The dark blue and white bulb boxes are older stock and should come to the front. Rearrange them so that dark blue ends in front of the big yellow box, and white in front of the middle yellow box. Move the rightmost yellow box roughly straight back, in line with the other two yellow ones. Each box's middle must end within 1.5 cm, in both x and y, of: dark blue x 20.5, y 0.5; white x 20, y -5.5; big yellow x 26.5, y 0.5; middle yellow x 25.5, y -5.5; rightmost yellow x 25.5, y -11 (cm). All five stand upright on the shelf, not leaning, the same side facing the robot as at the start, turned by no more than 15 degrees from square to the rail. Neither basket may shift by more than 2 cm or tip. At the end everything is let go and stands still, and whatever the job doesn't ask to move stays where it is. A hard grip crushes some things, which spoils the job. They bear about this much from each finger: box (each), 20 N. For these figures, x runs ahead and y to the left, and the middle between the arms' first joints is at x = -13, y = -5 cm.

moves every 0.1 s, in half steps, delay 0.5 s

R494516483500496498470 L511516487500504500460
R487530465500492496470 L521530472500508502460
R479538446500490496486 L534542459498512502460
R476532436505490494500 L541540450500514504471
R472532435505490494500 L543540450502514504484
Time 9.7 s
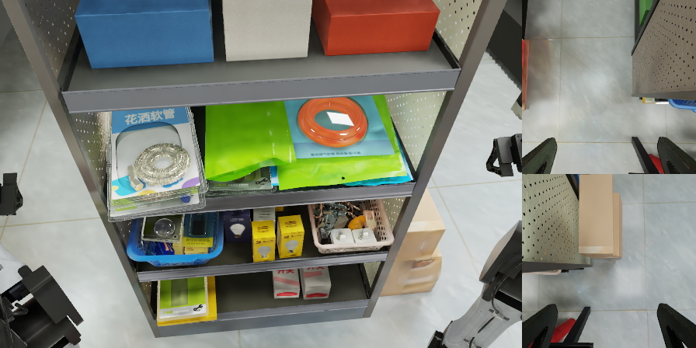C548 R618647391494587548600502510092 L385645367492587549599502511092

R469536439505488494500 L545544452502514502500
R469538441504488496500 L544546454502514502500
R469540441504490498500 L544548454502514500500
R477522464506492499500 L531528471504512502500
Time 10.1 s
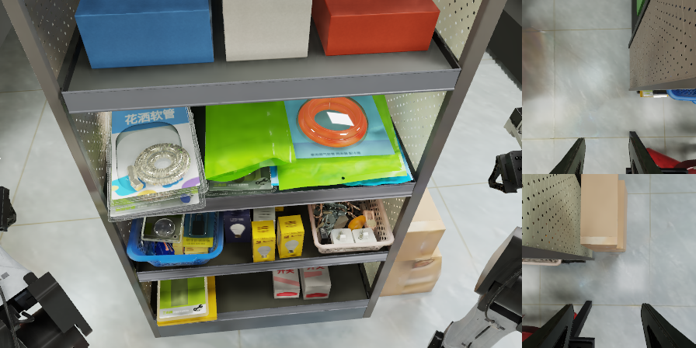C548 R616655385492589544599503512063 L389652363495589546600501509034

R468524473508490499500 L536528479506514501500
R458532472508488499500 L544536480508514501500
R447542461508488501500 L557546475506514499500
R439538468510488501500 L564544482510516499500
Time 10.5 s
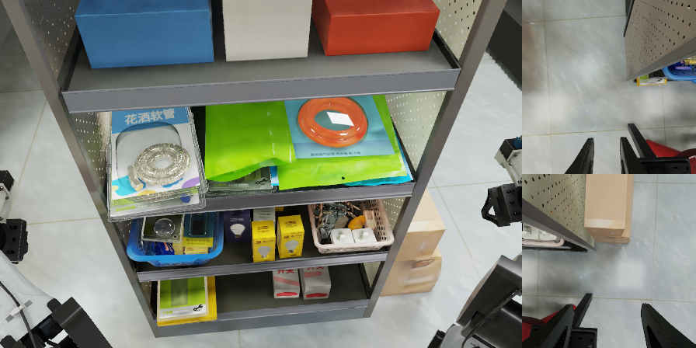C548 R611664372491591542599503515063 L397662352498590543600500505025

R432538478512488503500 L569544490512516499500
R429536485512488505500 L573544495512516497500
R425536491511488507500 L576542501512516495500
R422536497513490509500 L578540507513514493500
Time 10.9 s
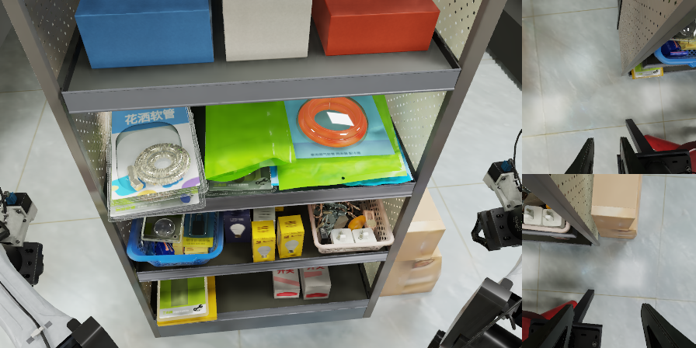C548 R605671365490590541598503519063 L403669347500590543600500500025

R422534497511492509500 L575540509511512493500
R422534497511492509500 L577540509513510491500
R424536497509494509500 L575542509511510491500
R430538496509498509500 L570544506509506493500
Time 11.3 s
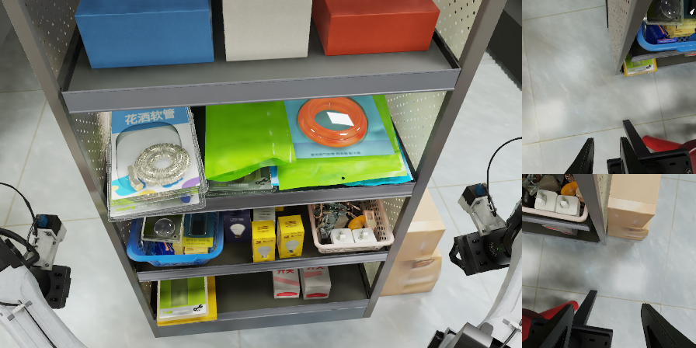C548 R596677362487589544597501526063 L413676344502589546600501493025

R430534496511502509500 L565542510513500493500
R432534498515506511500 L563542512517494492500
R434532500517512512500 L561542516519488490500
R437528504519518516500 L552540519521480488500
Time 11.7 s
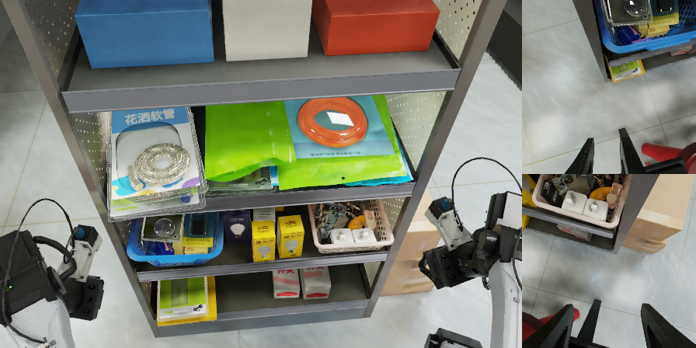C548 R582684361480585549593500538063 L426683346509585552598502481025

R439524508523524516500 L544536526525470486500
R457518512521530516500 L526530524523466488500
R460512518526538518500 L522526528525460486500
R457506528536544523500 L527522537533460487500
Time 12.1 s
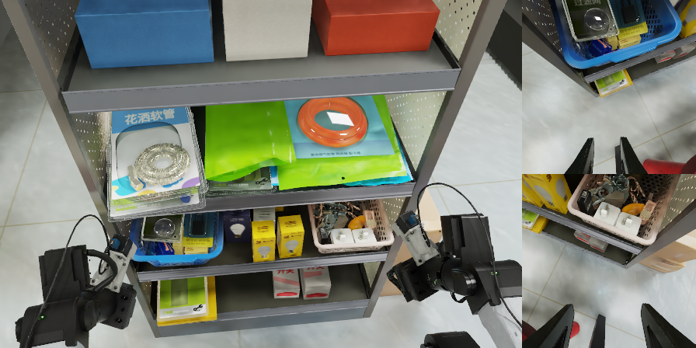C548 R567690360470579554587499549063 L439689349516578561596503471025

R451506532540546524500 L527524533533466491500
R458510536540550520500 L514530525526468496500
R464512537541550516500 L504532520518472502500
R465514533541546512500 L505528516516478501500
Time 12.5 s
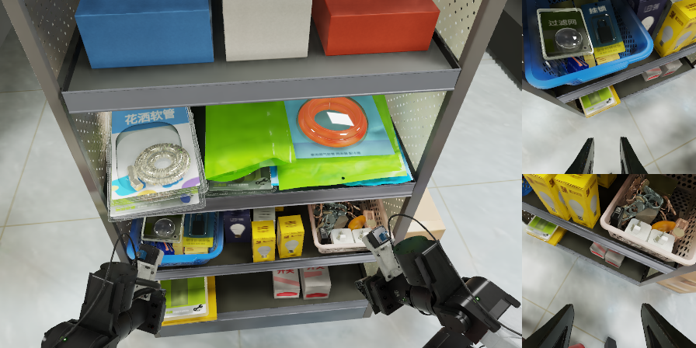C548 R553694360463570561585500552063 L451694353521567571596500471025

R469516531539542508500 L501524510512482503500
R469516529540540504500 L499522506510486505500
R476512526536536501500 L500518504508490505500
R478508522532530497500 L500520502505494507500
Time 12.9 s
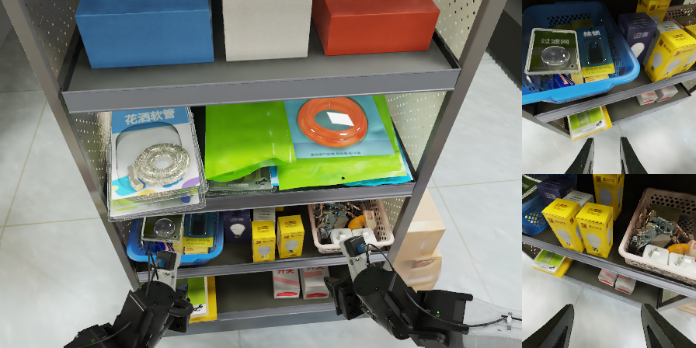C548 R536697363463548579591504541063 L461698358519551584598497480025

R484488517524522500500 L496516500503496506500
R482484518520516498500 L492510499502496504500
R478484520518512502500 L492504499
R478490520514510499500 L494502499
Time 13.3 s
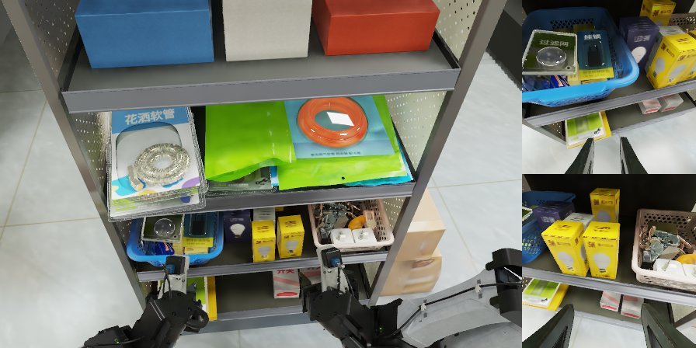C548 R528702367473533590596502528063 L464700359516547587599498483025

R484492521511508495500 L494502499
R488490521510508499500 L494502499
R490490521510506501500 L496502500
R492492519508506499500
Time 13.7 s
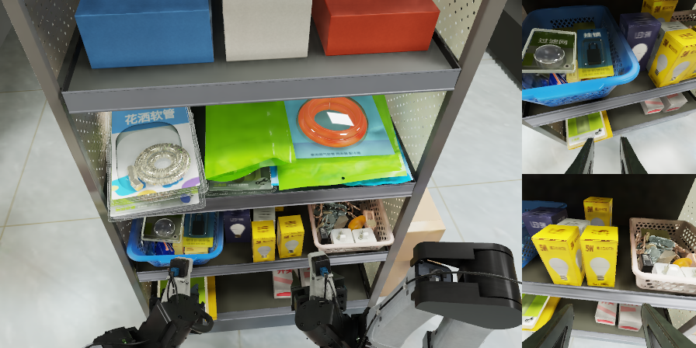C548 R524704370481522596598500520063 L464702359514546588599500484025

R492494519506506499500
R492494521506508501500
R492494519504506502500
R493494513504506502500
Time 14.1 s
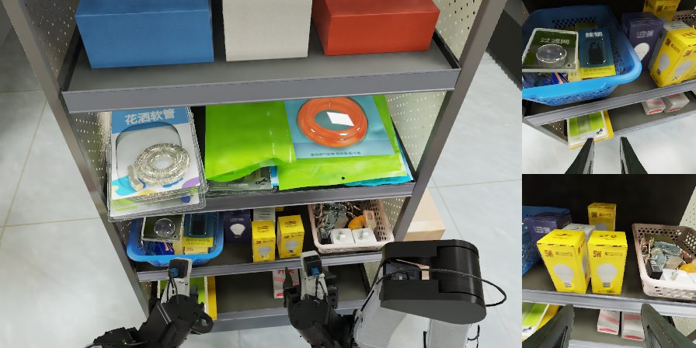C548 R521704372482518597598499519063 L464703359513546588599500485025

R493490509504504504500
R491490507504504504500
R493488507502504504500
R493490507502504504500
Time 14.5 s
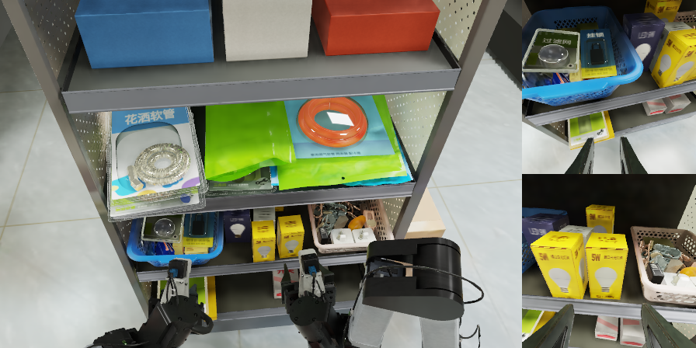C548 R521705374484517597598496517063 L464703359512545588599500486025

R497490506
R500492502
R502494502
R502496500
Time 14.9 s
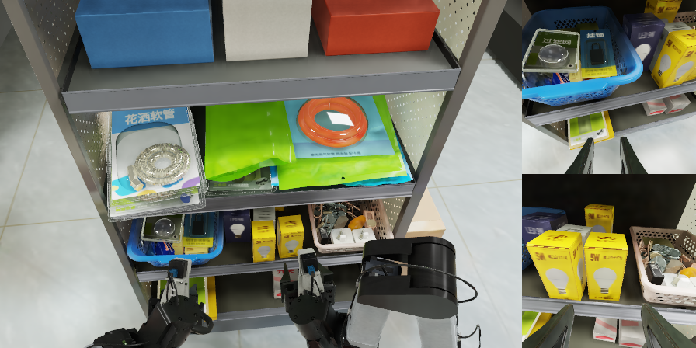C548 R521705375484516597599496517063 L464703359512545588599500486025

R500496500
hold
R498496500
R500496500
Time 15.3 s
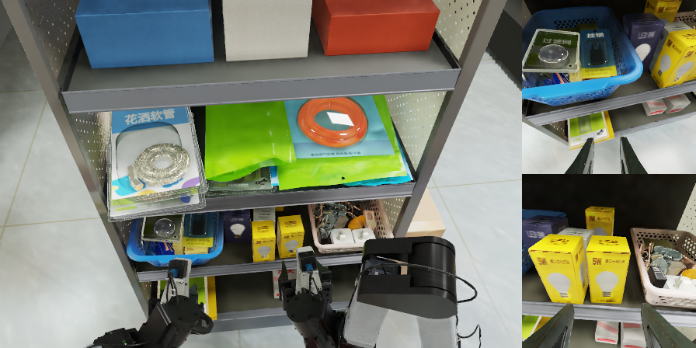C548 R520705375485516598599497516063 L464703359512545588599500486025

hold
R493492513502492502500
R485490527504484500500
R487496535502484496500
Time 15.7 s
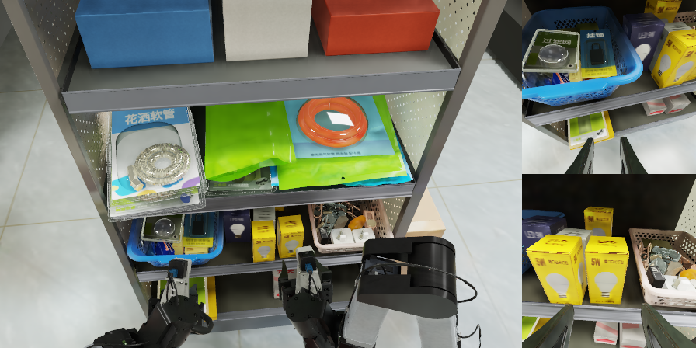C548 R520705376486516598599496515063 L464703359512545588599500486025

R489514531499482486500
R487522527497486486500
R485522527497488488500
R482520526497488490500
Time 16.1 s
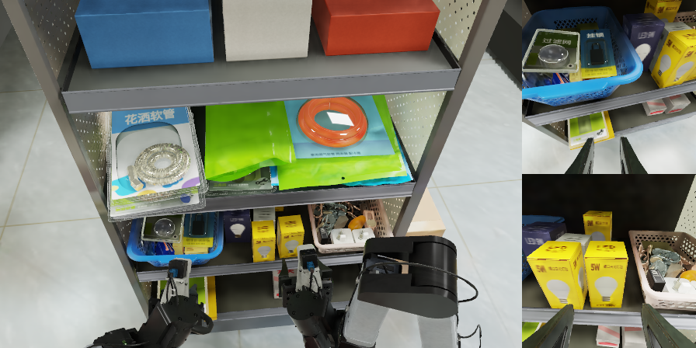C548 R520702377486513598599501514063 L464703359512545588599500486025

R482518524497490492500
R483516514497490494500
R483518512497490494500
R485522513497490492500
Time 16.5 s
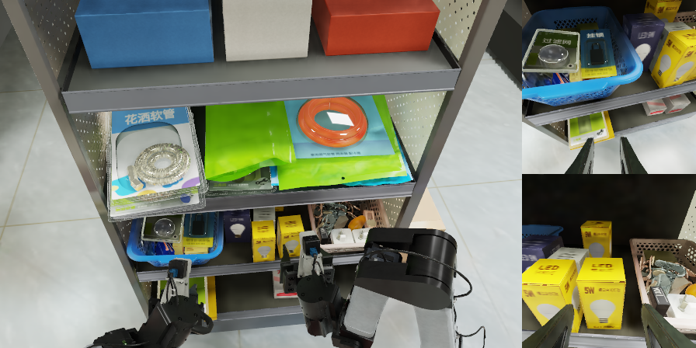C548 R521701383484512598599501516063 L464703359512545588599500486025

R487522515497492492500
R487522509497492492500
R489518509497494492500
R491516511499494492500
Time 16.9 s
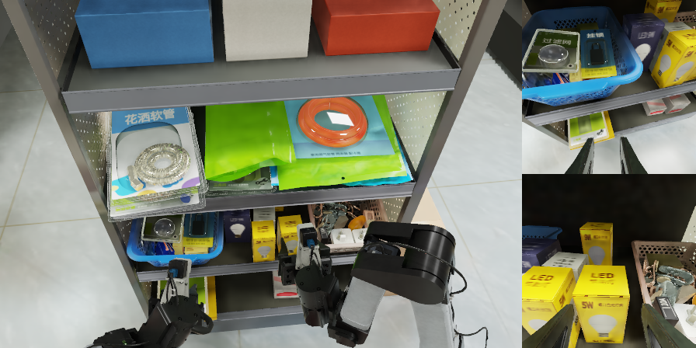C548 R519700388483512598598501517063 L464703359512545588599500486025

R491514511499496494500
R491516507497494494495
R490516503497494494495
R492518499497494494495
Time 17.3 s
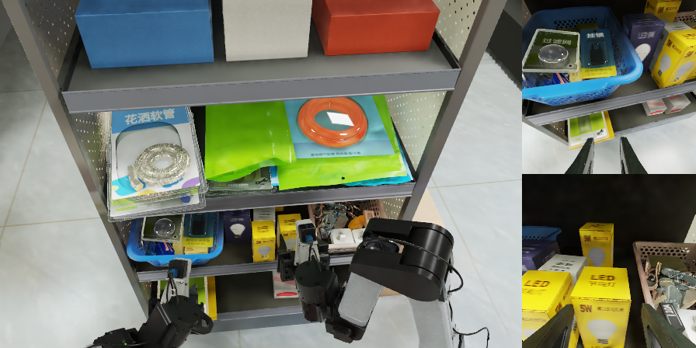C548 R519701390483512598598501517063 L464703359512545588599500486025

R490516499499494494495
R492516499499494494495
R492516499499494494495
R492512499498494496500
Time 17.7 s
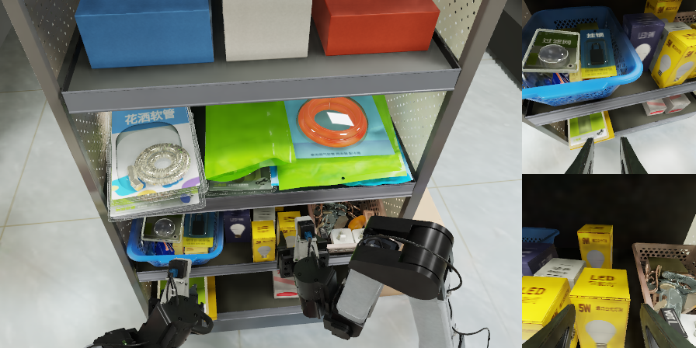C548 R519701392483512598599501517059 L464703359512545588599500486025

R494506499
R496504500
hold
hold
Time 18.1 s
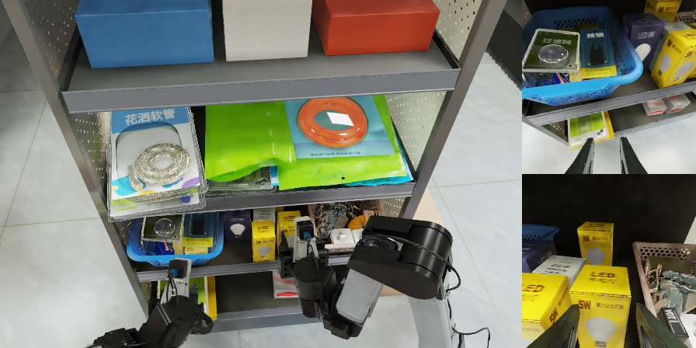C548 R519701392483513598598499517052 L464703359512545588599500486025

hold
hold
hold
hold
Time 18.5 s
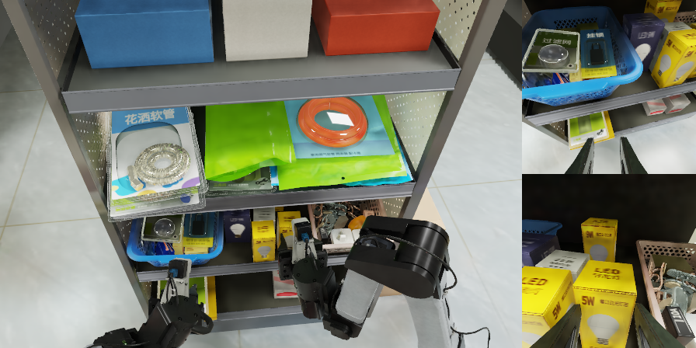C548 R518703392481514597598498520050 L464703359512545588599500486025

R502498500500500500495
R502498500500500500495
hold
hold
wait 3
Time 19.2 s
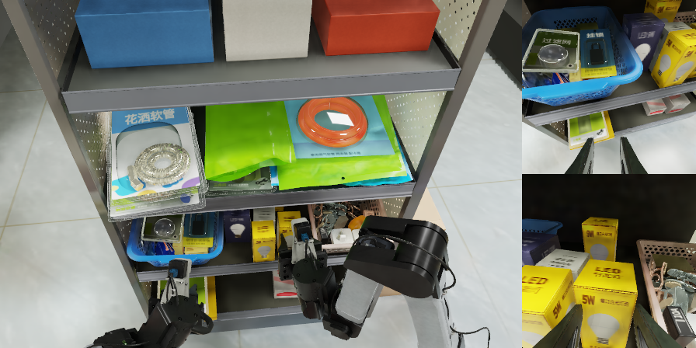C548 R518703392481514597598498520046 L464703359513545588599500486025

hold
hold
hold
R500500500500500500517
R500500500500500500517
R500500500500500500508
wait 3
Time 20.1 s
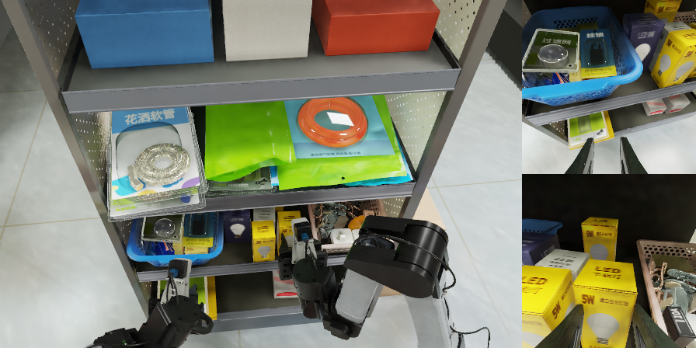C548 R518703392481514597598498520054 L464703359513545588599500486025

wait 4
R498500504
R493500507
R493500511
R491500515
R493502509500500500495
R493506505498498498495
R494508501498498498495
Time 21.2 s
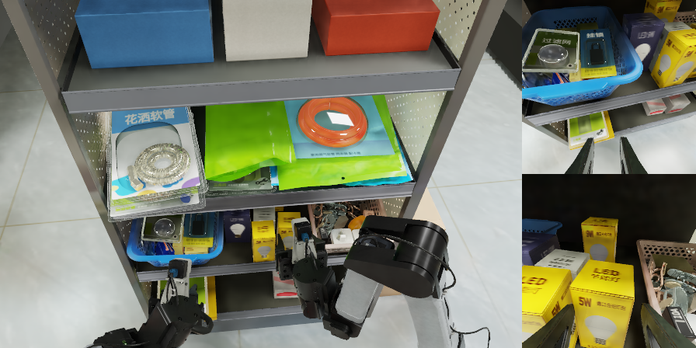C548 R518703392481514597598498520062 L464703359513545588599500486025

R494508501498500498495
R494506501500500498495
R496506502500500498495
R498506502
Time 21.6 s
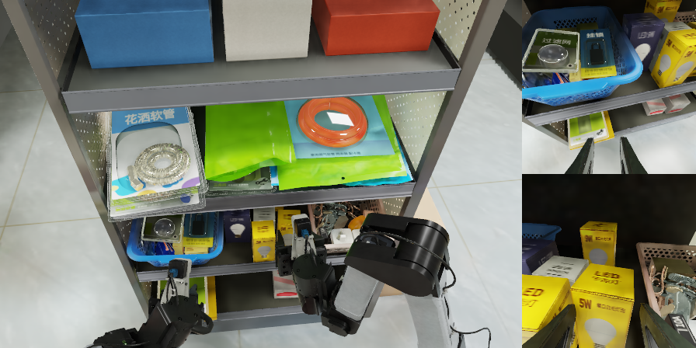C548 R518702394481513597598499519058 L464703359513545588599500486025

R498506500
R498504500
hold
hold
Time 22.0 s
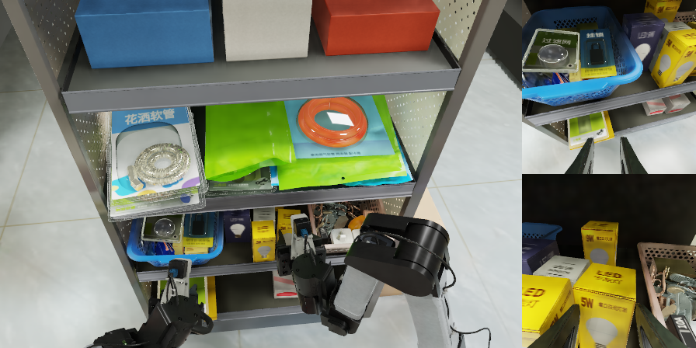C548 R517702394481513597598499520051 L464703359513545588599500486025

hold
hold
hold
hold
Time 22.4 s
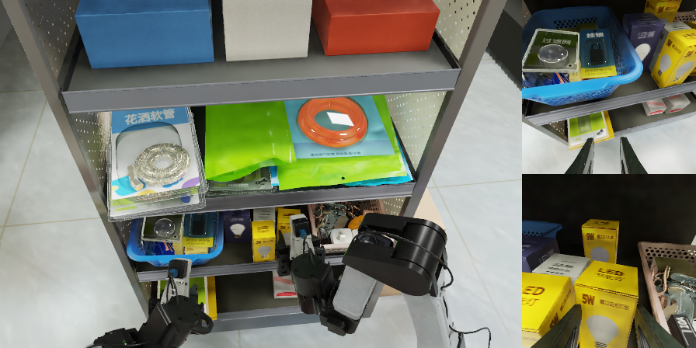C548 R517703394481514597598498520049 L464703359513545588599500486025

R503498492
R504498482500502502500
R508498479
R511498473
R515500467
R520498462
R519494470500504504500
R518488474501504506515
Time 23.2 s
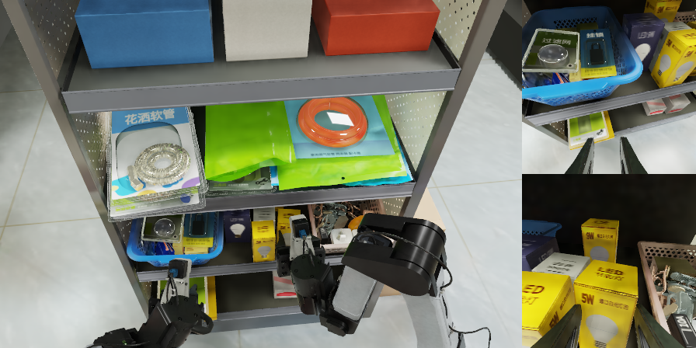C548 R517703393481514597598498519049 L464703359513545588599500486025

R518486476501504508515
R517488473501502506508
R516488477499502506500
R514490477
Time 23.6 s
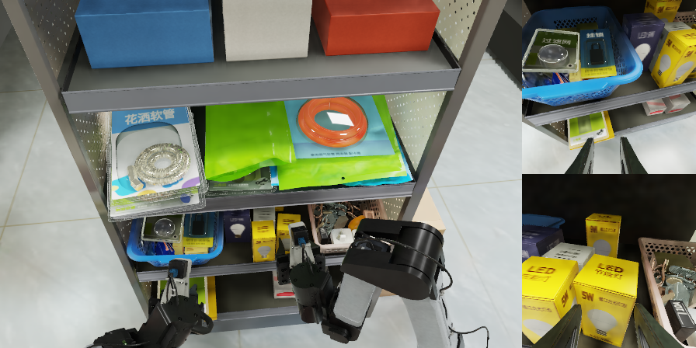C548 R517704389481515597598495520049 L464703359513545588599500486025

R512490475500500504500
R512496477
R514496483
R513494487
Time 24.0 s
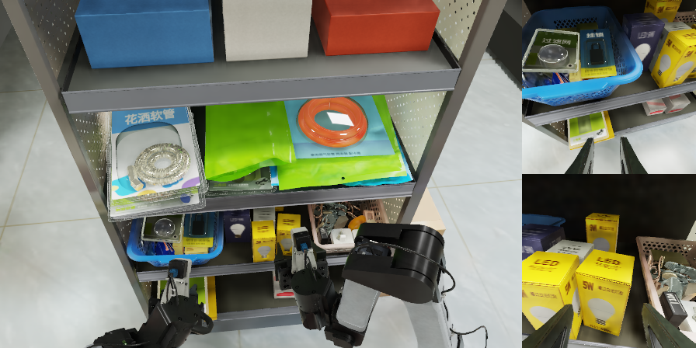C548 R518704386481514597598496519064 L464703359513545588599500486025

R513494489
R511492489
R511492491
R511492491
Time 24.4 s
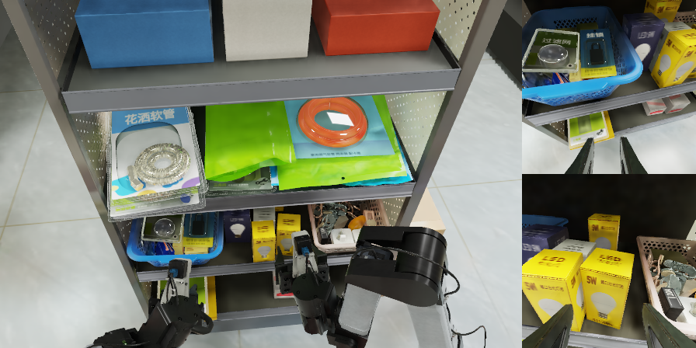C548 R518703384481514597598496520064 L464703359513545588599500486025

R509496493
R506500497
R504502498
hold
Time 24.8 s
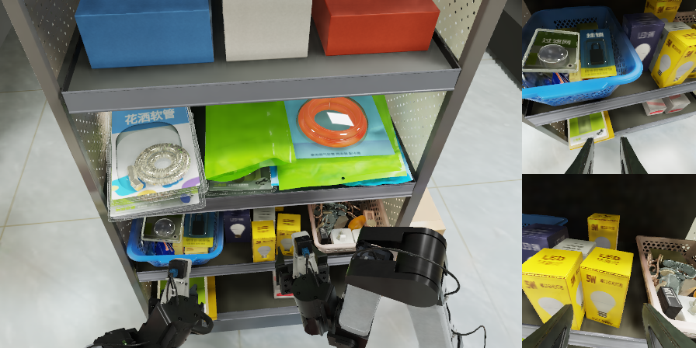C548 R518703384481514597598496520064 L464703359513545588599500486025

hold
hold
hold
R504514500498512504495
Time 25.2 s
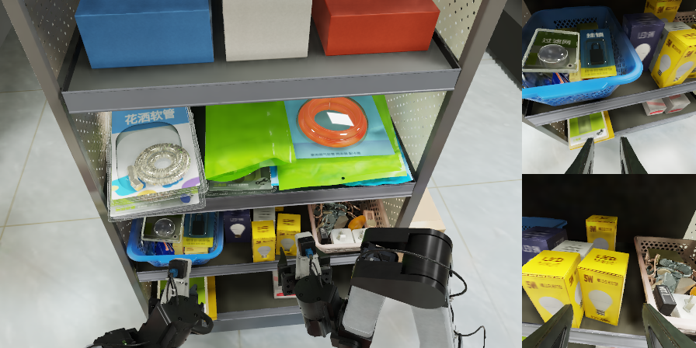C548 R519702383481513597598498519064 L464703359513545588599500486025

R510528501493526505495
R496544500491536507495
R480546502493540511495
R473542508497536516495
R473532514500530518495
R479518528503518516495
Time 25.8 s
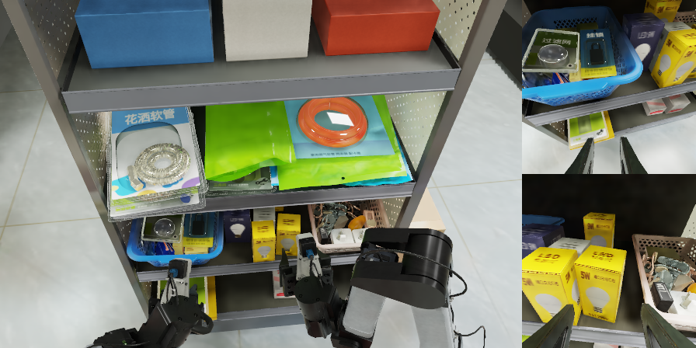C548 R520704382484516597598496517061 L464703359513545588599500486025

R482508539503508512495
R494506544502504504495
R500512544498500496495
R500516542497496494495
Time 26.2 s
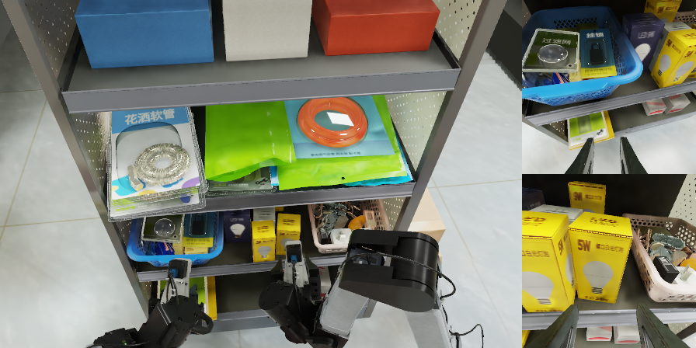C548 R518713383503523597600492499053 L464703359513545588599500486025

R498516540497494492495
R500520538495494489495
R503522536495494489495
R502520538495492491495
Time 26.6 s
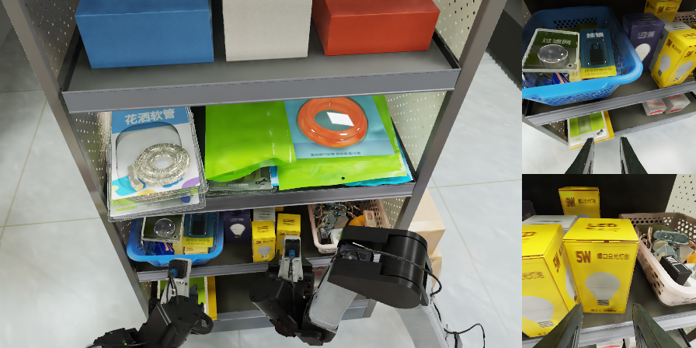C548 R517713387505521598600501495045 L464703359513545588599500486025

R502520538497490492495
R504520539497488490495
R505526535495486488495
R504528522493488487500
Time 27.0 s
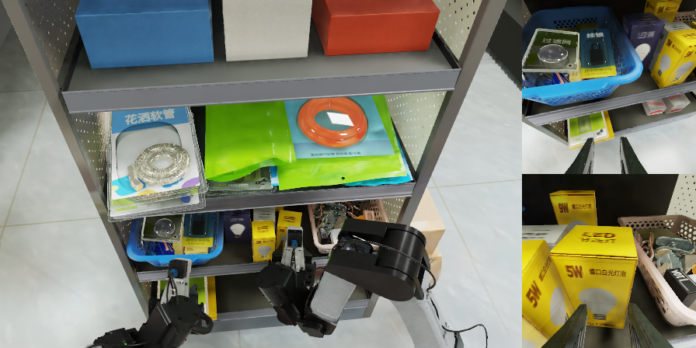C548 R518712392505521598600501495038 L464703359513545588599500486025

R504528518493488487500
R504526518495490489500
R508526521495490491500
R506526517495492489500
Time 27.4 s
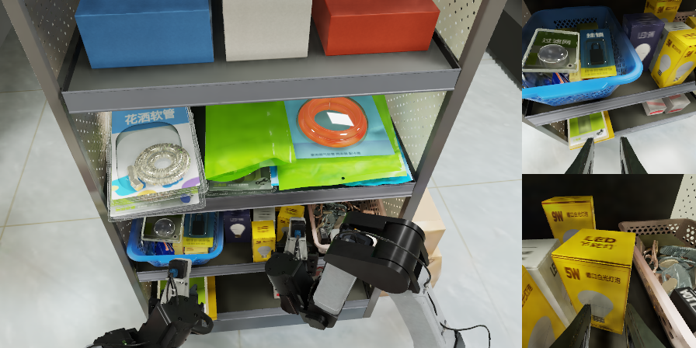C548 R519711398502519598600503497031 L464703359513545588599500486025

R507526515495494491500
R509526515497496492500
R513524515497498494500
R511524513497498492500
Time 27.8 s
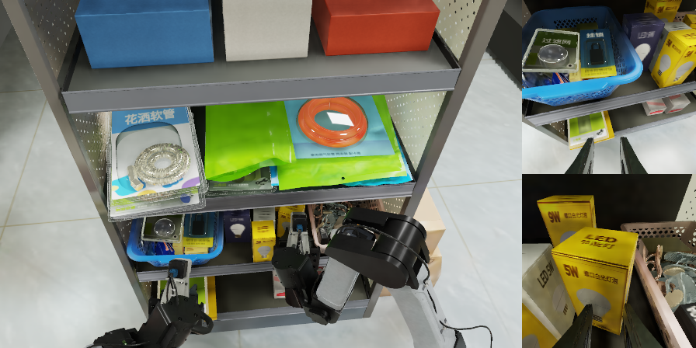C548 R520712401499520598600502501029 L464703359513545588599500486025

R507522509495496493500
R503524506495496493500
R504522504497496494500
R504522504497496494500
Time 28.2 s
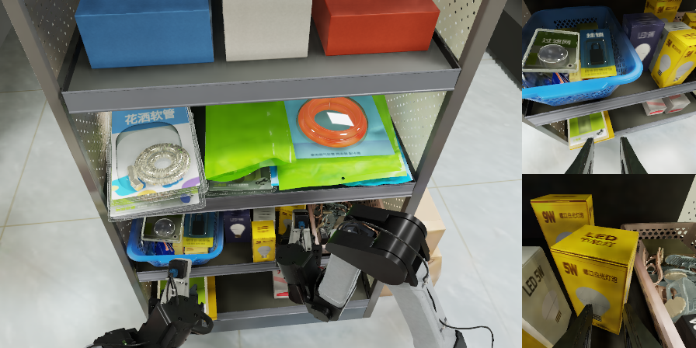C548 R521712403498520598600501501029 L464703359513545588599500486025

R504522504497498494500
R504518502497498494500
R500510502
R500504502
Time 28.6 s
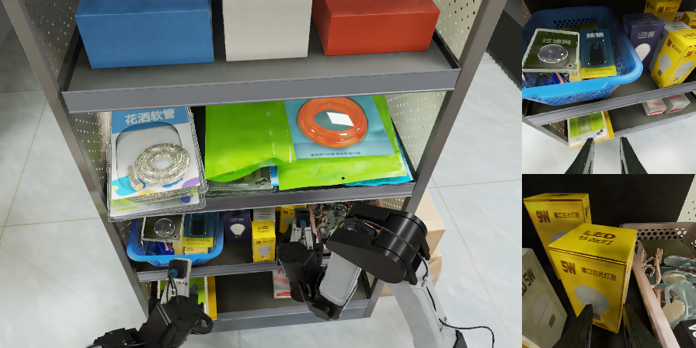C548 R521712404498521598600501502029 L464703359513545588599500486025

hold
hold
hold
R502498480502502502500
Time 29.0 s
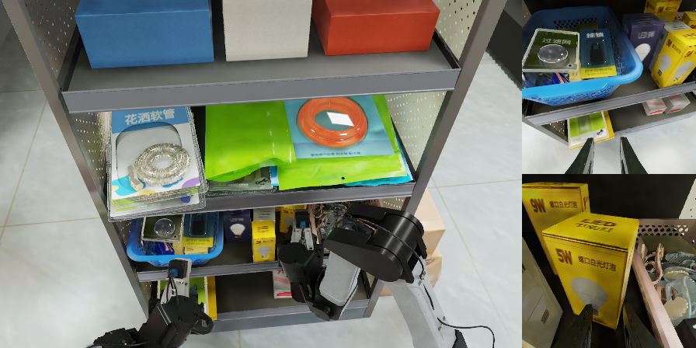C548 R522715404498522597600499503029 L464703359513545588599500486025

R506496460502506502500
R510496439502506502500
R511490423502506504500
R512484415504506504500
R512478413505504507500
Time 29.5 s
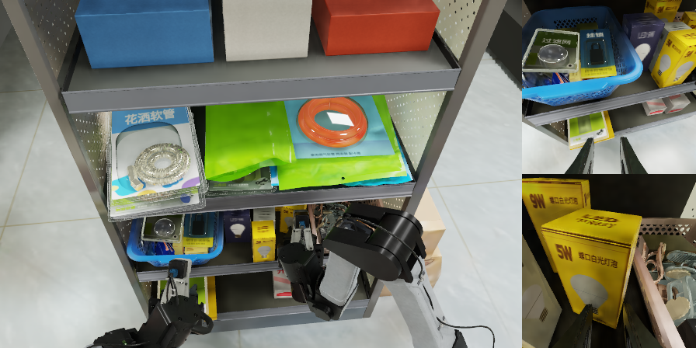C548 R522715404497522597600498503029 L464703359513545588599500486025

R512474439505506509500
R492460451509508509500
R468448451513506509500
R460444452513504511500
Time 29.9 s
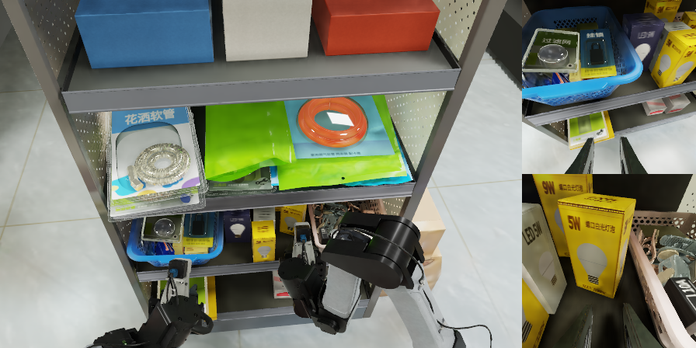C548 R523717393497524597600495505029 L464703359513545588599500486025

R445434465515504515535
R438430472516504518535
R438432476515502515516
R446438477513502513500
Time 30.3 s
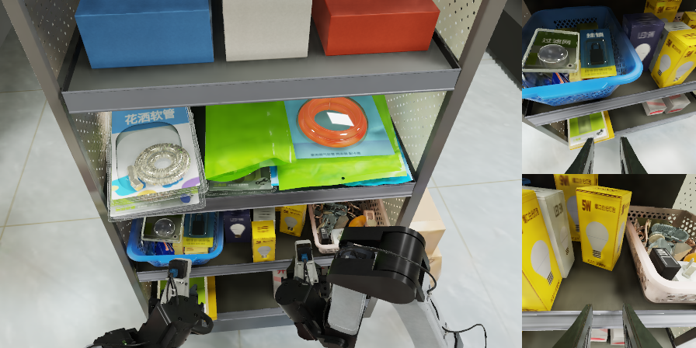C548 R523717384496524597599491506029 L464703359513545588599500486025

R453442482511502513500
R457446484509502511500
R469454487509502509500
R474456496507502511500
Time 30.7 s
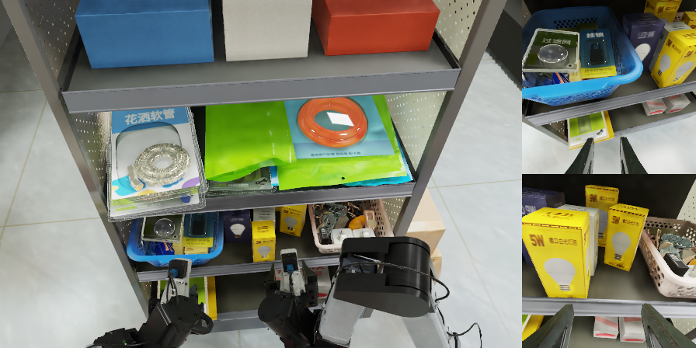C548 R514712377493520598599491509063 L464703359513545588599500486025

R478460504507502511500
R475462508505502511500
R477466508505500509500
R483472510503502506500
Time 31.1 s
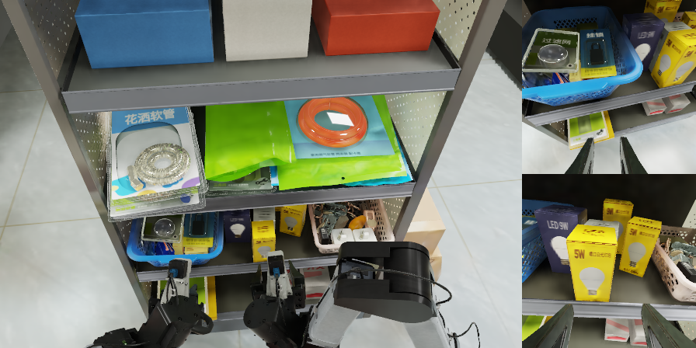C548 R507708375491517598599492510063 L464703359513545588599500486025

R489478515503502506500
R492482517501502506500
R491486511
R489488505
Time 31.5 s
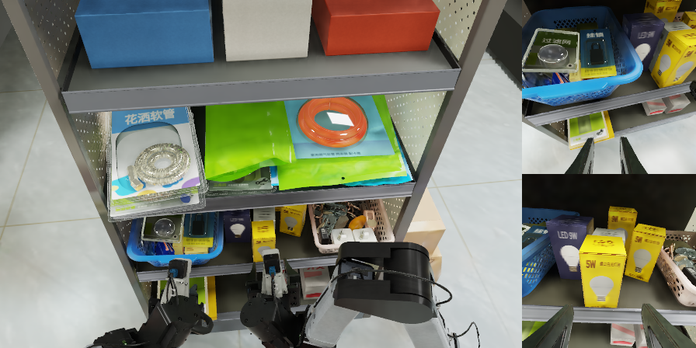C548 R505706375490515598599495511064 L464703359513545588599500486025

R488488501
R488486501
R490486501
R490486501
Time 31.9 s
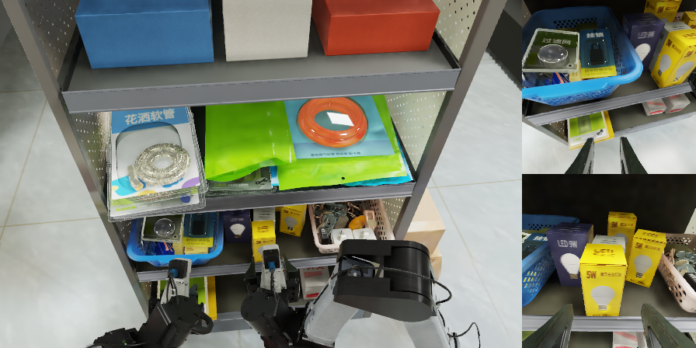C548 R504704377491514599599496510063 L464703359513545588599500486025

R492488501
R494492501
R496494500
R498494500
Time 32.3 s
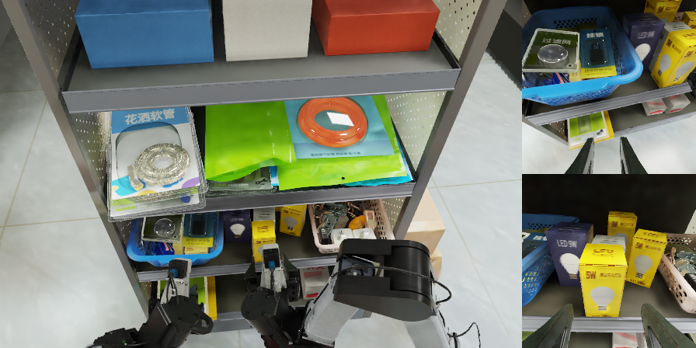C548 R504704377491514599599496510064 L464703359513545588599500486025

R500496500
R500496500
R500494500
R500494500
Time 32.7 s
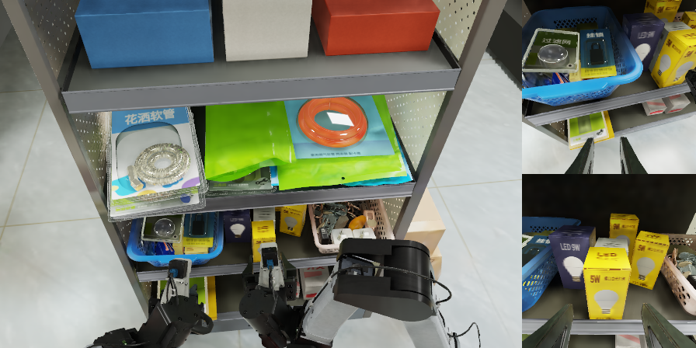C548 R503703378491514599599498510063 L464703359513545588599500486025

R500496500
R500496500
R500496500
R500496500
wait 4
R495500514
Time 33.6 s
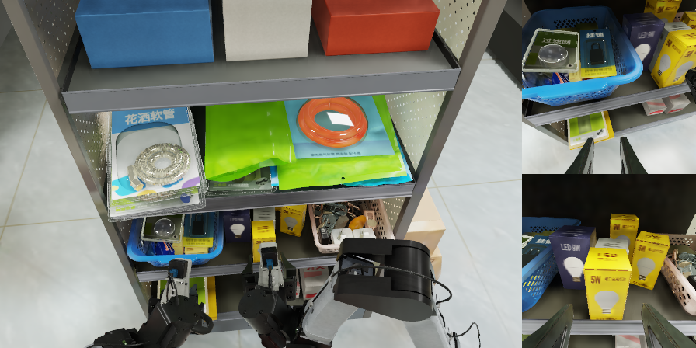C548 R503703378491514599599498510064 L464703359513545588599500486025

R491502529500498498500
R491504527
R494514526499496494500
R494520524499496492500
R494522522499496492500
R494528520497496492500
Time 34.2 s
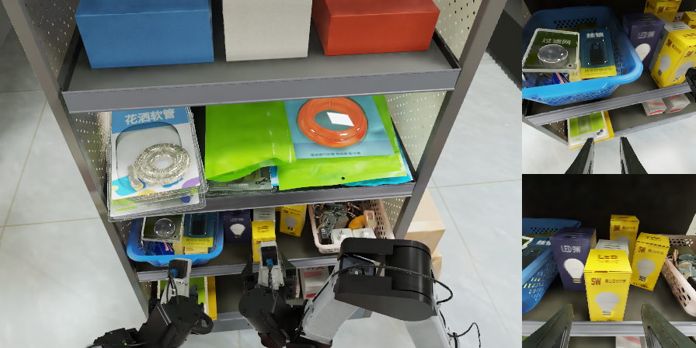C548 R503702378491513599600499509064 L464703359513545588599500486025

R494530518497496492500
R494528518497498494500
R497528514497498492500
R499524514497498494500
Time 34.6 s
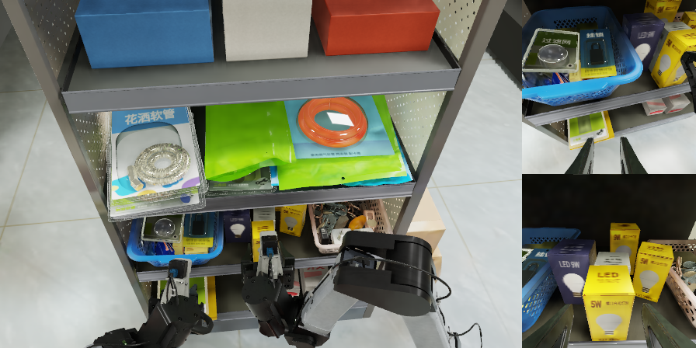C548 R502700383491512599600501509064 L464703359513545588599500486025

R501524516497500494500
R501524516497500494500
R499524510497500494495
R498528504497498492495
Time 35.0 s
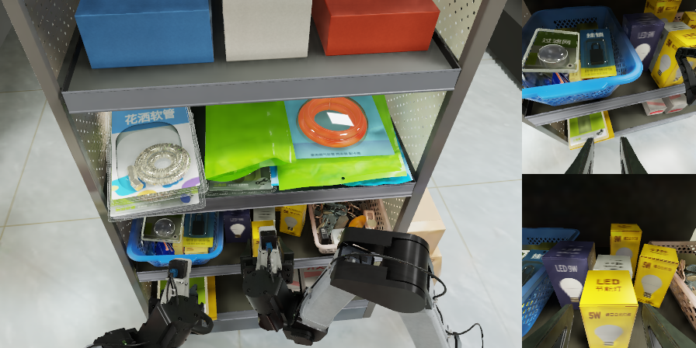C548 R502700386491512599600500509064 L464703359513545588599500486025

R498528502497498492495
R498528502497498492495
R498528502497498492495
R500522502499498494495
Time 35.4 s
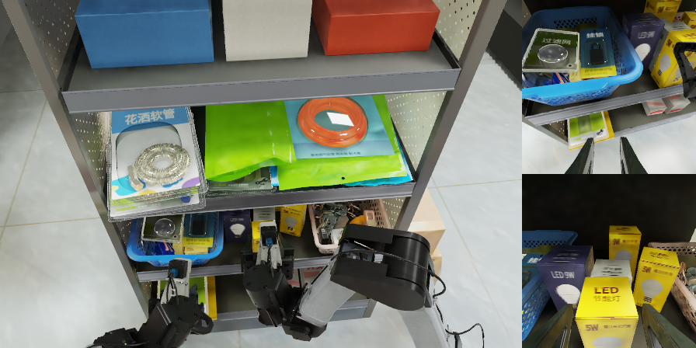C548 R502699388492512599600501508062 L464703359513545588599500486025

R500514502498498498495
R500506500500500500495
hold
hold
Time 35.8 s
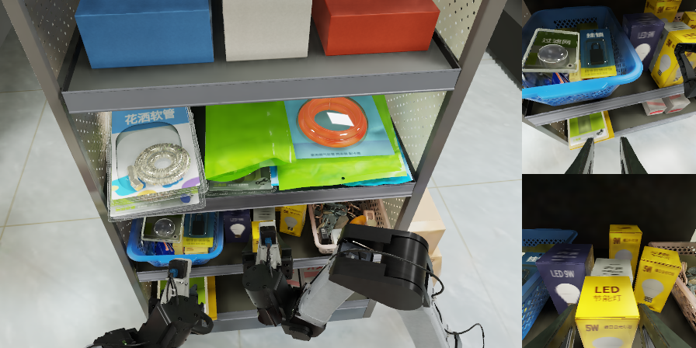C548 R502700388492512599600500509055 L464703359513545588599500486025

hold
hold
hold
hold
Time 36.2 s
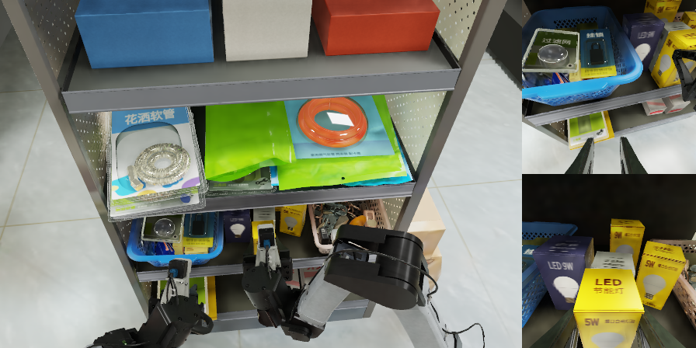C548 R502702388491513599600498509050 L464703359513545588599500486025

hold
R500490500498500498495
R502478500498500498508
R502470500
R502460500
R502464500
R500464500503500508500
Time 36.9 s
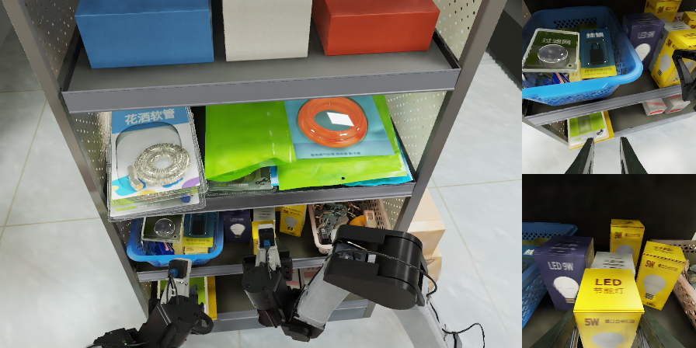C548 R502702388491513599600498509049 L464703359513545588599500486025

R500466500503500508500
R500468500503500508500
R500466500503500508500
R500468500503500508500
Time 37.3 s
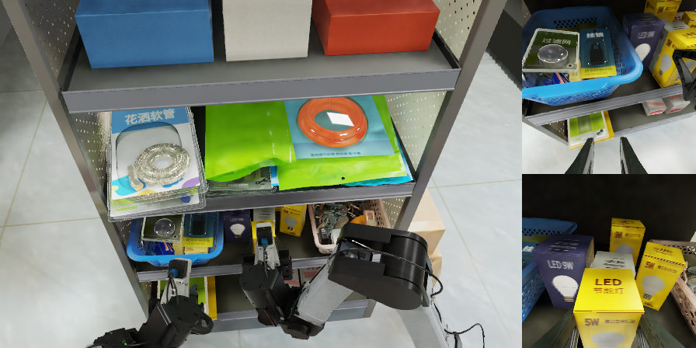C548 R502702388492515599599494509050 L464703359513545588599500486025

R500472500503500508500
R500486498
R502494498
hold
hold
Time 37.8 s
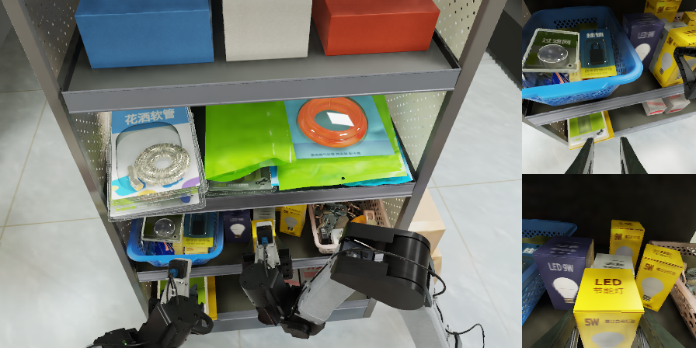C548 R502700388491514599599496509050 L464703359513545588599500486025

hold
R502504498
R502504498
R520502498
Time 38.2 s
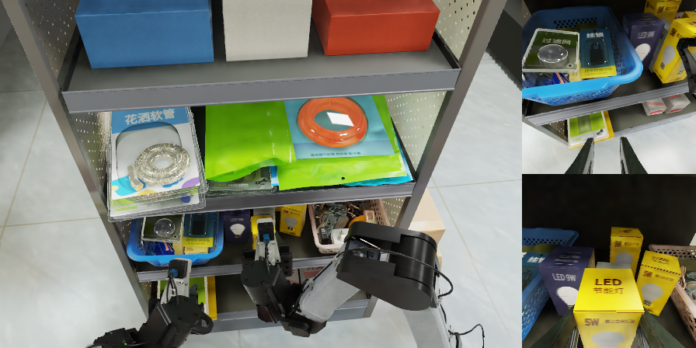C548 R501698388491513599600498509050 L464703359513545588599500486025

R537500495500496498500
R556498499
R566502508498494496500
R561510518499494494500
R548516523499492494500
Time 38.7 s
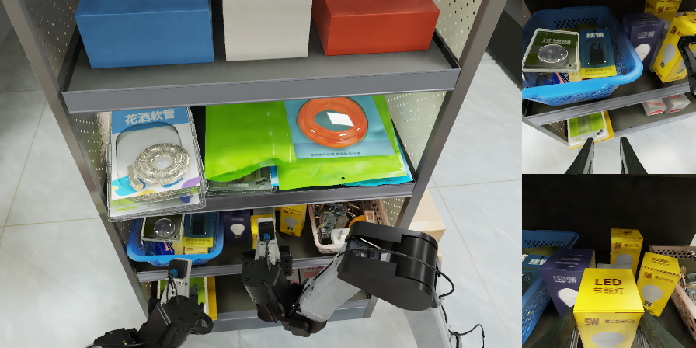C548 R502697388491513599600499509050 L464703359513545588599500486025

R532520527499492494500
R523522530497492494500
R518522528497494494500
R514524525495496491500
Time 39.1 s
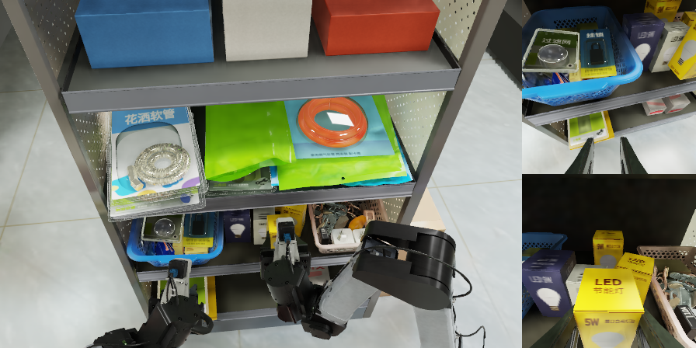C548 R514696389491512599600501509050 L464703359513545588599500486025

R512526523495498491500
R510528523497498492500
R507526515497498492500
R503530514495498491500
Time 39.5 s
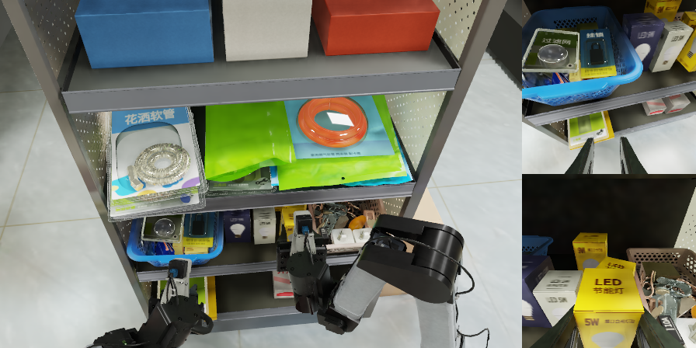C548 R519697393490511599600501510050 L464703359513545588599500486025

R499530514495500491500
R500530518495500493500
R496526518497500494500
R494526518496500496500
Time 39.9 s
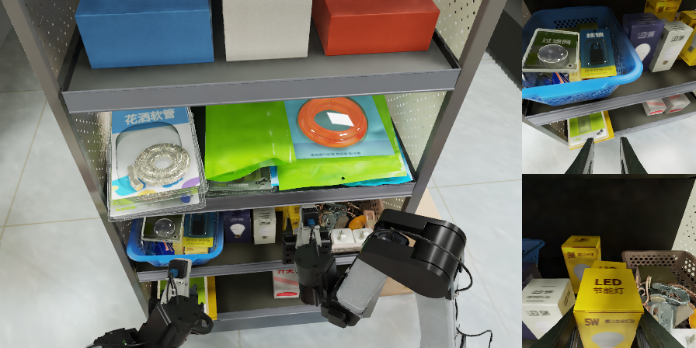C548 R522697397491511599600502509050 L464703359513545588599500486025

R495528516
R495526516
R495522514
R495518512
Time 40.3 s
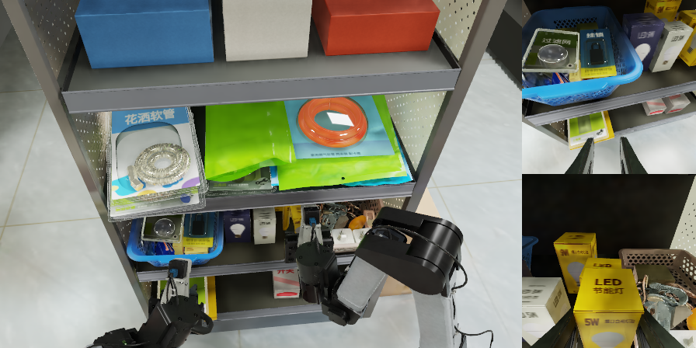C548 R524699399492512599600500508050 L464703359513545588599500486025

R495516510
R495516510
R495512506
R496506504
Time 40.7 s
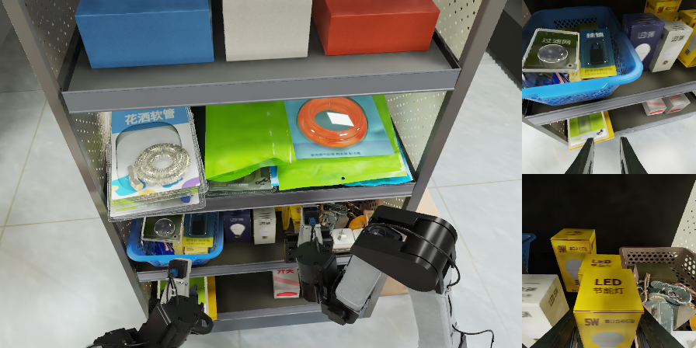C548 R524700400492513599600500508050 L464703359513545588599500486025

R496502502
hold
hold
hold
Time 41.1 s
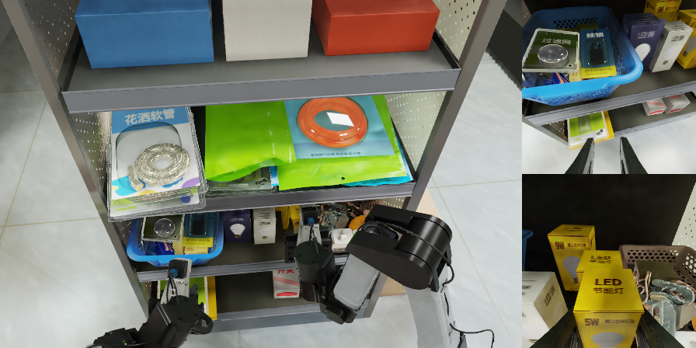C548 R523702401492514599600499508050 L464703359513545588599500486025

R500500500500500500514
R500500500500500500508
hold
hold
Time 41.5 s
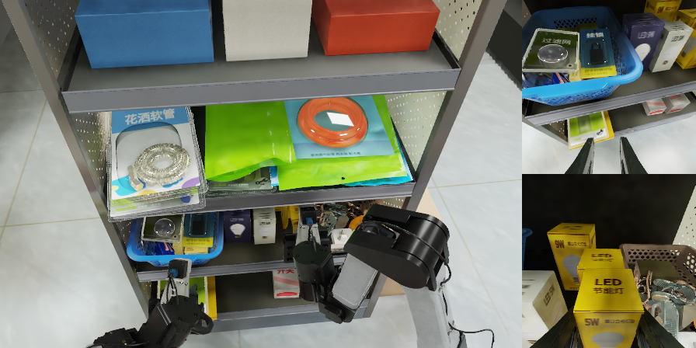C548 R523702401492514599600498508050 L464703359513545588599500486025

hold
hold
hold
hold
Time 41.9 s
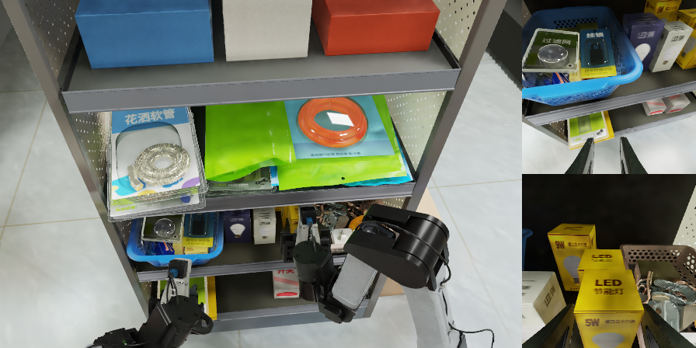C548 R523702401492513599600499508059 L464703359513545588599500486025

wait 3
R503500484500502500500
R505500466500504500500
R508502455500506500500
R509504443498506500500
R486506451498508504500
R462508456497508506500
R461500470499506510500
R454510476499506510500
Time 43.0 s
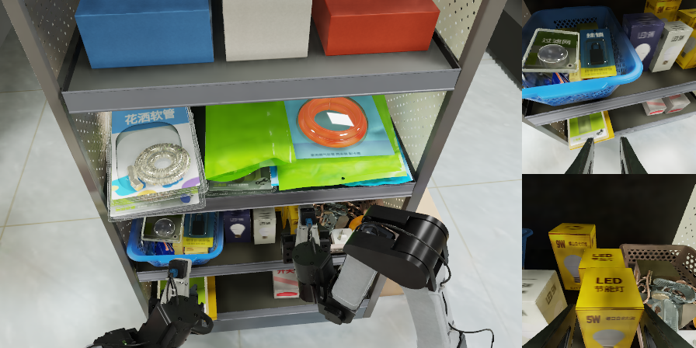C548 R523703400493514599600498508058 L464703359513545588599500486025

R458526476495506506500
R460528476495504506500
R466520479497504508500
R471518483497504506500
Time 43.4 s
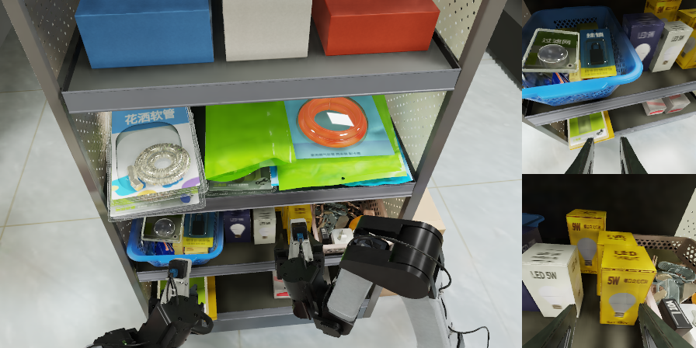C548 R516705392492516598600497509058 L464703359513545588599500486025

R473518483
R483512486
R488510495
R492510501500502500500
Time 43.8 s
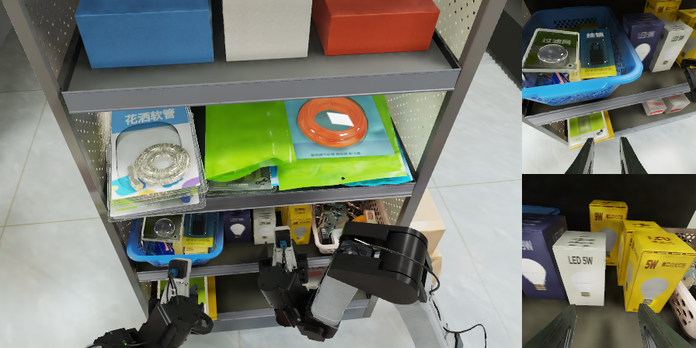C548 R509709389492519598600497509058 L464703359513545588599500486025

R492510503
R494508503
R495508508
R497506512
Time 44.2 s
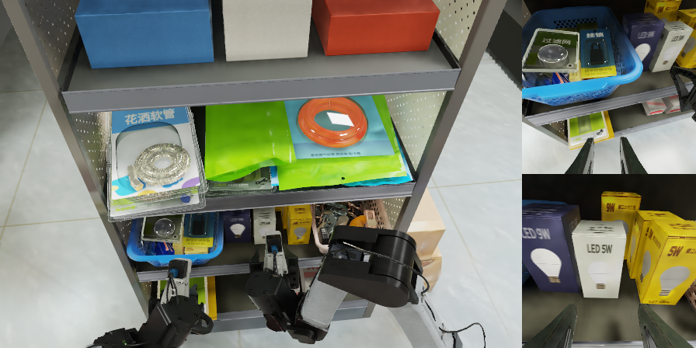C548 R505712388492520598600498509058 L464703359513545588599500486025

R497506512
R499502510
R498502504
hold
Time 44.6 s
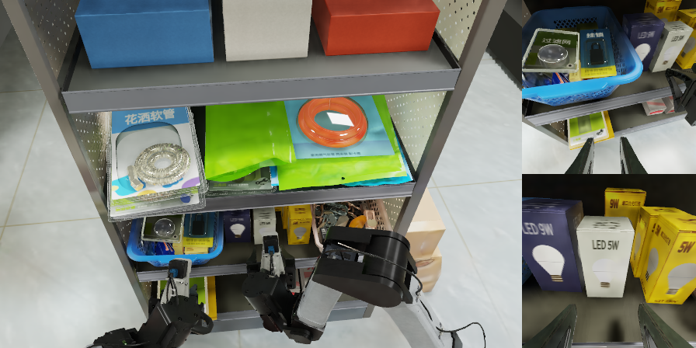C548 R504713389492520598600498509058 L464703359513545588599500486025

hold
R493502513
R489504527
R492504523
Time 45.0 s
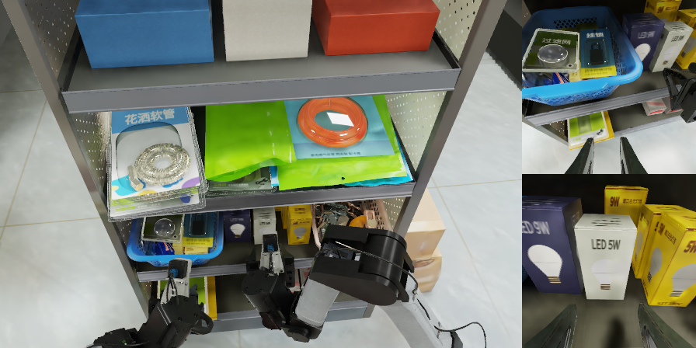C548 R504714390492520598600498509058 L464703359513545588599500486025

R494504524
R494504522
R496502520
R498502518
R497502516
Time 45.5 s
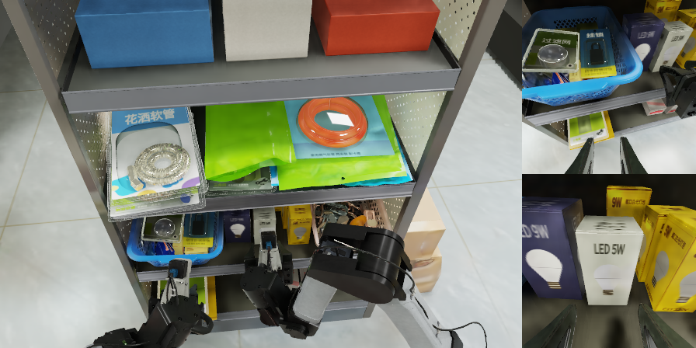C548 R503714393492520598600498508058 L464703359513545588599500486025

R496502518
R497502512
R497500512
R499498512
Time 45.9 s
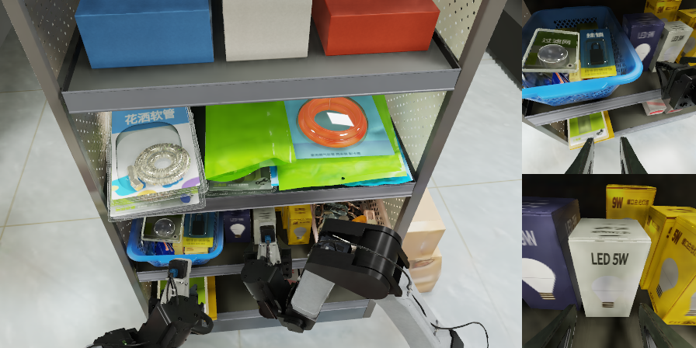C548 R503715396492520598600498508058 L464703359513545588599500486025

R499498512
R499498508500502500495
R498498504500500500495
R498500502500500500495
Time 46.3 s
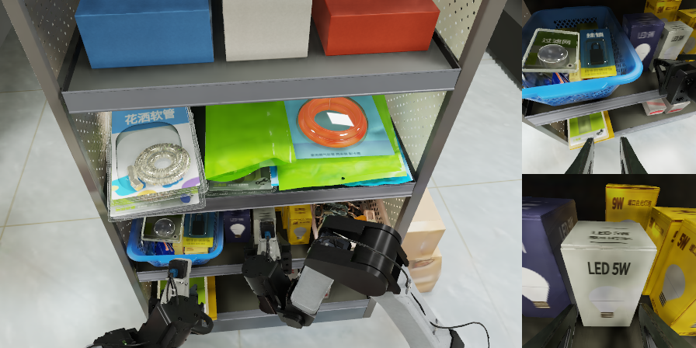C548 R503715399492520598600498508058 L464703359513545588599500486025

R500502500500500498495
hold
hold
hold
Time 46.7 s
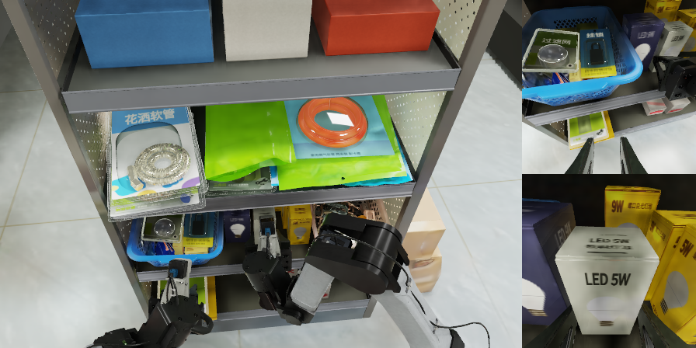C548 R502714400492520598600499508053 L464703359513545588599500486025

hold
hold
hold
hold
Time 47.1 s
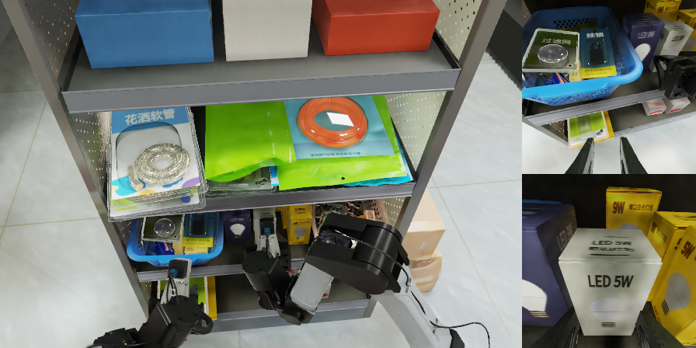C548 R502714400492520598600498508050 L464703359513545588599500486025

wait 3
R502488496498502500495
R505476492498502500495
R508464475500502502495
R514454457502502504508
R522454440503502508500
R521450428505502511500
R532458433505500511500
R542466442505500511500
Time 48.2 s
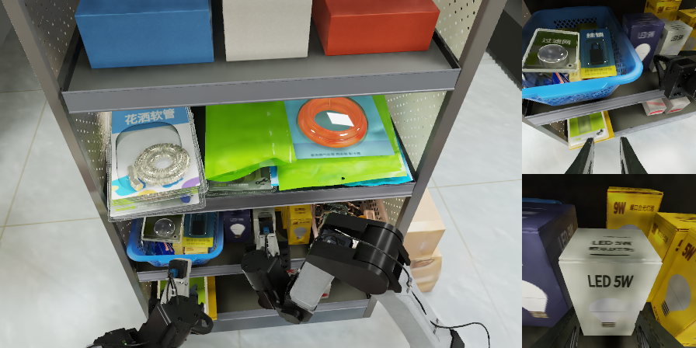C548 R503714400493522597600495508050 L464703359513545588599500486025

R557472467503500510500
R566474486503500510500
R568476500503500508500
R562484506
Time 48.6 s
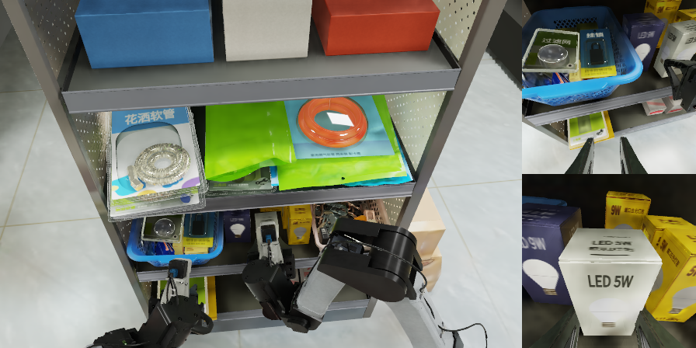C548 R505711390491522597599494511050 L464703359513545588599500486025

R544486504
R527490509
R517492514501498506500
R513494513
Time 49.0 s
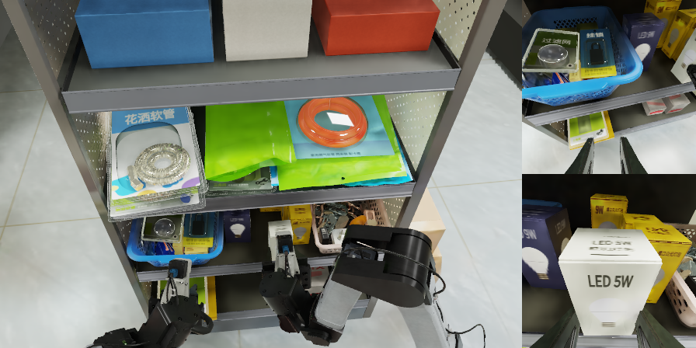C548 R514709387490520597599497510050 L464703359513545588599500486025

R510508503
R508516497
R509520495498500500500
R511514495
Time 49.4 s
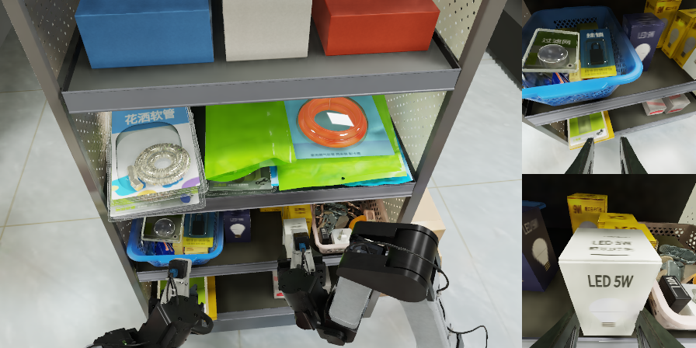C548 R520709389491519598600498509050 L464703359513545588599500486025

R509512495
R509510495500500502500
R509512495
R509506495
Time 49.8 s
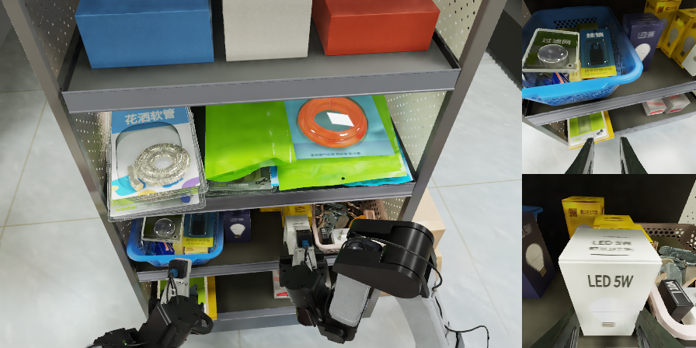C548 R521711390491519598600499509050 L464703359513545588599500486025

R506500497
R506498497
R506498497
R506498497
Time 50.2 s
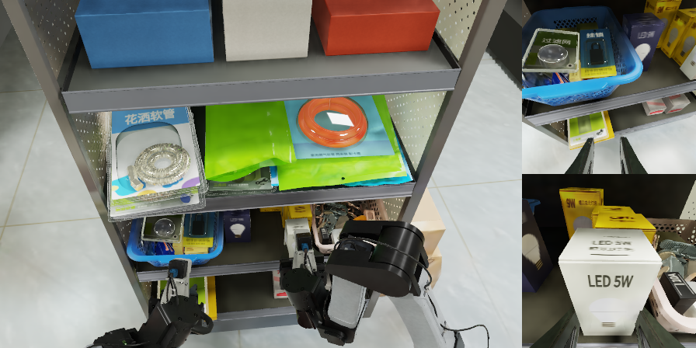C548 R521714390491520598600498509050 L464703359513545588599500486025

R506498497
R506498497
R504498496
R504498498
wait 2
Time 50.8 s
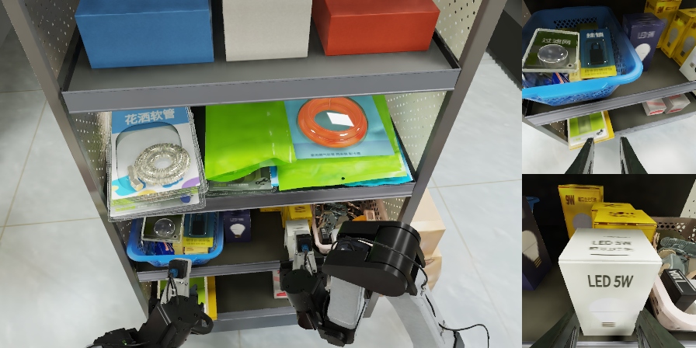C548 R521714390491520598600498509050 L464703359513545588599500486025

hold
hold
hold
hold
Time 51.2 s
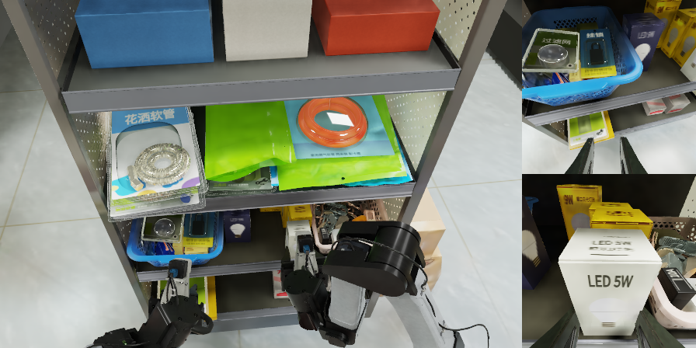C548 R522714390491520598600498509050 L464703359513545588599500486025

hold
R498498500500500498514
R498498500500500498506
R498496500
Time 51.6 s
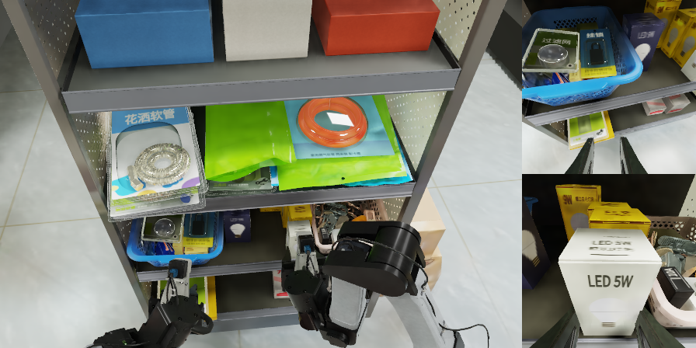C548 R522714390491520598600499509050 L464703359513545588599500486025

R498494500
R498496500
hold
hold
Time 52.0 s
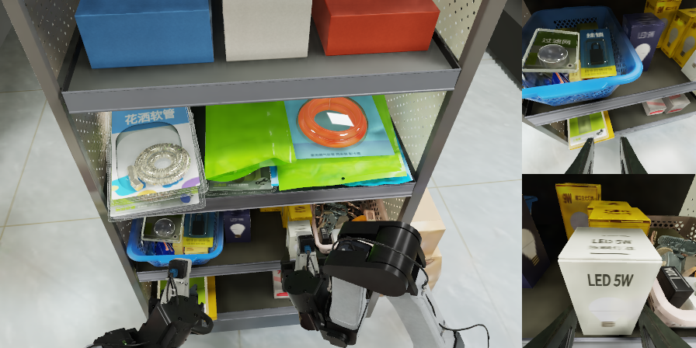C548 R522714390491520598600498509058 L464703359513545588599500486025

hold
hold
hold
hold
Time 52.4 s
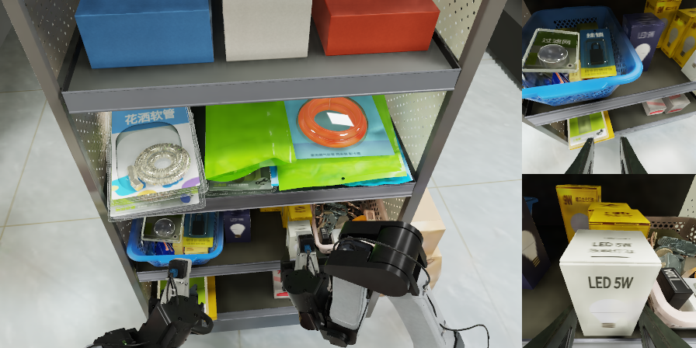C548 R522714390491520598600498509056 L464703359513545588599500486025

R503498488500504502500
R506498474502506502500
R510496457502506504500
R513500441502504504500
R535484443502506504500 L515502507508492497482
R555468449502508504500 L531504515515484493482
R551464465501508506500 L521514512512482497493
R552460477503508508495 L523520514514478501500
R558460483501508506495 L541516518520476498500
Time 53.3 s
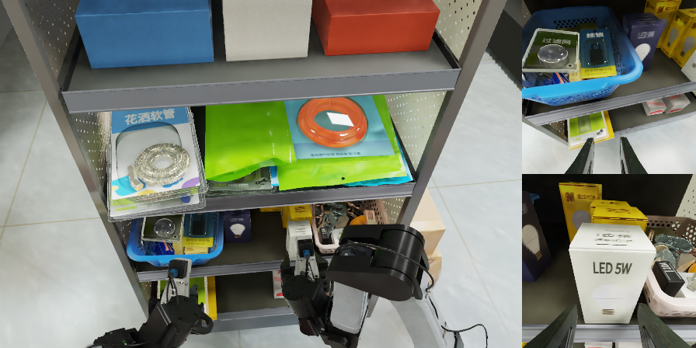C548 R523714384492521597599495509056 L464703359513545588599500486025

R560460483500508504495 L547524518518476504500
R553462489501506506495 L548520528518472504500
R547466494501506506495 L553508539522470500500
R543476496500504502495 L551508537522472500500
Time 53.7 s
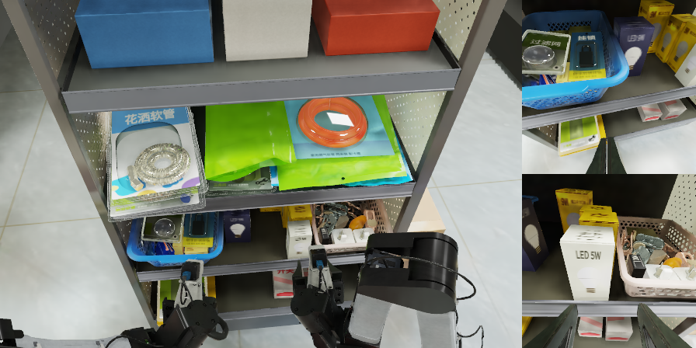C548 R530708378494521598600494507054 L471704362512538592599496489003

R538478498500504502495 L548508541520472502500
R534482499500504500495 L548508549518472504500
R528488501500502500495 L542506546514476501500
R526490500500502500495 L527506551512476503500
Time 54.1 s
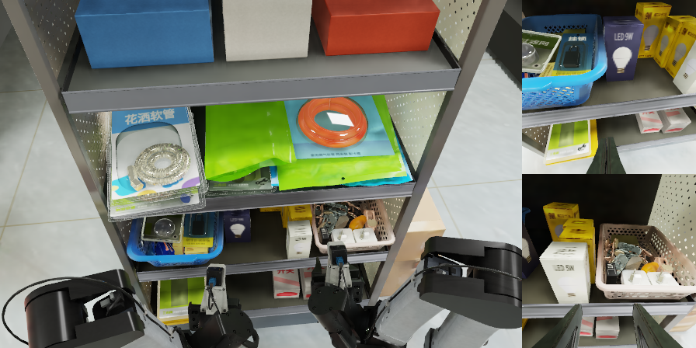C548 R538701375495521598600495506046 L482710366501532595600500499003

R522496498498502496495 L513506553508478503500
R518500500496500496495 L504504549506480505500
R514498499498500500495 L494502542504484504500
R512498501498500502495 L491502537504486504500
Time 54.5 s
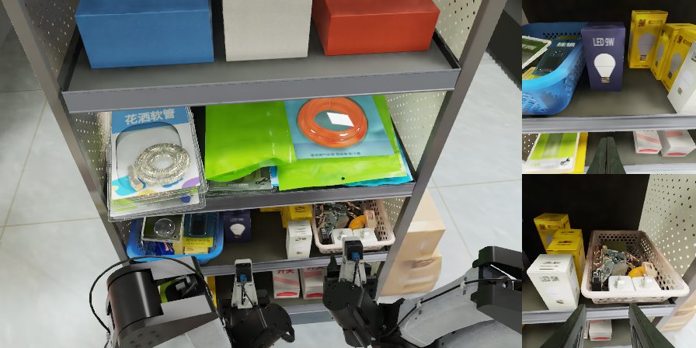C548 R544696375498519598600498503038 L493713372491524597600501509003

R510502499498500500495 L489504535504486504500
R506508501498500498495 L490502525502490504500
R504512500498498498495 L490500521502492504500
R504514500498498496495 L490500521502492504500
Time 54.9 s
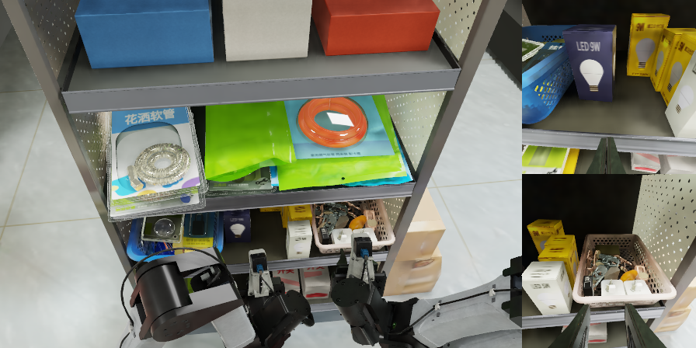C548 R547694375499519598600498501032 L496714379483522596599501517003

R502512498496498496495 L490500525502490504500
R500512500496498496495 L492502521502492504500
R498510500498498498495 L490502521502492504500
R498508500498498500495 L490502521501492506500
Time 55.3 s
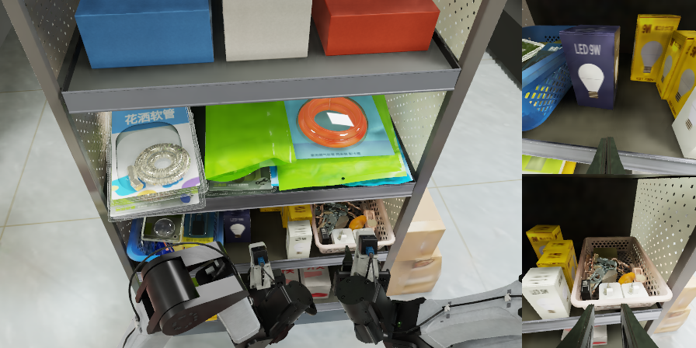C548 R548692375500519598600500500024 L496714383479521596598500521003

R500508500498500498495 L490502519502492504500
R500506500498500498495 L493500513502494504500
R500506500498500498495 L491500509502494504500
L491500507502494504500
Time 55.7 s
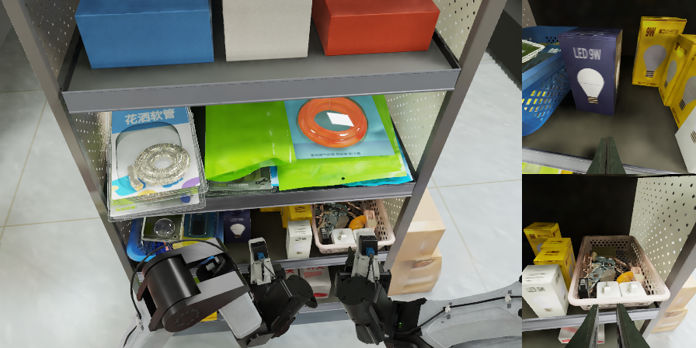C548 R549692375499519598600499501016 L495714386477521595597499524003

L491500507502494504500
L491502507502494504500
L493502505
L496500504
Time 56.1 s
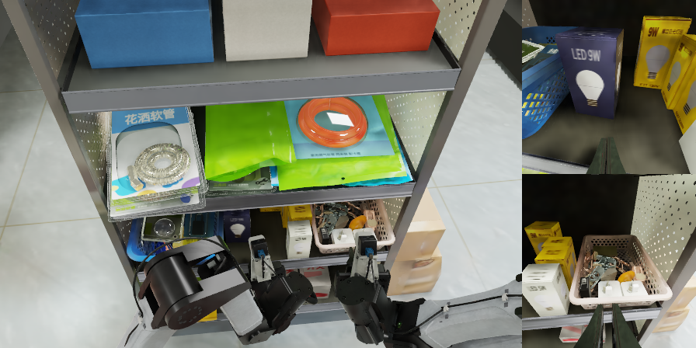C548 R548693375499519598600498501006 L495714387476520595597499525003

hold
hold
hold
hold
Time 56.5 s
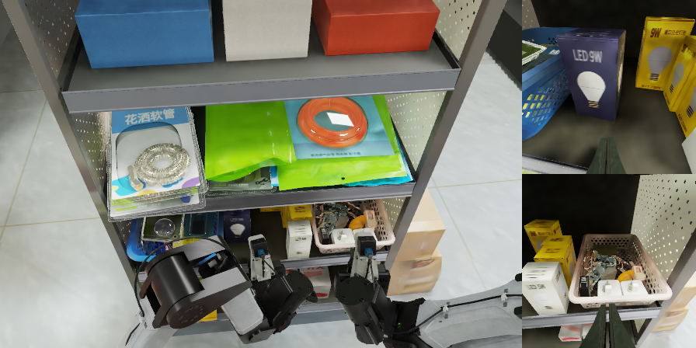C548 R549693375499520598600497501004 L495715388474520595596500527003

L494502518498500502500
L491502535498498504500
L485502549498496502500
L489502551496498502500
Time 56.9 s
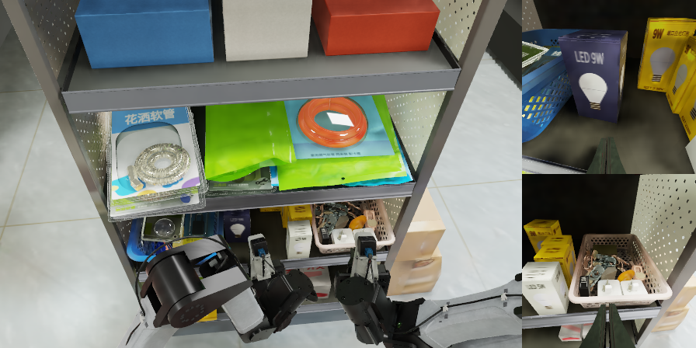C548 R549694375499520598600498501004 L494714388473519594596501528003

L498504542
L507504535
L513506529498506498500
L515504530498506498500
L513504529
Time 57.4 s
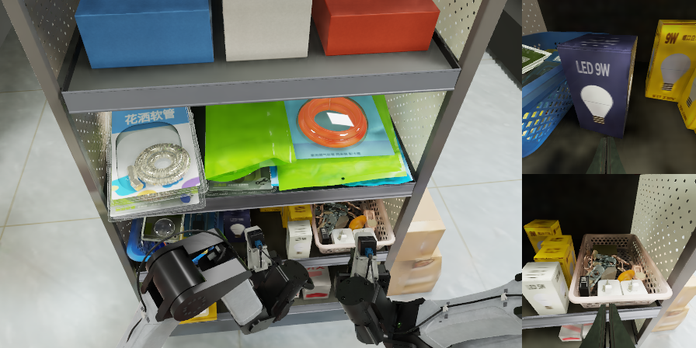C548 R549694375499520598600498501004 L490714395467518593594502533003

L511502529498504498500
L510504519
L511504509498506498500
L510504503498506498500
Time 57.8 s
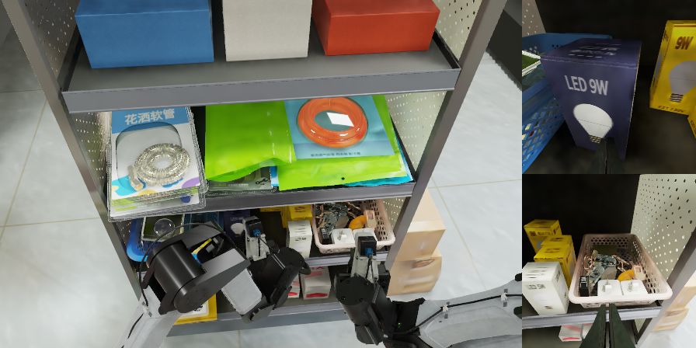C548 R549694375499520598600498501004 L490714400466518592594502534003

L510504503498506498500
L513504491498506496500
L516504483498506496500
L516504477500504496500
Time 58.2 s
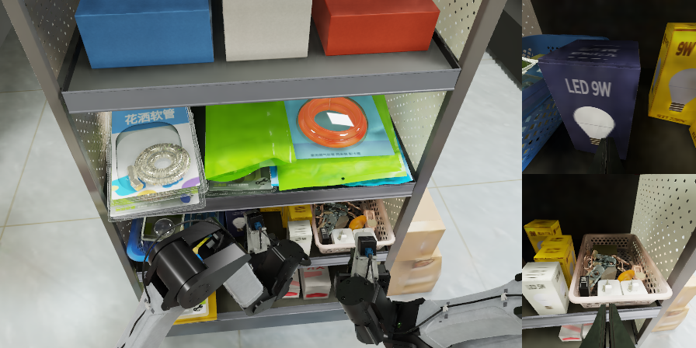C548 R549694375499520598600498501004 L491714404465518592594502535003

L514500479501504494500
L512500475500504496540
L506498474500504496540
L503496472500504496540
L499494470500504496527
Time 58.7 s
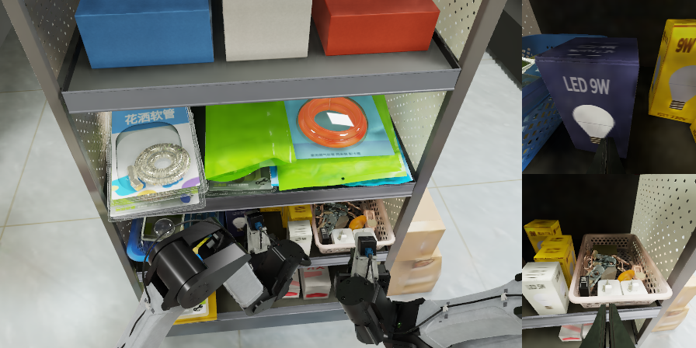C548 R549694375499520598600498501004 L491714403466519592594503534003

L501490470502504496515
L504492474500506496500
L506492478500506496500
L506492482500506498500
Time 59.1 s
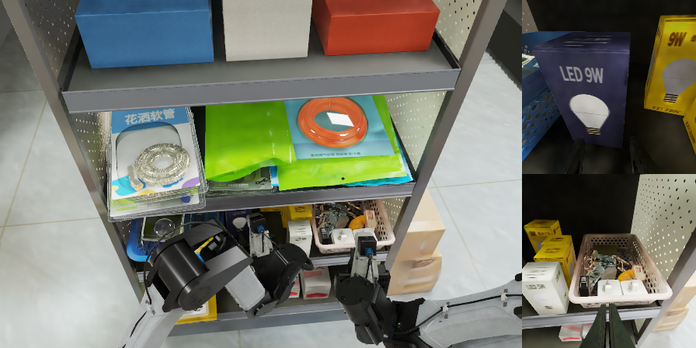C548 R549694375499520598600498501004 L492715402467520592594503533048

L506492482500506498500
L506492482500506498500
L506492482
L506492482
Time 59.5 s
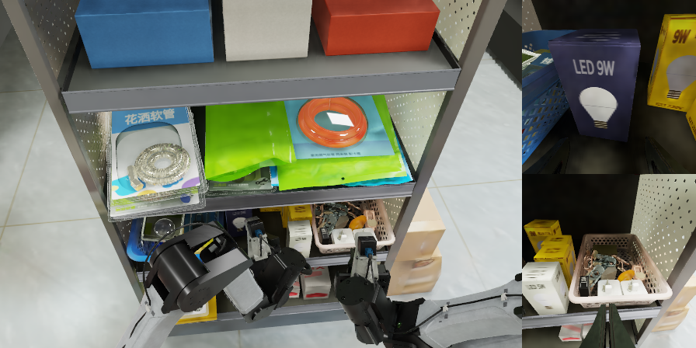C548 R549694375499520598600498501004 L491715400467519592594502533069

L506492482
L501492488500502498505
L497492492500500500505
L494490497
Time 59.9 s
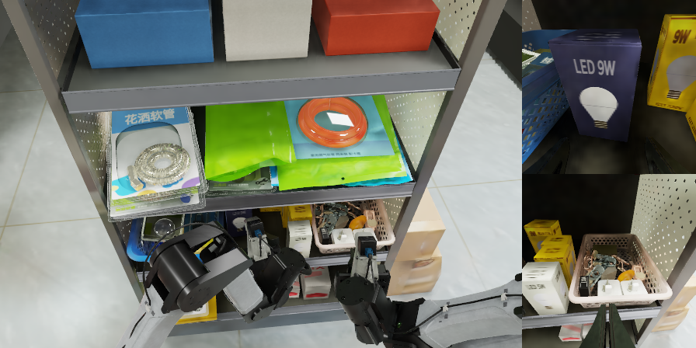C548 R549694375499520598600498501004 L491716400467519592594502533069

L494490501500498498500
L494490503500496498500
L493488509
L493488509
L495490506
L502490502
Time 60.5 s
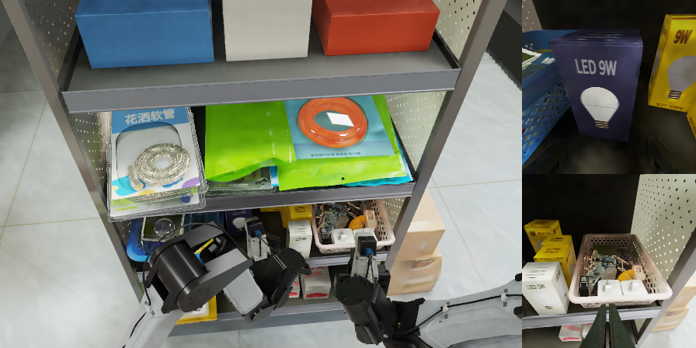C548 R549694375499520598600498501004 L491716400467519592594502533074

L506490501
L506490501
L506490501
L506490501
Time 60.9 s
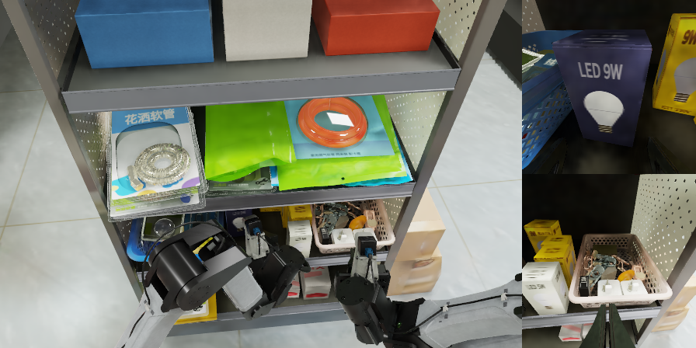C548 R549694375499520598600498501004 L489715401465519592593503535074

L506490501
L504490500
L504490500
L502490500
L502492500
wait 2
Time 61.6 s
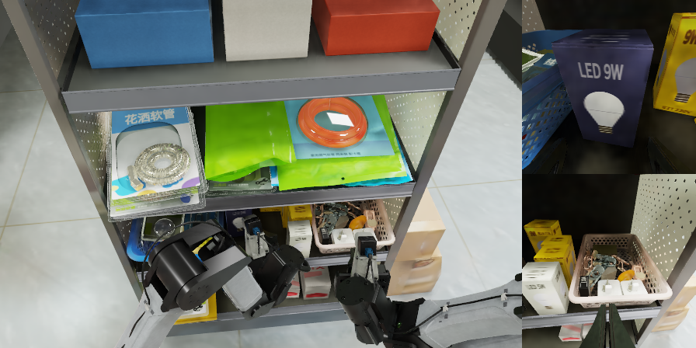C548 R549694375499520598600498501004 L489716401465519592594503535074

hold
hold
L497502510
L496504520498502502500
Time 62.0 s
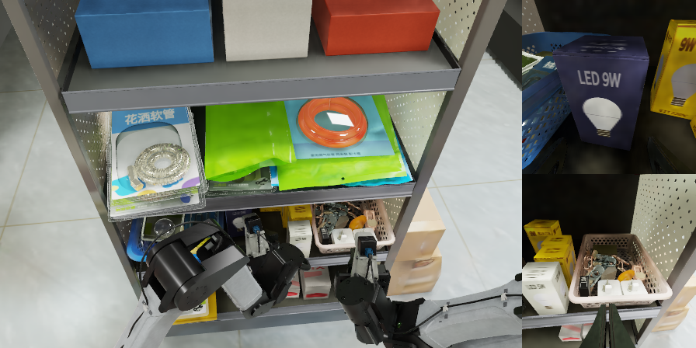C548 R549694375499520598600498501004 L490714401466519592594501535074

L496504520
L494506524
L496508522
L494510524
L494514518
L492516517497500506500
L490518517498498504500
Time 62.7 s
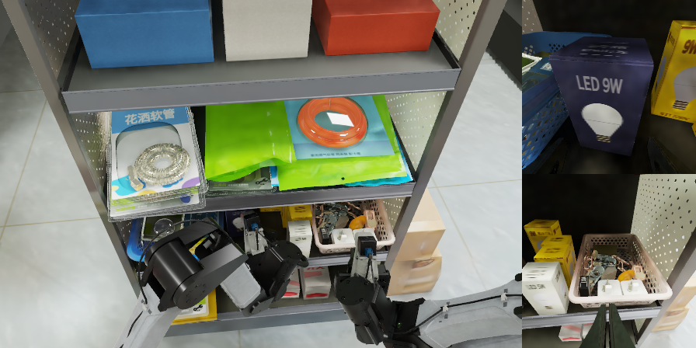C548 R549694375499520598600498501004 L489714403466520592594501534074

L490520517497498506500
L491522511495498506495
L495526506495500508495
L496526504495500508495
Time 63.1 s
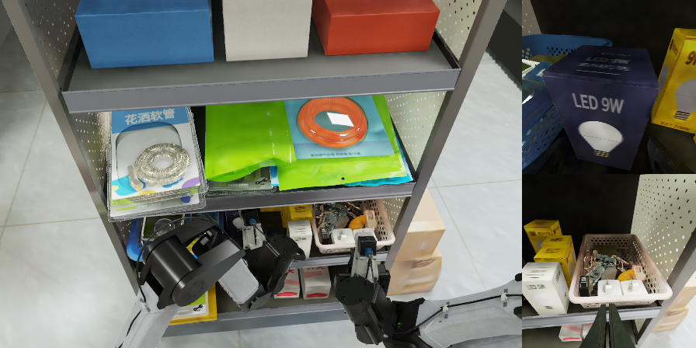C548 R549694375499520598600498501004 L489713406467519592594499534074

L496526504495500508495
L496526504495500506495
L496522502495500506495
L498512502
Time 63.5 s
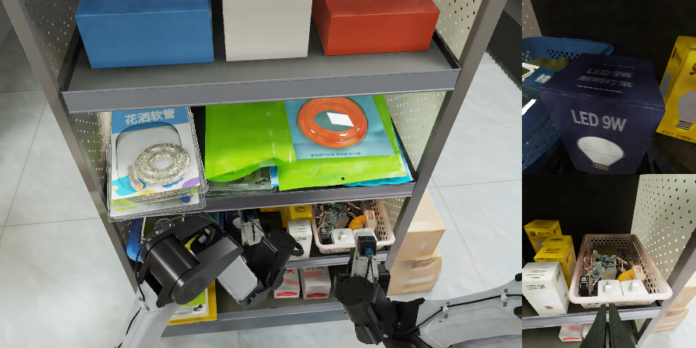C548 R549694375499520598600498501004 L488712407466519592594498535071

L500506502
L500506500
L498506500
L498506498
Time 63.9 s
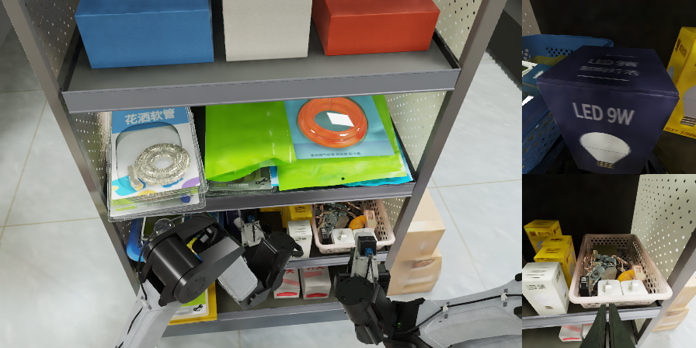C548 R549694375499520598600498501004 L487714408465520592594501535063

L498506498
L498506498
L498506498
L498506498
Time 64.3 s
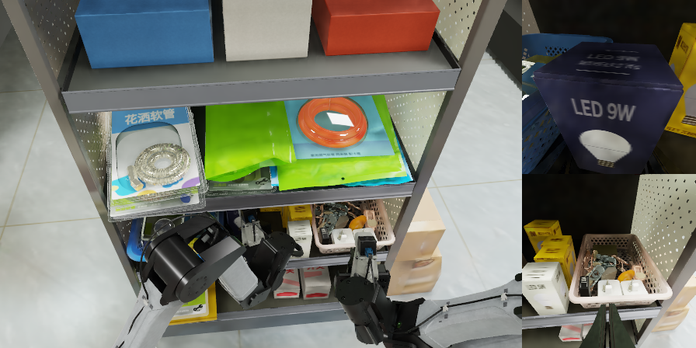C548 R549694375499520598600498501004 L487714408465519592594501535062

L498506498
L498506498
L498504500
L498504498
L498504498498500500495
L498504500500500500495
L500504500500500500495
L498504498498500500508
L498504500
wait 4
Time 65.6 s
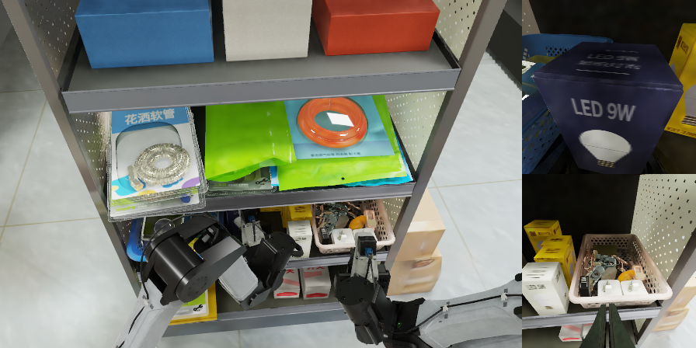C548 R549694375499520598600498501004 L487714408465519592594501535061

L508496497
L516488495498502502500
L521480494500506500500
L520472496500510500500
L518466496500510500500
L519460494500510500500
L518462496502510498500
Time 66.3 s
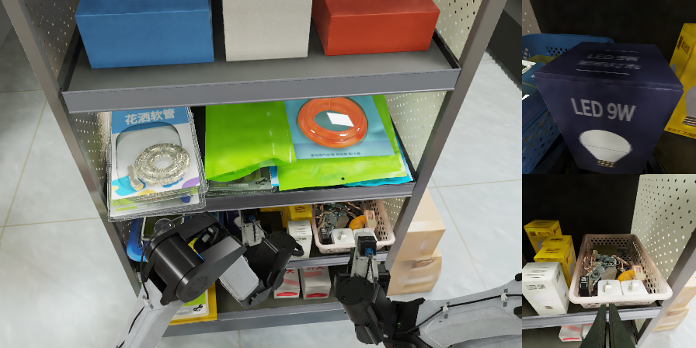C548 R549694375499520598600498501004 L487714408464519591593501537062

L516464495504508496500
L516464495505508494500
L516464495505506494500
L516464495505506494500
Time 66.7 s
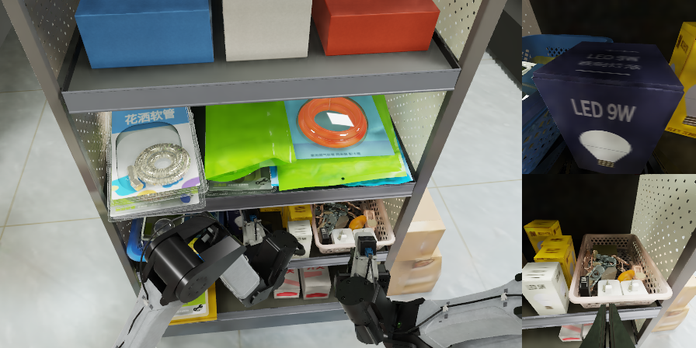C548 R549694375499520598600498501004 L488714408464520591593503536062

L516464495505506494500
L516466497505506494500
L510468499507502495500
L502476500506498497500
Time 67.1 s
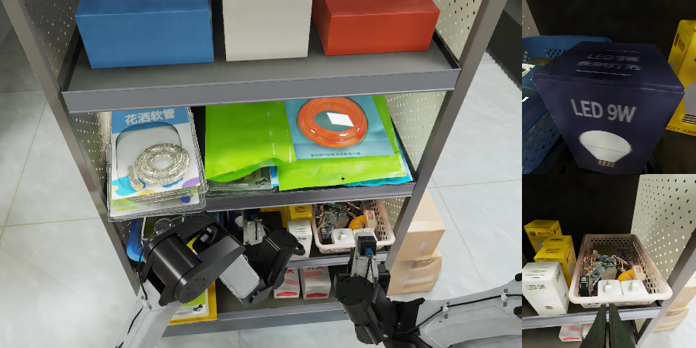C548 R549694375499520598600498501004 L488714408465520591594504535062

L498488500
L496494500
L496494500
L496496500
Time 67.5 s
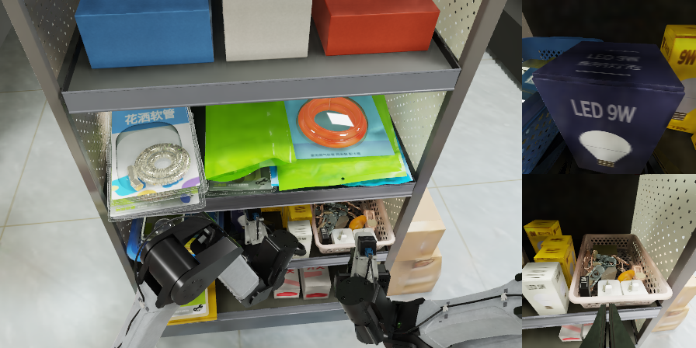C548 R549694375499520598600498501004 L490712408469521593595503531062

L496496500
hold
hold
hold
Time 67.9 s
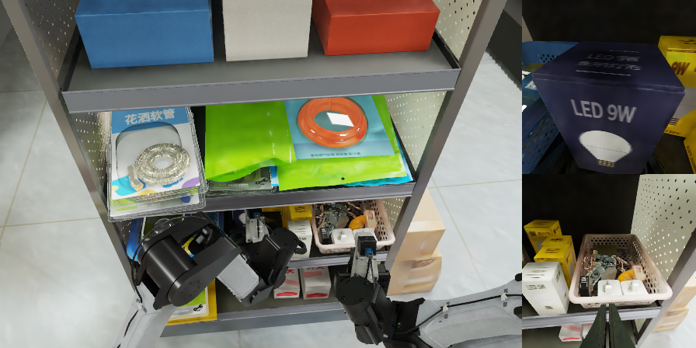C548 R549694375499520598600498501004 L491710408470520593595502531062

hold
hold
L506494482500504500500
L509488463500506498500
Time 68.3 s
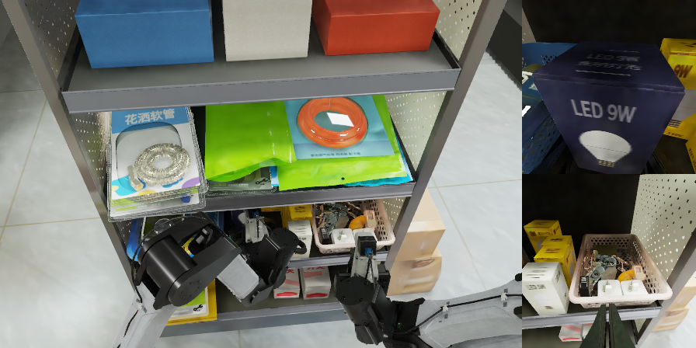C548 R549694375499520598600498501004 L490710408468520593595502532062

L515480447500508498500
L515478443500508498500
L510484435500510496500
L505488428500510496500
L503492420500512496500
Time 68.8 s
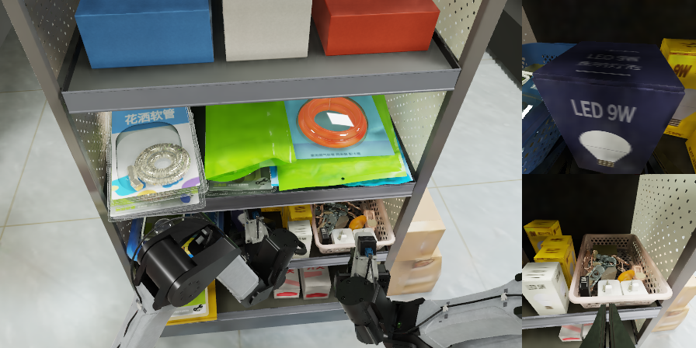C548 R549694375499520598600498501004 L490709406469519593595502531062

L502494418500514496500
L499498444500508496500
L495502443500508496500
L492506435500512498500
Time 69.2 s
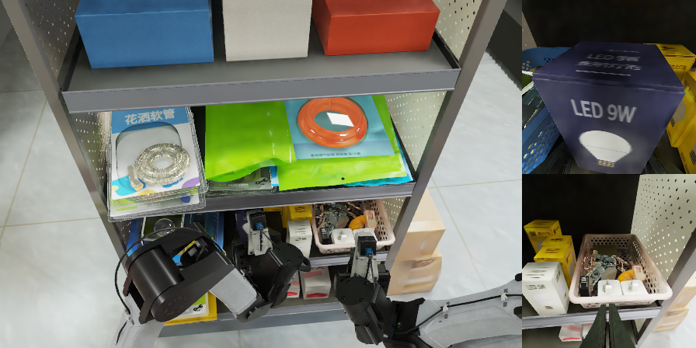C548 R549694375499520598600498501004 L494705394477519595597502523062

L492506437500512498500
L492504435498514498500
L488504429496516498500
L488506437496514498500
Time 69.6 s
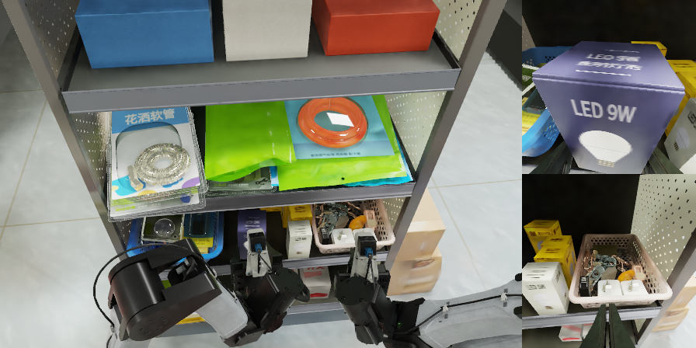C548 R549694375499520598600498501004 L495703383484519597599501516062

L466500451496510498500
L441496460494508499500
L427492463492510499500
L429494469490508499500
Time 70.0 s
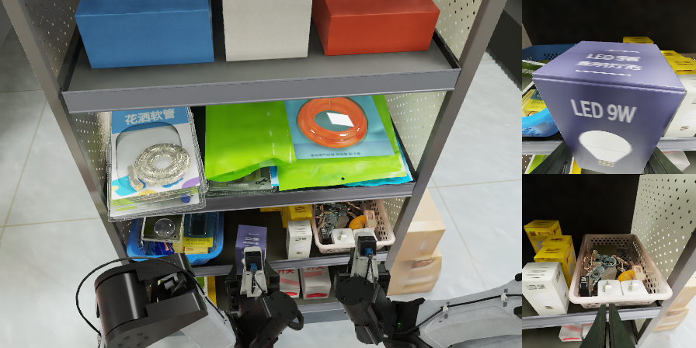C548 R549694375499520598600498501004 L494703372493520598600502506062

L428498475488506501500
L428500477488506499500
L449502485490504495500
R480506494500500504500 L449504487490502497500
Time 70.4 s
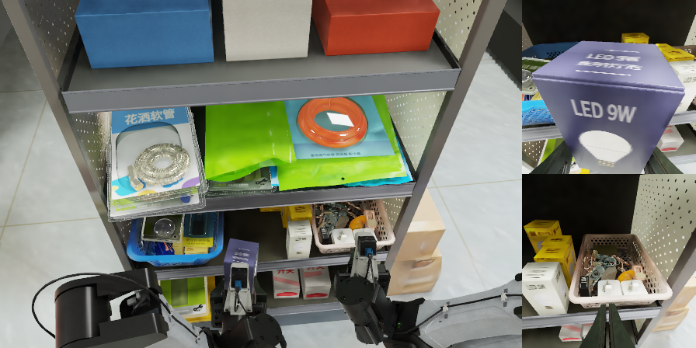C548 R549694375499520598600498501004 L487701363500521598600503499062

R459512490499500508500 L435508488488500503500
R459512490499500510500 L442506493490498499500
R447514487499500512500 L460504496492498495500
R437518486499498510500 L468510495492500501500
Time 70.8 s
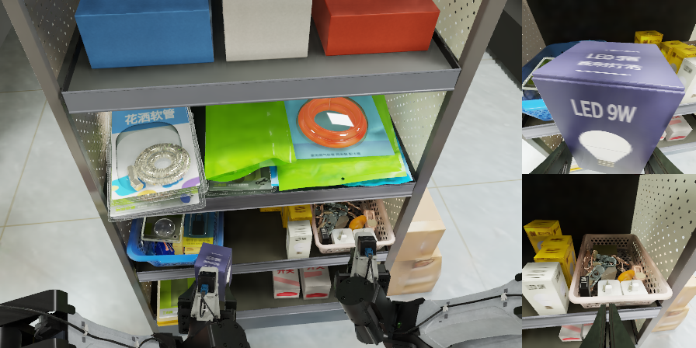C548 R549694375499520598600498501004 L474698358503525597600504495062

R423522483499496510500 L464514495492500503500
R447516487499498510500 L476510498492500503500
R447514487499498508500 L480510498494500503500
R439518488500498504500 L482512496491502505500
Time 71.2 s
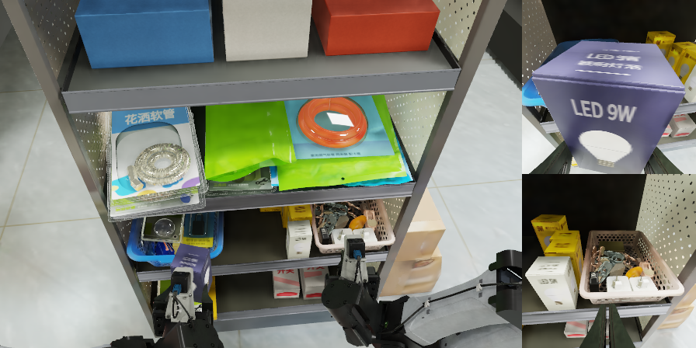C548 R542696374499522598600498502004 L464695356503528596600502496062

R423524487500496502500 L478508498494500503500
R447518489 L486510499494500503500
R448518495 L488510499496500504500
R442520501504504502500 L486510499494500503500
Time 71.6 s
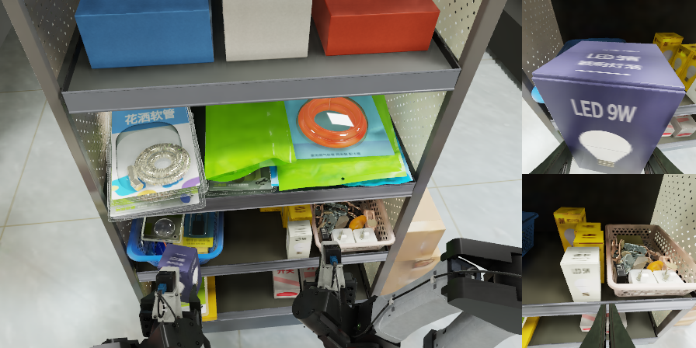C548 R532699373496523597600499505004 L460695355503529596600500497062

R425526503506506501500 L484506501496498502500
R450518499506504501500 L490508501
R453518508506506501500 L496512500495500506500
R448520517506508499500 L498516500493500507500
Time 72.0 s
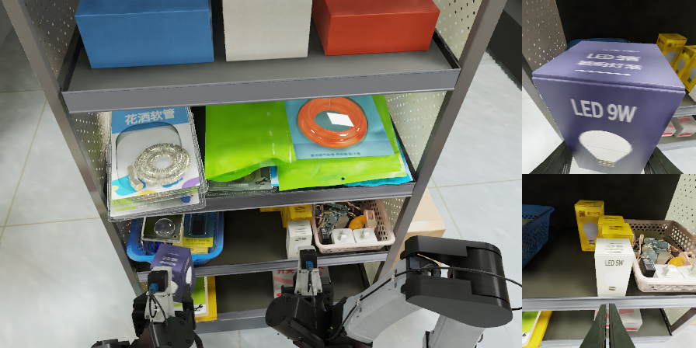C548 R521703372494524597600499507004 L457694355503529596600499497062

R433526526506508497500 L498516500493500507500
R458520518504506496500 L498516500493500507500
R480516538503508494500 L498516500493500507500
R494514562503510494500 L498512500493500505500
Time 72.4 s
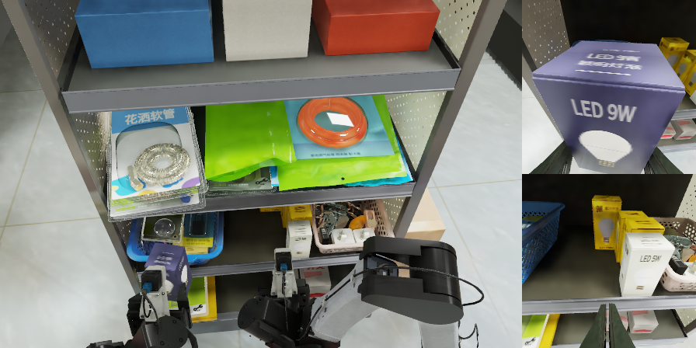C548 R510706374496523597600498505004 L455693355502528596600497498062

R495516572501510492500 L498508500
R499520572497506488500
R495520574497504490500
R494518562497500492500
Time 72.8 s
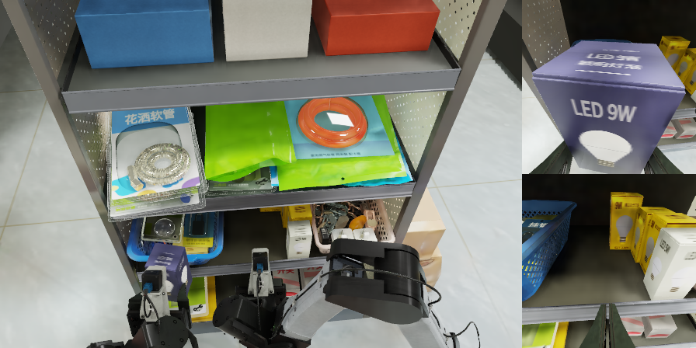C548 R499710377498521598600499503004 L455693355502529596600498498062

R494522562497498492500
R493520560495496491500
R491520549495496491500
R494516544496496496500
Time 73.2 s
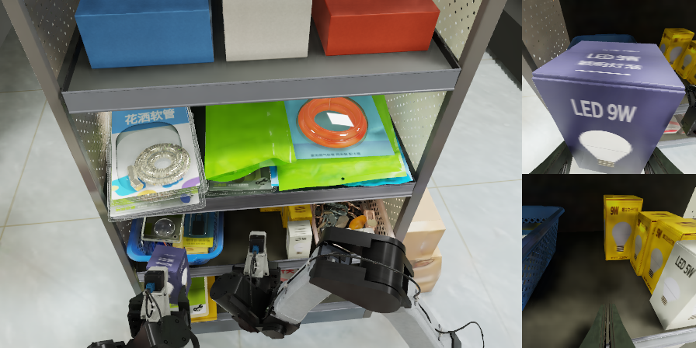C548 R499711389506519598600499494004 L454695355502531595600501498062

R491516535
R493516533496496498500
R494516522496496496500
R494514518
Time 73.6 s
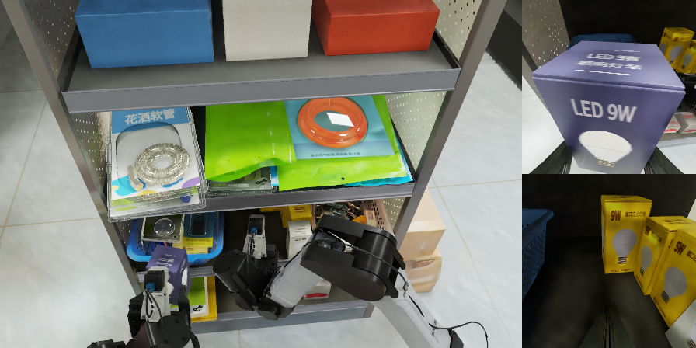C548 R499712402509520598600498491004 L454695355502532595600501498062

R495516516
R494516518
R494514518498496500500
R495514516
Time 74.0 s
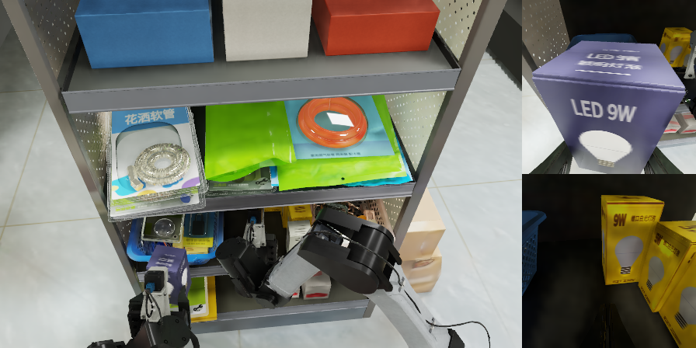C548 R499712407510520598600498490004 L454695355502532595600500498062

R497514516498498500500
R497514514
R495514508
R496514504
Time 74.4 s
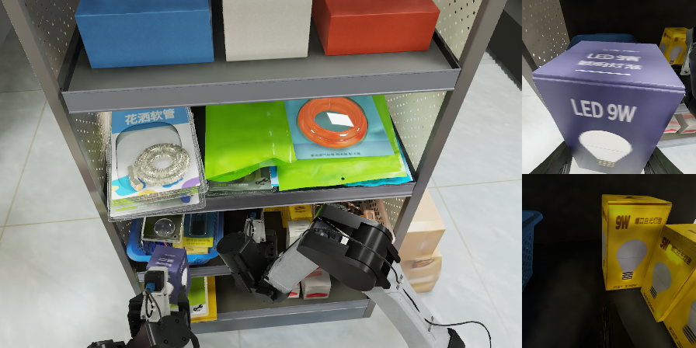C548 R499713410510520598599498490004 L454695355502532595600500498062

R496516500
R496516500
R496516500
R496514500
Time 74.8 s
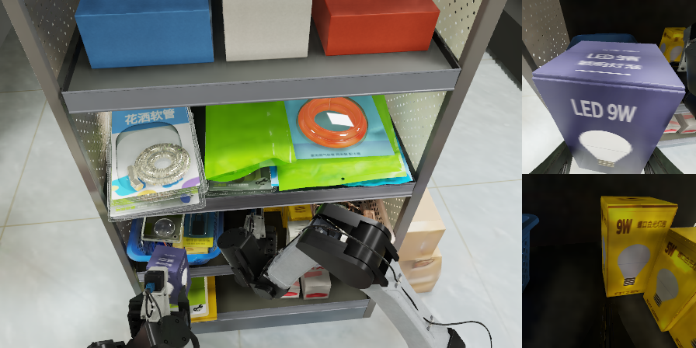C548 R499712412511519598599499489004 L454695355502532595600500498062

R496512500
R498506500
hold
hold
hold
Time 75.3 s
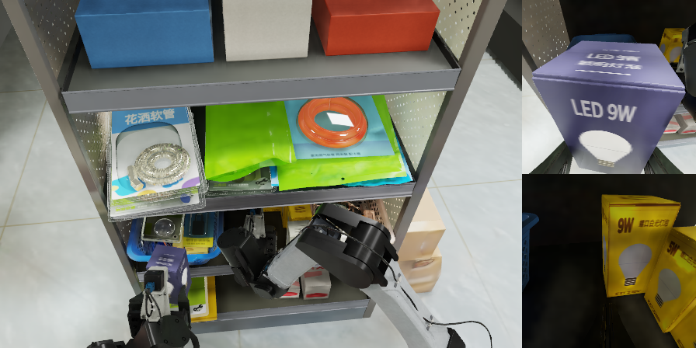C548 R499713413510520597599498490004 L455695355502531595600500498062

R503500514
R505500531500498500500
R510500541
R512500543
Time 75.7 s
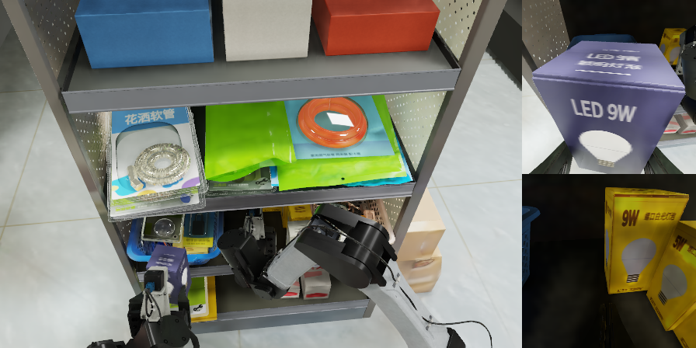C548 R498714412509521597600497491004 L455695355502531595600500498062

R506500527
R498500520
R492500517
R488500519500500500500
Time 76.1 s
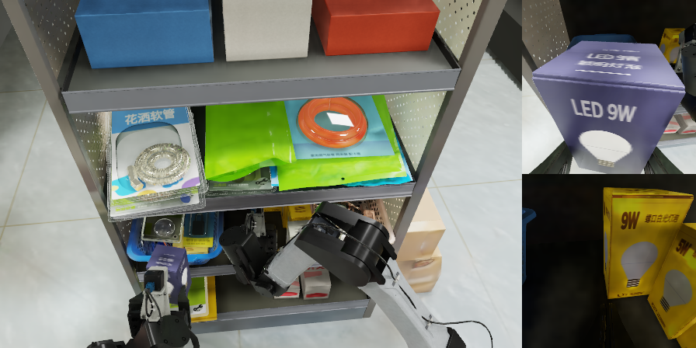C548 R499714415509521597600498491004 L455695355502531595600500498062

R488500521
R493500513
R495502512
R495502512
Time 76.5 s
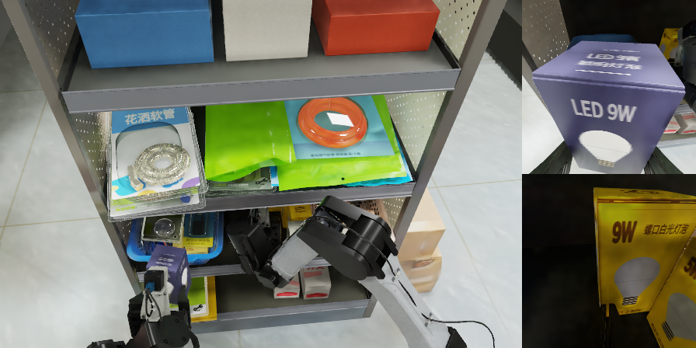C548 R501715421509521597600497491004 L455695355502531595600500498062

R493504513
R493502513
R493502513
R493502511
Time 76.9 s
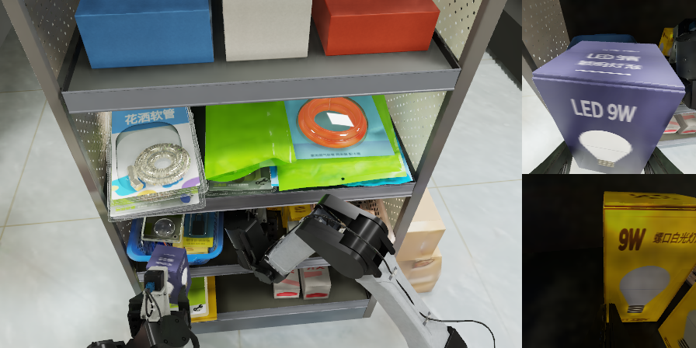C548 R499714424509520597600499491004 L455695355502531595600500498062

R495502508
R498504504
hold
hold
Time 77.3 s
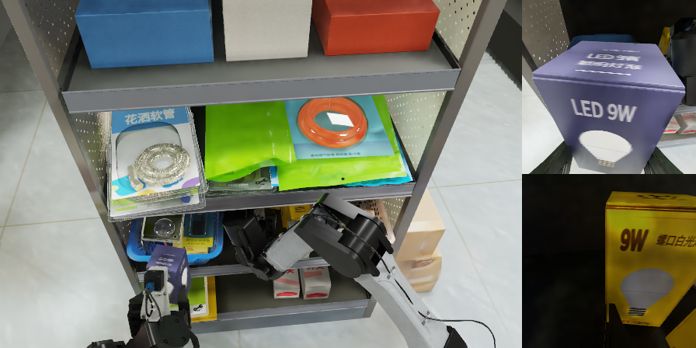C548 R498714426509520597600499491004 L455695355502531595600500498062

hold
hold
hold
hold
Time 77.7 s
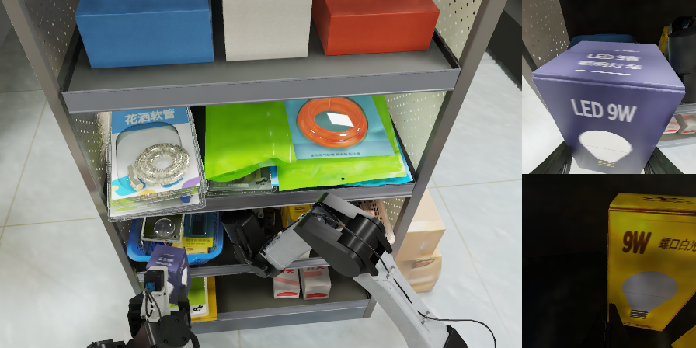C548 R497714427509520597600499491004 L455695355502531595600500498062

hold
hold
R507498487502506502500
R510498477502512502500
R515496469502516502500
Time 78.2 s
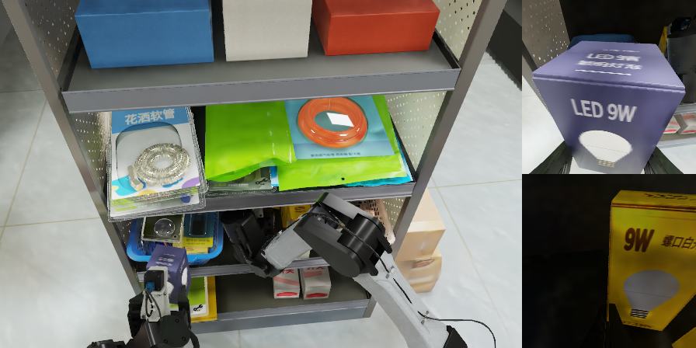C548 R497714427509521597600498491004 L455695355502531595600500498062

R517492471504516504500
R513486471507516507500
R515484473508516505500
R514484475506514505500
R516484483506514503540
R515482489508514505540
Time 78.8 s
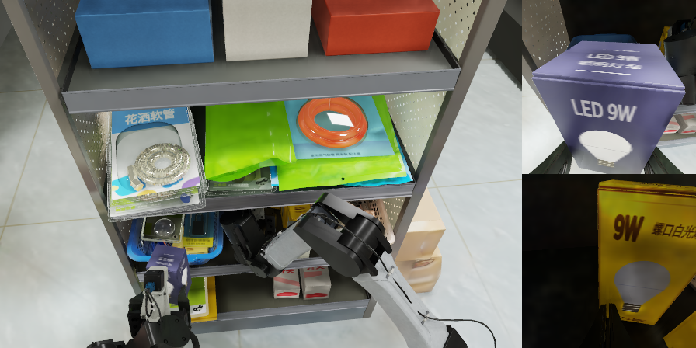C548 R500716426514522596599496486004 L455695355502531595600500498062

R513480491508512505540
R509482493506510505527
R507484495506508505515
R502482496505508507500
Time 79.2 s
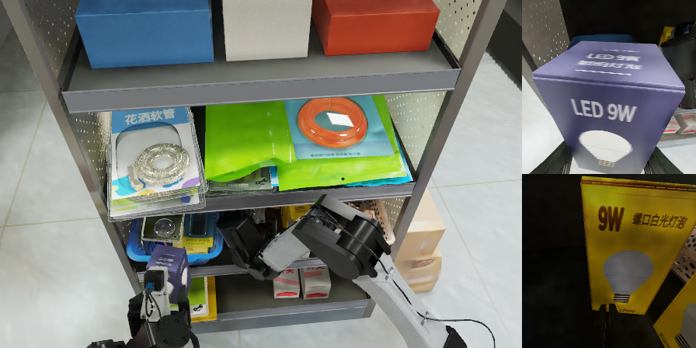C548 R501716424519521596598495481015 L455695355502531595600500498062

R502482496507506507500
R502482496507506507500
R502484496506506505500
R503486494506506505500
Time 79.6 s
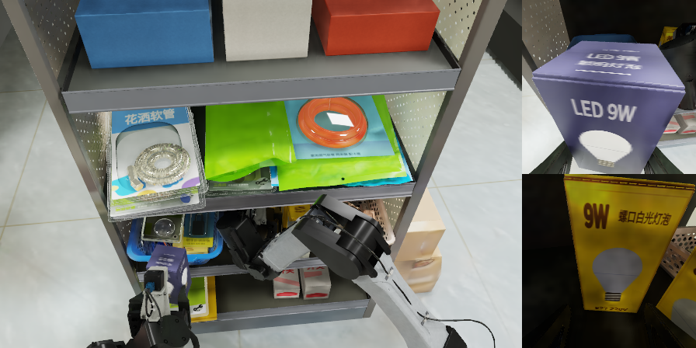C548 R503716424523521595597494478070 L455695355502531595600500498062

R502488496504504504500
R498488496
R496490496
R496490496
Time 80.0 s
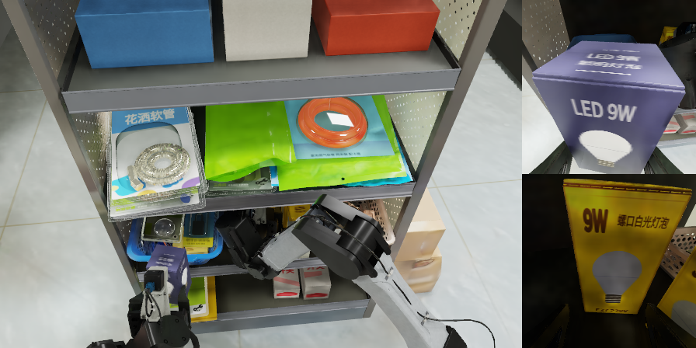C548 R503716424524520595597495477070 L455695355502531595600500498062

R496490498
R496492500
R498492500
R498492500
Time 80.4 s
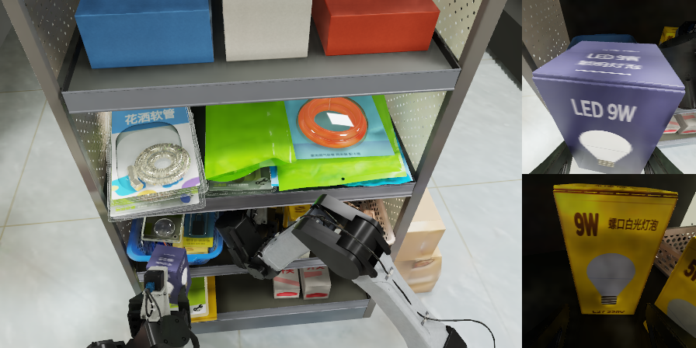C548 R504715424526519595597497474070 L454695355502531595600500498062

R498492500
R498492500
R498492500
R498496500
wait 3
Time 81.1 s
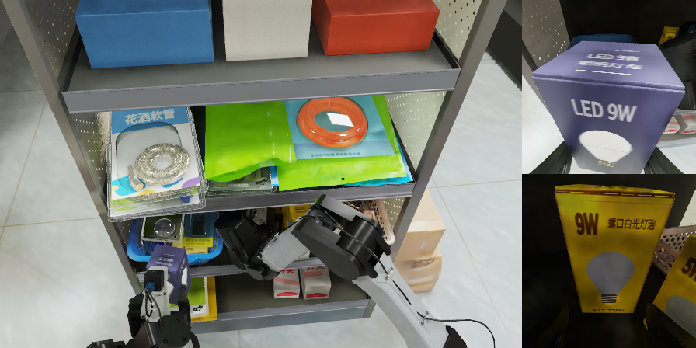C548 R504715423526519595597497474070 L454695355502531595600500498062

R503504506500502498500
R505508512500504498500
R506506521
R508508525
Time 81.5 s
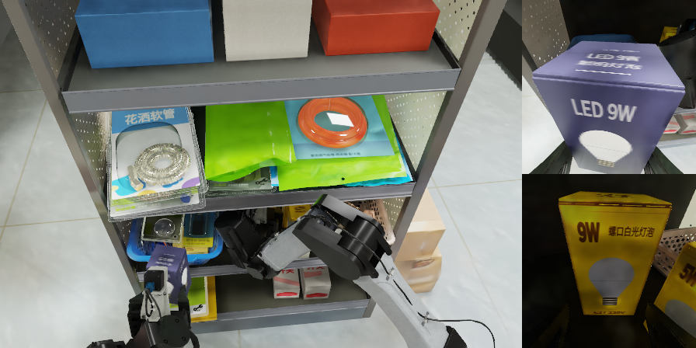C548 R503714423526519595597498474070 L454695355502531595600500498062

R510514525
R512520523496502496500
R514522525497502494500
R516524526497502494500
R514526523497502494500
R510528519496500496495
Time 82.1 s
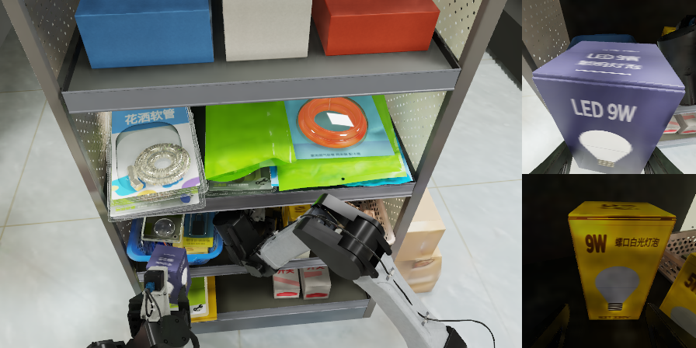C548 R502712424525518595597500474070 L454695355502531595600500498062

R509528515496500496495
R507530513496500496495
R507530513496500496495
R507530513496500496495
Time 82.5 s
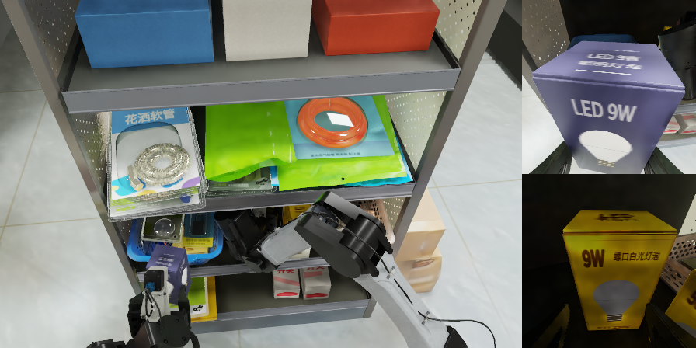C548 R503711427527517595596500473070 L454695355502531595600500498062

R507530511496500496495
R506524505496500496500
R502514502
hold
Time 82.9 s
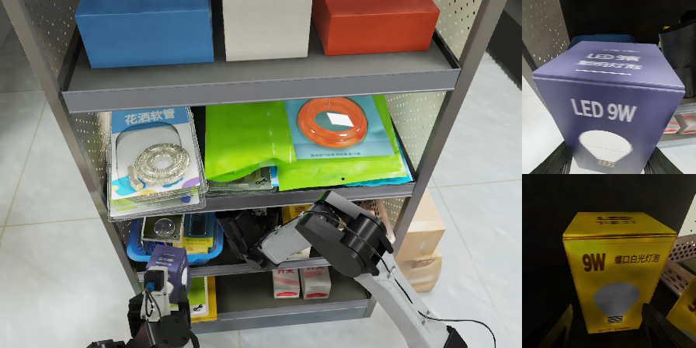C548 R503711427527517595596500473064 L454695355502531595600500498062

hold
hold
hold
hold
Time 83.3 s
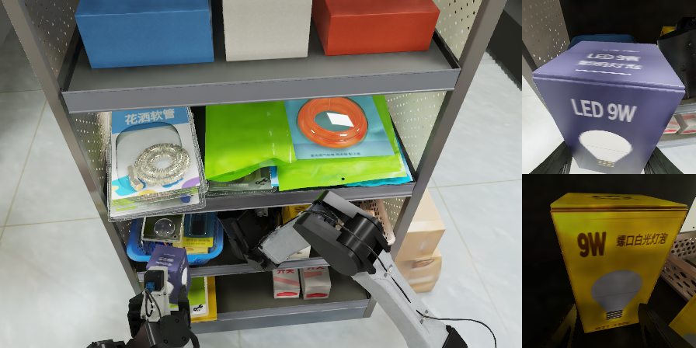C548 R505715429527519594596498473058 L454695355502531595600500498062

hold
hold
R500500498500500500495
R500500498500500500495
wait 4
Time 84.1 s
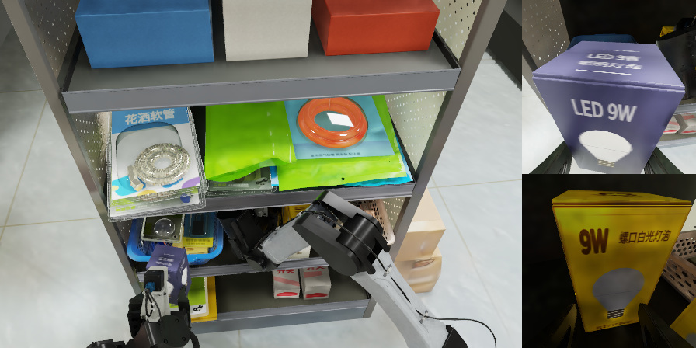C548 R504715429527518594596498473055 L454695355502531595600500498062

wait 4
R497500490
R494498481
R496498480
R502498478
R506496476
R516496479500500500495
R520492484500502500495
R519484490502502500495
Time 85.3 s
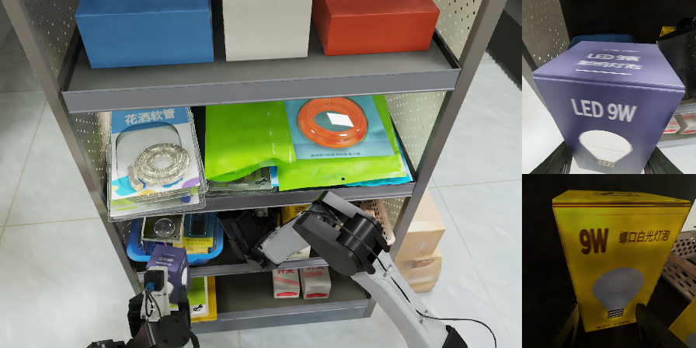C548 R504715429527518594596498473053 L454695355502531595600500498062

R515476493
R512474495
R511472495
R506472497
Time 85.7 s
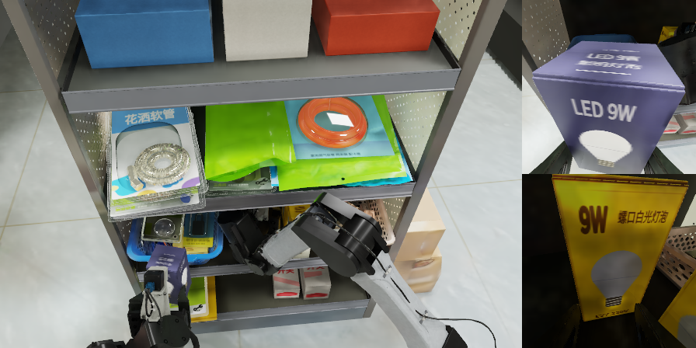C548 R506718426527520594596496473049 L454695355502531595600500498062

R506472497
R506470497
R506472497
R504474498
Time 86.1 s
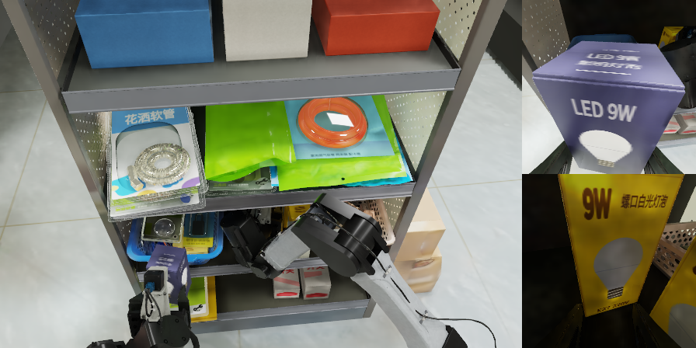C548 R506718426527519594596496473046 L454695355502531595600500498062

R502482498
R502492498
hold
hold
hold
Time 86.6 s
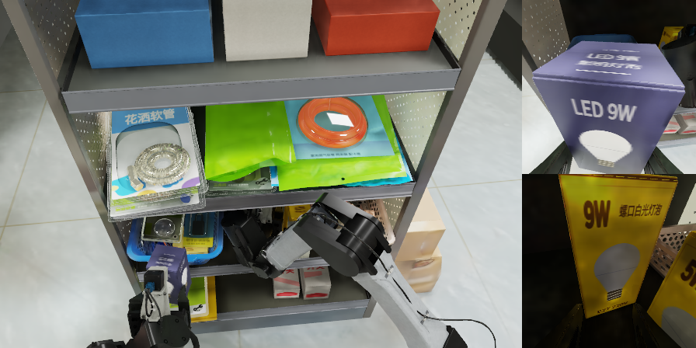C548 R507716425527519594596497473046 L454695355502531595600500498062

hold
R497500492
R491500485
R490500481
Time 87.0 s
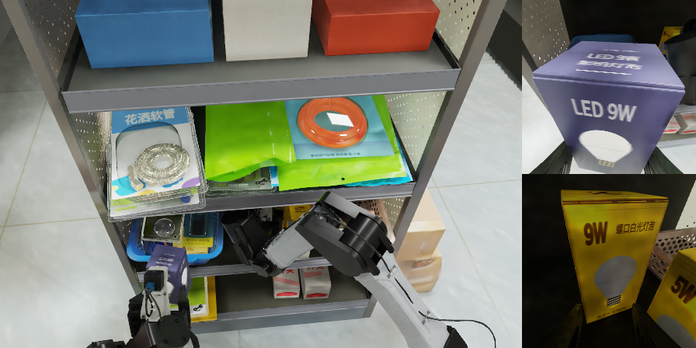C548 R507714425527518594596498473046 L454695355502531595600500498062

R488500483
R489498487
R491498491
R488498499500490504495
R484500505500482504495
R481500506498482502495
R483504508496480498495
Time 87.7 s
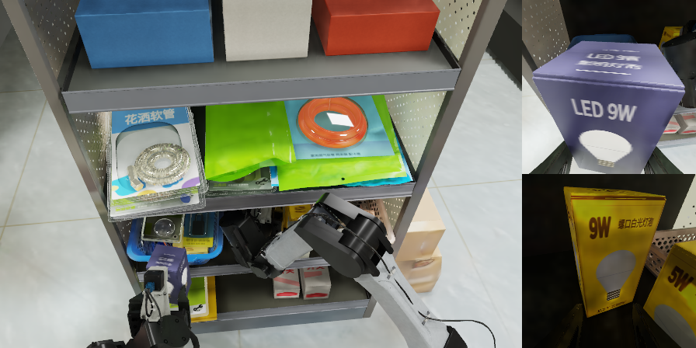C548 R507715424528518594596495472046 L454695355502531595600500498062

R483502508498480500495
R487504509496482500495
R489504509496484500495
R491502509498486502495
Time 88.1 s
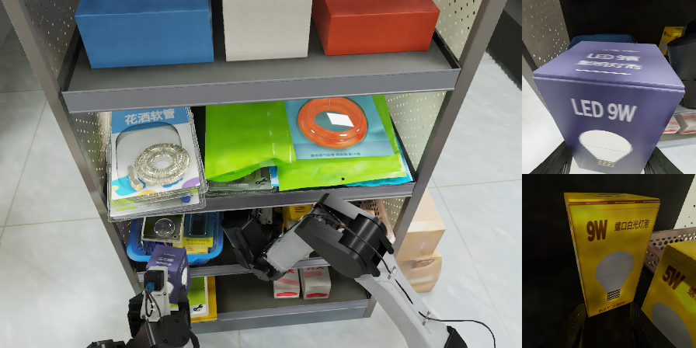C548 R506714423525517595597497475040 L454695355502531595600500498062

R491500507500488502495
R491502507498490502495
R491500507498492502495
R491500505498494502495
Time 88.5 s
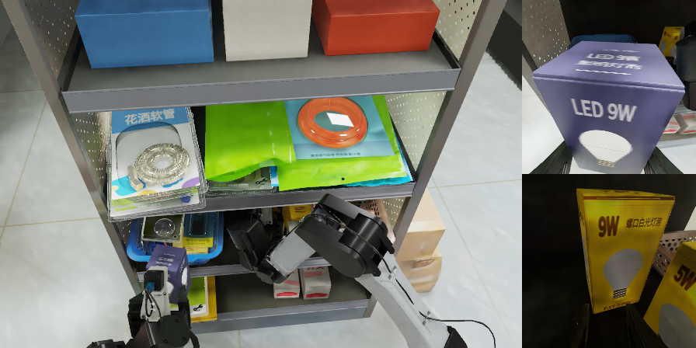C548 R505715424519518596598497481033 L454695355502531595600500498062

R491500505498494502495
R491500505498494502495
R494500503500496502495
R496500504500496502495
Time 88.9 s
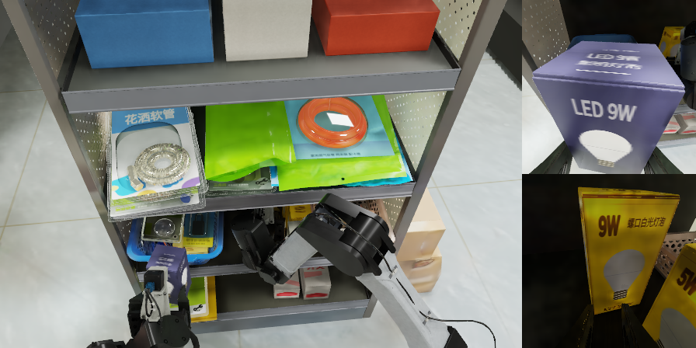C548 R506715424516518597599497484025 L454695355502531595600500498062

R498500502500498500495
R498500502500500500495
R500500500500500500495
R500500500500500500495
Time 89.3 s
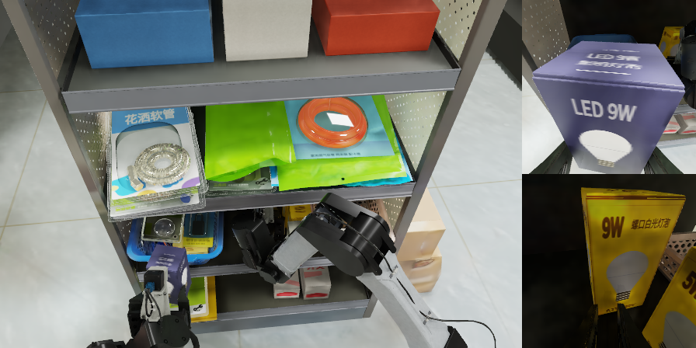C548 R505715425515519597599497486017 L454695355502531595600500498062

hold
hold
hold
hold
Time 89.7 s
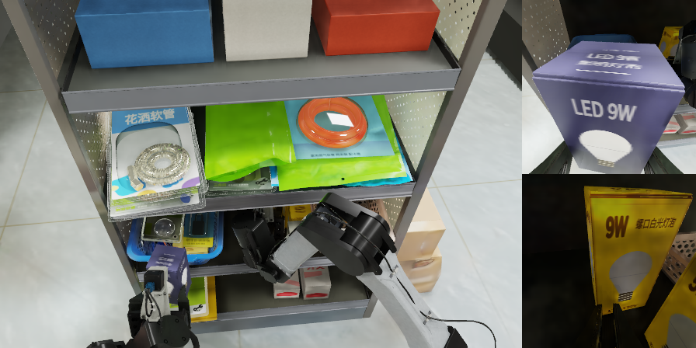C548 R505715425514519597599497487010 L454695355502531595600500498062

R499498506
R499496514
R494496518
R488496521
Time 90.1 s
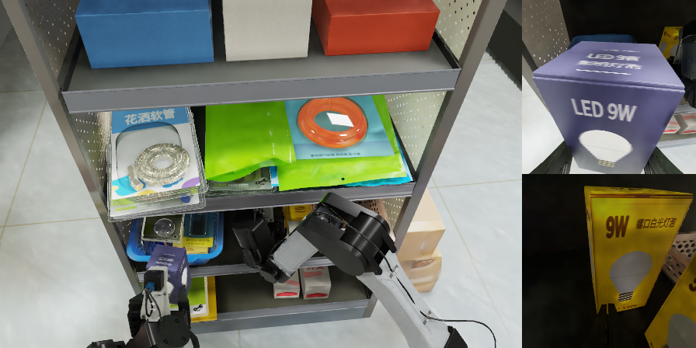C548 R505715425514519597599497487003 L454695355502531595600500498062

R480496520
R480500520
R482508520
R482514520
R486520517
R489528515
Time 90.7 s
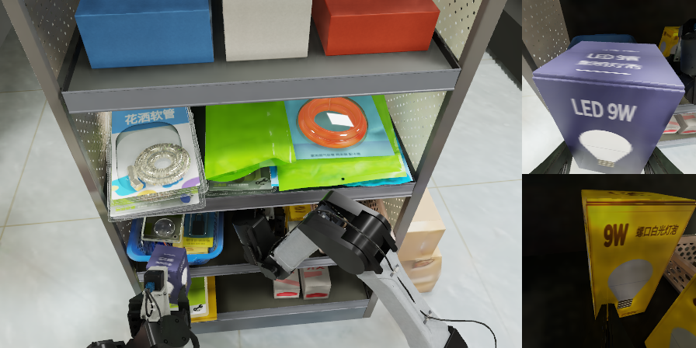C548 R505714427514519597599497486003 L454695355502531595600500498062

R491536515496500496500
R493538513495500493500
R491538513495500493500
R490536517
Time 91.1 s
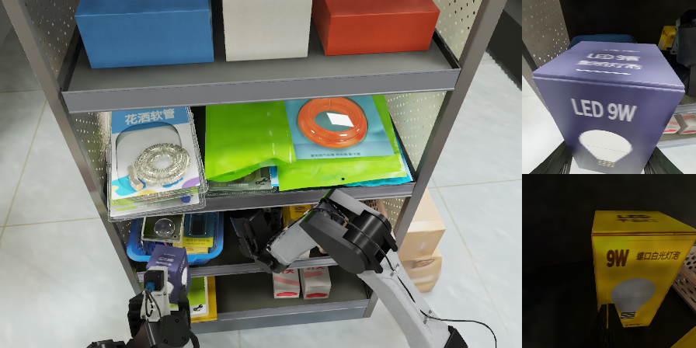C548 R502710430513517598599500486003 L454695355502531595600500498062

R491534515
R493536509
R495538506
R496538504
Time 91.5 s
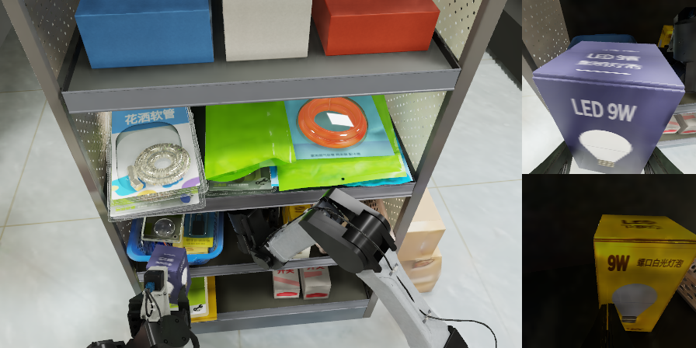C548 R501710431514518597599500486003 L454695355502531595600500498062

R496538504
R498532502
R500516502
hold
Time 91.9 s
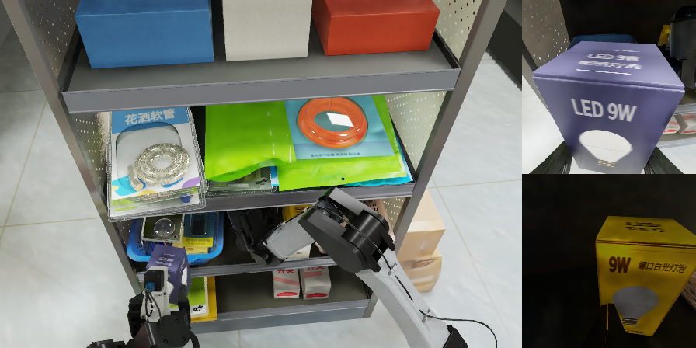C548 R500710433514517597599500486003 L454695355502531595600500498062

hold
hold
hold
hold
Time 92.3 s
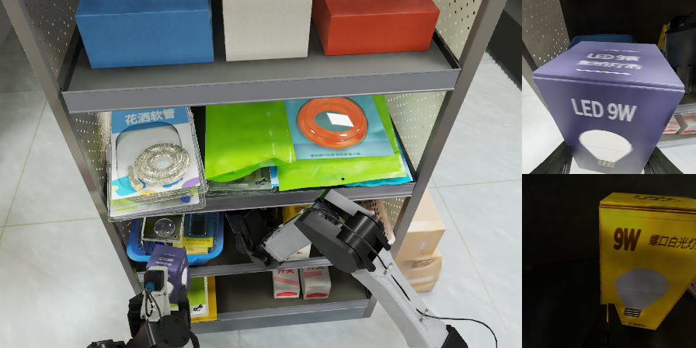C548 R500714433514519597599497486003 L454695355502531595600500498062

R499500490502502502500
R498500480
R508500477504510500500
R520502478504518500500
R524504476506524501500
R524506476506526501500
R520504480506522503500
R512500483506518503500
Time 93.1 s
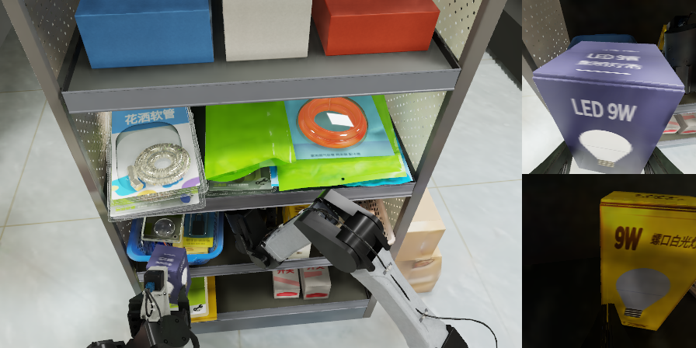C548 R500714433514519597599497486003 L454695355502531595600500498062

R505498486506516503500
R501498488506512503500
R499498486506508503500
R503498490504506502540
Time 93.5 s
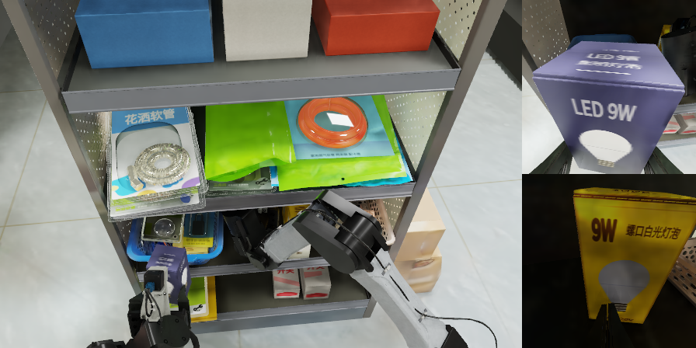C548 R504716432525517595597495476003 L454695355502531595600500498062

R505498494504508502540
R504498496504508502540
R504498498504508502527
R504500496504506502515
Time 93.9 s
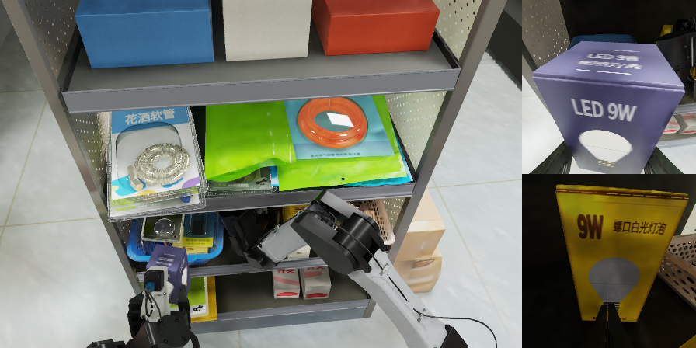C548 R505716432529516594596496471003 L454695355502531595600500498062

R505498494504506502500
R505498494502506502500
R505498494502506502500
R505496494504504502500
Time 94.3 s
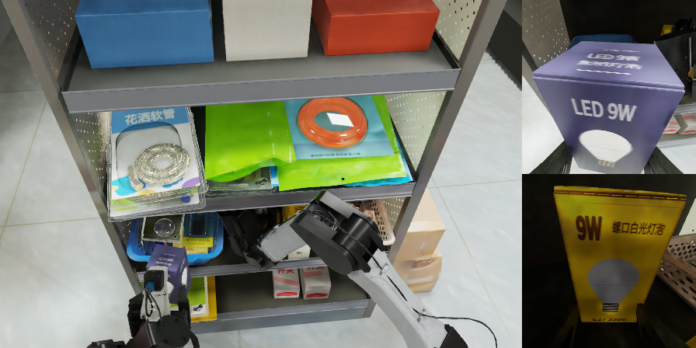C548 R505715432530516594595496470061 L454695355502531595600500498062

R505496494504504502500
R505498494
R502502496
R500502496
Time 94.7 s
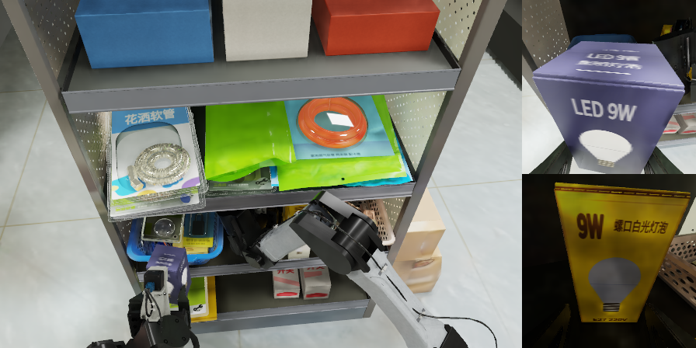C548 R505716432531516594595496469069 L454695355502531595600500498062

R500504496
R500504496
R500504496
R498504496
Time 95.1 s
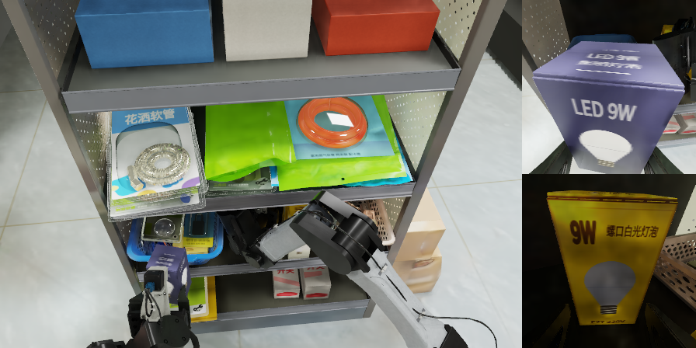C548 R506715432533515593594498467069 L454695355502531595600500498062

R500504496
R500504498
R500504498
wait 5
R500500504
R497500510
R499500514
R500500520500498500500
R502496524
R502494526
R500492524500498500495
R500492522500498502495
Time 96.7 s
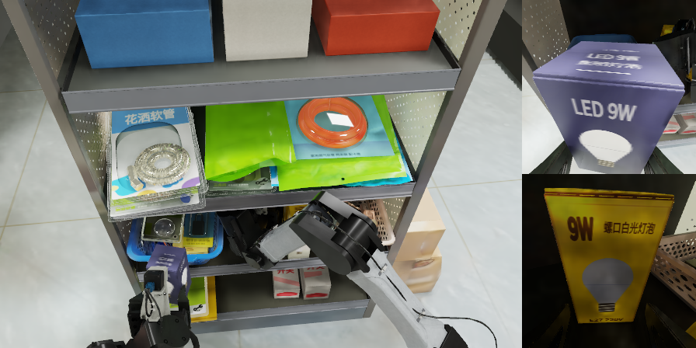C548 R506716432533515593594497467069 L454695355502531595600500498062

R498492520500498502495
R498490520500498502495
R498490518500498502495
R498490518
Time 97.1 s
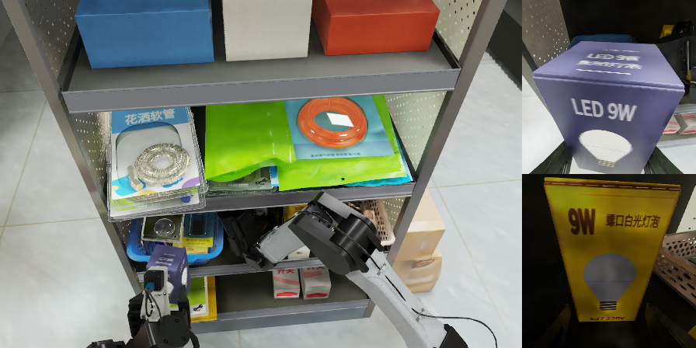C548 R506716432532515593595497468068 L454695355502531595600500498062

R499490516
R499492512
R497496506
hold
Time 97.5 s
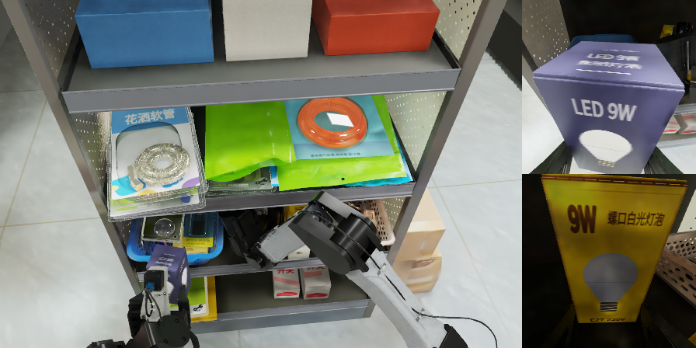C548 R506717432532515594595497468061 L454695355502531595600500498062

hold
hold
hold
R500500498500500500495
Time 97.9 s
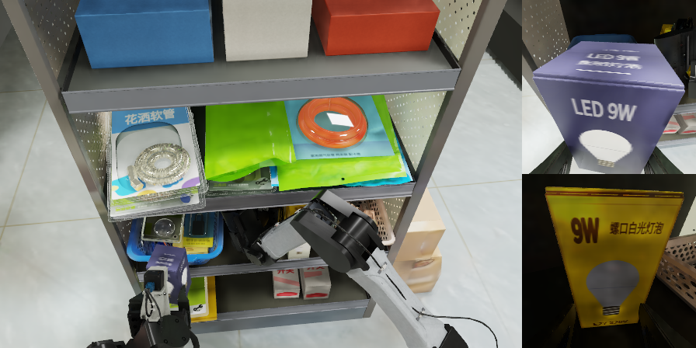C548 R506715435532515594595498468059 L454695355502531595600500498062

R500500498500500500495
hold
hold
hold
hold
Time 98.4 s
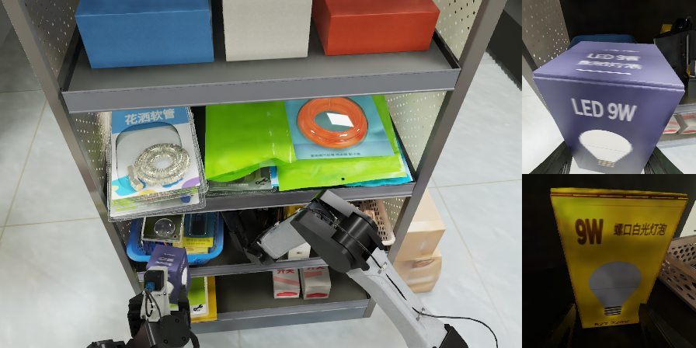C548 R506715435531515594595498469056 L454695355502531595600500498062

hold
hold
hold
hold
R500500500500502500509
R500500500500502500509
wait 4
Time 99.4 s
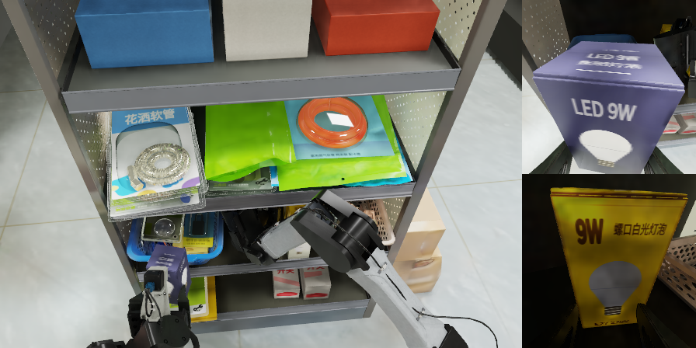C548 R506715435531515594595497469056 L454695355502531595600500498062

hold
hold
R501500494502500500500
R497500488
R497502484504500498500
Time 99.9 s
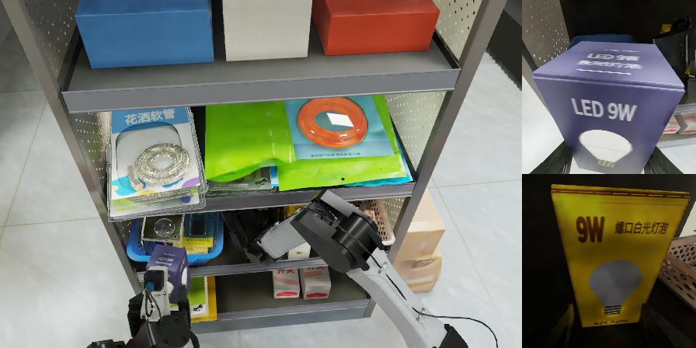C548 R506715435531516594595497469063 L454695355502531595600500498062

R498506482
R494514475501498494500
R494520475497498492500
R498520480495498491500
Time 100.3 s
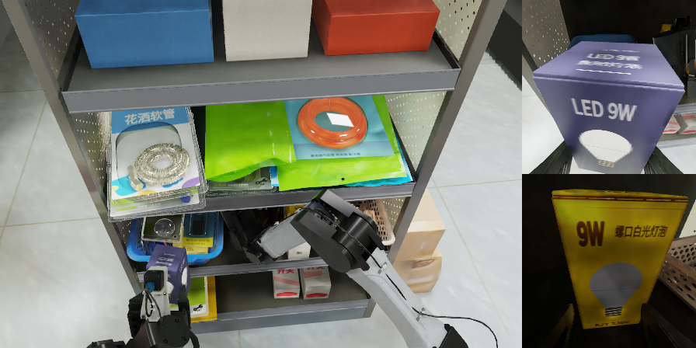C548 R506715435532515594595498468063 L454695355502531595600500498062

R501520484495498491500
R503518486495498491500
R503518486497498492500
R503518486497498492500
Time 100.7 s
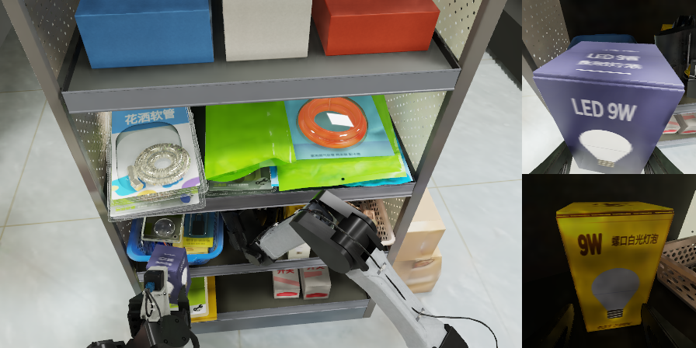C548 R505713434532513594594502467063 L454695355502531595600500498062

R501514488497498494500
R501510492
R500502496
hold
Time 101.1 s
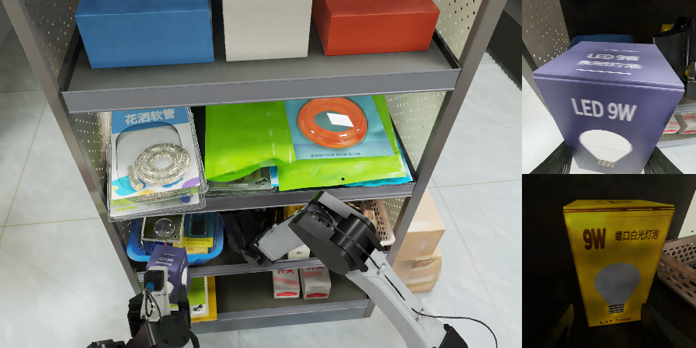C548 R505714434532513594595501467063 L454695355502531595600500498062

hold
hold
hold
hold
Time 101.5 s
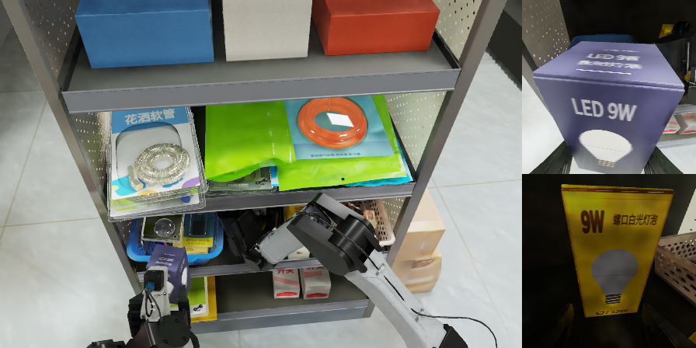C548 R505716432532513594595498468063 L454695355502531595600500498062

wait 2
R508496503500502500495
R516494503500502500495
R518492504500502502495
R514488505502502502495
R509486507502502502495
R509486507500502500495
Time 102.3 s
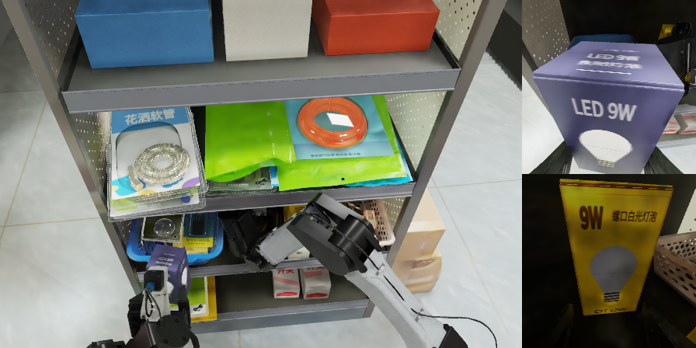C548 R505716432532513594595497468061 L454695355501531595600500498062

R509486507500502500495
R507486511500502500495
R503488514500500500495
R500488520
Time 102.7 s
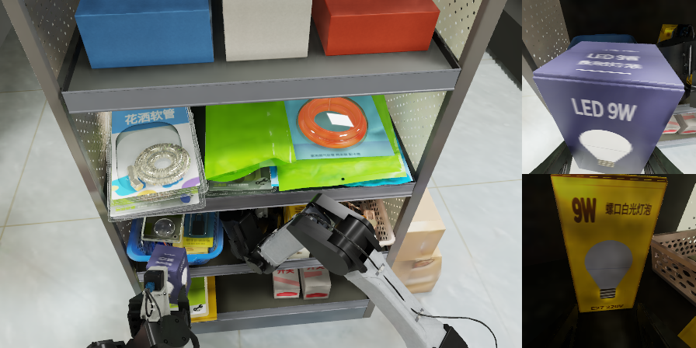C548 R506717431532513594595497468054 L454695355501531595600500498062

R500488524
R498486526
R493486530
R490488525
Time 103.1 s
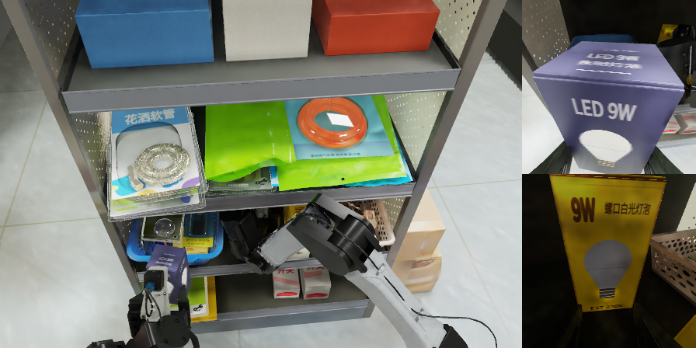C548 R506717431532513594595497468047 L454695355501531595600500498062

R488490521
R489494515
R491494515
R491496515
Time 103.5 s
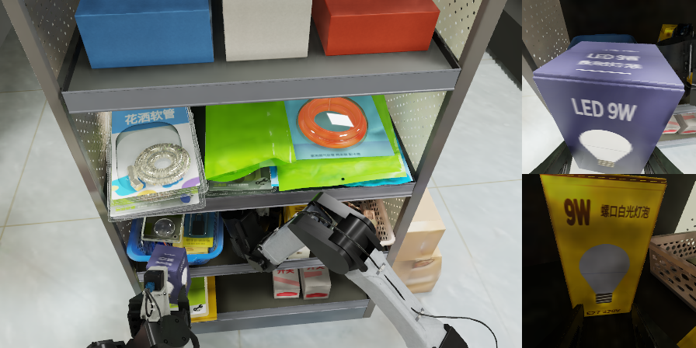C548 R507717433533513593594495467045 L454695355501531595600500498062

R493498511
R497504508
R500508504
R500508500
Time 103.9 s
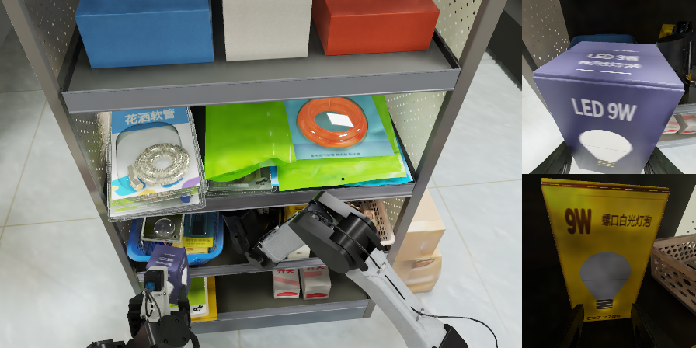C548 R507716434533513593594496467045 L454695355501531595600500498062

R500508500
hold
hold
hold
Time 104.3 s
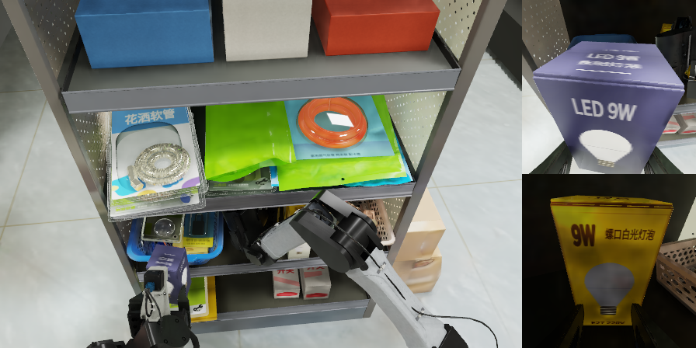C548 R506714435532513594595498468045 L454695355501531595600500498062

hold
hold
R500498500500502500525
R500498500500502500525
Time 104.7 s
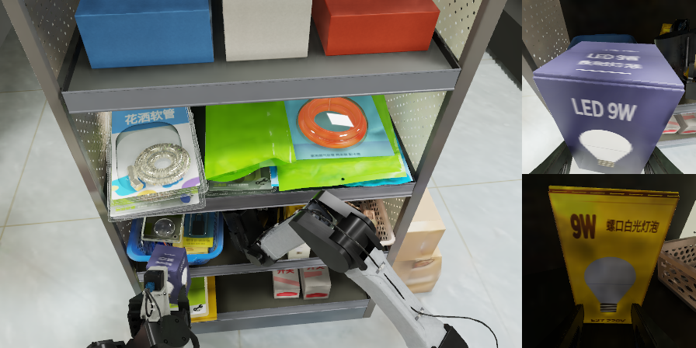C548 R506716435532513594595497468045 L454695355501531595600500498062

R500498498502502502512
hold
hold
hold
hold
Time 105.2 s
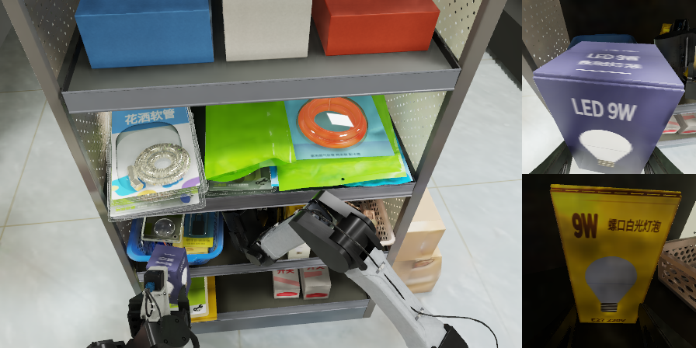C548 R506715436532514594595497468063 L454695355501531595600500498062

hold
hold
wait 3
R504500504
R505502509
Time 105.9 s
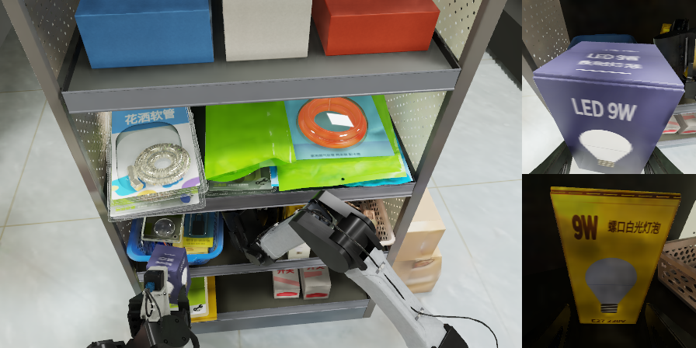C548 R506715436532513594595497468069 L454695355501531595600500498062

R503502506
R503502506
R501500506
R501498506
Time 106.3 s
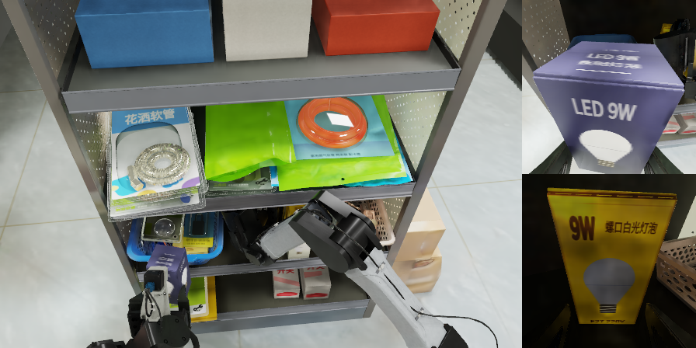C548 R506715436533513594594498467069 L454695355501531595600500498062

R501498506
R499498506
R498498504
hold
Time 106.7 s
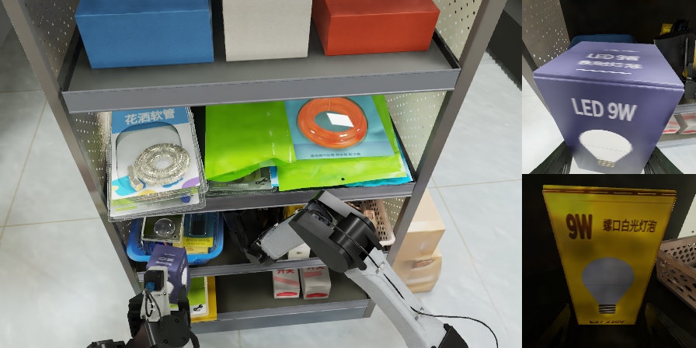C548 R506716436533513593594498467069 L454695355501531595600500498062

hold
hold
hold
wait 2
R500500504
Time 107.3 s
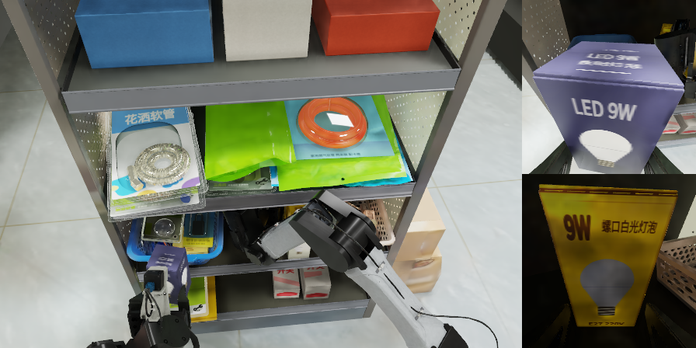C548 R507716436533513593594498467069 L454695355501531595600500498062

R499500508500498500500
R501502510
R503504510
R503504506
R504504504
R502502502
R504502502
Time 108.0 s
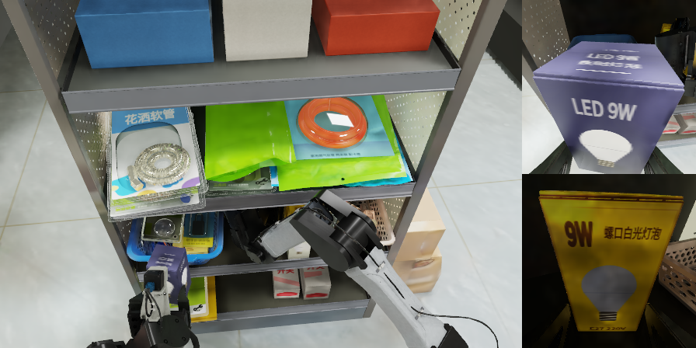C548 R507715438532513594595498468069 L454695355501531595600500498062

R504502502
R502504500
hold
hold
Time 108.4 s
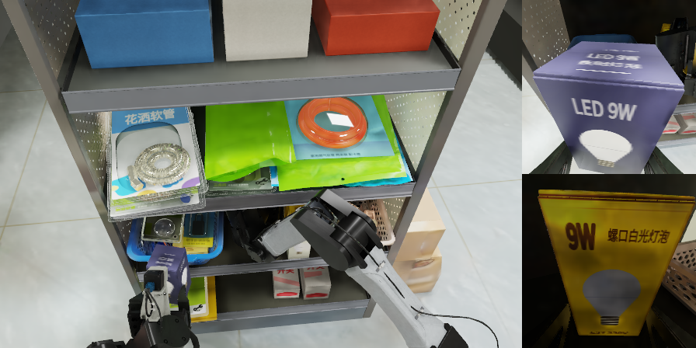C548 R507715438532513594595498468069 L454695355501531595600500498062

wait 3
R502500500500502500495
R502500500500502500495
R502500500500502500495
R498498498500500500495
R498498498500500500495
R498498498
hold
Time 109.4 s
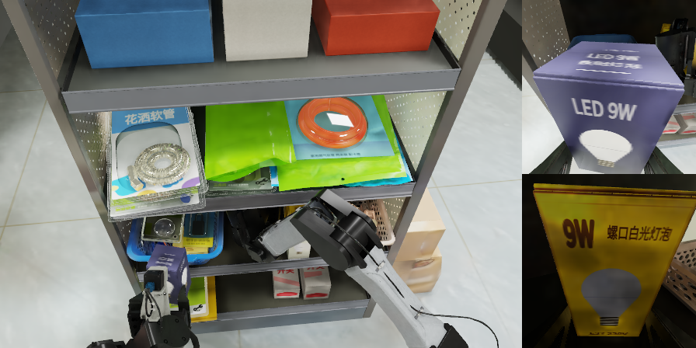C548 R507716439532513594595497468066 L454695355501531595600500498062

R498498498
hold
hold
hold
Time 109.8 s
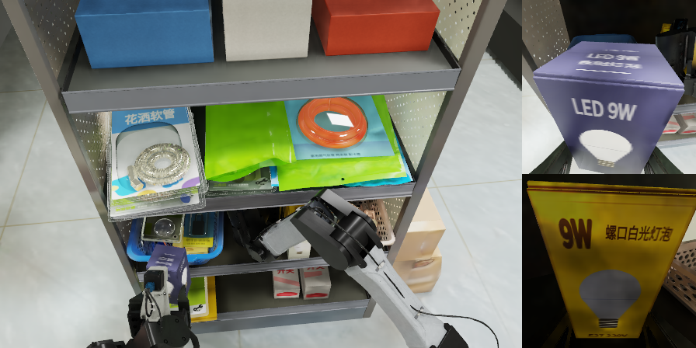C548 R507716439532513594595497468061 L454695355501531595600500498062

hold
R490492497500496500495
R482488496500490500495
R474484496500484500495
R465478493498478498508
R455474488500470498500
R448470481500466500500
R443466467500460500500
R440462452500454500500
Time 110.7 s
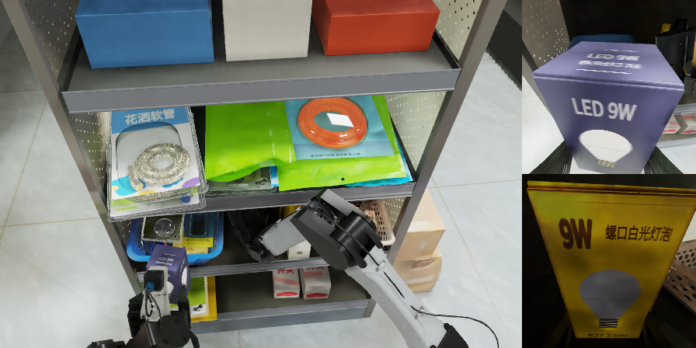C548 R507716439532513594595498468060 L454695355501531595600500498062

R445460439502456500500
R454458433502460500500
R465458424502464502500
R473456417504468502500
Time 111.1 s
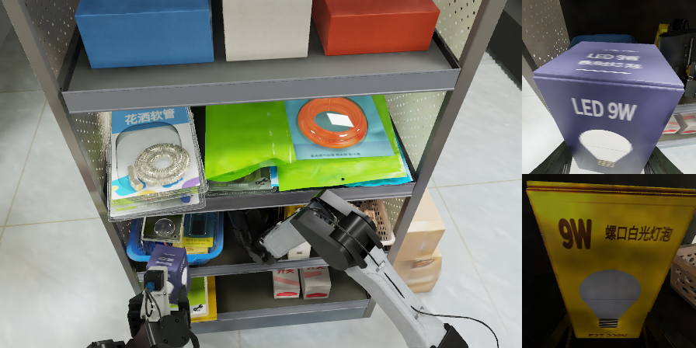C548 R504716438524514596597497476061 L454695355501531595600500498062

R478458414504474504500
R482462412504480504500
R482466410504486504500
R486466412504492504500
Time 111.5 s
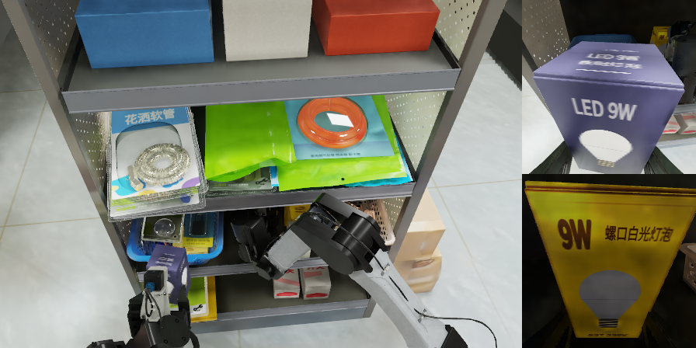C548 R499715429506515599600497494061 L454695355501531595600500498062

R490466415505496507500
R494466417505500509500
R495470423505504509500
R494472429505504509500
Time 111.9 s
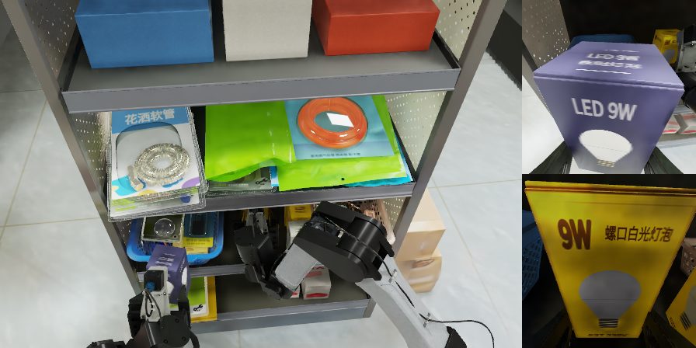C548 R496714414494516599600496507061 L454695355501531595600500498062

R500474452505506509500
R504476460503506506500
R503478464503504506500
R497478464503502506500
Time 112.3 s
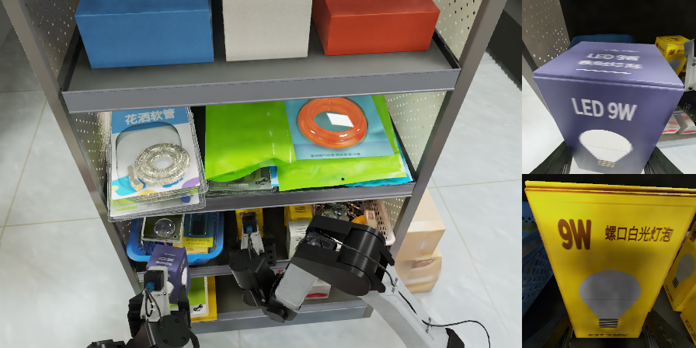C548 R493714402491515598599495510061 L454695355501531595600500498062

R499478472503500506500
R500484482503500506500
R499490486
R495496486
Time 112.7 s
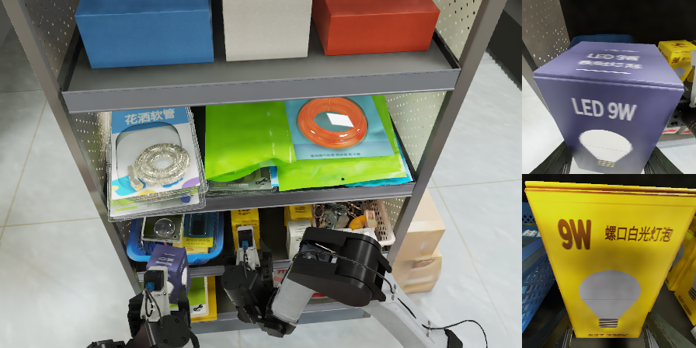C548 R492714394492514599600495508061 L454695355501531595600500498062

R493500485
R493506489500498504500
R493510491
R493510493
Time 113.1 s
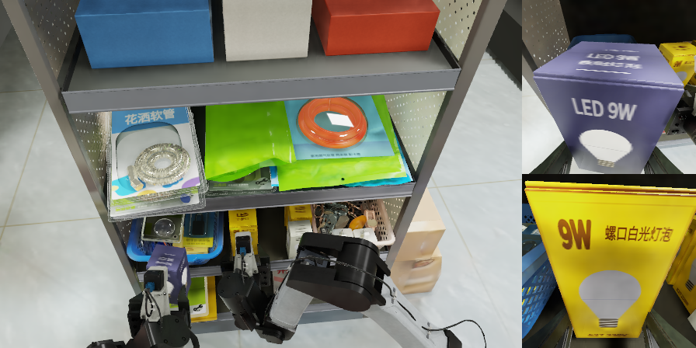C548 R491713391493513599600496508061 L454695355501531595600500498062

R493508493
R493504493
R493498493
R493496493
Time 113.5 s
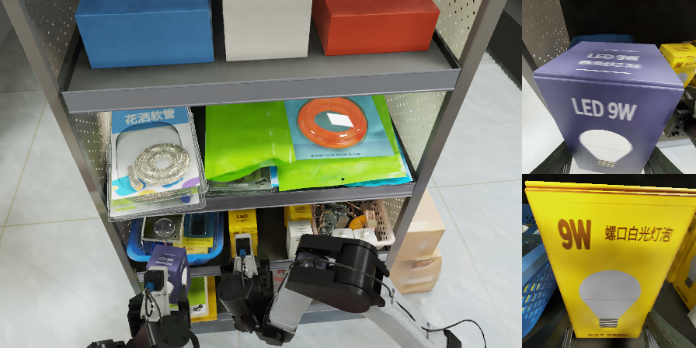C548 R490714390493513599600497508061 L454695355501531595600500498062

R493496493
R493496493
R493498493
R494498495
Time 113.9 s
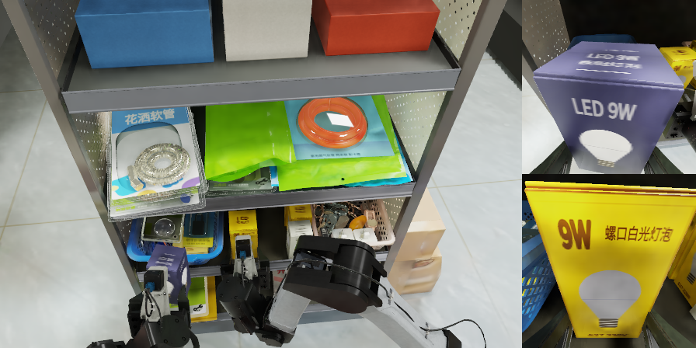C548 R490715390493513599600497508061 L454695355501531595600500498062

hold
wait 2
R500502500
R500504500
hold
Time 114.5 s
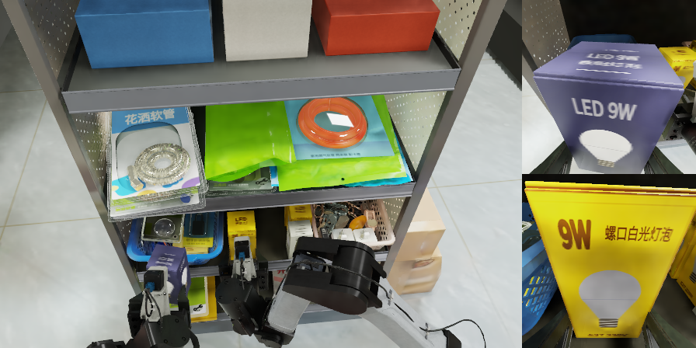C548 R489715389492513599600498509061 L454695355501531595600500498062

hold
R500500500500498498514
R500498500500500498512
R502500500500500498506
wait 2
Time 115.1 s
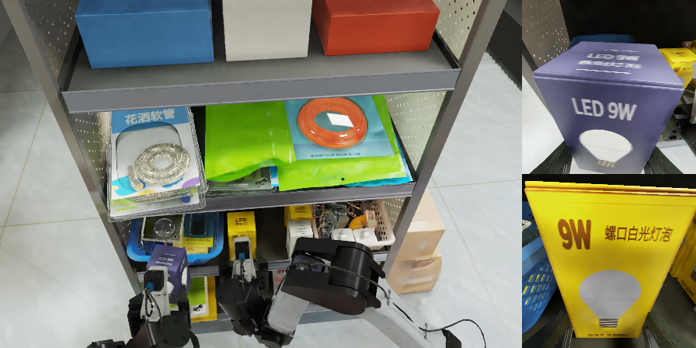C548 R489716389492513599600498509061 L454695355501531595600500498062

hold
hold
hold
hold
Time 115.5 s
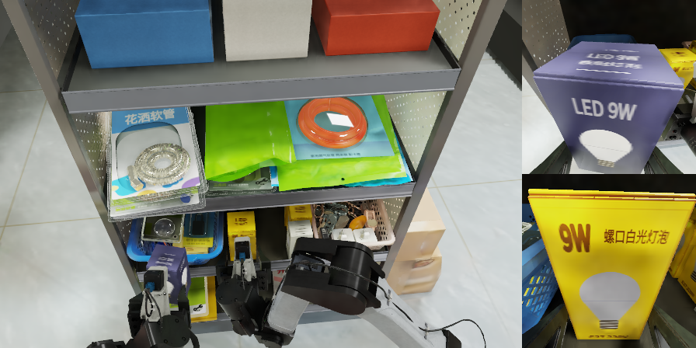C548 R489715389492512599600499509073 L454695355501531595600500498062

hold
R505500486
R508500475500502500500
R507500465
R507498463500500500500
R508492477
R511490489
R510488497
R508488499
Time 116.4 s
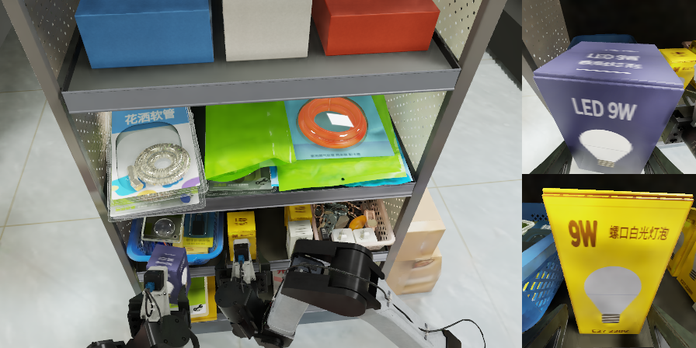C548 R489716387491512599600497509073 L454695355501531595600500498062

R510490501493498505495
R512490503489496505495
R510482505489494509495
R507478509491494511495
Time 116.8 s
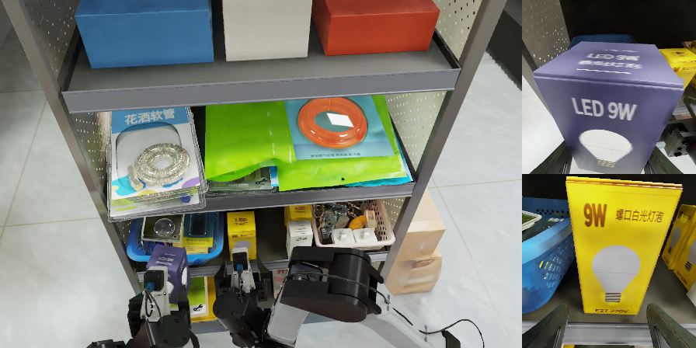C548 R489717384491512599599496510073 L454695355501531595600500498062

R503482506493496509495
R503488508495498508495
R498490518497496506495
R495490530497494506495
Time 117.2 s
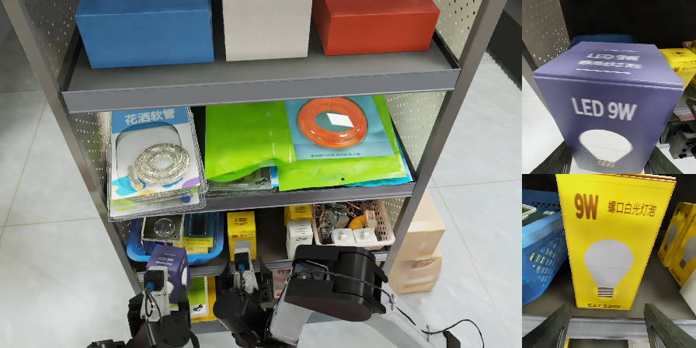C548 R491717383491516598599493510067 L454695355501531595600500498062

R494490540498496504495
R492494541498496502495
R488492541500496502495
R484492543500496502495
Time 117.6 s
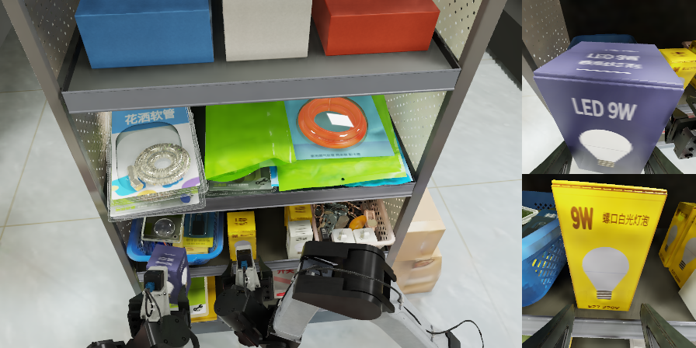C548 R491716383489518598599495512060 L454695355501531595600500498062

R484496543500496500495
R486502541498496500495
R489508533498496500495
R489508529498496500495
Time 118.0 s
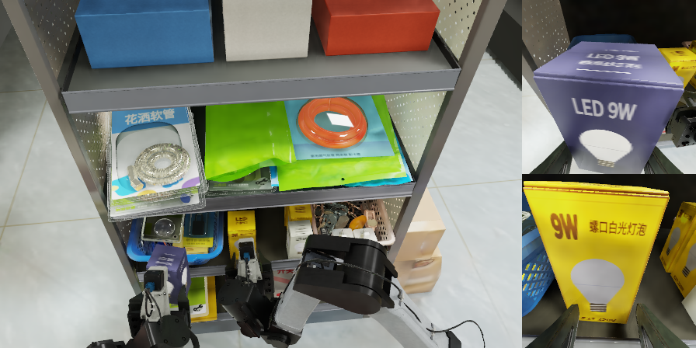C548 R492715388489519598599496512053 L454695355501531595600500498062

R490510525498496500495
R489508527
R492508523
R492506523
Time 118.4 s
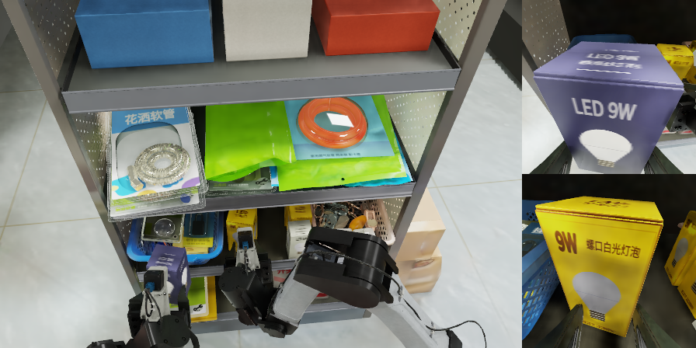C548 R491713393489518598599498512044 L454695355501531595600500498062

R494506526500498500500
R494506524
R494506520
R493506513
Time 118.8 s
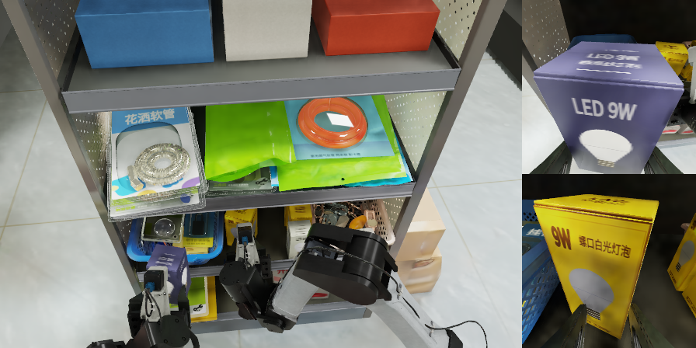C548 R490714396489519598599498512040 L454695355501531595600500498062

R493506513
R493506513
R493506511
R495506510
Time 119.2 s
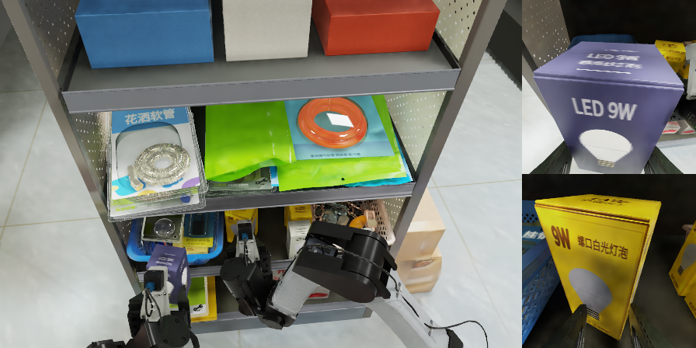C548 R490714398489518598599497512040 L454695355501531595600500498062

R495504506
R496502502
R498500500
hold
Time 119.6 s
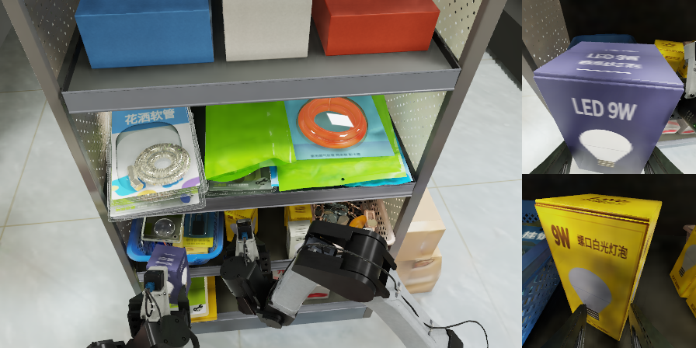C548 R490714399489518598599497512040 L454695355501531595600500498062

hold
R500500500500500502521
R500500500500500502521
R500500500500502500510
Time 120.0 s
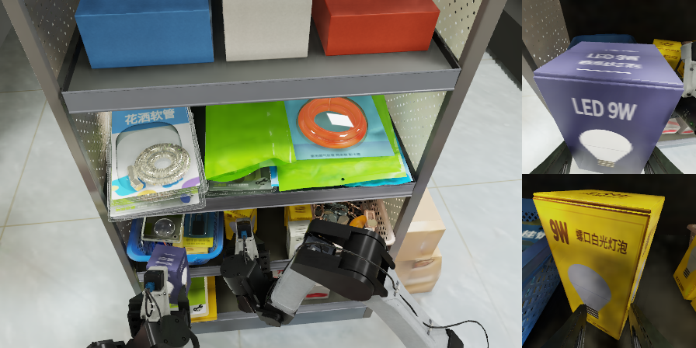C548 R490715399488519597599497513040 L454695355501531595600500498062

hold
R492498497500488500500
R486500495500474500500
R491504493498460496500
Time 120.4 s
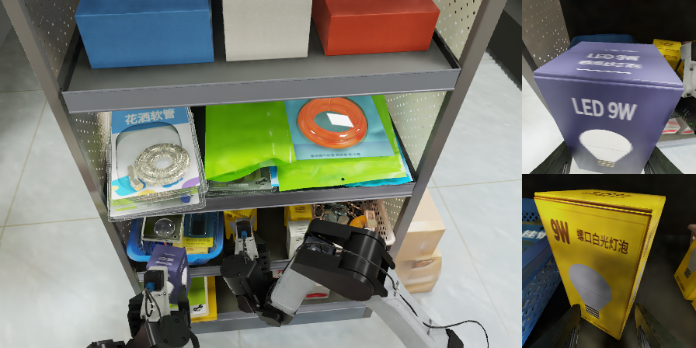C548 R489715399487519597599498513055 L454695355501531595600500498062

R495506491499452494500
R501506494499450492500
R503500494499450492500
R506496497499462494500
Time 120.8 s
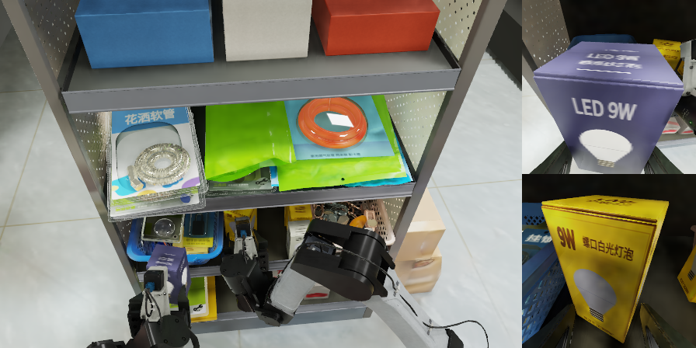C548 R488714399484518597599499516060 L454695355501531595600500498062

R512496497499474494500
R512494497498484496500
R511494495500490496500
R511494493500496496500
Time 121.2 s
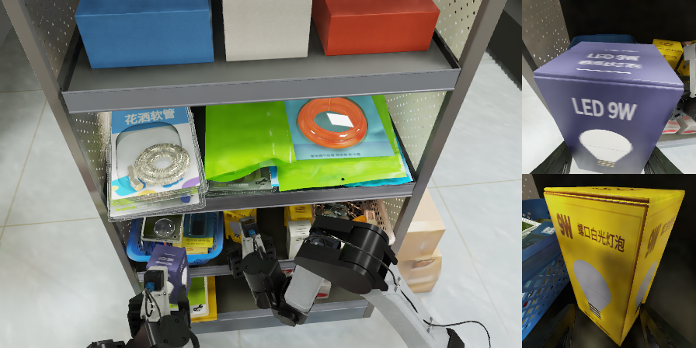C548 R489715400465518592594500535060 L454695355501531595600500498062

R507496493501496494500
R501496490501496494500
R499496492500496496500
R497496494500496496500
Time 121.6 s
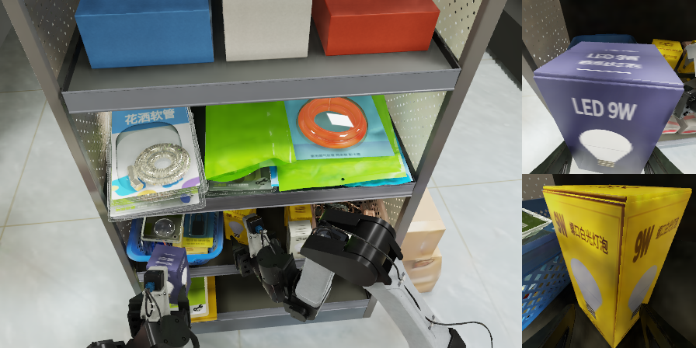C548 R489716401454519587588501547060 L454695355501531595600500498062

R494496495500496496500
R492494495500496496500
R488494497500496496500
R486494497
R488494499
R492494497
R492494495
R492494495
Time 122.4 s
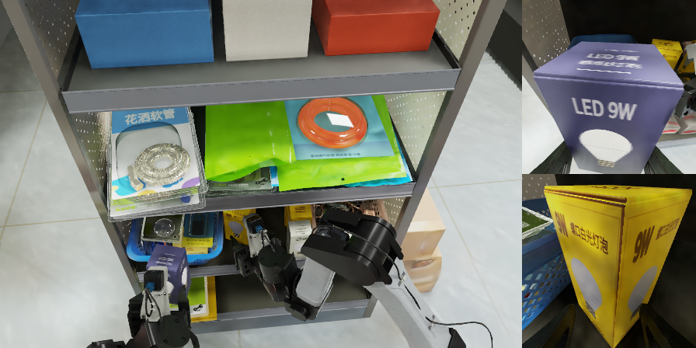C548 R489716401453519586588500547060 L454695355501531595600500498062

R492494495
R492494495
R494494495
R494494495
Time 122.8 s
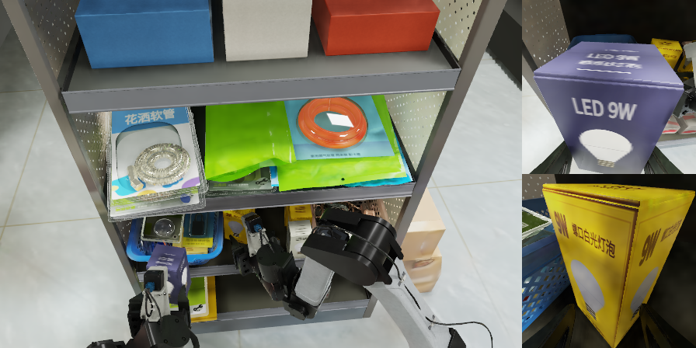C548 R489715402454519587588500547060 L454695355501531595600500498062

R505492492500504498500
R517490490500510500500
R523490486500520500500
R528490480500528502500
R532488479502540504500
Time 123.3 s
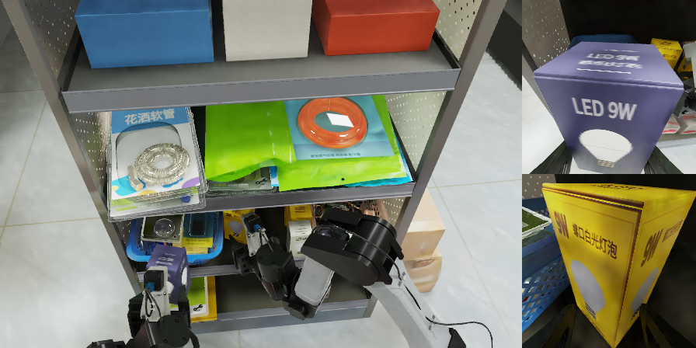C548 R488715402454519587588499547060 L454695355501531595600500498062

R534486481503550506500
R526482480503552508500
R520480480505550509500
R521480488505538511500
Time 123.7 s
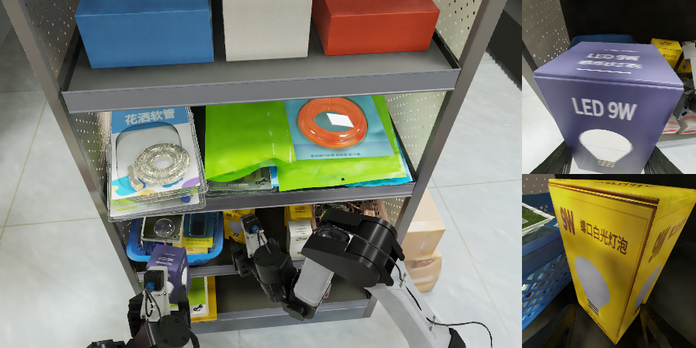C548 R488716400456521587589497545060 L454695355501531595600500498061

R517480494505528512500
R512482499505520512500
R500482496505516511500
R501484494505512511500
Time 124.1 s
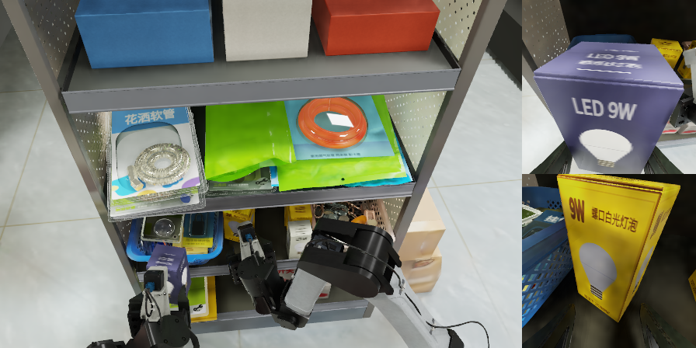C548 R489716395475522594596494527060 L454695355501531595600500498061

R505488494503510508500
R510492499503510508500
R514494501503518508495
R516496503503526508495
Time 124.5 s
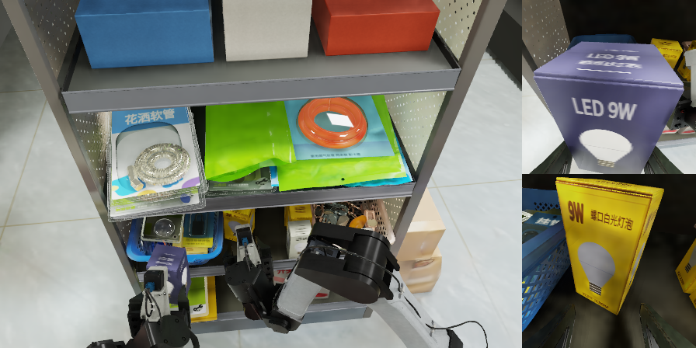C548 R489715394482521596598494520060 L454695355501531595600500498061

R514494503503526508495
R512496501505524511495
R510500499505520509495
R508502499503516506495
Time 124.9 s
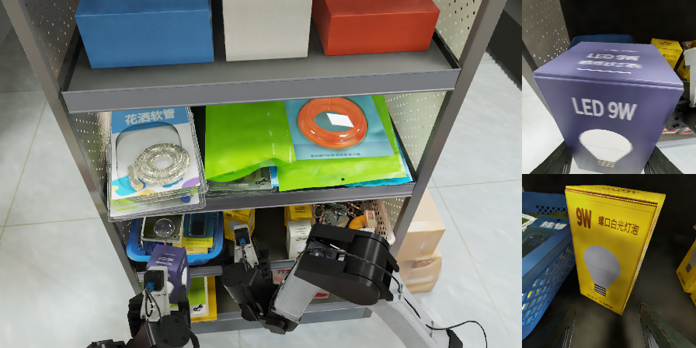C548 R489715394483521596598495519059 L454695355501531595600500498061

R510508497504514504495
R510508497504512504495
R510508497504510504495
R510510497504510504495
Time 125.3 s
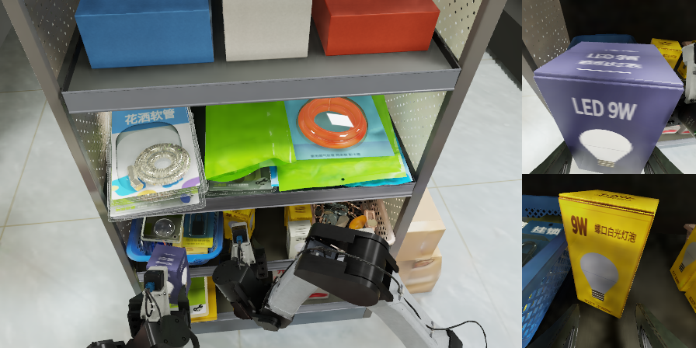C548 R488713395490520597599496511051 L454695355501531595600500498061

R512510497502508504495
R512510497502508504495
R510506497502506502495
R508506497502506500495
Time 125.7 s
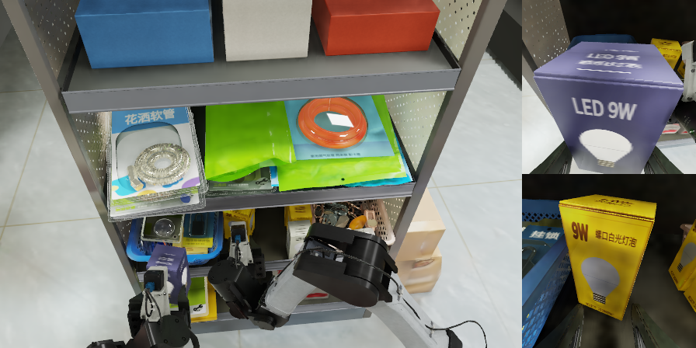C548 R488713395492520598600496509044 L454695355501531595600500498061

R504504498502504500495
R502500500502502500495
R500498502500500502495
R498496502500498502495
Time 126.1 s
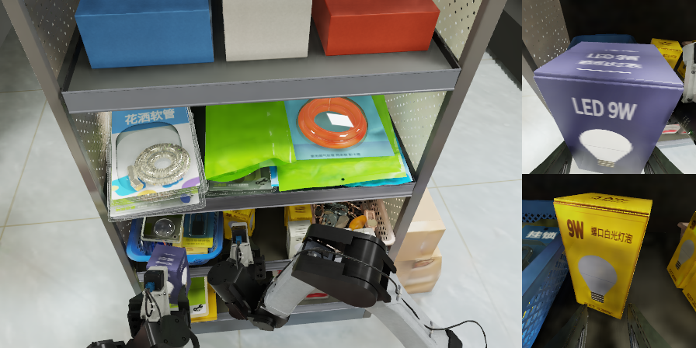C548 R489713395494519598600497506036 L454695355501531595600500498061

R498498502500498500495
R498498502500498500495
R498498500500498500495
R500500500500498498495
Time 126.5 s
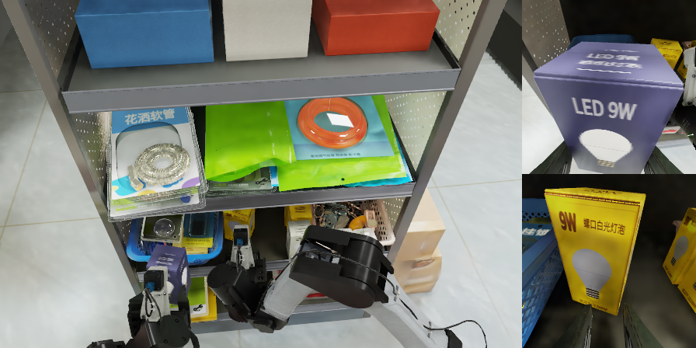C548 R490714395496519598600497504029 L454695355501531595600500498061

R500500500500498498495
R500500500498498498495
R500502500498498498495
R500502500498500498495
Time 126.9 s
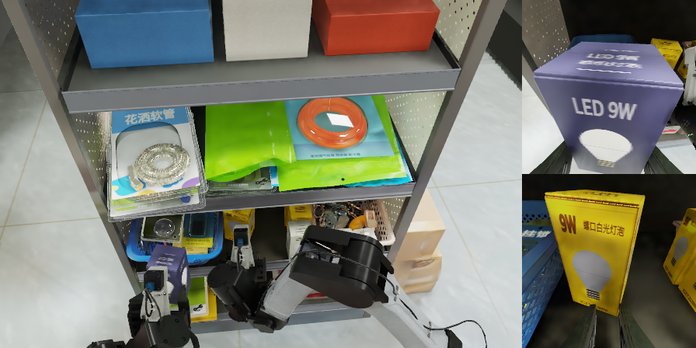C548 R489714395496518598600498504020 L454695355501531595600500498061

R502502500498500498495
R502500500500500500495
hold
hold
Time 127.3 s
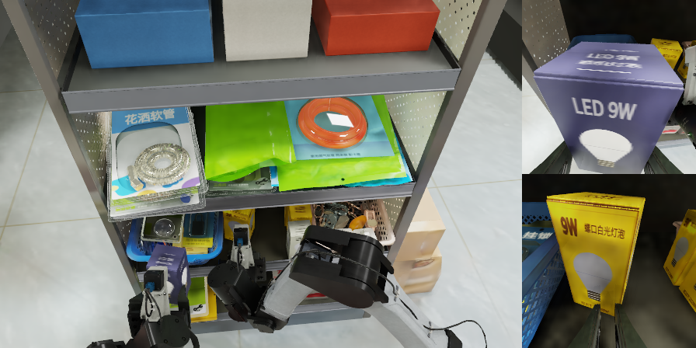C548 R489714395496518598600498504013 L454695355501531595600500498061

hold
hold
R503496510
R504498518
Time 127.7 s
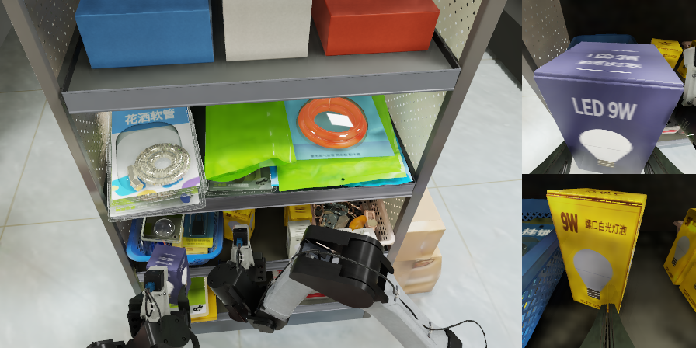C548 R489714395496519598600497505003 L454695355501531595600500498061

R506498519
R512500521
R512502519
R514502517
R517504516
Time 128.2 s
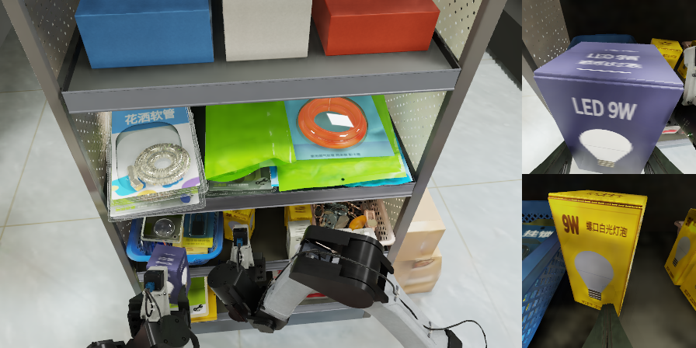C548 R489714395495518598600498505002 L454695355501531595600500498061

R517506516
R516504518
R518502518
R517504514
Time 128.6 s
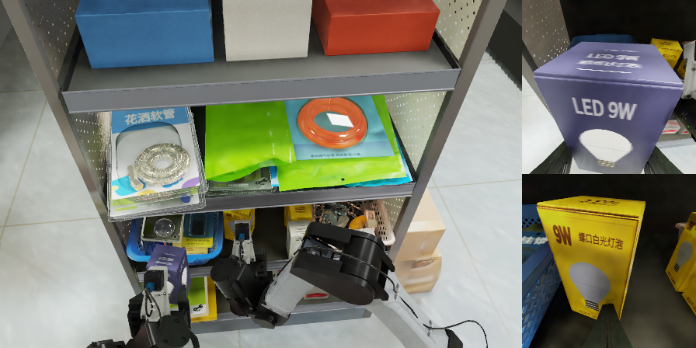C548 R490713398495518598600499505002 L454695355501531595600500498061

R511504507
R506502505
R506500503
R506500503
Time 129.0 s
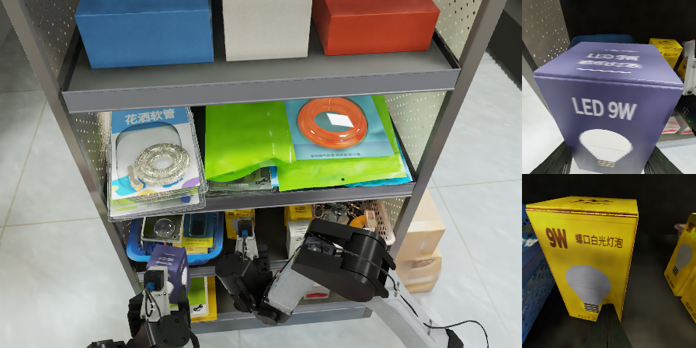C548 R491713400495518598600499505002 L454695355501531595600500498061

R506500503
R506500503
R504498502
hold
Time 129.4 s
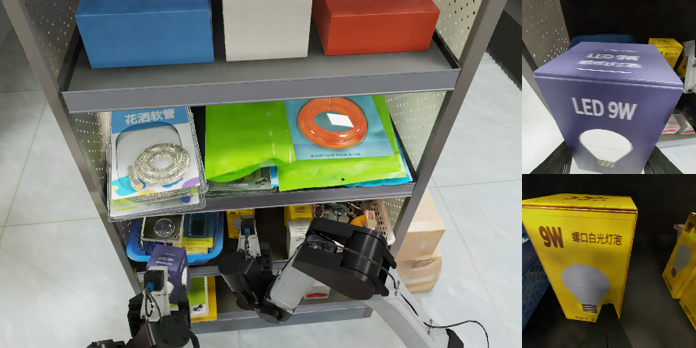C548 R492714401495518598600498505002 L454695355501531595600500498061

hold
hold
hold
R501492484500502502500
R503488468
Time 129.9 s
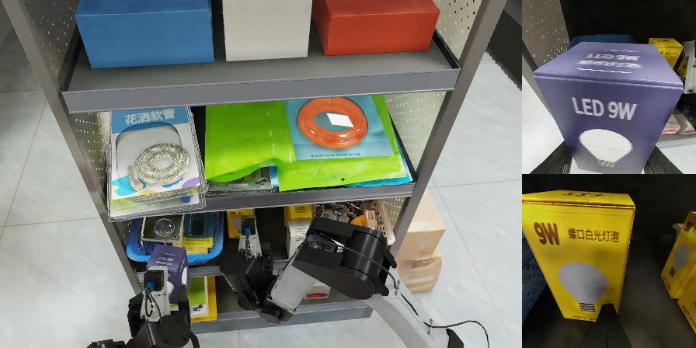C548 R493714401495519598600497505002 L454695355501531595600500498061

R509480451
R510470435501502508500
R515468421501502508500
R524466418503502510500
R520472438503502510500
R528472440503500508500
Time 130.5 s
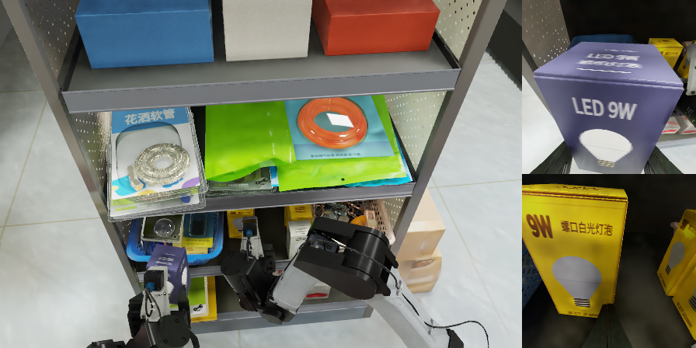C548 R495715399496520598600495505002 L454695355501531595600500498061

R538472437504498504500
R531474445
R545474464506500503540
R566478480506500503540
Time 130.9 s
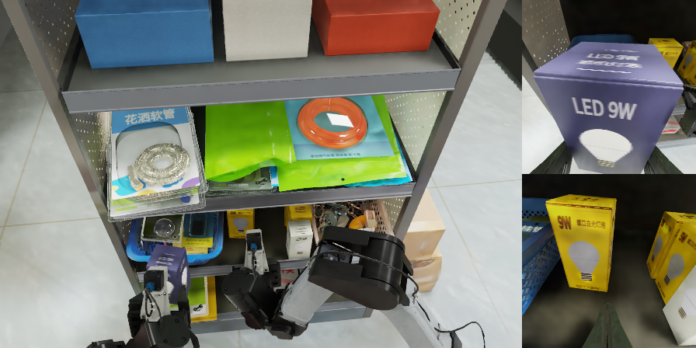C548 R497711388493521598600496508002 L454695355501531595600500498061

R572480487506500499539
R567482490506498497521
R559486491507498495510
R551494495505498492500
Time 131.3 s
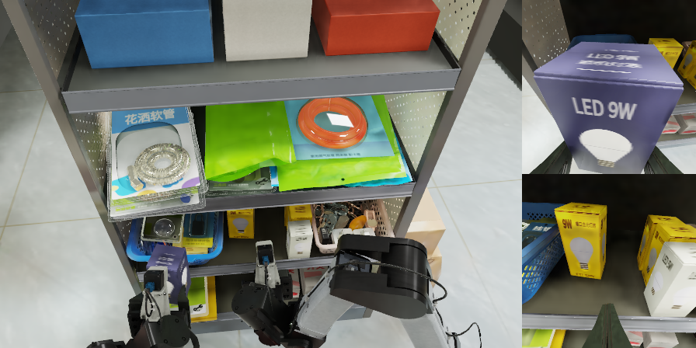C548 R503707378489520597599498512023 L454695355501531595600500498061

R540496498503498492500
R532496499501498494500
R526496500
R515496507
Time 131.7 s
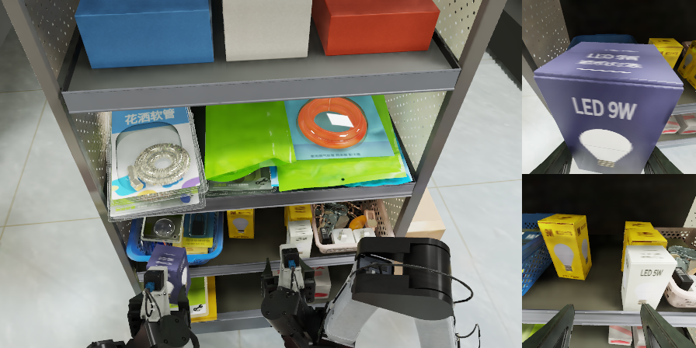C548 R515704376487516598599501513062 L454695355501531595600500498061

R507500513
R503500516
R499504512
R499506510
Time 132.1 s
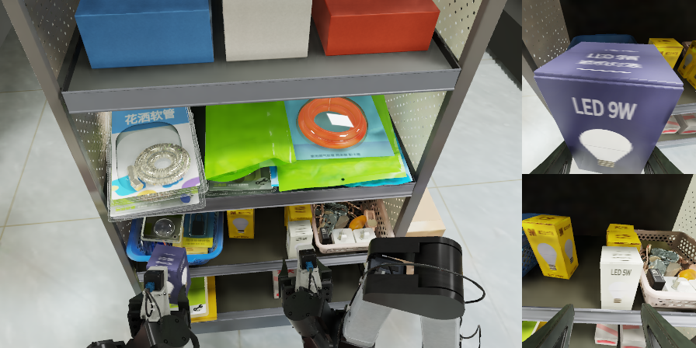C548 R522703376488515598599498513062 L454695355501531595600500498061

R499508512500498498500
R501510512
R501516506499500494500
R498518500497500492500
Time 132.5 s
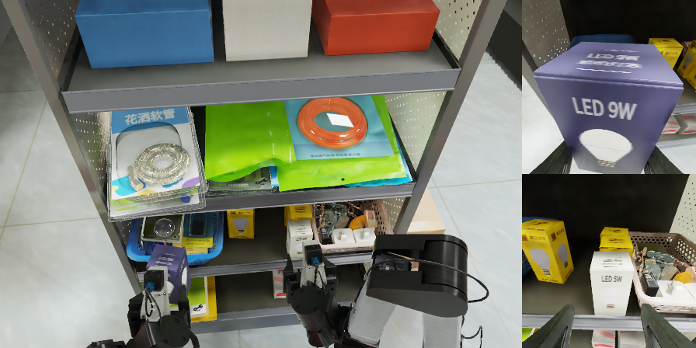C548 R523702378488515598599499512062 L454695355501531595600500498061

R498516498497500494500
R498514498497500494500
R496512500
R496508500
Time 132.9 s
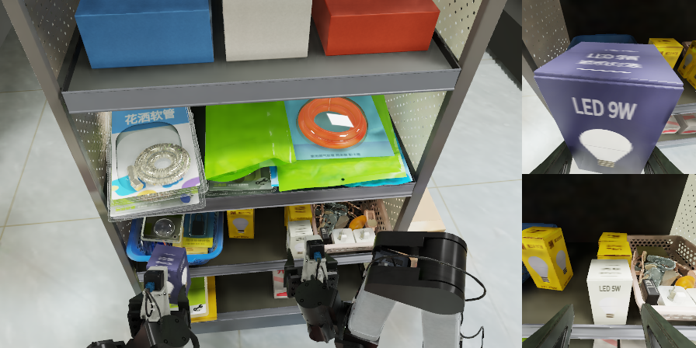C548 R523701380488513598599501512062 L454695355501531595600500498061

R496506500
R496502500
R496500502
R496498502
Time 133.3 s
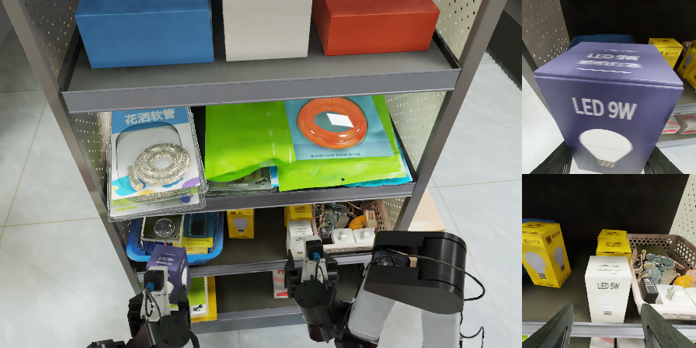C548 R524702380488515598599499512062 L454695355501531595600500498061

R496498502
hold
hold
hold
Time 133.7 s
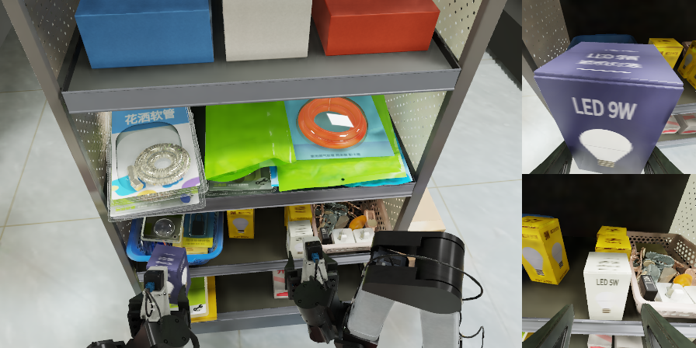C548 R524703380488516598599497512062 L454695355501531595600500498061

hold
R497502514500498500500
R491506527
R490504525
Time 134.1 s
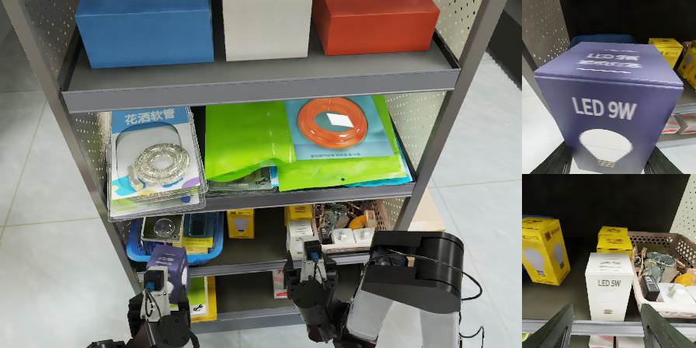C548 R523703380488515598599498512062 L454695355501531595600500498061

R490502525500494498500
R490500523502494498500
R492500519500494496500
R492500517501494494500
R492498517
R492498519
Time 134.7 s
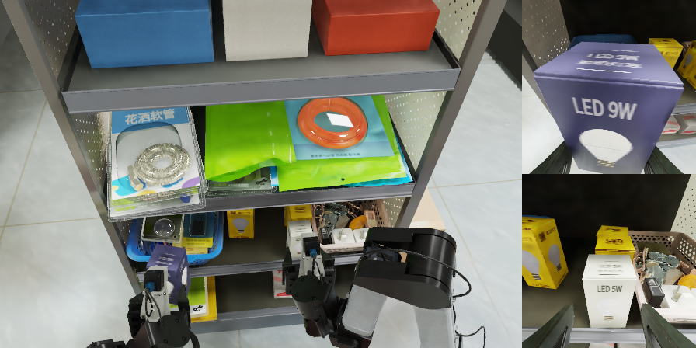C548 R523704384489516598599499511062 L454695355501531595600500498061

R493498513
R495496514500498498500
R497494514
R499492514502500500500
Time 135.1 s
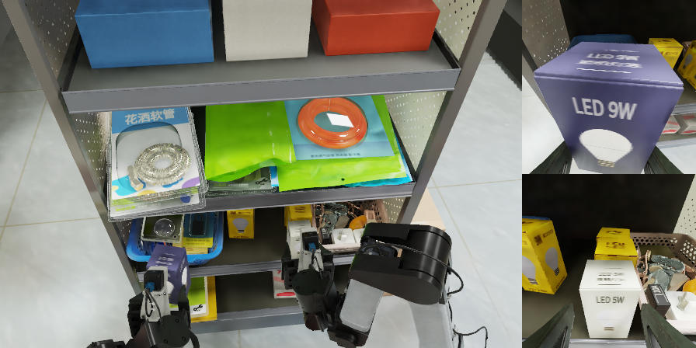C548 R522704387489516598599499512062 L454695355501531595600500498061

R499496510500498500495
R497496506500498498495
R496498504500498498495
R496496502500498498495
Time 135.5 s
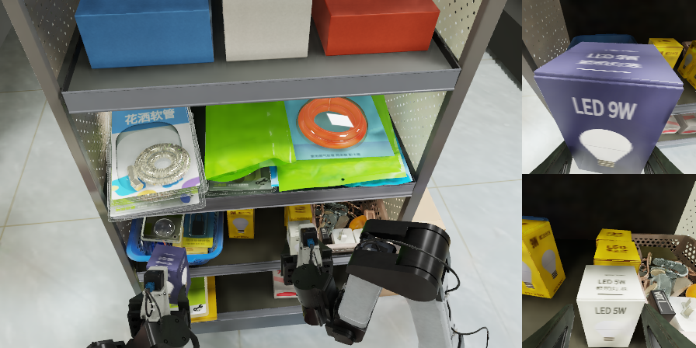C548 R522704389489516598599498512062 L454695355501531595600500498061

R496498502500498498495
R498498500500498498495
R498496500500498498495
hold
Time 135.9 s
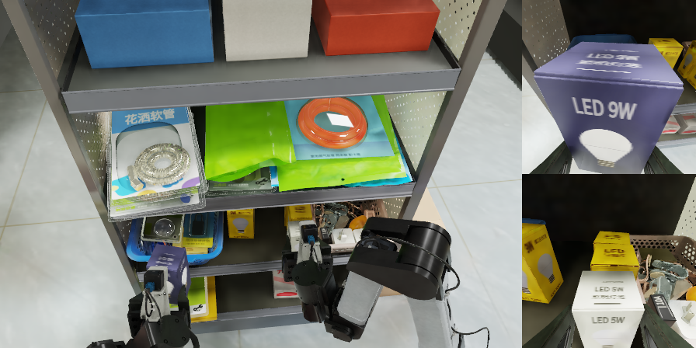C548 R522704391490515598599499511057 L454695355501531595600500498061

hold
hold
hold
hold
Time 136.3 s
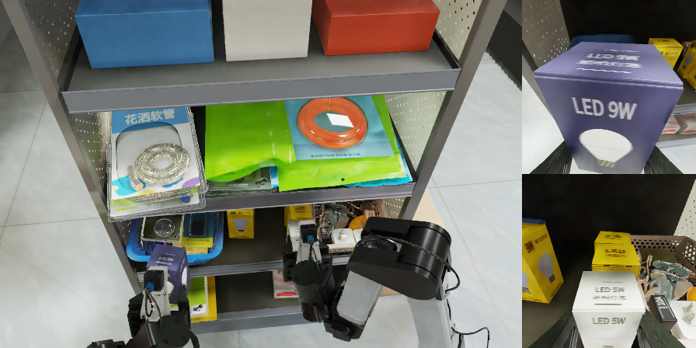C548 R522704391490516598599499511051 L454695355501531595600500498061

hold
hold
hold
R498486498502498500495
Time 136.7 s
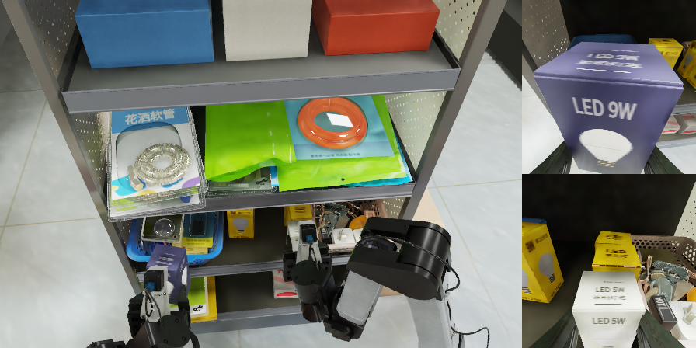C548 R522704391489516598599498511050 L454695355501531595600500498061

R496476498502498500508
R496468498
R496466498
R494468497504500504500
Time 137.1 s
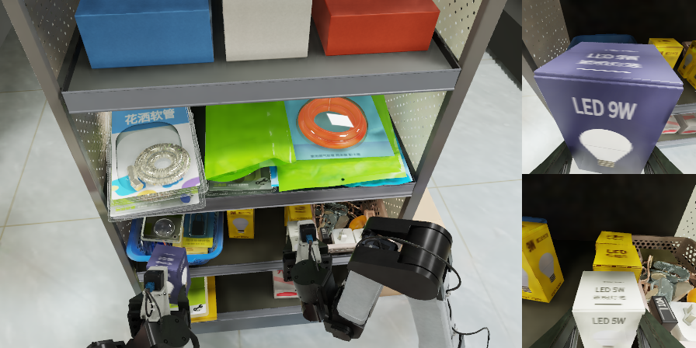C548 R522704391489516598599497512050 L454695355501531595600500498061

R494470499505500507500
R496478500506502505500
R496486500
R496488500
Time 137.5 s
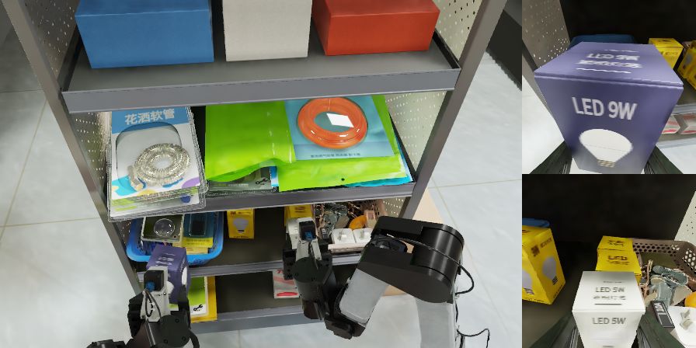C548 R522701391488516598599496513050 L454695355501531595600500498061

R496488500
R496488500504502504500
R496488500503502506500
R498490500
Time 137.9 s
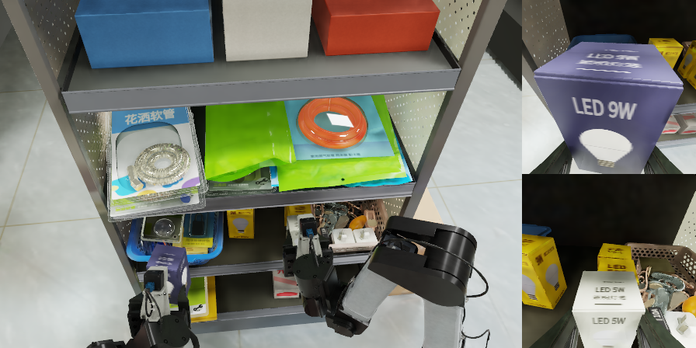C548 R522698391488515598599496513050 L454695355501531595600500498061

R500492500
R500496500
hold
hold
hold
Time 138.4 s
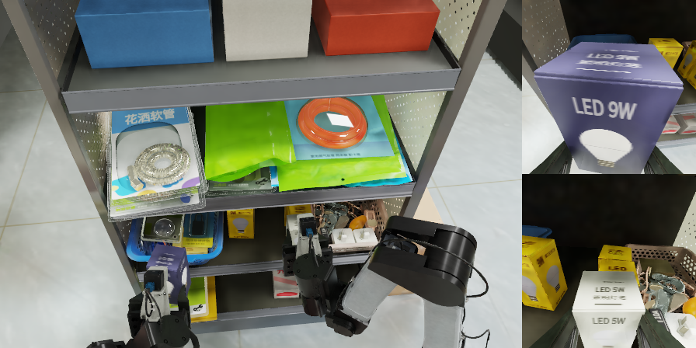C548 R521698391488514598599497513050 L454695355501531595600500498061

hold
R505494484498504500500
R511488469498506500500
R515482449500508504500 L524502506505494494500
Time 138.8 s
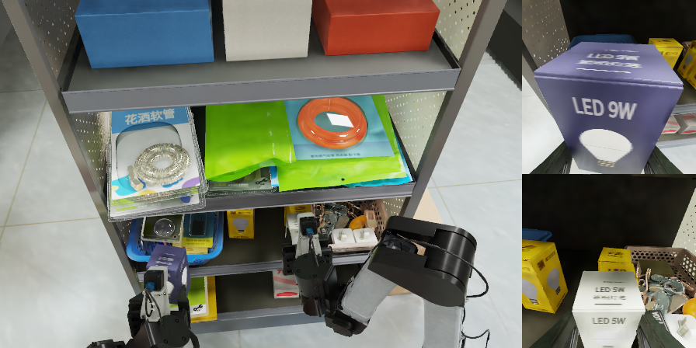C548 R521697391489513598599498512050 L454695355501531595600500498061

R520486436498508504500 L547506514511488491500
R538502433494508499500 L559522515508482497500
R554508441492506499500 L559528515508478501500
R561510449494506501500 L563518518512478497500
R575512471492506501500 L568508520515476491500
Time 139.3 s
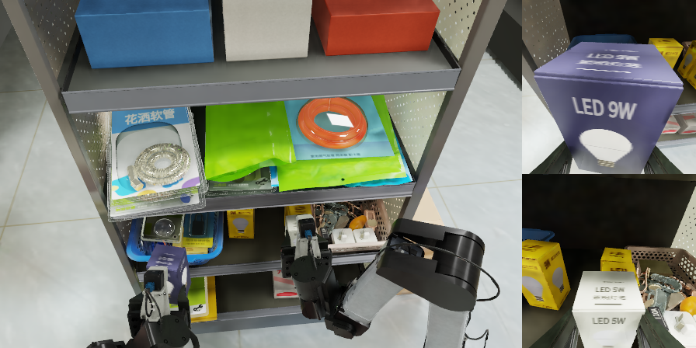C548 R520695388489513598599498512050 L455694355502531595600499499061

R587516490488506499500 L568508520517476492500
R590520500488506499500 L566506520517478488500
R590524504486504499500 L561506516517482490500
R590530502484502495500 L557506513515484491500
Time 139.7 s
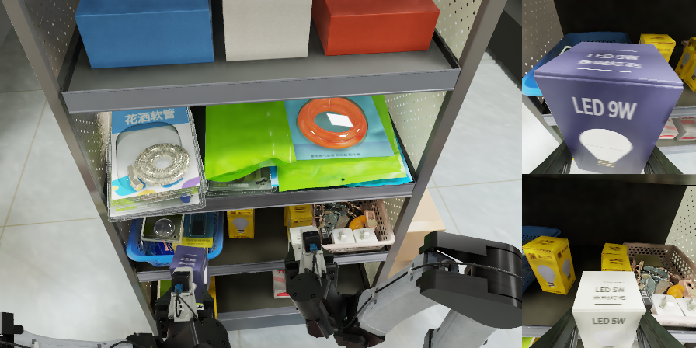C548 R524692376489517598599497512050 L468701358494529596600502506061

R580530501485502493500 L551504511515486491500
R572528501486500495500 L553504513513490491500
R568532500485500493500 L551502515511492495500
R552534499487498491500 L539500510508496499500
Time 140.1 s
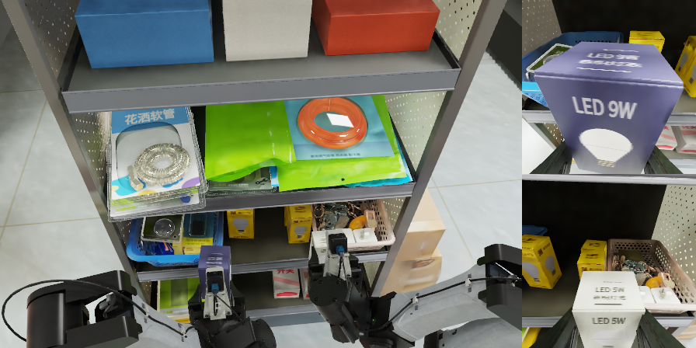C548 R537690375492520598600498509050 L479705362484525596599503516061

R540532498489496491500 L527498515508496501500
R538536498487496489500 L514498519506498503500
R536536497489498489500 L510498521505498507500
R528534497489498491500 L498498520503498512500
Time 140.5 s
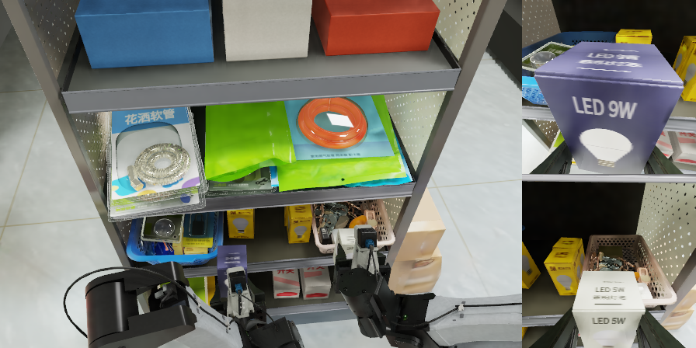C548 R549690376495524597600500505050 L486707364479523595598503521061

R524536496489498489500 L491502515501498512500
R524538496489498489500 L485502513501498512500
R518538496489498489500 L483506506499498512500
R518538498489498489500 L482508502499498514500
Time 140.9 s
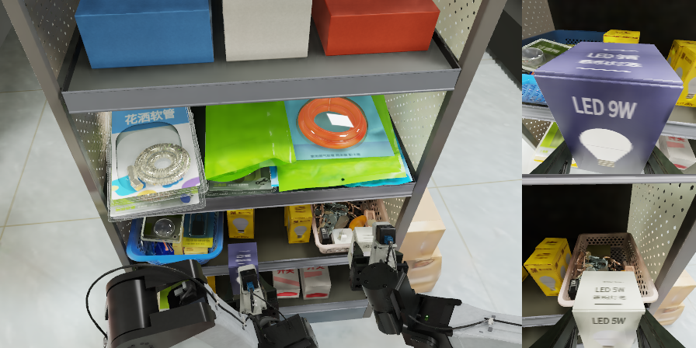C548 R557689376497526597600502503050 L492707367480521596598497522061

R518534498491500491500 L486508501499498512500
R522534498491500491500 L486506501499498512500
R518536496491500489500 L486508501499498510500
R512538495491498489500 L486508499499498510500
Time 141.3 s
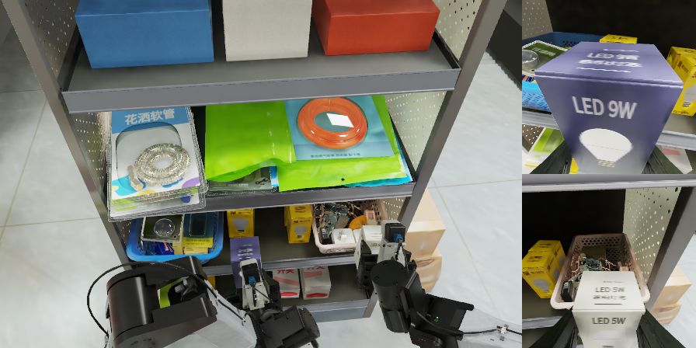C548 R560688376497526597600503502050 L493707369479520596597496522061

R506540497489498489500 L488506499499498510500
R506540497489498489500 L492504499499498506500
R506540497489498489500 L494500499
R506540497489498489500
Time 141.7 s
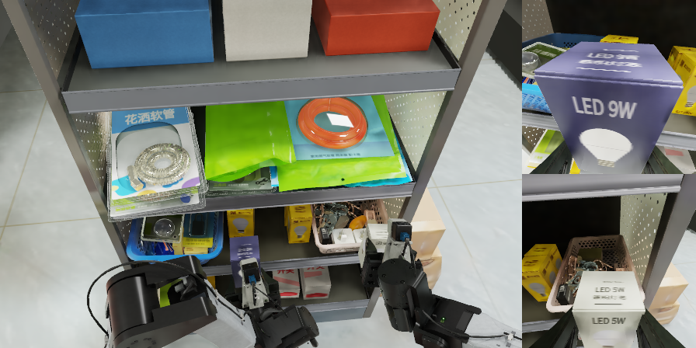C548 R562688377499525597600505500050 L492707369479520596597497522061

R504534496491498489500
R500520496495498493500
R500510498
hold
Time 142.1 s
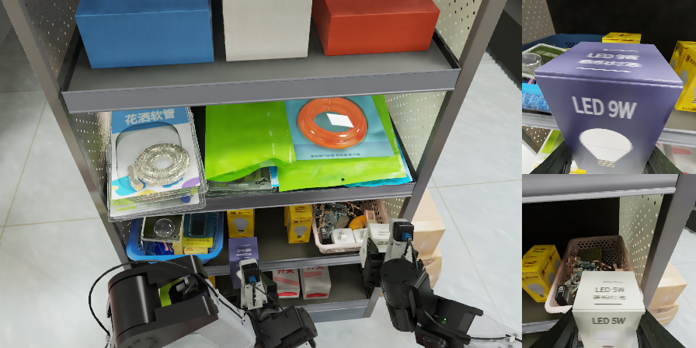C548 R563688377499526597600504500050 L491708369477520595597501523061

hold
hold
hold
hold
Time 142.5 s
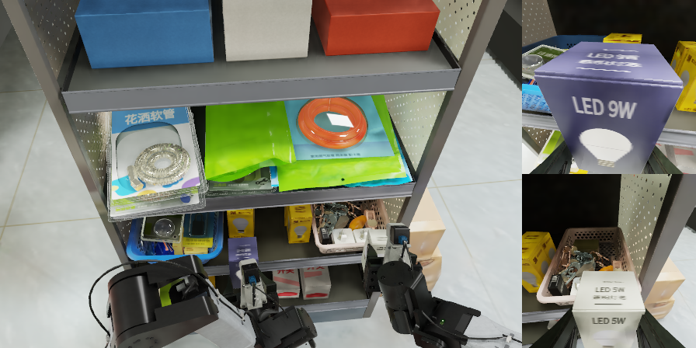C548 R563692376499529596600500501050 L491707369477520595597502523061

L504500520500504504500
L508500543497510508500
L501506556492512519500
L499520556485516533500
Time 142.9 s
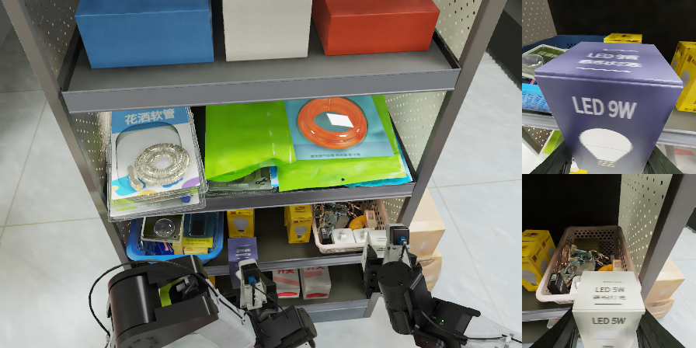C548 R563693376499530595600500501050 L491708369477520595597501523061

L501524552485516529500
L503522551488516523500
L506518547490514517500
L508514543491512513500
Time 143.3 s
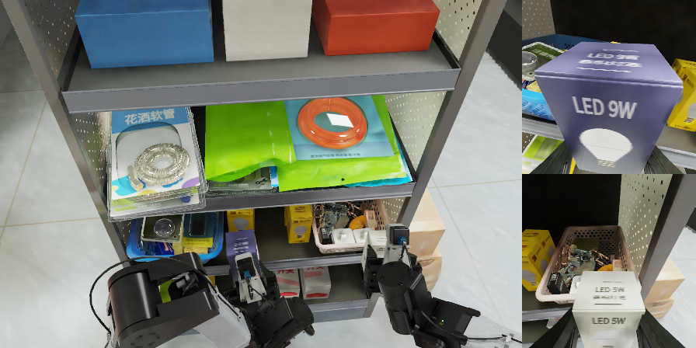C548 R563693376499530595600500501050 L491705375477516596596489525061

L513516533493510509500
L517512530496510502500
L520514522498508500500
L519514516498508498500
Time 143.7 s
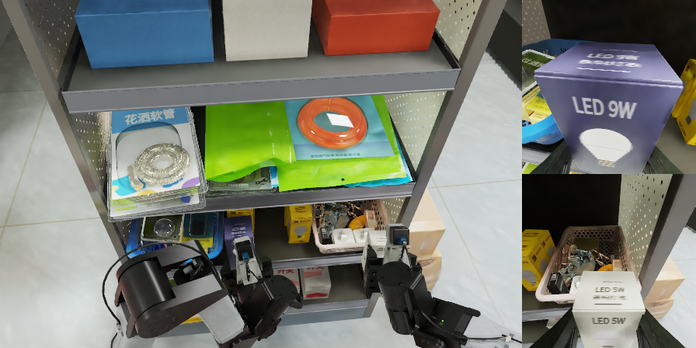C548 R563693376499530595600500501050 L488707384477517596597497524061

L517514510500506498500
L517508508500506498500
L520508506500508498500
L520508504500508498500
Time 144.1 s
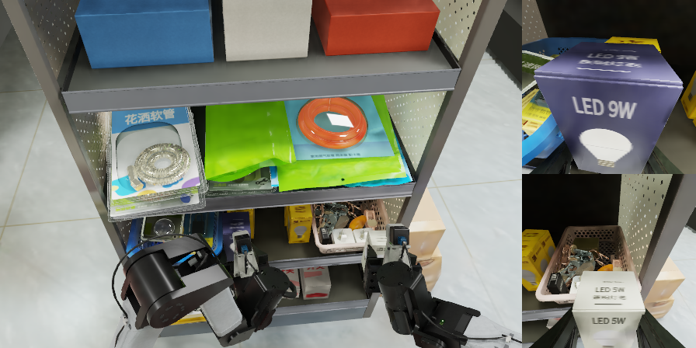C548 R563693376499530595600500501050 L487710388477519595597501524061

L520512500498508500500
L520508500498508502500
L520502502498508500500
L520502502498508500500
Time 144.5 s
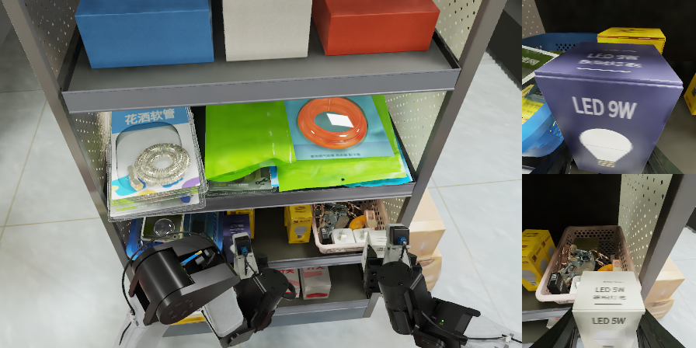C548 R563693376499530595600500501050 L487713388477519595597501523061

L520500502498508500500
L520500502498508500500
L518500504498508500500
L518500504498506500500
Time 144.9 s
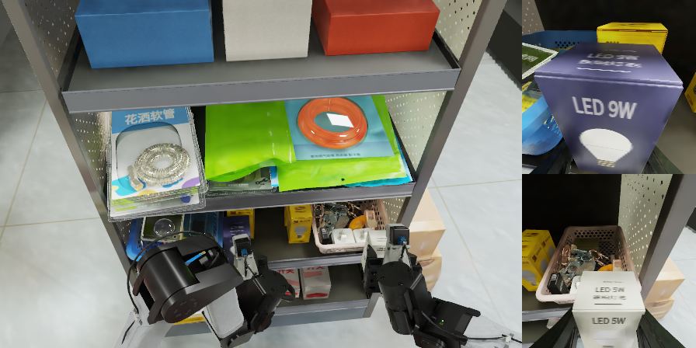C548 R563693376499530595600500501050 L486714388477519595597501523061

L518500504498506500500
L514500501
L510502501
L506500499
L506502499
L504502498
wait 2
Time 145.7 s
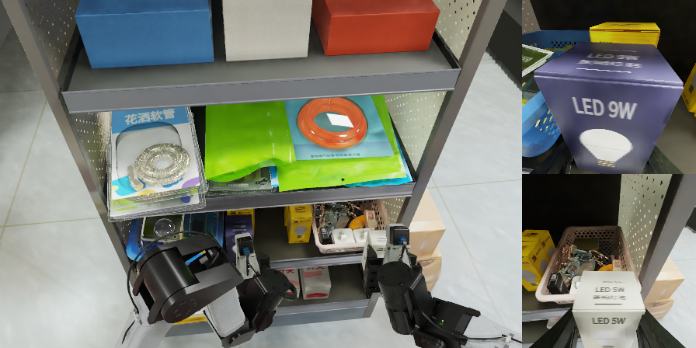C548 R563693376499530595600500501050 L488714389478520596598502522061

hold
hold
L498500500502500500514
L498500500502500500511
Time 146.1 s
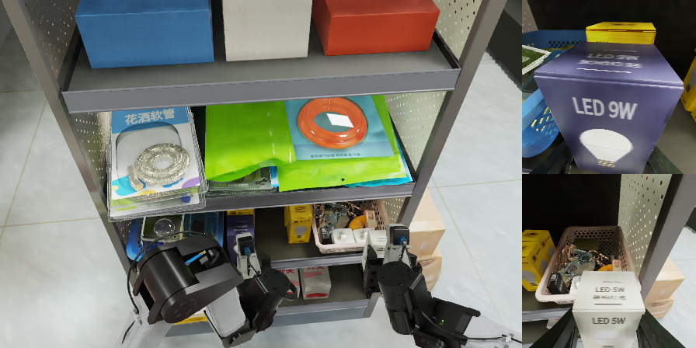C548 R563693376499530595600500501050 L489714389479520596598501521061

L496500500500500500505
L496500500
L496498500
L496498500
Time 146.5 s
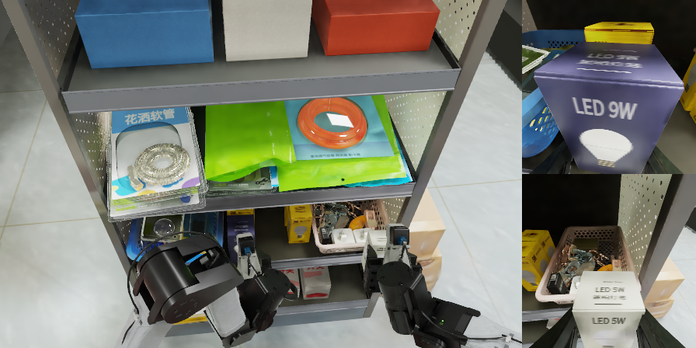C548 R563693376499530595600500501050 L489714389480520596598501520068

L496498500
L496498500
L496498500
L496498500
L496498500
L496498500
L496498500
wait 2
L500496500
L502496500
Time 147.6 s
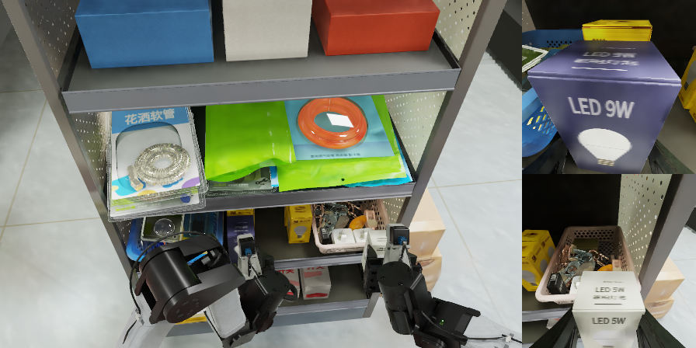C548 R563693376499530595600500501050 L489715388480520596598502520073

L500496500
L500496502
L500496502
L502496500
L502496500
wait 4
L499500488502498500500
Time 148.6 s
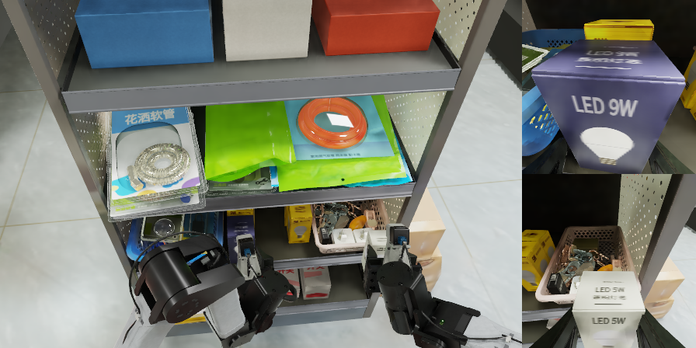C548 R563693376499530595600500501050 L489714388480520596598502520073

L500500474502496498500
L500500462502494498500
L500496458504494496500
L513488451506496497500
L525486444506498501500
L550474458508500499495
L570462484511502495495
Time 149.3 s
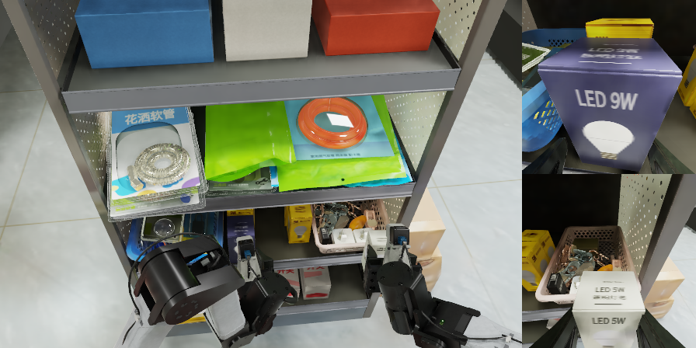C548 R563693376499530595600500501050 L489715386480520596598502520073

L582454502513504493495
L584456504510504497495
L584462502508506505495
L584468500505506507500
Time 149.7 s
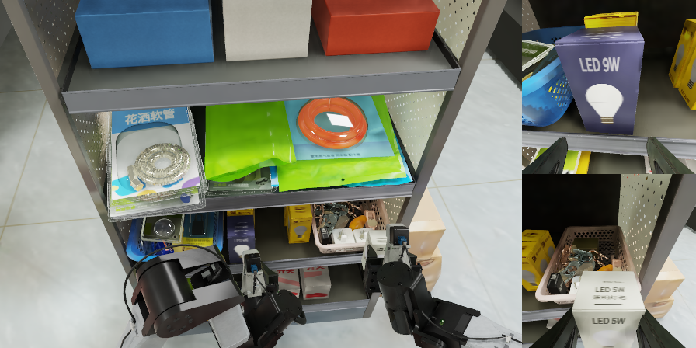C548 R563693376499530595600500501050 L493715377481521596598508518071

L582476500505508509500
L584484500505508511500
L578492501503508512500
L558500521503506512500
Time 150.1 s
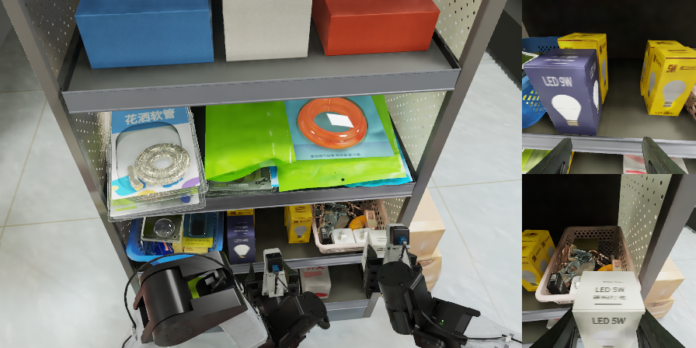C548 R563693376499530595600500501050 L507707377486517597599501514063

L539506538501504510500
L523516534499504514500
L512522539497502514500
L506522539497502512500
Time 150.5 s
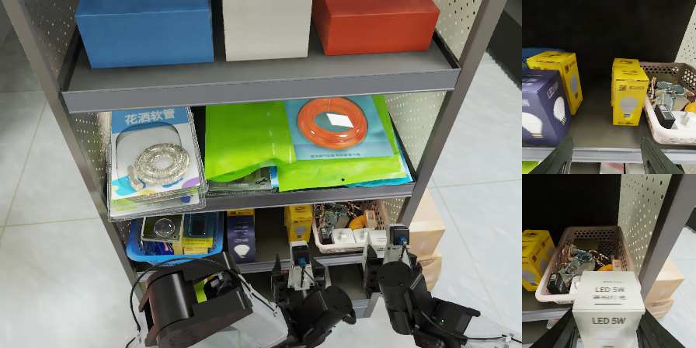C548 R563693376499530595600500501050 L519701378490514598599498510063

L507522537497502510500
L507524533497502508500
L507524529499502508500
L508524527499502508500
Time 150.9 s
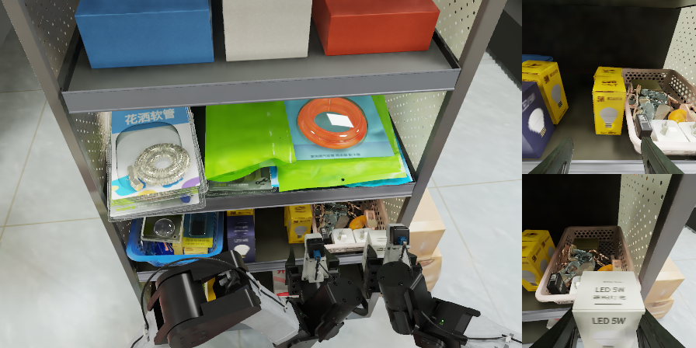C548 R563693376499530595600500501050 L525699382492512599600498508063

L506524523497502510500
L506524521497502510500
L506522523497500506500
L506522521497500506500
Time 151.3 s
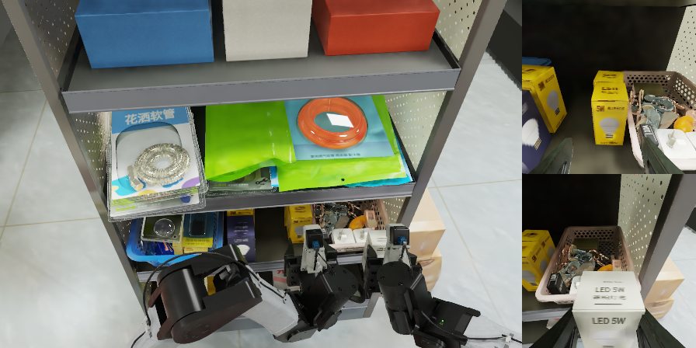C548 R563693376499530595600500501050 L524699387492512599600497509063

L506522517497500506500
L507524511497502508500
L507526509497502508500
L507526509497502508500
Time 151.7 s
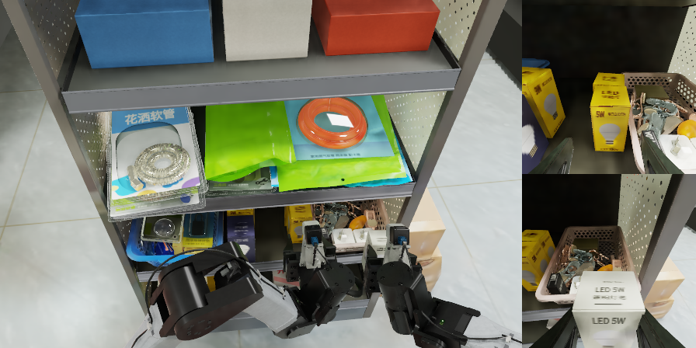C548 R563693376499530595600500501050 L524699389491512599600498509063

L505526509497502508500
L505520507497500506500
L504508504
hold
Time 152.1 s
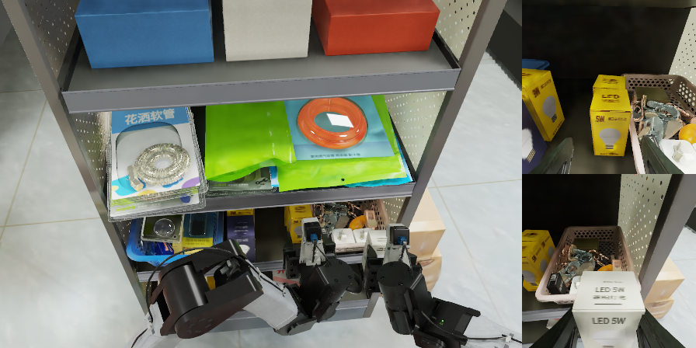C548 R563693376499530595600500501050 L523698390491512599600498509063

hold
hold
hold
hold
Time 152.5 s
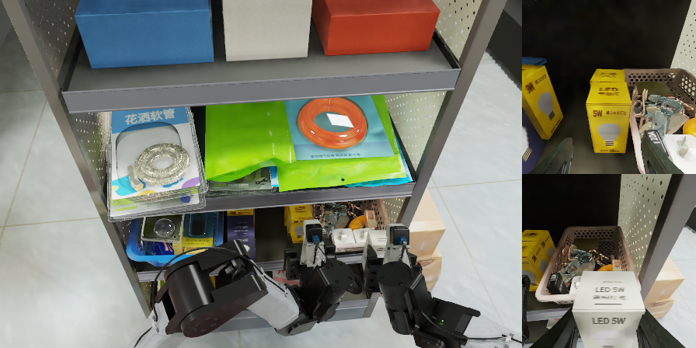C548 R563693376499530595600500501050 L524701391491513599600501509063

hold
hold
hold
L501506514500502500500
L501510528500504500500
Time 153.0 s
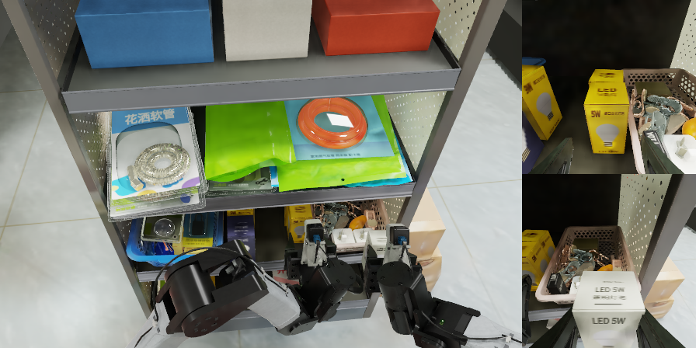C548 R563693376499530595600500501050 L524702391491513599600501509063

L502510526
L502506524
L504500522
L504498518
L502500518
L505500516
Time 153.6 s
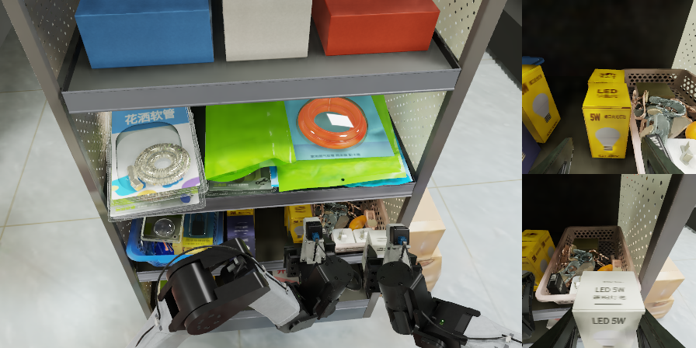C548 R563693376499530595600500501050 L523703395490513599600501509063

L505498516
L505496512
L503496512
L503496514502500498500
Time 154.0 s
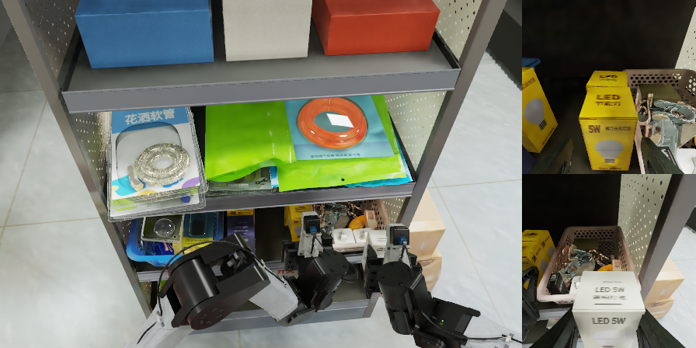C548 R563693376499530595600500501050 L523704398491513599600502509063

L501498514
L501498508
L502498502
L504496500500502500495
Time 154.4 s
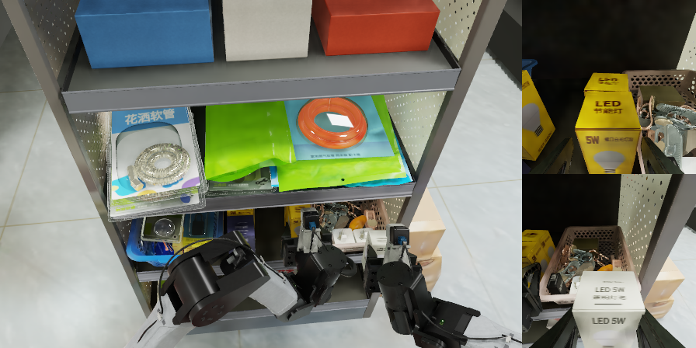C548 R563693376499530595600500501050 L523704400491514599600502509063

L504496500500502500495
L504496500500502500495
L502496500500502500495
L502498500500502500495
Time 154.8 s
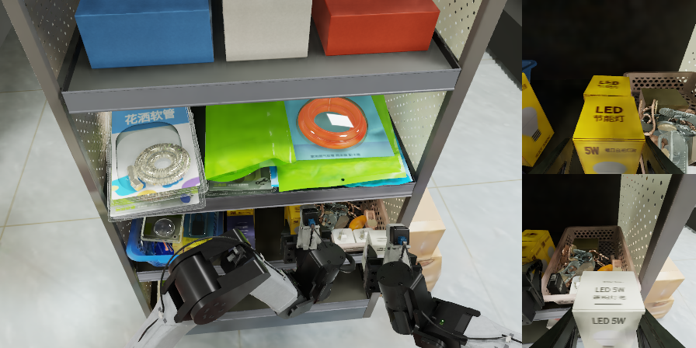C548 R563693376499530595600500501050 L523704402490513599600502510063

L502498500500500498495
L500496500500500498495
hold
hold
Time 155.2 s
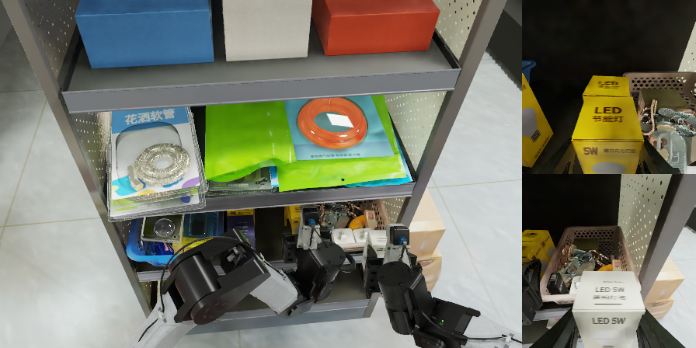C548 R563693376499530595600500501050 L523704402491513599600502509054

hold
hold
hold
hold
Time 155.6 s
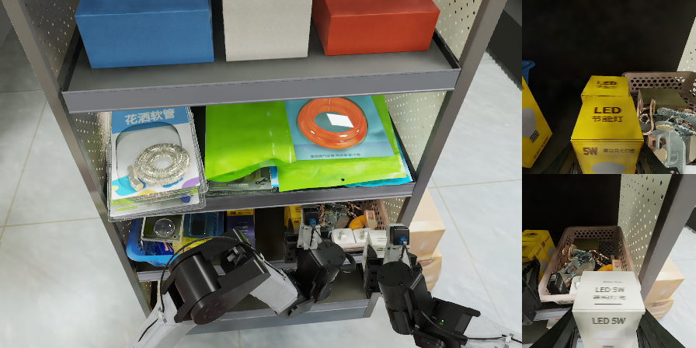C548 R563693376499530595600500501050 L523704402491513599600502509050

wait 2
L496490500500498500495
L492482497500498500495
L485474487502494498495
L476468476502492496508
L461468460504486496500
L448470453505482494500
L444478451504482496500
L446482455504484496500
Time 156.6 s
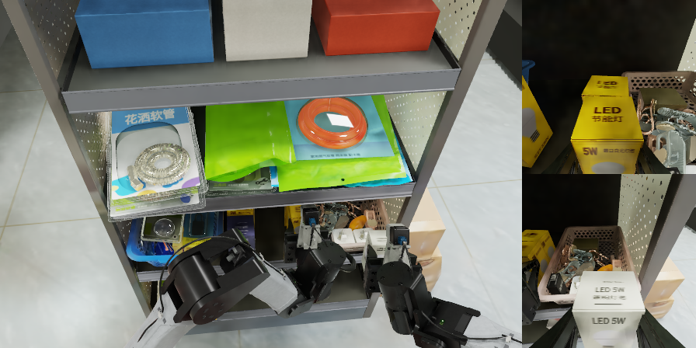C548 R563693376499530595600500501050 L523704402491514599600502509049

L457484466504488496500
L463486470504490496500
L466490473504492498500
L470492473504494498500
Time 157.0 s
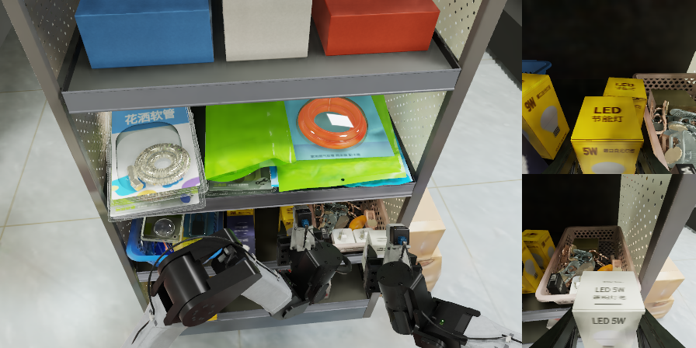C548 R563693376499530595600500501050 L516701398485514598599503515049

L476494476504494498500
L482494478504496498500
L484496480
L486498481
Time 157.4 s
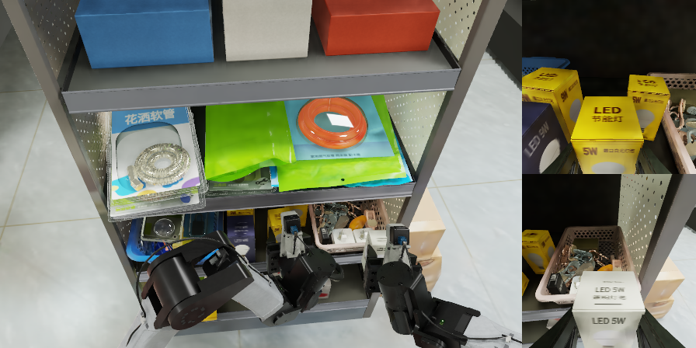C548 R563693376499530595600500501050 L511701395481514597598502518049

L488504481
L490504483
L492502483
L493502485
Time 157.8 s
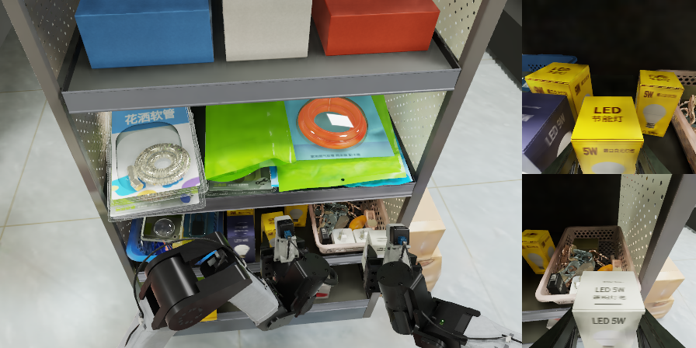C548 R563693376499530595600500501050 L507703393480514597598502520049

L493502485
L493502485
L493502485
L495502488
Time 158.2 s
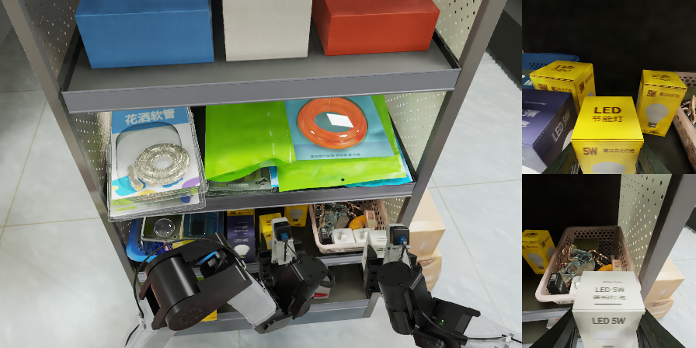C548 R563693376499530595600500501050 L507703393480513597598500520049

L497500494
L496500498
hold
hold
hold
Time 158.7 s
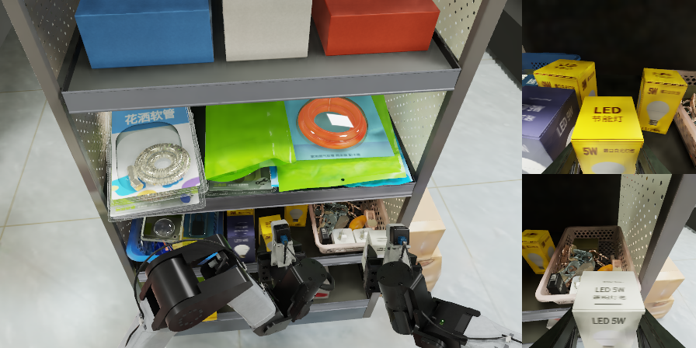C548 R563693376499530595600500501050 L506703391480513597598501520049

hold
L502500500500502502514
L502500500498502502508
hold
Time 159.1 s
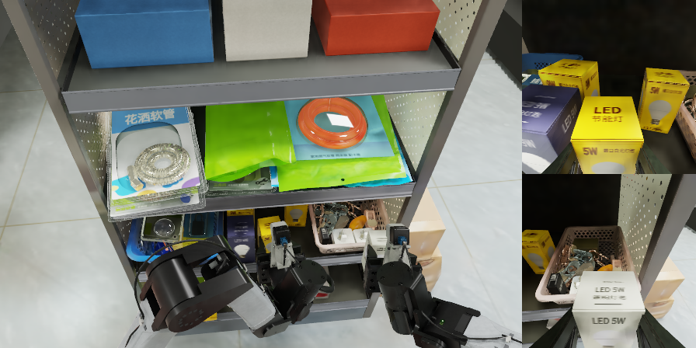C548 R563693376499530595600500501050 L506703391479512597598501521049

hold
L502496500
L502496500
L502496500
L502496500
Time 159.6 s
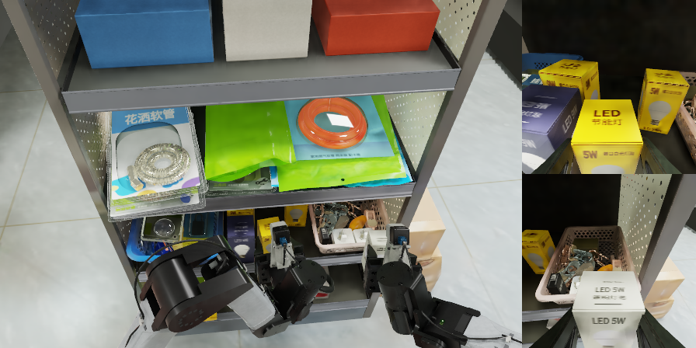C548 R563693376499530595600500501050 L506703391479512597598501521059

L502496500
L502498500
hold
hold
hold
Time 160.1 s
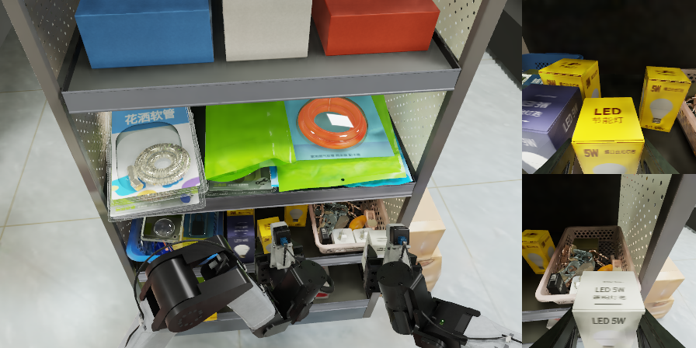C548 R563693376499530595600500501050 L506703391479513597598502521057

L501502486502498498500
L500502474502496496500
L505500464502496498500
L507494463502496498500
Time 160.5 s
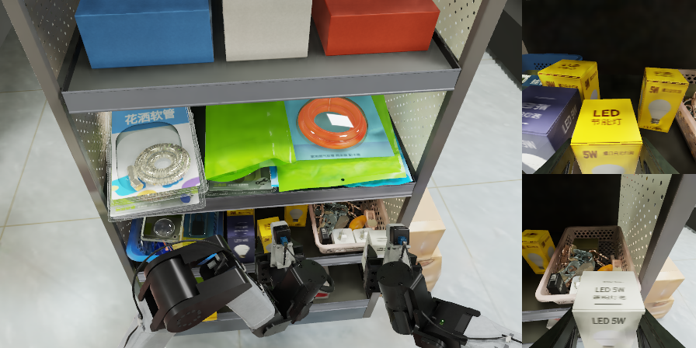C548 R563693376499530595600500501050 L506703391480513597598502520057

L502490476504496496500
L499488490507494493500
L494508499501500492495
L496528500493508491495
L496544498489514493495
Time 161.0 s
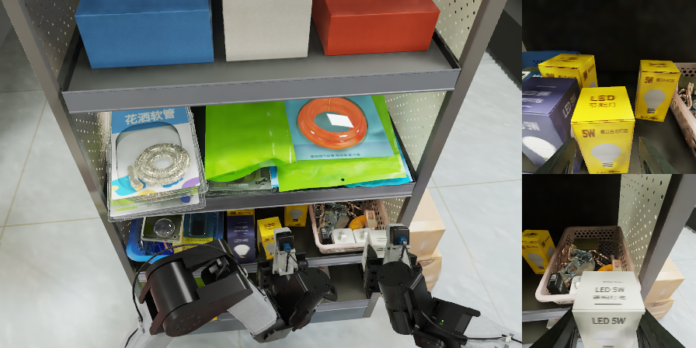C548 R563693376499530595600500501050 L507705386481514597598504519057

L498552498486518495495
L496550504490510497495
L493550511494504501495
L491540513498498504495
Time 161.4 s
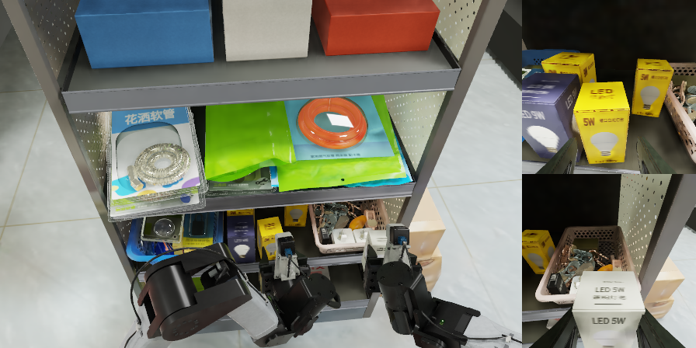C548 R563693376499530595600500501050 L508706384483515597599502517053

L487540511495498508495
L490530519495500510495
L491526531497502508495
L490524539497502510495
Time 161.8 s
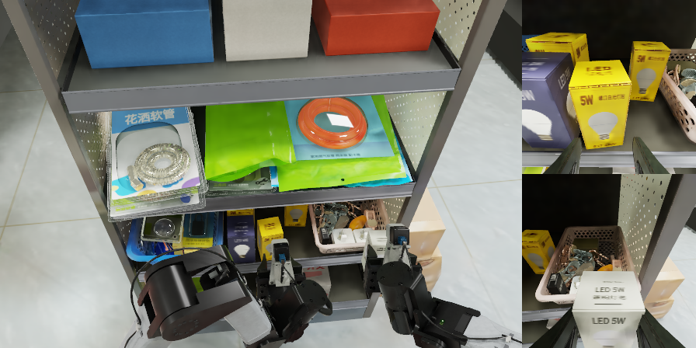C548 R563693376499530595600500501050 L509710383491520598600499509047

L488528541495502514495
L492528541495502514495
L496524544497502510495
L498520544497502508495
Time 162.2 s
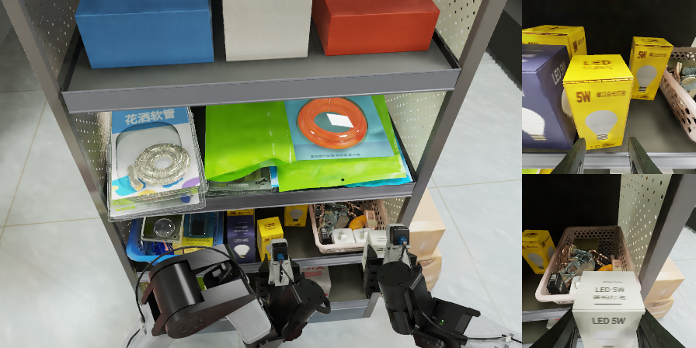C548 R563693376499530595600500501050 L508711384492521598600497509039

L498520542497502508495
L499518534499502508495
L499520530499500508500
L499522528497500508500
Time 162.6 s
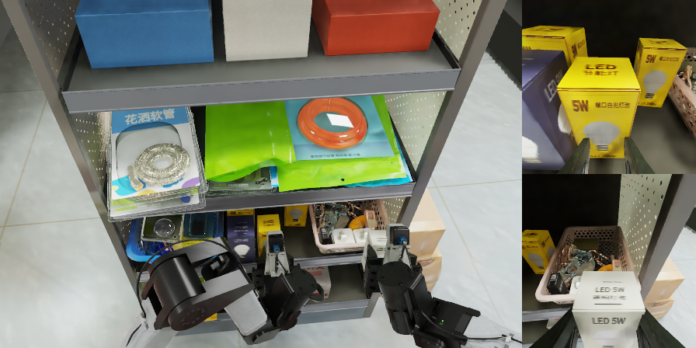C548 R563693376499530595600500501050 L506712390492521597600498508031

L499520530497500506500
L498520526499500506500
L496522526499498506500
L494522526499498508500
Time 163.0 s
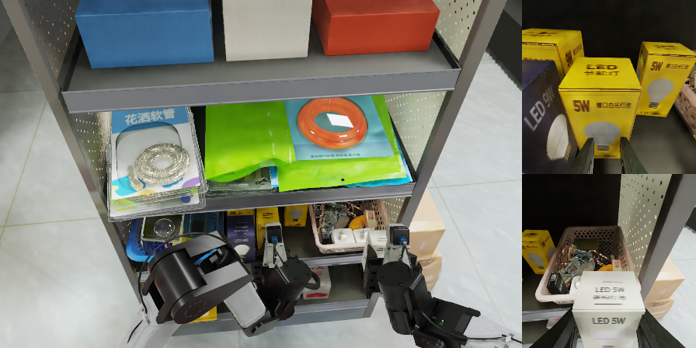C548 R563693376499530595600500501050 L506712394493521597600499508025

L494518526499496506500
L494518522497496506500
L497518516
L497520514
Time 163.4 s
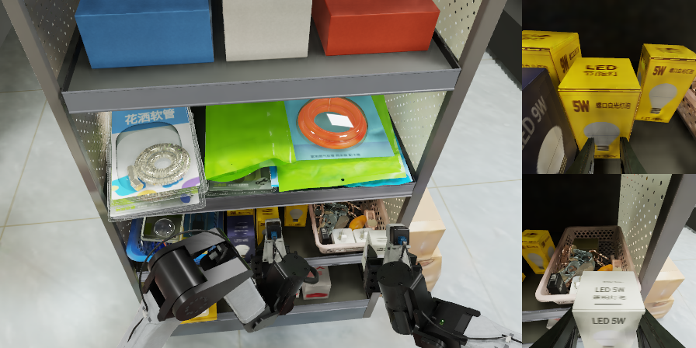C548 R563693376499530595600500501050 L506712397493521598600498507024

L499516514
L499516514
L499516514
L497516510
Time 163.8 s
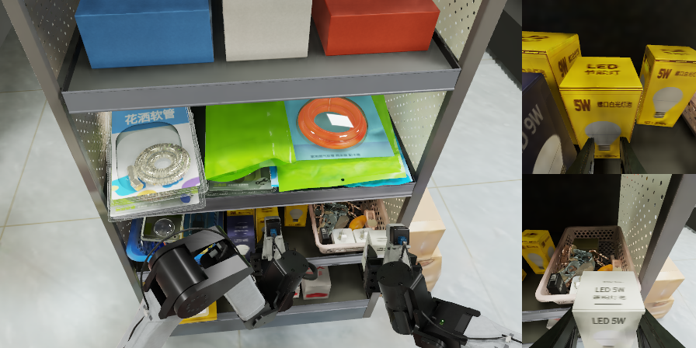C548 R563693376499530595600500501050 L505713399492522597600500508024

L495514506
L498506502
hold
hold
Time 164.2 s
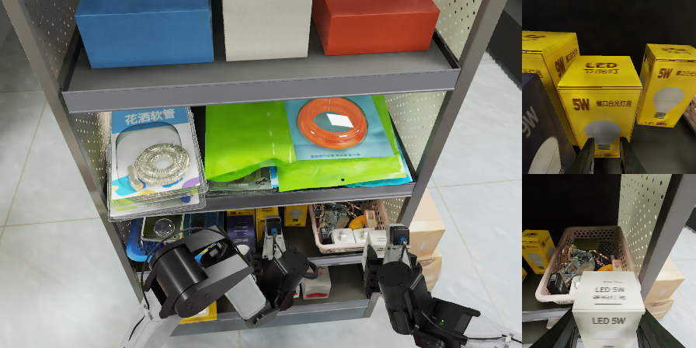C548 R563693376499530595600500501050 L505713399492521597600499508024

hold
L501492484502498500500
L501484468502496500500
L504462452506492503500
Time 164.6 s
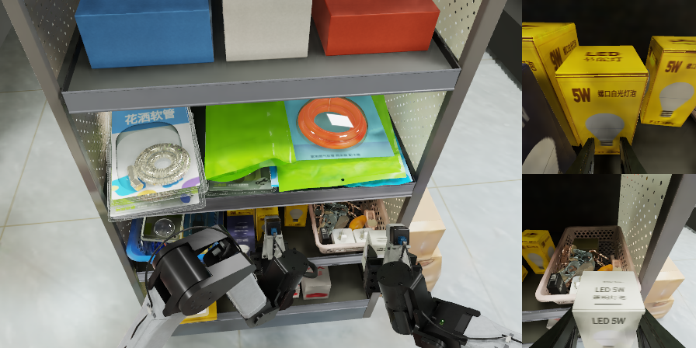C548 R563693376499530595600500501050 L505715400491522597600501509024

L512434437512488501500
L535418451516488495500
L549416470519486492500
L541434488515486489500
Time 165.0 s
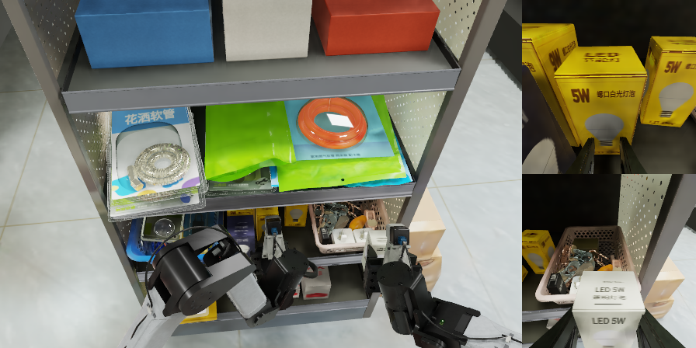C548 R563693376499530595600500501050 L505715400490522597600502509024

L548446500513488491526
L554460505511490493526
L558470507509494493512
L541488514506496497500
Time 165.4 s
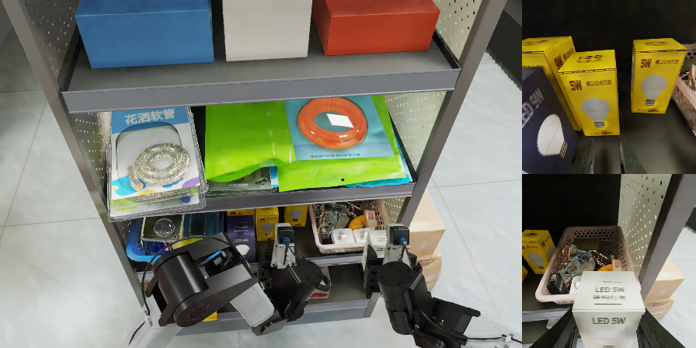C548 R563693376499530595600500501050 L511709393487519597599508511024

L524496520
L516498526
L508496517
L500498520502498498517
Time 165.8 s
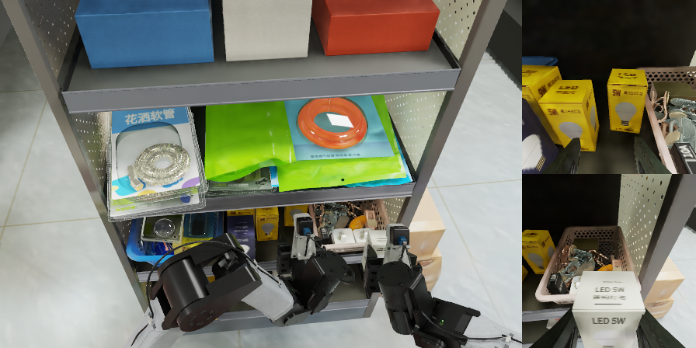C548 R563693376499530595600500501050 L521702395485515598599504515050

L498500520500500498517
L498502520500500498508
L501502516
L501502516
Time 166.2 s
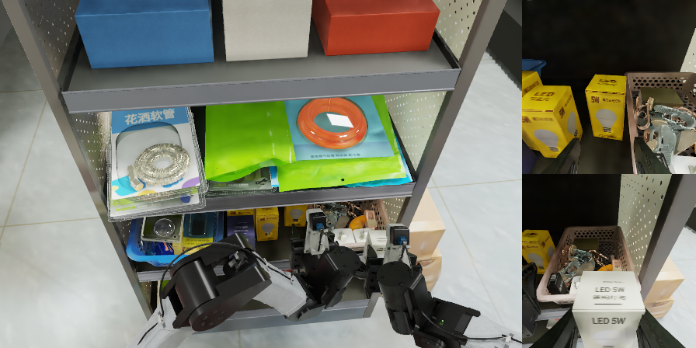C548 R563693376499530595600500501050 L525701399484513598599503515050

L501502516
L499502514500498498500
L499502510
hold
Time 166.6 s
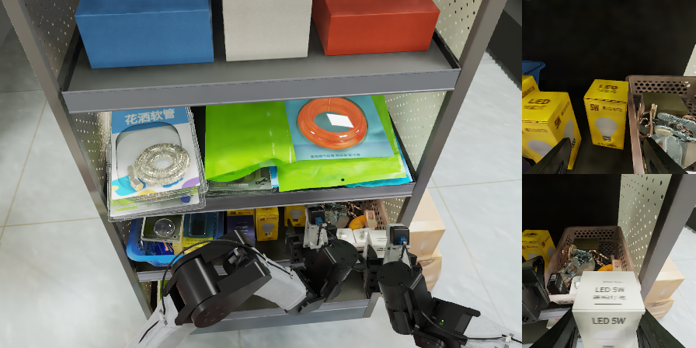C548 R563693376499530595600500501050 L524701402483513598599502516067

hold
hold
L499504514
L497506528
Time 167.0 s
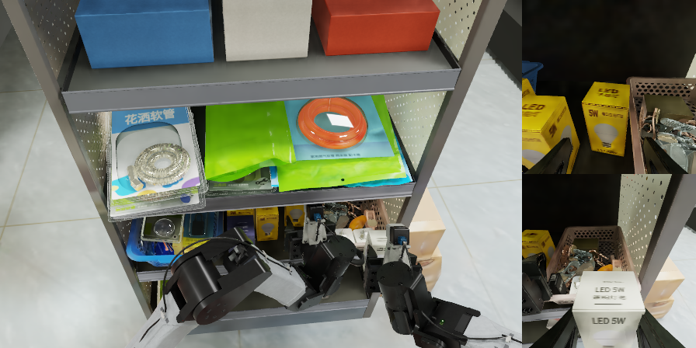C548 R563693376499530595600500501050 L524702404483513598599502517067

L496506526
L496504524
L500500522
L502496518
L500496518
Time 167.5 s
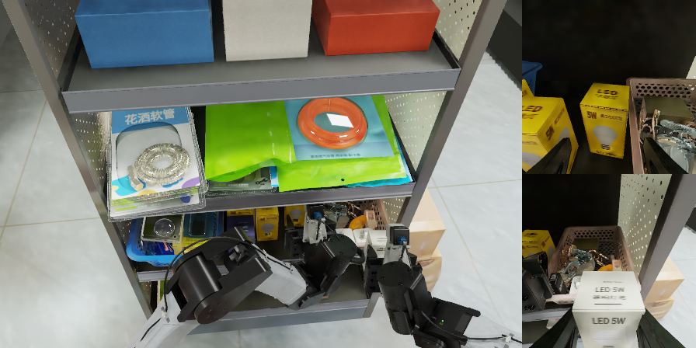C548 R563693376499530595600500501050 L524702405483513598598501517067

L501498516
L502498518
L501498514
L501498514
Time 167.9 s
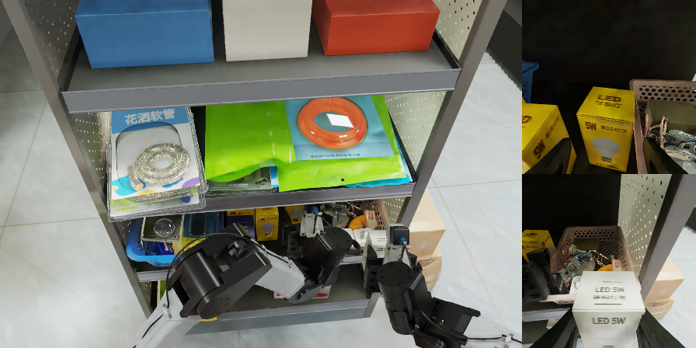C548 R563693376499530595600500501050 L523703410482514597598501518067

L499496514502500500500
L499496512
L499498508
L502498504
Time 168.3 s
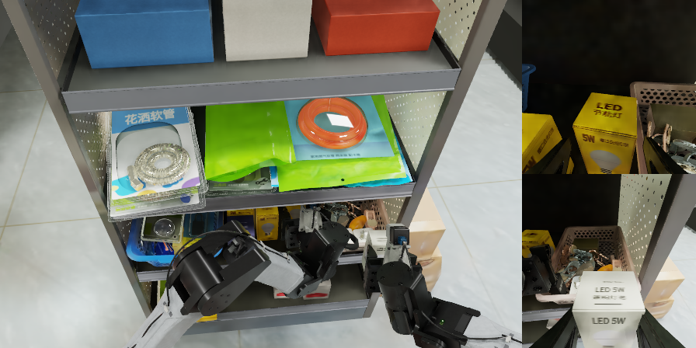C548 R563693376499530595600500501050 L522703412482514597598501518067

L502498502500500500495
L502498500500500500495
L502498500500500500495
L502500500500500500495
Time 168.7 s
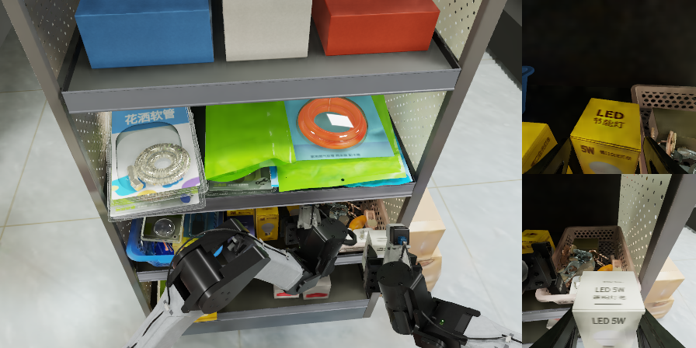C548 R563693376499530595600500501050 L521703415481513597598502519067

L502500500500500500495
L500500500500500500495
L500502500500500500495
hold
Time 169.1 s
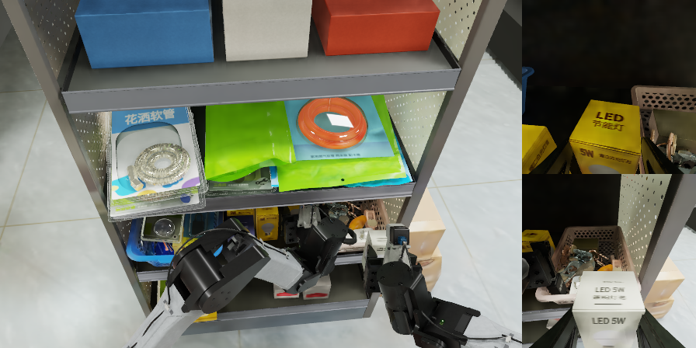C548 R563693376499530595600500501050 L522702415481513597598501519062

hold
hold
hold
hold
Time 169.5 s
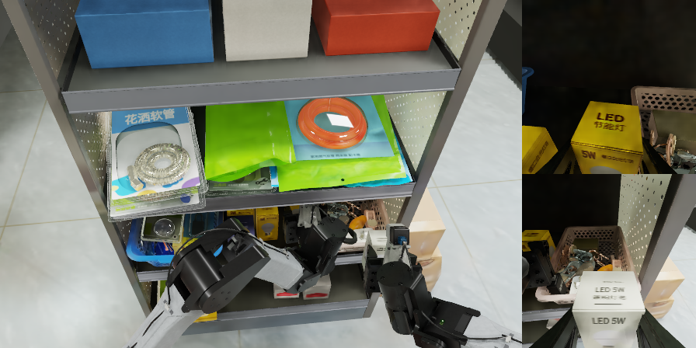C548 R563693376499530595600500501050 L522702415481513597598501519055

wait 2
L498496498500500502495
L496490498502500502508
L496486498
L494482495
L494484495
L494486495
L494486495
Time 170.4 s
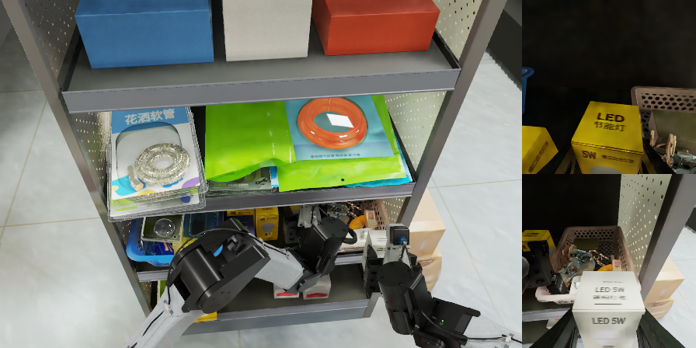C548 R563693376499530595600500501050 L522702415481513597598501519054

L494486495
L494486495
L494486495
L494486495
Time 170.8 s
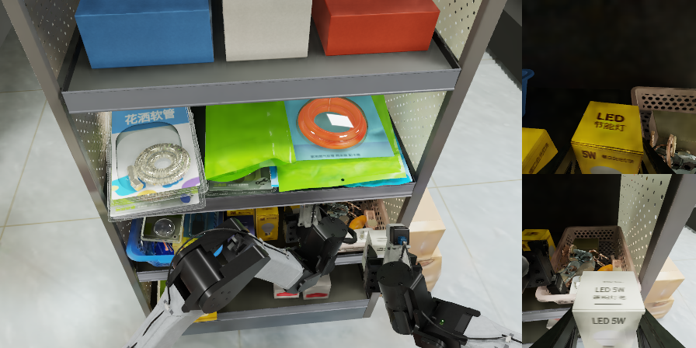C548 R563693376499530595600500501050 L522702415481512597598502518054

L496484496
L496484496
L498484498
L500484500
L500486500
L500490500
L500494500
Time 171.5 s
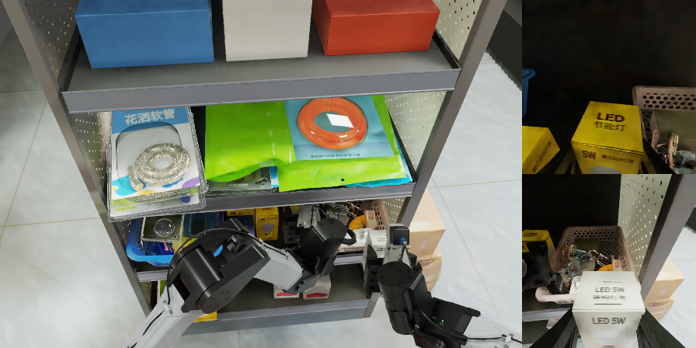C548 R563693376499530595600500501050 L521702415481513597598503518054

hold
hold
hold
L501500488500498498500
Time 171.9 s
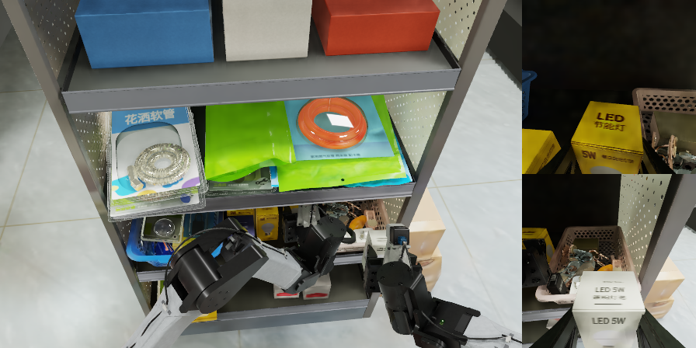C548 R563693376499530596600500501050 L521700414482512598598502518054

L500500474500494498500
L497498468502492496500
L501496462503492494500
L501498462503492494500
L499498464505492492500
L497498464505492492500
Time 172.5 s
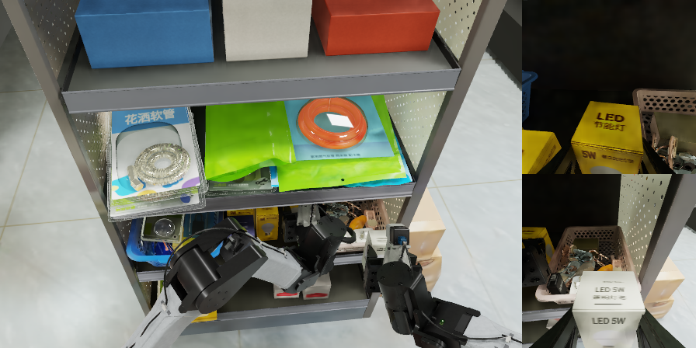C548 R563693376499530596600500501050 L521700414481513597598503519054

L498500462503492494500
L499498464503494494500
L501496466503496494500
L500498476503498494500
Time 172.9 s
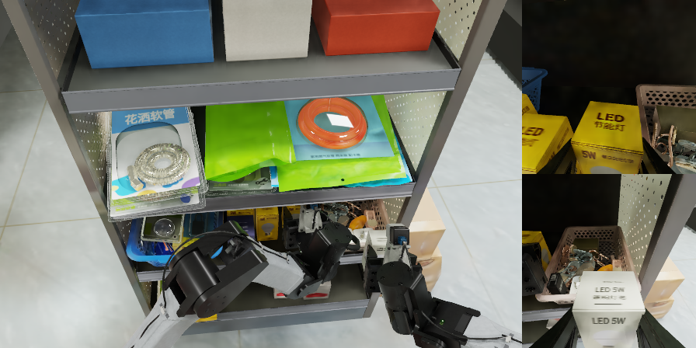C548 R563693376499530596600500501050 L520700409478513597598504522054

L501500484503498494500
L501502492503498494500
L494504495503498494500
L490506497
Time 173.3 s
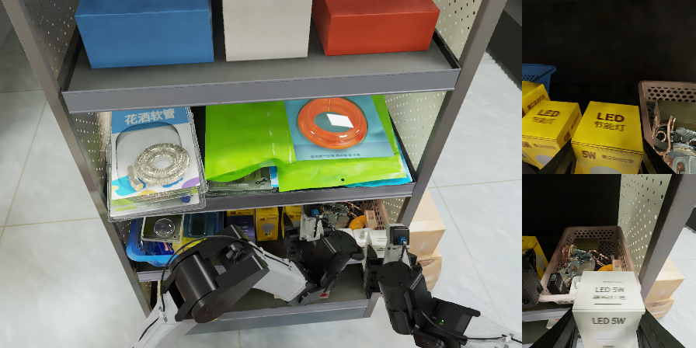C548 R563693376499530596600500501050 L520700404476513596597504524054

L490506497
L488506499
L486506499
L488510499500498496500
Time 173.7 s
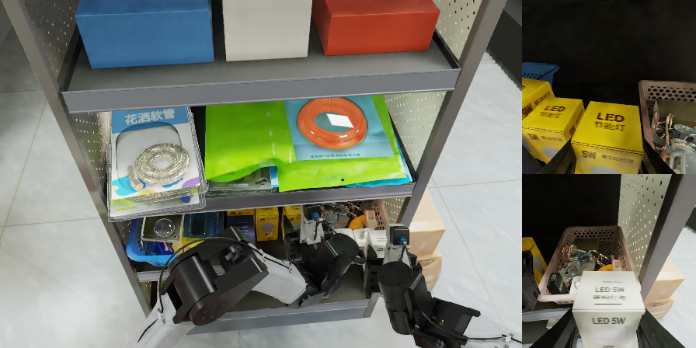C548 R563693376499530596600500501050 L520700403475512596597504524054

L492514499
L496510502
L496510502
L496510502
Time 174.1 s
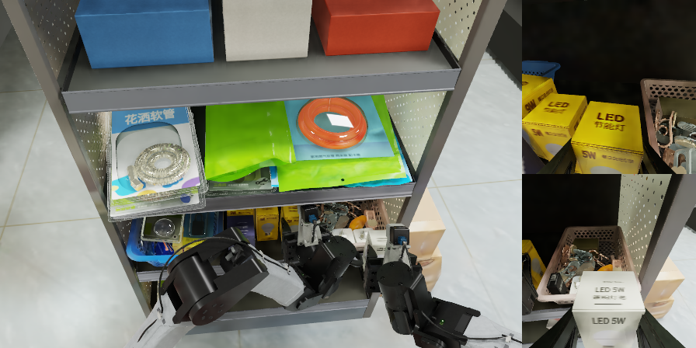C548 R563693376499530596600500501050 L519701402475512596597503524054

L496510502
L496510502
L496510502
L496510502
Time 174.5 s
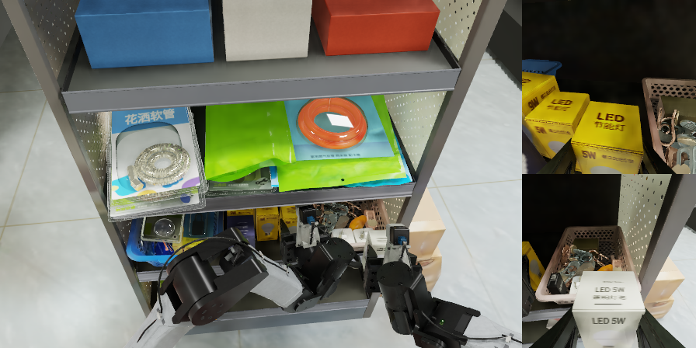C548 R563693376499530596600500501050 L518701402475512596597503524054

L496508502
L496508502
L498508502
L500506500
L500506500
L500506500
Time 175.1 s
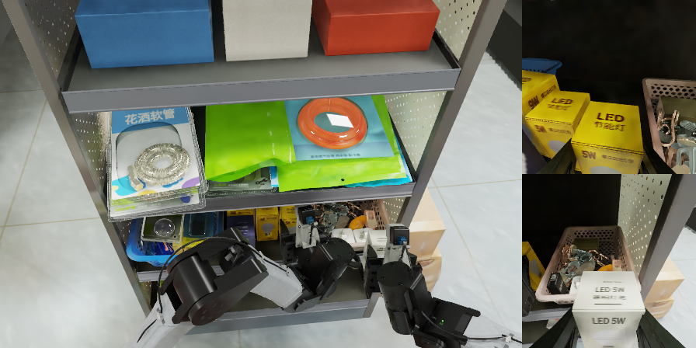C548 R563693376499530596600500501050 L518702402475512596597501525054

L500506500
L500506500
L500506500
L500506500
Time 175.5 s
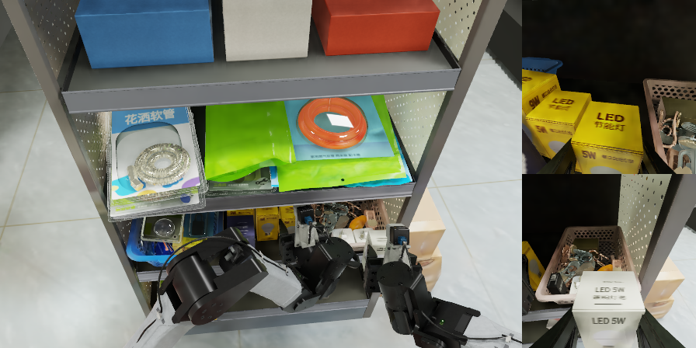C548 R563693376499530596600500501050 L518702402475512596597501525054

L500506500
L500506500
L500506500
L500506500
L500504500
hold
hold
hold
L500500500500500502514
L500500500500500502510
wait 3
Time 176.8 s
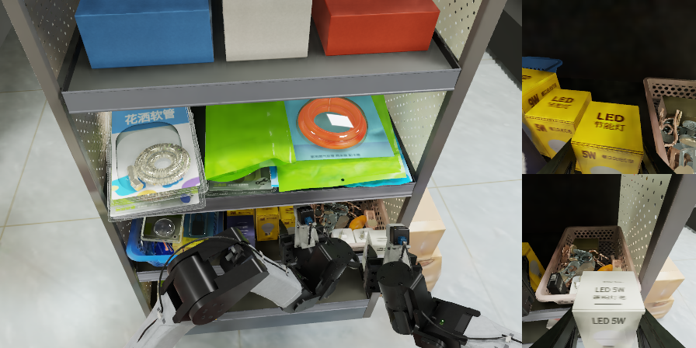C548 R563693376499530596600500501050 L518702402475512596597501525054

hold
hold
hold
hold
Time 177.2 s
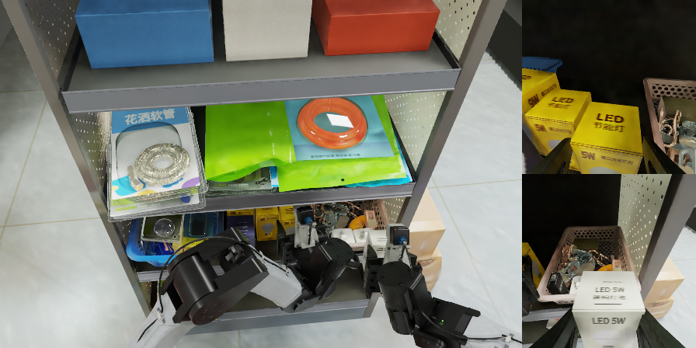C548 R563693376499530596600500501050 L518702402475512596597501525064

hold
hold
L507500489500504498500
L512498475500508498500
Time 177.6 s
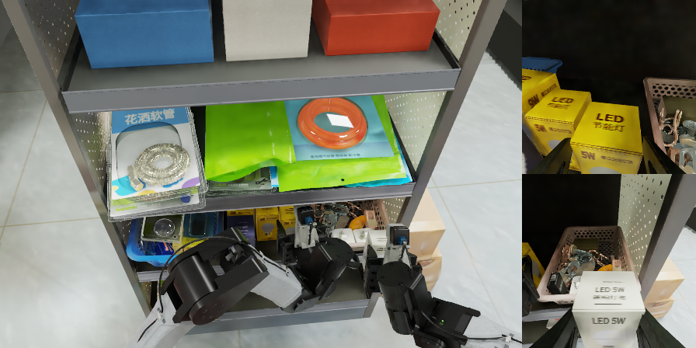C548 R563693376499530596600500501050 L518702402475512596597501525064

L513498465500510500500
L516492461500512498500
L520484460500514498500
L520476462500514496500
L518470474503512494500
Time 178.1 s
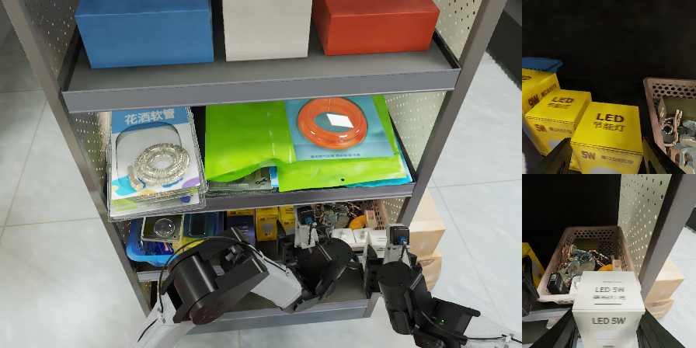C548 R563693376499530596600500501050 L517703402475512596597502525064

L519460486503508490500
L519474494499514488495
L518490496493522485495
L516510497489522485495
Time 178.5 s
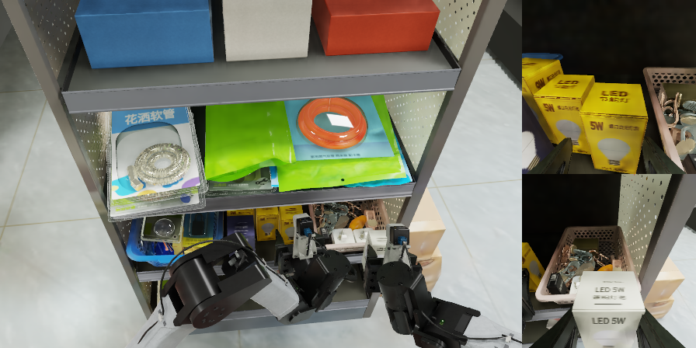C548 R563693376499530596600500501050 L517707397478513597598505521064

L516516501489518485495
L516506503494512483495
L505508509495506488495
L501514512497504492495
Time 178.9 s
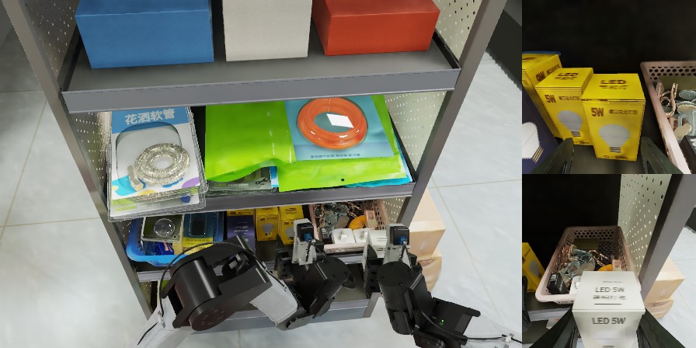C548 R563693376499530596600500501050 L517708395482515597598506517061

L499514510499502494495
L501514506498502496495
L504508502498502498495
L505500507498504496495
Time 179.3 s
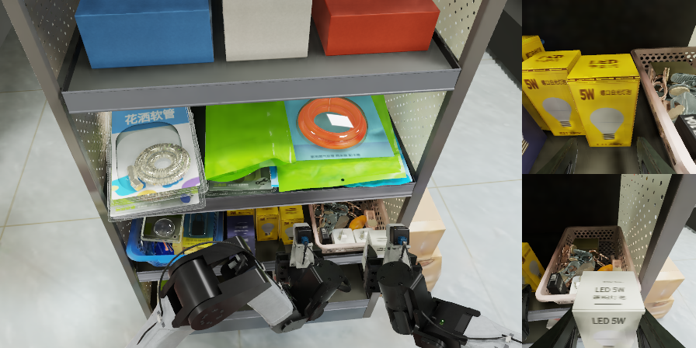C548 R563693376499530596600500501050 L519712395490520597599504509053

L507498513498504496495
L507498513498504496495
L507498515500504498495
L508496517500504498495
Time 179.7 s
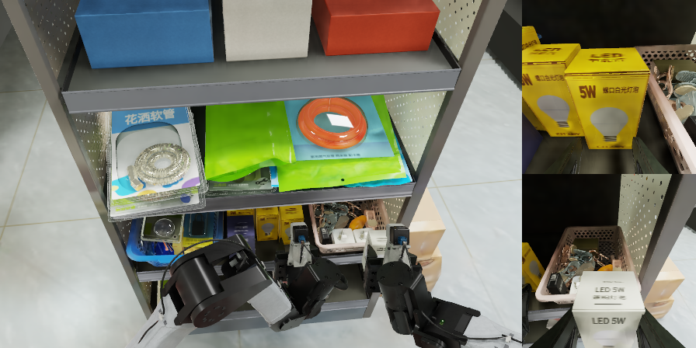C548 R563693376499530596600500501050 L518714396490521597600503509045

L509496515500502498495
L508494517500502496495
L510490519500502496495
L511490515501502494495
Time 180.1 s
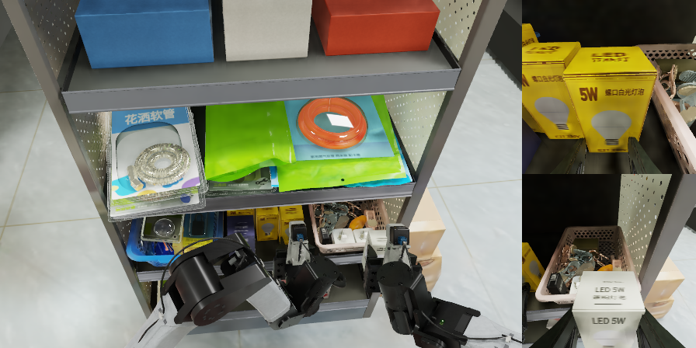C548 R563693376499530596600500501050 L517715397490521597600503509039

L513488513
L515488507
L515488507
L515488507
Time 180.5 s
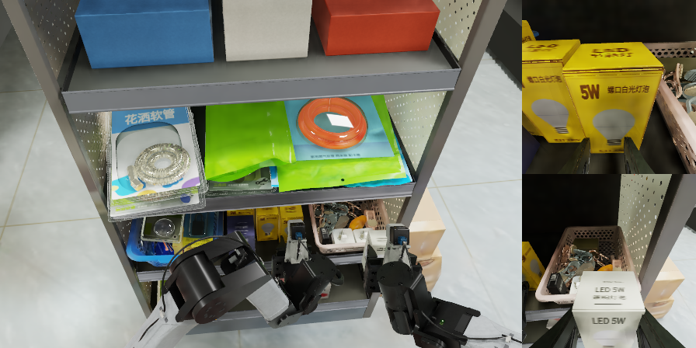C548 R563693376499530596600500501050 L516716399490522597600504509030

L515488507
L512492505
L506496503
hold
hold
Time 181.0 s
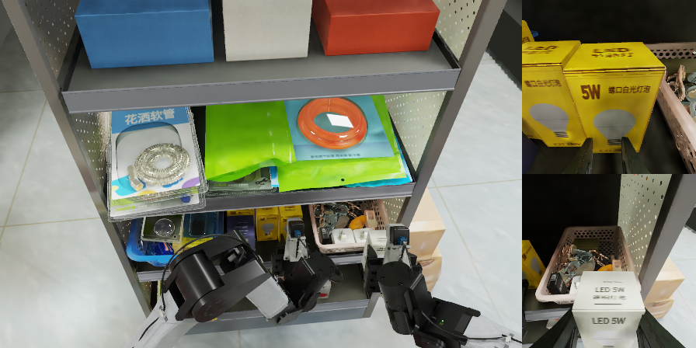C548 R563693376499530596600500501050 L517715400490522597600503509027

hold
L499492486
L501486472502496498500
L500474454502496496500
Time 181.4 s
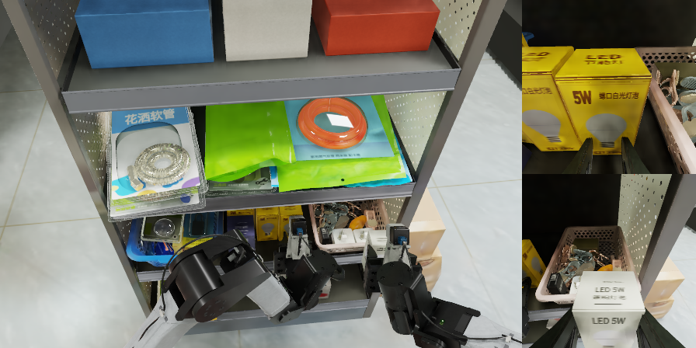C548 R563693376499530596600500501050 L518715400492522597600502508027

L498460440505494494500
L501450420507496493500
L504444410509496491500
L501454428509496491500
L480454430507502491500
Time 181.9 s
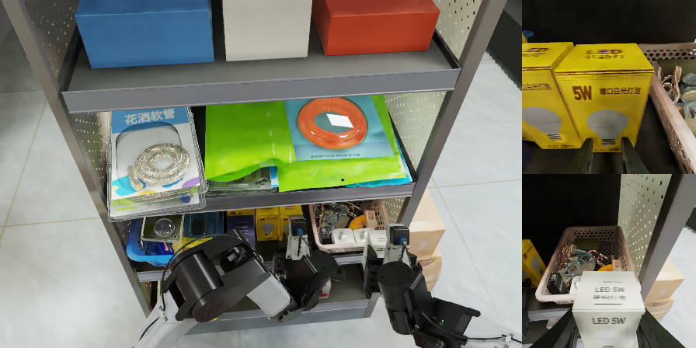C548 R563693376499530596600500501050 L517716399490524597600504509027

L460454430505508494500
L465458445504508496500
R484496499504502502500 L458456458504510496500
R470494497508504505500 L437460466504512500500
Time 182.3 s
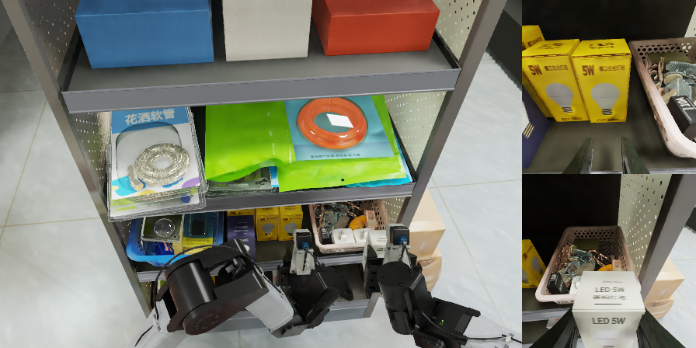C548 R563693376499530596600500501050 L520712387492524597600504507027

R462492495509506507500 L425462467502516504500
R453494492509506507500 L426464471501520506500
R439492490509506507500 L428468475499520508500
R426490491509504507500 L424474477499520510500
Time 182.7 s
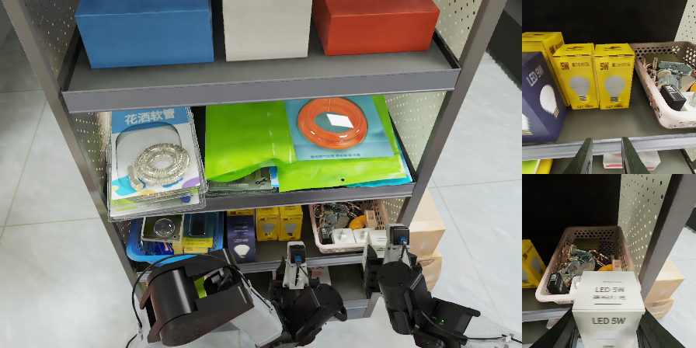C548 R563692376499529596600500501050 L516709379496523597600502503027

R446484495509506509500 L448478481499516506500
R446486495509504509500 L453482484499514506500
R434484494511502511500 L453484484500514504500
R419490490511498507500 L443482485502512504500
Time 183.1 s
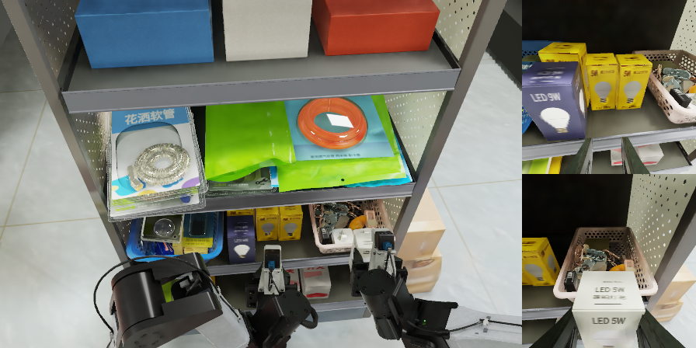C548 R553695374496527596600498504050 L503703374505522597600500495027

R440490493510500505500 L459484486502510504500
R442492495508500503500 L467488487500510504500
R432492494508500503500 L467490487500510504500
R414494492510498503500 L459492488500508504500
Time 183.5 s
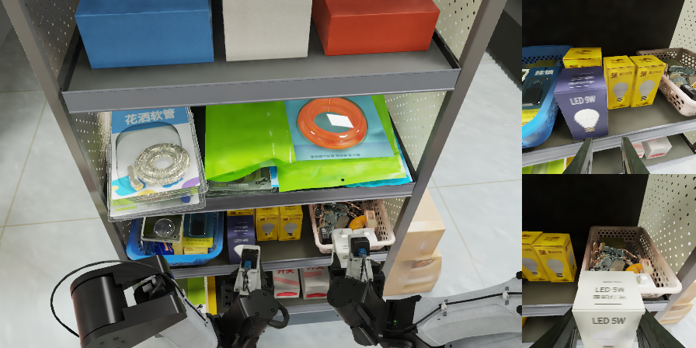C548 R542695373495525597600498506050 L493700372510523597599501489027

R438494492508498505500 L469496489500508504500
R440496493508498501500 L471496489500508504500
R438498492508498499500 L471496487502506504500
R436498492506498499500 L471496487502506504500
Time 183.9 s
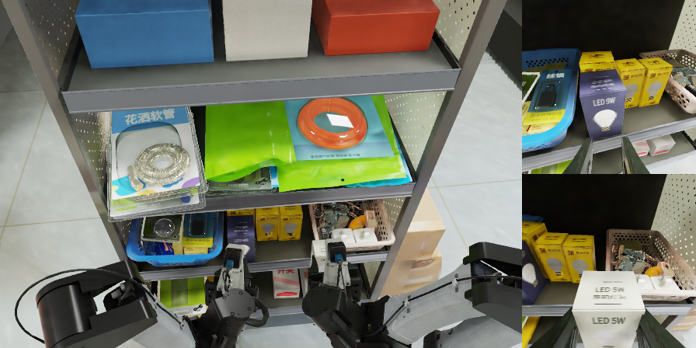C548 R531696372492522597600497509050 L487698371514522596599500486027

R444498493504496496500 L473496489502504502500
R452496494 L475494492
R456498494504496498500 L477496492
R468498495 L481498492
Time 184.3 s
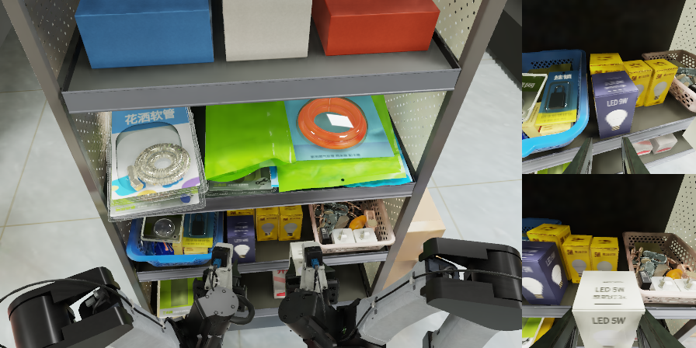C548 R521696371489519598599499511050 L483697371516523596599500484027

R478498502 L487502491
R481498508 L491504491
R481498512 L491506491
R485500515 L491504491
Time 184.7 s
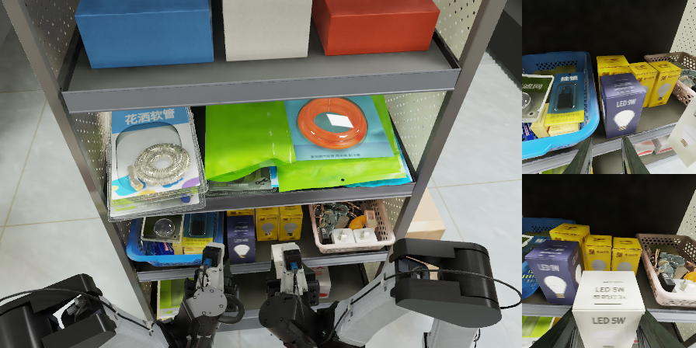C548 R512697371487517598599498514050 L480695371516522596599500483027

R488500517 L491506491
R492500519500500500500 L493502493
R492500517 L496500496
R491502511
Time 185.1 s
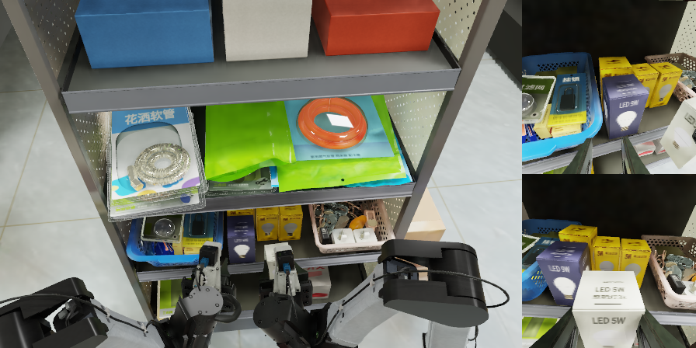C548 R509697371486516598599498515050 L479695371517522596599499483027

R489502505
R490502503
R490502503
R490502503
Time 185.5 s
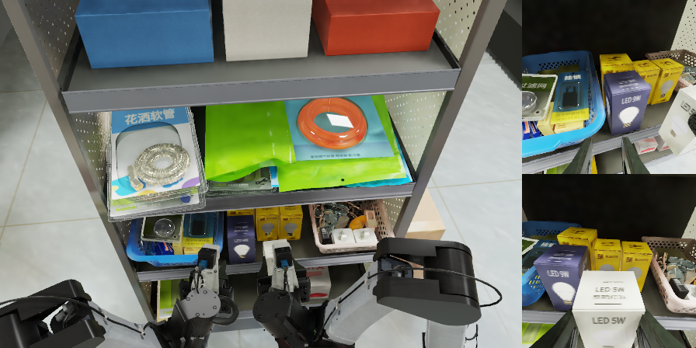C548 R508697374487515598599498514050 L478696370517522596598501482027

R494500503
R496498502
hold
hold
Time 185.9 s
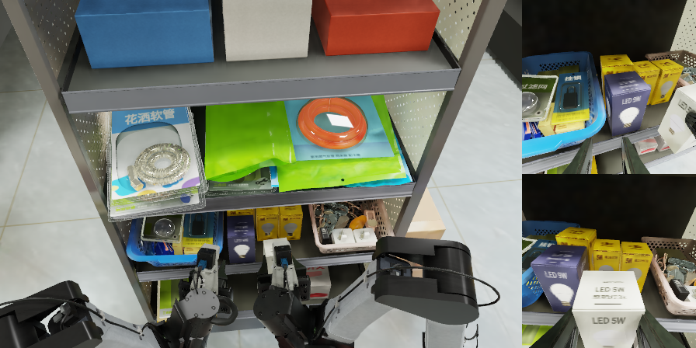C548 R508697374487515598599498514050 L478695370517522596598501482027

hold
hold
R494500518500498498500
R491502535500496498500
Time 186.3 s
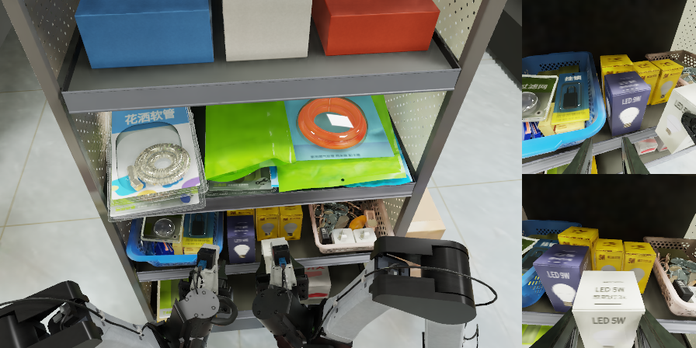C548 R507697374486516598599498515050 L478695370517522596598501482027

R491506549
R493510550499496492500
R492508545499494494500
R492506539498494496500
R493504535498496496500
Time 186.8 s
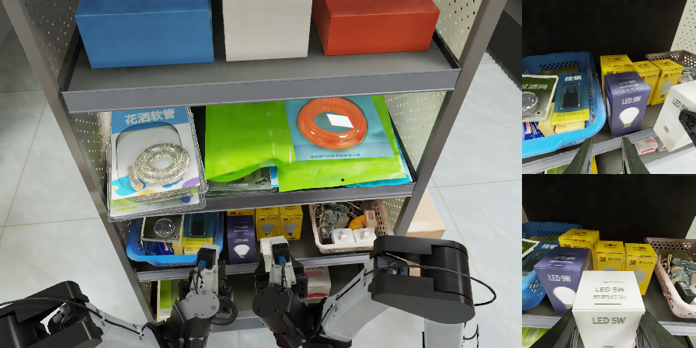C548 R507697377486515598599500514050 L478695370517522596598501482027

R493504533500498498500
R492510523
R493520511500498500500
R496520504
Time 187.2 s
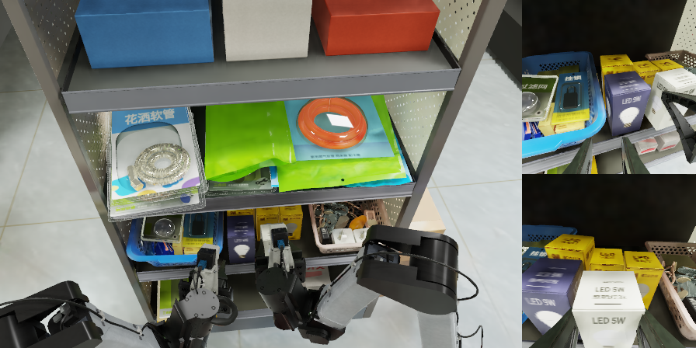C548 R507697386487515598599499514050 L478695370517522596598501482027

R494516499
R494514497
R492516495
R495514493
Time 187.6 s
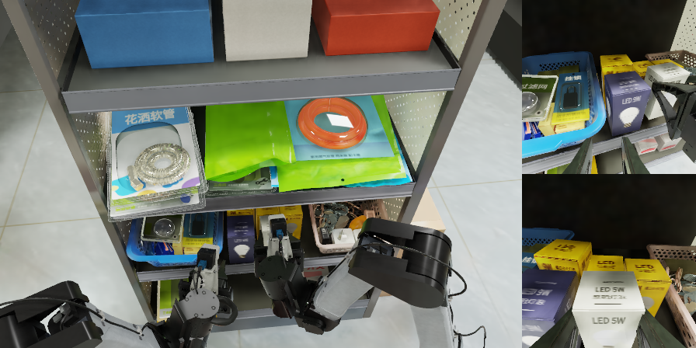C548 R506699390487515598599499513050 L478695370517522596598501482027

R497512492
R499512490
R499512490498500498500
R499510490
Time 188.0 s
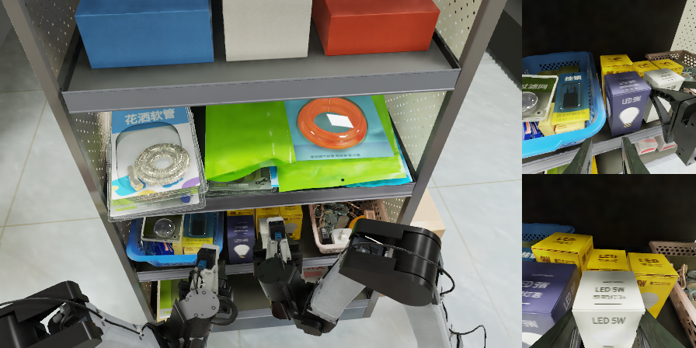C548 R506701390487515598599499514050 L478695370517522596598501482027

R499506490
R499504490
R499504490
R501504492
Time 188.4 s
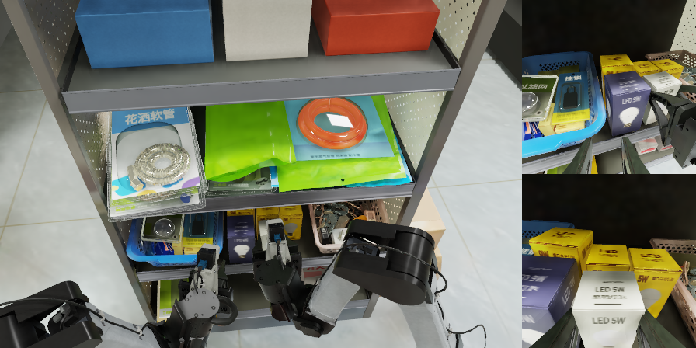C548 R506703390487515598599498514050 L478695370517522596598501482027

R502502496
R504502498
hold
hold
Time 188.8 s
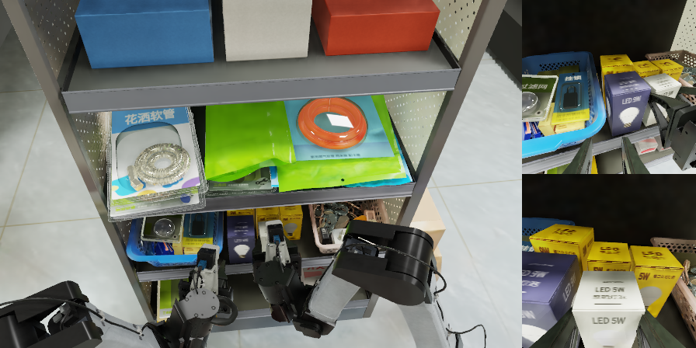C548 R505703390486516598599497515050 L478695370517522596598501482027

hold
hold
R500502498500500500514
R500502498500500500506
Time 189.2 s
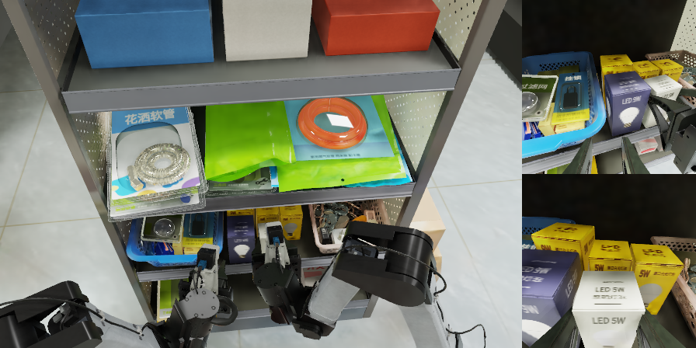C548 R505704389487516598599498514050 L478695370517522596598501482027

hold
hold
hold
hold
hold
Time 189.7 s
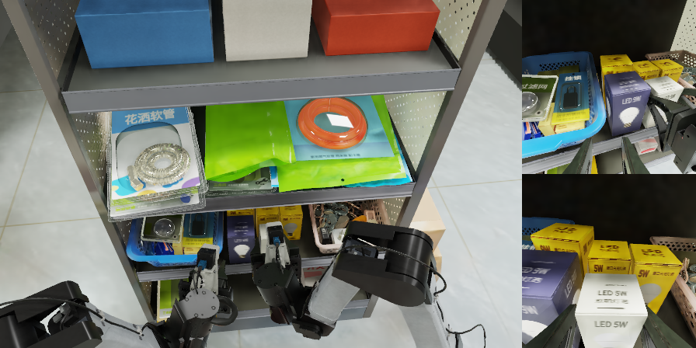C548 R505704389487516598599498514058 L478695370517522596598501482027

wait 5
R505500488
R510500475502504502500
R516500461
R518496453502506502500
R518490455
R516482459502504504500
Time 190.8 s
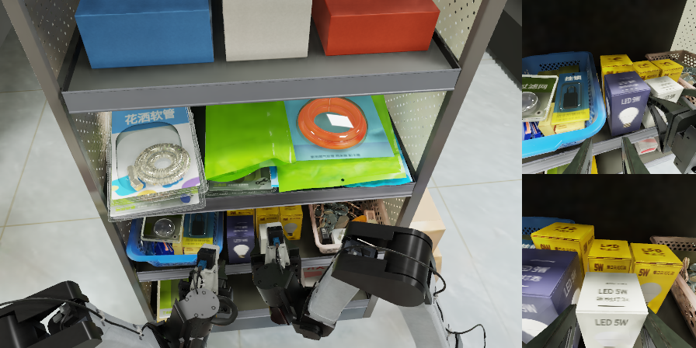C548 R505704389487516598599498514056 L478695370517522596598501482027

R513474469503504508500
R512474483503506508500
R511476487502504504500
R511476487
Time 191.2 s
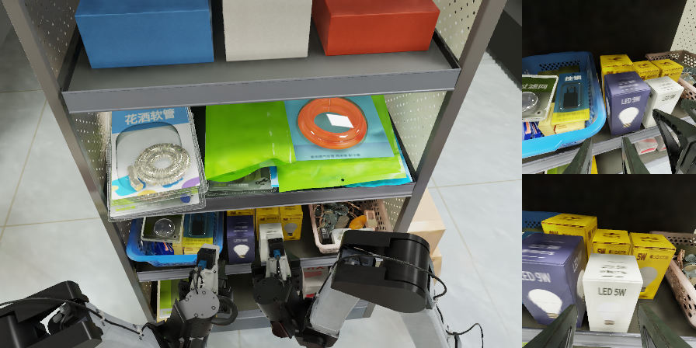C548 R506706382487516598599496514056 L478695370517522596598501482027

R507472485501502506500
R507474487501502506500
R505476488
R505474488502500504500
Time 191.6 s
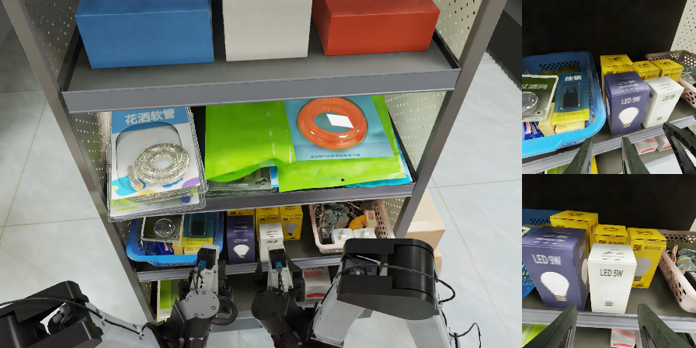C548 R507706377487516598599496514056 L478695370517522596598501482027

R503474488
R505476492
R506482497
R508484501
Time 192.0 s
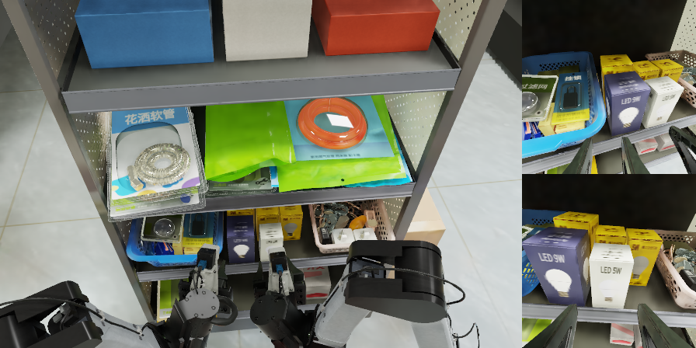C548 R507704374487516598599496514056 L478695370517522596598501482027

R506484501
R506484501
R506484501
R506486501
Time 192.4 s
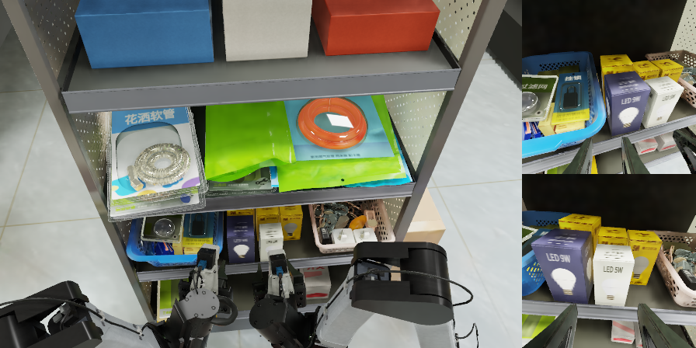C548 R507703373486516598599496515056 L478695370517522596598501482027

R504492500
hold
hold
hold
hold
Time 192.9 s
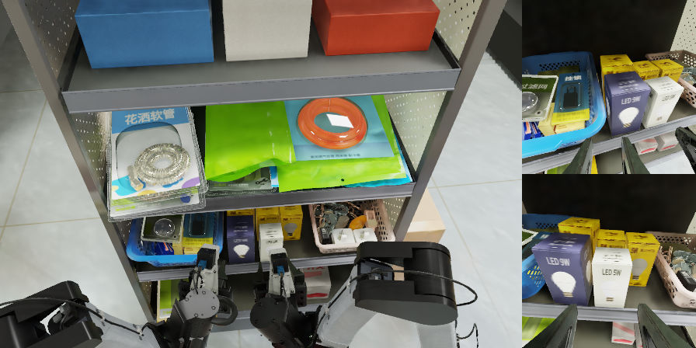C548 R507702373486515598599497514056 L478695370517522596598501482027

hold
hold
hold
hold
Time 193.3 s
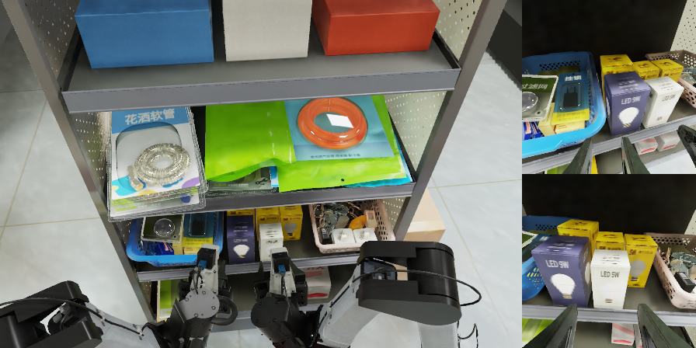C548 R507701373487515598599497514056 L478695370517522596598501482027

hold
hold
hold
hold
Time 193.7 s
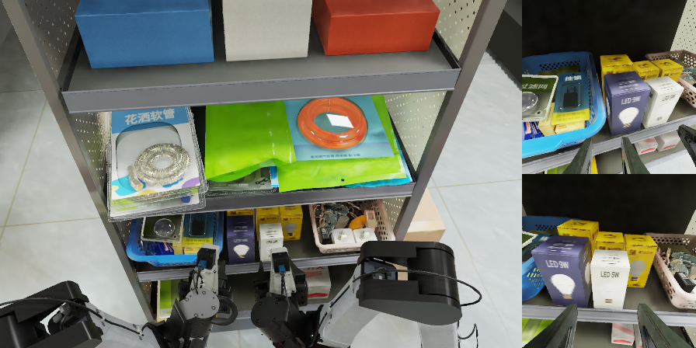C548 R507701373487515598599497514056 L478695370517522596598501482027

hold
hold
hold
hold
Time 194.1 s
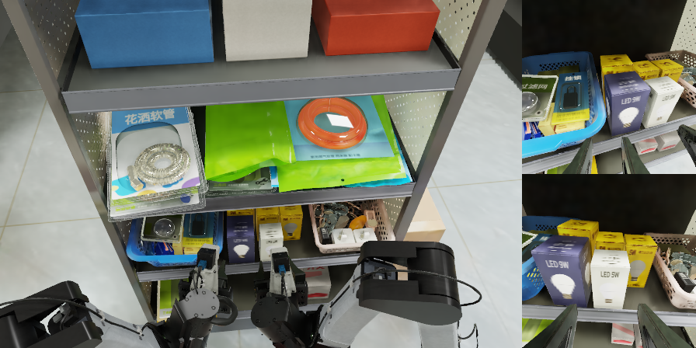C548 R507701373487515598599497514056 L478695370517522596598501482027

done
